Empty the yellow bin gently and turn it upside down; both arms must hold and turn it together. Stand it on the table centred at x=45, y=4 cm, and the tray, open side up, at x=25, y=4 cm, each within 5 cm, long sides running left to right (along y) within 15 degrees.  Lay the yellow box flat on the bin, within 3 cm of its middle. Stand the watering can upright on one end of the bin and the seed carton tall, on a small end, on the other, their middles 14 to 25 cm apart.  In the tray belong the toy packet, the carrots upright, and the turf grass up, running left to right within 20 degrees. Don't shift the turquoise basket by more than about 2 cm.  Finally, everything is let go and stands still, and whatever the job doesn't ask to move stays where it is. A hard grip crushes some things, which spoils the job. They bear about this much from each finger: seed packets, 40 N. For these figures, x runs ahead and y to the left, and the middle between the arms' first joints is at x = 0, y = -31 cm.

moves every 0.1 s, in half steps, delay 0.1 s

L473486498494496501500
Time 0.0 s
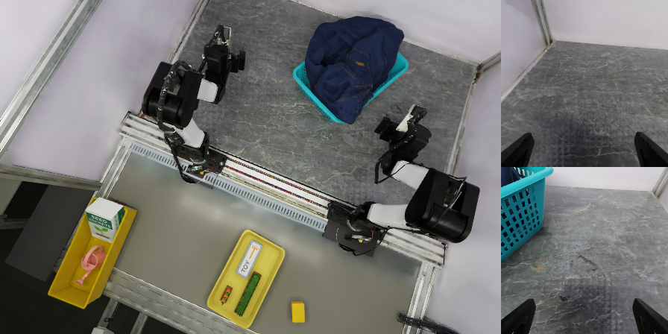C579 R635708335536548580592495462092 L483700402516538591598502482093

L449470498488490503500
L419442483482484503500
L401420473477482503500
L413426459477484501500
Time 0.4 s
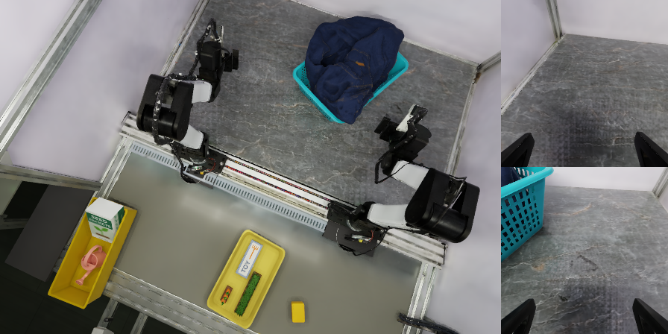C579 R635708335536548580592495462092 L474696401510544590599502488093

L428456444472488501500
L442486431466490502500
L462498447472494501500
L461484449478492501500
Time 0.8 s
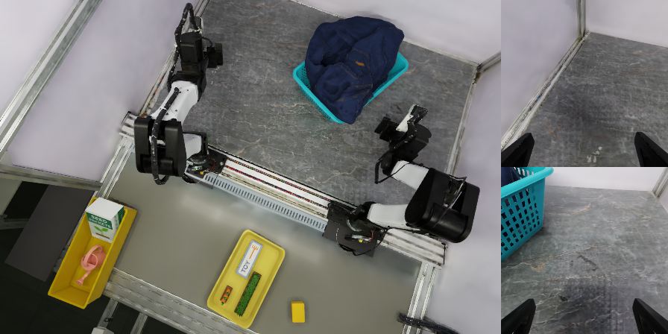C579 R635708335536548580592495462092 L461687393501552585600501499093

L455474447480490500500
L442460442483484501500
L458460457489488500500
L458468453489488500500
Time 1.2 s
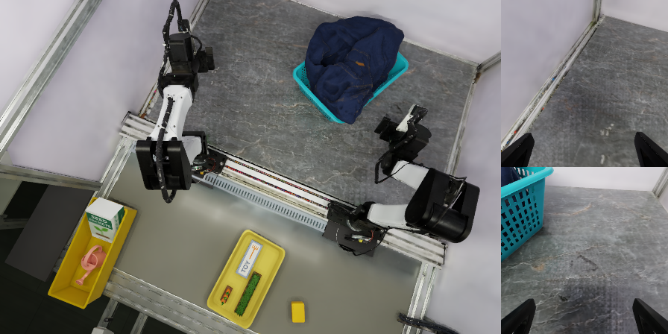C579 R635708335536548580592495462092 L454685386495560580600500506093

L453474446484486498500
L440466437484480498500
L459462455491486499500
L460470452491484499500
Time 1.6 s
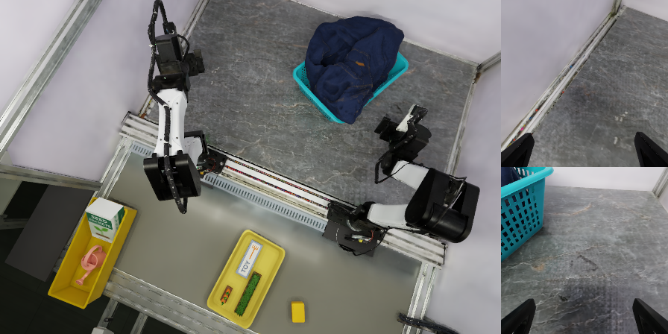C579 R635708335536548580592495462092 L445682378487566574599499517093

L455476445487482499500
L442472440487476499500
L442464436488472498500
L448468429488472497500
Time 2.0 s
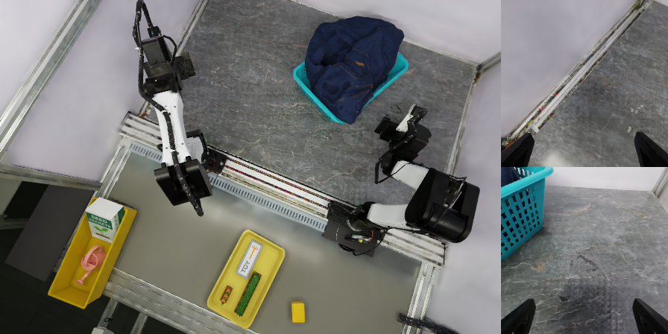C579 R635708335536548580592495462092 L436680370479571567595499530093

L460474437488476497500
L465476430488474497500
L469476424487472495500
L472474429489474496500
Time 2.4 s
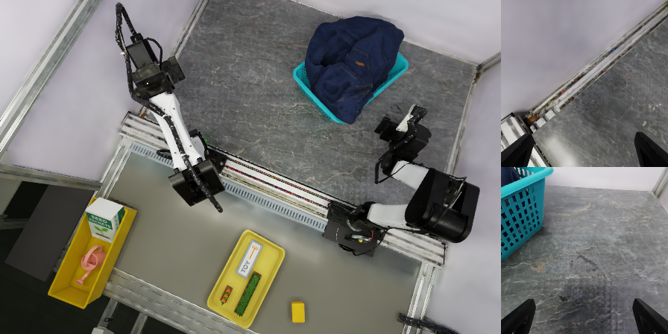C579 R635708335536548580592495462092 L428678360471576558589499546093

L477472423489472494500
L484474418486470493500
L492478427489476494500
L496478421489472494500
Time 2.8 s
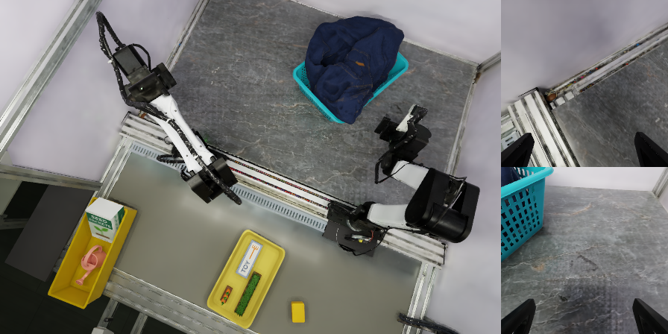C579 R635708335536548580592495462092 L423675349464580548580499561093

L498480414490466491500
L499480431491472493500
L497482432493468494500
L493484429493464494500
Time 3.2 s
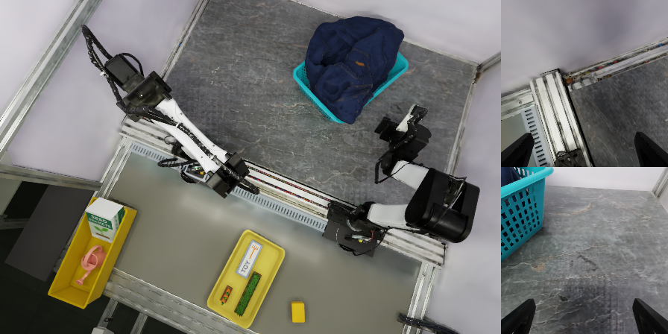C579 R635708335536548580592495462092 L421673338460583538568499573093

L483484420496454495500
L479480422497452497500
L480482428498454501500
L481484430498454501500
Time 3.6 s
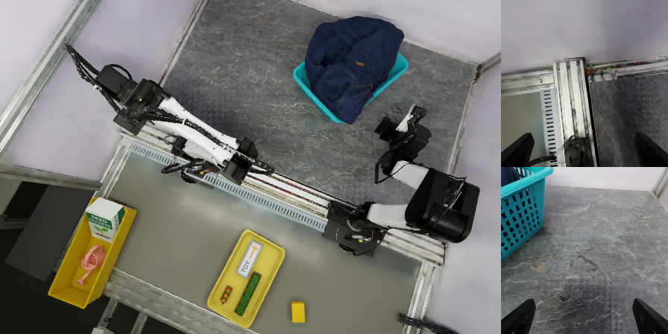C579 R635708335536548580592495462092 L417673327454585525548499588093

L482484429499454503500
L484482428499452503500
L490480426499452503500
L493480423497452503500
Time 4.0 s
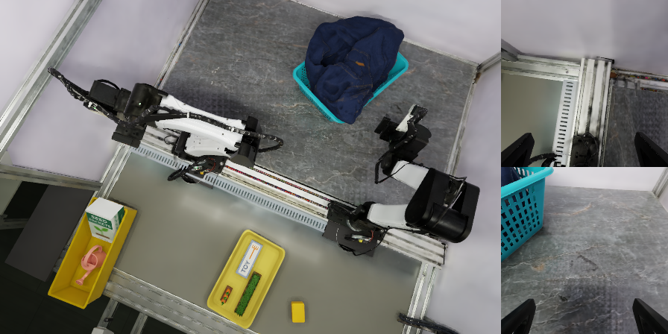C579 R635708335536548580592495462092 L414673316450586512522499597093

L492484416488462507500
L489488413481472511500
L487490420476484510500
L482494423467500514500
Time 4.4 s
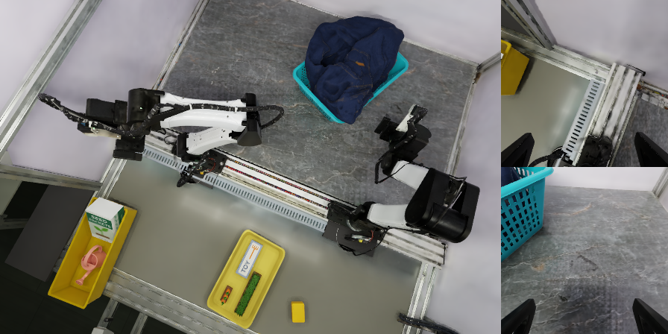C579 R635708335536548580592495462092 L412672302447585496498503600093

L478500429462512512500
L481500445464516511500
L480494454465520509500
L484492459466520508500
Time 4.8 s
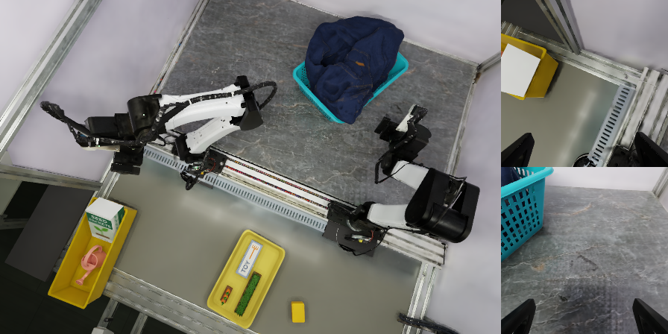C579 R635708335536548580592495462092 L410673292445582483496518598093

L486492458468516507500
L489492465473514507500
L489490474477514508500
L490490478481512506500
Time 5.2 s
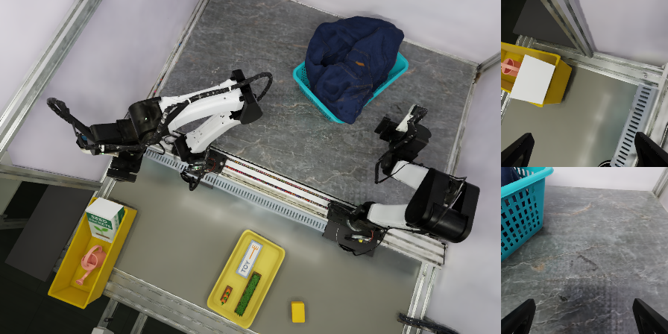C579 R635708335536548580592495462092 L409674285443578475502531595093

L491490480483510505500
L492492482485508505500
L494492481485508505500
L495492483485506505500
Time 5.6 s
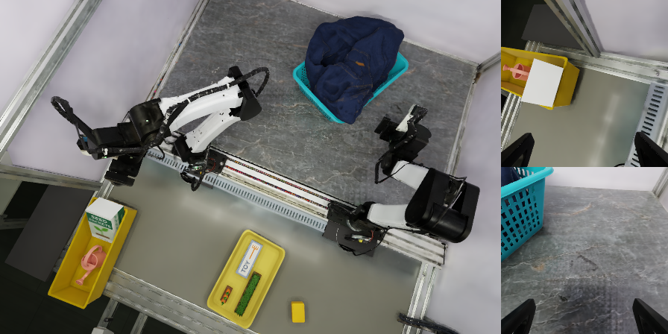C579 R635708335536548580592495462092 L409674283442577472504537593093

L495492489489506505500
L495490493492506506500
L496490495493502505500
L497492497496502506500
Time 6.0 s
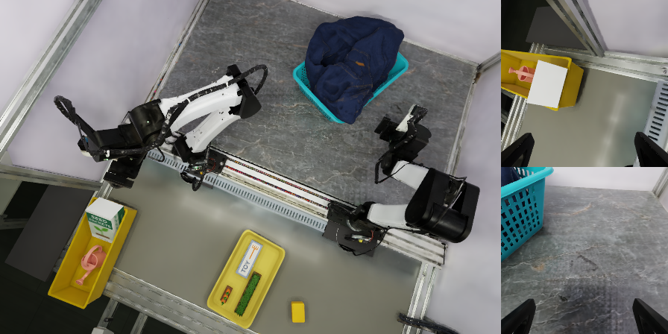C579 R635708335536548580592495462092 L409674281441575470506540591093

L495492498498502505500
L497494497
L496494500
L497494499
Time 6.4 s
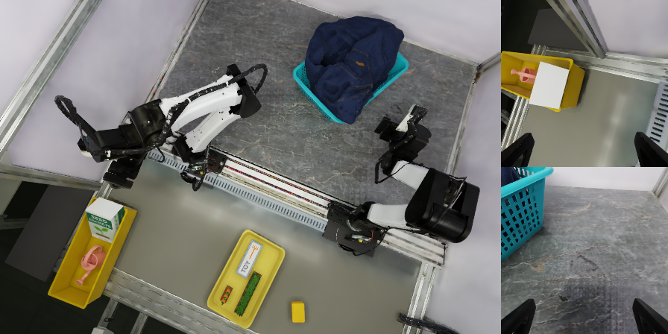C579 R635708335536548580592495462092 L408673281440574470506541591093

hold
hold
hold
hold
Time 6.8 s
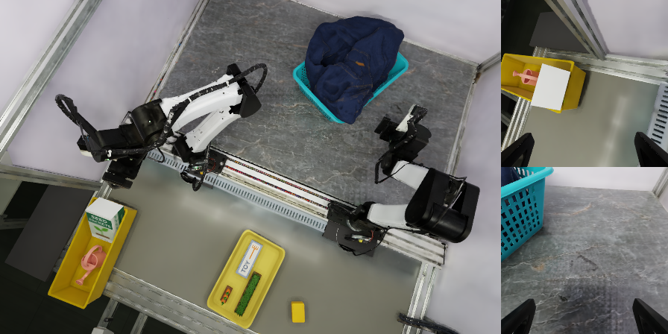C579 R635708335536548580592495462092 L408673281439574470506542591093

L494502487490504498500
L487506475483508496500
L481510456473512492500
L478514444467516490500
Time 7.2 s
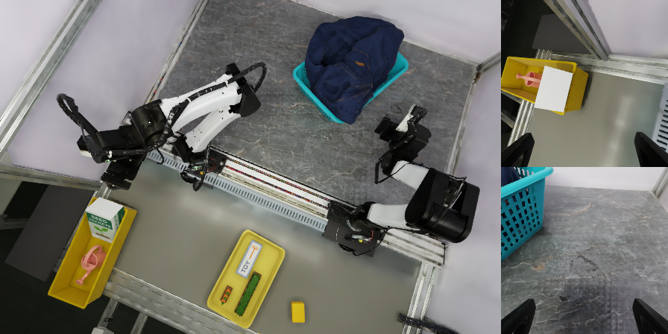C579 R635708335536548580592495462092 L407673279439572468508546589093

L479508452471514493500
L482504458471514493500
L482500464473514494500
L487502464476512495500
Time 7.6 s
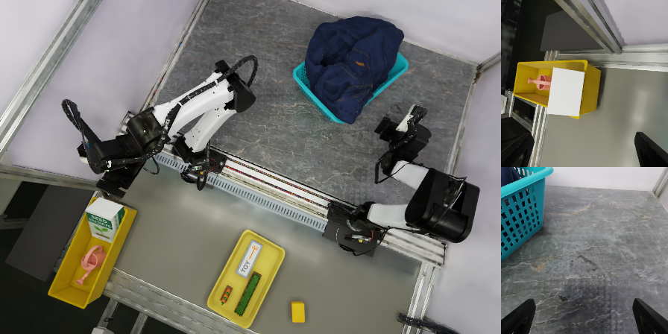C579 R635708335536548580592495462092 L405675272440570463515556581093

L490506467480510493500
L492504475482508495500
L491502480485508496500
L493502479488508497500
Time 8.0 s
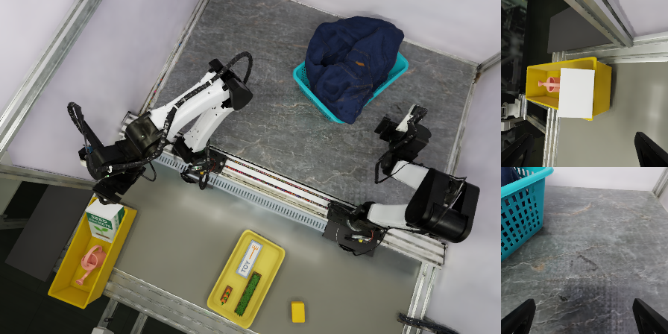C579 R635708335536548580592495462092 L404676268440568459521563574093

L495504478487506495500
L494506481489506496500
L495506489492506497500
L497504493
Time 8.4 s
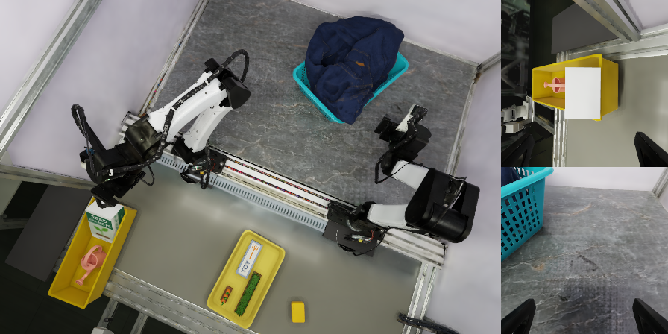C579 R635708335536548580592495462092 L403676265440567456524567570093

L497502497
L497502499
hold
L498504501
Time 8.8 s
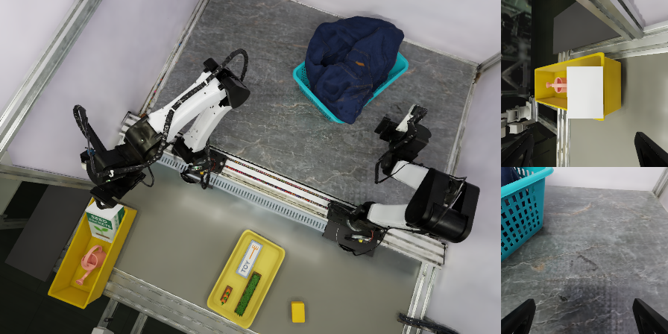C579 R635708335536548580592495462092 L403676264440566456525569568093

L498504501
hold
hold
hold
hold
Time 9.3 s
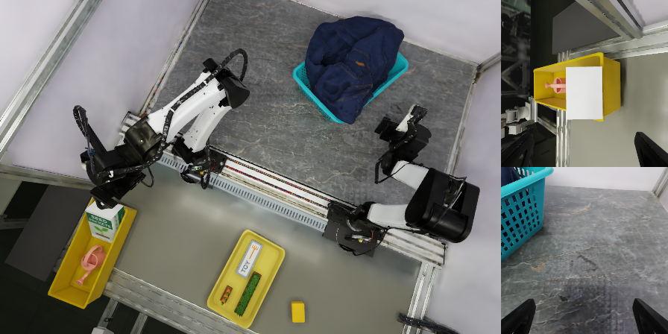C579 R635708335536548580592495462092 L403677264440566456525568568093

L484518487
L467536473
L455546467
L454538465
L460518467494498507500
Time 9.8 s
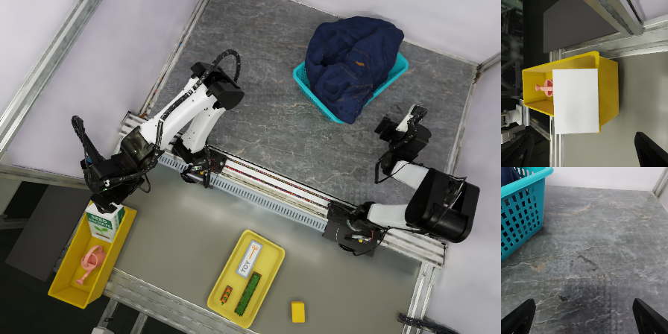C579 R635708335536548580592495462092 L399685261443571458528565571093

L467500475493498509500
L471498478493498509500
L475502482496498506500
L479506487
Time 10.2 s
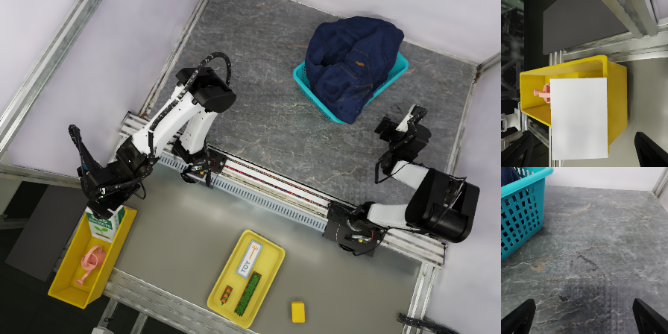C579 R635708335536548580592495462092 L395688257441569457527566570093

L485504491
L488502492
L488504492
L485508491
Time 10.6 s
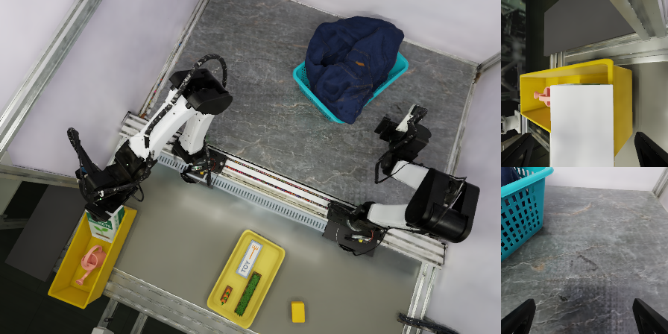C579 R635708335536548580592495462092 L393690256441568457526567570093

L485510491
L491506493
L494500496
L497496499498498501495
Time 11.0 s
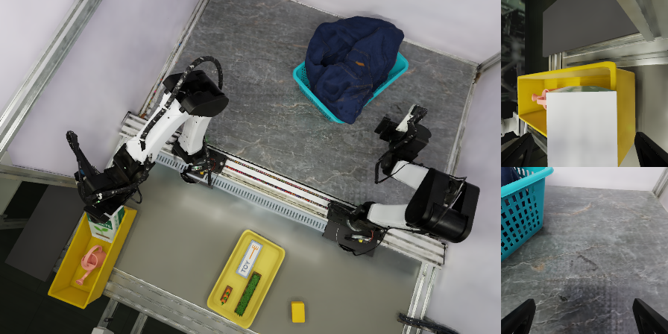C579 R635708335536548580592495462092 L391691254441568457526567570093

L497498499498498501495
L500498500498498501490
L500500500500498500490
L502500499500498500490
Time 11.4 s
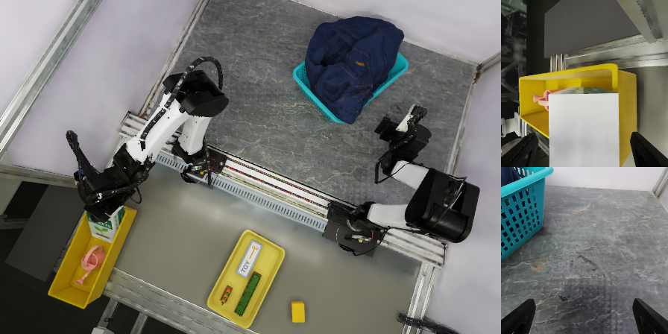C579 R635708335536548580592495462092 L390691254440568457526567569083

L502498499500498500490
L502498499500498500490
L500498500500498500490
L500498500500500500490
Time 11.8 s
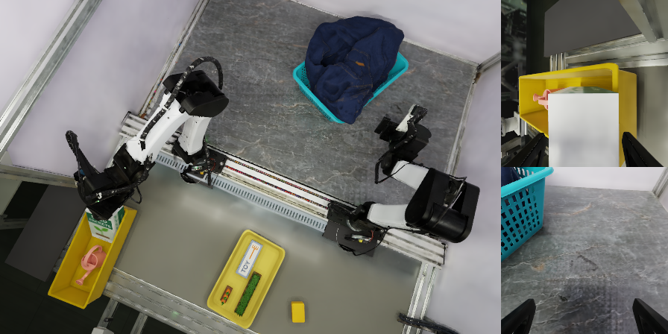C579 R635708335536548580592495462092 L391691254441568456525567570068

L500498500500500500490
L502498499500500500490
L502498499500500500490
L500498500500500500495
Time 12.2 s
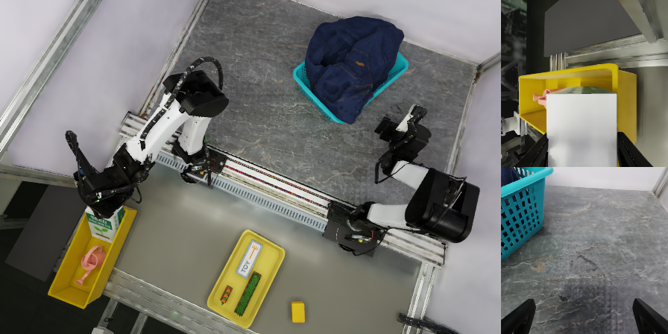C579 R635708335536548580592495462092 L391691254441568456525567570058

L500498500500500500495
L500498500500500500495
L502498499500500500505
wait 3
L500472500
L500446500
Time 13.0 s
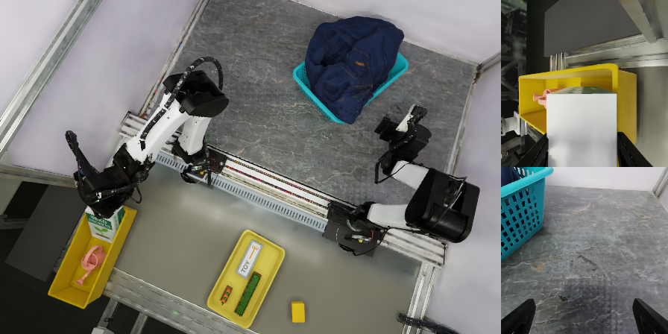C579 R635708335536548580592495462092 L391691255441568456525567570058

L499410503506486504500
L499380503508474509500
L502370504514462512500
L509378507520454511500
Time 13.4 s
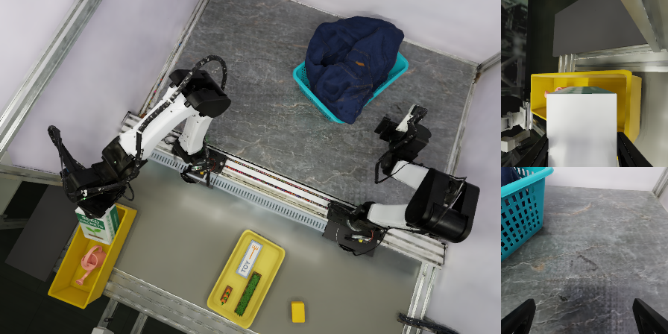C579 R635708335536548580592495462092 L390678255442568455520565573058

L526406504525448509500
L538434501527446508500
L559476496530444504500
L572498495528444505500
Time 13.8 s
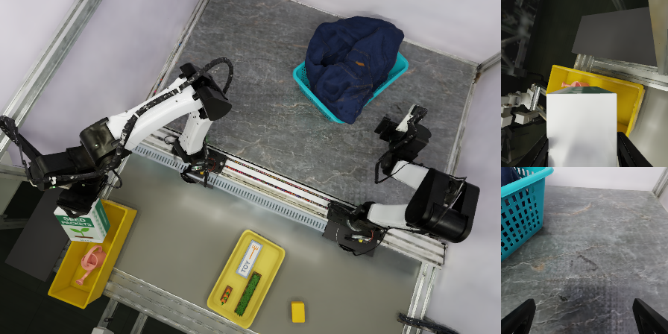C579 R635708335536548580592495462092 L391661256447568450498558581058

L579506492527446508500
L583496490523444512500
L582490488521446513500
L578490490521448513500
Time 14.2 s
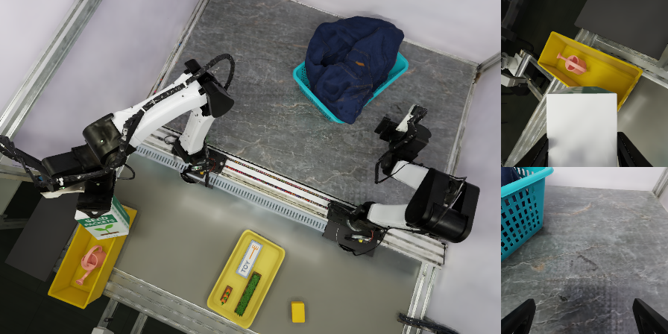C579 R635708335536548580592495462092 L404662256459575448473544585058

L578492490521448513500
L575490492522448515500
L573490497520450515500
L571490498520452515500
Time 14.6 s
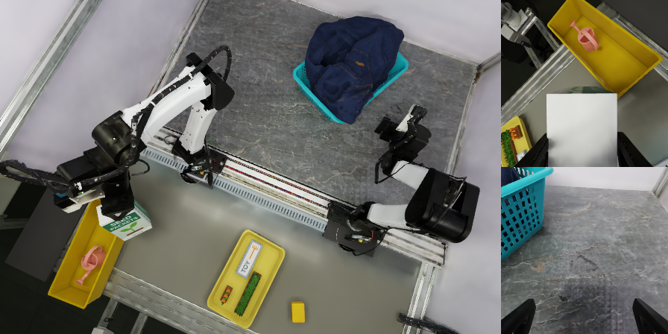C579 R635708335536548580592495462092 L415663254469579447451535580058

L563498499522454516500
L556504500522454516500
L538518503522456516500
L526530504522456515500
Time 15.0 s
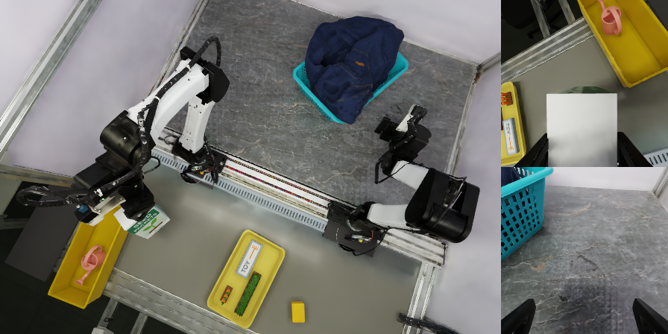C579 R635708335536548580592495462092 L426664253478583449429523567058

L517544504522456515500
L516560502525452513500
L518568501527450512500
L516566497525448513500
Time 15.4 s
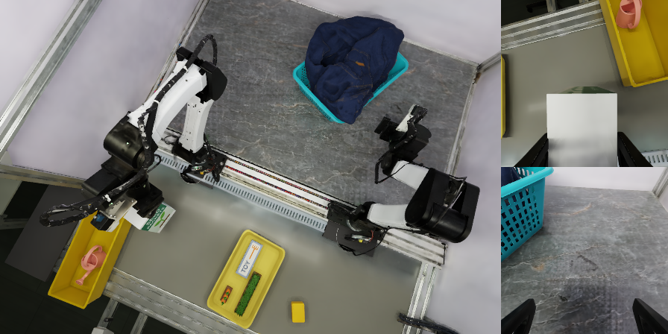C579 R635708335536548580592495462092 L430671255484588454414510550058

L513564494520458511500
L506556493513468510500
L502546490508478508500
L498538490505484507500
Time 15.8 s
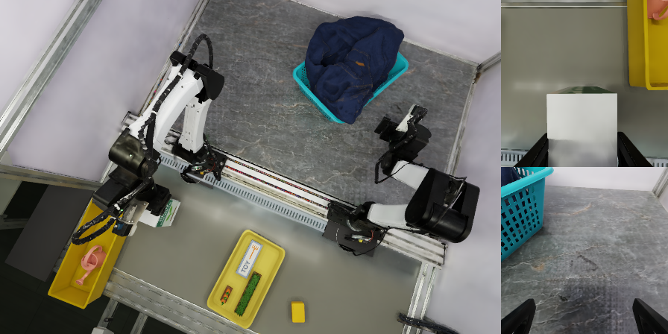C579 R635708335536548580592495462092 L432679255488591460406503535058

L498526490504488505500
L499524492502492504500
L499524494
L500528496
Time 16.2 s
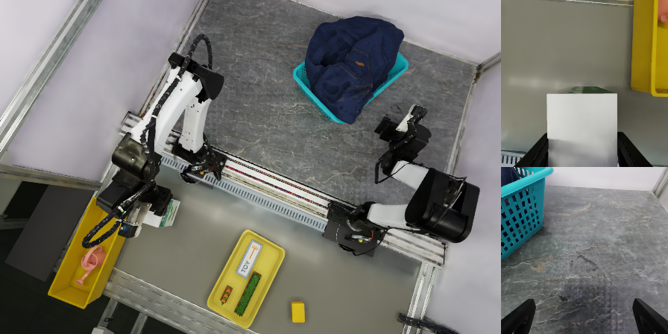C579 R635708335536548580592495462092 L432682254488591460405501530058

L500526496
L499522494
L500518496
L500512496
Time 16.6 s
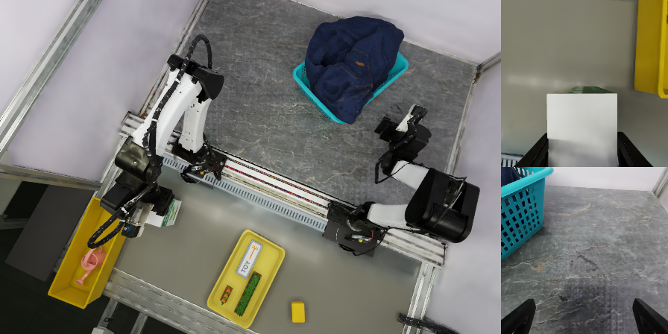C579 R635708335536548580592495462092 L432686254488591461404500529058

L500508496
L500506496
L501508497
L502508499
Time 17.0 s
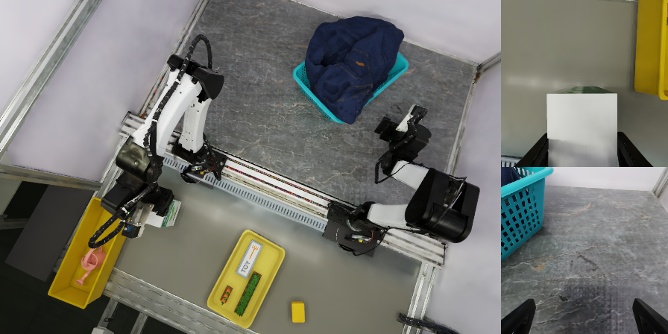C579 R635708335536548580592495462092 L431686254488591460404500529058

L502506499
hold
hold
hold
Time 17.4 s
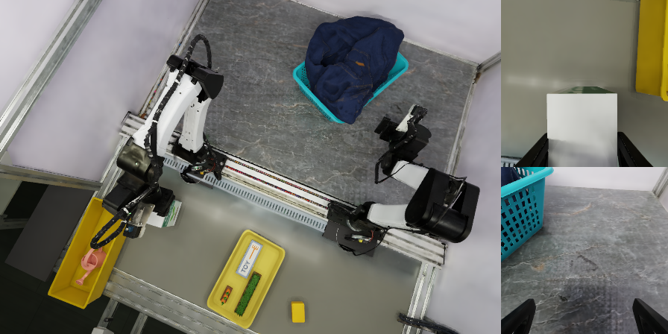C579 R635708335536548580592495462092 L432687254488591460404500528058

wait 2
L500508500
L500516500
L500514500
L500506500
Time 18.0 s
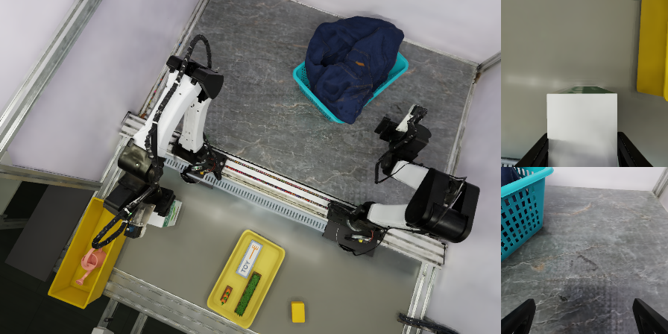C579 R635708335536548580592495462092 L432688254488591461404500528058

L499500498500500500527
L499500498500500500527
L500502500500500500516
hold
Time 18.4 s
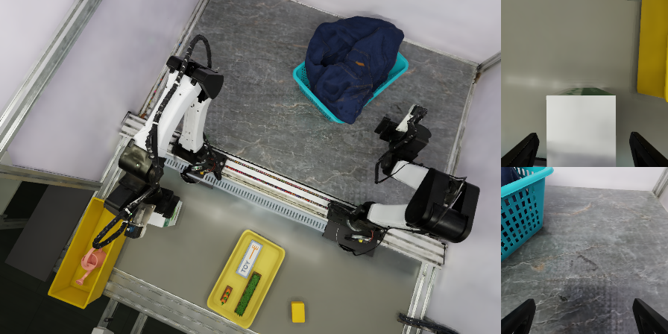C579 R635708335536548580592495462092 L432688254488591460404500528084

L502502504
L502502504
L502474506
L502448506
L477422492502502499495
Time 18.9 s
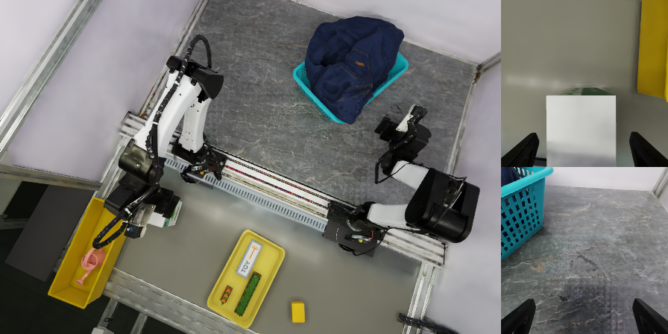C579 R635708335536548580592495462092 L432688254488591461404500528084

L453408477502502499495
L434446468503502497490
L433486466506500493490
L439512465506496493491
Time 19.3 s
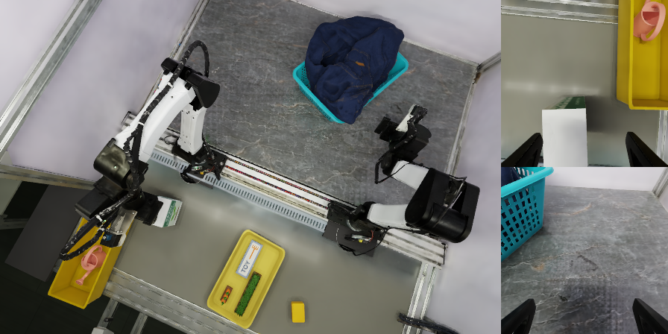C579 R635708335536548580592495462092 L423677250486591462405499532074

L434502454
L427494442494496501500
L422494440492498501500
L421496438492498501500
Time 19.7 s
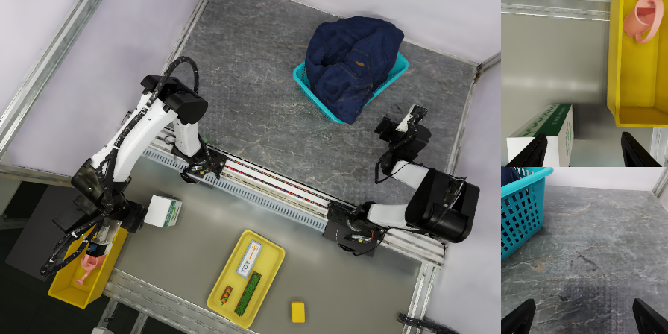C579 R635708335536548580592495462092 L413682245489594467405500532068

L419498439492498501500
L420498441492498501500
L418498442494500501500
L419500443494500501500
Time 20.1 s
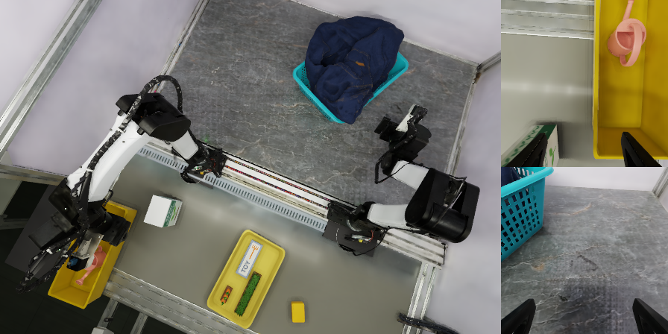C579 R635708335536548580592495462092 L399685236488594467405499533068

L420500445493500499500
L423502448
L430502454495500498500
L441500458
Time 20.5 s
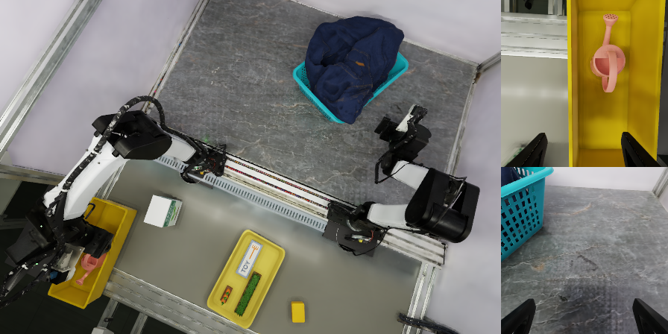C579 R635708335536548580592495462092 L389687229488594467406499534068

L451498467
L463498475
L468498481
L474498485
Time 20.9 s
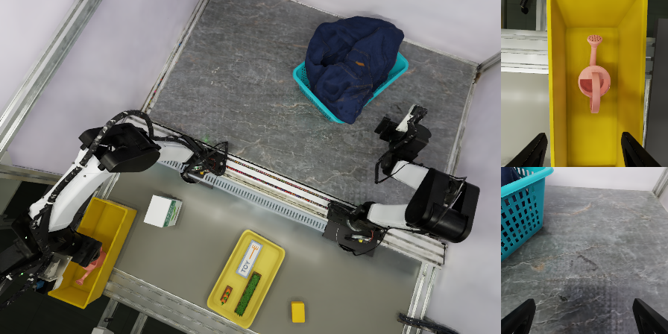C579 R635708335536548580592495462092 L381688224487593467406498534068

L477498488498500494500
L481500491
L483500492499500494500
L483502492499500494500
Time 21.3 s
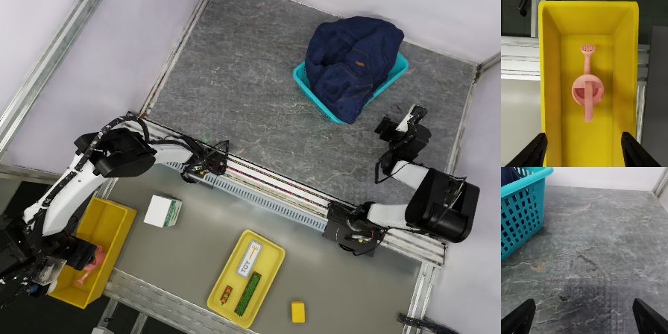C579 R635708335536548580592495462092 L378688221486593466406498534068

L483502492499500494500
L488502497
L491500499
L494500502
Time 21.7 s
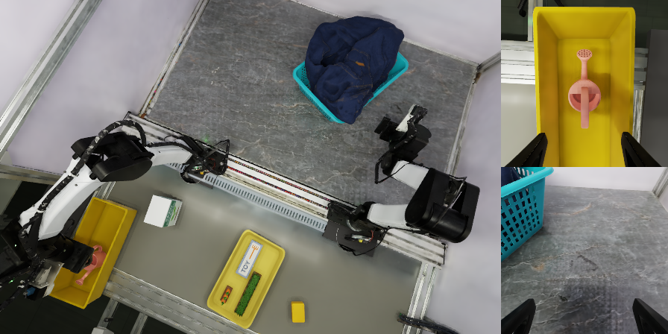C579 R635708335536548580592495462092 L376688220486593466406498534068

L494498502
L494498502
L494498502
hold
hold
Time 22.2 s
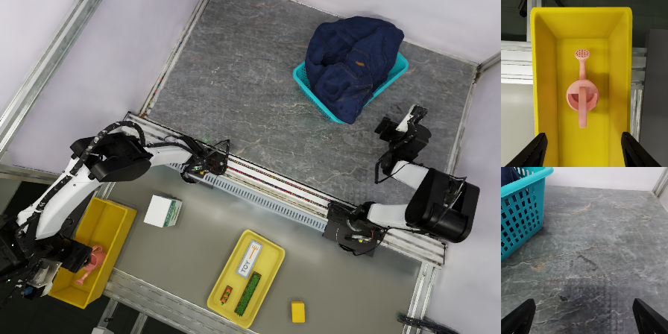C579 R635708335536548580592495462092 L375688220487593466406499534068

L504502498
hold
hold
hold
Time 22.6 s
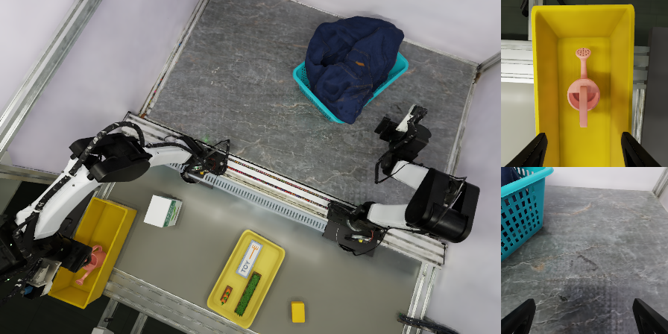C579 R635708335536548580592495462092 L376688221489593466406501534068

hold
L496524491
L495550485
L492572477
L494584476
L495572478
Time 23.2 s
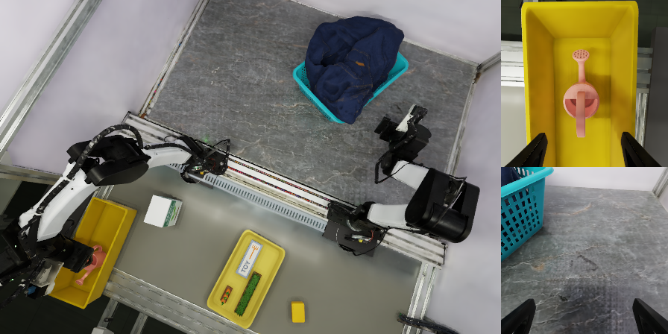C579 R635708335536548580592495462092 L374694219489593466406501534068

L497558477
L497544477
L498542481
L501538487
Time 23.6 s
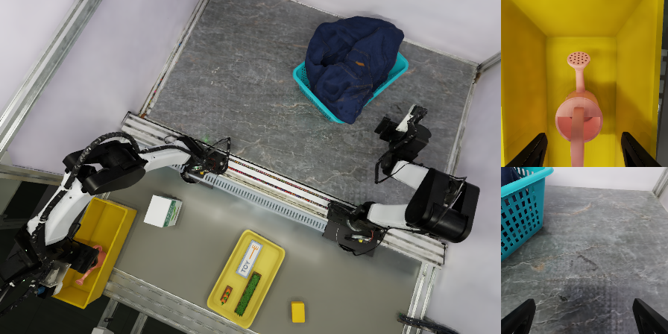C579 R635708335536548580592495462092 L373702216489593466406501533068

L505538491
L505534491
L506534493
L506534493
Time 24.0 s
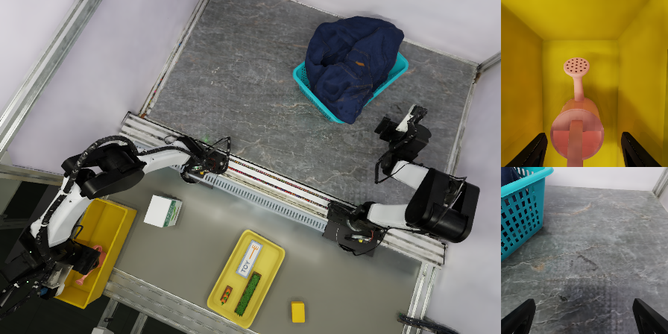C579 R635708335536548580592495462092 L372705215489593465406501533068

L507536495
L507534495
L507528497
L506524499
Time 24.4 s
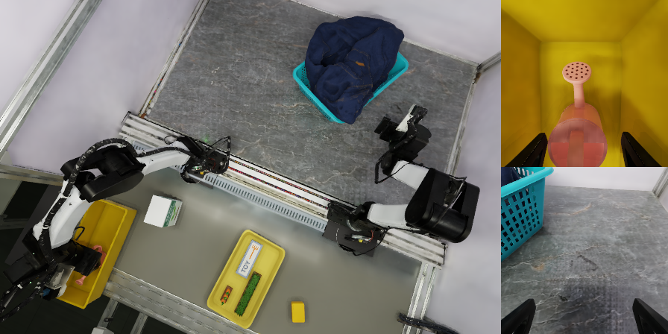C579 R635708335536548580592495462092 L372707213489593465406501533068

L505522502504504500495
L506520504504504500495
L506520504504504500491
L506516504503504501491
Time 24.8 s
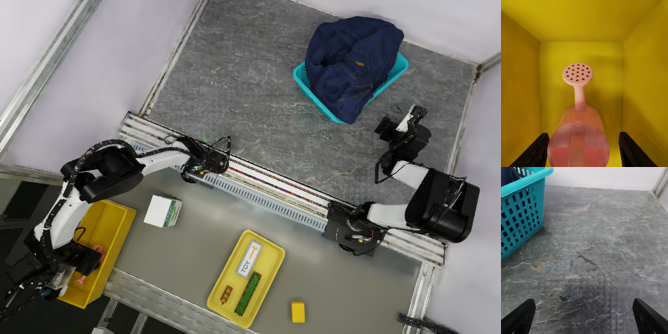C579 R635708335536548580592495462092 L372708213489593465406501533062

L503510503503504501491
L499504503501502502491
L497496499501502502491
L498496501500500500491
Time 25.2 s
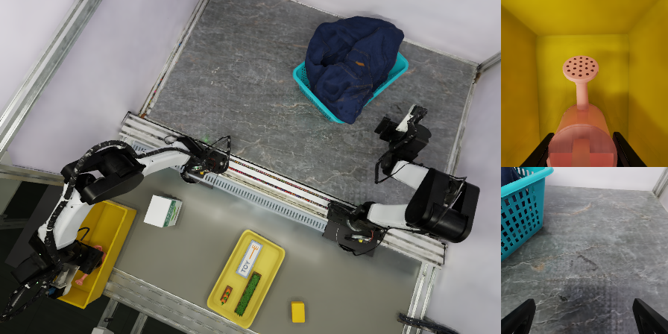C579 R635708335536548580592495462092 L373710214488593466406501535051

L500496500500500500495
L500496500500500500495
L500496500500500500495
L500496500500500500506
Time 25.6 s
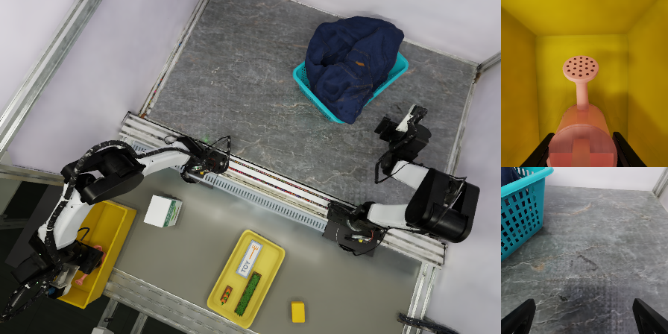C579 R635708335536548580592495462092 L373710214488593466406501535051

hold
hold
hold
hold
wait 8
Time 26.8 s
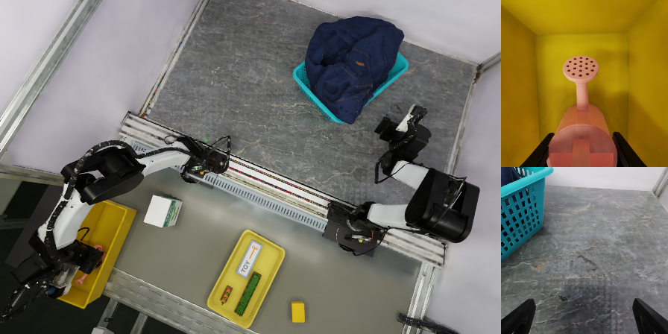C579 R635708335536548580592495462092 L373710214488594467406501535051

hold
L498470501
L499442503
L500400504
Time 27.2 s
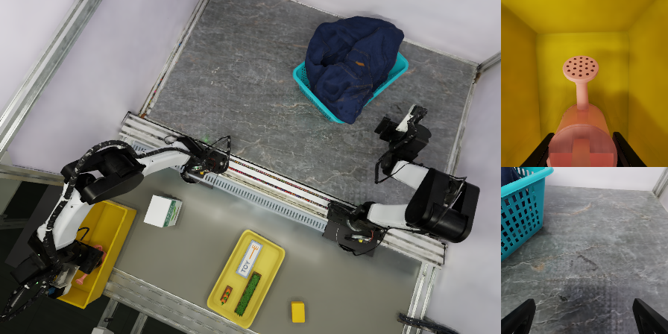C579 R635708335536548580592495462092 L373709214489594467406501535051

L502370510
L512352517
L525344522498496501500
L557380521500490500500
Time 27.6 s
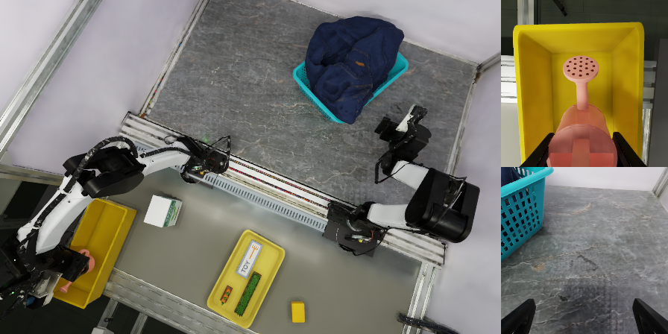C579 R635708335536548580592495462092 L372692212488593466406500535051

L582422519501484497500
L600458515503480497500
L606482504503476497500
L602492499501476497500
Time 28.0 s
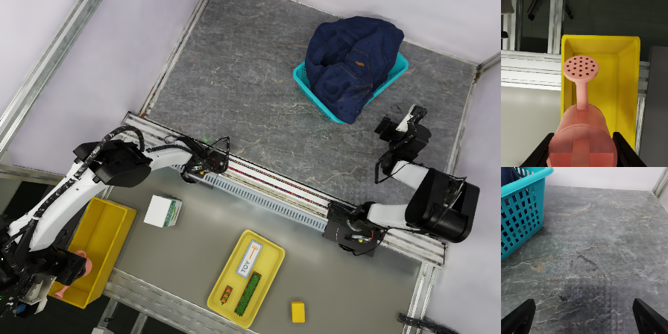C579 R635708335536548580592495462092 L382679214489593466405500530051

L597494497499476498500
L593492495496478502500
L593490493494478502500
L591490489493478503500
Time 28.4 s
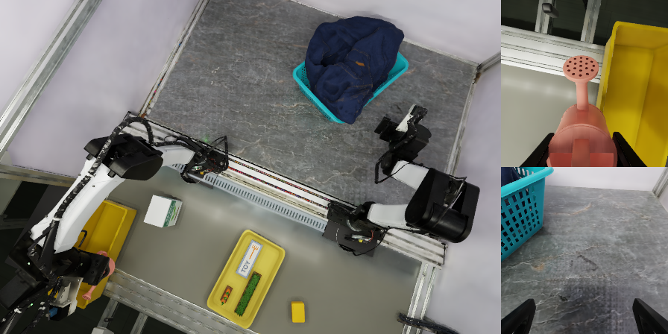C579 R635708335536548580592495462092 L398680213495595468402501518051

L578512488493480503500
L568534490493482503500
L544536492492490501500
L522544490490494502500
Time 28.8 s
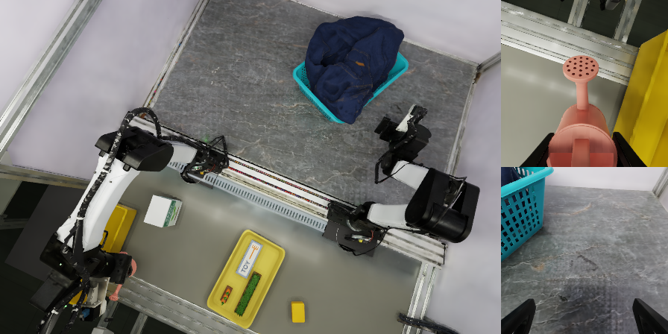C579 R635708335536548580592495462092 L412684212500595468400502507051

L503548488489498505500
L500558489489500505500
L499562487488500503500
L496540486489500505500
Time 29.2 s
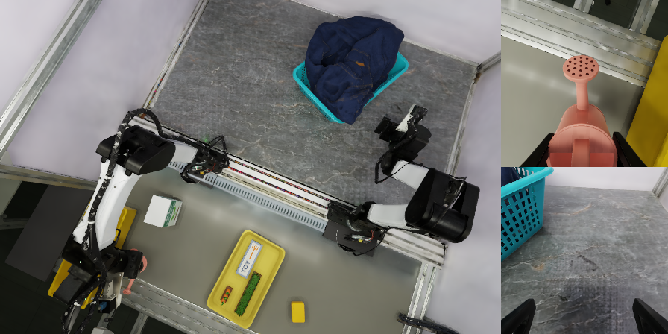C579 R635708335536548580592495462092 L414696213501595469400502505051

L494534485489500505500
L495534485489500505500
L499544492493500503500
L500540496
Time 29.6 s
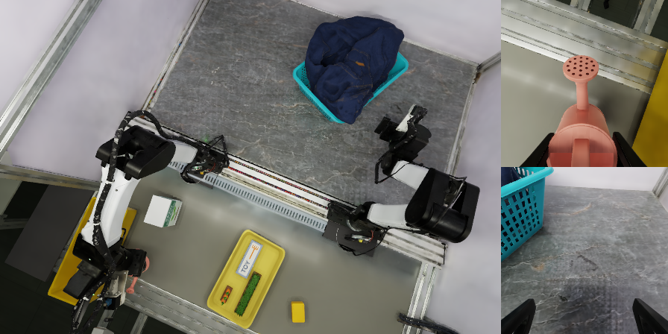C579 R635708335536548580592495462092 L414700212499594466400501505051

L499534494
L498532494
L500536496
L500538500
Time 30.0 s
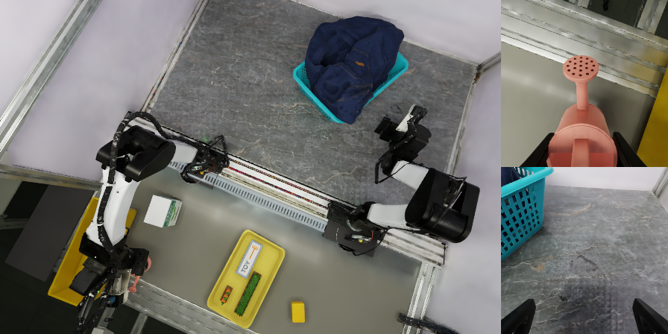C579 R635708335536548580592495462092 L414703211498593464400500505051

L502540499
L501540502
L503536501
L503530501
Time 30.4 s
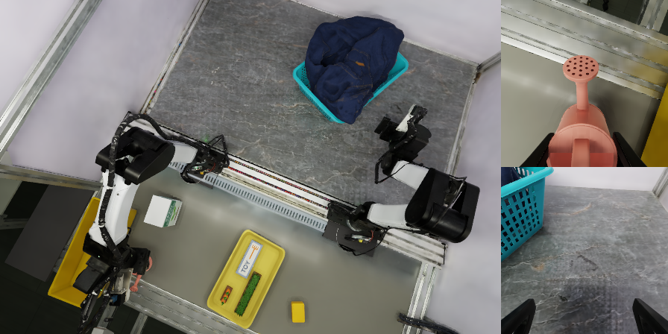C579 R635708335536548580592495462092 L414706211498593464400500505051

L503526501
L503522501
L503524503
L504524505
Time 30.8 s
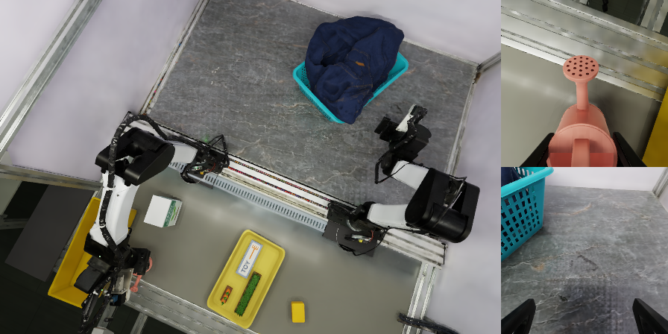C579 R635708335536548580592495462092 L414706211498593464400500505051

L504524505
L502520506
L501510502
hold
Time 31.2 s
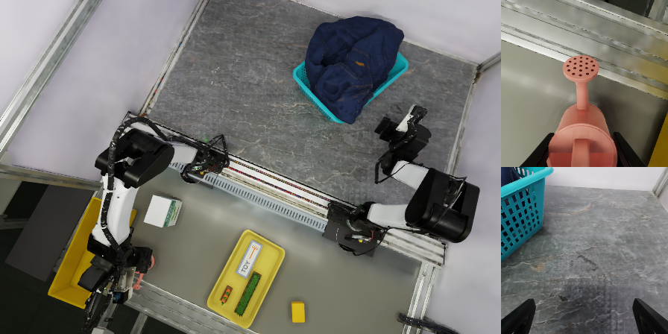C579 R635708335536548580592495462092 L414709212498594465400500505051

hold
hold
hold
hold
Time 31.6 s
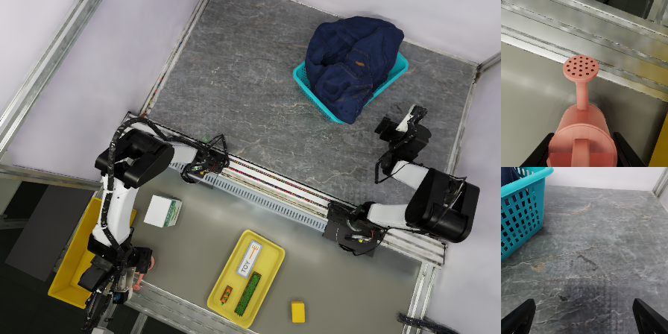C579 R635708335536548580592495462092 L414709211498593464400500505051

L501508502
L501514502
L500514500
L499508498
L498502496499500498528
L499500498497500499528
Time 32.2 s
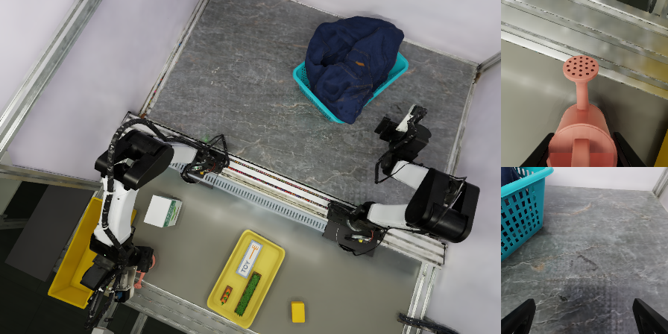C579 R635708335536548580592495462092 L414711212498594465400500505057

L499500498499500498516
hold
hold
hold
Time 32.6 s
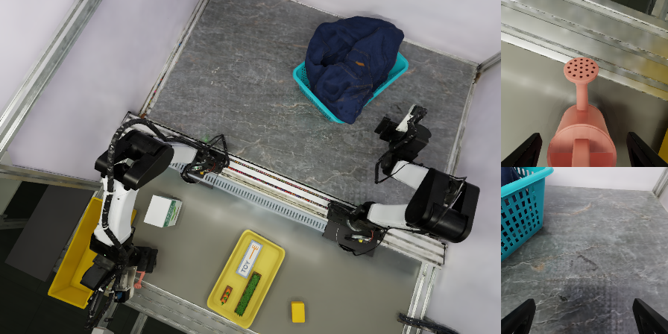C579 R635708335536548580592495462092 L414711211498593464400500505078

L501472502
L503442503
L502396504
L496356502
L467348514492510506495
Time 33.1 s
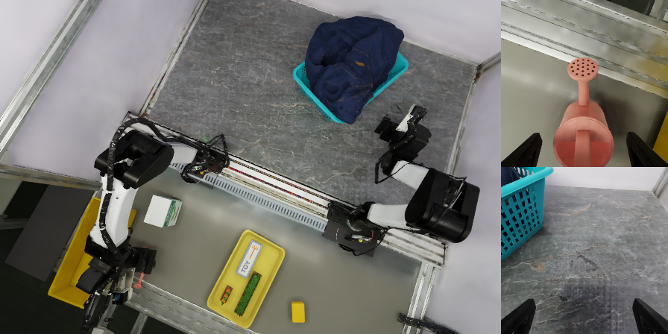C579 R635708335536548580592495462092 L414706211499594466400501505078

L439360531493522509495
L423408544496528511491
L424446541499530509491
L436466534499526509491
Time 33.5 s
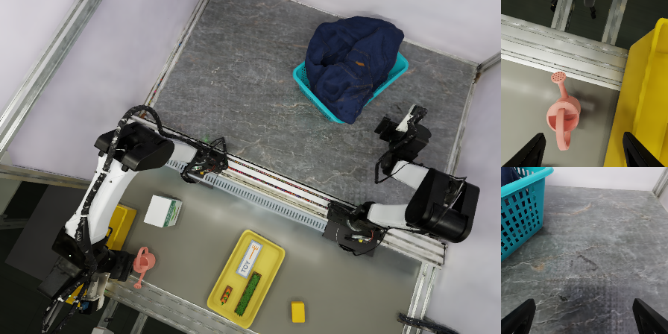C579 R635708335536548580592495462092 L405689212493592462401499515069

L445466524496522511491
L454464514495518513491
L456464508495514513491
L459464505495512513491
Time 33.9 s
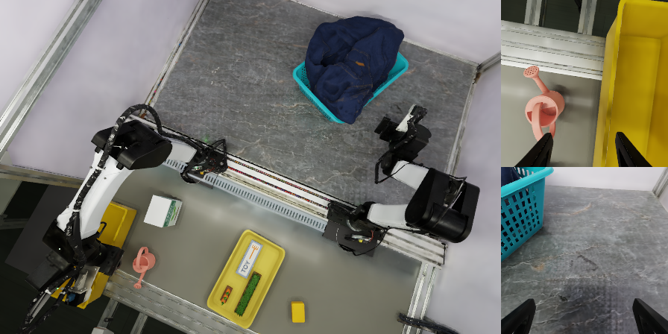C579 R635708335536548580592495462092 L398689217489593465403497525055

L460464502492512512491
L461466501492512512492
L463470501494512511495
L463470501494510511500
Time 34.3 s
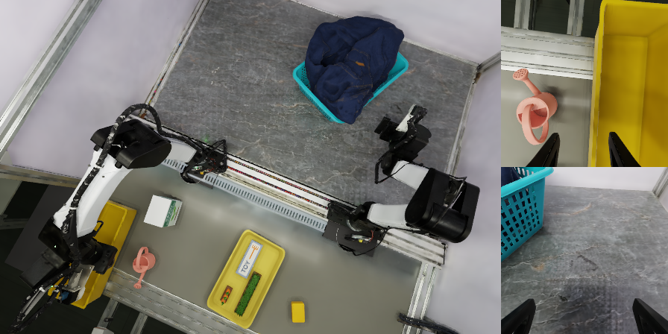C579 R635708335536548580592495462092 L395688218485592464404496529043

L461468500494510511500
L467470499494508511500
L472474497494506511500
L479478496495506509500
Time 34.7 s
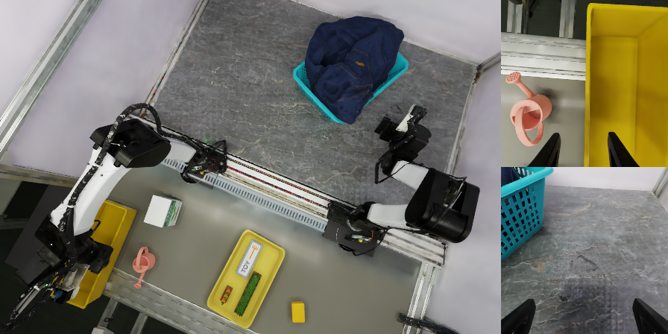C579 R635708335536548580592495462092 L392687218483592464405495532043

L481478497495504509500
L481480497497504508500
L481480497497504508500
L484480498497504508500
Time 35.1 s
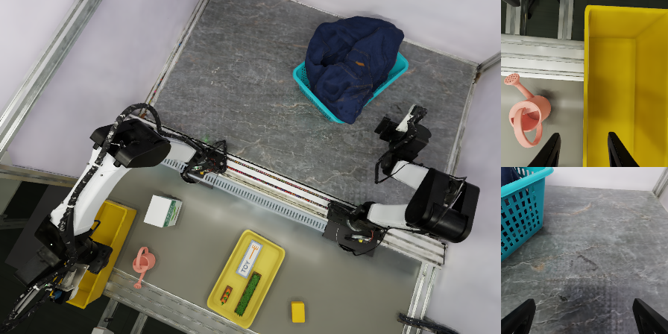C579 R635708335536548580592495462092 L392686218482591464406494532043

L487484499498502505500
L493490499
L497492499
hold
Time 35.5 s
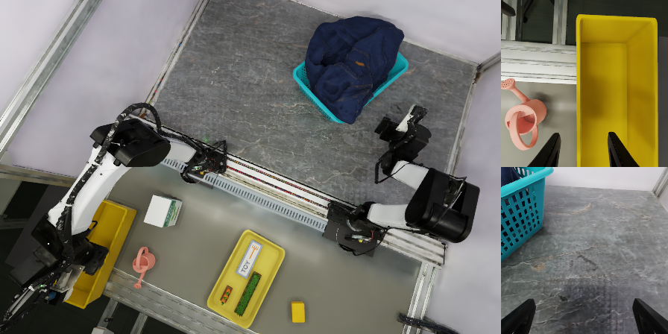C579 R635708335536548580592495462092 L390684218479590463406492534043

hold
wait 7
L503512501509500496500
L503522501521502493500
L501540502534504488500
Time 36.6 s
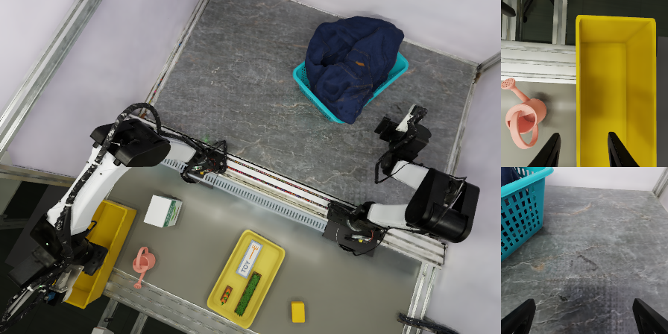C579 R635708335536548580592495462092 L389684218479591464406492534043

L504560509547504482500
L513572516554506479500
L520572522558506477500
L522570525549506481500
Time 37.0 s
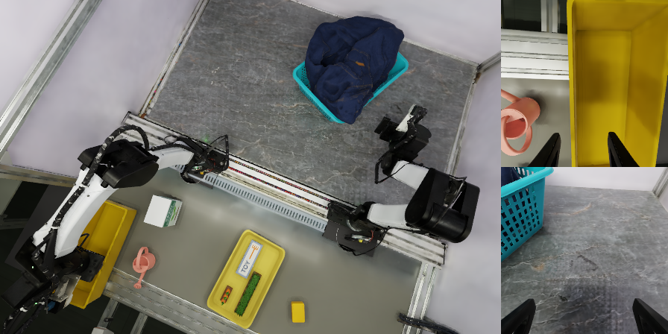C579 R635708335536548580592495462092 L387690216484597481406491534043

L521566528538506486500
L520560531528504490500
L516548521521504493500
L513546516517502493500
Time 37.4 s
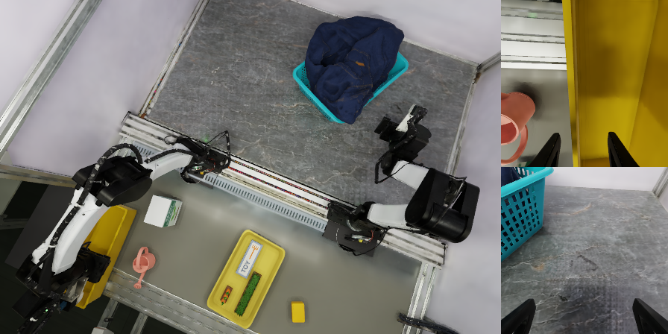C579 R635708335536548580592495462092 L388698217490599496406492534043

L515548515515502494500
L515546515515502494500
L517546514513502494500
L516550513513502494500
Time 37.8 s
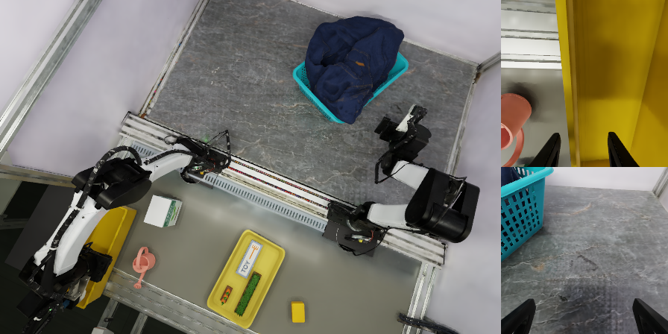C579 R635708335536548580592495462092 L388700217490600498406491534043

L516552513512500493500
L514548512512500493500
L514542512511500495500
L514536513511500495500
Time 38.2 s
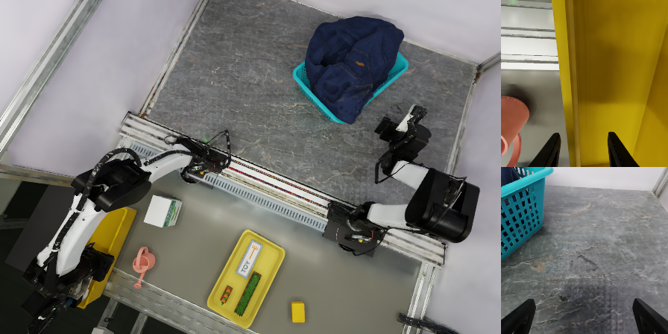C579 R635708335536548580592495462092 L388703217491600499407492534043

L514532513511500495500
L516530513511500495500
L516528513510500493500
L514526512508500494500
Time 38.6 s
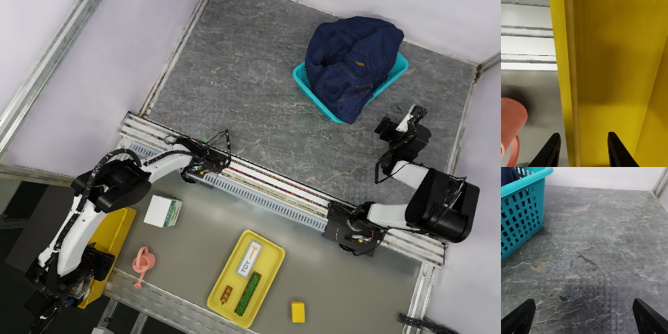C579 R635708335536548580592495462092 L388704218491600501406491534043

L508518509507502495460
L505508507504502498460
L503500503502502499481
L503500503
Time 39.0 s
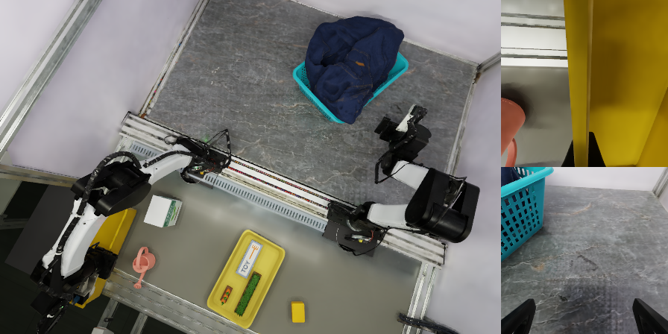C579 R635708335536548580592495462092 L389707219492600504406492534004

L503500503
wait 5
L503472512
L505442522
L504442520
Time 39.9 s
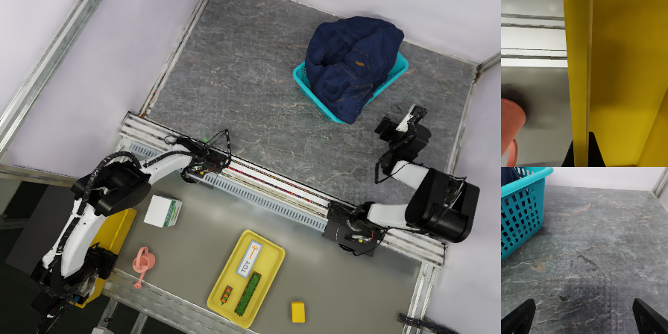C579 R635708335536548580592495462092 L390707219493600504407492535004

L512424538
L514406548495500504497
L515390561492502506497
L507402547490502507497
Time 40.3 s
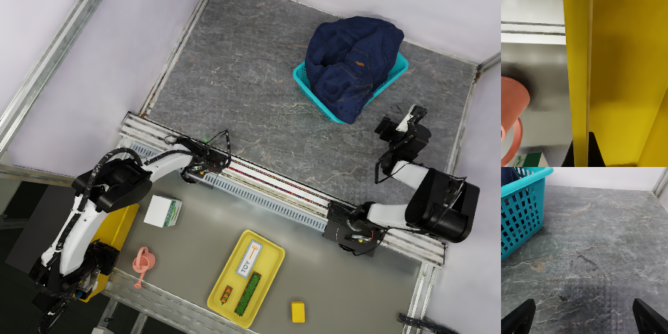C579 R635708335536548580592495462092 L393703224496600508406493535004

L506424554491502508497
L513452564492500506497
L521462578493498505497
L507458556491498508497
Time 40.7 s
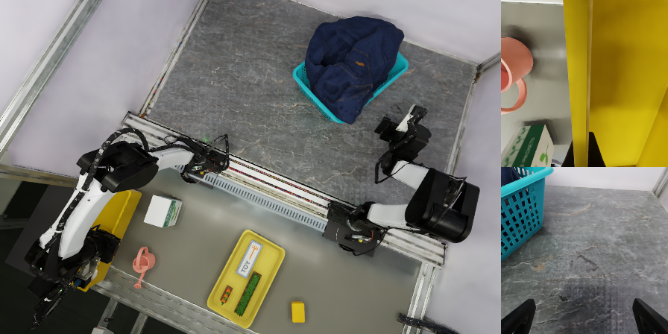C579 R635708335536548580592495462092 L398696235498600509407494536004

L502454549486498513497
L505462552486498513497
L513468571488498512497
L505466552489498509497
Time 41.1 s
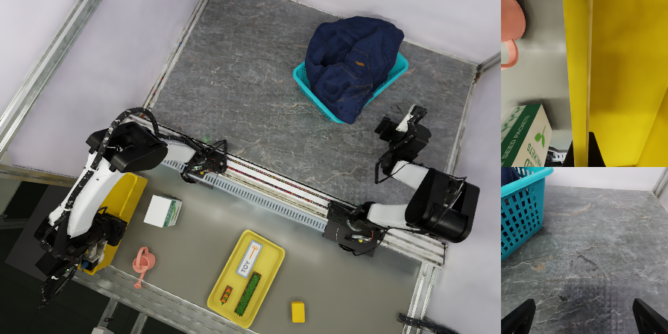C579 R635708335536548580592495462092 L402695246498600509407495537004

L502466549488498512497
L505472552488498512497
L516478572491498508497
L508472553491498508497
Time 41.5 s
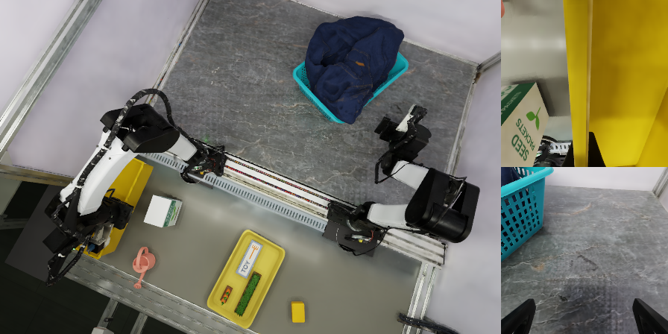C579 R635708335536548580592495462092 L407694259497600508408495538004

L505472552490496511497
L509478557491496510497
L516480573493496509497
L510476554493496509497
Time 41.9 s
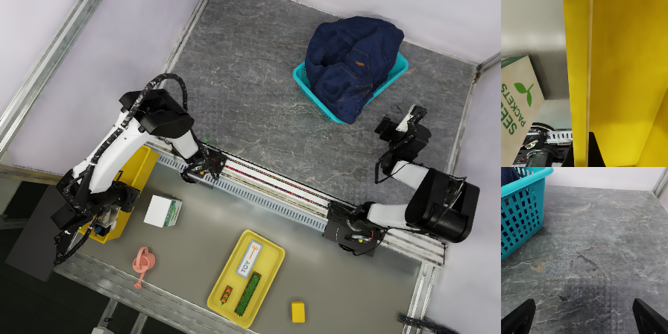C579 R635708335536548580592495462092 L410693268497600507408494539004

R499492498 L510478554493496509497
R498482496 L512484562494496507497
R498474494 L518486577496496506497
R498474496 L511482556495494509497
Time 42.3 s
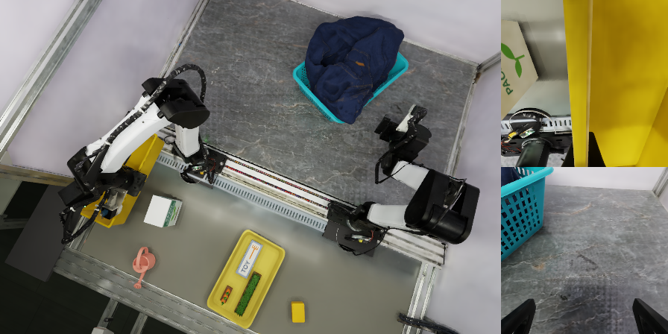C579 R635706335536548580592495462092 L414692281496600506409494541004

R498468496 L513482555497492508497
R498462494 L514486562496490506497
R498448494 L519488579496494506497
R499454498 L515486559496492506497
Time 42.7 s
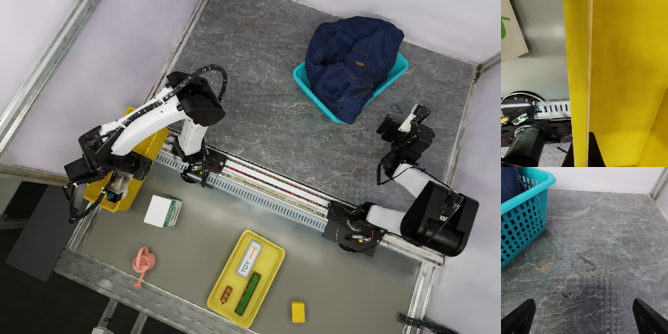C579 R635702334536548580592495462092 L417692290495600505410494542004

R498458494 L517486556498488505497
R496464491494500502500 L515488559498486505497
R495452489 L519490575498488505497
R497456493 L514488557499486507497
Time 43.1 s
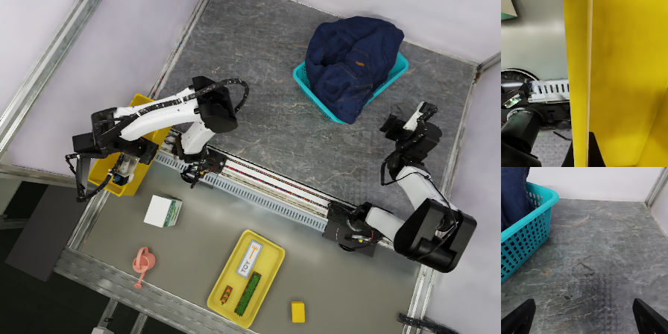C579 R634696333536547580592495461092 L421691301496600505410494544004

R492456492496498502500 L517488554498482505497
R488462488491498504500 L516490558498482505497
R484454487491498504500 L522490576499488507497
R487458490494498502500 L515490555499484507497
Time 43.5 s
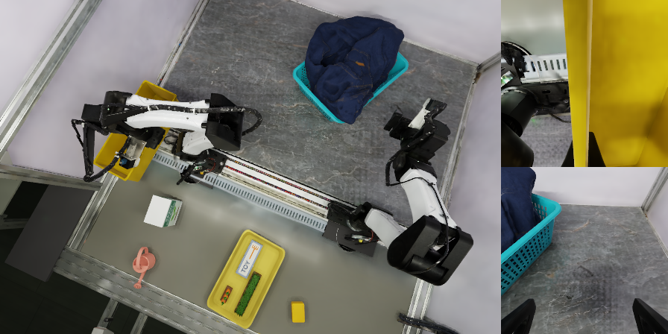C579 R634689332536548580592496462092 L425691312497600504411495546004

R477464488491496504460 L521490550499488509497
R469472485485494506460 L527490552499496509497
R462462484484494509469 L537490567499508509497
R472468486487496506489 L520490546501500508497
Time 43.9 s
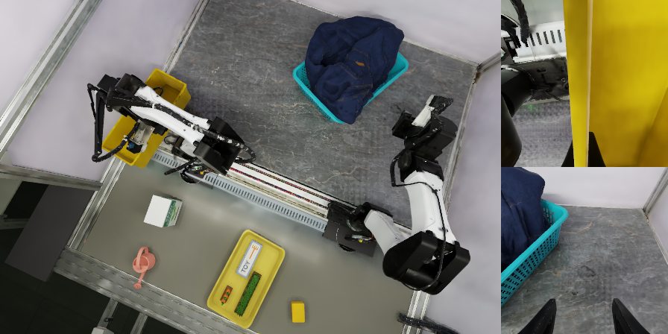C579 R630682330533551580593496464050 L431691323497600503415495552004

R463474479482496510494 L522490541501504508497
R449484472475494513500 L527490543504514509497
R434482463472492516500 L540490546504534509497
R433480455471492515500 L539490540506536508497
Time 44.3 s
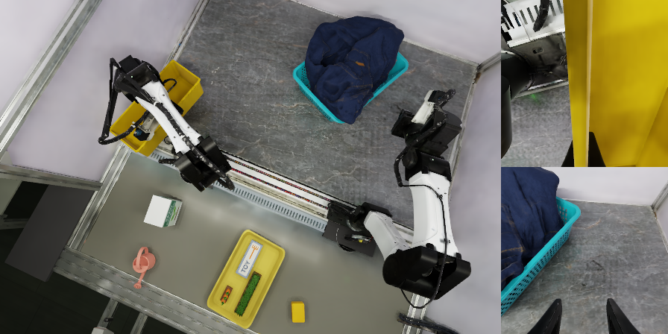C579 R624677329527558577595497469042 L438691330497600503423496563004

R436490443468494516500 L534492533508536508497
R438498433463494516500 L534492533508540508497
R439500430461496517500 L536494532507542506497
R439500430463496516500 L537494536507544506497
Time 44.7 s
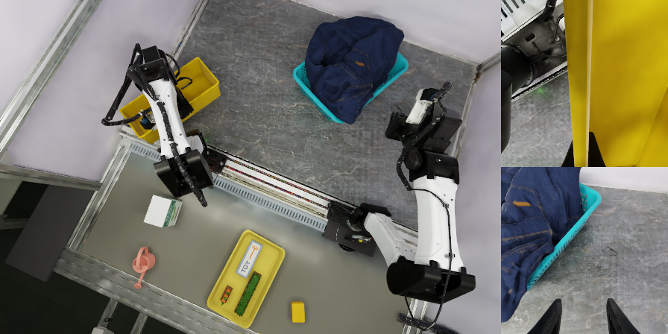C579 R613673324518568571597499476042 L446692334498600504441496581004

R438500433463498516500 L537494534509544505497
R440502437464500518500 L538496532509544505497
R440502443463504520500 L536496528511546504497
R442506451463508520500 L539498525511548504497
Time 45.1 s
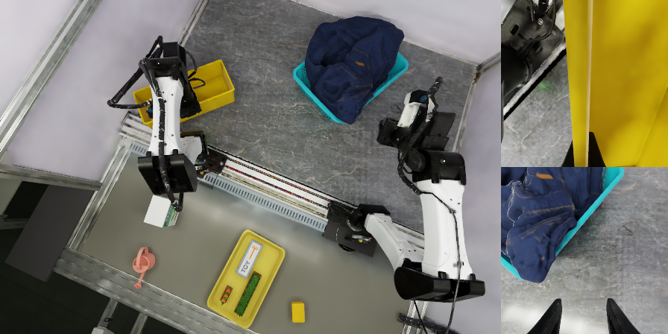C579 R603671317509578561598504480042 L454692337499600504464496593004

R443510459463510520500 L538498523510550502497
R443510464463514520500 L541498524510550502497
R446508471465516520500 L543498523510550502497
R445508478467518521500 L545500524509552501497
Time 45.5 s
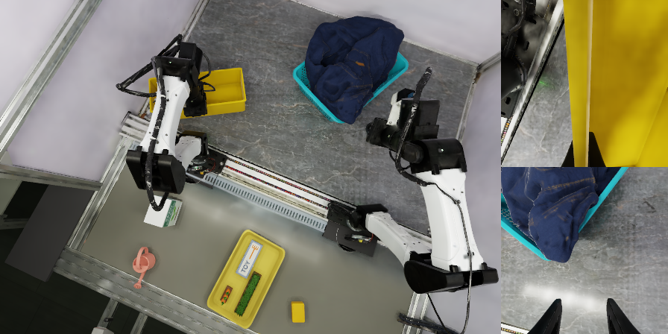C579 R592671314501587549597511478042 L460693338500600504490496599004

R444510481469520518500 L543500523511552500497
R440512482469522518500 L539500525511552500497
R437512479468522516500 L534500522510554498497
R437512479465524515500 L528500520512554497497
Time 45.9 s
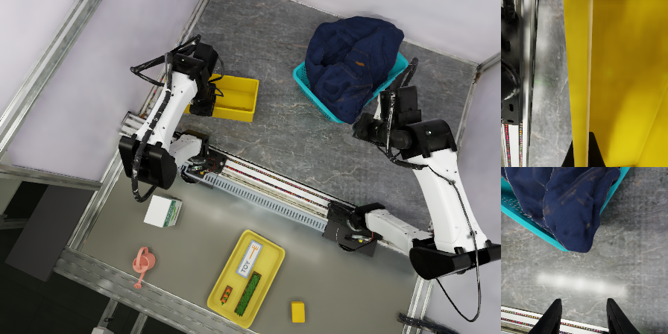C579 R583673314497593537594515471042 L467695338500600502518498598004

R435514476465524511500 L523502518511556495497
R433514472465526509500 L524504516509558496497
R433516466464526507500 L524502516508560494497
R436516462462528503500 L524502516508560494497
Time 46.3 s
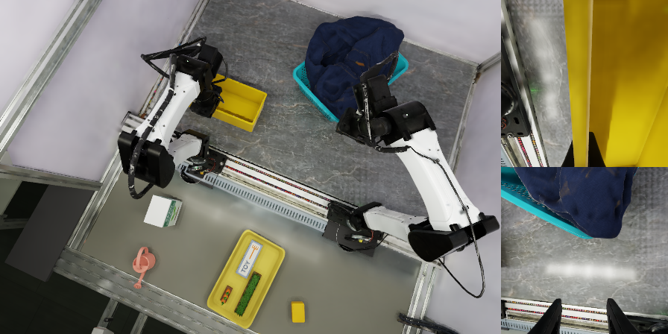C579 R571675315494597525591516461042 L469697339501600502542497591004

R437518460463528501500 L524504516508560494497
R442518457466528497500 L524502516510558493497
R463514459472522495500 L522500515510546493497
R474510461473520494500 L520506515510538493497
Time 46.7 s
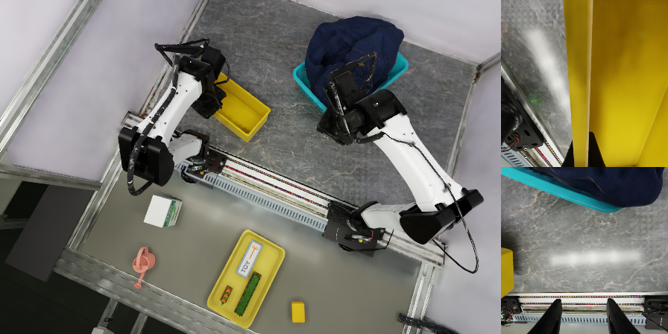C579 R559677313494599514586512451042 L470699338503600501565497576004

R482508462475518493500 L520512515508530494497
R480508463477516492500 L520516515508526494497
R483508461479512492500 L519512518510522493497
R491506465481510491500 L518508521510514493497
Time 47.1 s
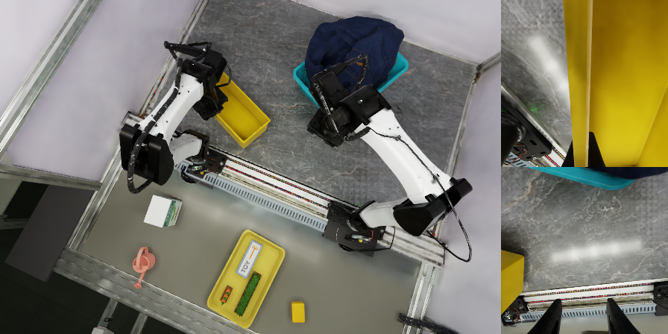C579 R554679311496600508582508444042 L471703338503600500575498566004

R497504468482510493500 L518506521510510493497
R500504470483508492500 L518506521510506493497
R500504470483506492500 L517508519510504493497
R500504470483504492500 L516508517510504493497
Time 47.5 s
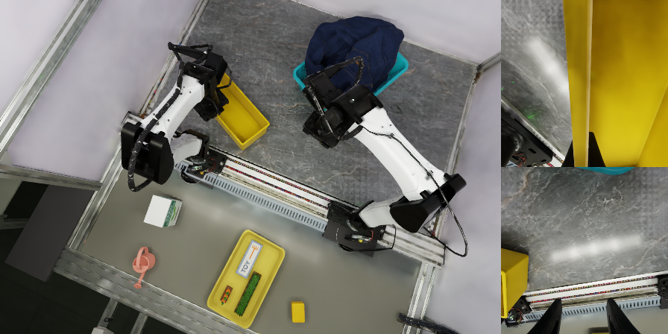C579 R551679310497600505580506441042 L471706338503600500577498564004

R503502471485504491500 L515504520510504493497
R506502473485504491500 L514500513508504494497
R509502475486502493500 L513496510507504495497
R511500476488502492500 L512494508504504494497
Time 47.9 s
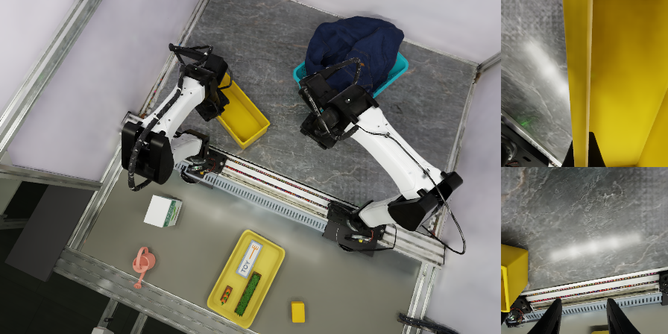C579 R550680309497600504579505439042 L472707339504600502577495563004

R511500476488502492500 L512494508505504496497
R511500476488500492500 L512494508505504496497
R510502478489500494500 L509494507505502496497
R507502482491500495500 L508494508
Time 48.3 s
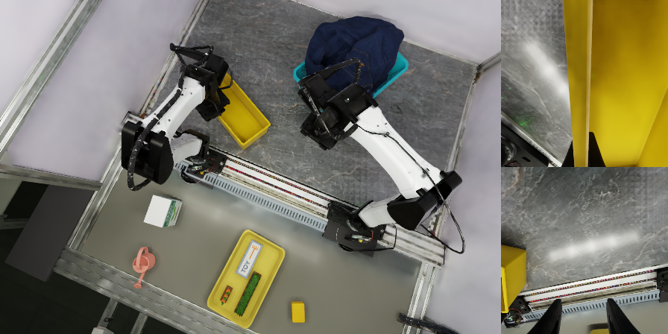C579 R550680308499600501579502439042 L472707339505600502578495562004

R505502487494500496500 L506494508
R503500492 L503494507
L503494507
L502494506
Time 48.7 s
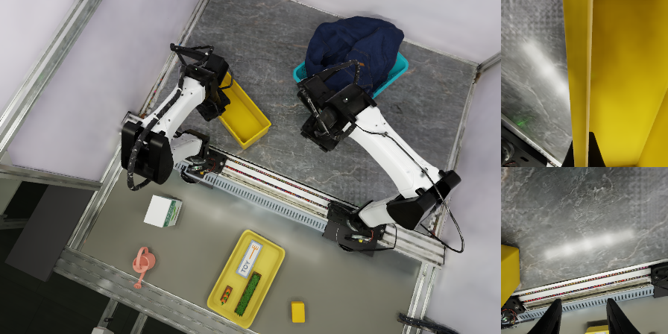C579 R551680306500600498579499439042 L473707339506600503578494562004

L502496506
L500496504
L500496504
L500496504
L500496504
L500498504
L502498504
L502498504
L502498504
L499498503
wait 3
L500506500
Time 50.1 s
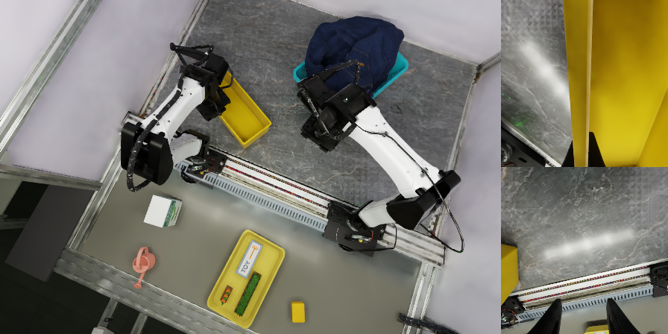C579 R551680306500600498579499439042 L473707340506600504578492562004

L500514500
L500514500
L498514496
L497514493496500502531
L495514489494500502531
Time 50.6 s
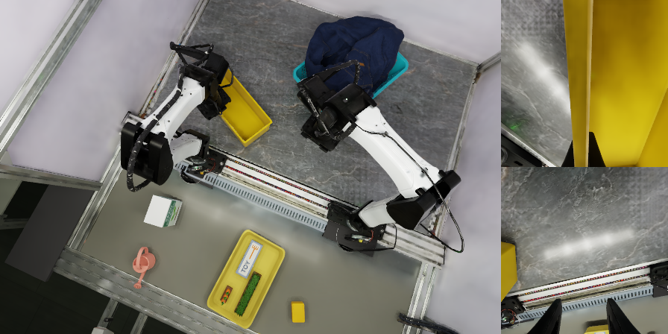C579 R551680306500600498579499439042 L474707342508600507578490562009

L494516487494500502521
L493516483493500503500
L493516483493500503500
L491514484493500503500
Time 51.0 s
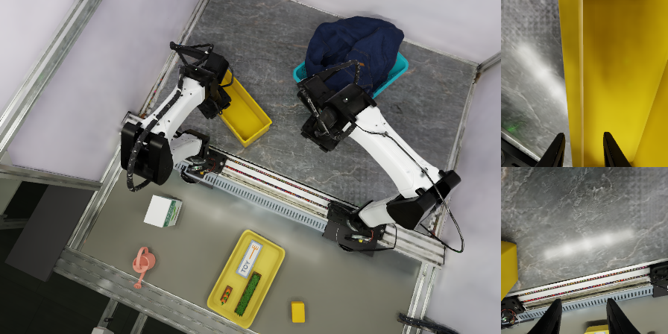C579 R551680306500600498579499439042 L474707342508599507578489562034

R494502502497500503500 L494480487494500502500
R489502505496502506500 L497446493
R489502505496502506500 L498444496
R485504505494502507500 L498426505500504500508
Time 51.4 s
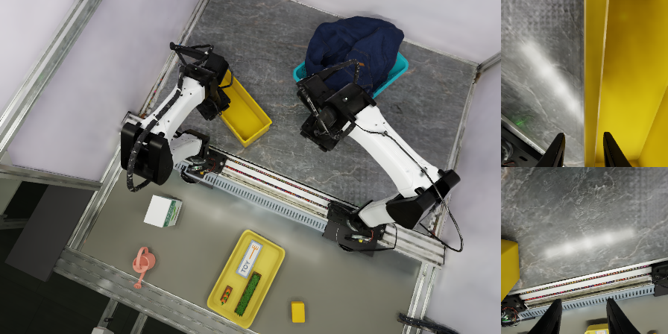C579 R550680306499600498579499439042 L474705341507600505578492562034

R480504504492504508500 L494420502496510502508
R476504506491504510500 L495408504496514502500
R471506508487506514500 L490434517494528502500
R466506508484508518500 L485466522493540503500
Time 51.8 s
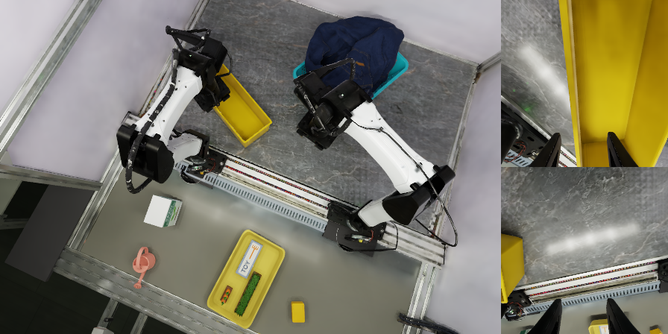C579 R547680307495600495579500438042 L474693343508600506581490558042

R462506512483510521500 L483490527490552502500
R459506511483510521500 L487494536494558501500
R456506510481510521500 L490490543497562499500
R456504510482510523500 L491488550499564498500
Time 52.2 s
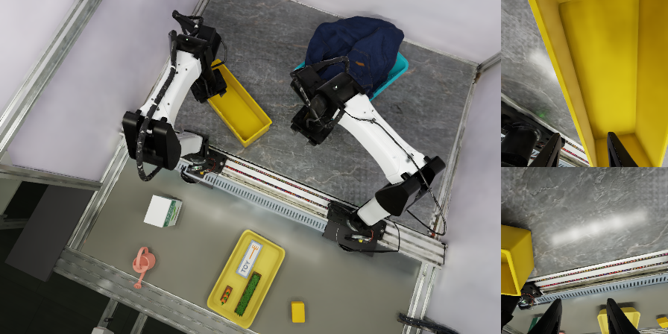C579 R541681309487598488577502436042 L471692348506600498591495541042

R456504510480512524500 L491490550501564497500
R458504509480512524500 L490490552501564497500
R455504513482512523500 L490492552501564497500
R453504512482510523500 L489490555501564497500
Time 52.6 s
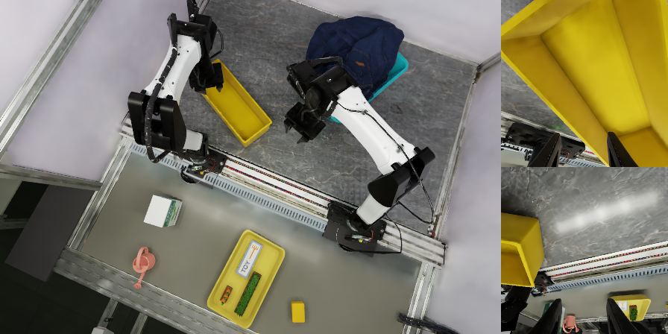C579 R534682311477595480573504432042 L470692354506600494599495513042

R452502514482510525500 L488492553501564497500
R452502514481512526500 L488492553501564497500
R453502516481512526500 L487492551500562500500
R453502516481512526500 L485492552500562500500
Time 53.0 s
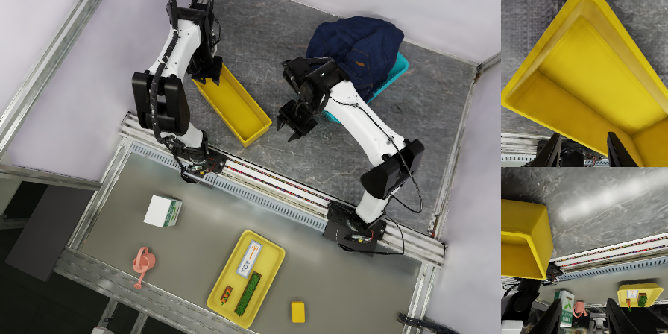C579 R528683313467591474570505429042 L469693362506599491598493484042

R453502516481510526500 L482492549498562501500
R452500514481510528500 L479494546499562503500
R449504518482510525500 L478494544497560503500
R449506518484510524500 L480494539497554503500
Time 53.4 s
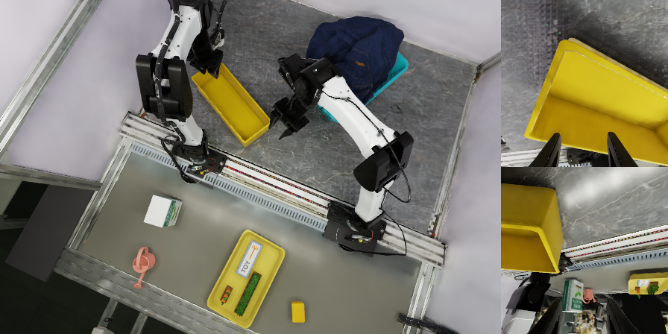C579 R521684315457584468567506426042 L467693370504599489590491456042

R455506517487508521500 L481492532497544503500
R461508515489506516500 L481492528497540503500
R466508512492504512500 L482492523497536503500
R470508511496504511500 L484494522497532503500
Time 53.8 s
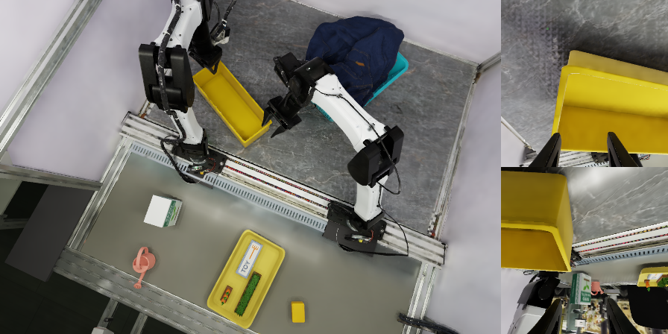C579 R515687317450580465564506423042 L466694375501599487578491438042

R475508508495504509500 L485494520497528503500
R478506505495502509500 L487494514497522503500
R477508503496502506500 L485492515499520503500
R477510501496500506500 L486492517499520503500
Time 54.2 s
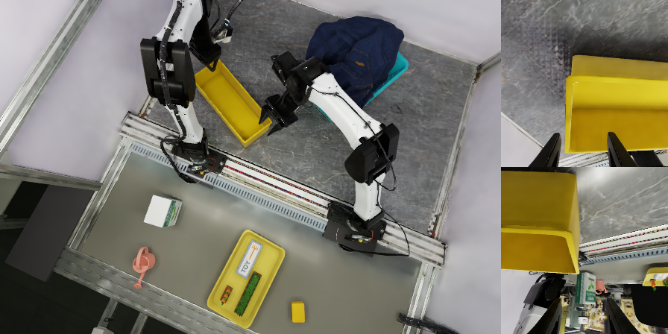C579 R513688319448578466562506422042 L465694378499599487569491428042

R475508502496500506500 L485494520497522503500
R479506502496500506500 L487494514497516503500
R486502502498500505500 L488494507497510503500
R488500498498500505500 L490492502
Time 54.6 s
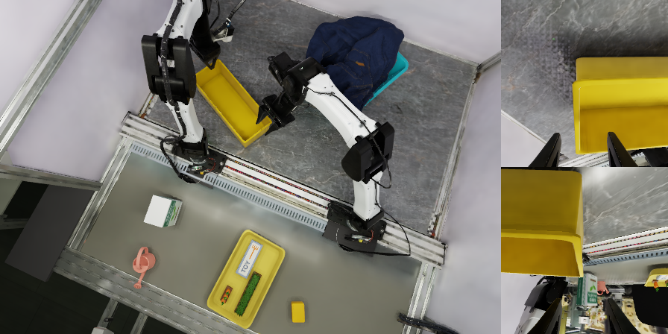C579 R511689320448578465562506422042 L464694380498599486563490423042

R490498498498500505500 L490492502
R490498498498500505500 L491492504
R490498498498500505500 L493494503
R492498497 L496498500
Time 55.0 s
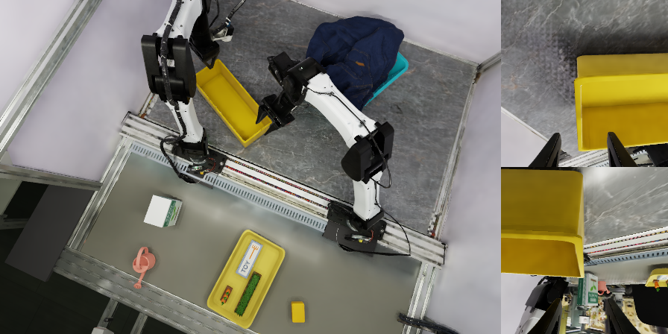C579 R511689320448578465562506421042 L464693381497599486561491422042

R495500498
hold
hold
hold
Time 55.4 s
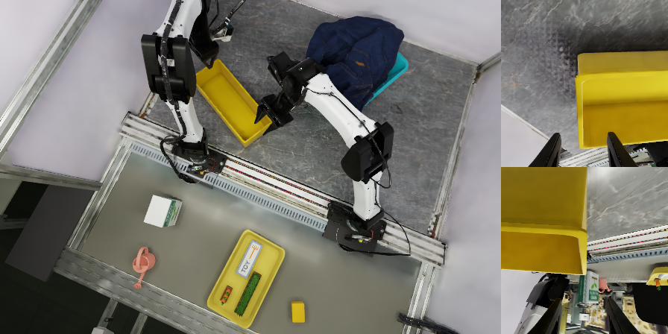C579 R510689320446577465562507422042 L463693380497599486561491422042

R501504497
R501504497
R502504499
R501504497
R501504497
R501504497
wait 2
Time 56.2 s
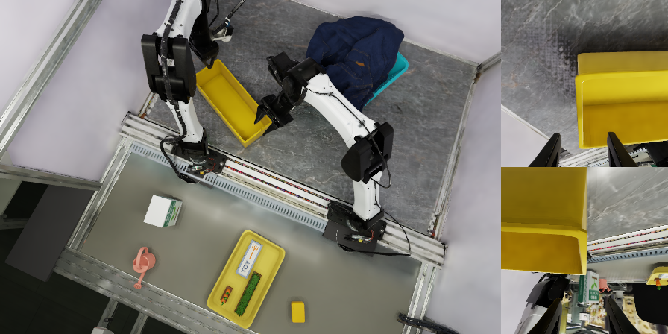C579 R510689320446577465561507421042 L463693380497599485561491422042

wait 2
R496516502502498510492 L500510500489500500493
R492530501506498519492 L498520501479502502493
R489536505505498526500 L497534499473504507495
R484516513510498533500 L497536493470504511500
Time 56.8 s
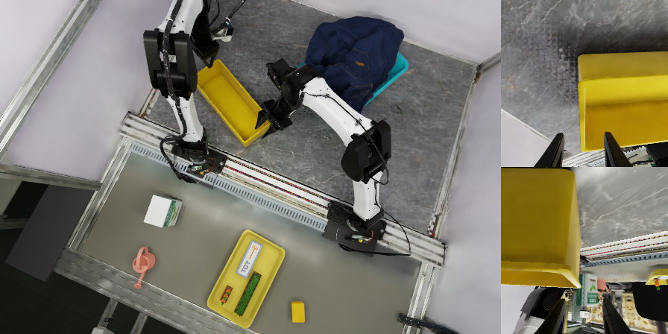C579 R510697317446575461561503421035 L463695382496598480561487422035

R480486524515498535500 L498524486476506510500
R484480524513498531500 L498516486482504510500
R491476524511498526500 L500512485487504510500
R495480519508498523500 L501512487488504512500
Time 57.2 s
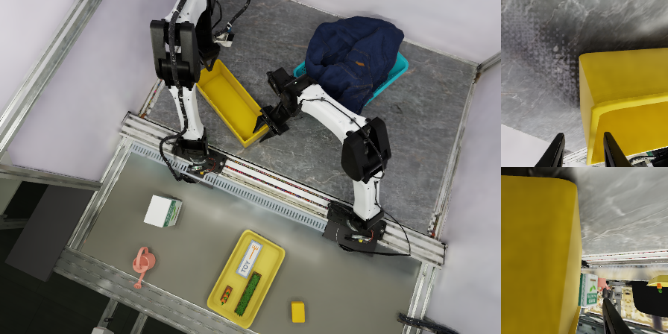C579 R508702317439569461561509422035 L462701382492595470561481423035

R497482514505498517500 L502510488491504510500
R500488511505498515500 L502510488491504510500
R500494511502498514500 L502508488491502510500
R500500511500498515500 L501514487490502511500
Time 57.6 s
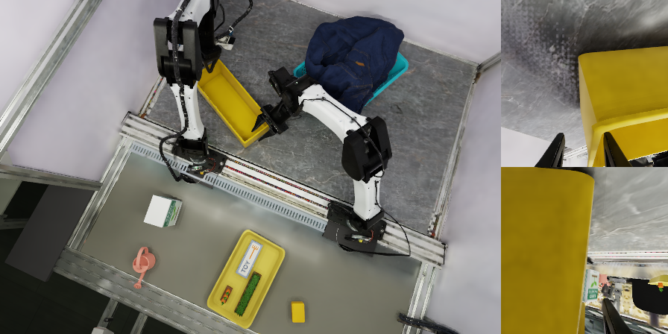C579 R507702318435565460561513422035 L462703381488594467561481423035

R501502513499498513500 L501514487489502509500
R503504512500498511500 L502508488492502508500
R505502511501498508500 L502502488493502505500
R505496511503500507500 L502498488495502504500
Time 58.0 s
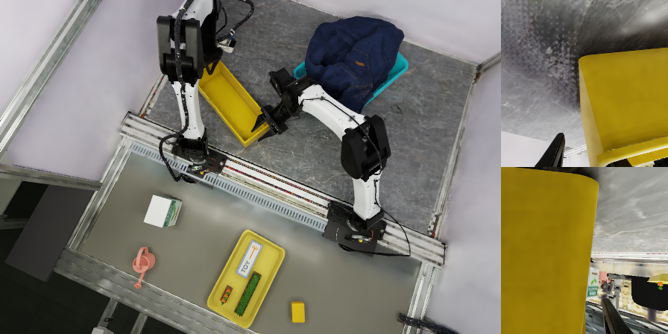C579 R507703318433562459561514422035 L462705381485592465561481423035

R505494511503500507500 L502498488495502504500
R505494511502500506500 L502498490495502504500
R505492511504500505500 L502498490495502504500
R504494509504500505465 L502498490494502502466
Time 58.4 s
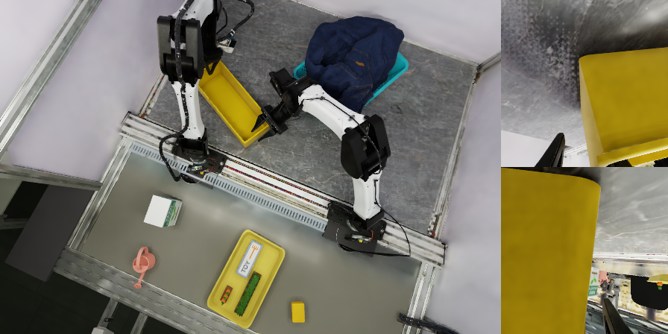C579 R507703318433561459561515422035 L462705381484592465561481423035

R501494506503500503465 L501498491496500502466
R501496502503500501487 L498500494496500502487
R506500499501500497494 L498500496497502499495
R506500499500500496494 L498500496497502499495
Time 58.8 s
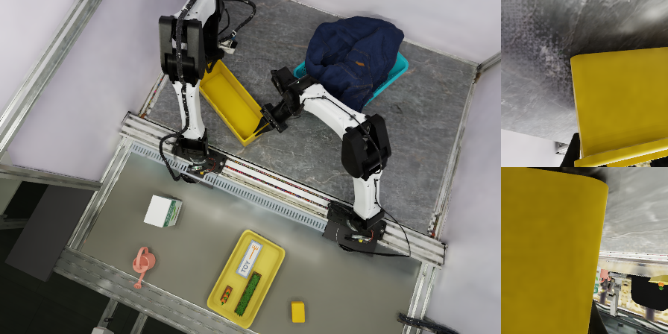C579 R506702319431560460561518423006 L463705380482592464561482423006

R506500499500500496494 L498500496497502499495
R504500500 L498500496
R504500500 L498500496
R504500500
R504500500
R504500500
R504500500
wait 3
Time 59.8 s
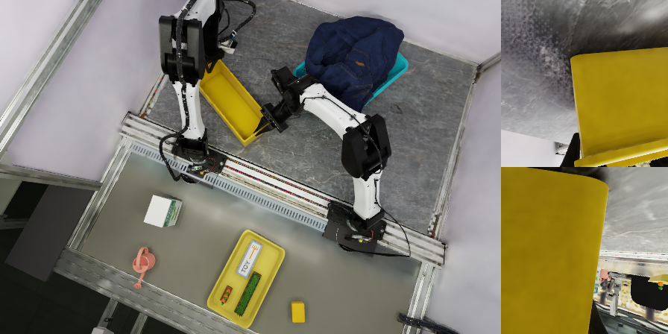C579 R506702319431560460561518423006 L463705380483592464561481423006

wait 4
R506490498503500492494 L501484497502502495495
R511478495504500485494 L503468497503502488495
R514470498510498478494 L504460500511502480495
R515470500519496472494 L503454503519500474495
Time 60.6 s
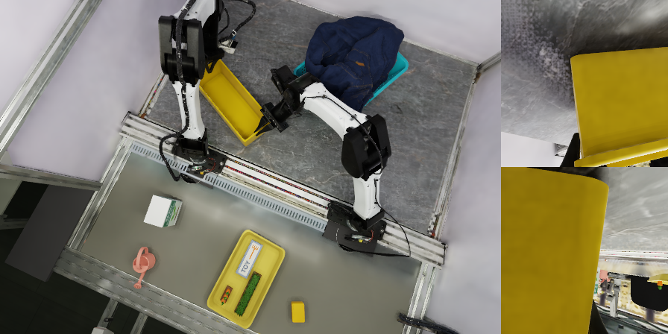C579 R507700319433562460562517423006 L463705380485592464561480423006

R518472501522496471494 L503450503527500471495
R520476500523494468494 L502448499529498470495
R520480500521494469494 L501454497529498470495
R520484502521494469494 L504460500529498470495
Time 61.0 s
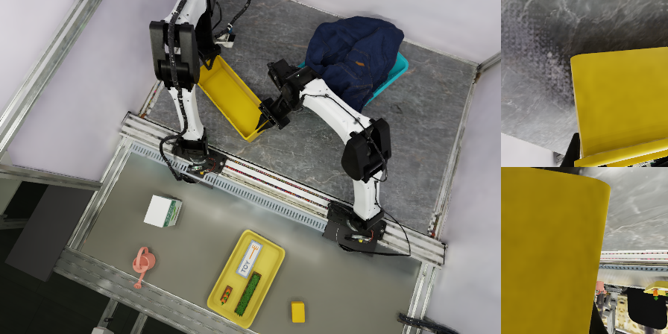C579 R508697321442574466565517426006 L464701381498596472560479423006

R523488503521496469494 L507464501529498470495
R525490507524496470494 L509464505531498471495
R525492509526494469494 L509466507531498471495
R527492512525494467494 L508466508533498471495
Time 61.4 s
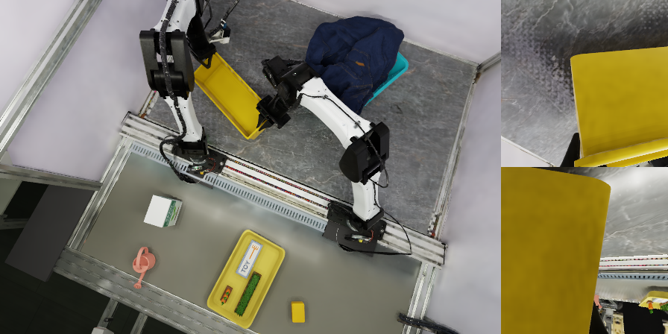C579 R509695322453584472570516430006 L463698381510598483560480423006

R530492513527494467494 L508466509535498470495
R529494516527494467494 L509468511535498470495
R529502522528494468494 L507470517537498471495
R529502527528494468494 L509472520537498471495
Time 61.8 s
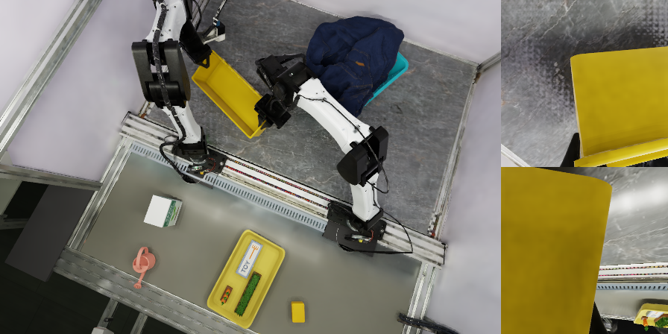C579 R511693323465592481575515435006 L463696380524597493561480423006

R529506531530494468494 L508474523540496472495
R528508534530496468494 L507472525543496473495
R528514540530496468494 L504472529544496475495
R526514545530494469494 L502472534545496474495
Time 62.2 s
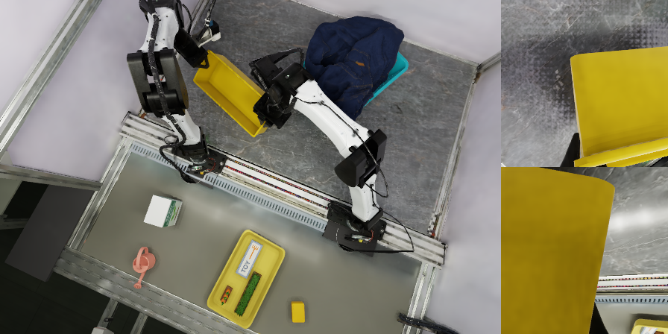C579 R513692324477597491580514441006 L463696379536593504562480424006

R527516552532494469494 L502474540548494475495
R526516556534494468494 L503474542548494475495
R528514560535496470494 L503470547550494474495
R526512565537496471494 L502468551551494476495
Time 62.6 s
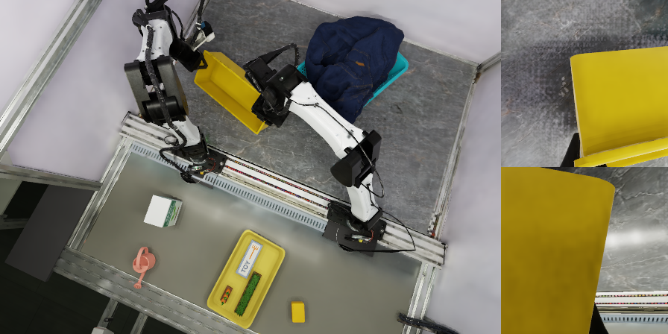C579 R515693328488599501584511447006 L462697380545588517564481426006

R526512570537496471494 L501466554553494477495
R524510577540496472494 L499466559553494477495
R524510581542494471494 L498464562555492476495
R524510586543496473494 L499462564558492477495
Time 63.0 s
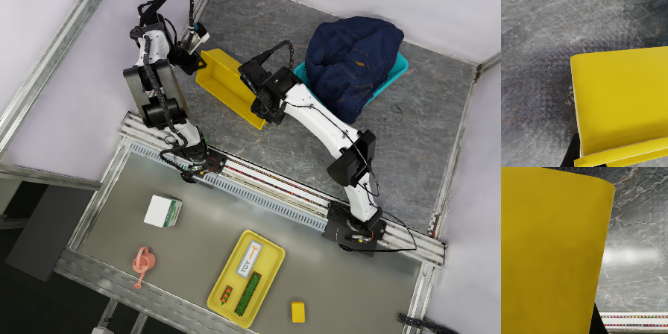C579 R516695333497599512588508453006 L461698383553580529566483427006

R525508589545494474494 L497458564558490477495
R523506593545494474494 L497454569561490480495
R522508595546496476494 L494452572562490482495
R520508596547496478494 L492454571562490482495
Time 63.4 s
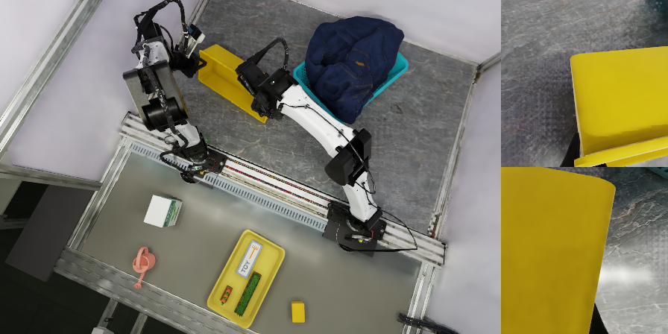C579 R519697340507597524592504460006 L460701386559569542569484430006

R515510596546496480494 L490454572559490485495
R515510596545496483494 L489454570558490488495
R514510594543496484494 L489456570556490489495
R514508594541498484494 L489456570554490490495
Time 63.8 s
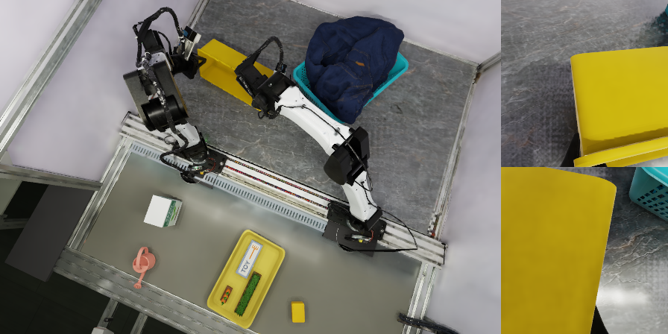C579 R520699347513592538594500467006 L460702390561558555573488432006

R513502595540498487494 L489452570554490490495
R511498596538498488494 L487448571552490490495
R511494596539498490494 L486444569551490493495
R509492596539498490494 L486440569551490493495
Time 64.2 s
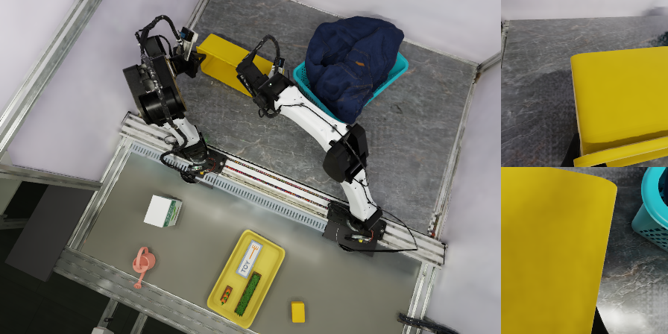C579 R522701356517586548596497471006 L459703396561547564576490435006

R511486596539498490494 L488438568551490493495
R511484596540498491494 L490434568551492493495
R511480591540500491494 L491430565552492495495
R510480589538500492494 L491430560550492496495
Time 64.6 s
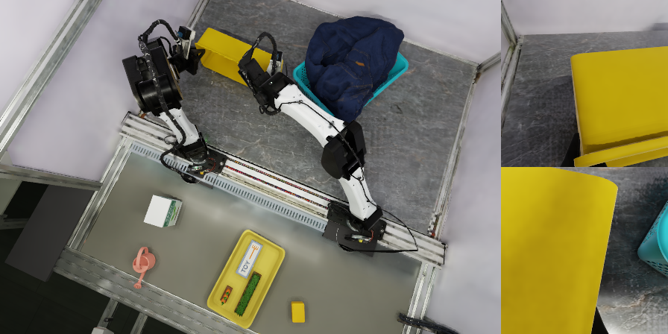C579 R522703365518580557597495476006 L458704402560537571578492438006

R511480587538500492494 L491432556550490496495
R510478585541500493494 L492432551550490496495
R509476587543500493494 L491438550550490496495
R508474590544500492494 L491442550549490496495
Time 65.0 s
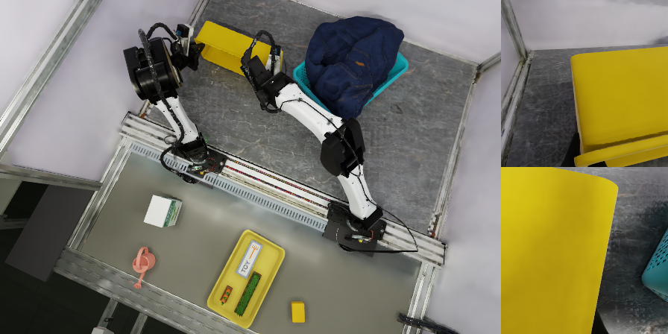C579 R523703373520572566598493479006 L458703408559526576580495440006

R509474596549500492494 L492452551543488499514
R512474599552500490494 L493462553538488501500
R512474597555502491494 L493470555528488505500
R505480592554504494494 L499452557530492504491
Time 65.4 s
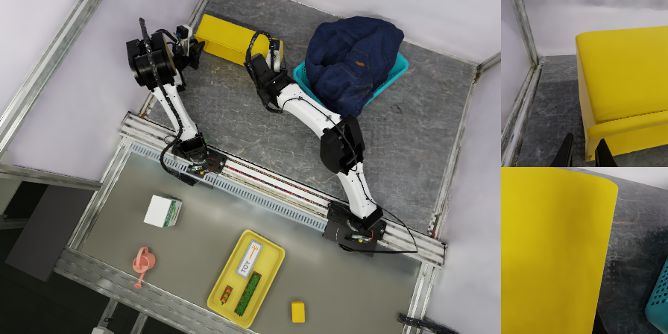C579 R525702383521561576598488482006 L456708413555520581583498445018

R497484580555504496494 L499436559534494507490
R497484569555504496494 L499440557532496508495
R498484560553504497494 L499444553531496506500
R500484555553504497494 L502446549530496504500
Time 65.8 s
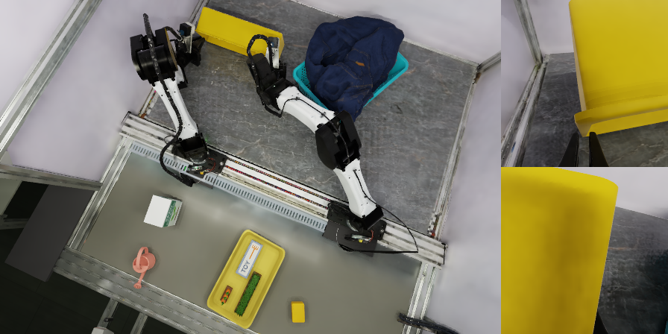C579 R526704392524545586597485481006 L455711420552521583585502447008

R502486549551504498494 L506450545528498503500
R499488542551504498494 L511448541528500503500
R497488534549502496494 L512446538529500503500
R498490525547500497494 L512448534529498503500
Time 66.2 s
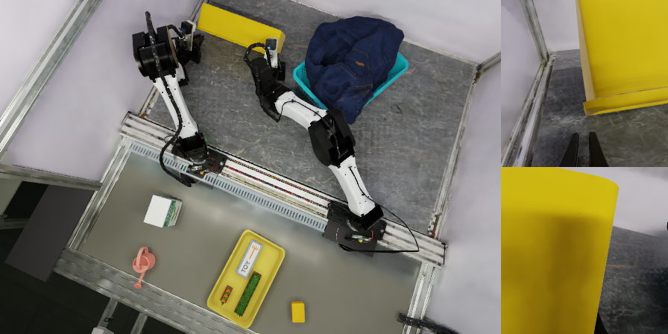C579 R527705398527528592596482478006 L454714424548522585586506449008

R499494518544500496494 L513450529529498501500
R499498513542500497494 L514446527531500502500
R499496509535500500494 L512450523526500500500
R499496507529498501494 L512454519523502497500
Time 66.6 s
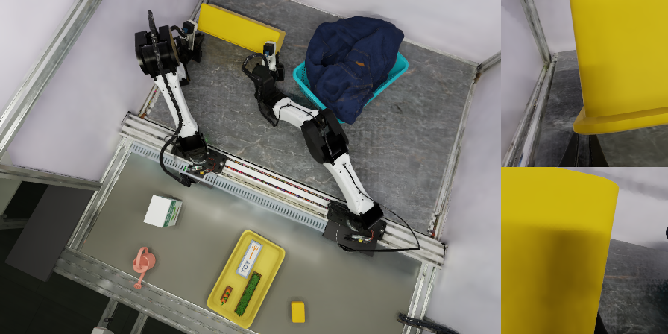C579 R527707401528513595595481475006 L454715426547521586586510450008

R498494505522498499494 L515458515520502496500
R498498505518498501494 L514462513518502497500
R500504504516498502494 L516466511515502495500
R500504504513498501494 L516468511515502494500
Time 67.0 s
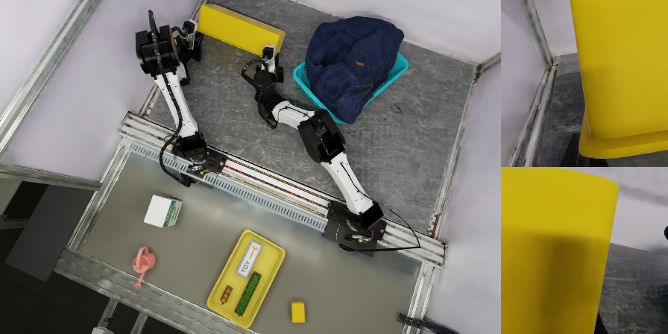C579 R527709401528506596595481474006 L454715427546519586586513451008

R500502504512498502494 L516468511515502494500
R498500505512498502494 L516468511515502494500
R498498505510498502494 L515470509512502493500
R497500503510498502494 L515470509512502493500
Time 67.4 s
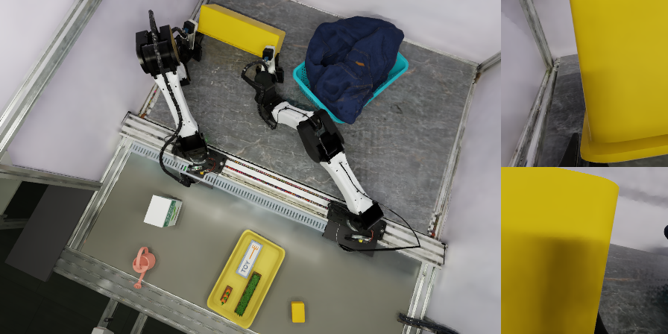C579 R527709401528505596594481473006 L454714428546518587586514451008

R499500503510498502494 L514470507510502493500
R499500503510498502494 L514470507510502493500
R499498503508498503494 L511472506510502493500
R498496501505498502494 L506472504509502496500
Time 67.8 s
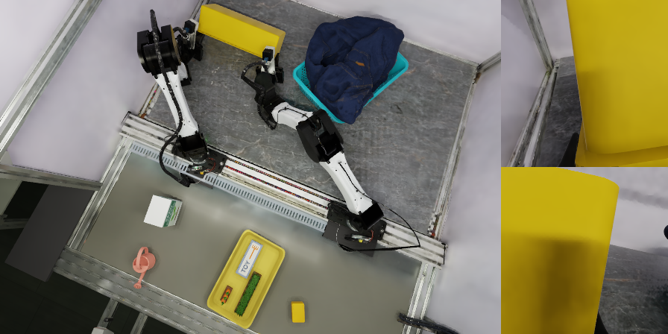C579 R527709401528503596594481473006 L455714428546517587586513451008

R498496501 L502472504510500498500
R498496501 L500474504511500500500
R498496501 L500474504512500502500
R498496501 L499478503510500502500
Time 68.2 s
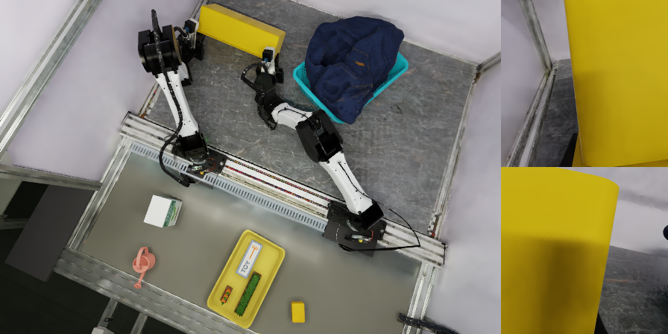C579 R527709401528502596594481473006 L456713428547515587587512451008

R498496501 L498486501505500502500
R496496502 L498490501
R496496502 L498492501
R496496500 L498494501
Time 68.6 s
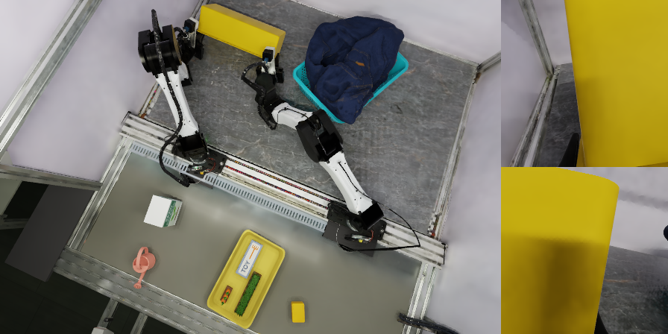C579 R527709402528502596594481473006 L456712429547513587587513452008

R496496500 L500494500
R496496500 L500494500
R496496500 L498494501
R498496501 L500494500
R498496501 L500494500
R498498501 L500494500
R498498501 L500494500
L500496500
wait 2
R498498501501500502514 L500498500500500500512
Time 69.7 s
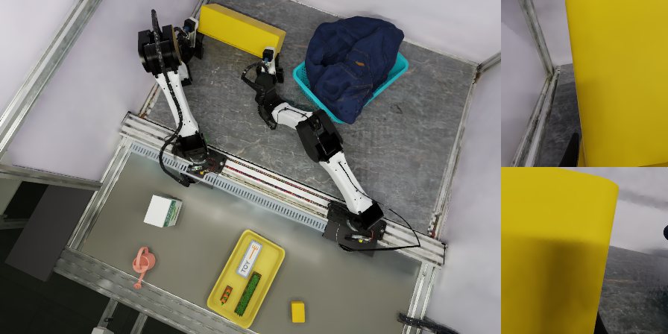C579 R527709402528502596594481473006 L456711429547513587587513452008

R498496501501500502514 L500498500500500500512
R500498500501500502512 L500500500500500500506
R499498498
L499506498
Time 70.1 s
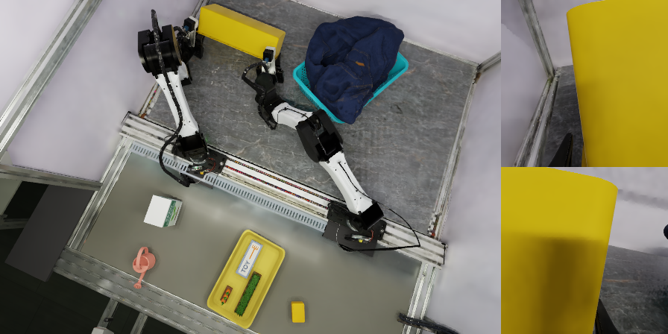C579 R527709402528502596595482473019 L456710429547513588587514452020

L500506500
R496500491498500505500 L497508493497500497500
R492504482496502511500 L495510485493500494500
R487508471492504517500 L492514475491498489500
R485510461487504521500 L490516467487498484500
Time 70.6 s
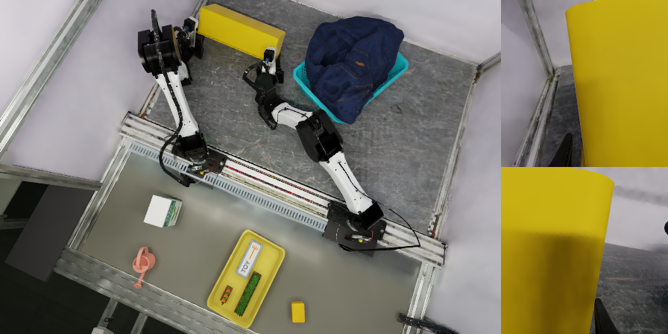C579 R527711402528503596595485472019 L456711428547513587587513452020

R479504452484506524500 L485512465487496480500
R472506445482504525500 L482506464487496480500
R472506445480502519500 L483502466488496488500
R477504447481502512500 L485500465489496494500
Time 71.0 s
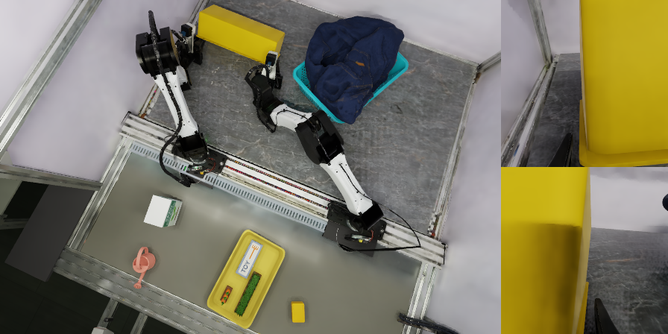C579 R525714397529512595596496471019 L454715423546517587588502453020

R483502451481500506500 L485502465488496498500
R486500452481500502500 L486512462486494502500
R486498452483498501500 L486520462484494503500
R483498451482498499500 L486524462485494505500
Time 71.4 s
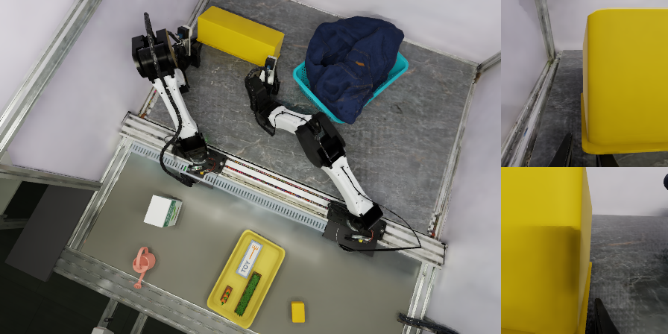C579 R523716391528521594596500471019 L452713418544521588590500455020

R480498450482496499500 L480524463485494505500
R480498450484496498500 L478524464485492505500
R480496448484494498500 L477520462486492504500
R480496448486494497500 L481518460487492506500
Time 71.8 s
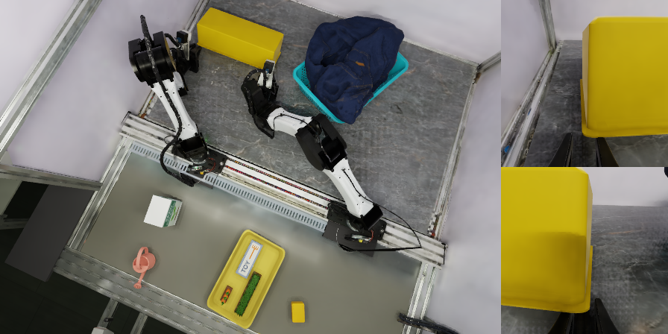C579 R521717386527527592596500472019 L450715413541527587590499457020

R478492444486494497500 L480514459487492506500
R477490442486494497500 L477512458487492506500
R478472440482494499500 L478496455483494505500
R478454440478496501500 L481484451478496505500
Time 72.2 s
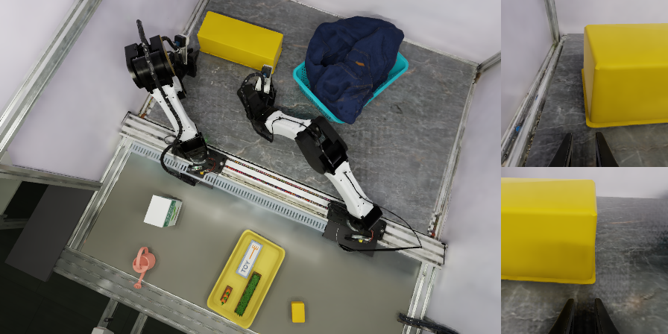C579 R518718381526532591596499473019 L447714408538531587592500460020

R483426444475498502500 L492464451475498507500
R485406450476498504500 L499460448468498507500
R487402460478498505500 L508480449464498502500
R489408464480498504500 L510496452463498501500
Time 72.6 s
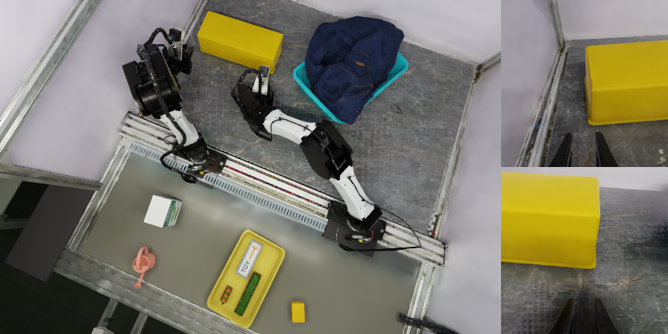C579 R516711375524542587597498474019 L446701403535536587592505461020

R495438467486498502500 L504520468466498497500
R496464471488498498500 L502528480474498496500
R500478474492498497500 L500528489481498497500
R496476480 L498520494488498498500
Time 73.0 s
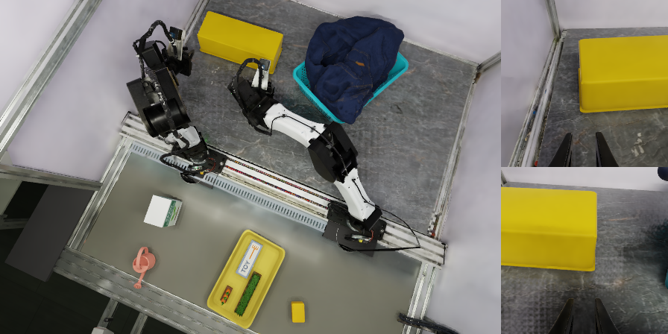C579 R515705373524548584596499474019 L447700398535545582592501461020

R493470483 L496512500493498499500
R492468486 L494508502
R491466489 L497504503
R495468493 L497504503
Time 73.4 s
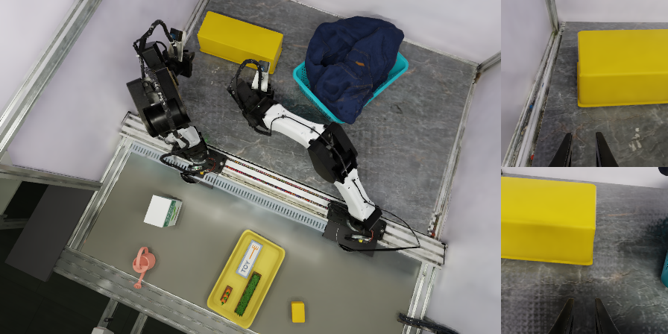C579 R515705371524550583597496474019 L447702397534548581592499461020

R499476498 L499506503
R503490501 L498506501
R503504501 L498504501
R503508501
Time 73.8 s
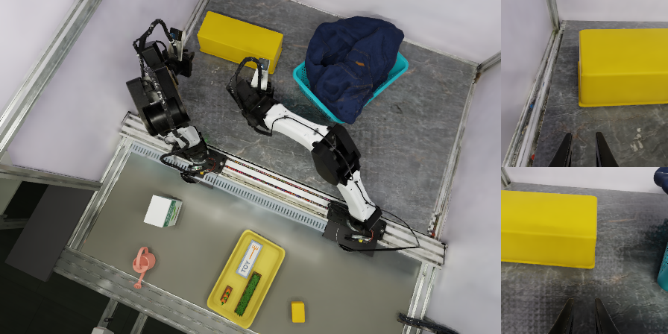C579 R514700370523549584597499475019 L447702397534548581592499462020

R503508501
R503508501
R503508501
R503506501
R503506501
R503506501
R503506501
R503506501
R505498496499500498540 L487492495496492500540
R508490492497498497540 L472482490490482498540
R513476484495496498540 L454468479483468496537
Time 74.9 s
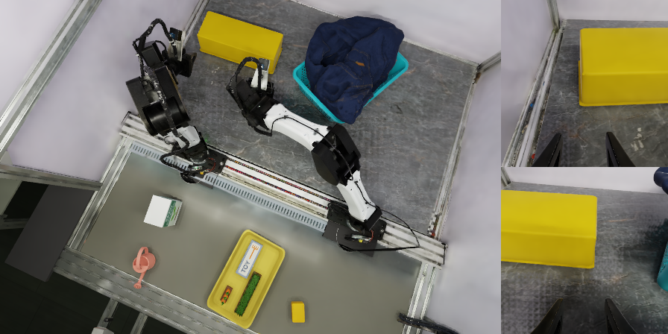C579 R514700370523549584597498475049 L446702397533549580593498463049

R516464478493494499533 L442454471480458498517
R523446468491490499524 L440452456476452495509
R525438463490488502507 L440462443471450493500
R526440458489486500500 L447474427467448490500
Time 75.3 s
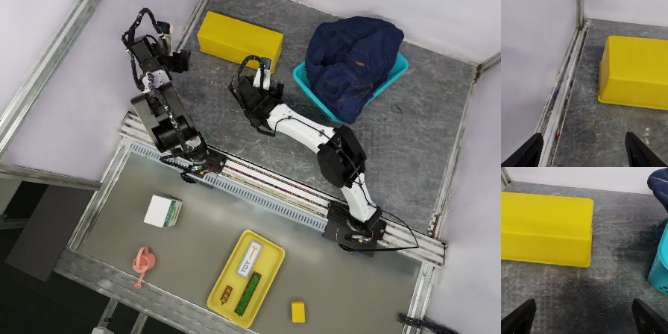C579 R516696368521551584597498476091 L437694394518554582598497480075

R525450457487486499500 L452476418467446488500
R518474466488488497500 L470488437474460490500
R520484465487488495500 L475488432475460491500
R525486461484488494500 L476490423475460491500
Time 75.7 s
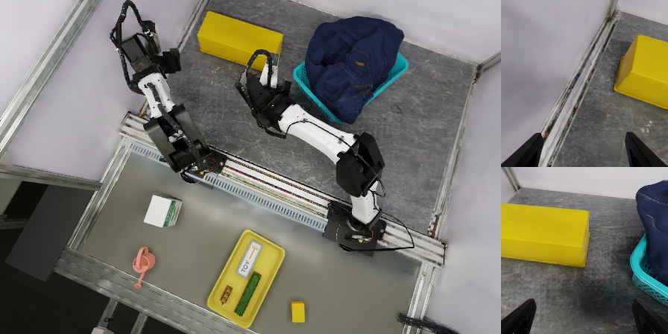C579 R519685363516553583598500481091 L430688386502563578600494502075

R524490464486490493500 L479486431480464493500
R524478464488490497500 L481476425482462495500
R525476461488488498500 L484480418481460495500
R525484461488488497500 L486484421481462495500
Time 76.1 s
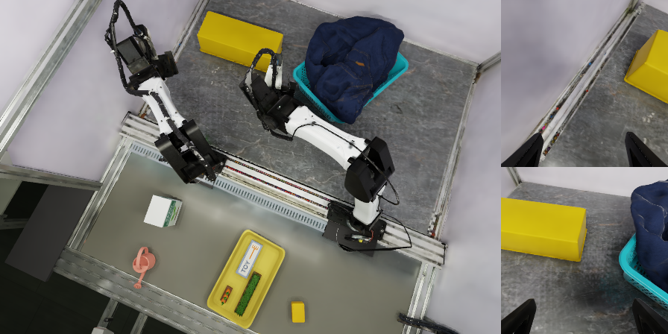C579 R522682359514556581599498484091 L427685376491570571598493519075

R526484460488488497500 L490484415481462497500
R526484460488490498500 L493486409481460495500
R527490462488490497500 L495488408481462495500
R528490459488490497500 L496488404483458496500
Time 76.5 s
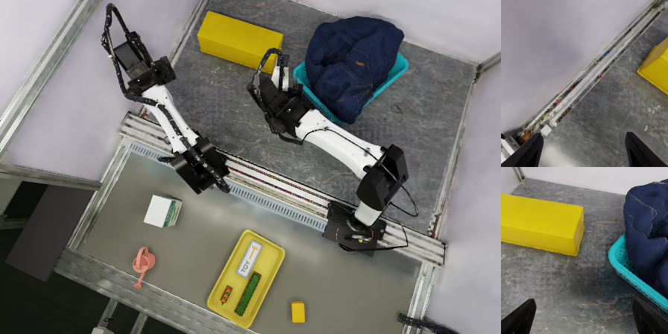C579 R525678354511559580599499488091 L425681365480574564593495536075

R532490458488488497500 L496490399483456496500
R531496461488490497500 L498496409483460496500
R536494458488490497500 L492494405485456496500
R541494458488490497500 L487496403485452496500
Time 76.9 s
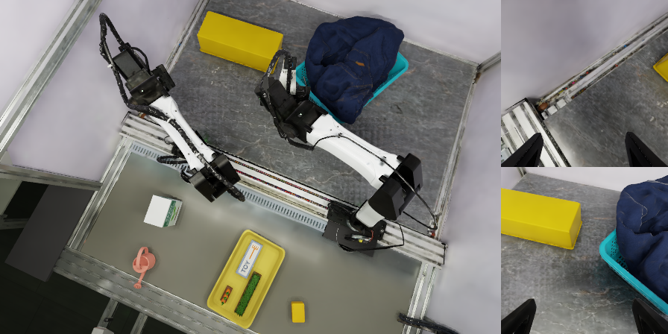C579 R529674348508562578600499491091 L424677353469577555585497552075

R535500465488490497500 L487498420488460497500
R540498465488492497500 L485500424488458497500
R545498463488492497500 L479500422489456496500
R555502457486492497500 L468496416492446497500
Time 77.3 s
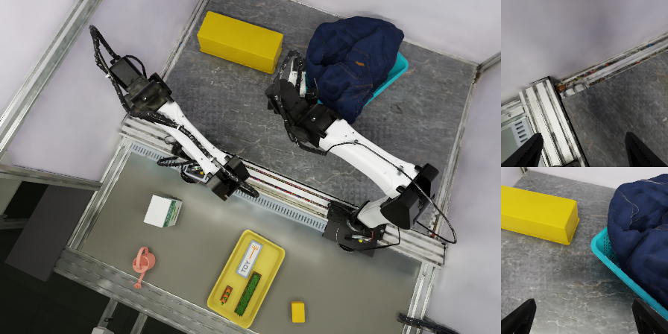C579 R534671344505564577600499494091 L421676341460580544573498569075

R560498457486492497500 L464494416495444498500
R561496460486492497500 L466496421495446498500
R561500465488492497500 L468496420497446497500
R562508467485492496500 L473496422497448499500
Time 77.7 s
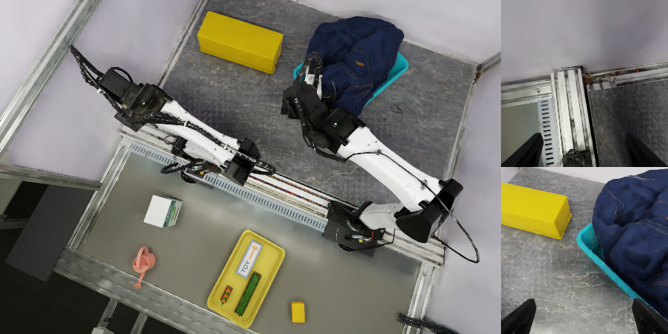C579 R544666338504567574600500495091 L414674327449582528547499588075

R562510467485494496500 L477496421497448497500
R561510469486494497500 L483498420497448497500
R562510471488494497500 L487496419498448496500
R562512473488496497500 L493496418498448496500
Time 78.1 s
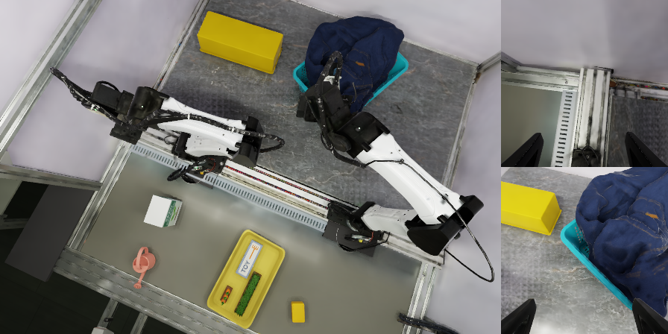C579 R554665335504569572600500494091 L410674317444582514524499597075

R561512476488496497500 L499496418498448496500
R560514478488496497500 L501498421498448496500
R560514478488496497500 L503500420498448496500
R559514481488498497500 L501500421498448496500
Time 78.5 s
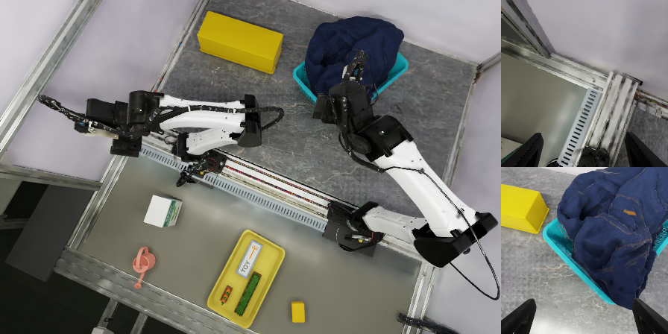C579 R565663333506570571600501491091 L408673304444582498496499600075

R557514482488498497500 L497500423498446496500
R559516481488498498500 L493500423499446498500
R559518479488498498500 L486498423499446498500
R557518475490498498500 L484498418498444501500
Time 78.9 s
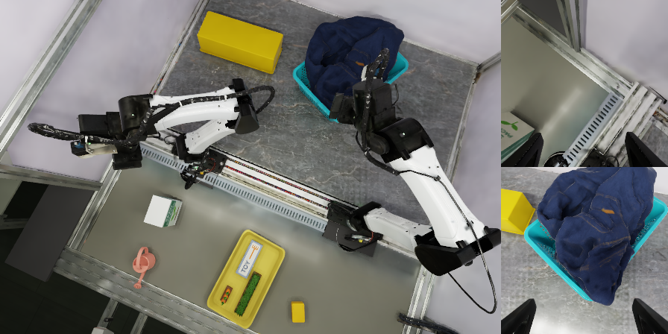C579 R576661331509572569599500487091 L408674292449585485470499595075

R554516474491498499500 L480496417495442504500
R552518473491498499500 L484498413493442505500
R553516471491498499500 L485496410493440505500
R549518468491498499500 L492496405492440506500
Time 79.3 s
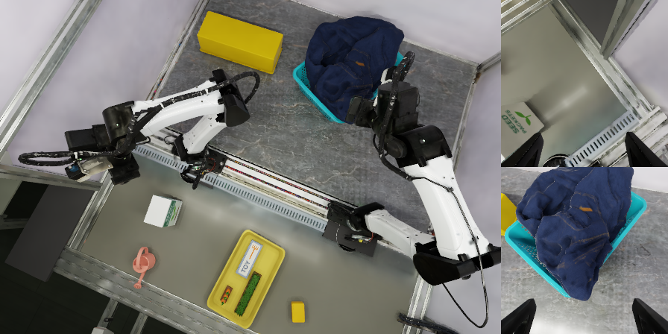C579 R586660328512572568598501482091 L405675280458586473446500584075

R548518466493498499500 L495496407492440508500
R546518465493498499500 L502498408492440506500
R546518465494498501500 L506496408490440507500
R545518463494498501500 L512498406488438507500
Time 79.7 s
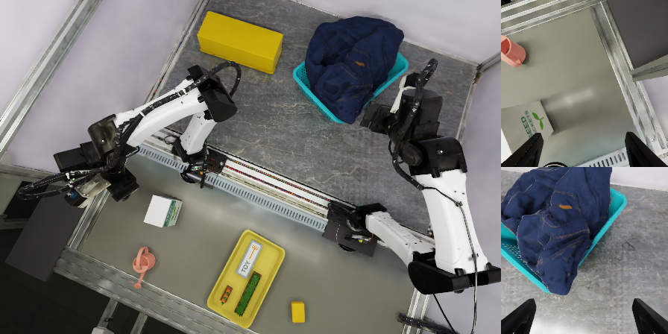C579 R596660323515572568597500478091 L404678267468587462424501565075

R542520460494498501500 L518502405488438507500
R536520458494498501500 L524502405487438506500
R536522458494498501500 L527502406487440506500
R532522458494498501500 L529504407486440504500
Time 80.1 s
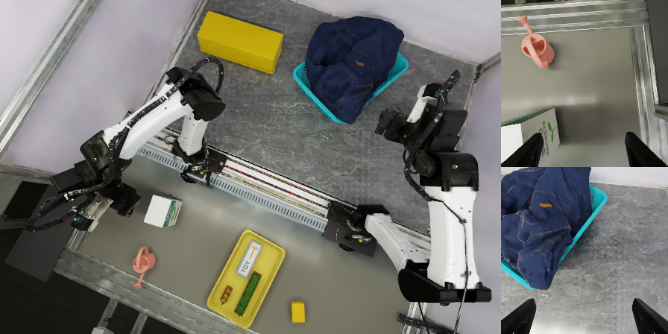C579 R607659316520571567596500472091 L407681252482586452408501538075

R530524459494498501500 L536508406485442505500
R513522470494494501500 L528504429486456504500
R506522478494492502500 L526508430486466504500
R500524485494492502500 L522514434488474503500
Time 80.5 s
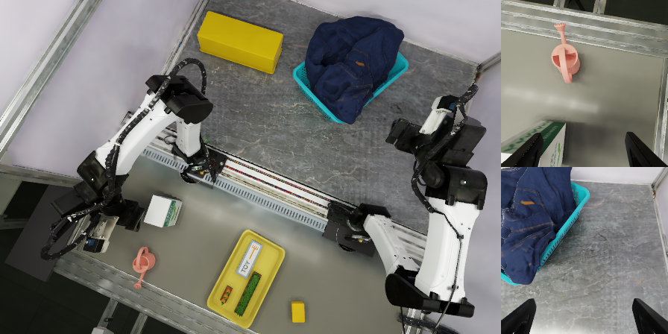C579 R612659310523571567595499468091 L410683241491585448402501518075

R503524486494494502500 L521520432489478500500
R502522488494494502500 L518522442491482499500
R499520494494494502500 L514518457491488499500
R498520494494494502500 L512516467493492499500
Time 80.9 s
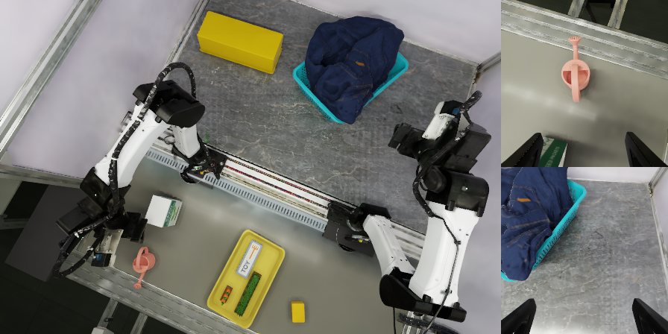C579 R614659307524571567594499467091 L413686232495583445400499508075

R496520495494494502500 L510518474494494496500
R496520495494494502500 L511522480498496494500
R497522497495494504500 L513522484498498494500
R497522497495494504500 L513520486
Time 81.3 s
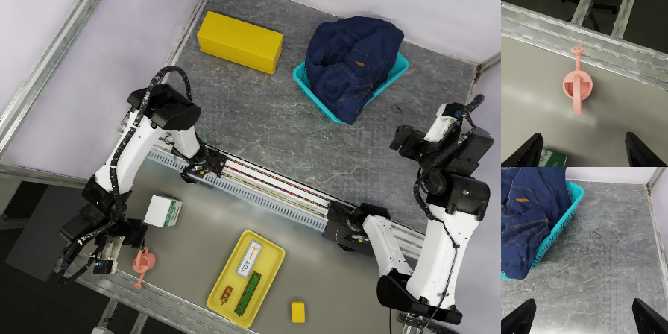C579 R615659306524570567594499467091 L413688227496582443400499506075

R495520498495494504500 L512520486
R493518499497494503500 L510524489
R494518501496494502500 L508526494
R494518501496494502500 L507522501
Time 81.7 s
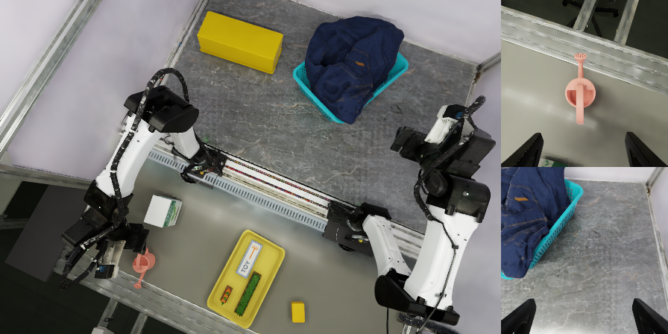C579 R615659305524570567594499467091 L414689224496581442400499505075

R494518502494494502500 L507518506
R494520502494494502500 L508518508
R495516504497494503500 L508520508
R497512503 L508520508
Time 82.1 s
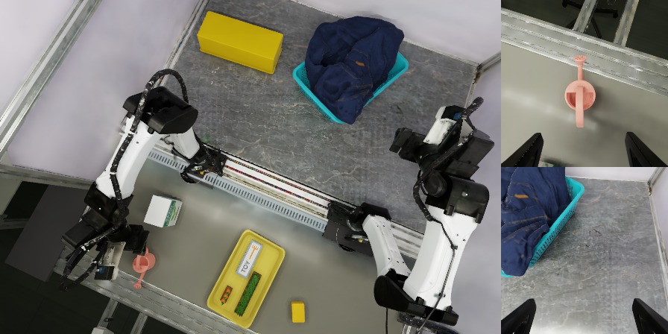C579 R615660305523571566595499468091 L414689224496581441400499506075

R498504505 L508516508
R498498505 L506508504
R500498504 L504504500
R502496504 L503500501
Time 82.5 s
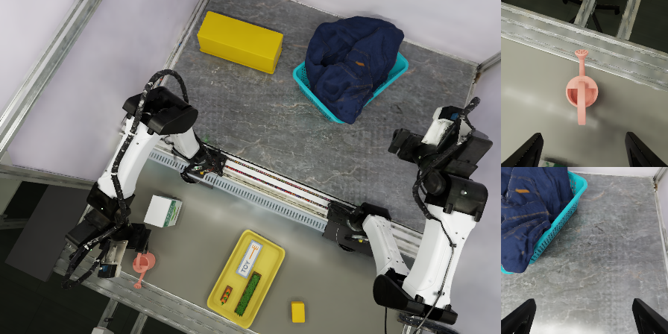C579 R614662305521572566595500470091 L414691225497582443400500506075

R502496504
R502496504
R502496504
R501496502
hold
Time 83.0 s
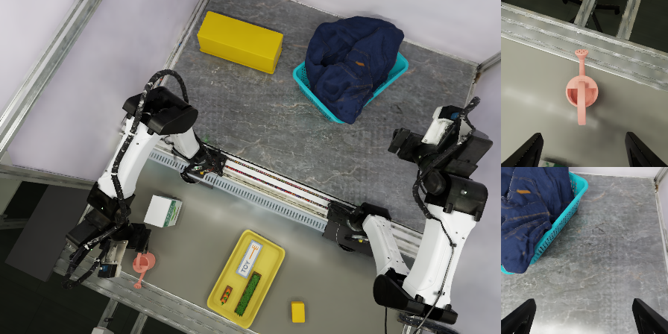C579 R614662305521572566595500470091 L414691225497582443400500506075

hold
hold
L502522484
L502544469
L500562454
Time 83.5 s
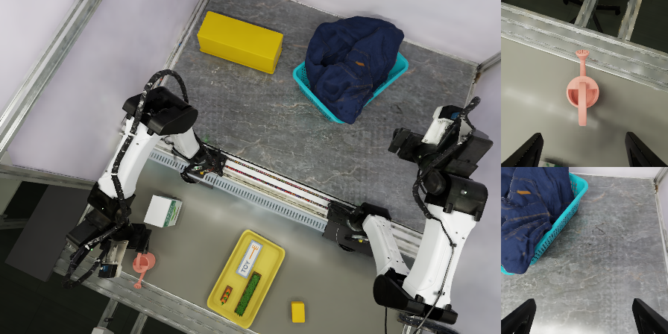C579 R614662305521572566595500470091 L415692224498582442400501505075

L496564450
L487544455497504503500
L484530459496506506500
L482524464495506509500
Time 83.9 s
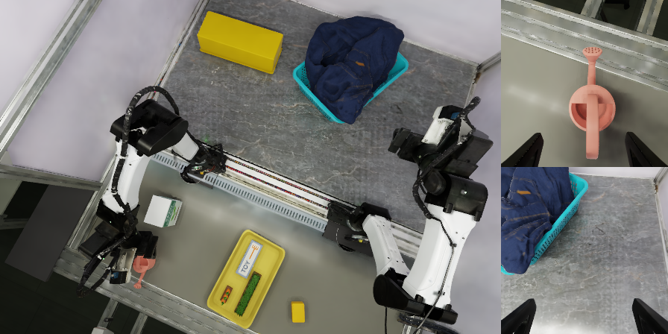C579 R614662305521572566595500470091 L416703218502583444400504503075

L485524470497506508500
L484520479499506507500
L486518482501506506500
L487516484501504506500
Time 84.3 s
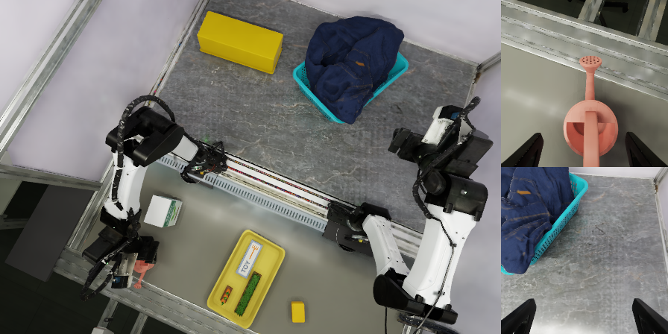C579 R614662305521572566595500470091 L416706214500582442400503504075

L488518483501504506500
L487518484501504506500
L487516484501504506500
L487516486501504506500
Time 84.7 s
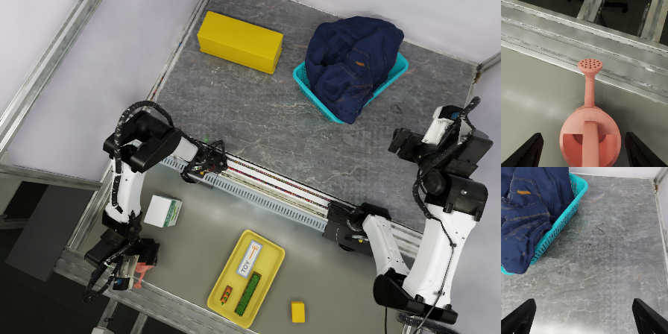C579 R614662305521572566595500470091 L416709212500582442400503504075

L489510490500504504500
L490506491500504504500
L489502494500504504495
L489504496502504506495
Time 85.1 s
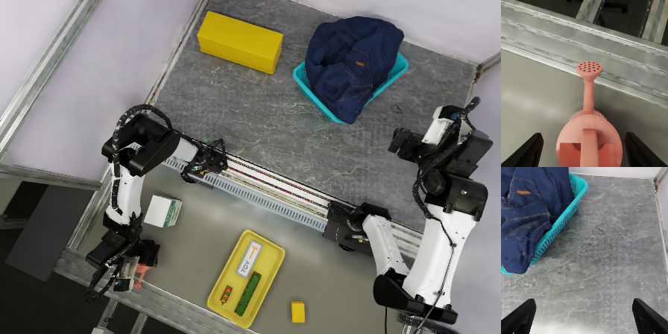C579 R614662305521572566595500470091 L415710211500581442400503504075

L490504498502504506491
L490504498502504504491
L492502497502504504491
L494502496502504504491
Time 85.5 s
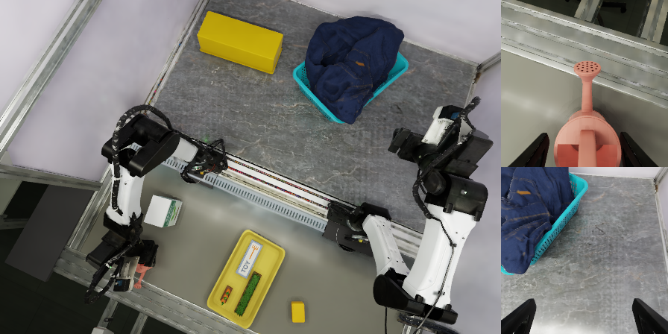C579 R614662305521572566595500470091 L415710211499582442400502505063

L495498498501502502491
L497496497499500503491
L497496497498500501491
L498496496498500501491
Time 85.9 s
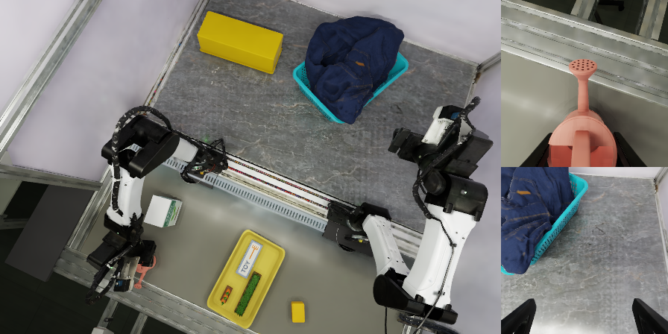C579 R614662305521572566595500470091 L415711211497582443400501506051

L498496496498500501495
L498496496498500501495
L498496496498500501495
L498496496498500501506
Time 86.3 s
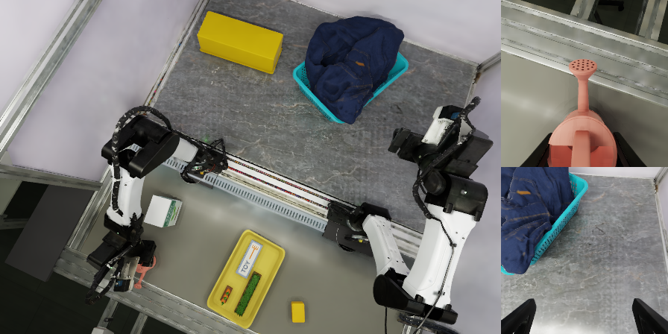C579 R614662305521572566595500470091 L414711211497582443400501506051

L499496498
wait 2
L486470508500508500500
L472442516500514500500
L455404532502526499500
L441370545500536500500
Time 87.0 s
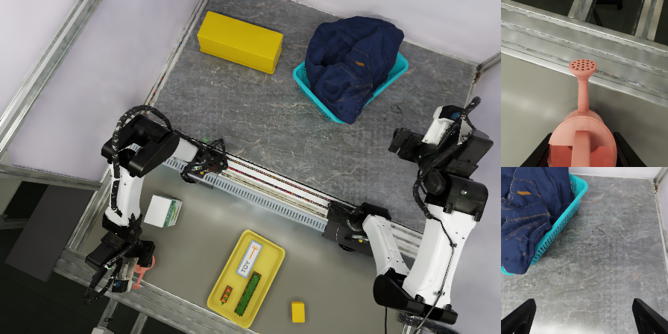C579 R614661305521572566595500470091 L413708211496583444400501509051

L438364573502544499500
L444380596506546498500
L461422611510544493500
L474450611512540493500
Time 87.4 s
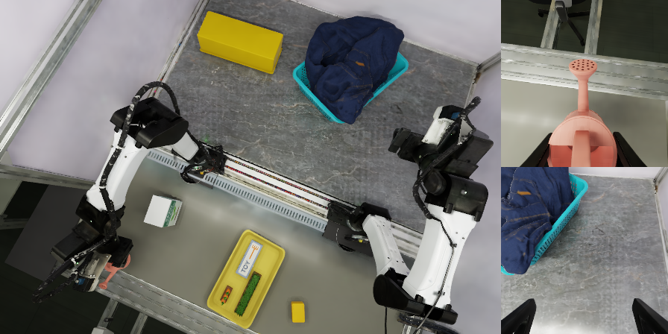C579 R614661305521572566595500470091 L402687219482580443404499529051

L484462605509536492500
L491472580508526494500
L495476580505528496500
L499480588505528496500
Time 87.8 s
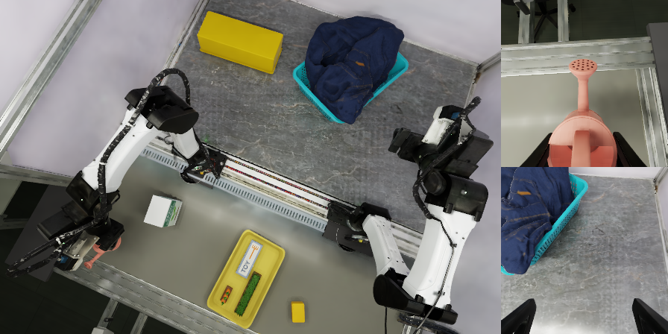C579 R614661305521572566595500470091 L398681232475582449411500545051

L499478603503532497500
L503490588505526496500
L512502588507528495500
L517510591508530492500
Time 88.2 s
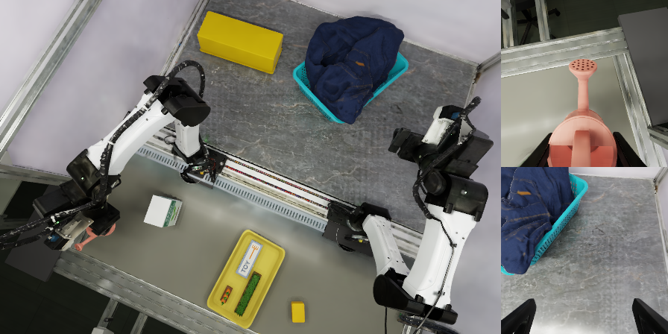C579 R614661305521572566595500470091 L395676243467581452418500557051

L518510608508534492500
L515506585507528495500
L519508583507528495500
L525516587506530493500
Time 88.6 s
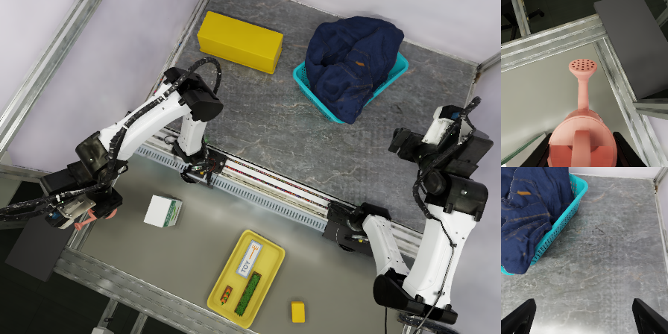C579 R614661305521572566595500470091 L396674255460581458427500569051

L528518601505536491500
L533516606506540493500
L535518602506540493500
L535524592505536491500
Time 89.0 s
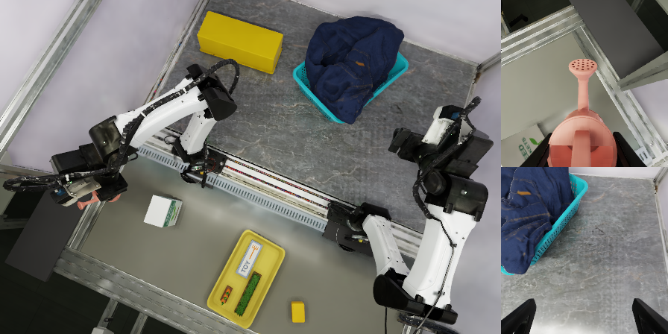C579 R614661305521572566595500470091 L399674269453581465440500580051

L532528595505540491500
L530530596505542491500
L526528580505536491500
L524526581505538491500
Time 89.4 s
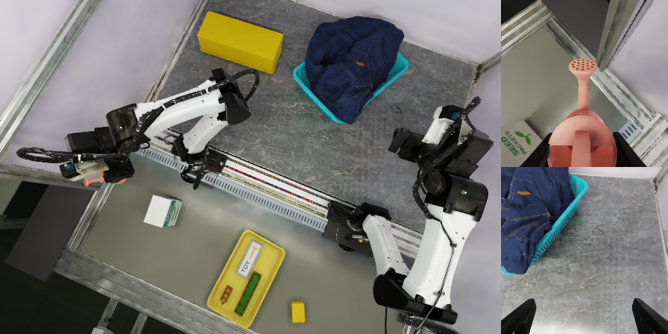C579 R614661305521572566595500470091 L402675282447581475458501591051

L519526585504542489500
L519526570502534490500
L516524572503536492500
L515522576503540492500
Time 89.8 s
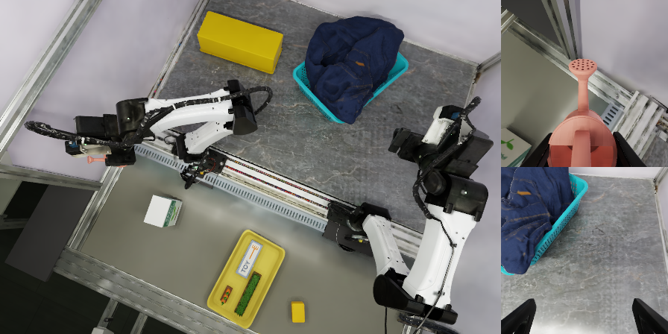C579 R614661305521572566595500470091 L402675294444582487478500598051

L515522590501548493500
L519520594501552493500
L528522590501550493500
L533520586501550493500
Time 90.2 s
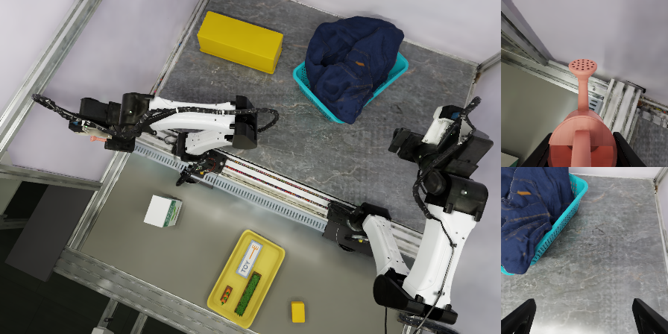C579 R614661305521572566595500470091 L403676308443582501504501600051

L538522584499550492500
L544520581499550492500
L551520578499550492500
L555520572499550492500
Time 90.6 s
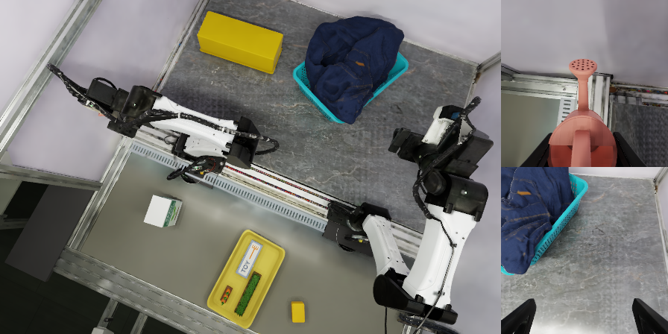C579 R614661305521572566595500470091 L407676322445581518532501595051

L559522566497550493500
L564522562497550493500
L567522558498550494500
L568520556498550494500
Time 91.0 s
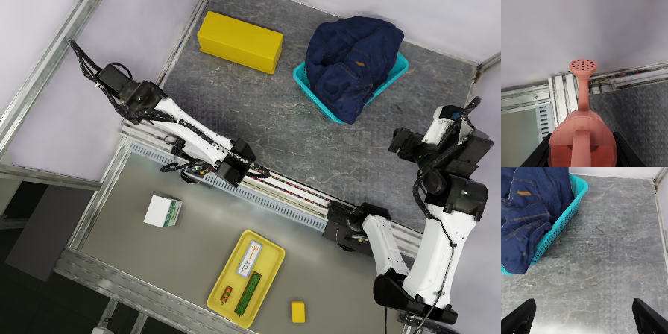C579 R614661305521572566595500470091 L414676335452582533558501582051

L566518557497550493500
L561516556495550493500
L558516560495550493500
L554512564496552495500
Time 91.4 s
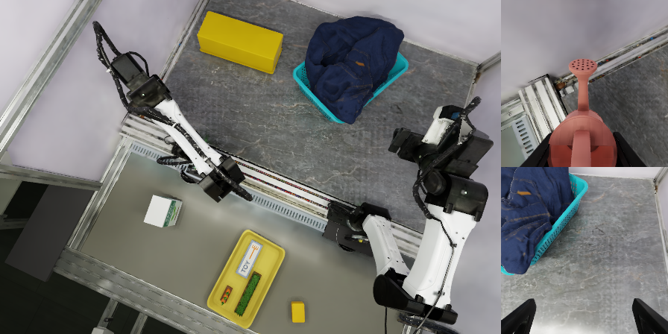C579 R614661305521572566595500470091 L424677345464583544578501562051

L550504570499552498500
L546496576503552501500
L549490579507554501500
L555484581509554501500
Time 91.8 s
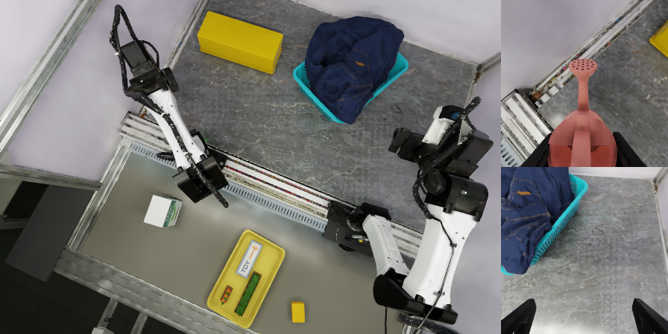C579 R614661305521572566595500470091 L433680356481586548594501535051

L560484579509554501500
L568484577509556501500
L549484553511540500500
L552484549511538500500
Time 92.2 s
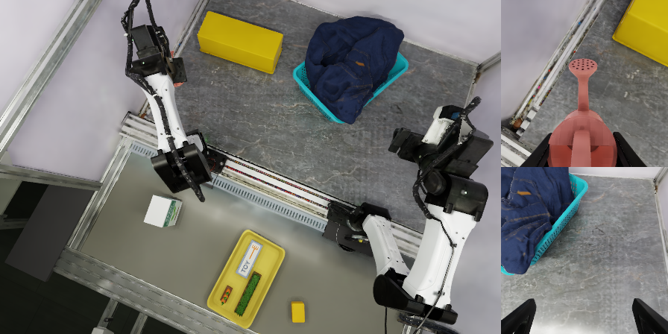C579 R614661305521572566595500470091 L441681366494586550599500511051

L559486551511542500500
L554488544508536499500
L562488547508538499500
L566486548508542499500
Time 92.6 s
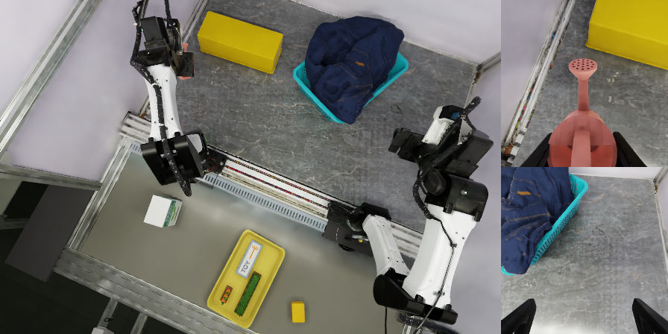C579 R614661305521572566595500470091 L448682372504586552600500493051

L559486542508536499500
L558484549507538497500
L560480557507542497500
L553480551507536497500
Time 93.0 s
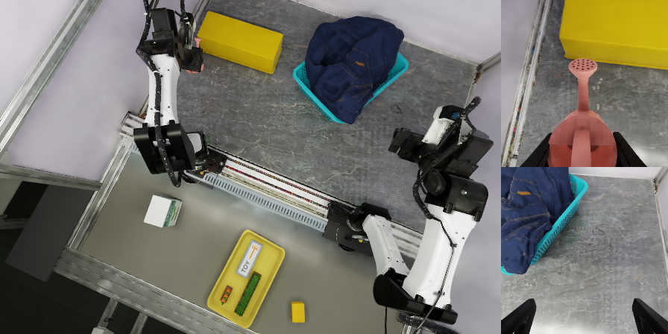C579 R614661305521572566595500470091 L456682379513586550597500475051

L551478558507540497500
L548476562506542498500
L546476561506540498500
L542482562503540497500
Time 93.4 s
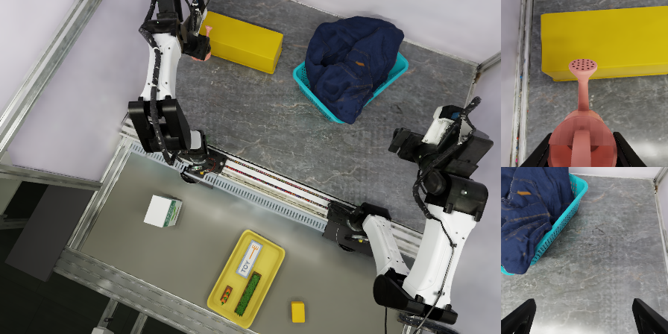C579 R614661305521572566595500470091 L462680389522585548591501458051

L539484564500540496500
L536482569500542496500
L536494569499542494500
L536504563499544494500
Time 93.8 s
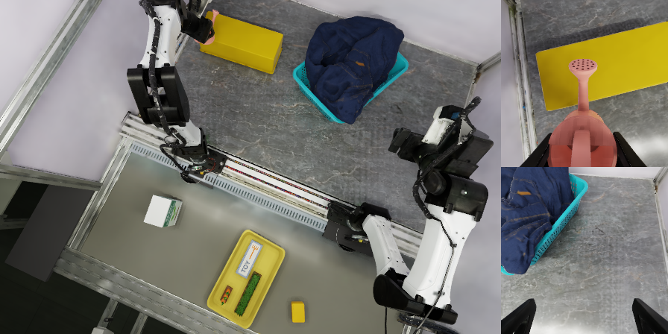C579 R614661305521572566595500470091 L465678403529584545582502443051

L534510564497544493500
L527506538497534493500
L526512530499532492500
L526514519498528490500
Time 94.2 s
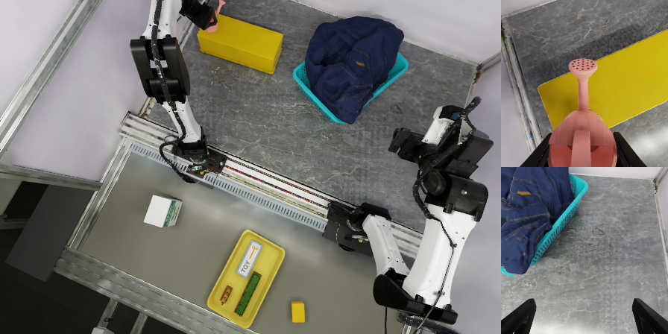C579 R614661305521572566595500470091 L468681415537584540571502430051

L525516528498528490500
L522520525496524491500
L520516515496520491500
L517506504496516491500
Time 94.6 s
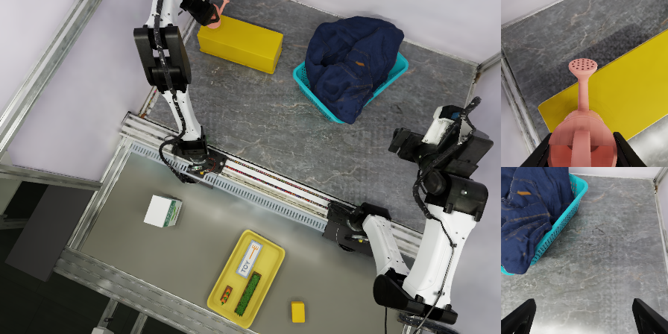C579 R614661305521572566595500470091 L469685422542583536563502422051

L515506494496512491500
L513508490496508491500
L512514488494506492500
L510520489494504492500
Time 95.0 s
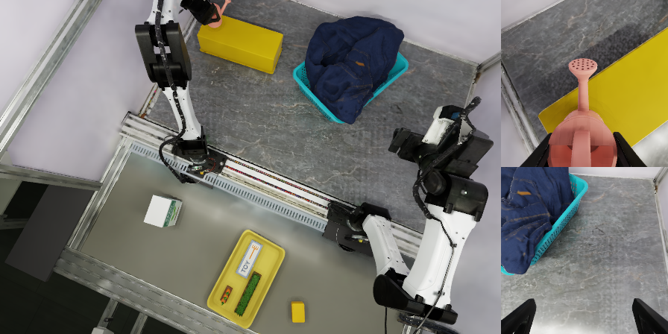C579 R614661305521572566595500470091 L470685423544583535559503419051

L510526489494504492500
L510530489493504490500
L512528486492504491500
L510522487492502491500
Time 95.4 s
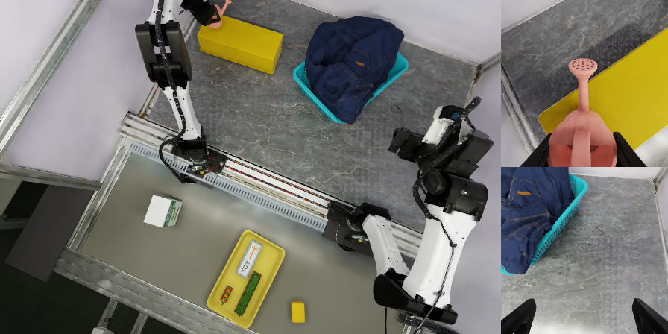C579 R614661305521572566595500470091 L470687424544582535559504419051

L511518484492502492500
L510516483492502492500
L510514483492502491500
L510512483492502491500
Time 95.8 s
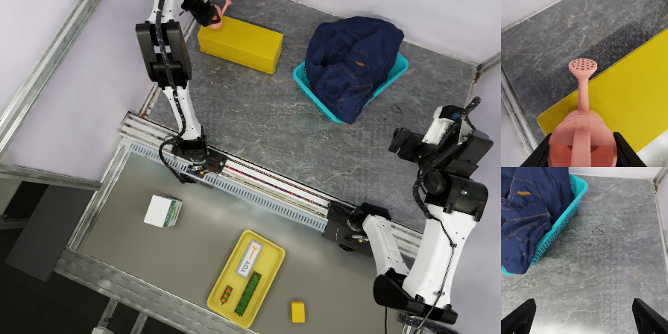C579 R614661305521572566595500470091 L470688424544582535558503419051

L509508485492502492500
L506508489493502494500
L504506489495500498500
L501506493
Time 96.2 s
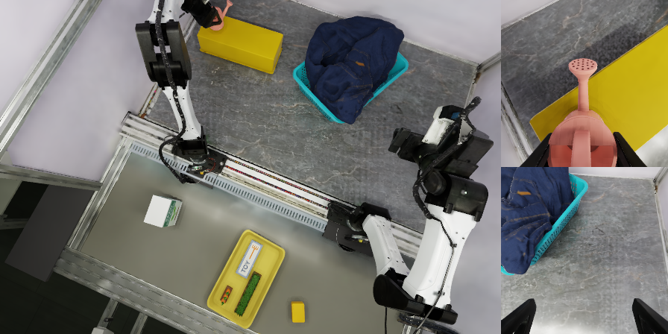C579 R614661305521572566595500470091 L471689423547581534558500418051

L499506494
hold
hold
hold
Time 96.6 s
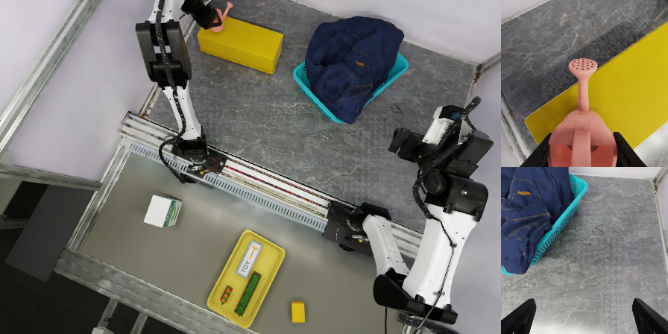C579 R614661305521572566595500470091 L471689422547582532558499418051

hold
L500508500
L500516500
L501516502
L500508504
L499508503501500502538
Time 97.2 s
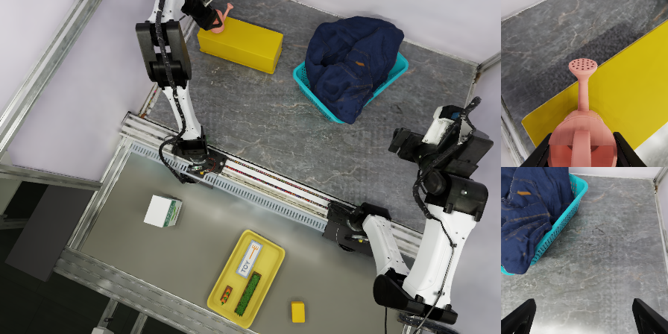C579 R614661305521572566595500470091 L472690422548582532557498418051

L498510501501500502538
L499506503501500502521
L498504505
L498500505
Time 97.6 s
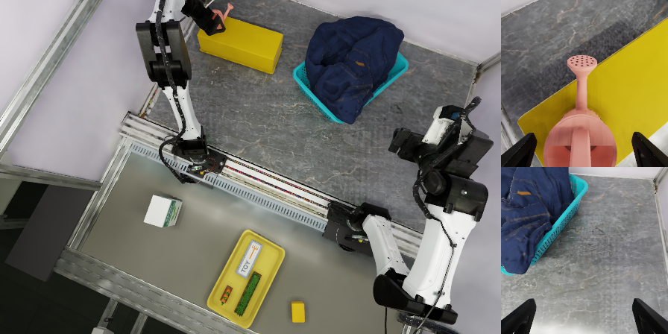C579 R614661305521572566595500470091 L472691421548582531557497418088

L498500505
L476488489
L453478472
L457478471
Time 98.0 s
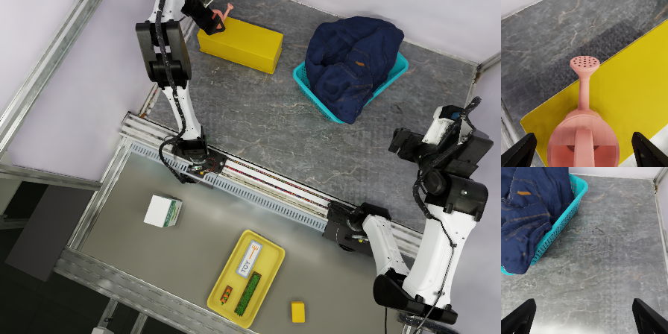C579 R614661305521572566595500470091 L470691422548582532558498418088

L456462454500500500500
L464442442504500498500
L460426428506500499500
L469430444506500499500
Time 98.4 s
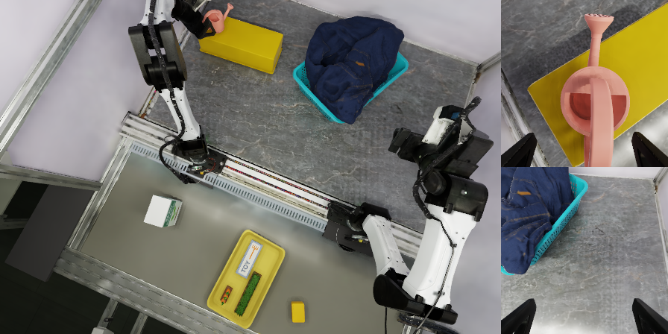C579 R614661305521572566595500470091 L461691417546583532561497421088

L497426427504494500500
L522426405502490499500
L550436400499490498500
L567440419501492502500
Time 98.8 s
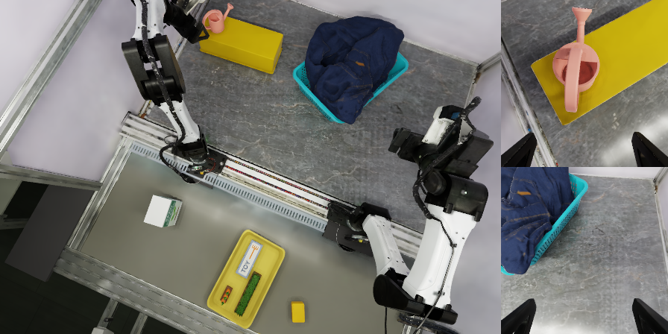C579 R614661305521572566595500470091 L460681404544582536565498424088

L580460439
L556484458495496504500
L546488460497494503500
L549482457501492506500
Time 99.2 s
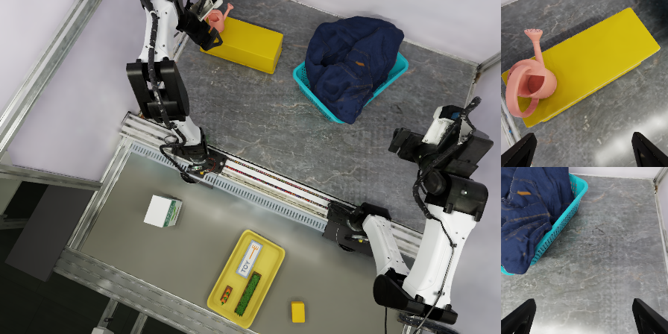C579 R614661305521572566595500470091 L471677397545583534564497423088

L559478446502492506500
L548472460506496504500
L541476458508494503500
L539484455508492503500
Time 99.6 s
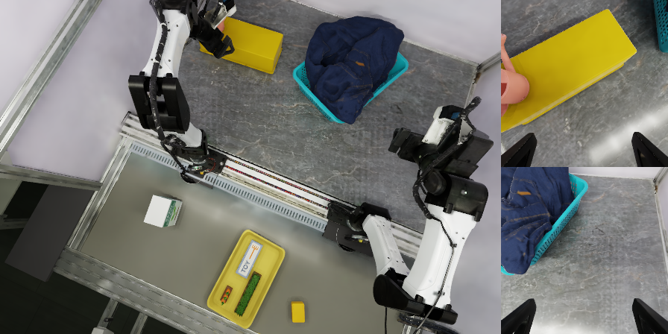C579 R614661305521572566595500470091 L480676389544584532564496423088

L553486440505494502500
L540478457507494501500
L538478462509496501500
L541486458509496501500
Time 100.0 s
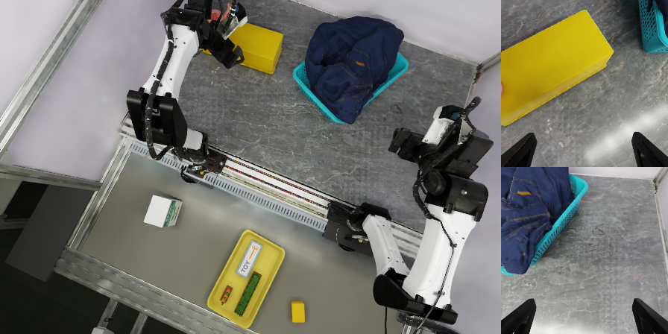C579 R614661305521572566595500470091 L488676380544584532563497423088

L552492445509500501500
L539486459510500498500
L538482466510500498500
L546486465510504498500
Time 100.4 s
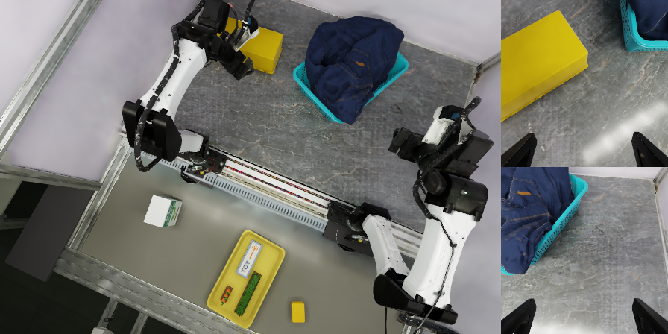C579 R614661305521572566595500470091 L497677372545584531560497420088

L559490450510510498500
L542488462510506498500
L540484467512506497500
L547484467512510497500
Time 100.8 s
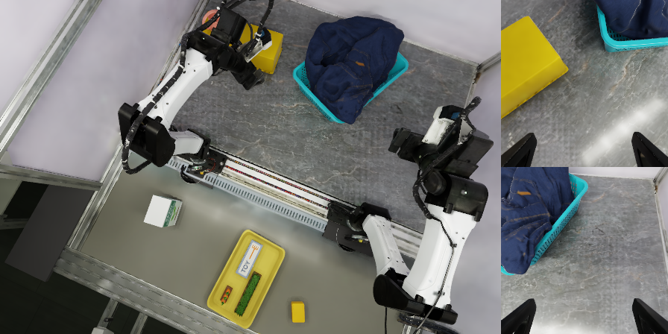C579 R614661305521572566595500470091 L505677364548583528554497416088

L561488454511516495500
L545486468511510495500
L540484467511510495500
L544482461511512495500
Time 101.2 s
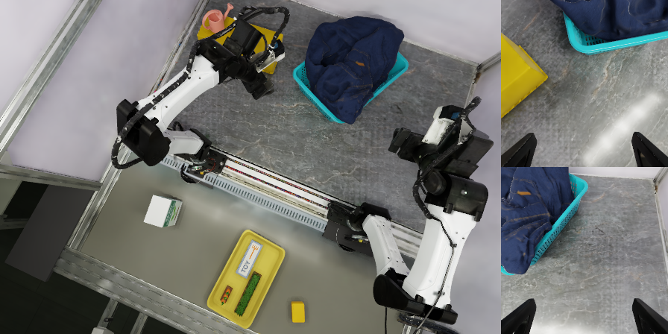C579 R614661305521572566595500470091 L514678356551583523546497411088

L555484446512520493500
L540484461510514493500
L533484460510512493500
L536482452509514492500
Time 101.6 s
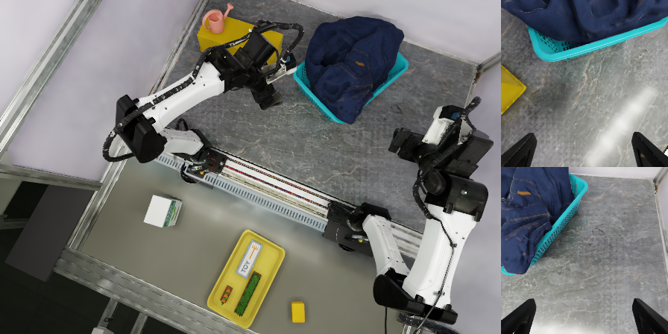C579 R614661305521572566595500470091 L522679347554583517535497406088

L544484435509520492500
L532482453509514492500
L527482456509512490500
L527482447509514490500
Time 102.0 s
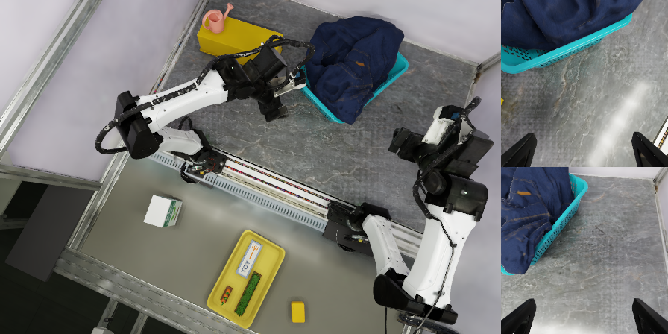C579 R614661305521572566595500470091 L527679337556582511523497403088

L533482429509520490500
L525480448509516490500
L522480451508514488500
L522482445506516489500
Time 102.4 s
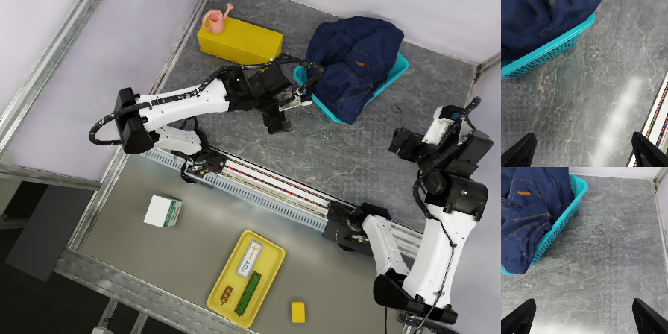C579 R614661305521572566595500470091 L531680326558581504511497401088

L527482427506522489500
L523480447506516489500
L519482448506516489500
L518484442505518487500
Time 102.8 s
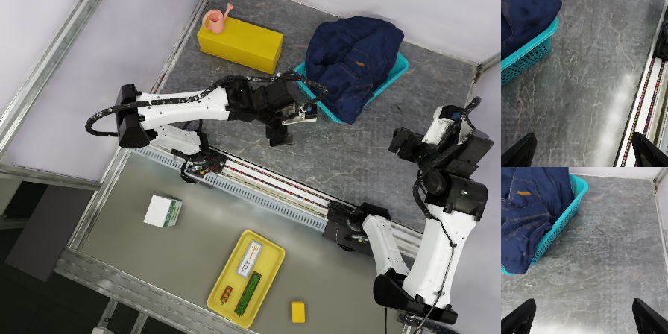C579 R614661305521572566595500470091 L534680315559580497499497400088

L521486423503526488500
L517484445503518488500
L517482445503518488500
L516484436502522488500
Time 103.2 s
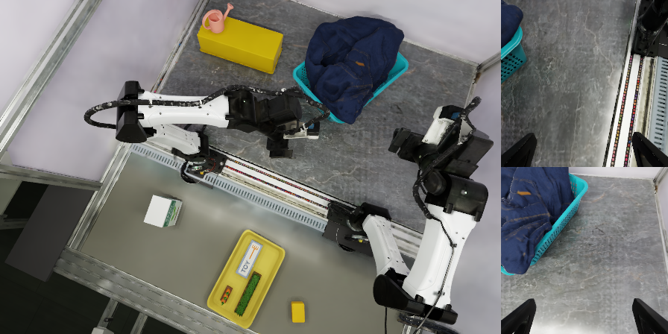C579 R614661305521572566595500470091 L536680304560579489486498401088

L517488419502528490500
L513490414502530490500
L509490411502530488500
L507484416501530487500
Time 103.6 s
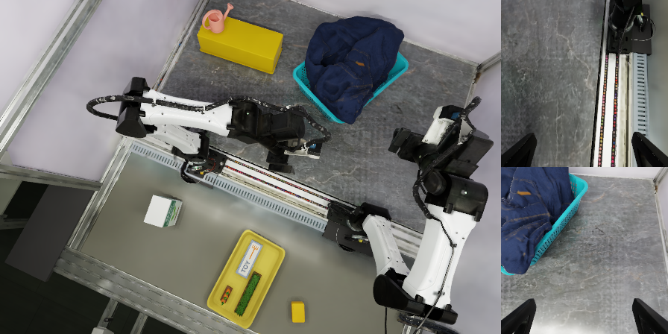C579 R614661305521572566595500470091 L537680291558579479470498405088

L501484417499530487500
L497488416500532489500
L491486414500534489500
L486486412498534490500
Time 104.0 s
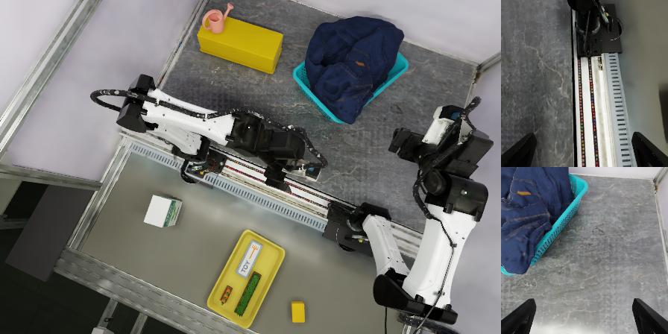C579 R614661305521572566595500470091 L535680277555578469454498411088

L482486412497534488500
L481484410497534488500
L475484411496536486500
L471486412497536488500
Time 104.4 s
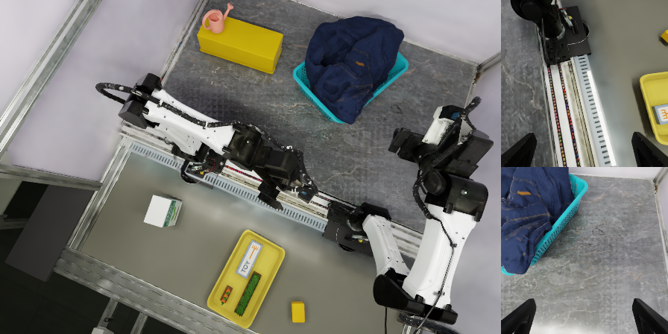C579 R614661305521572566595500470091 L531681263550577459439497421088

L467484414495536489500
L464486417495534489500
L466486426495532489500
L468484435495528489500
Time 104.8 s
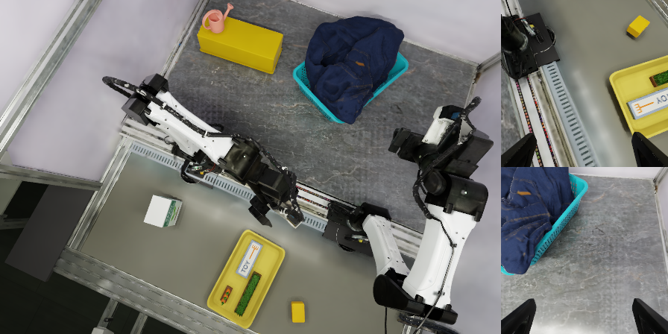C579 R614661305521572566595500470091 L524681250542576450425497433088

L474484446495524489500
L482486458496518491500
L485486465494514492500
L487484471494512492500
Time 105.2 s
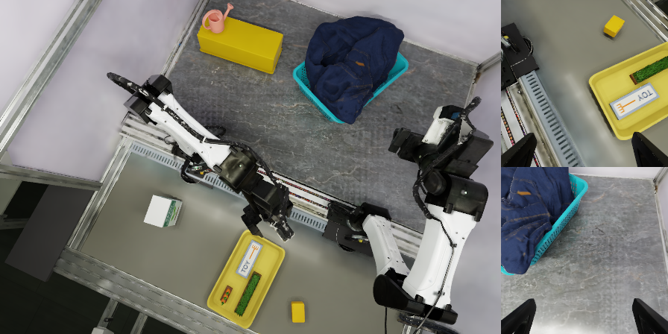C579 R614661305521572566595500470091 L519681243537575445418498442088

L488484472494512492500
L489486474496512491500
L490486476496512491500
L490488476496512491500
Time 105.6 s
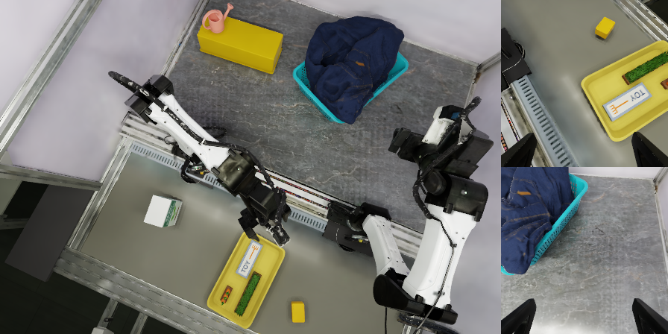C579 R614661305521572566595500470091 L517681240535574443416498446088

L490488476496510491500
L493488479497510493500
L497488484497506493500
L502488488497504493500
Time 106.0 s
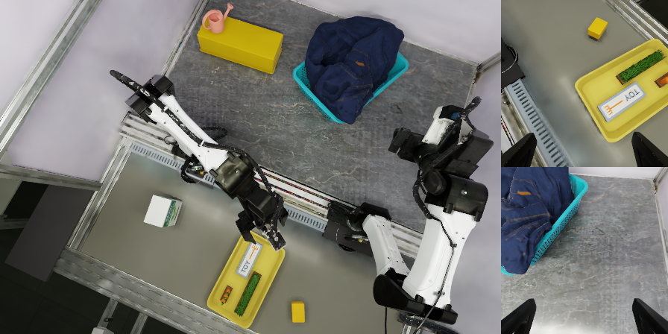C579 R614661305521572566595500470091 L515681238533574442414498449088

L502484488494504492500
L502484488494504492500
L502484490494504492500
L501486493497504493500
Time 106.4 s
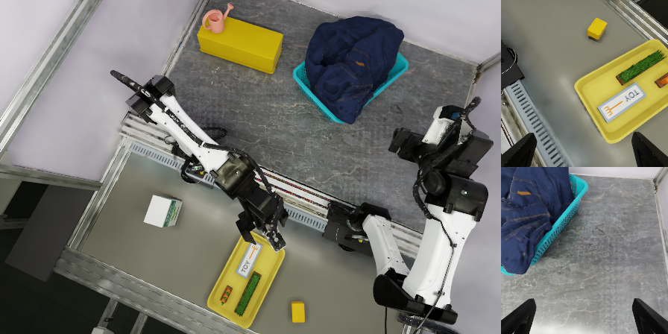C579 R614661305521572566595500470091 L515681237533574441414498449088

L500488496498502494500
L499490498
L500492500
L501492502
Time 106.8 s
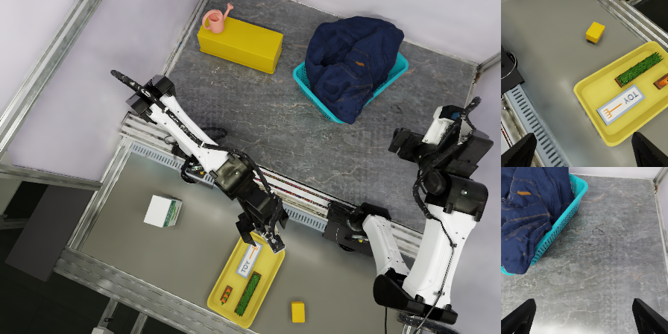C579 R614661305521572566595500470091 L515680236533573440413499451088

L501494502
L501496502
hold
hold
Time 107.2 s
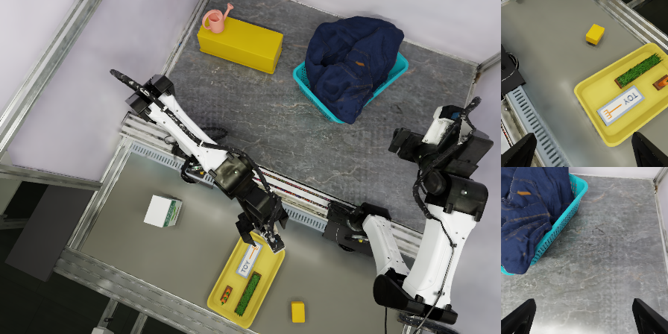C579 R614661305521572566595500470091 L515679236534572439413500451088

hold
L513496479503506501495
L527492458503512501495
L541492432503518501491
L546494419503524501491
L539496420501526502491
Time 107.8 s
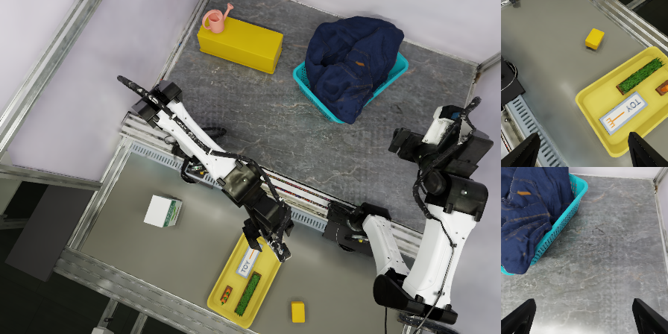C579 R614661305521572566595500470091 L520679231531573439411501455079

L537500419501526502491
L535508420502528504492
L531514421502526504500
L530524424502526506500
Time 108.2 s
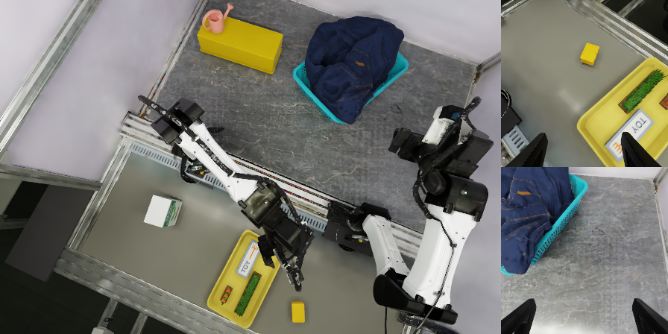C579 R614661305521572566595500470091 L527679218525573436406502465067

L528532425502528506500
L527532425502526506500
L526542428502526506500
L519548429501528506500
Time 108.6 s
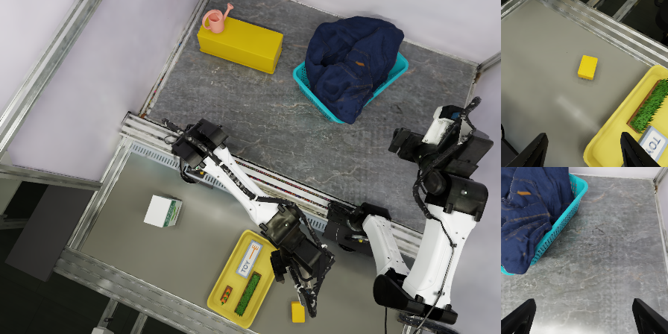C579 R614661305521572566595500470091 L534684206518573434403502476067

L518550431501526506500
L514554437501526506500
L509552446501524506500
L506546454501522506500
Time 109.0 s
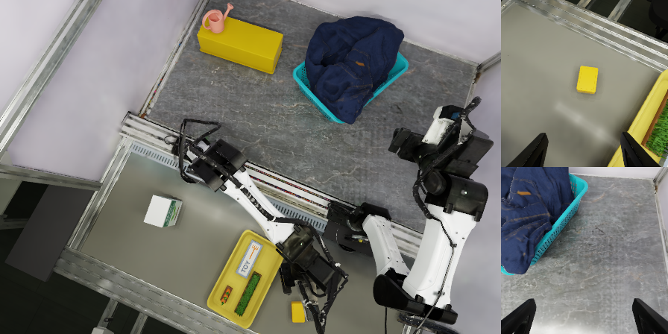C579 R614661305521572566595500470091 L539691196511573433401502486067

L503542462501518506500
L499534468501516508500
L495532474501514508500
L493530479501512508500
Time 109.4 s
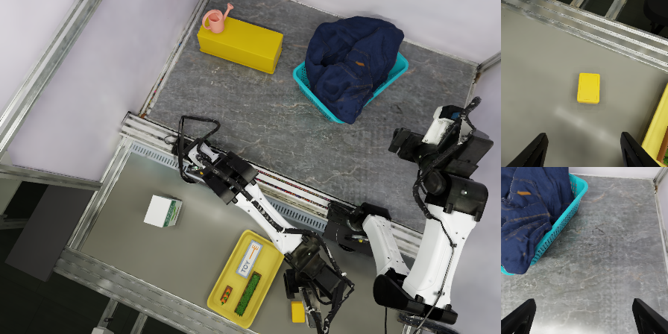C579 R614661305521572566595500470091 L542696190506573432400503494067

L490532482501510508500
L493532483501510508500
L495530483501508508500
L497530482501508508500
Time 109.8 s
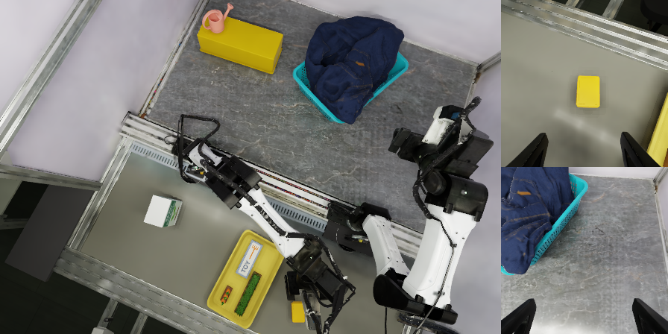C579 R614661305521572566595500470091 L542698189504573432400503496067

L494528485501508508500
L491524489501508508500
L488520492502506510500
L491518493501506508500
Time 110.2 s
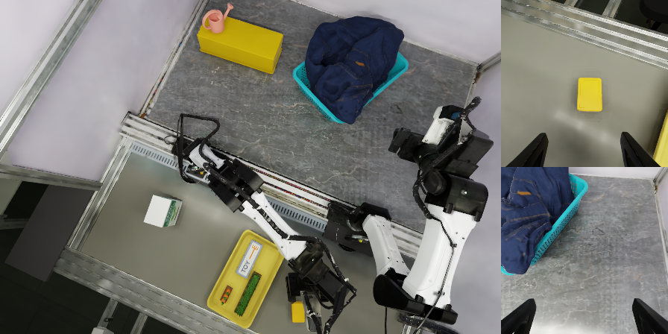C579 R614661305521572566595500470091 L542699187503573432400503498067

L491518493501504508500
L489520494502504510500
L489518496501504508500
L493510499501502506500
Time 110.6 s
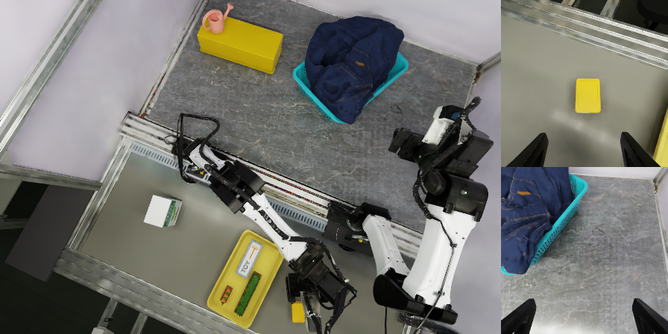C579 R614661305521572566595500470091 L542701187501573432400501499066

L496502500
hold
hold
hold
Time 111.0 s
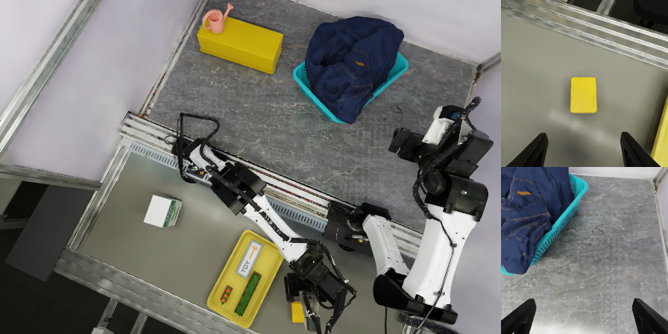C579 R614661305521572566595500470091 L541702186499573432400499500066

hold
L501514482
L502530464
L502548449
L501558447502500499500
L504552455
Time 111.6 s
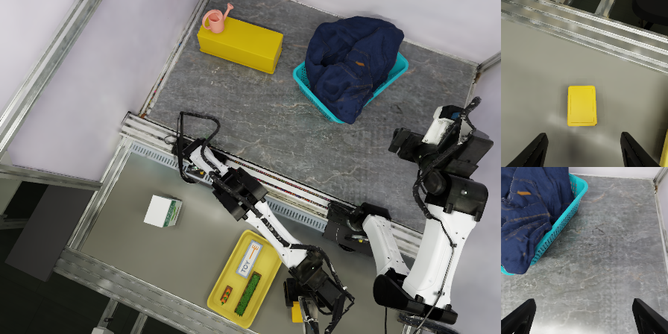C579 R614661305521572566595500470091 L540706181497573432400498502066

L512532467
L516522476498494494500
L518516481498494494500
L519520483499494494500
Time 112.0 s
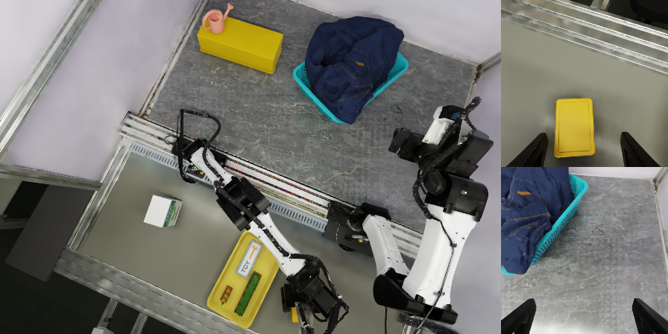C579 R614661305521572566595500470091 L539712176495573432400496504066

L516520487500494496500
L512522488502494495500
L512520488502494495500
L514518487499494494500
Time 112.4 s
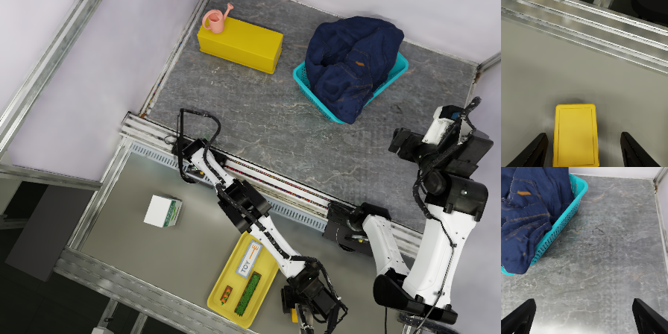C579 R614661305521572566595500470091 L539715174495573432400496503066

L515520489499494494500
L515516494499494494500
L514514496502494495495
L514510496502494495495
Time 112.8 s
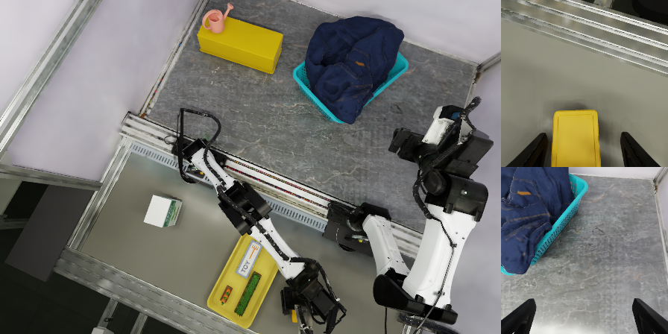C579 R614661305521572566595500470091 L539716173495573431400497503065

L513510499502494495491
L513510499502494495491
L513508499502494495491
L511508500503496497491
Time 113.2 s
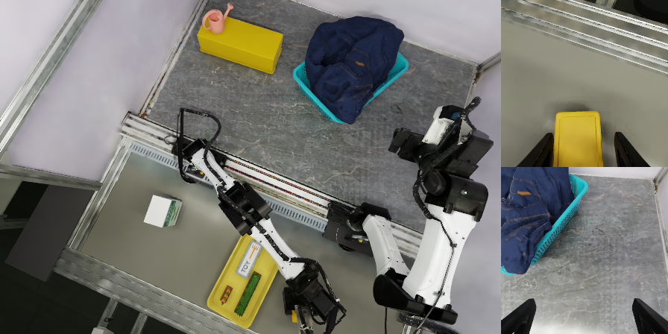C579 R614661305521572566595500470091 L540717172496573432400498503054

L507508501501498497491
L504504500501498497491
L502498499499500498491
L500498500500500500491
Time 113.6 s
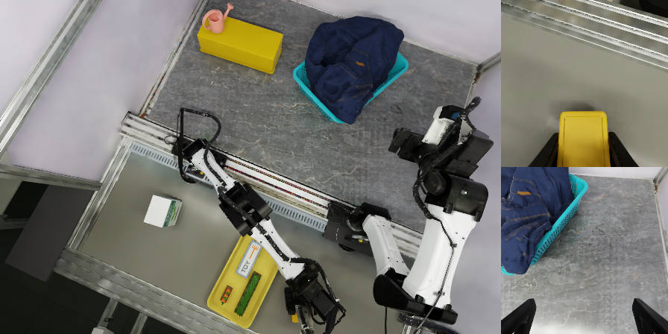C579 R614661305521572566595500470091 L541718172499573432400499501041

L498500501500500500491
L498500501500500500495
L498500501500500500495
L498500501501500502495
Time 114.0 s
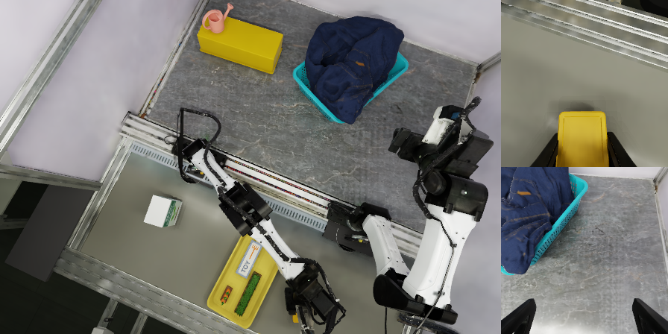C579 R614661305521572566595500470091 L541718172499573432400500501040

L496500502501500502506
hold
hold
L489474516
L481446528
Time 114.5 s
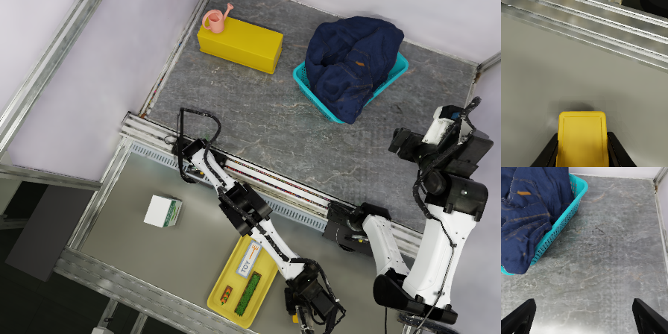C579 R614661305521572566595500470091 L541718172499573432400499501040

L475410554501496502500
L477374573500490500500
L496352591498476496500
L511374565495478493500
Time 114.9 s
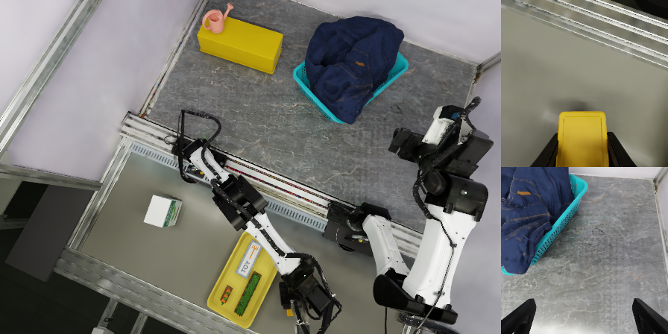C579 R614661305521572566595500470091 L535712179498576435400496499040

L525392578499468494500
L529432588504462498500
L524454605507456501500
L525450594504458498500
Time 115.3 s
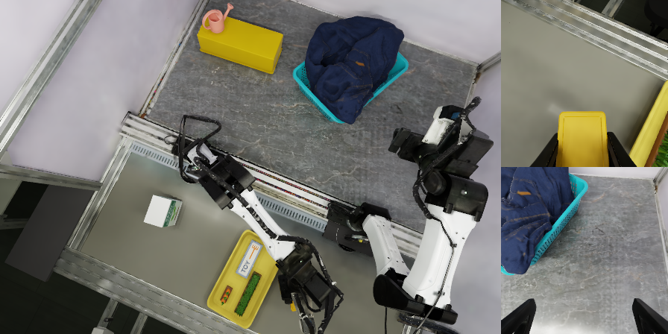C579 R614661305521572566595500470091 L536698190508576436401498485040

L529440588499458494500
L528438586496456491500
L524444581496460491500
L524448586494458492500
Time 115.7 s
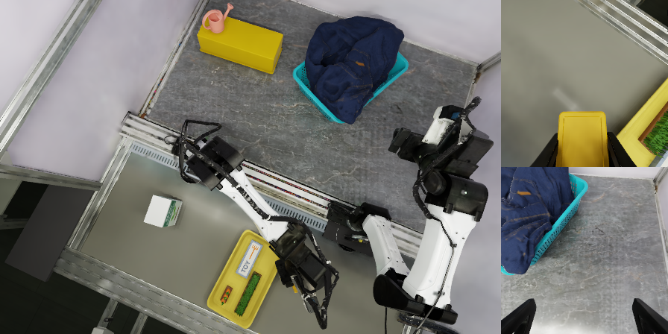C579 R614661305521572566595500470091 L537695204519579441406497467040

L523450588493456490500
L519456585494458492500
L518458588493458490500
L519460590493456488500
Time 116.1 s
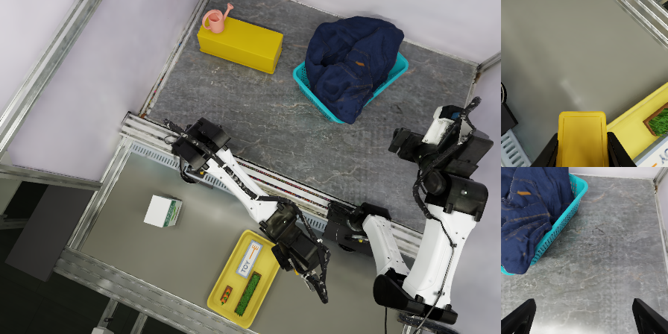C579 R614661305521572566595500470091 L537692216530579446414498450040

L515468590493458490500
L520466592493458490500
L525466594493456488500
L525470594493458488500
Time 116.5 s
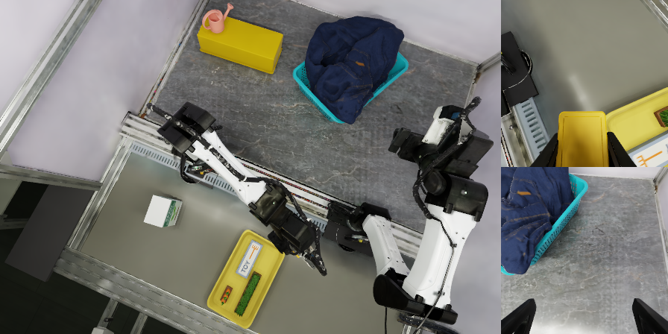C579 R614661305521572566595500470091 L537690229540578452424499435040

L527472597493458490500
L530472596495460489500
L530472600495458489500
L525476572496470491500
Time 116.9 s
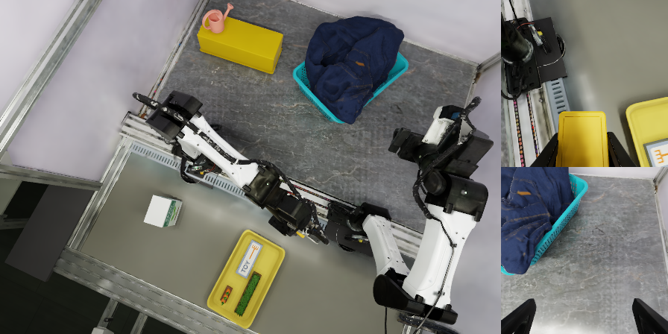C579 R614661305521572566595500470091 L539689243550577460438499421040

L525476574496470491500
L528478579496470491500
L529480597499466492500
L524478577499472492500
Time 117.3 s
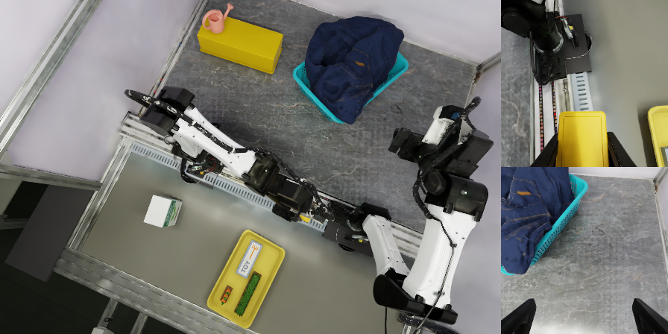C579 R614661305521572566595500470091 L543688254556576467450499413040

L524478575499474492500
L524482581499472494500
L528482599499468494500
L523482577501474493500
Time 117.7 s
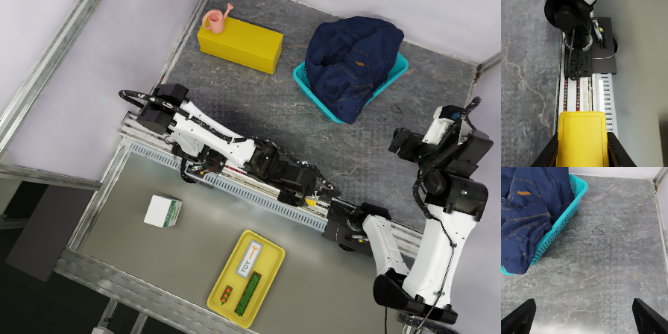C579 R614661305521572566595500470091 L547687265561575474462499407040

L516482578502476495500
L512484582503474497500
L512482599501470497500
L507482582501476497500
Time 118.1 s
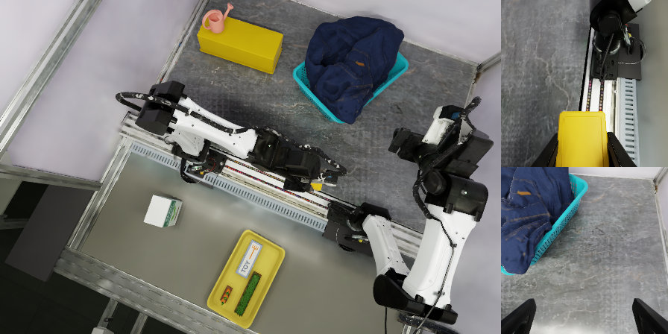C579 R614661305521572566595500470091 L550686277564574482474499403040

L504482579501476497500
L501482582503476497500
L500480596503472497500
L498480581502476495500
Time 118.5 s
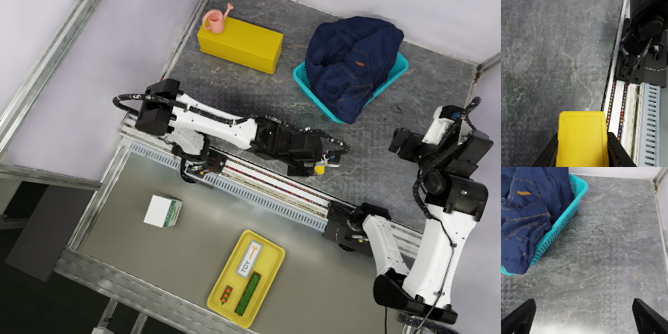C579 R614661305521572566595500470091 L552685291566574492489499401040

L492480577503478497500
L490482583503476497500
L488482599501470497500
L488484577501476497500
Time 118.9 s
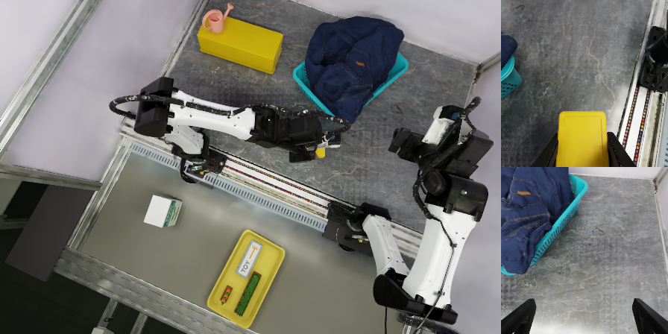C579 R614661305521572566595500470091 L553684301567574499499499400040

L482484575502478499500
L477482578502476499500
L473480594503472497500
L478480575503478497500
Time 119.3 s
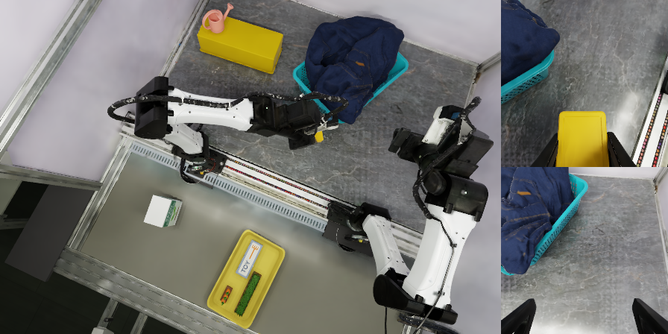C579 R614661305521572566595500470091 L551683313566575507512499401040

L476482571503478497500
L471486574502476499500
L465484589502472499500
L470484572503478497500
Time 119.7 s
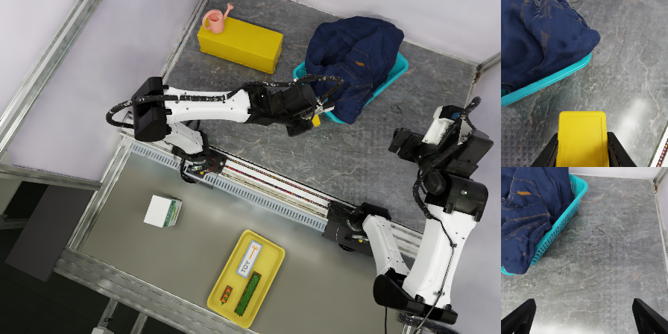C579 R614661305521572566595500470091 L549682325565574516524499403040

L469482570503478497500
L468484573503478497500
L462486588502472499500
L468486568502478499500
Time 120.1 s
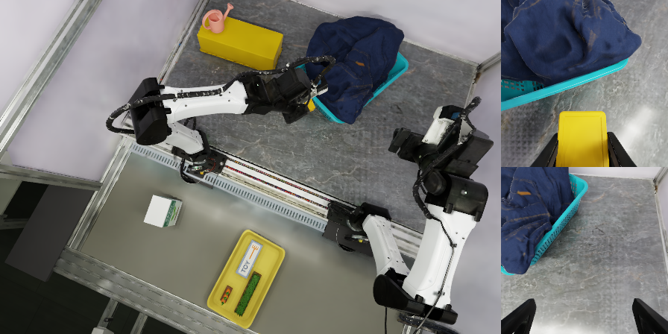C579 R614661305521572566595500470091 L545682337563574524537499407040

L471486565503480497500
L472484571503480497500
L466482589503474497500
L475482569503480497500
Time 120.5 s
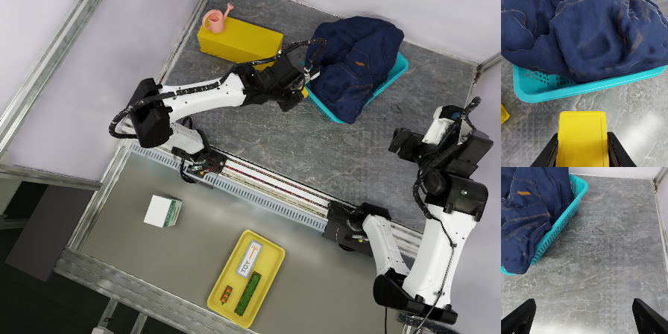C579 R614661305521572566595500470091 L540682348558575532548499412040

L481484567503482497500
L482484575505482496500
L475482594505476496500
L483478577507482495500
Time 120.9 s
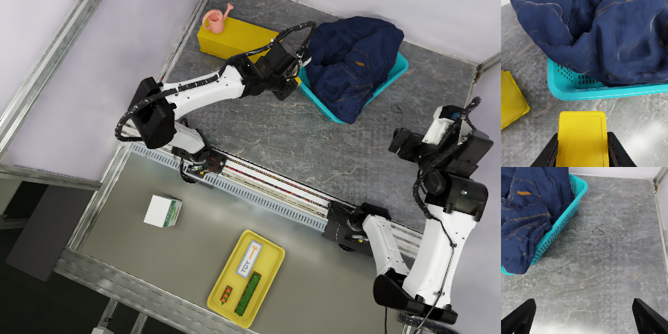C579 R614661305521572566595500470091 L535683358553576537558499419040

L486474574508484494500
L482474580508484494500
L474476596508478494500
L481478578508484494500
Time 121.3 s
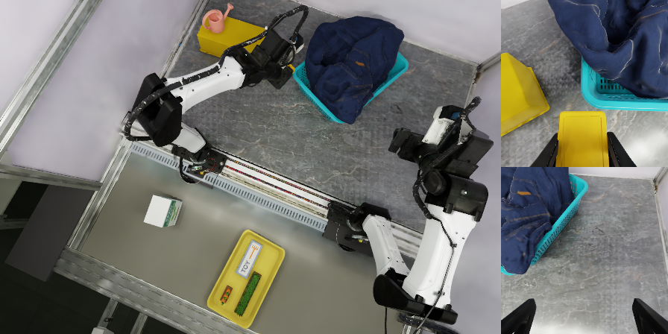C579 R614661305521572566595500470091 L530684369548576543567499426040

L479478572508484494500
L472478575508484494500
L461478591511480495500
L472478575511484495500
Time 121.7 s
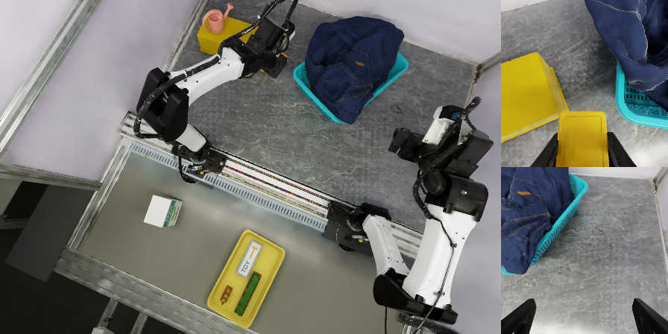C579 R614661305521572566595500470091 L524685381543576548576499435040

L470478572509486496500
L464478574509484496500
L451478589511480495500
L461480571511486495500
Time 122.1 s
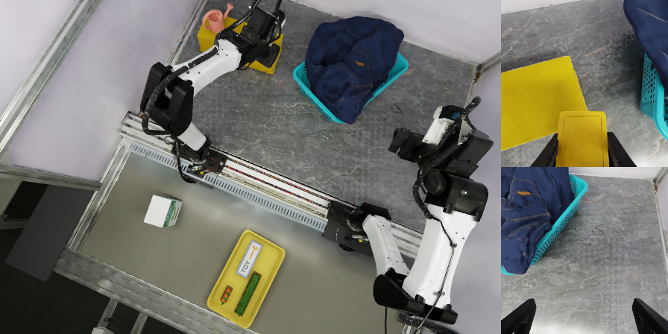C579 R614661305521572566595500470091 L518686389539576552581499441040

L461480567510486498500
L456478569510486498500
L443480581510482498500
L454480566510486498500
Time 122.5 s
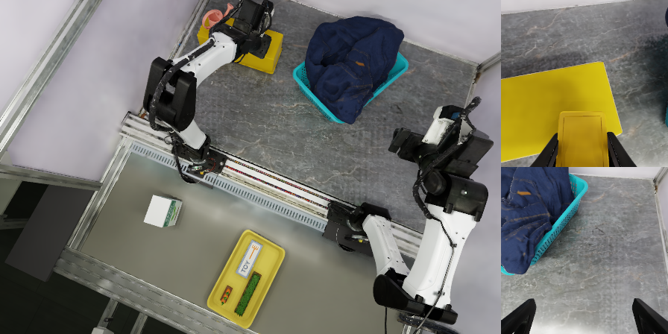C579 R614661305521572566595500470091 L511687398533576555586499450040

L453482562510486498500
L450482561510486498500
L441482569510484498500
L446482562510486498500
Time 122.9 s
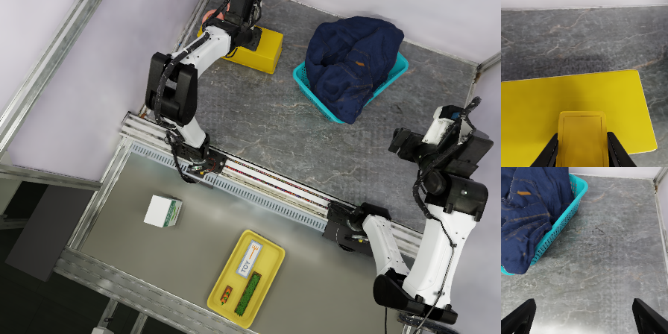C579 R614661305521572566595500470091 L502689405528577558591499458040

L462492549510490498500
L474498540510494498500
L478504536510496498500
L479508531509496501500
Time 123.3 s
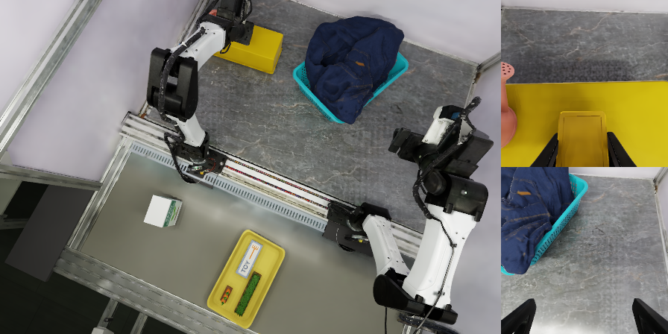C579 R614661305521572566595500470091 L496690411524576561593499464040

L482508523507498501500
L485514515
L487518510
L488522507
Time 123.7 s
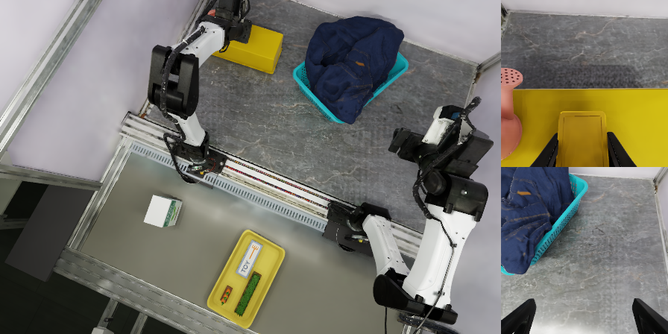C579 R614661305521572566595500470091 L495691413524574563594499465040

L489522509
L489520509
L489514509
L489508509
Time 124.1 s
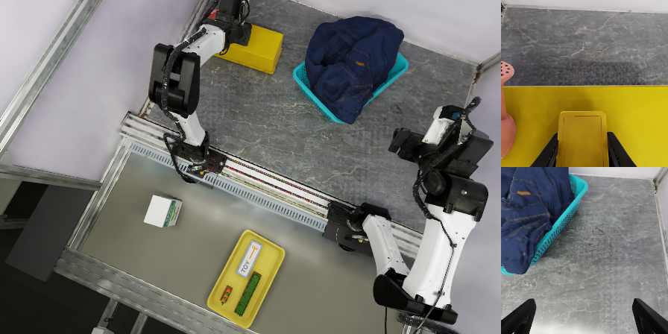C579 R614661305521572566595500470091 L495694413523575562594499465040

L489504509
L489502509
L490504507
L490504507
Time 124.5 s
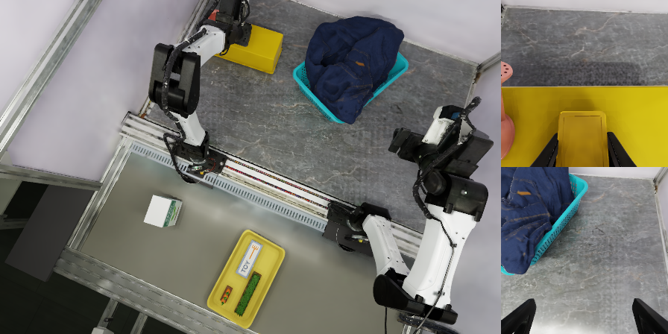C579 R614661305521572566595500470091 L495695414524574563594500465040

L491504504
L494504502
hold
hold
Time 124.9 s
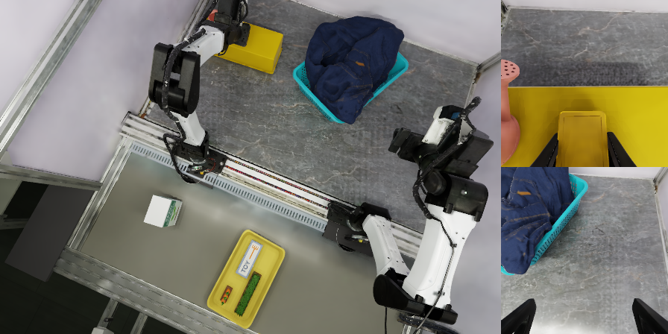C579 R614661305521572566595500470091 L493695414523574563594501466040

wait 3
L500506500
L500514500
L500514500
L500508500
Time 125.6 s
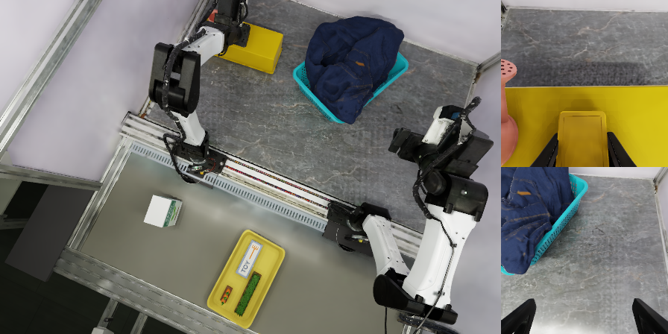C579 R614661305521572566595500470091 L494696414523574563594501465040

L501500502502500499519
L500500500502500499519
L500500500500500500512
hold
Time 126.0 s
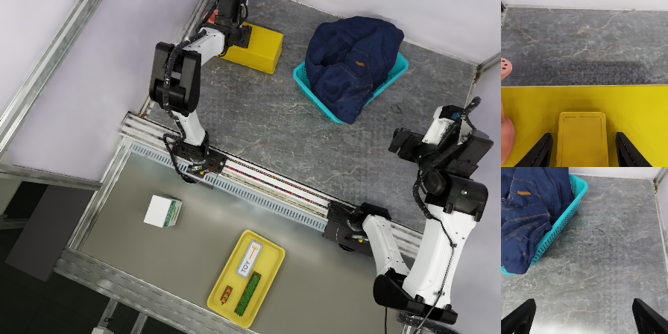C579 R614661305521572566595500470091 L494697414523573564594501465058

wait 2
L494472485
L488448468
L475412443
L465378424502498499500
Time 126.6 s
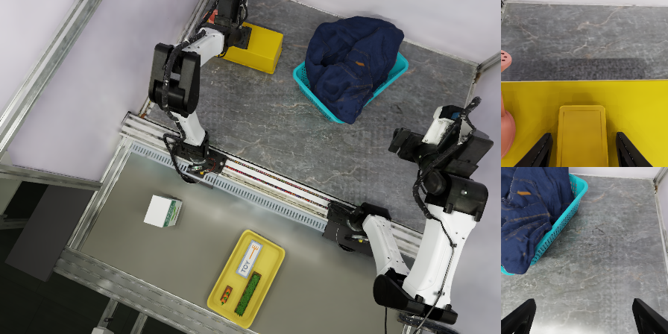C579 R614661305521572566595500470091 L493696412523575562594500465058

L455390417498496501530
L450420415492494501530
L449450417486494504516
L462470438486494504500
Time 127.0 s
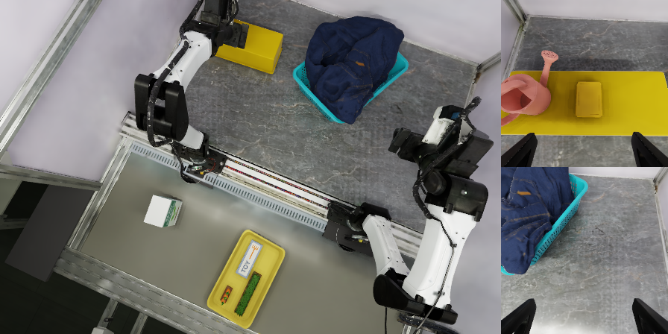C579 R614661305521572566595500470091 L486680402522573565595500468087

L461474436488494503500
L456476429488494503500
L447472418488492503500
L460478432491494504500
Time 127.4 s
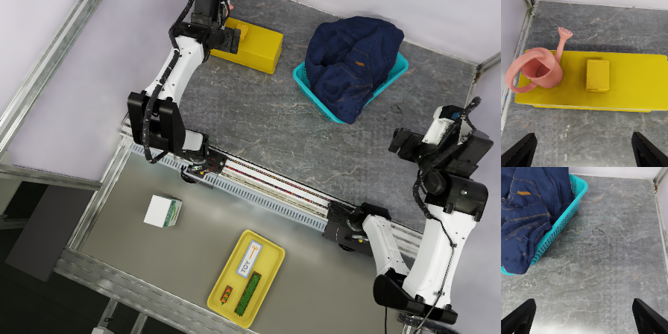C579 R614661305521572566595500470091 L480676393518577561596500471088

L458492429488492503500
L452504425485488505500
L439504415484484503500
L454500428486488504500
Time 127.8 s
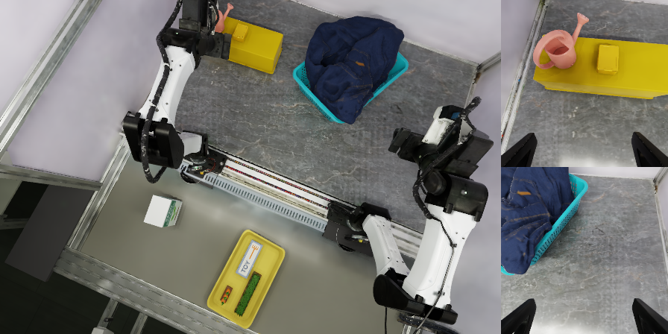C579 R614661305521572566595500470091 L472673385514579560597500477088

L449504433487484501500
L444508435486480502500
L429508431486474502500
L451506443488480503500
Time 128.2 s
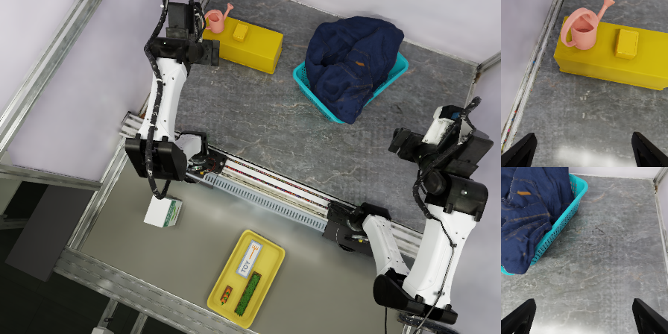C579 R614661305521572566595500470091 L463672377508581559599500487088

L448508446489478500500
L440510447489472500500
L435510450489470500500
L436506443491466499500
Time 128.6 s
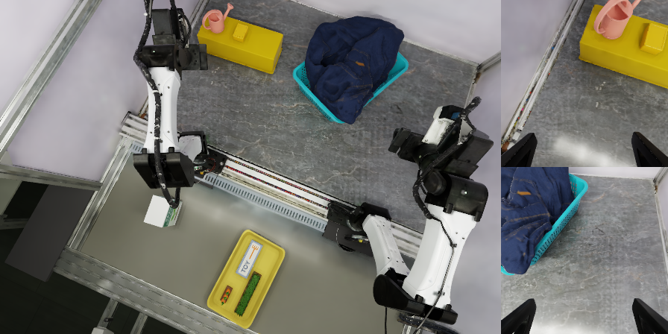C579 R614661305521572566595500470091 L453671371499582557600499502087

L436506438491464499500
L447506442491470499500
L449506437491466499500
L448510431490464498500
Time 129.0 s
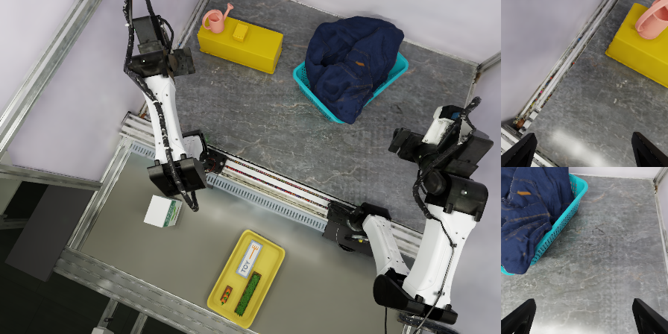C579 R614661305521572566595500470091 L442670365489582556598500520088

L459510439492468497500
L460510432492464497500
L462510427492462497500
L469512437492468497500
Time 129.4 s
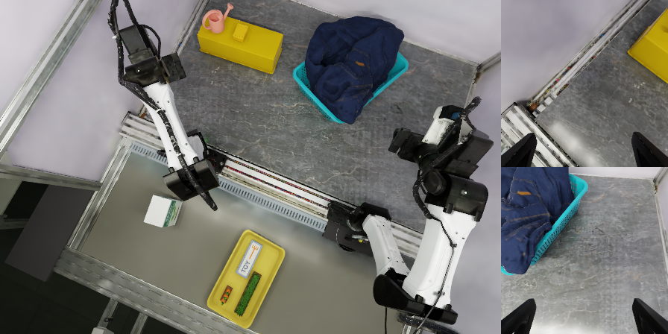C579 R614661305521572566595500470091 L434670357480583552593500537088

L472512429492464497500
L473514422491460495500
L467514409491450495500
L469512407491446495500
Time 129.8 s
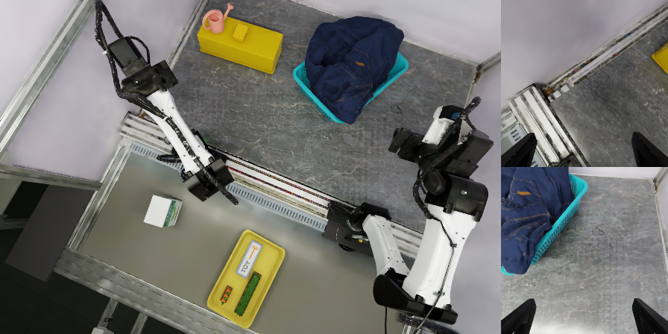C579 R614661305521572566595500470091 L427670348470583546583499555088

L473512412491448495500
L472512414493448494500
L471512419492448492500
L473510422493448494500
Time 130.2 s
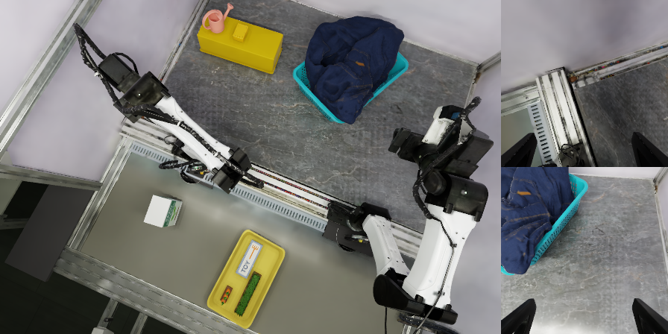C579 R614661305521572566595500470091 L420670335458583536564499577088

L479508426496450495500
L480506424496448495500
L483504420496448495500
L487504420497448497500
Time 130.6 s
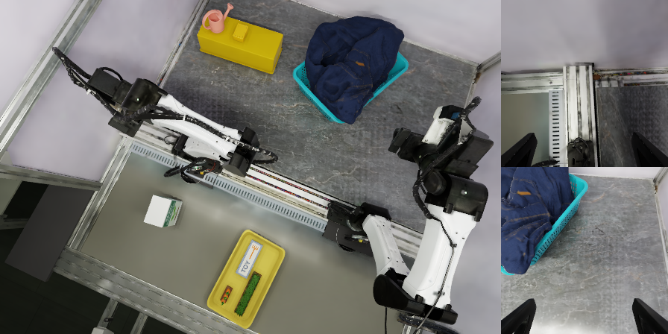C579 R614661305521572566595500470091 L414670324451584522540499592088

L494502420497448497500
L498500420497448497500
L505500420498448496500
L511500419498448496500
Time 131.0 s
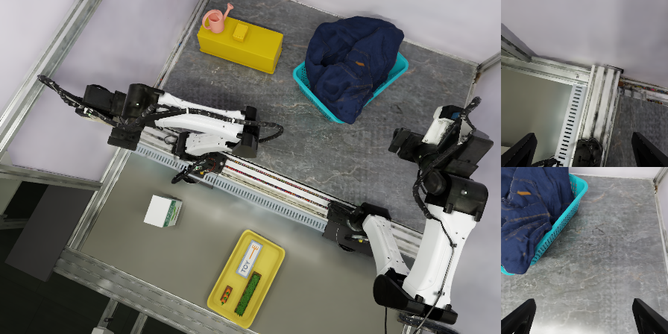C579 R614661305521572566595500470091 L411670311446584507512499599088

L517500423498448494500
L519498429498450494500
L522498430499450494500
L521498428499446494500
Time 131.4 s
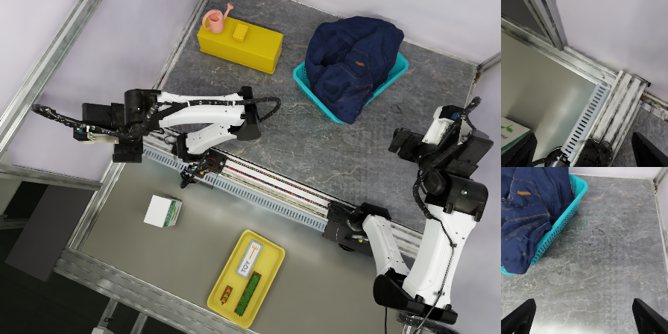C579 R614661305521572566595500470091 L411670299447585493485499599088

L525496431501446493500
L526494434501448493500
L530492433501446493500
L533490436502446495500
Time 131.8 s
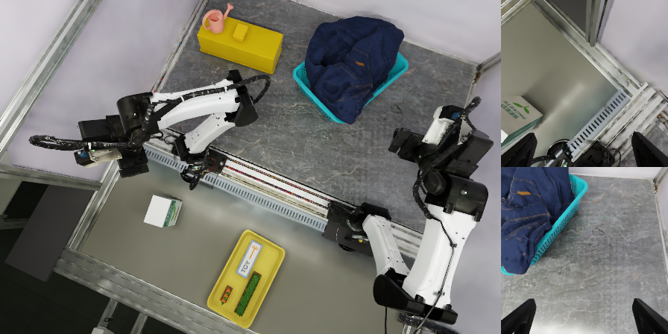C579 R614661305521572566595500470091 L413672288454587480458498591088

L538490438502446495500
L544490440502446495500
L547492443501446493500
L550492444501446493500
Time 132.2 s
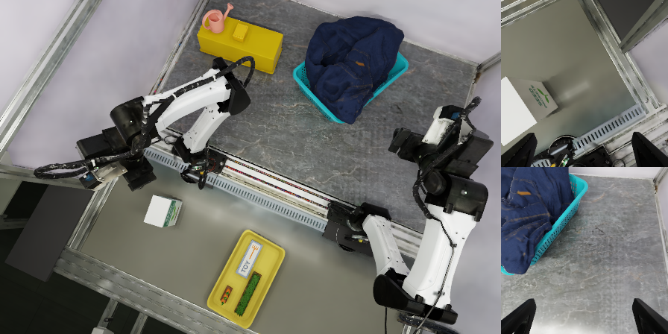C579 R614661305521572566595500470091 L418672277463588471435498576088

L553492447503444492500
L556492452502446495500
L545490468500460496500
L542490475500466496500
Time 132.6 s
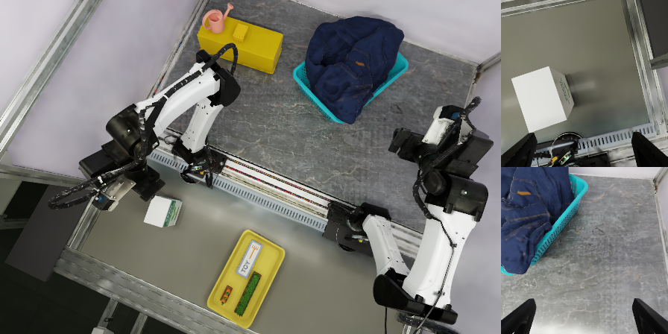C579 R614661305521572566595500470091 L424672268474590464417498555088

L538490482500470496500
L540490481500470496500
L535490485500474496500
L530490489500478496500
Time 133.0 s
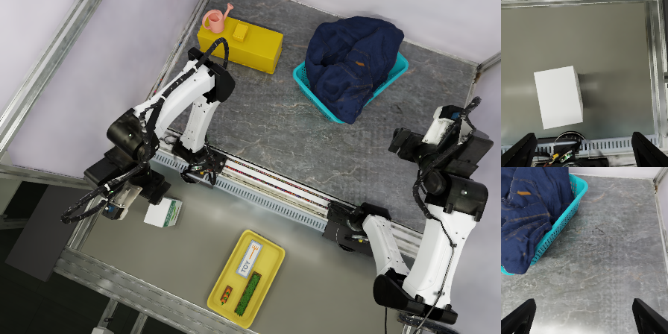C579 R614661305521572566595500470091 L428672264479590462410498543088

L527488493500482496500
L527490493499482494500
L530490494499482494500
L530490494500480496500
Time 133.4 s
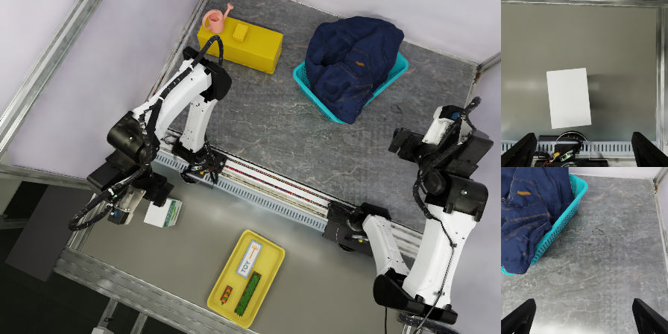C579 R614661305521572566595500470091 L430673262483590461407498537088

L526488495500484496500
L522488499500488496500
L516488502500492496500
L515490504500492496500
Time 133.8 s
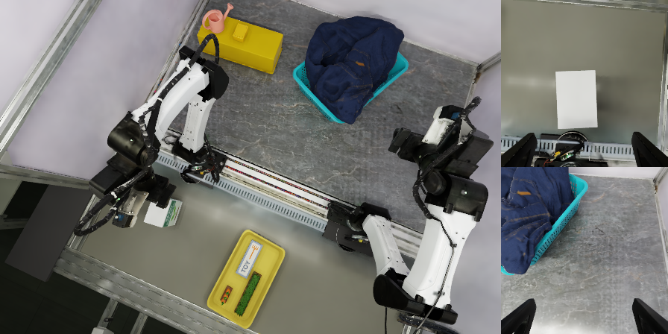C579 R614661305521572566595500470091 L432673261485591461405498532088

L515490504498494496500
L515490504498494496500
L512492503498494496500
L508496503
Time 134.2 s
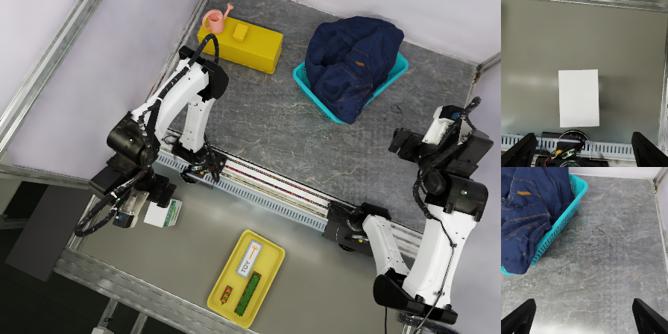C579 R614661305521572566595500470091 L433672261486591461405499530088

L505498502
hold
hold
hold
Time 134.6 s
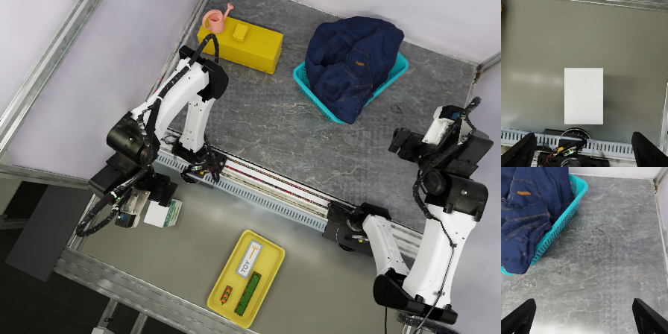C579 R614661305521572566595500470091 L434672261489591460404500528088

hold
L498524494
L497546488
L494572481
L492580477500504500500
L488568472496506502500
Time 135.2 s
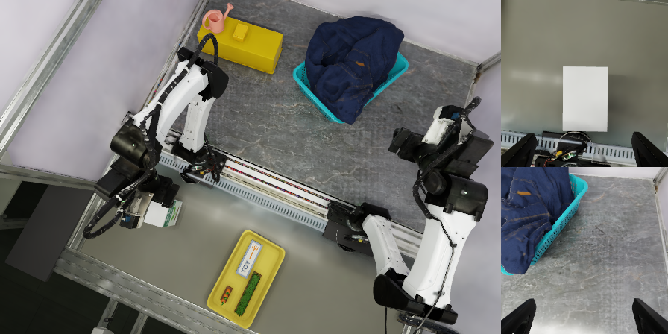C579 R614661305521572566595500470091 L435678260490592462404501527088

L485554471495506504500
L484544474495506504500
L484540479498506505500
L485536485498506505500
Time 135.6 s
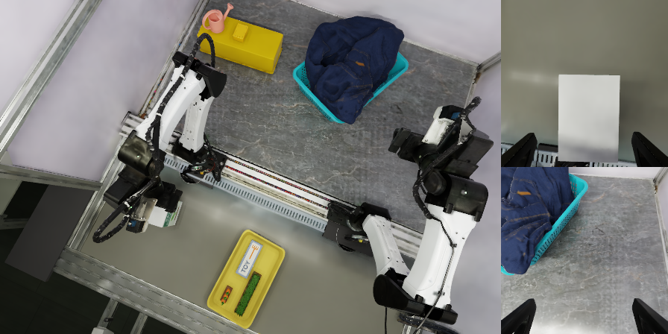C579 R614661305521572566595500470091 L434686257491592461404502527088

L488532488500506504500
L489532490500506504500
L490532491502506504500
L489534494502506504500
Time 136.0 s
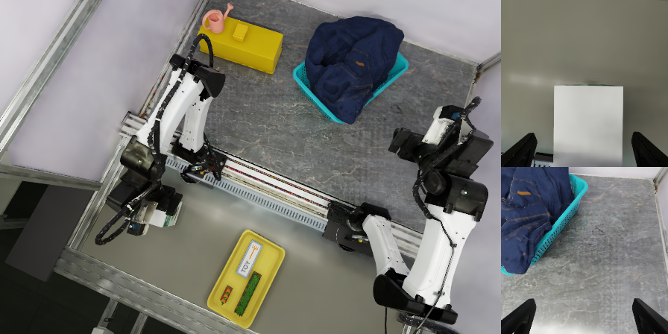C579 R614661305521572566595500470091 L433689255490591460404502527088

L489534494502506504500
L489528496502506504500
L492524497503504503495
L493520499503504503495
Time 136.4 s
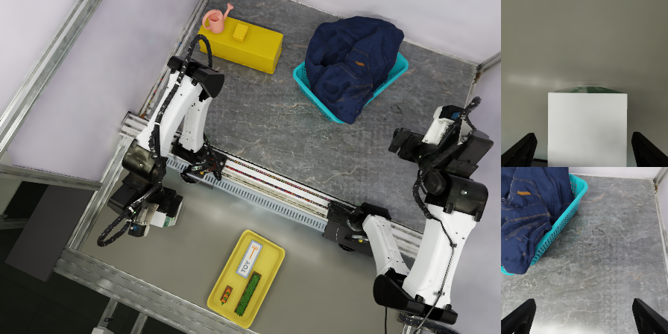C579 R614661305521572566595500470091 L433691254490591459404501527087

L494518502503504503490
L493516503503506501490
L493516505503506503490
L495514504503504501490
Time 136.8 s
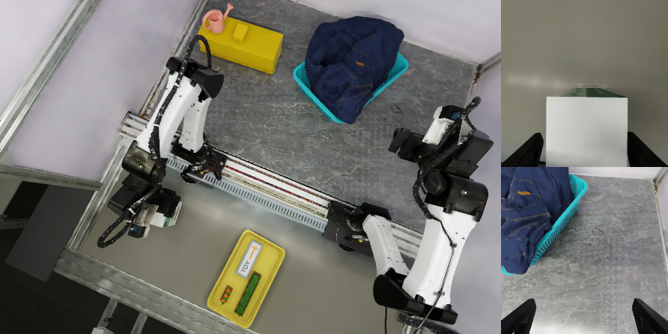C579 R614661305521572566595500470091 L432692254490591460404501527074

L497510503501504502490
L498504501500502500490
L498502501500502500490
L500500500500500500490
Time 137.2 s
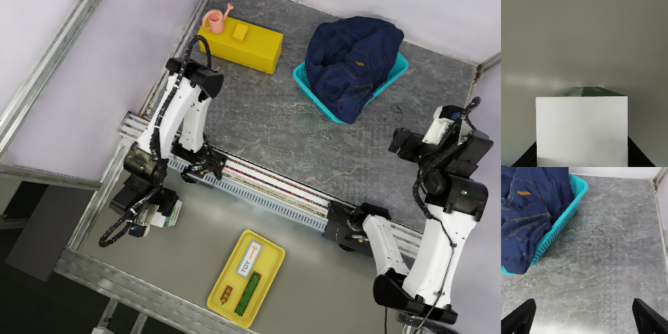C579 R614661305521572566595500470091 L432694254488591461404500529060

L500500500500500500490
L500500500500500500495
L500500500500500500495
L500500500500500500495
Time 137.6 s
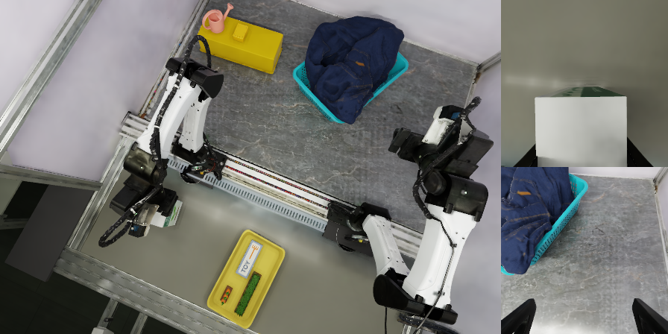C579 R614661305521572566595500470091 L432694254488591461404500529058

L500500500500500500505
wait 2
L493470509496510502500
L484440518494518502500
L468412536491534504500
L454390544487544506500
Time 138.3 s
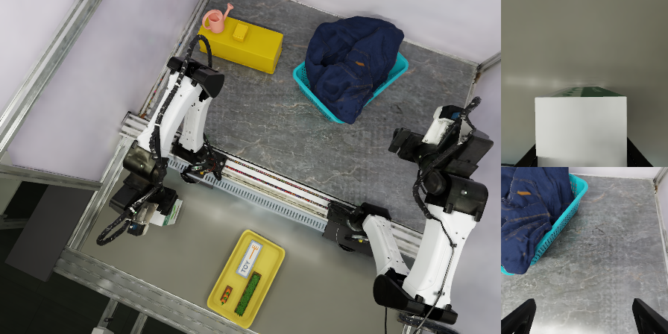C579 R614661305521572566595500470091 L431691256487591461406500534058

L447412560490552507500
L447444569494554502500
L451472578498554501500
L453478577498552501500
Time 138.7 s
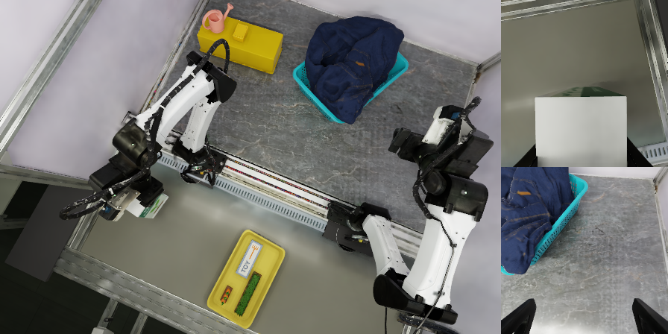C579 R614661305521572566595500470091 L422680264473588462419500558058

L458474575495550504500
L463474575496550506500
L468476577496550506500
L472478577496552506500
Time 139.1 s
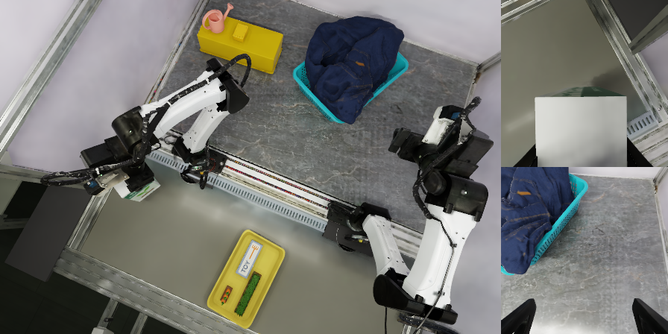C579 R614661305521572566595500470091 L415678277462588471439500579058

L478480579496552506500
L484482579499550507500
L487484580498550505500
L489486581500550504500
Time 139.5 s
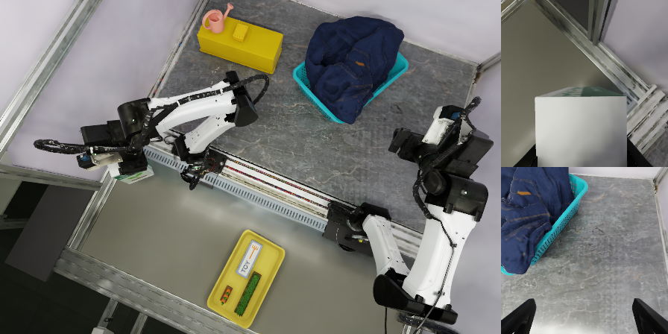C579 R614661305521572566595500470091 L411677289453586482464501593058

L492488582499552503500
L494490581501550502500
L499488579501550502500
L502486580502550504500
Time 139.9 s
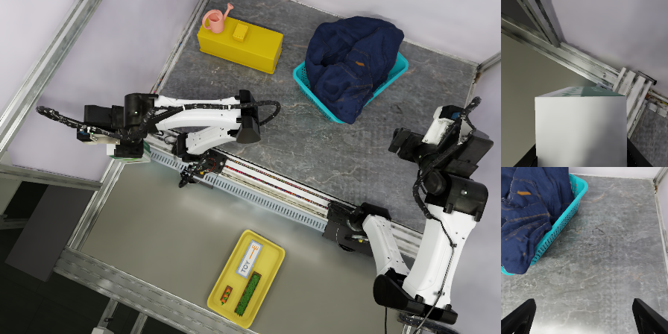C579 R614661305521572566595500470091 L409676303449586496493501600058

L508486579502550504500
L513484581502550504500
L519484579502550504500
L524482577502550504500
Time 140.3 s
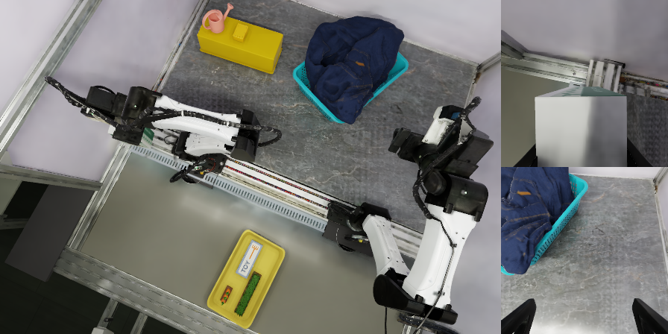C579 R614661305521572566595500470091 L411676316450586511523500597058

L530482574502550504500
L534482573502550506500
L541480569502550506500
L544478566504550505500
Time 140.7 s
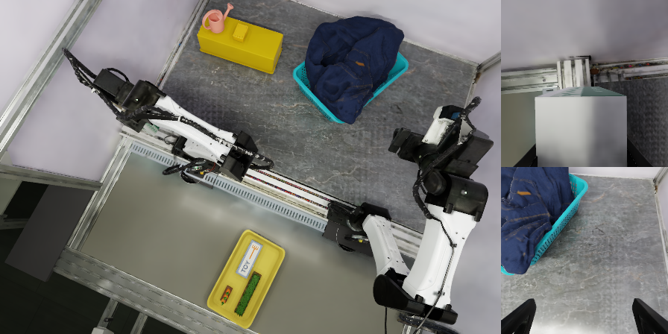C579 R614661305521572566595500470091 L416677329456586525550501586058

L547476563504548505500
L550474561503548503500
L552468565503550503500
L550464566503548503500
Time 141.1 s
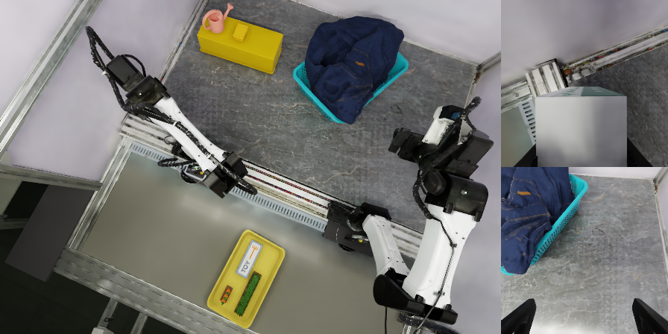C579 R614661305521572566595500470091 L425676339466587536573501568058

L551460567505548502500
L552460569505548502500
L535462550505532502500
L539462551506532504500
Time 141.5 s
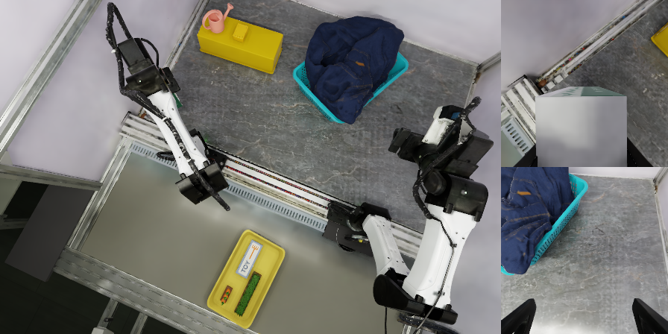C579 R614661305521572566595500470091 L434674349478587543589500545058

L547460554508534503500
L542460547508530503500
L545460548508530503500
L553460551508532503500
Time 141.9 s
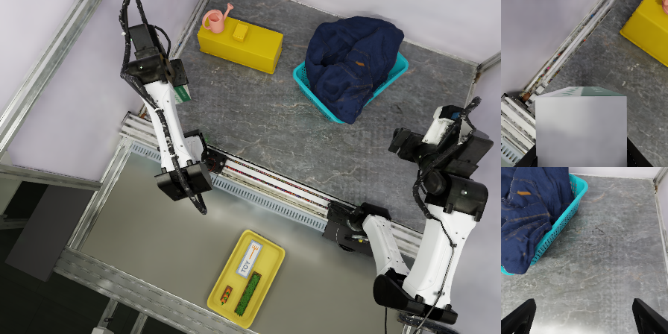C579 R614661305521572566595500470091 L441672355487588545596500527058

L550462546510530502500
L556460543510530502500
L562460543510532502500
L561458541512530502500
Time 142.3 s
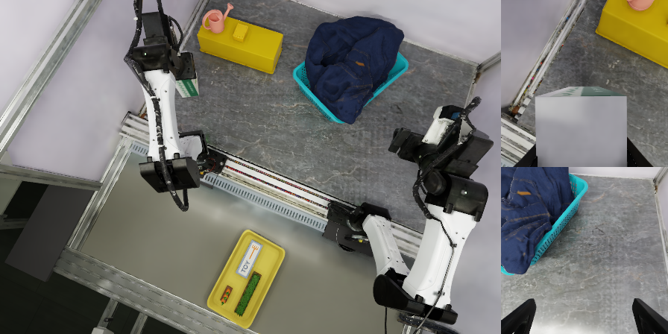C579 R614661305521572566595500470091 L451671361496589545600500509058

L564462538509530501500
L569464533509530501500
L570462531509530501500
L571462533508528499500
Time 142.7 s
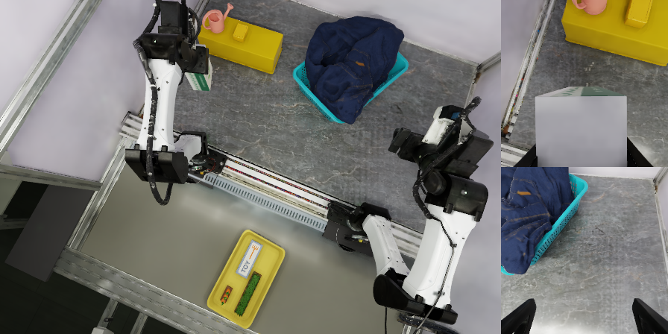C579 R614661305521572566595500470091 L462669365506589545599499488058

L572458536508524499500
L581456541508524499500
L560462533508516499500
L552460541508510499500
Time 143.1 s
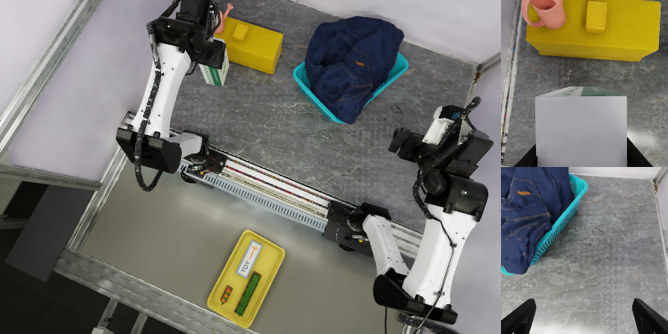C579 R614661305521572566595500470091 L475666369514590542596499471058

L554456549508506499500
L567452558506508499500
L554462544504506500500
L545466548
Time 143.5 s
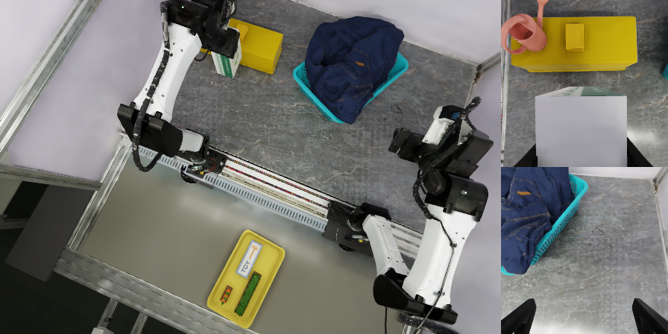C579 R614661305521572566595500470091 L485663376517589541593499463058

L542466552503498501500
L552462565
L540468552
L538478549501494502500
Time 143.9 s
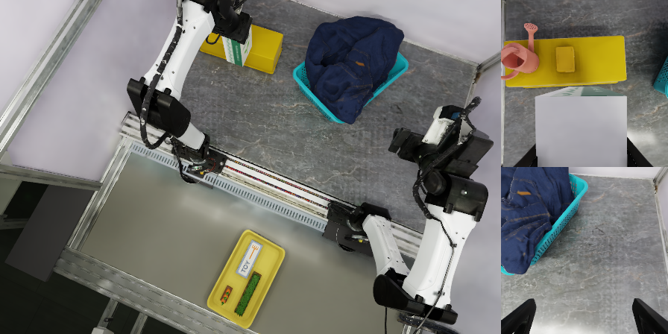C579 R614661305521572566595500470091 L493660385518590540592499461058

L539484551499492503500
L551486563499492503500
L541492550499494503500
L539500544499492503500
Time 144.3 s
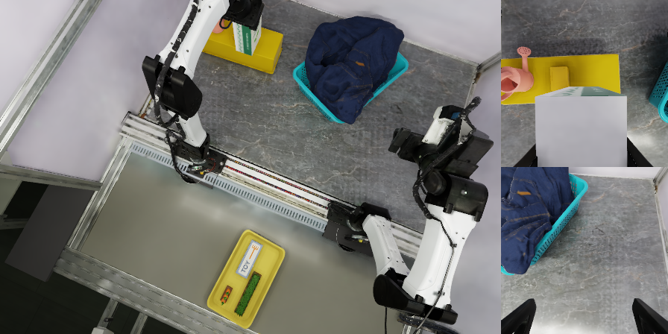C579 R614661305521572566595500470091 L501660395518590539592499462058

L541502543499492503500
L548502551501492502500
L543504545499494503500
L530516529500494504500
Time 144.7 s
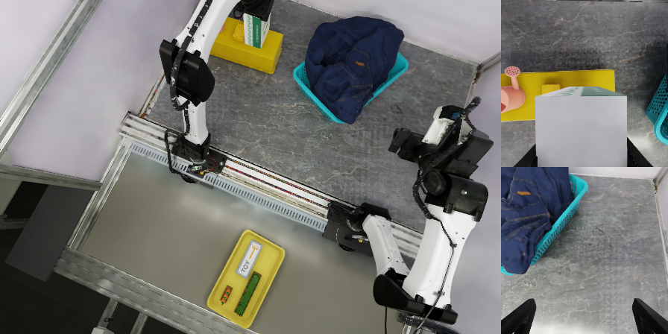C579 R614661305521572566595500470091 L508662403517591538593498462058

L518518516502494504500
L513518510502494504500
L513520514503494501500
L513520514503494501500
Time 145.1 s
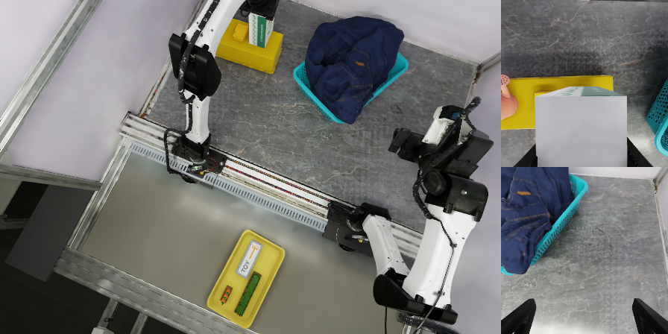C579 R614661305521572566595500470091 L511665406516592537593499463058

L509522511503494503500
L508520508503494503500
L505520507
L505516507
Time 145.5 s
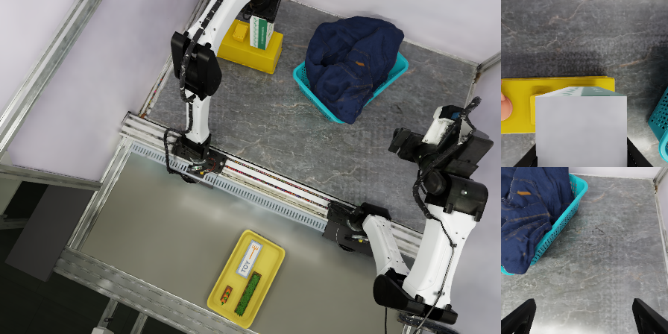C579 R614661305521572566595500470091 L512670407515592536593499464058

L505510507504496500500
L505502507506496499500
L504494505506496499500
L503494501504496500500
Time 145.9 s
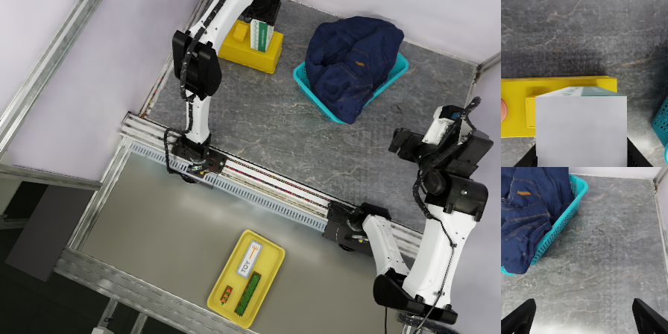C579 R614661305521572566595500470091 L512673407514592536593499464058

L500494500
L500494500
L500494500
L500494500
L499494498
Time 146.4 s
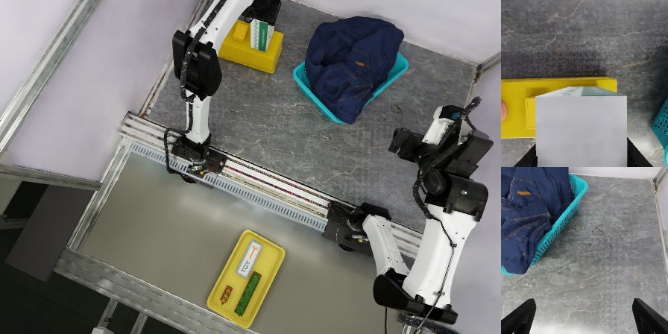C579 R614661305521572566595500470091 L513673408514592536594500465058

L499494498
L497494499
L497494499
L497494499
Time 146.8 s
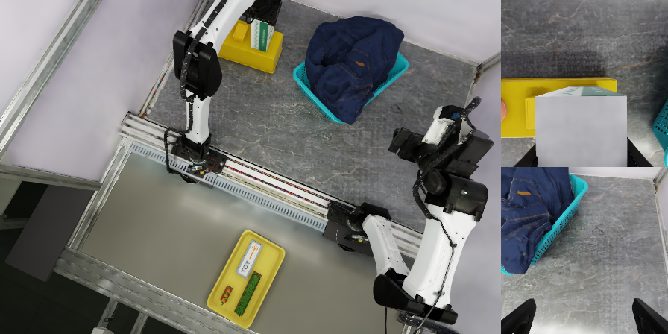C579 R614661305521572566595500470091 L513673408513592537594500465058

L497494499
L497494499
L497500499
L497504499
L500504500
L500504500
L498504501500500500529
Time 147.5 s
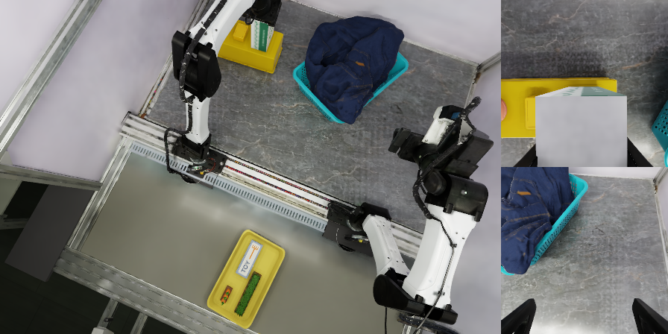C579 R614661305521572566595500470091 L513673407514592538594500466058

L500504500500500500529
L500502500500500500517
hold
hold
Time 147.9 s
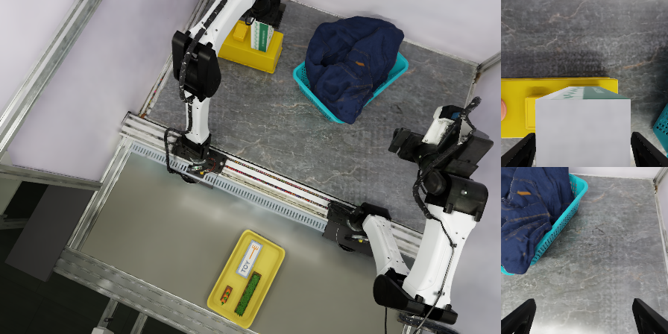C579 R614661305521572566595500470091 L513673407513592538594500466086

hold
L495474483
L488450466
L490424430500508500495
L495408402502516499495
L510428391502526499490
L519460394500532500490
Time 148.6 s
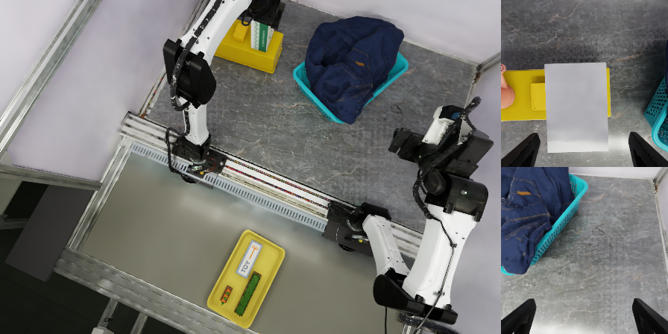C579 R614661305521572566595500470091 L512662398516590540593500462080

L523500403494534502490
L526530408492538506490
L528534409493540503490
L530524413496540500490
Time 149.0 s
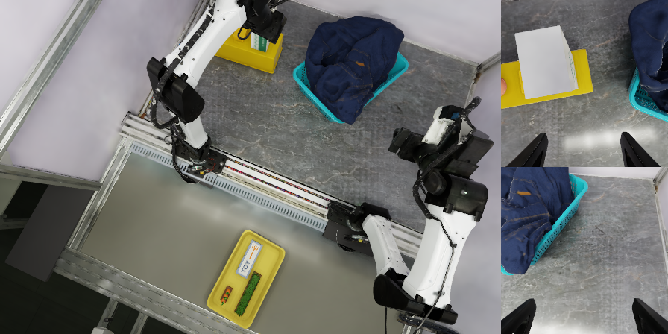C579 R614661305521572566595500470091 L514659382522590538586501448065

L529514416500542496490
L527516416502542495490
L522524421502542495490
L524526420502542495490
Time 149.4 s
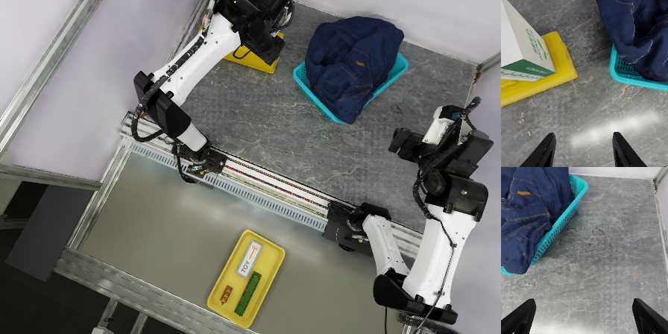C579 R614661305521572566595500470091 L516662367529590533574501433050

L527528421502544495490
L528526429501542497490
L530526428501544497494
L531526426502546499500
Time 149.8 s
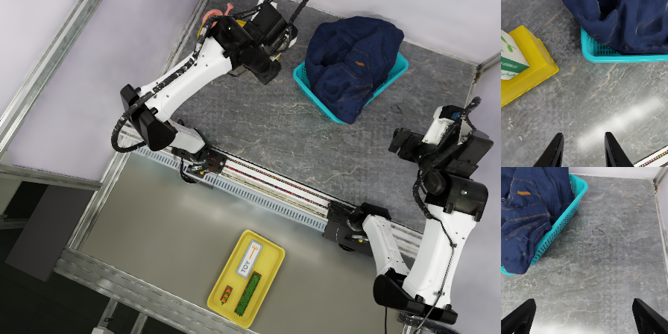C579 R614661305521572566595500470091 L517665355536589529560502420036

L528526433500540500500
L531524430501542502500
L534526428502544504500
L531524436502538504500
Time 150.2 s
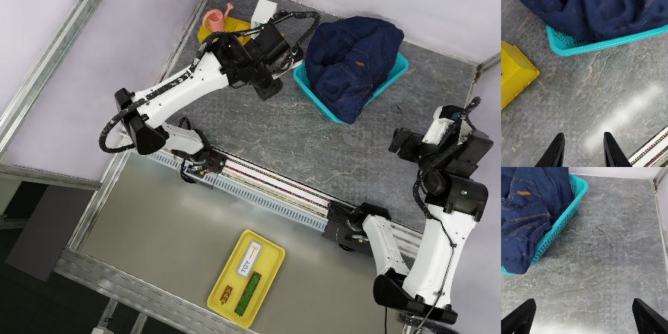C579 R614661305521572566595500470091 L521668342541588522541504409035

L533524436502540506500
L539522433502544506500
L533518445502536506500
L534520442503538507500
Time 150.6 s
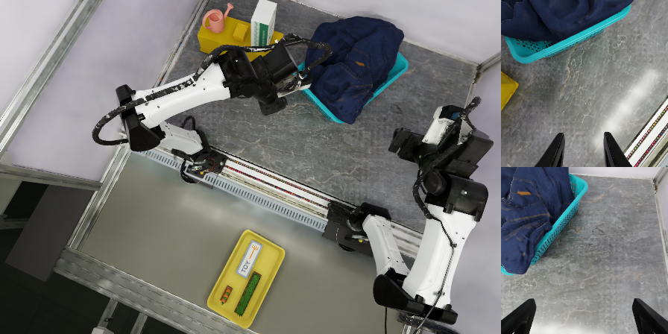C579 R614661305521572566595500470091 L525670332543589516524506403035

L535524435505540511500
L531526445505536511500
L529528442506538513500
L530526437507538512500
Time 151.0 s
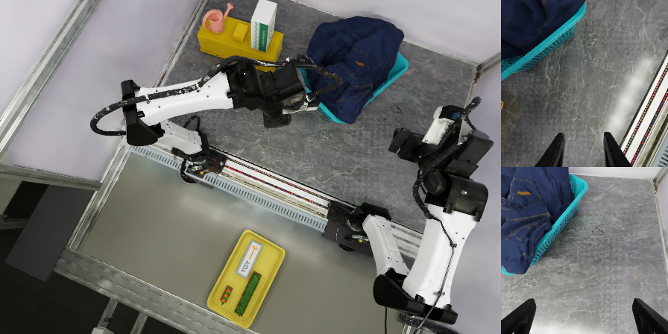C579 R614661305521572566595500470091 L529671322544589510505508400035

L525524446507534510500
L526524439507536510500
L524522435508538509500
L522522445508534509500
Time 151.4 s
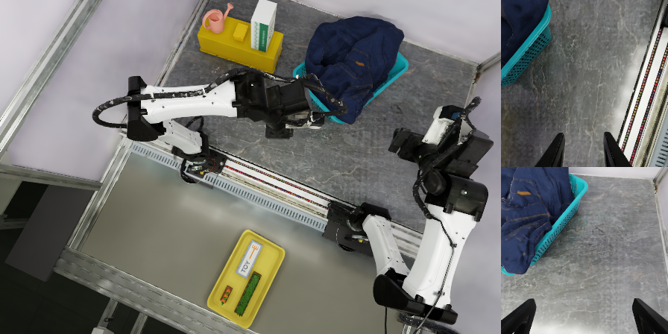C579 R614661305521572566595500470091 L531673312543590505487512402035

L520520435508536509500
L518518431510538509500
L516516441509534507500
L513514435509536507500
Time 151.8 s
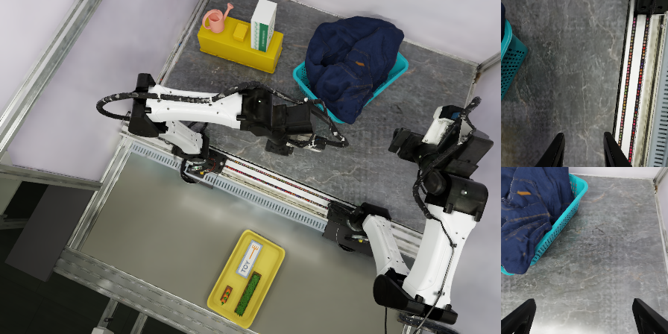C579 R614661305521572566595500470091 L532676301540592501468515407035

L512514432511538506500
L513512440509534507500
L510512432509536507500
L507510430511538504500
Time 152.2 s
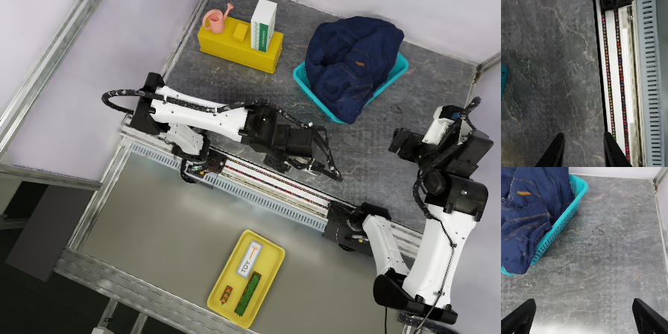C579 R614661305521572566595500470091 L532677290537593497451517415035

L504510437511534504500
L499512431511538504500
L498514429512538503500
L499512437511534504500
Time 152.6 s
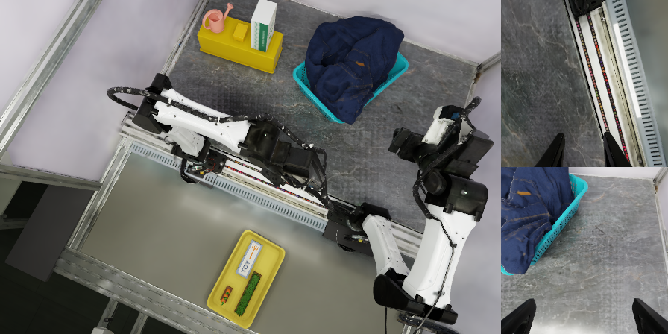C579 R614661305521572566595500470091 L530679280536593495436520426035

L494512431511536504500
L491512428512538503500
L492512436510534502500
L484514433511536504500
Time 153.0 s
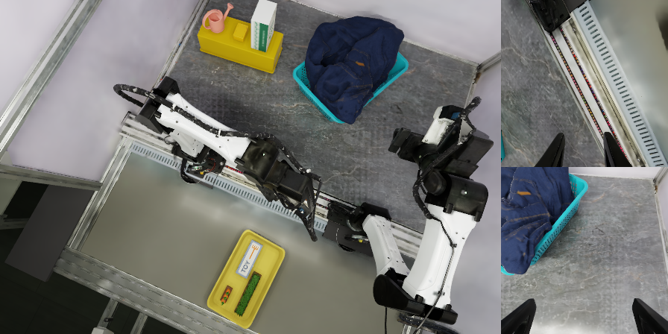C579 R614661305521572566595500470091 L526680269534594493423523440035

L481516432512536503500
L485514439512532502500
L476516434512536502500
L473516433513538501500
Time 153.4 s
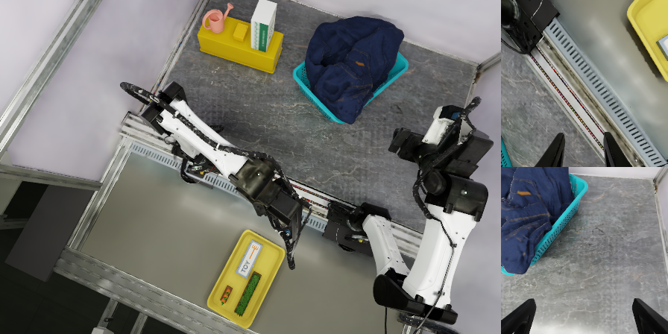C579 R614661305521572566595500470091 L522682259532594491414525456035

L476516440512534502500
L470518437514536503500
L466516436513538501500
L470514441512534502500
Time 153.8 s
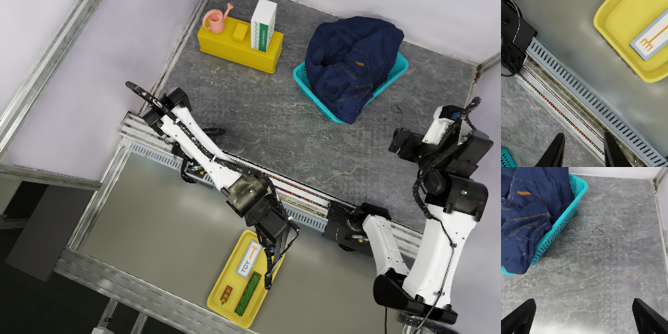C579 R614661305521572566595500470091 L516683251531595489407527473035

L461516440513536501500
L459516441513538501500
L462516447513534499500
L455518445513536501500
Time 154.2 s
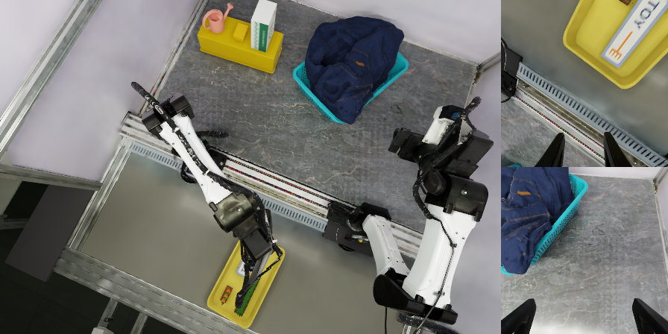C579 R614661305521572566595500470091 L508685242529595487404529493035

L453518446514536498500
L457518451513534499500
L451518452514536498500
L446518451514538498500
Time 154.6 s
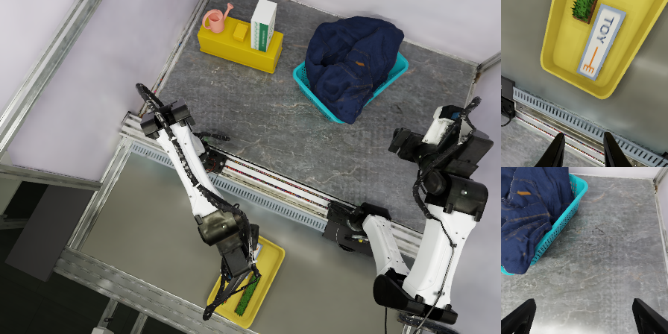C579 R614661305521572566595500470091 L500686234528595486405530511035

L451518456514534498500
L450518460514532498500
L458518468512528497500
L459516472512526497500
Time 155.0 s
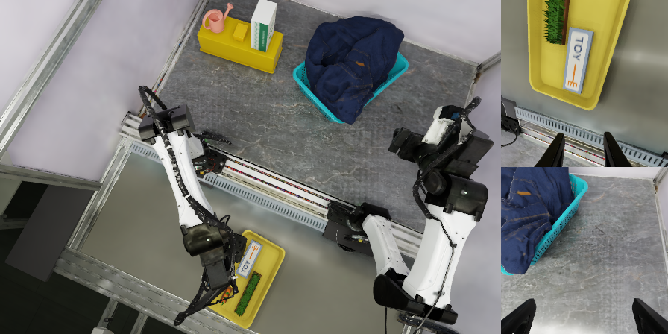C579 R614661305521572566595500470091 L491688228527595485409531529035

L465516474512524497500
L476516480511518500500
L484520483511514500500
L487522486508510499500
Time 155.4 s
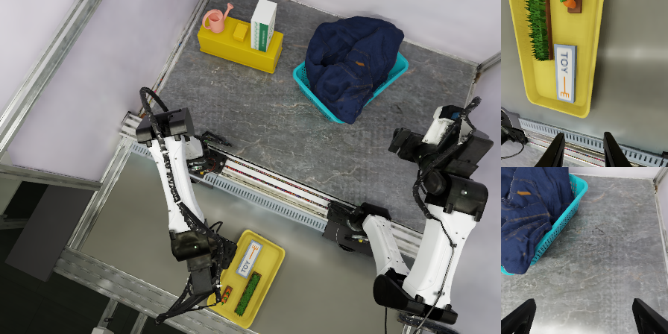C579 R614661305521572566595500470091 L485688226527595484413531539035

L487524486508510499500
L486528487509510501500
L487532490511510500500
L486538493513510501500
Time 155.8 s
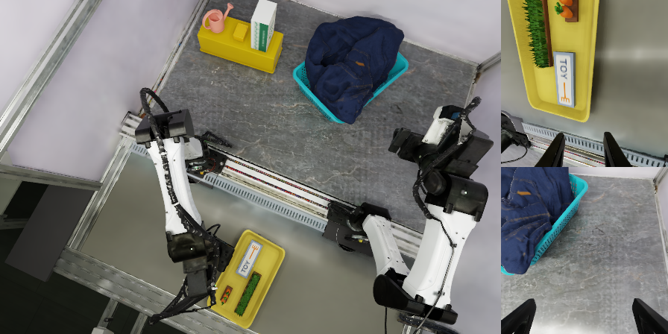C579 R614661305521572566595500470091 L483689224527595482415532542035

L488536497513508501500
L492534501513506501500
L495532504513506501500
L496532506512504502500
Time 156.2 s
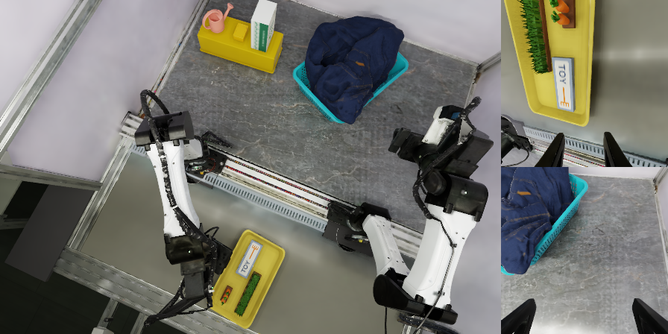C579 R614661305521572566595500470092 L482689222528594482416533543035

L496530506512504502500
L496530506512504502500
L495524504512504502500
L497516503509502501500
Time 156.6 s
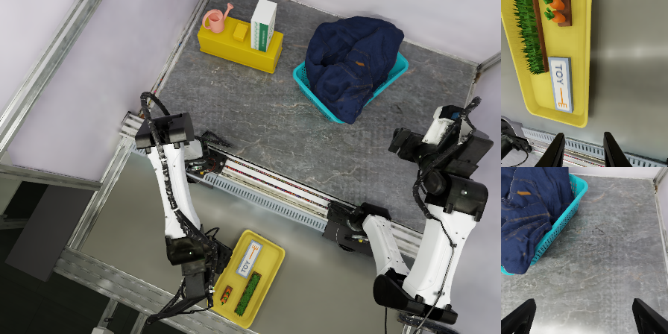C579 R614661305521572566595500470092 L482692222527595484416532545035

L497508503
L500500504
L500498504
L500498504
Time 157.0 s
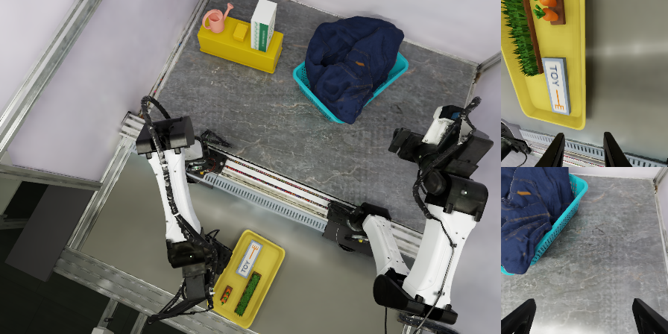C579 R614661305521572566595500470092 L482694223527595486417530547035

hold
hold
hold
hold
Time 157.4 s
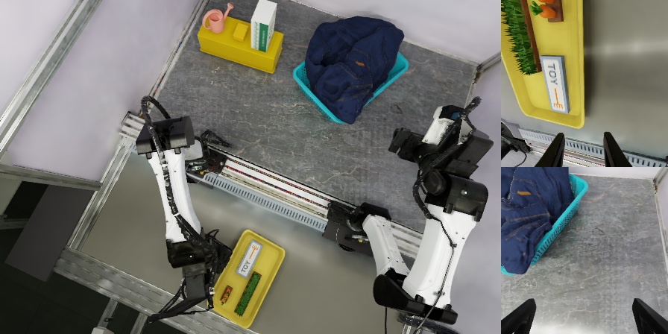C579 R614661305521572566595500470092 L482694223527595487417530547035

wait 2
L501496497
L501522482
L503546466
L504572453
L504580448
L503574451
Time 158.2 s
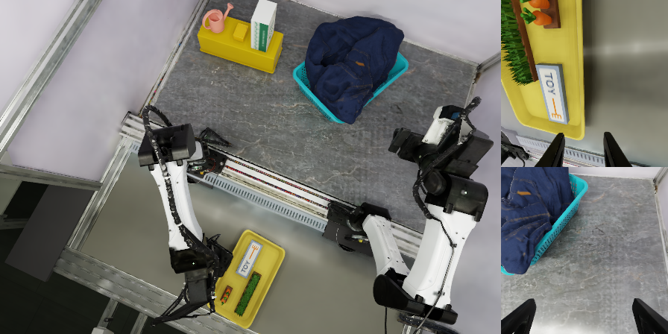C579 R614661305521572566595500470092 L482702219527596489417528548035

L504554459494500501500
L502544464494498501500
L503540471
L500538476
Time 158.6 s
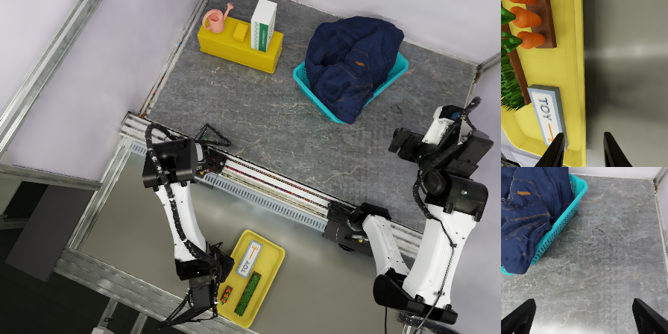C579 R614661305521572566595500470092 L482708214527596488417529548035

L499534478
L500526480
L499524483
L499524483
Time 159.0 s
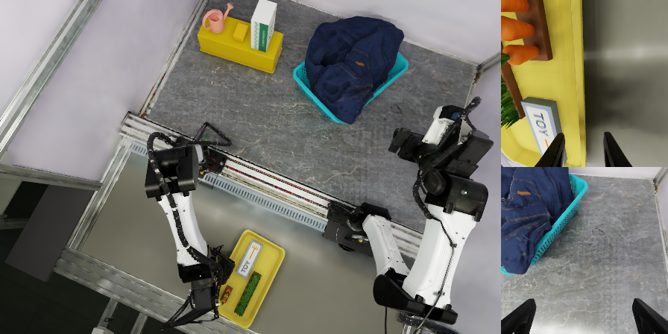C579 R614661305521572566595500470092 L483713212527596488417529548035

L499524483
L499524483
L500518485
L499512487
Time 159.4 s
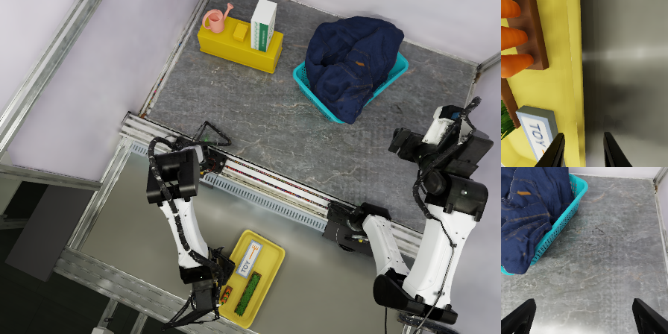C579 R614661305521572566595500470092 L483715211527596488417529548035

L500506489
L501504491
L501504491
L501504491
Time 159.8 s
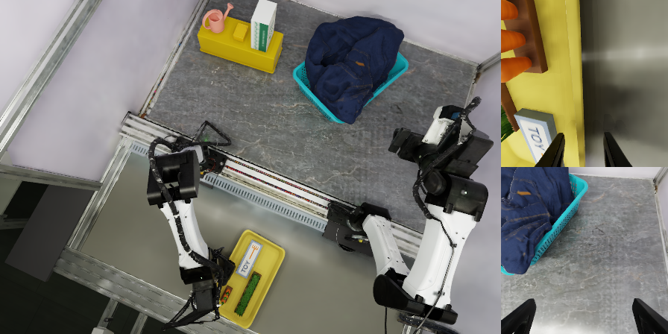C579 R614661305521572566595500470092 L483716210527596488417529548035

L499504494
L499504494498500501466
L498502496498500501466
L499502498498500501487
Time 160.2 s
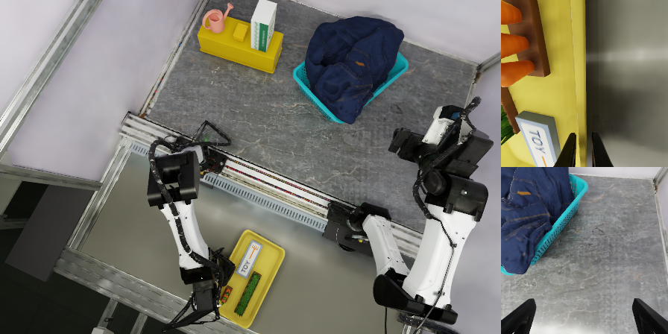C579 R614661305521572566595500470092 L483716209527595487417530547010

L496502502501502502495
L494502502501502502495
L494502502501502502495
L496502502
L496502502
L497502503
L497502503
L497502503
L497502503
L497502503
L497502503
hold
L497502503
L497502503
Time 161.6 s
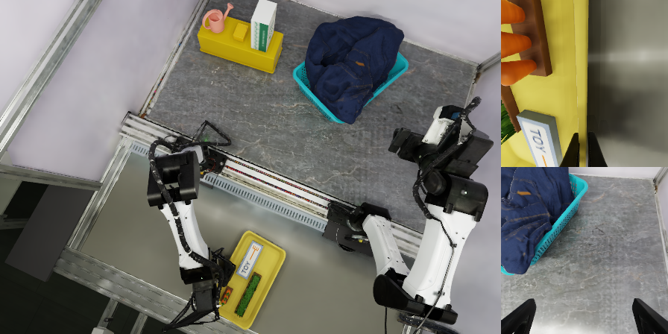C579 R614661305521572566595500470092 L483716209528595486417531546006

L497502503
L497502503
L497474508
L497446512500500500495
L507416532499496498495
L519390549497492497495
L538394562495486493495
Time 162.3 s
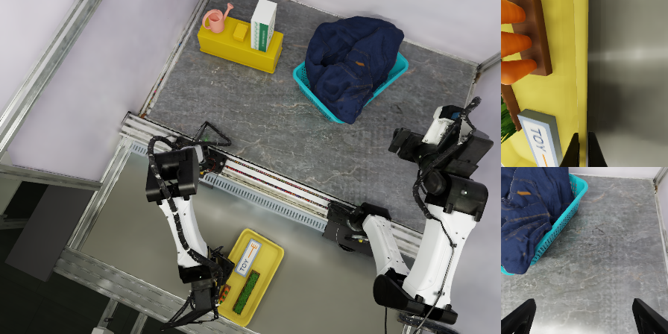C579 R614661305521572566595500470092 L481713212525596489416527548006

L556404565491482489495
L568426573493478488495
L557450556494482487495
L550458555494482487495
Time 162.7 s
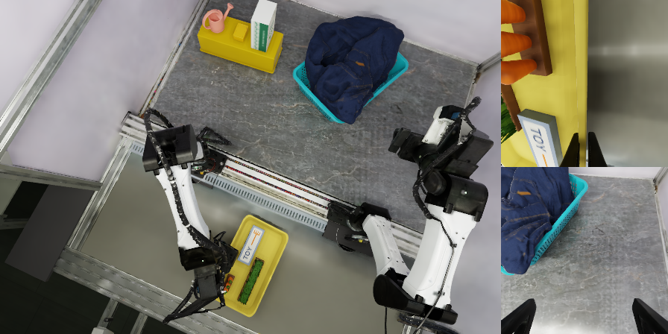C579 R614661305521572566595500470092 L485703223524596490413526542006

L549458557493482488495
L552454571492480486495
L552452554491480484495
L548456556491480484495
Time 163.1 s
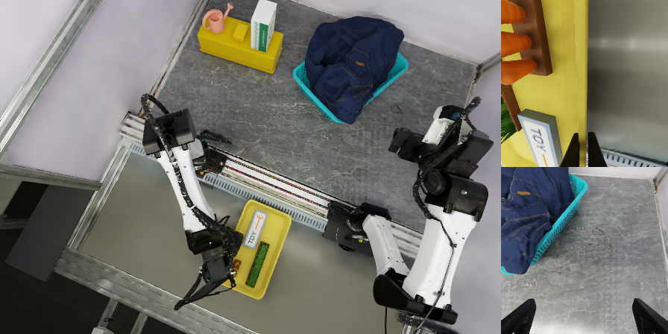C579 R614661305521572566595500470092 L489701234524597493410525536006

L544464562494480485495
L546468581494478485495
L544466562494480485495
L539468560494482485495
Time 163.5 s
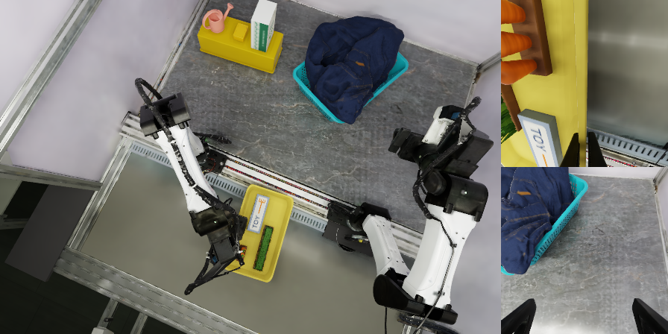C579 R614661305521572566595500470092 L492700245525597495408525528006

L536474563494480485495
L535480581495476485495
L533476562495480485495
L534476559495480485495
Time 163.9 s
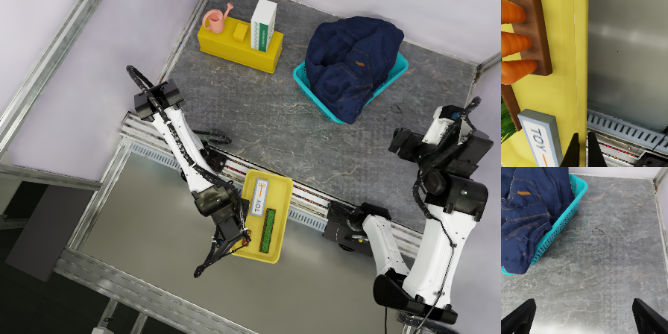C579 R614661305521572566595500470092 L493700257525597497405525520006

L539480566496478486495
L541484585498474486495
L536480563498480486495
L533480562498480486495
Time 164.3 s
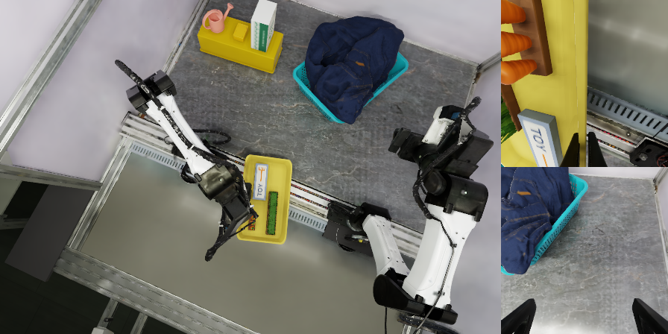C579 R614661305521572566595500470092 L496700268526597499404526510006

L537482567499478487495
L541486585499472487495
L537482567501480487495
L534482564502482488495
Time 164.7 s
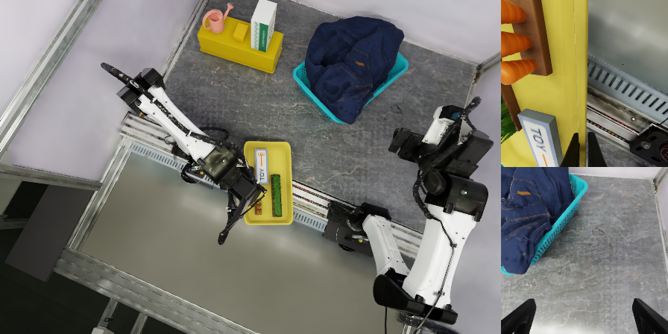C579 R614661305521572566595500470092 L498700279526597502403526497006

L535482570502480488495
L537482586502474488495
L532482569503482488495
L522482567503484488495
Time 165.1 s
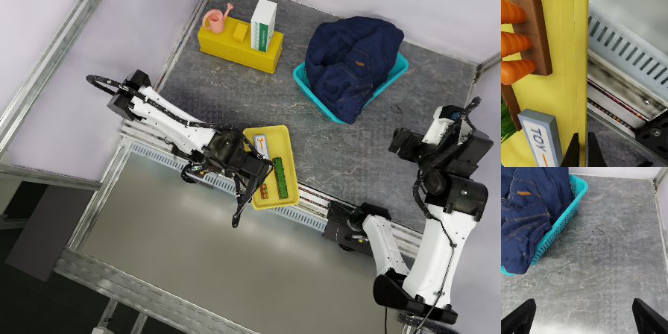C579 R614661305521572566595500470092 L501701290525597505404525485006

L516484573503482488495
L514484592503474488495
L514480572505480487495
L505482567506482489495
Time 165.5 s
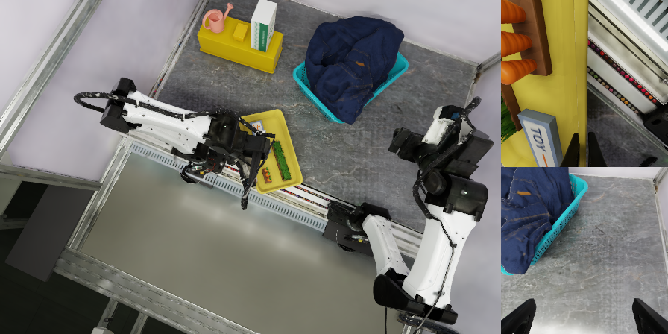C579 R614661305521572566595500470092 L500701302524597507407525473006

L498484571506480489495
L489486590506472489495
L494484572508478488495
L489486566509480490495
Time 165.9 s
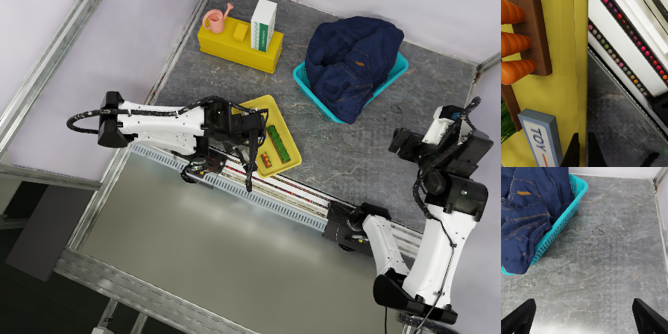C579 R614661305521572566595500470092 L497701313523597510412526460006

L481488567507480491495
L473490579507472491495
L466492582509468492495
L464494579511472491495
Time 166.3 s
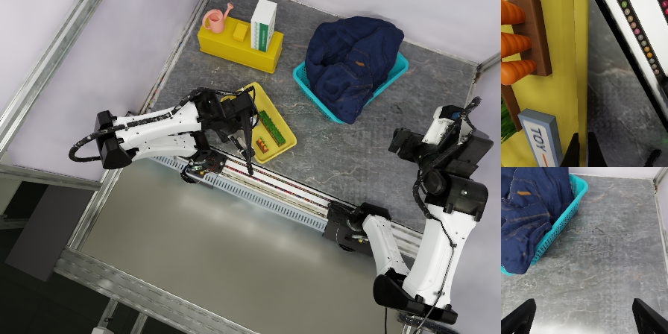C579 R614661305521572566595500470092 L492702322522597514419526447006

L470494567509476492495
L468494568512474493495
L466494572512472493495
L475492563512478493495
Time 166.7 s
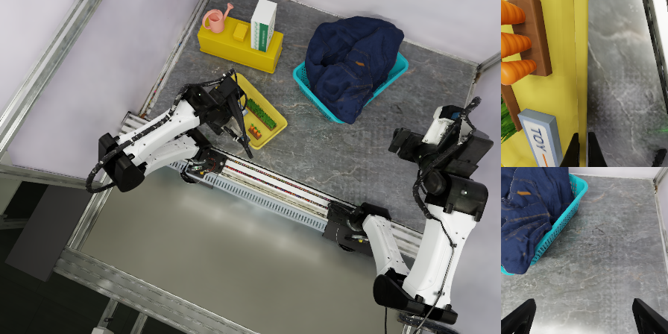C579 R614661305521572566595500470092 L482705332518597517431525432006

L468492566514474492495
L464494568514474492495
L469492559514476492495
L462494558515476495495
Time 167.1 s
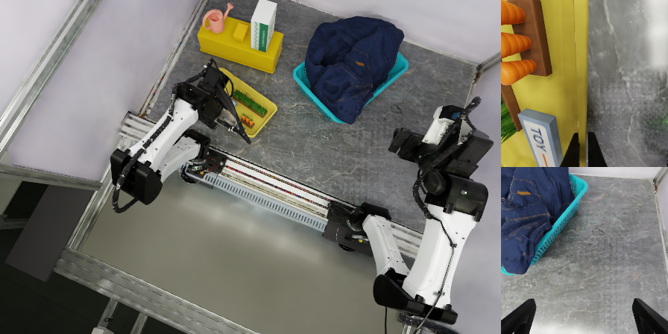C579 R614661305521572566595500470092 L476706337516597520443525422006

L458494555515476495495
L459494551515476495495
L462500549516480497495
L473504544516486497495
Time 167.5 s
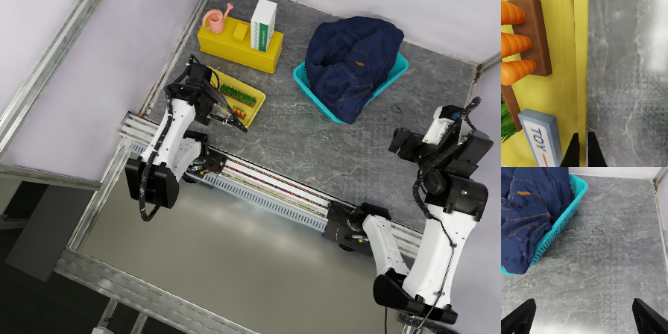C579 R614661305521572566595500470092 L468708341513596523455526415006

L474506542514486498495
L477502543514488498495
L485494541516492497495
L491494539516494497495
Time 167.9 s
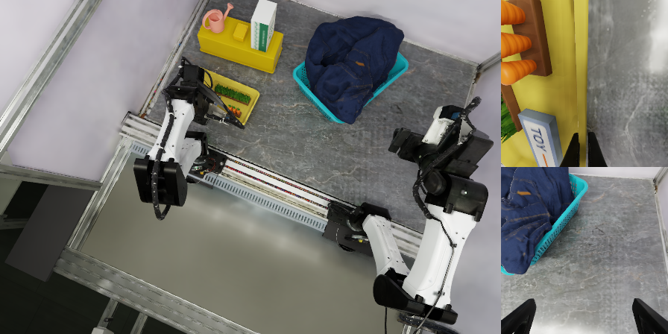C579 R614661305521572566595500470092 L464712343512597523461526412006

L496496537516496497495
L498500536514496498495
L498500536514496498495
L496500537515496500495
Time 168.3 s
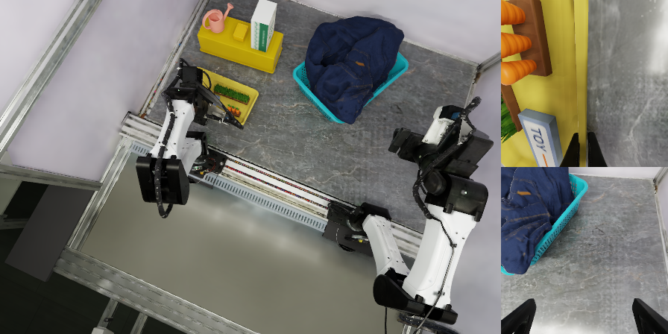C579 R614661305521572566595500470092 L464714344513596525461528412006

L496502530513494499495
L496498526511494500495
L496494521508494499495
L495490519506494499495
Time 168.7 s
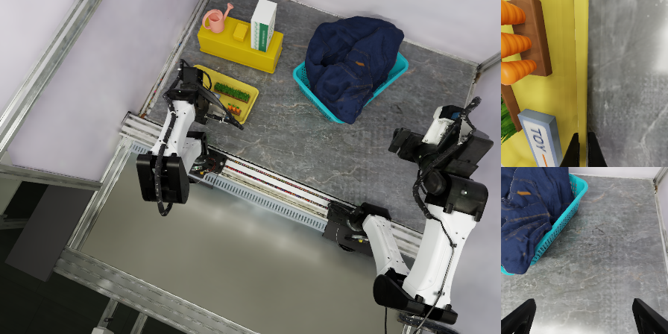C579 R614661305521572566595500470092 L464716346513595528461531413006

L495490518506496499495
L495490518506494499495
L496490515506494499495
L496490515506496499495
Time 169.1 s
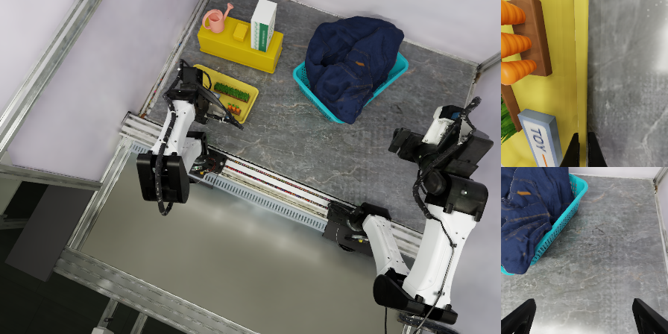C579 R614661305521572566595500470092 L464716346513595528461531413006

L497490514504496500495
L497490514504496500495
L499490513
L500490511
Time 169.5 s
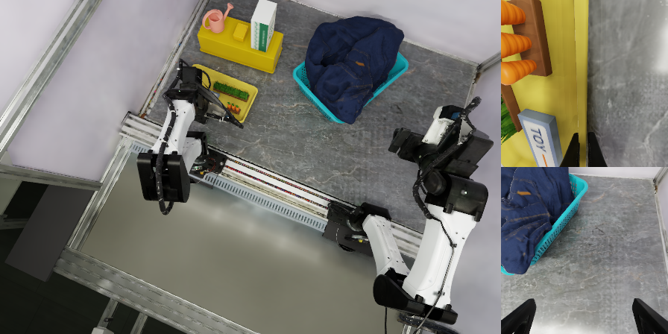C579 R614661305521572566595500470092 L463716347512595528463531413006

L500490511
L499490509
L499492509
L498494505
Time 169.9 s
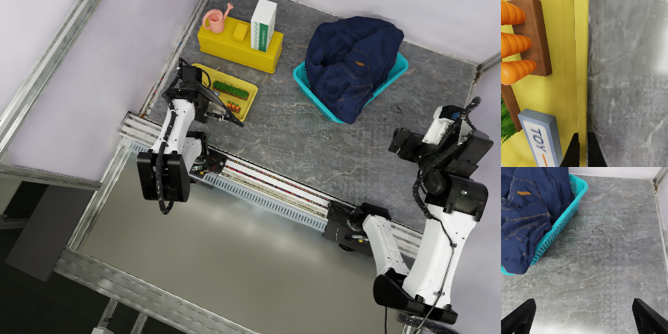C579 R614661305521572566595500470092 L463715348513595529464532412006

hold
hold
hold
hold
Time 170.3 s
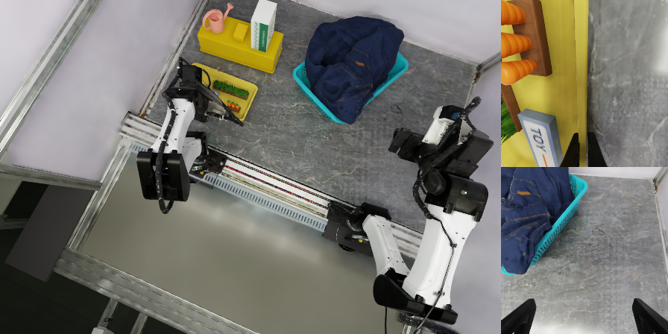C579 R614661305521572566595500470092 L463715348512595529464531412006

L498510501
L498520501
L500520500
L500520496
L500520489498502501523
L499522487496500500523
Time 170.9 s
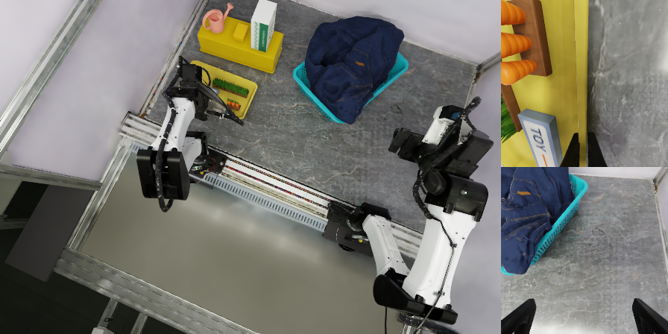C579 R614661305521572566595500470092 L463715350512594531464534413009

L499522483494502501517
L499522478492502501500
L500518480492502501500
L500510485
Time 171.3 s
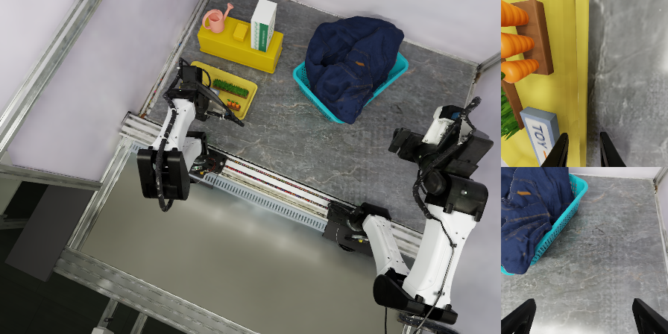C579 R614661305521572566595500470092 L463717349512594531464534413028

L498492486
L495478485
L495466483
L494454485
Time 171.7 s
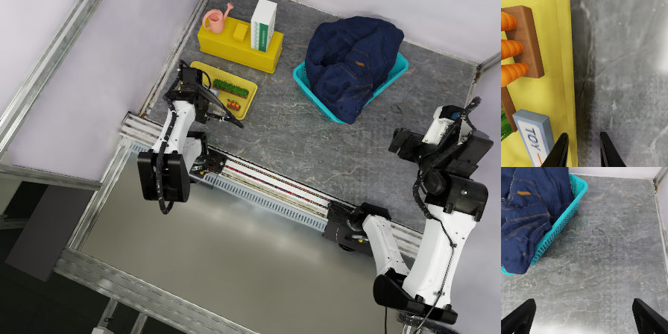C579 R614661305521572566595500470092 L463717347512595530463532413028

L494430492
L496414491
L499392494507500495532
L501382493511500491532
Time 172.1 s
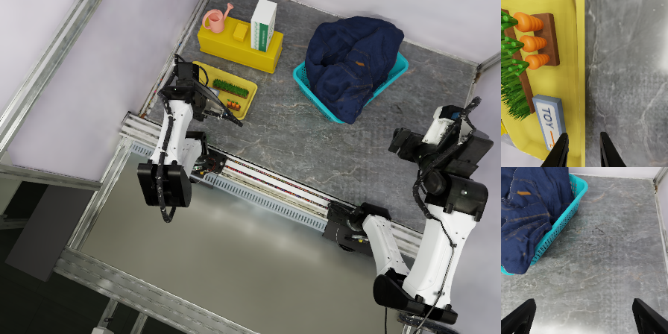C579 R614661305521572566595500470092 L462707347512594532463534413035

L502394490513500490517
L507412491510502489500
L510450487503504492500
L509472490499504494500
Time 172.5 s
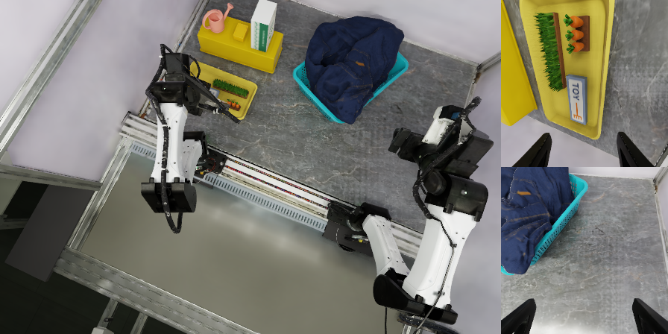C579 R614661305521572566595500470092 L462691348514590541465543417060

L508484492
L506482498
L505482502
L503480503505500496500
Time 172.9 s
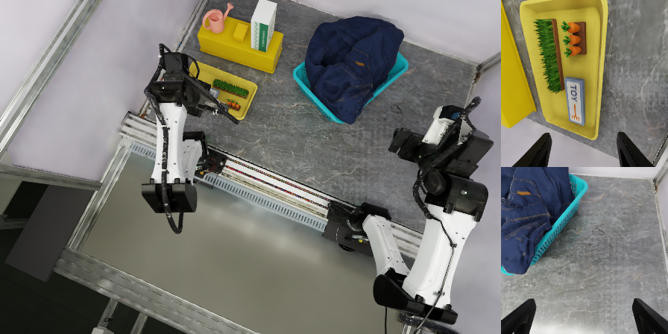C579 R614661305521572566595500470092 L462690346515591539464542416060

L503484503
L503490503
L503496501
hold
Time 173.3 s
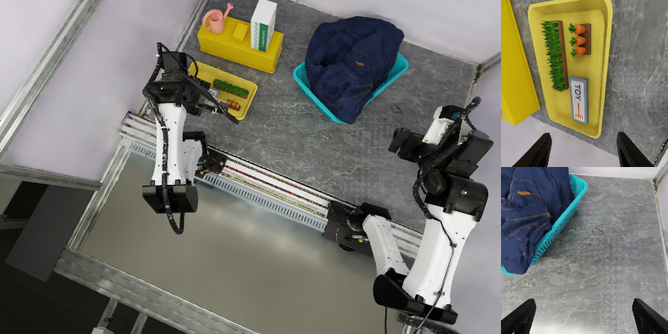C579 R614661305521572566595500470092 L463689347517590541465544417060

hold
hold
hold
hold
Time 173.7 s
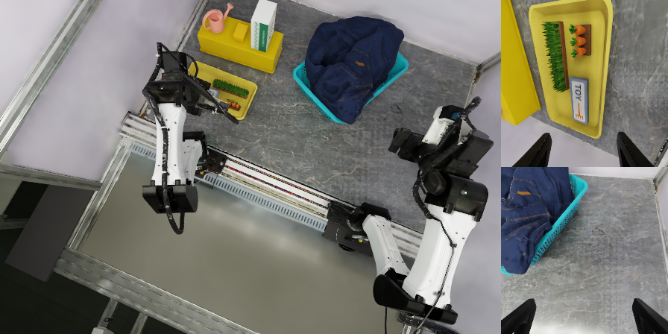C579 R614661305521572566595500470092 L463688347517590541465544417060

hold
hold
hold
hold
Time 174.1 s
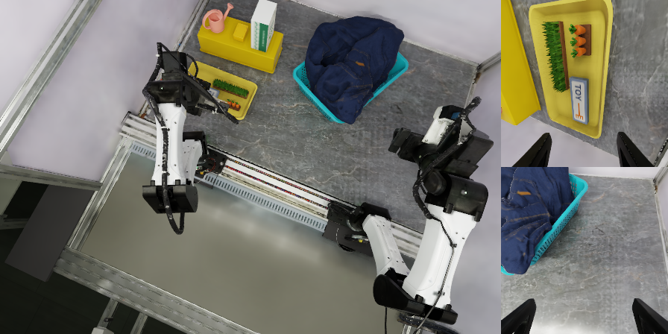C579 R614661305521572566595500470092 L463688347517590541465544417060

hold
hold
hold
hold
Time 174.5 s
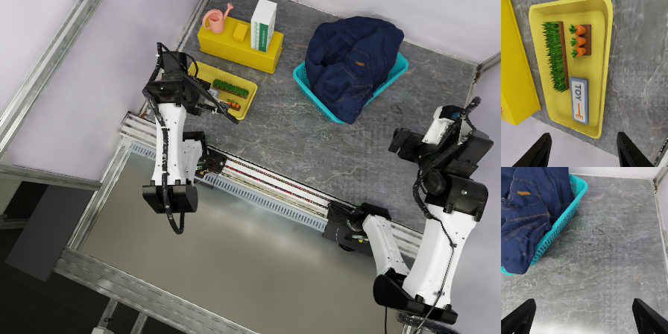C579 R614661305521572566595500470092 L463688347517590541465544417060

done
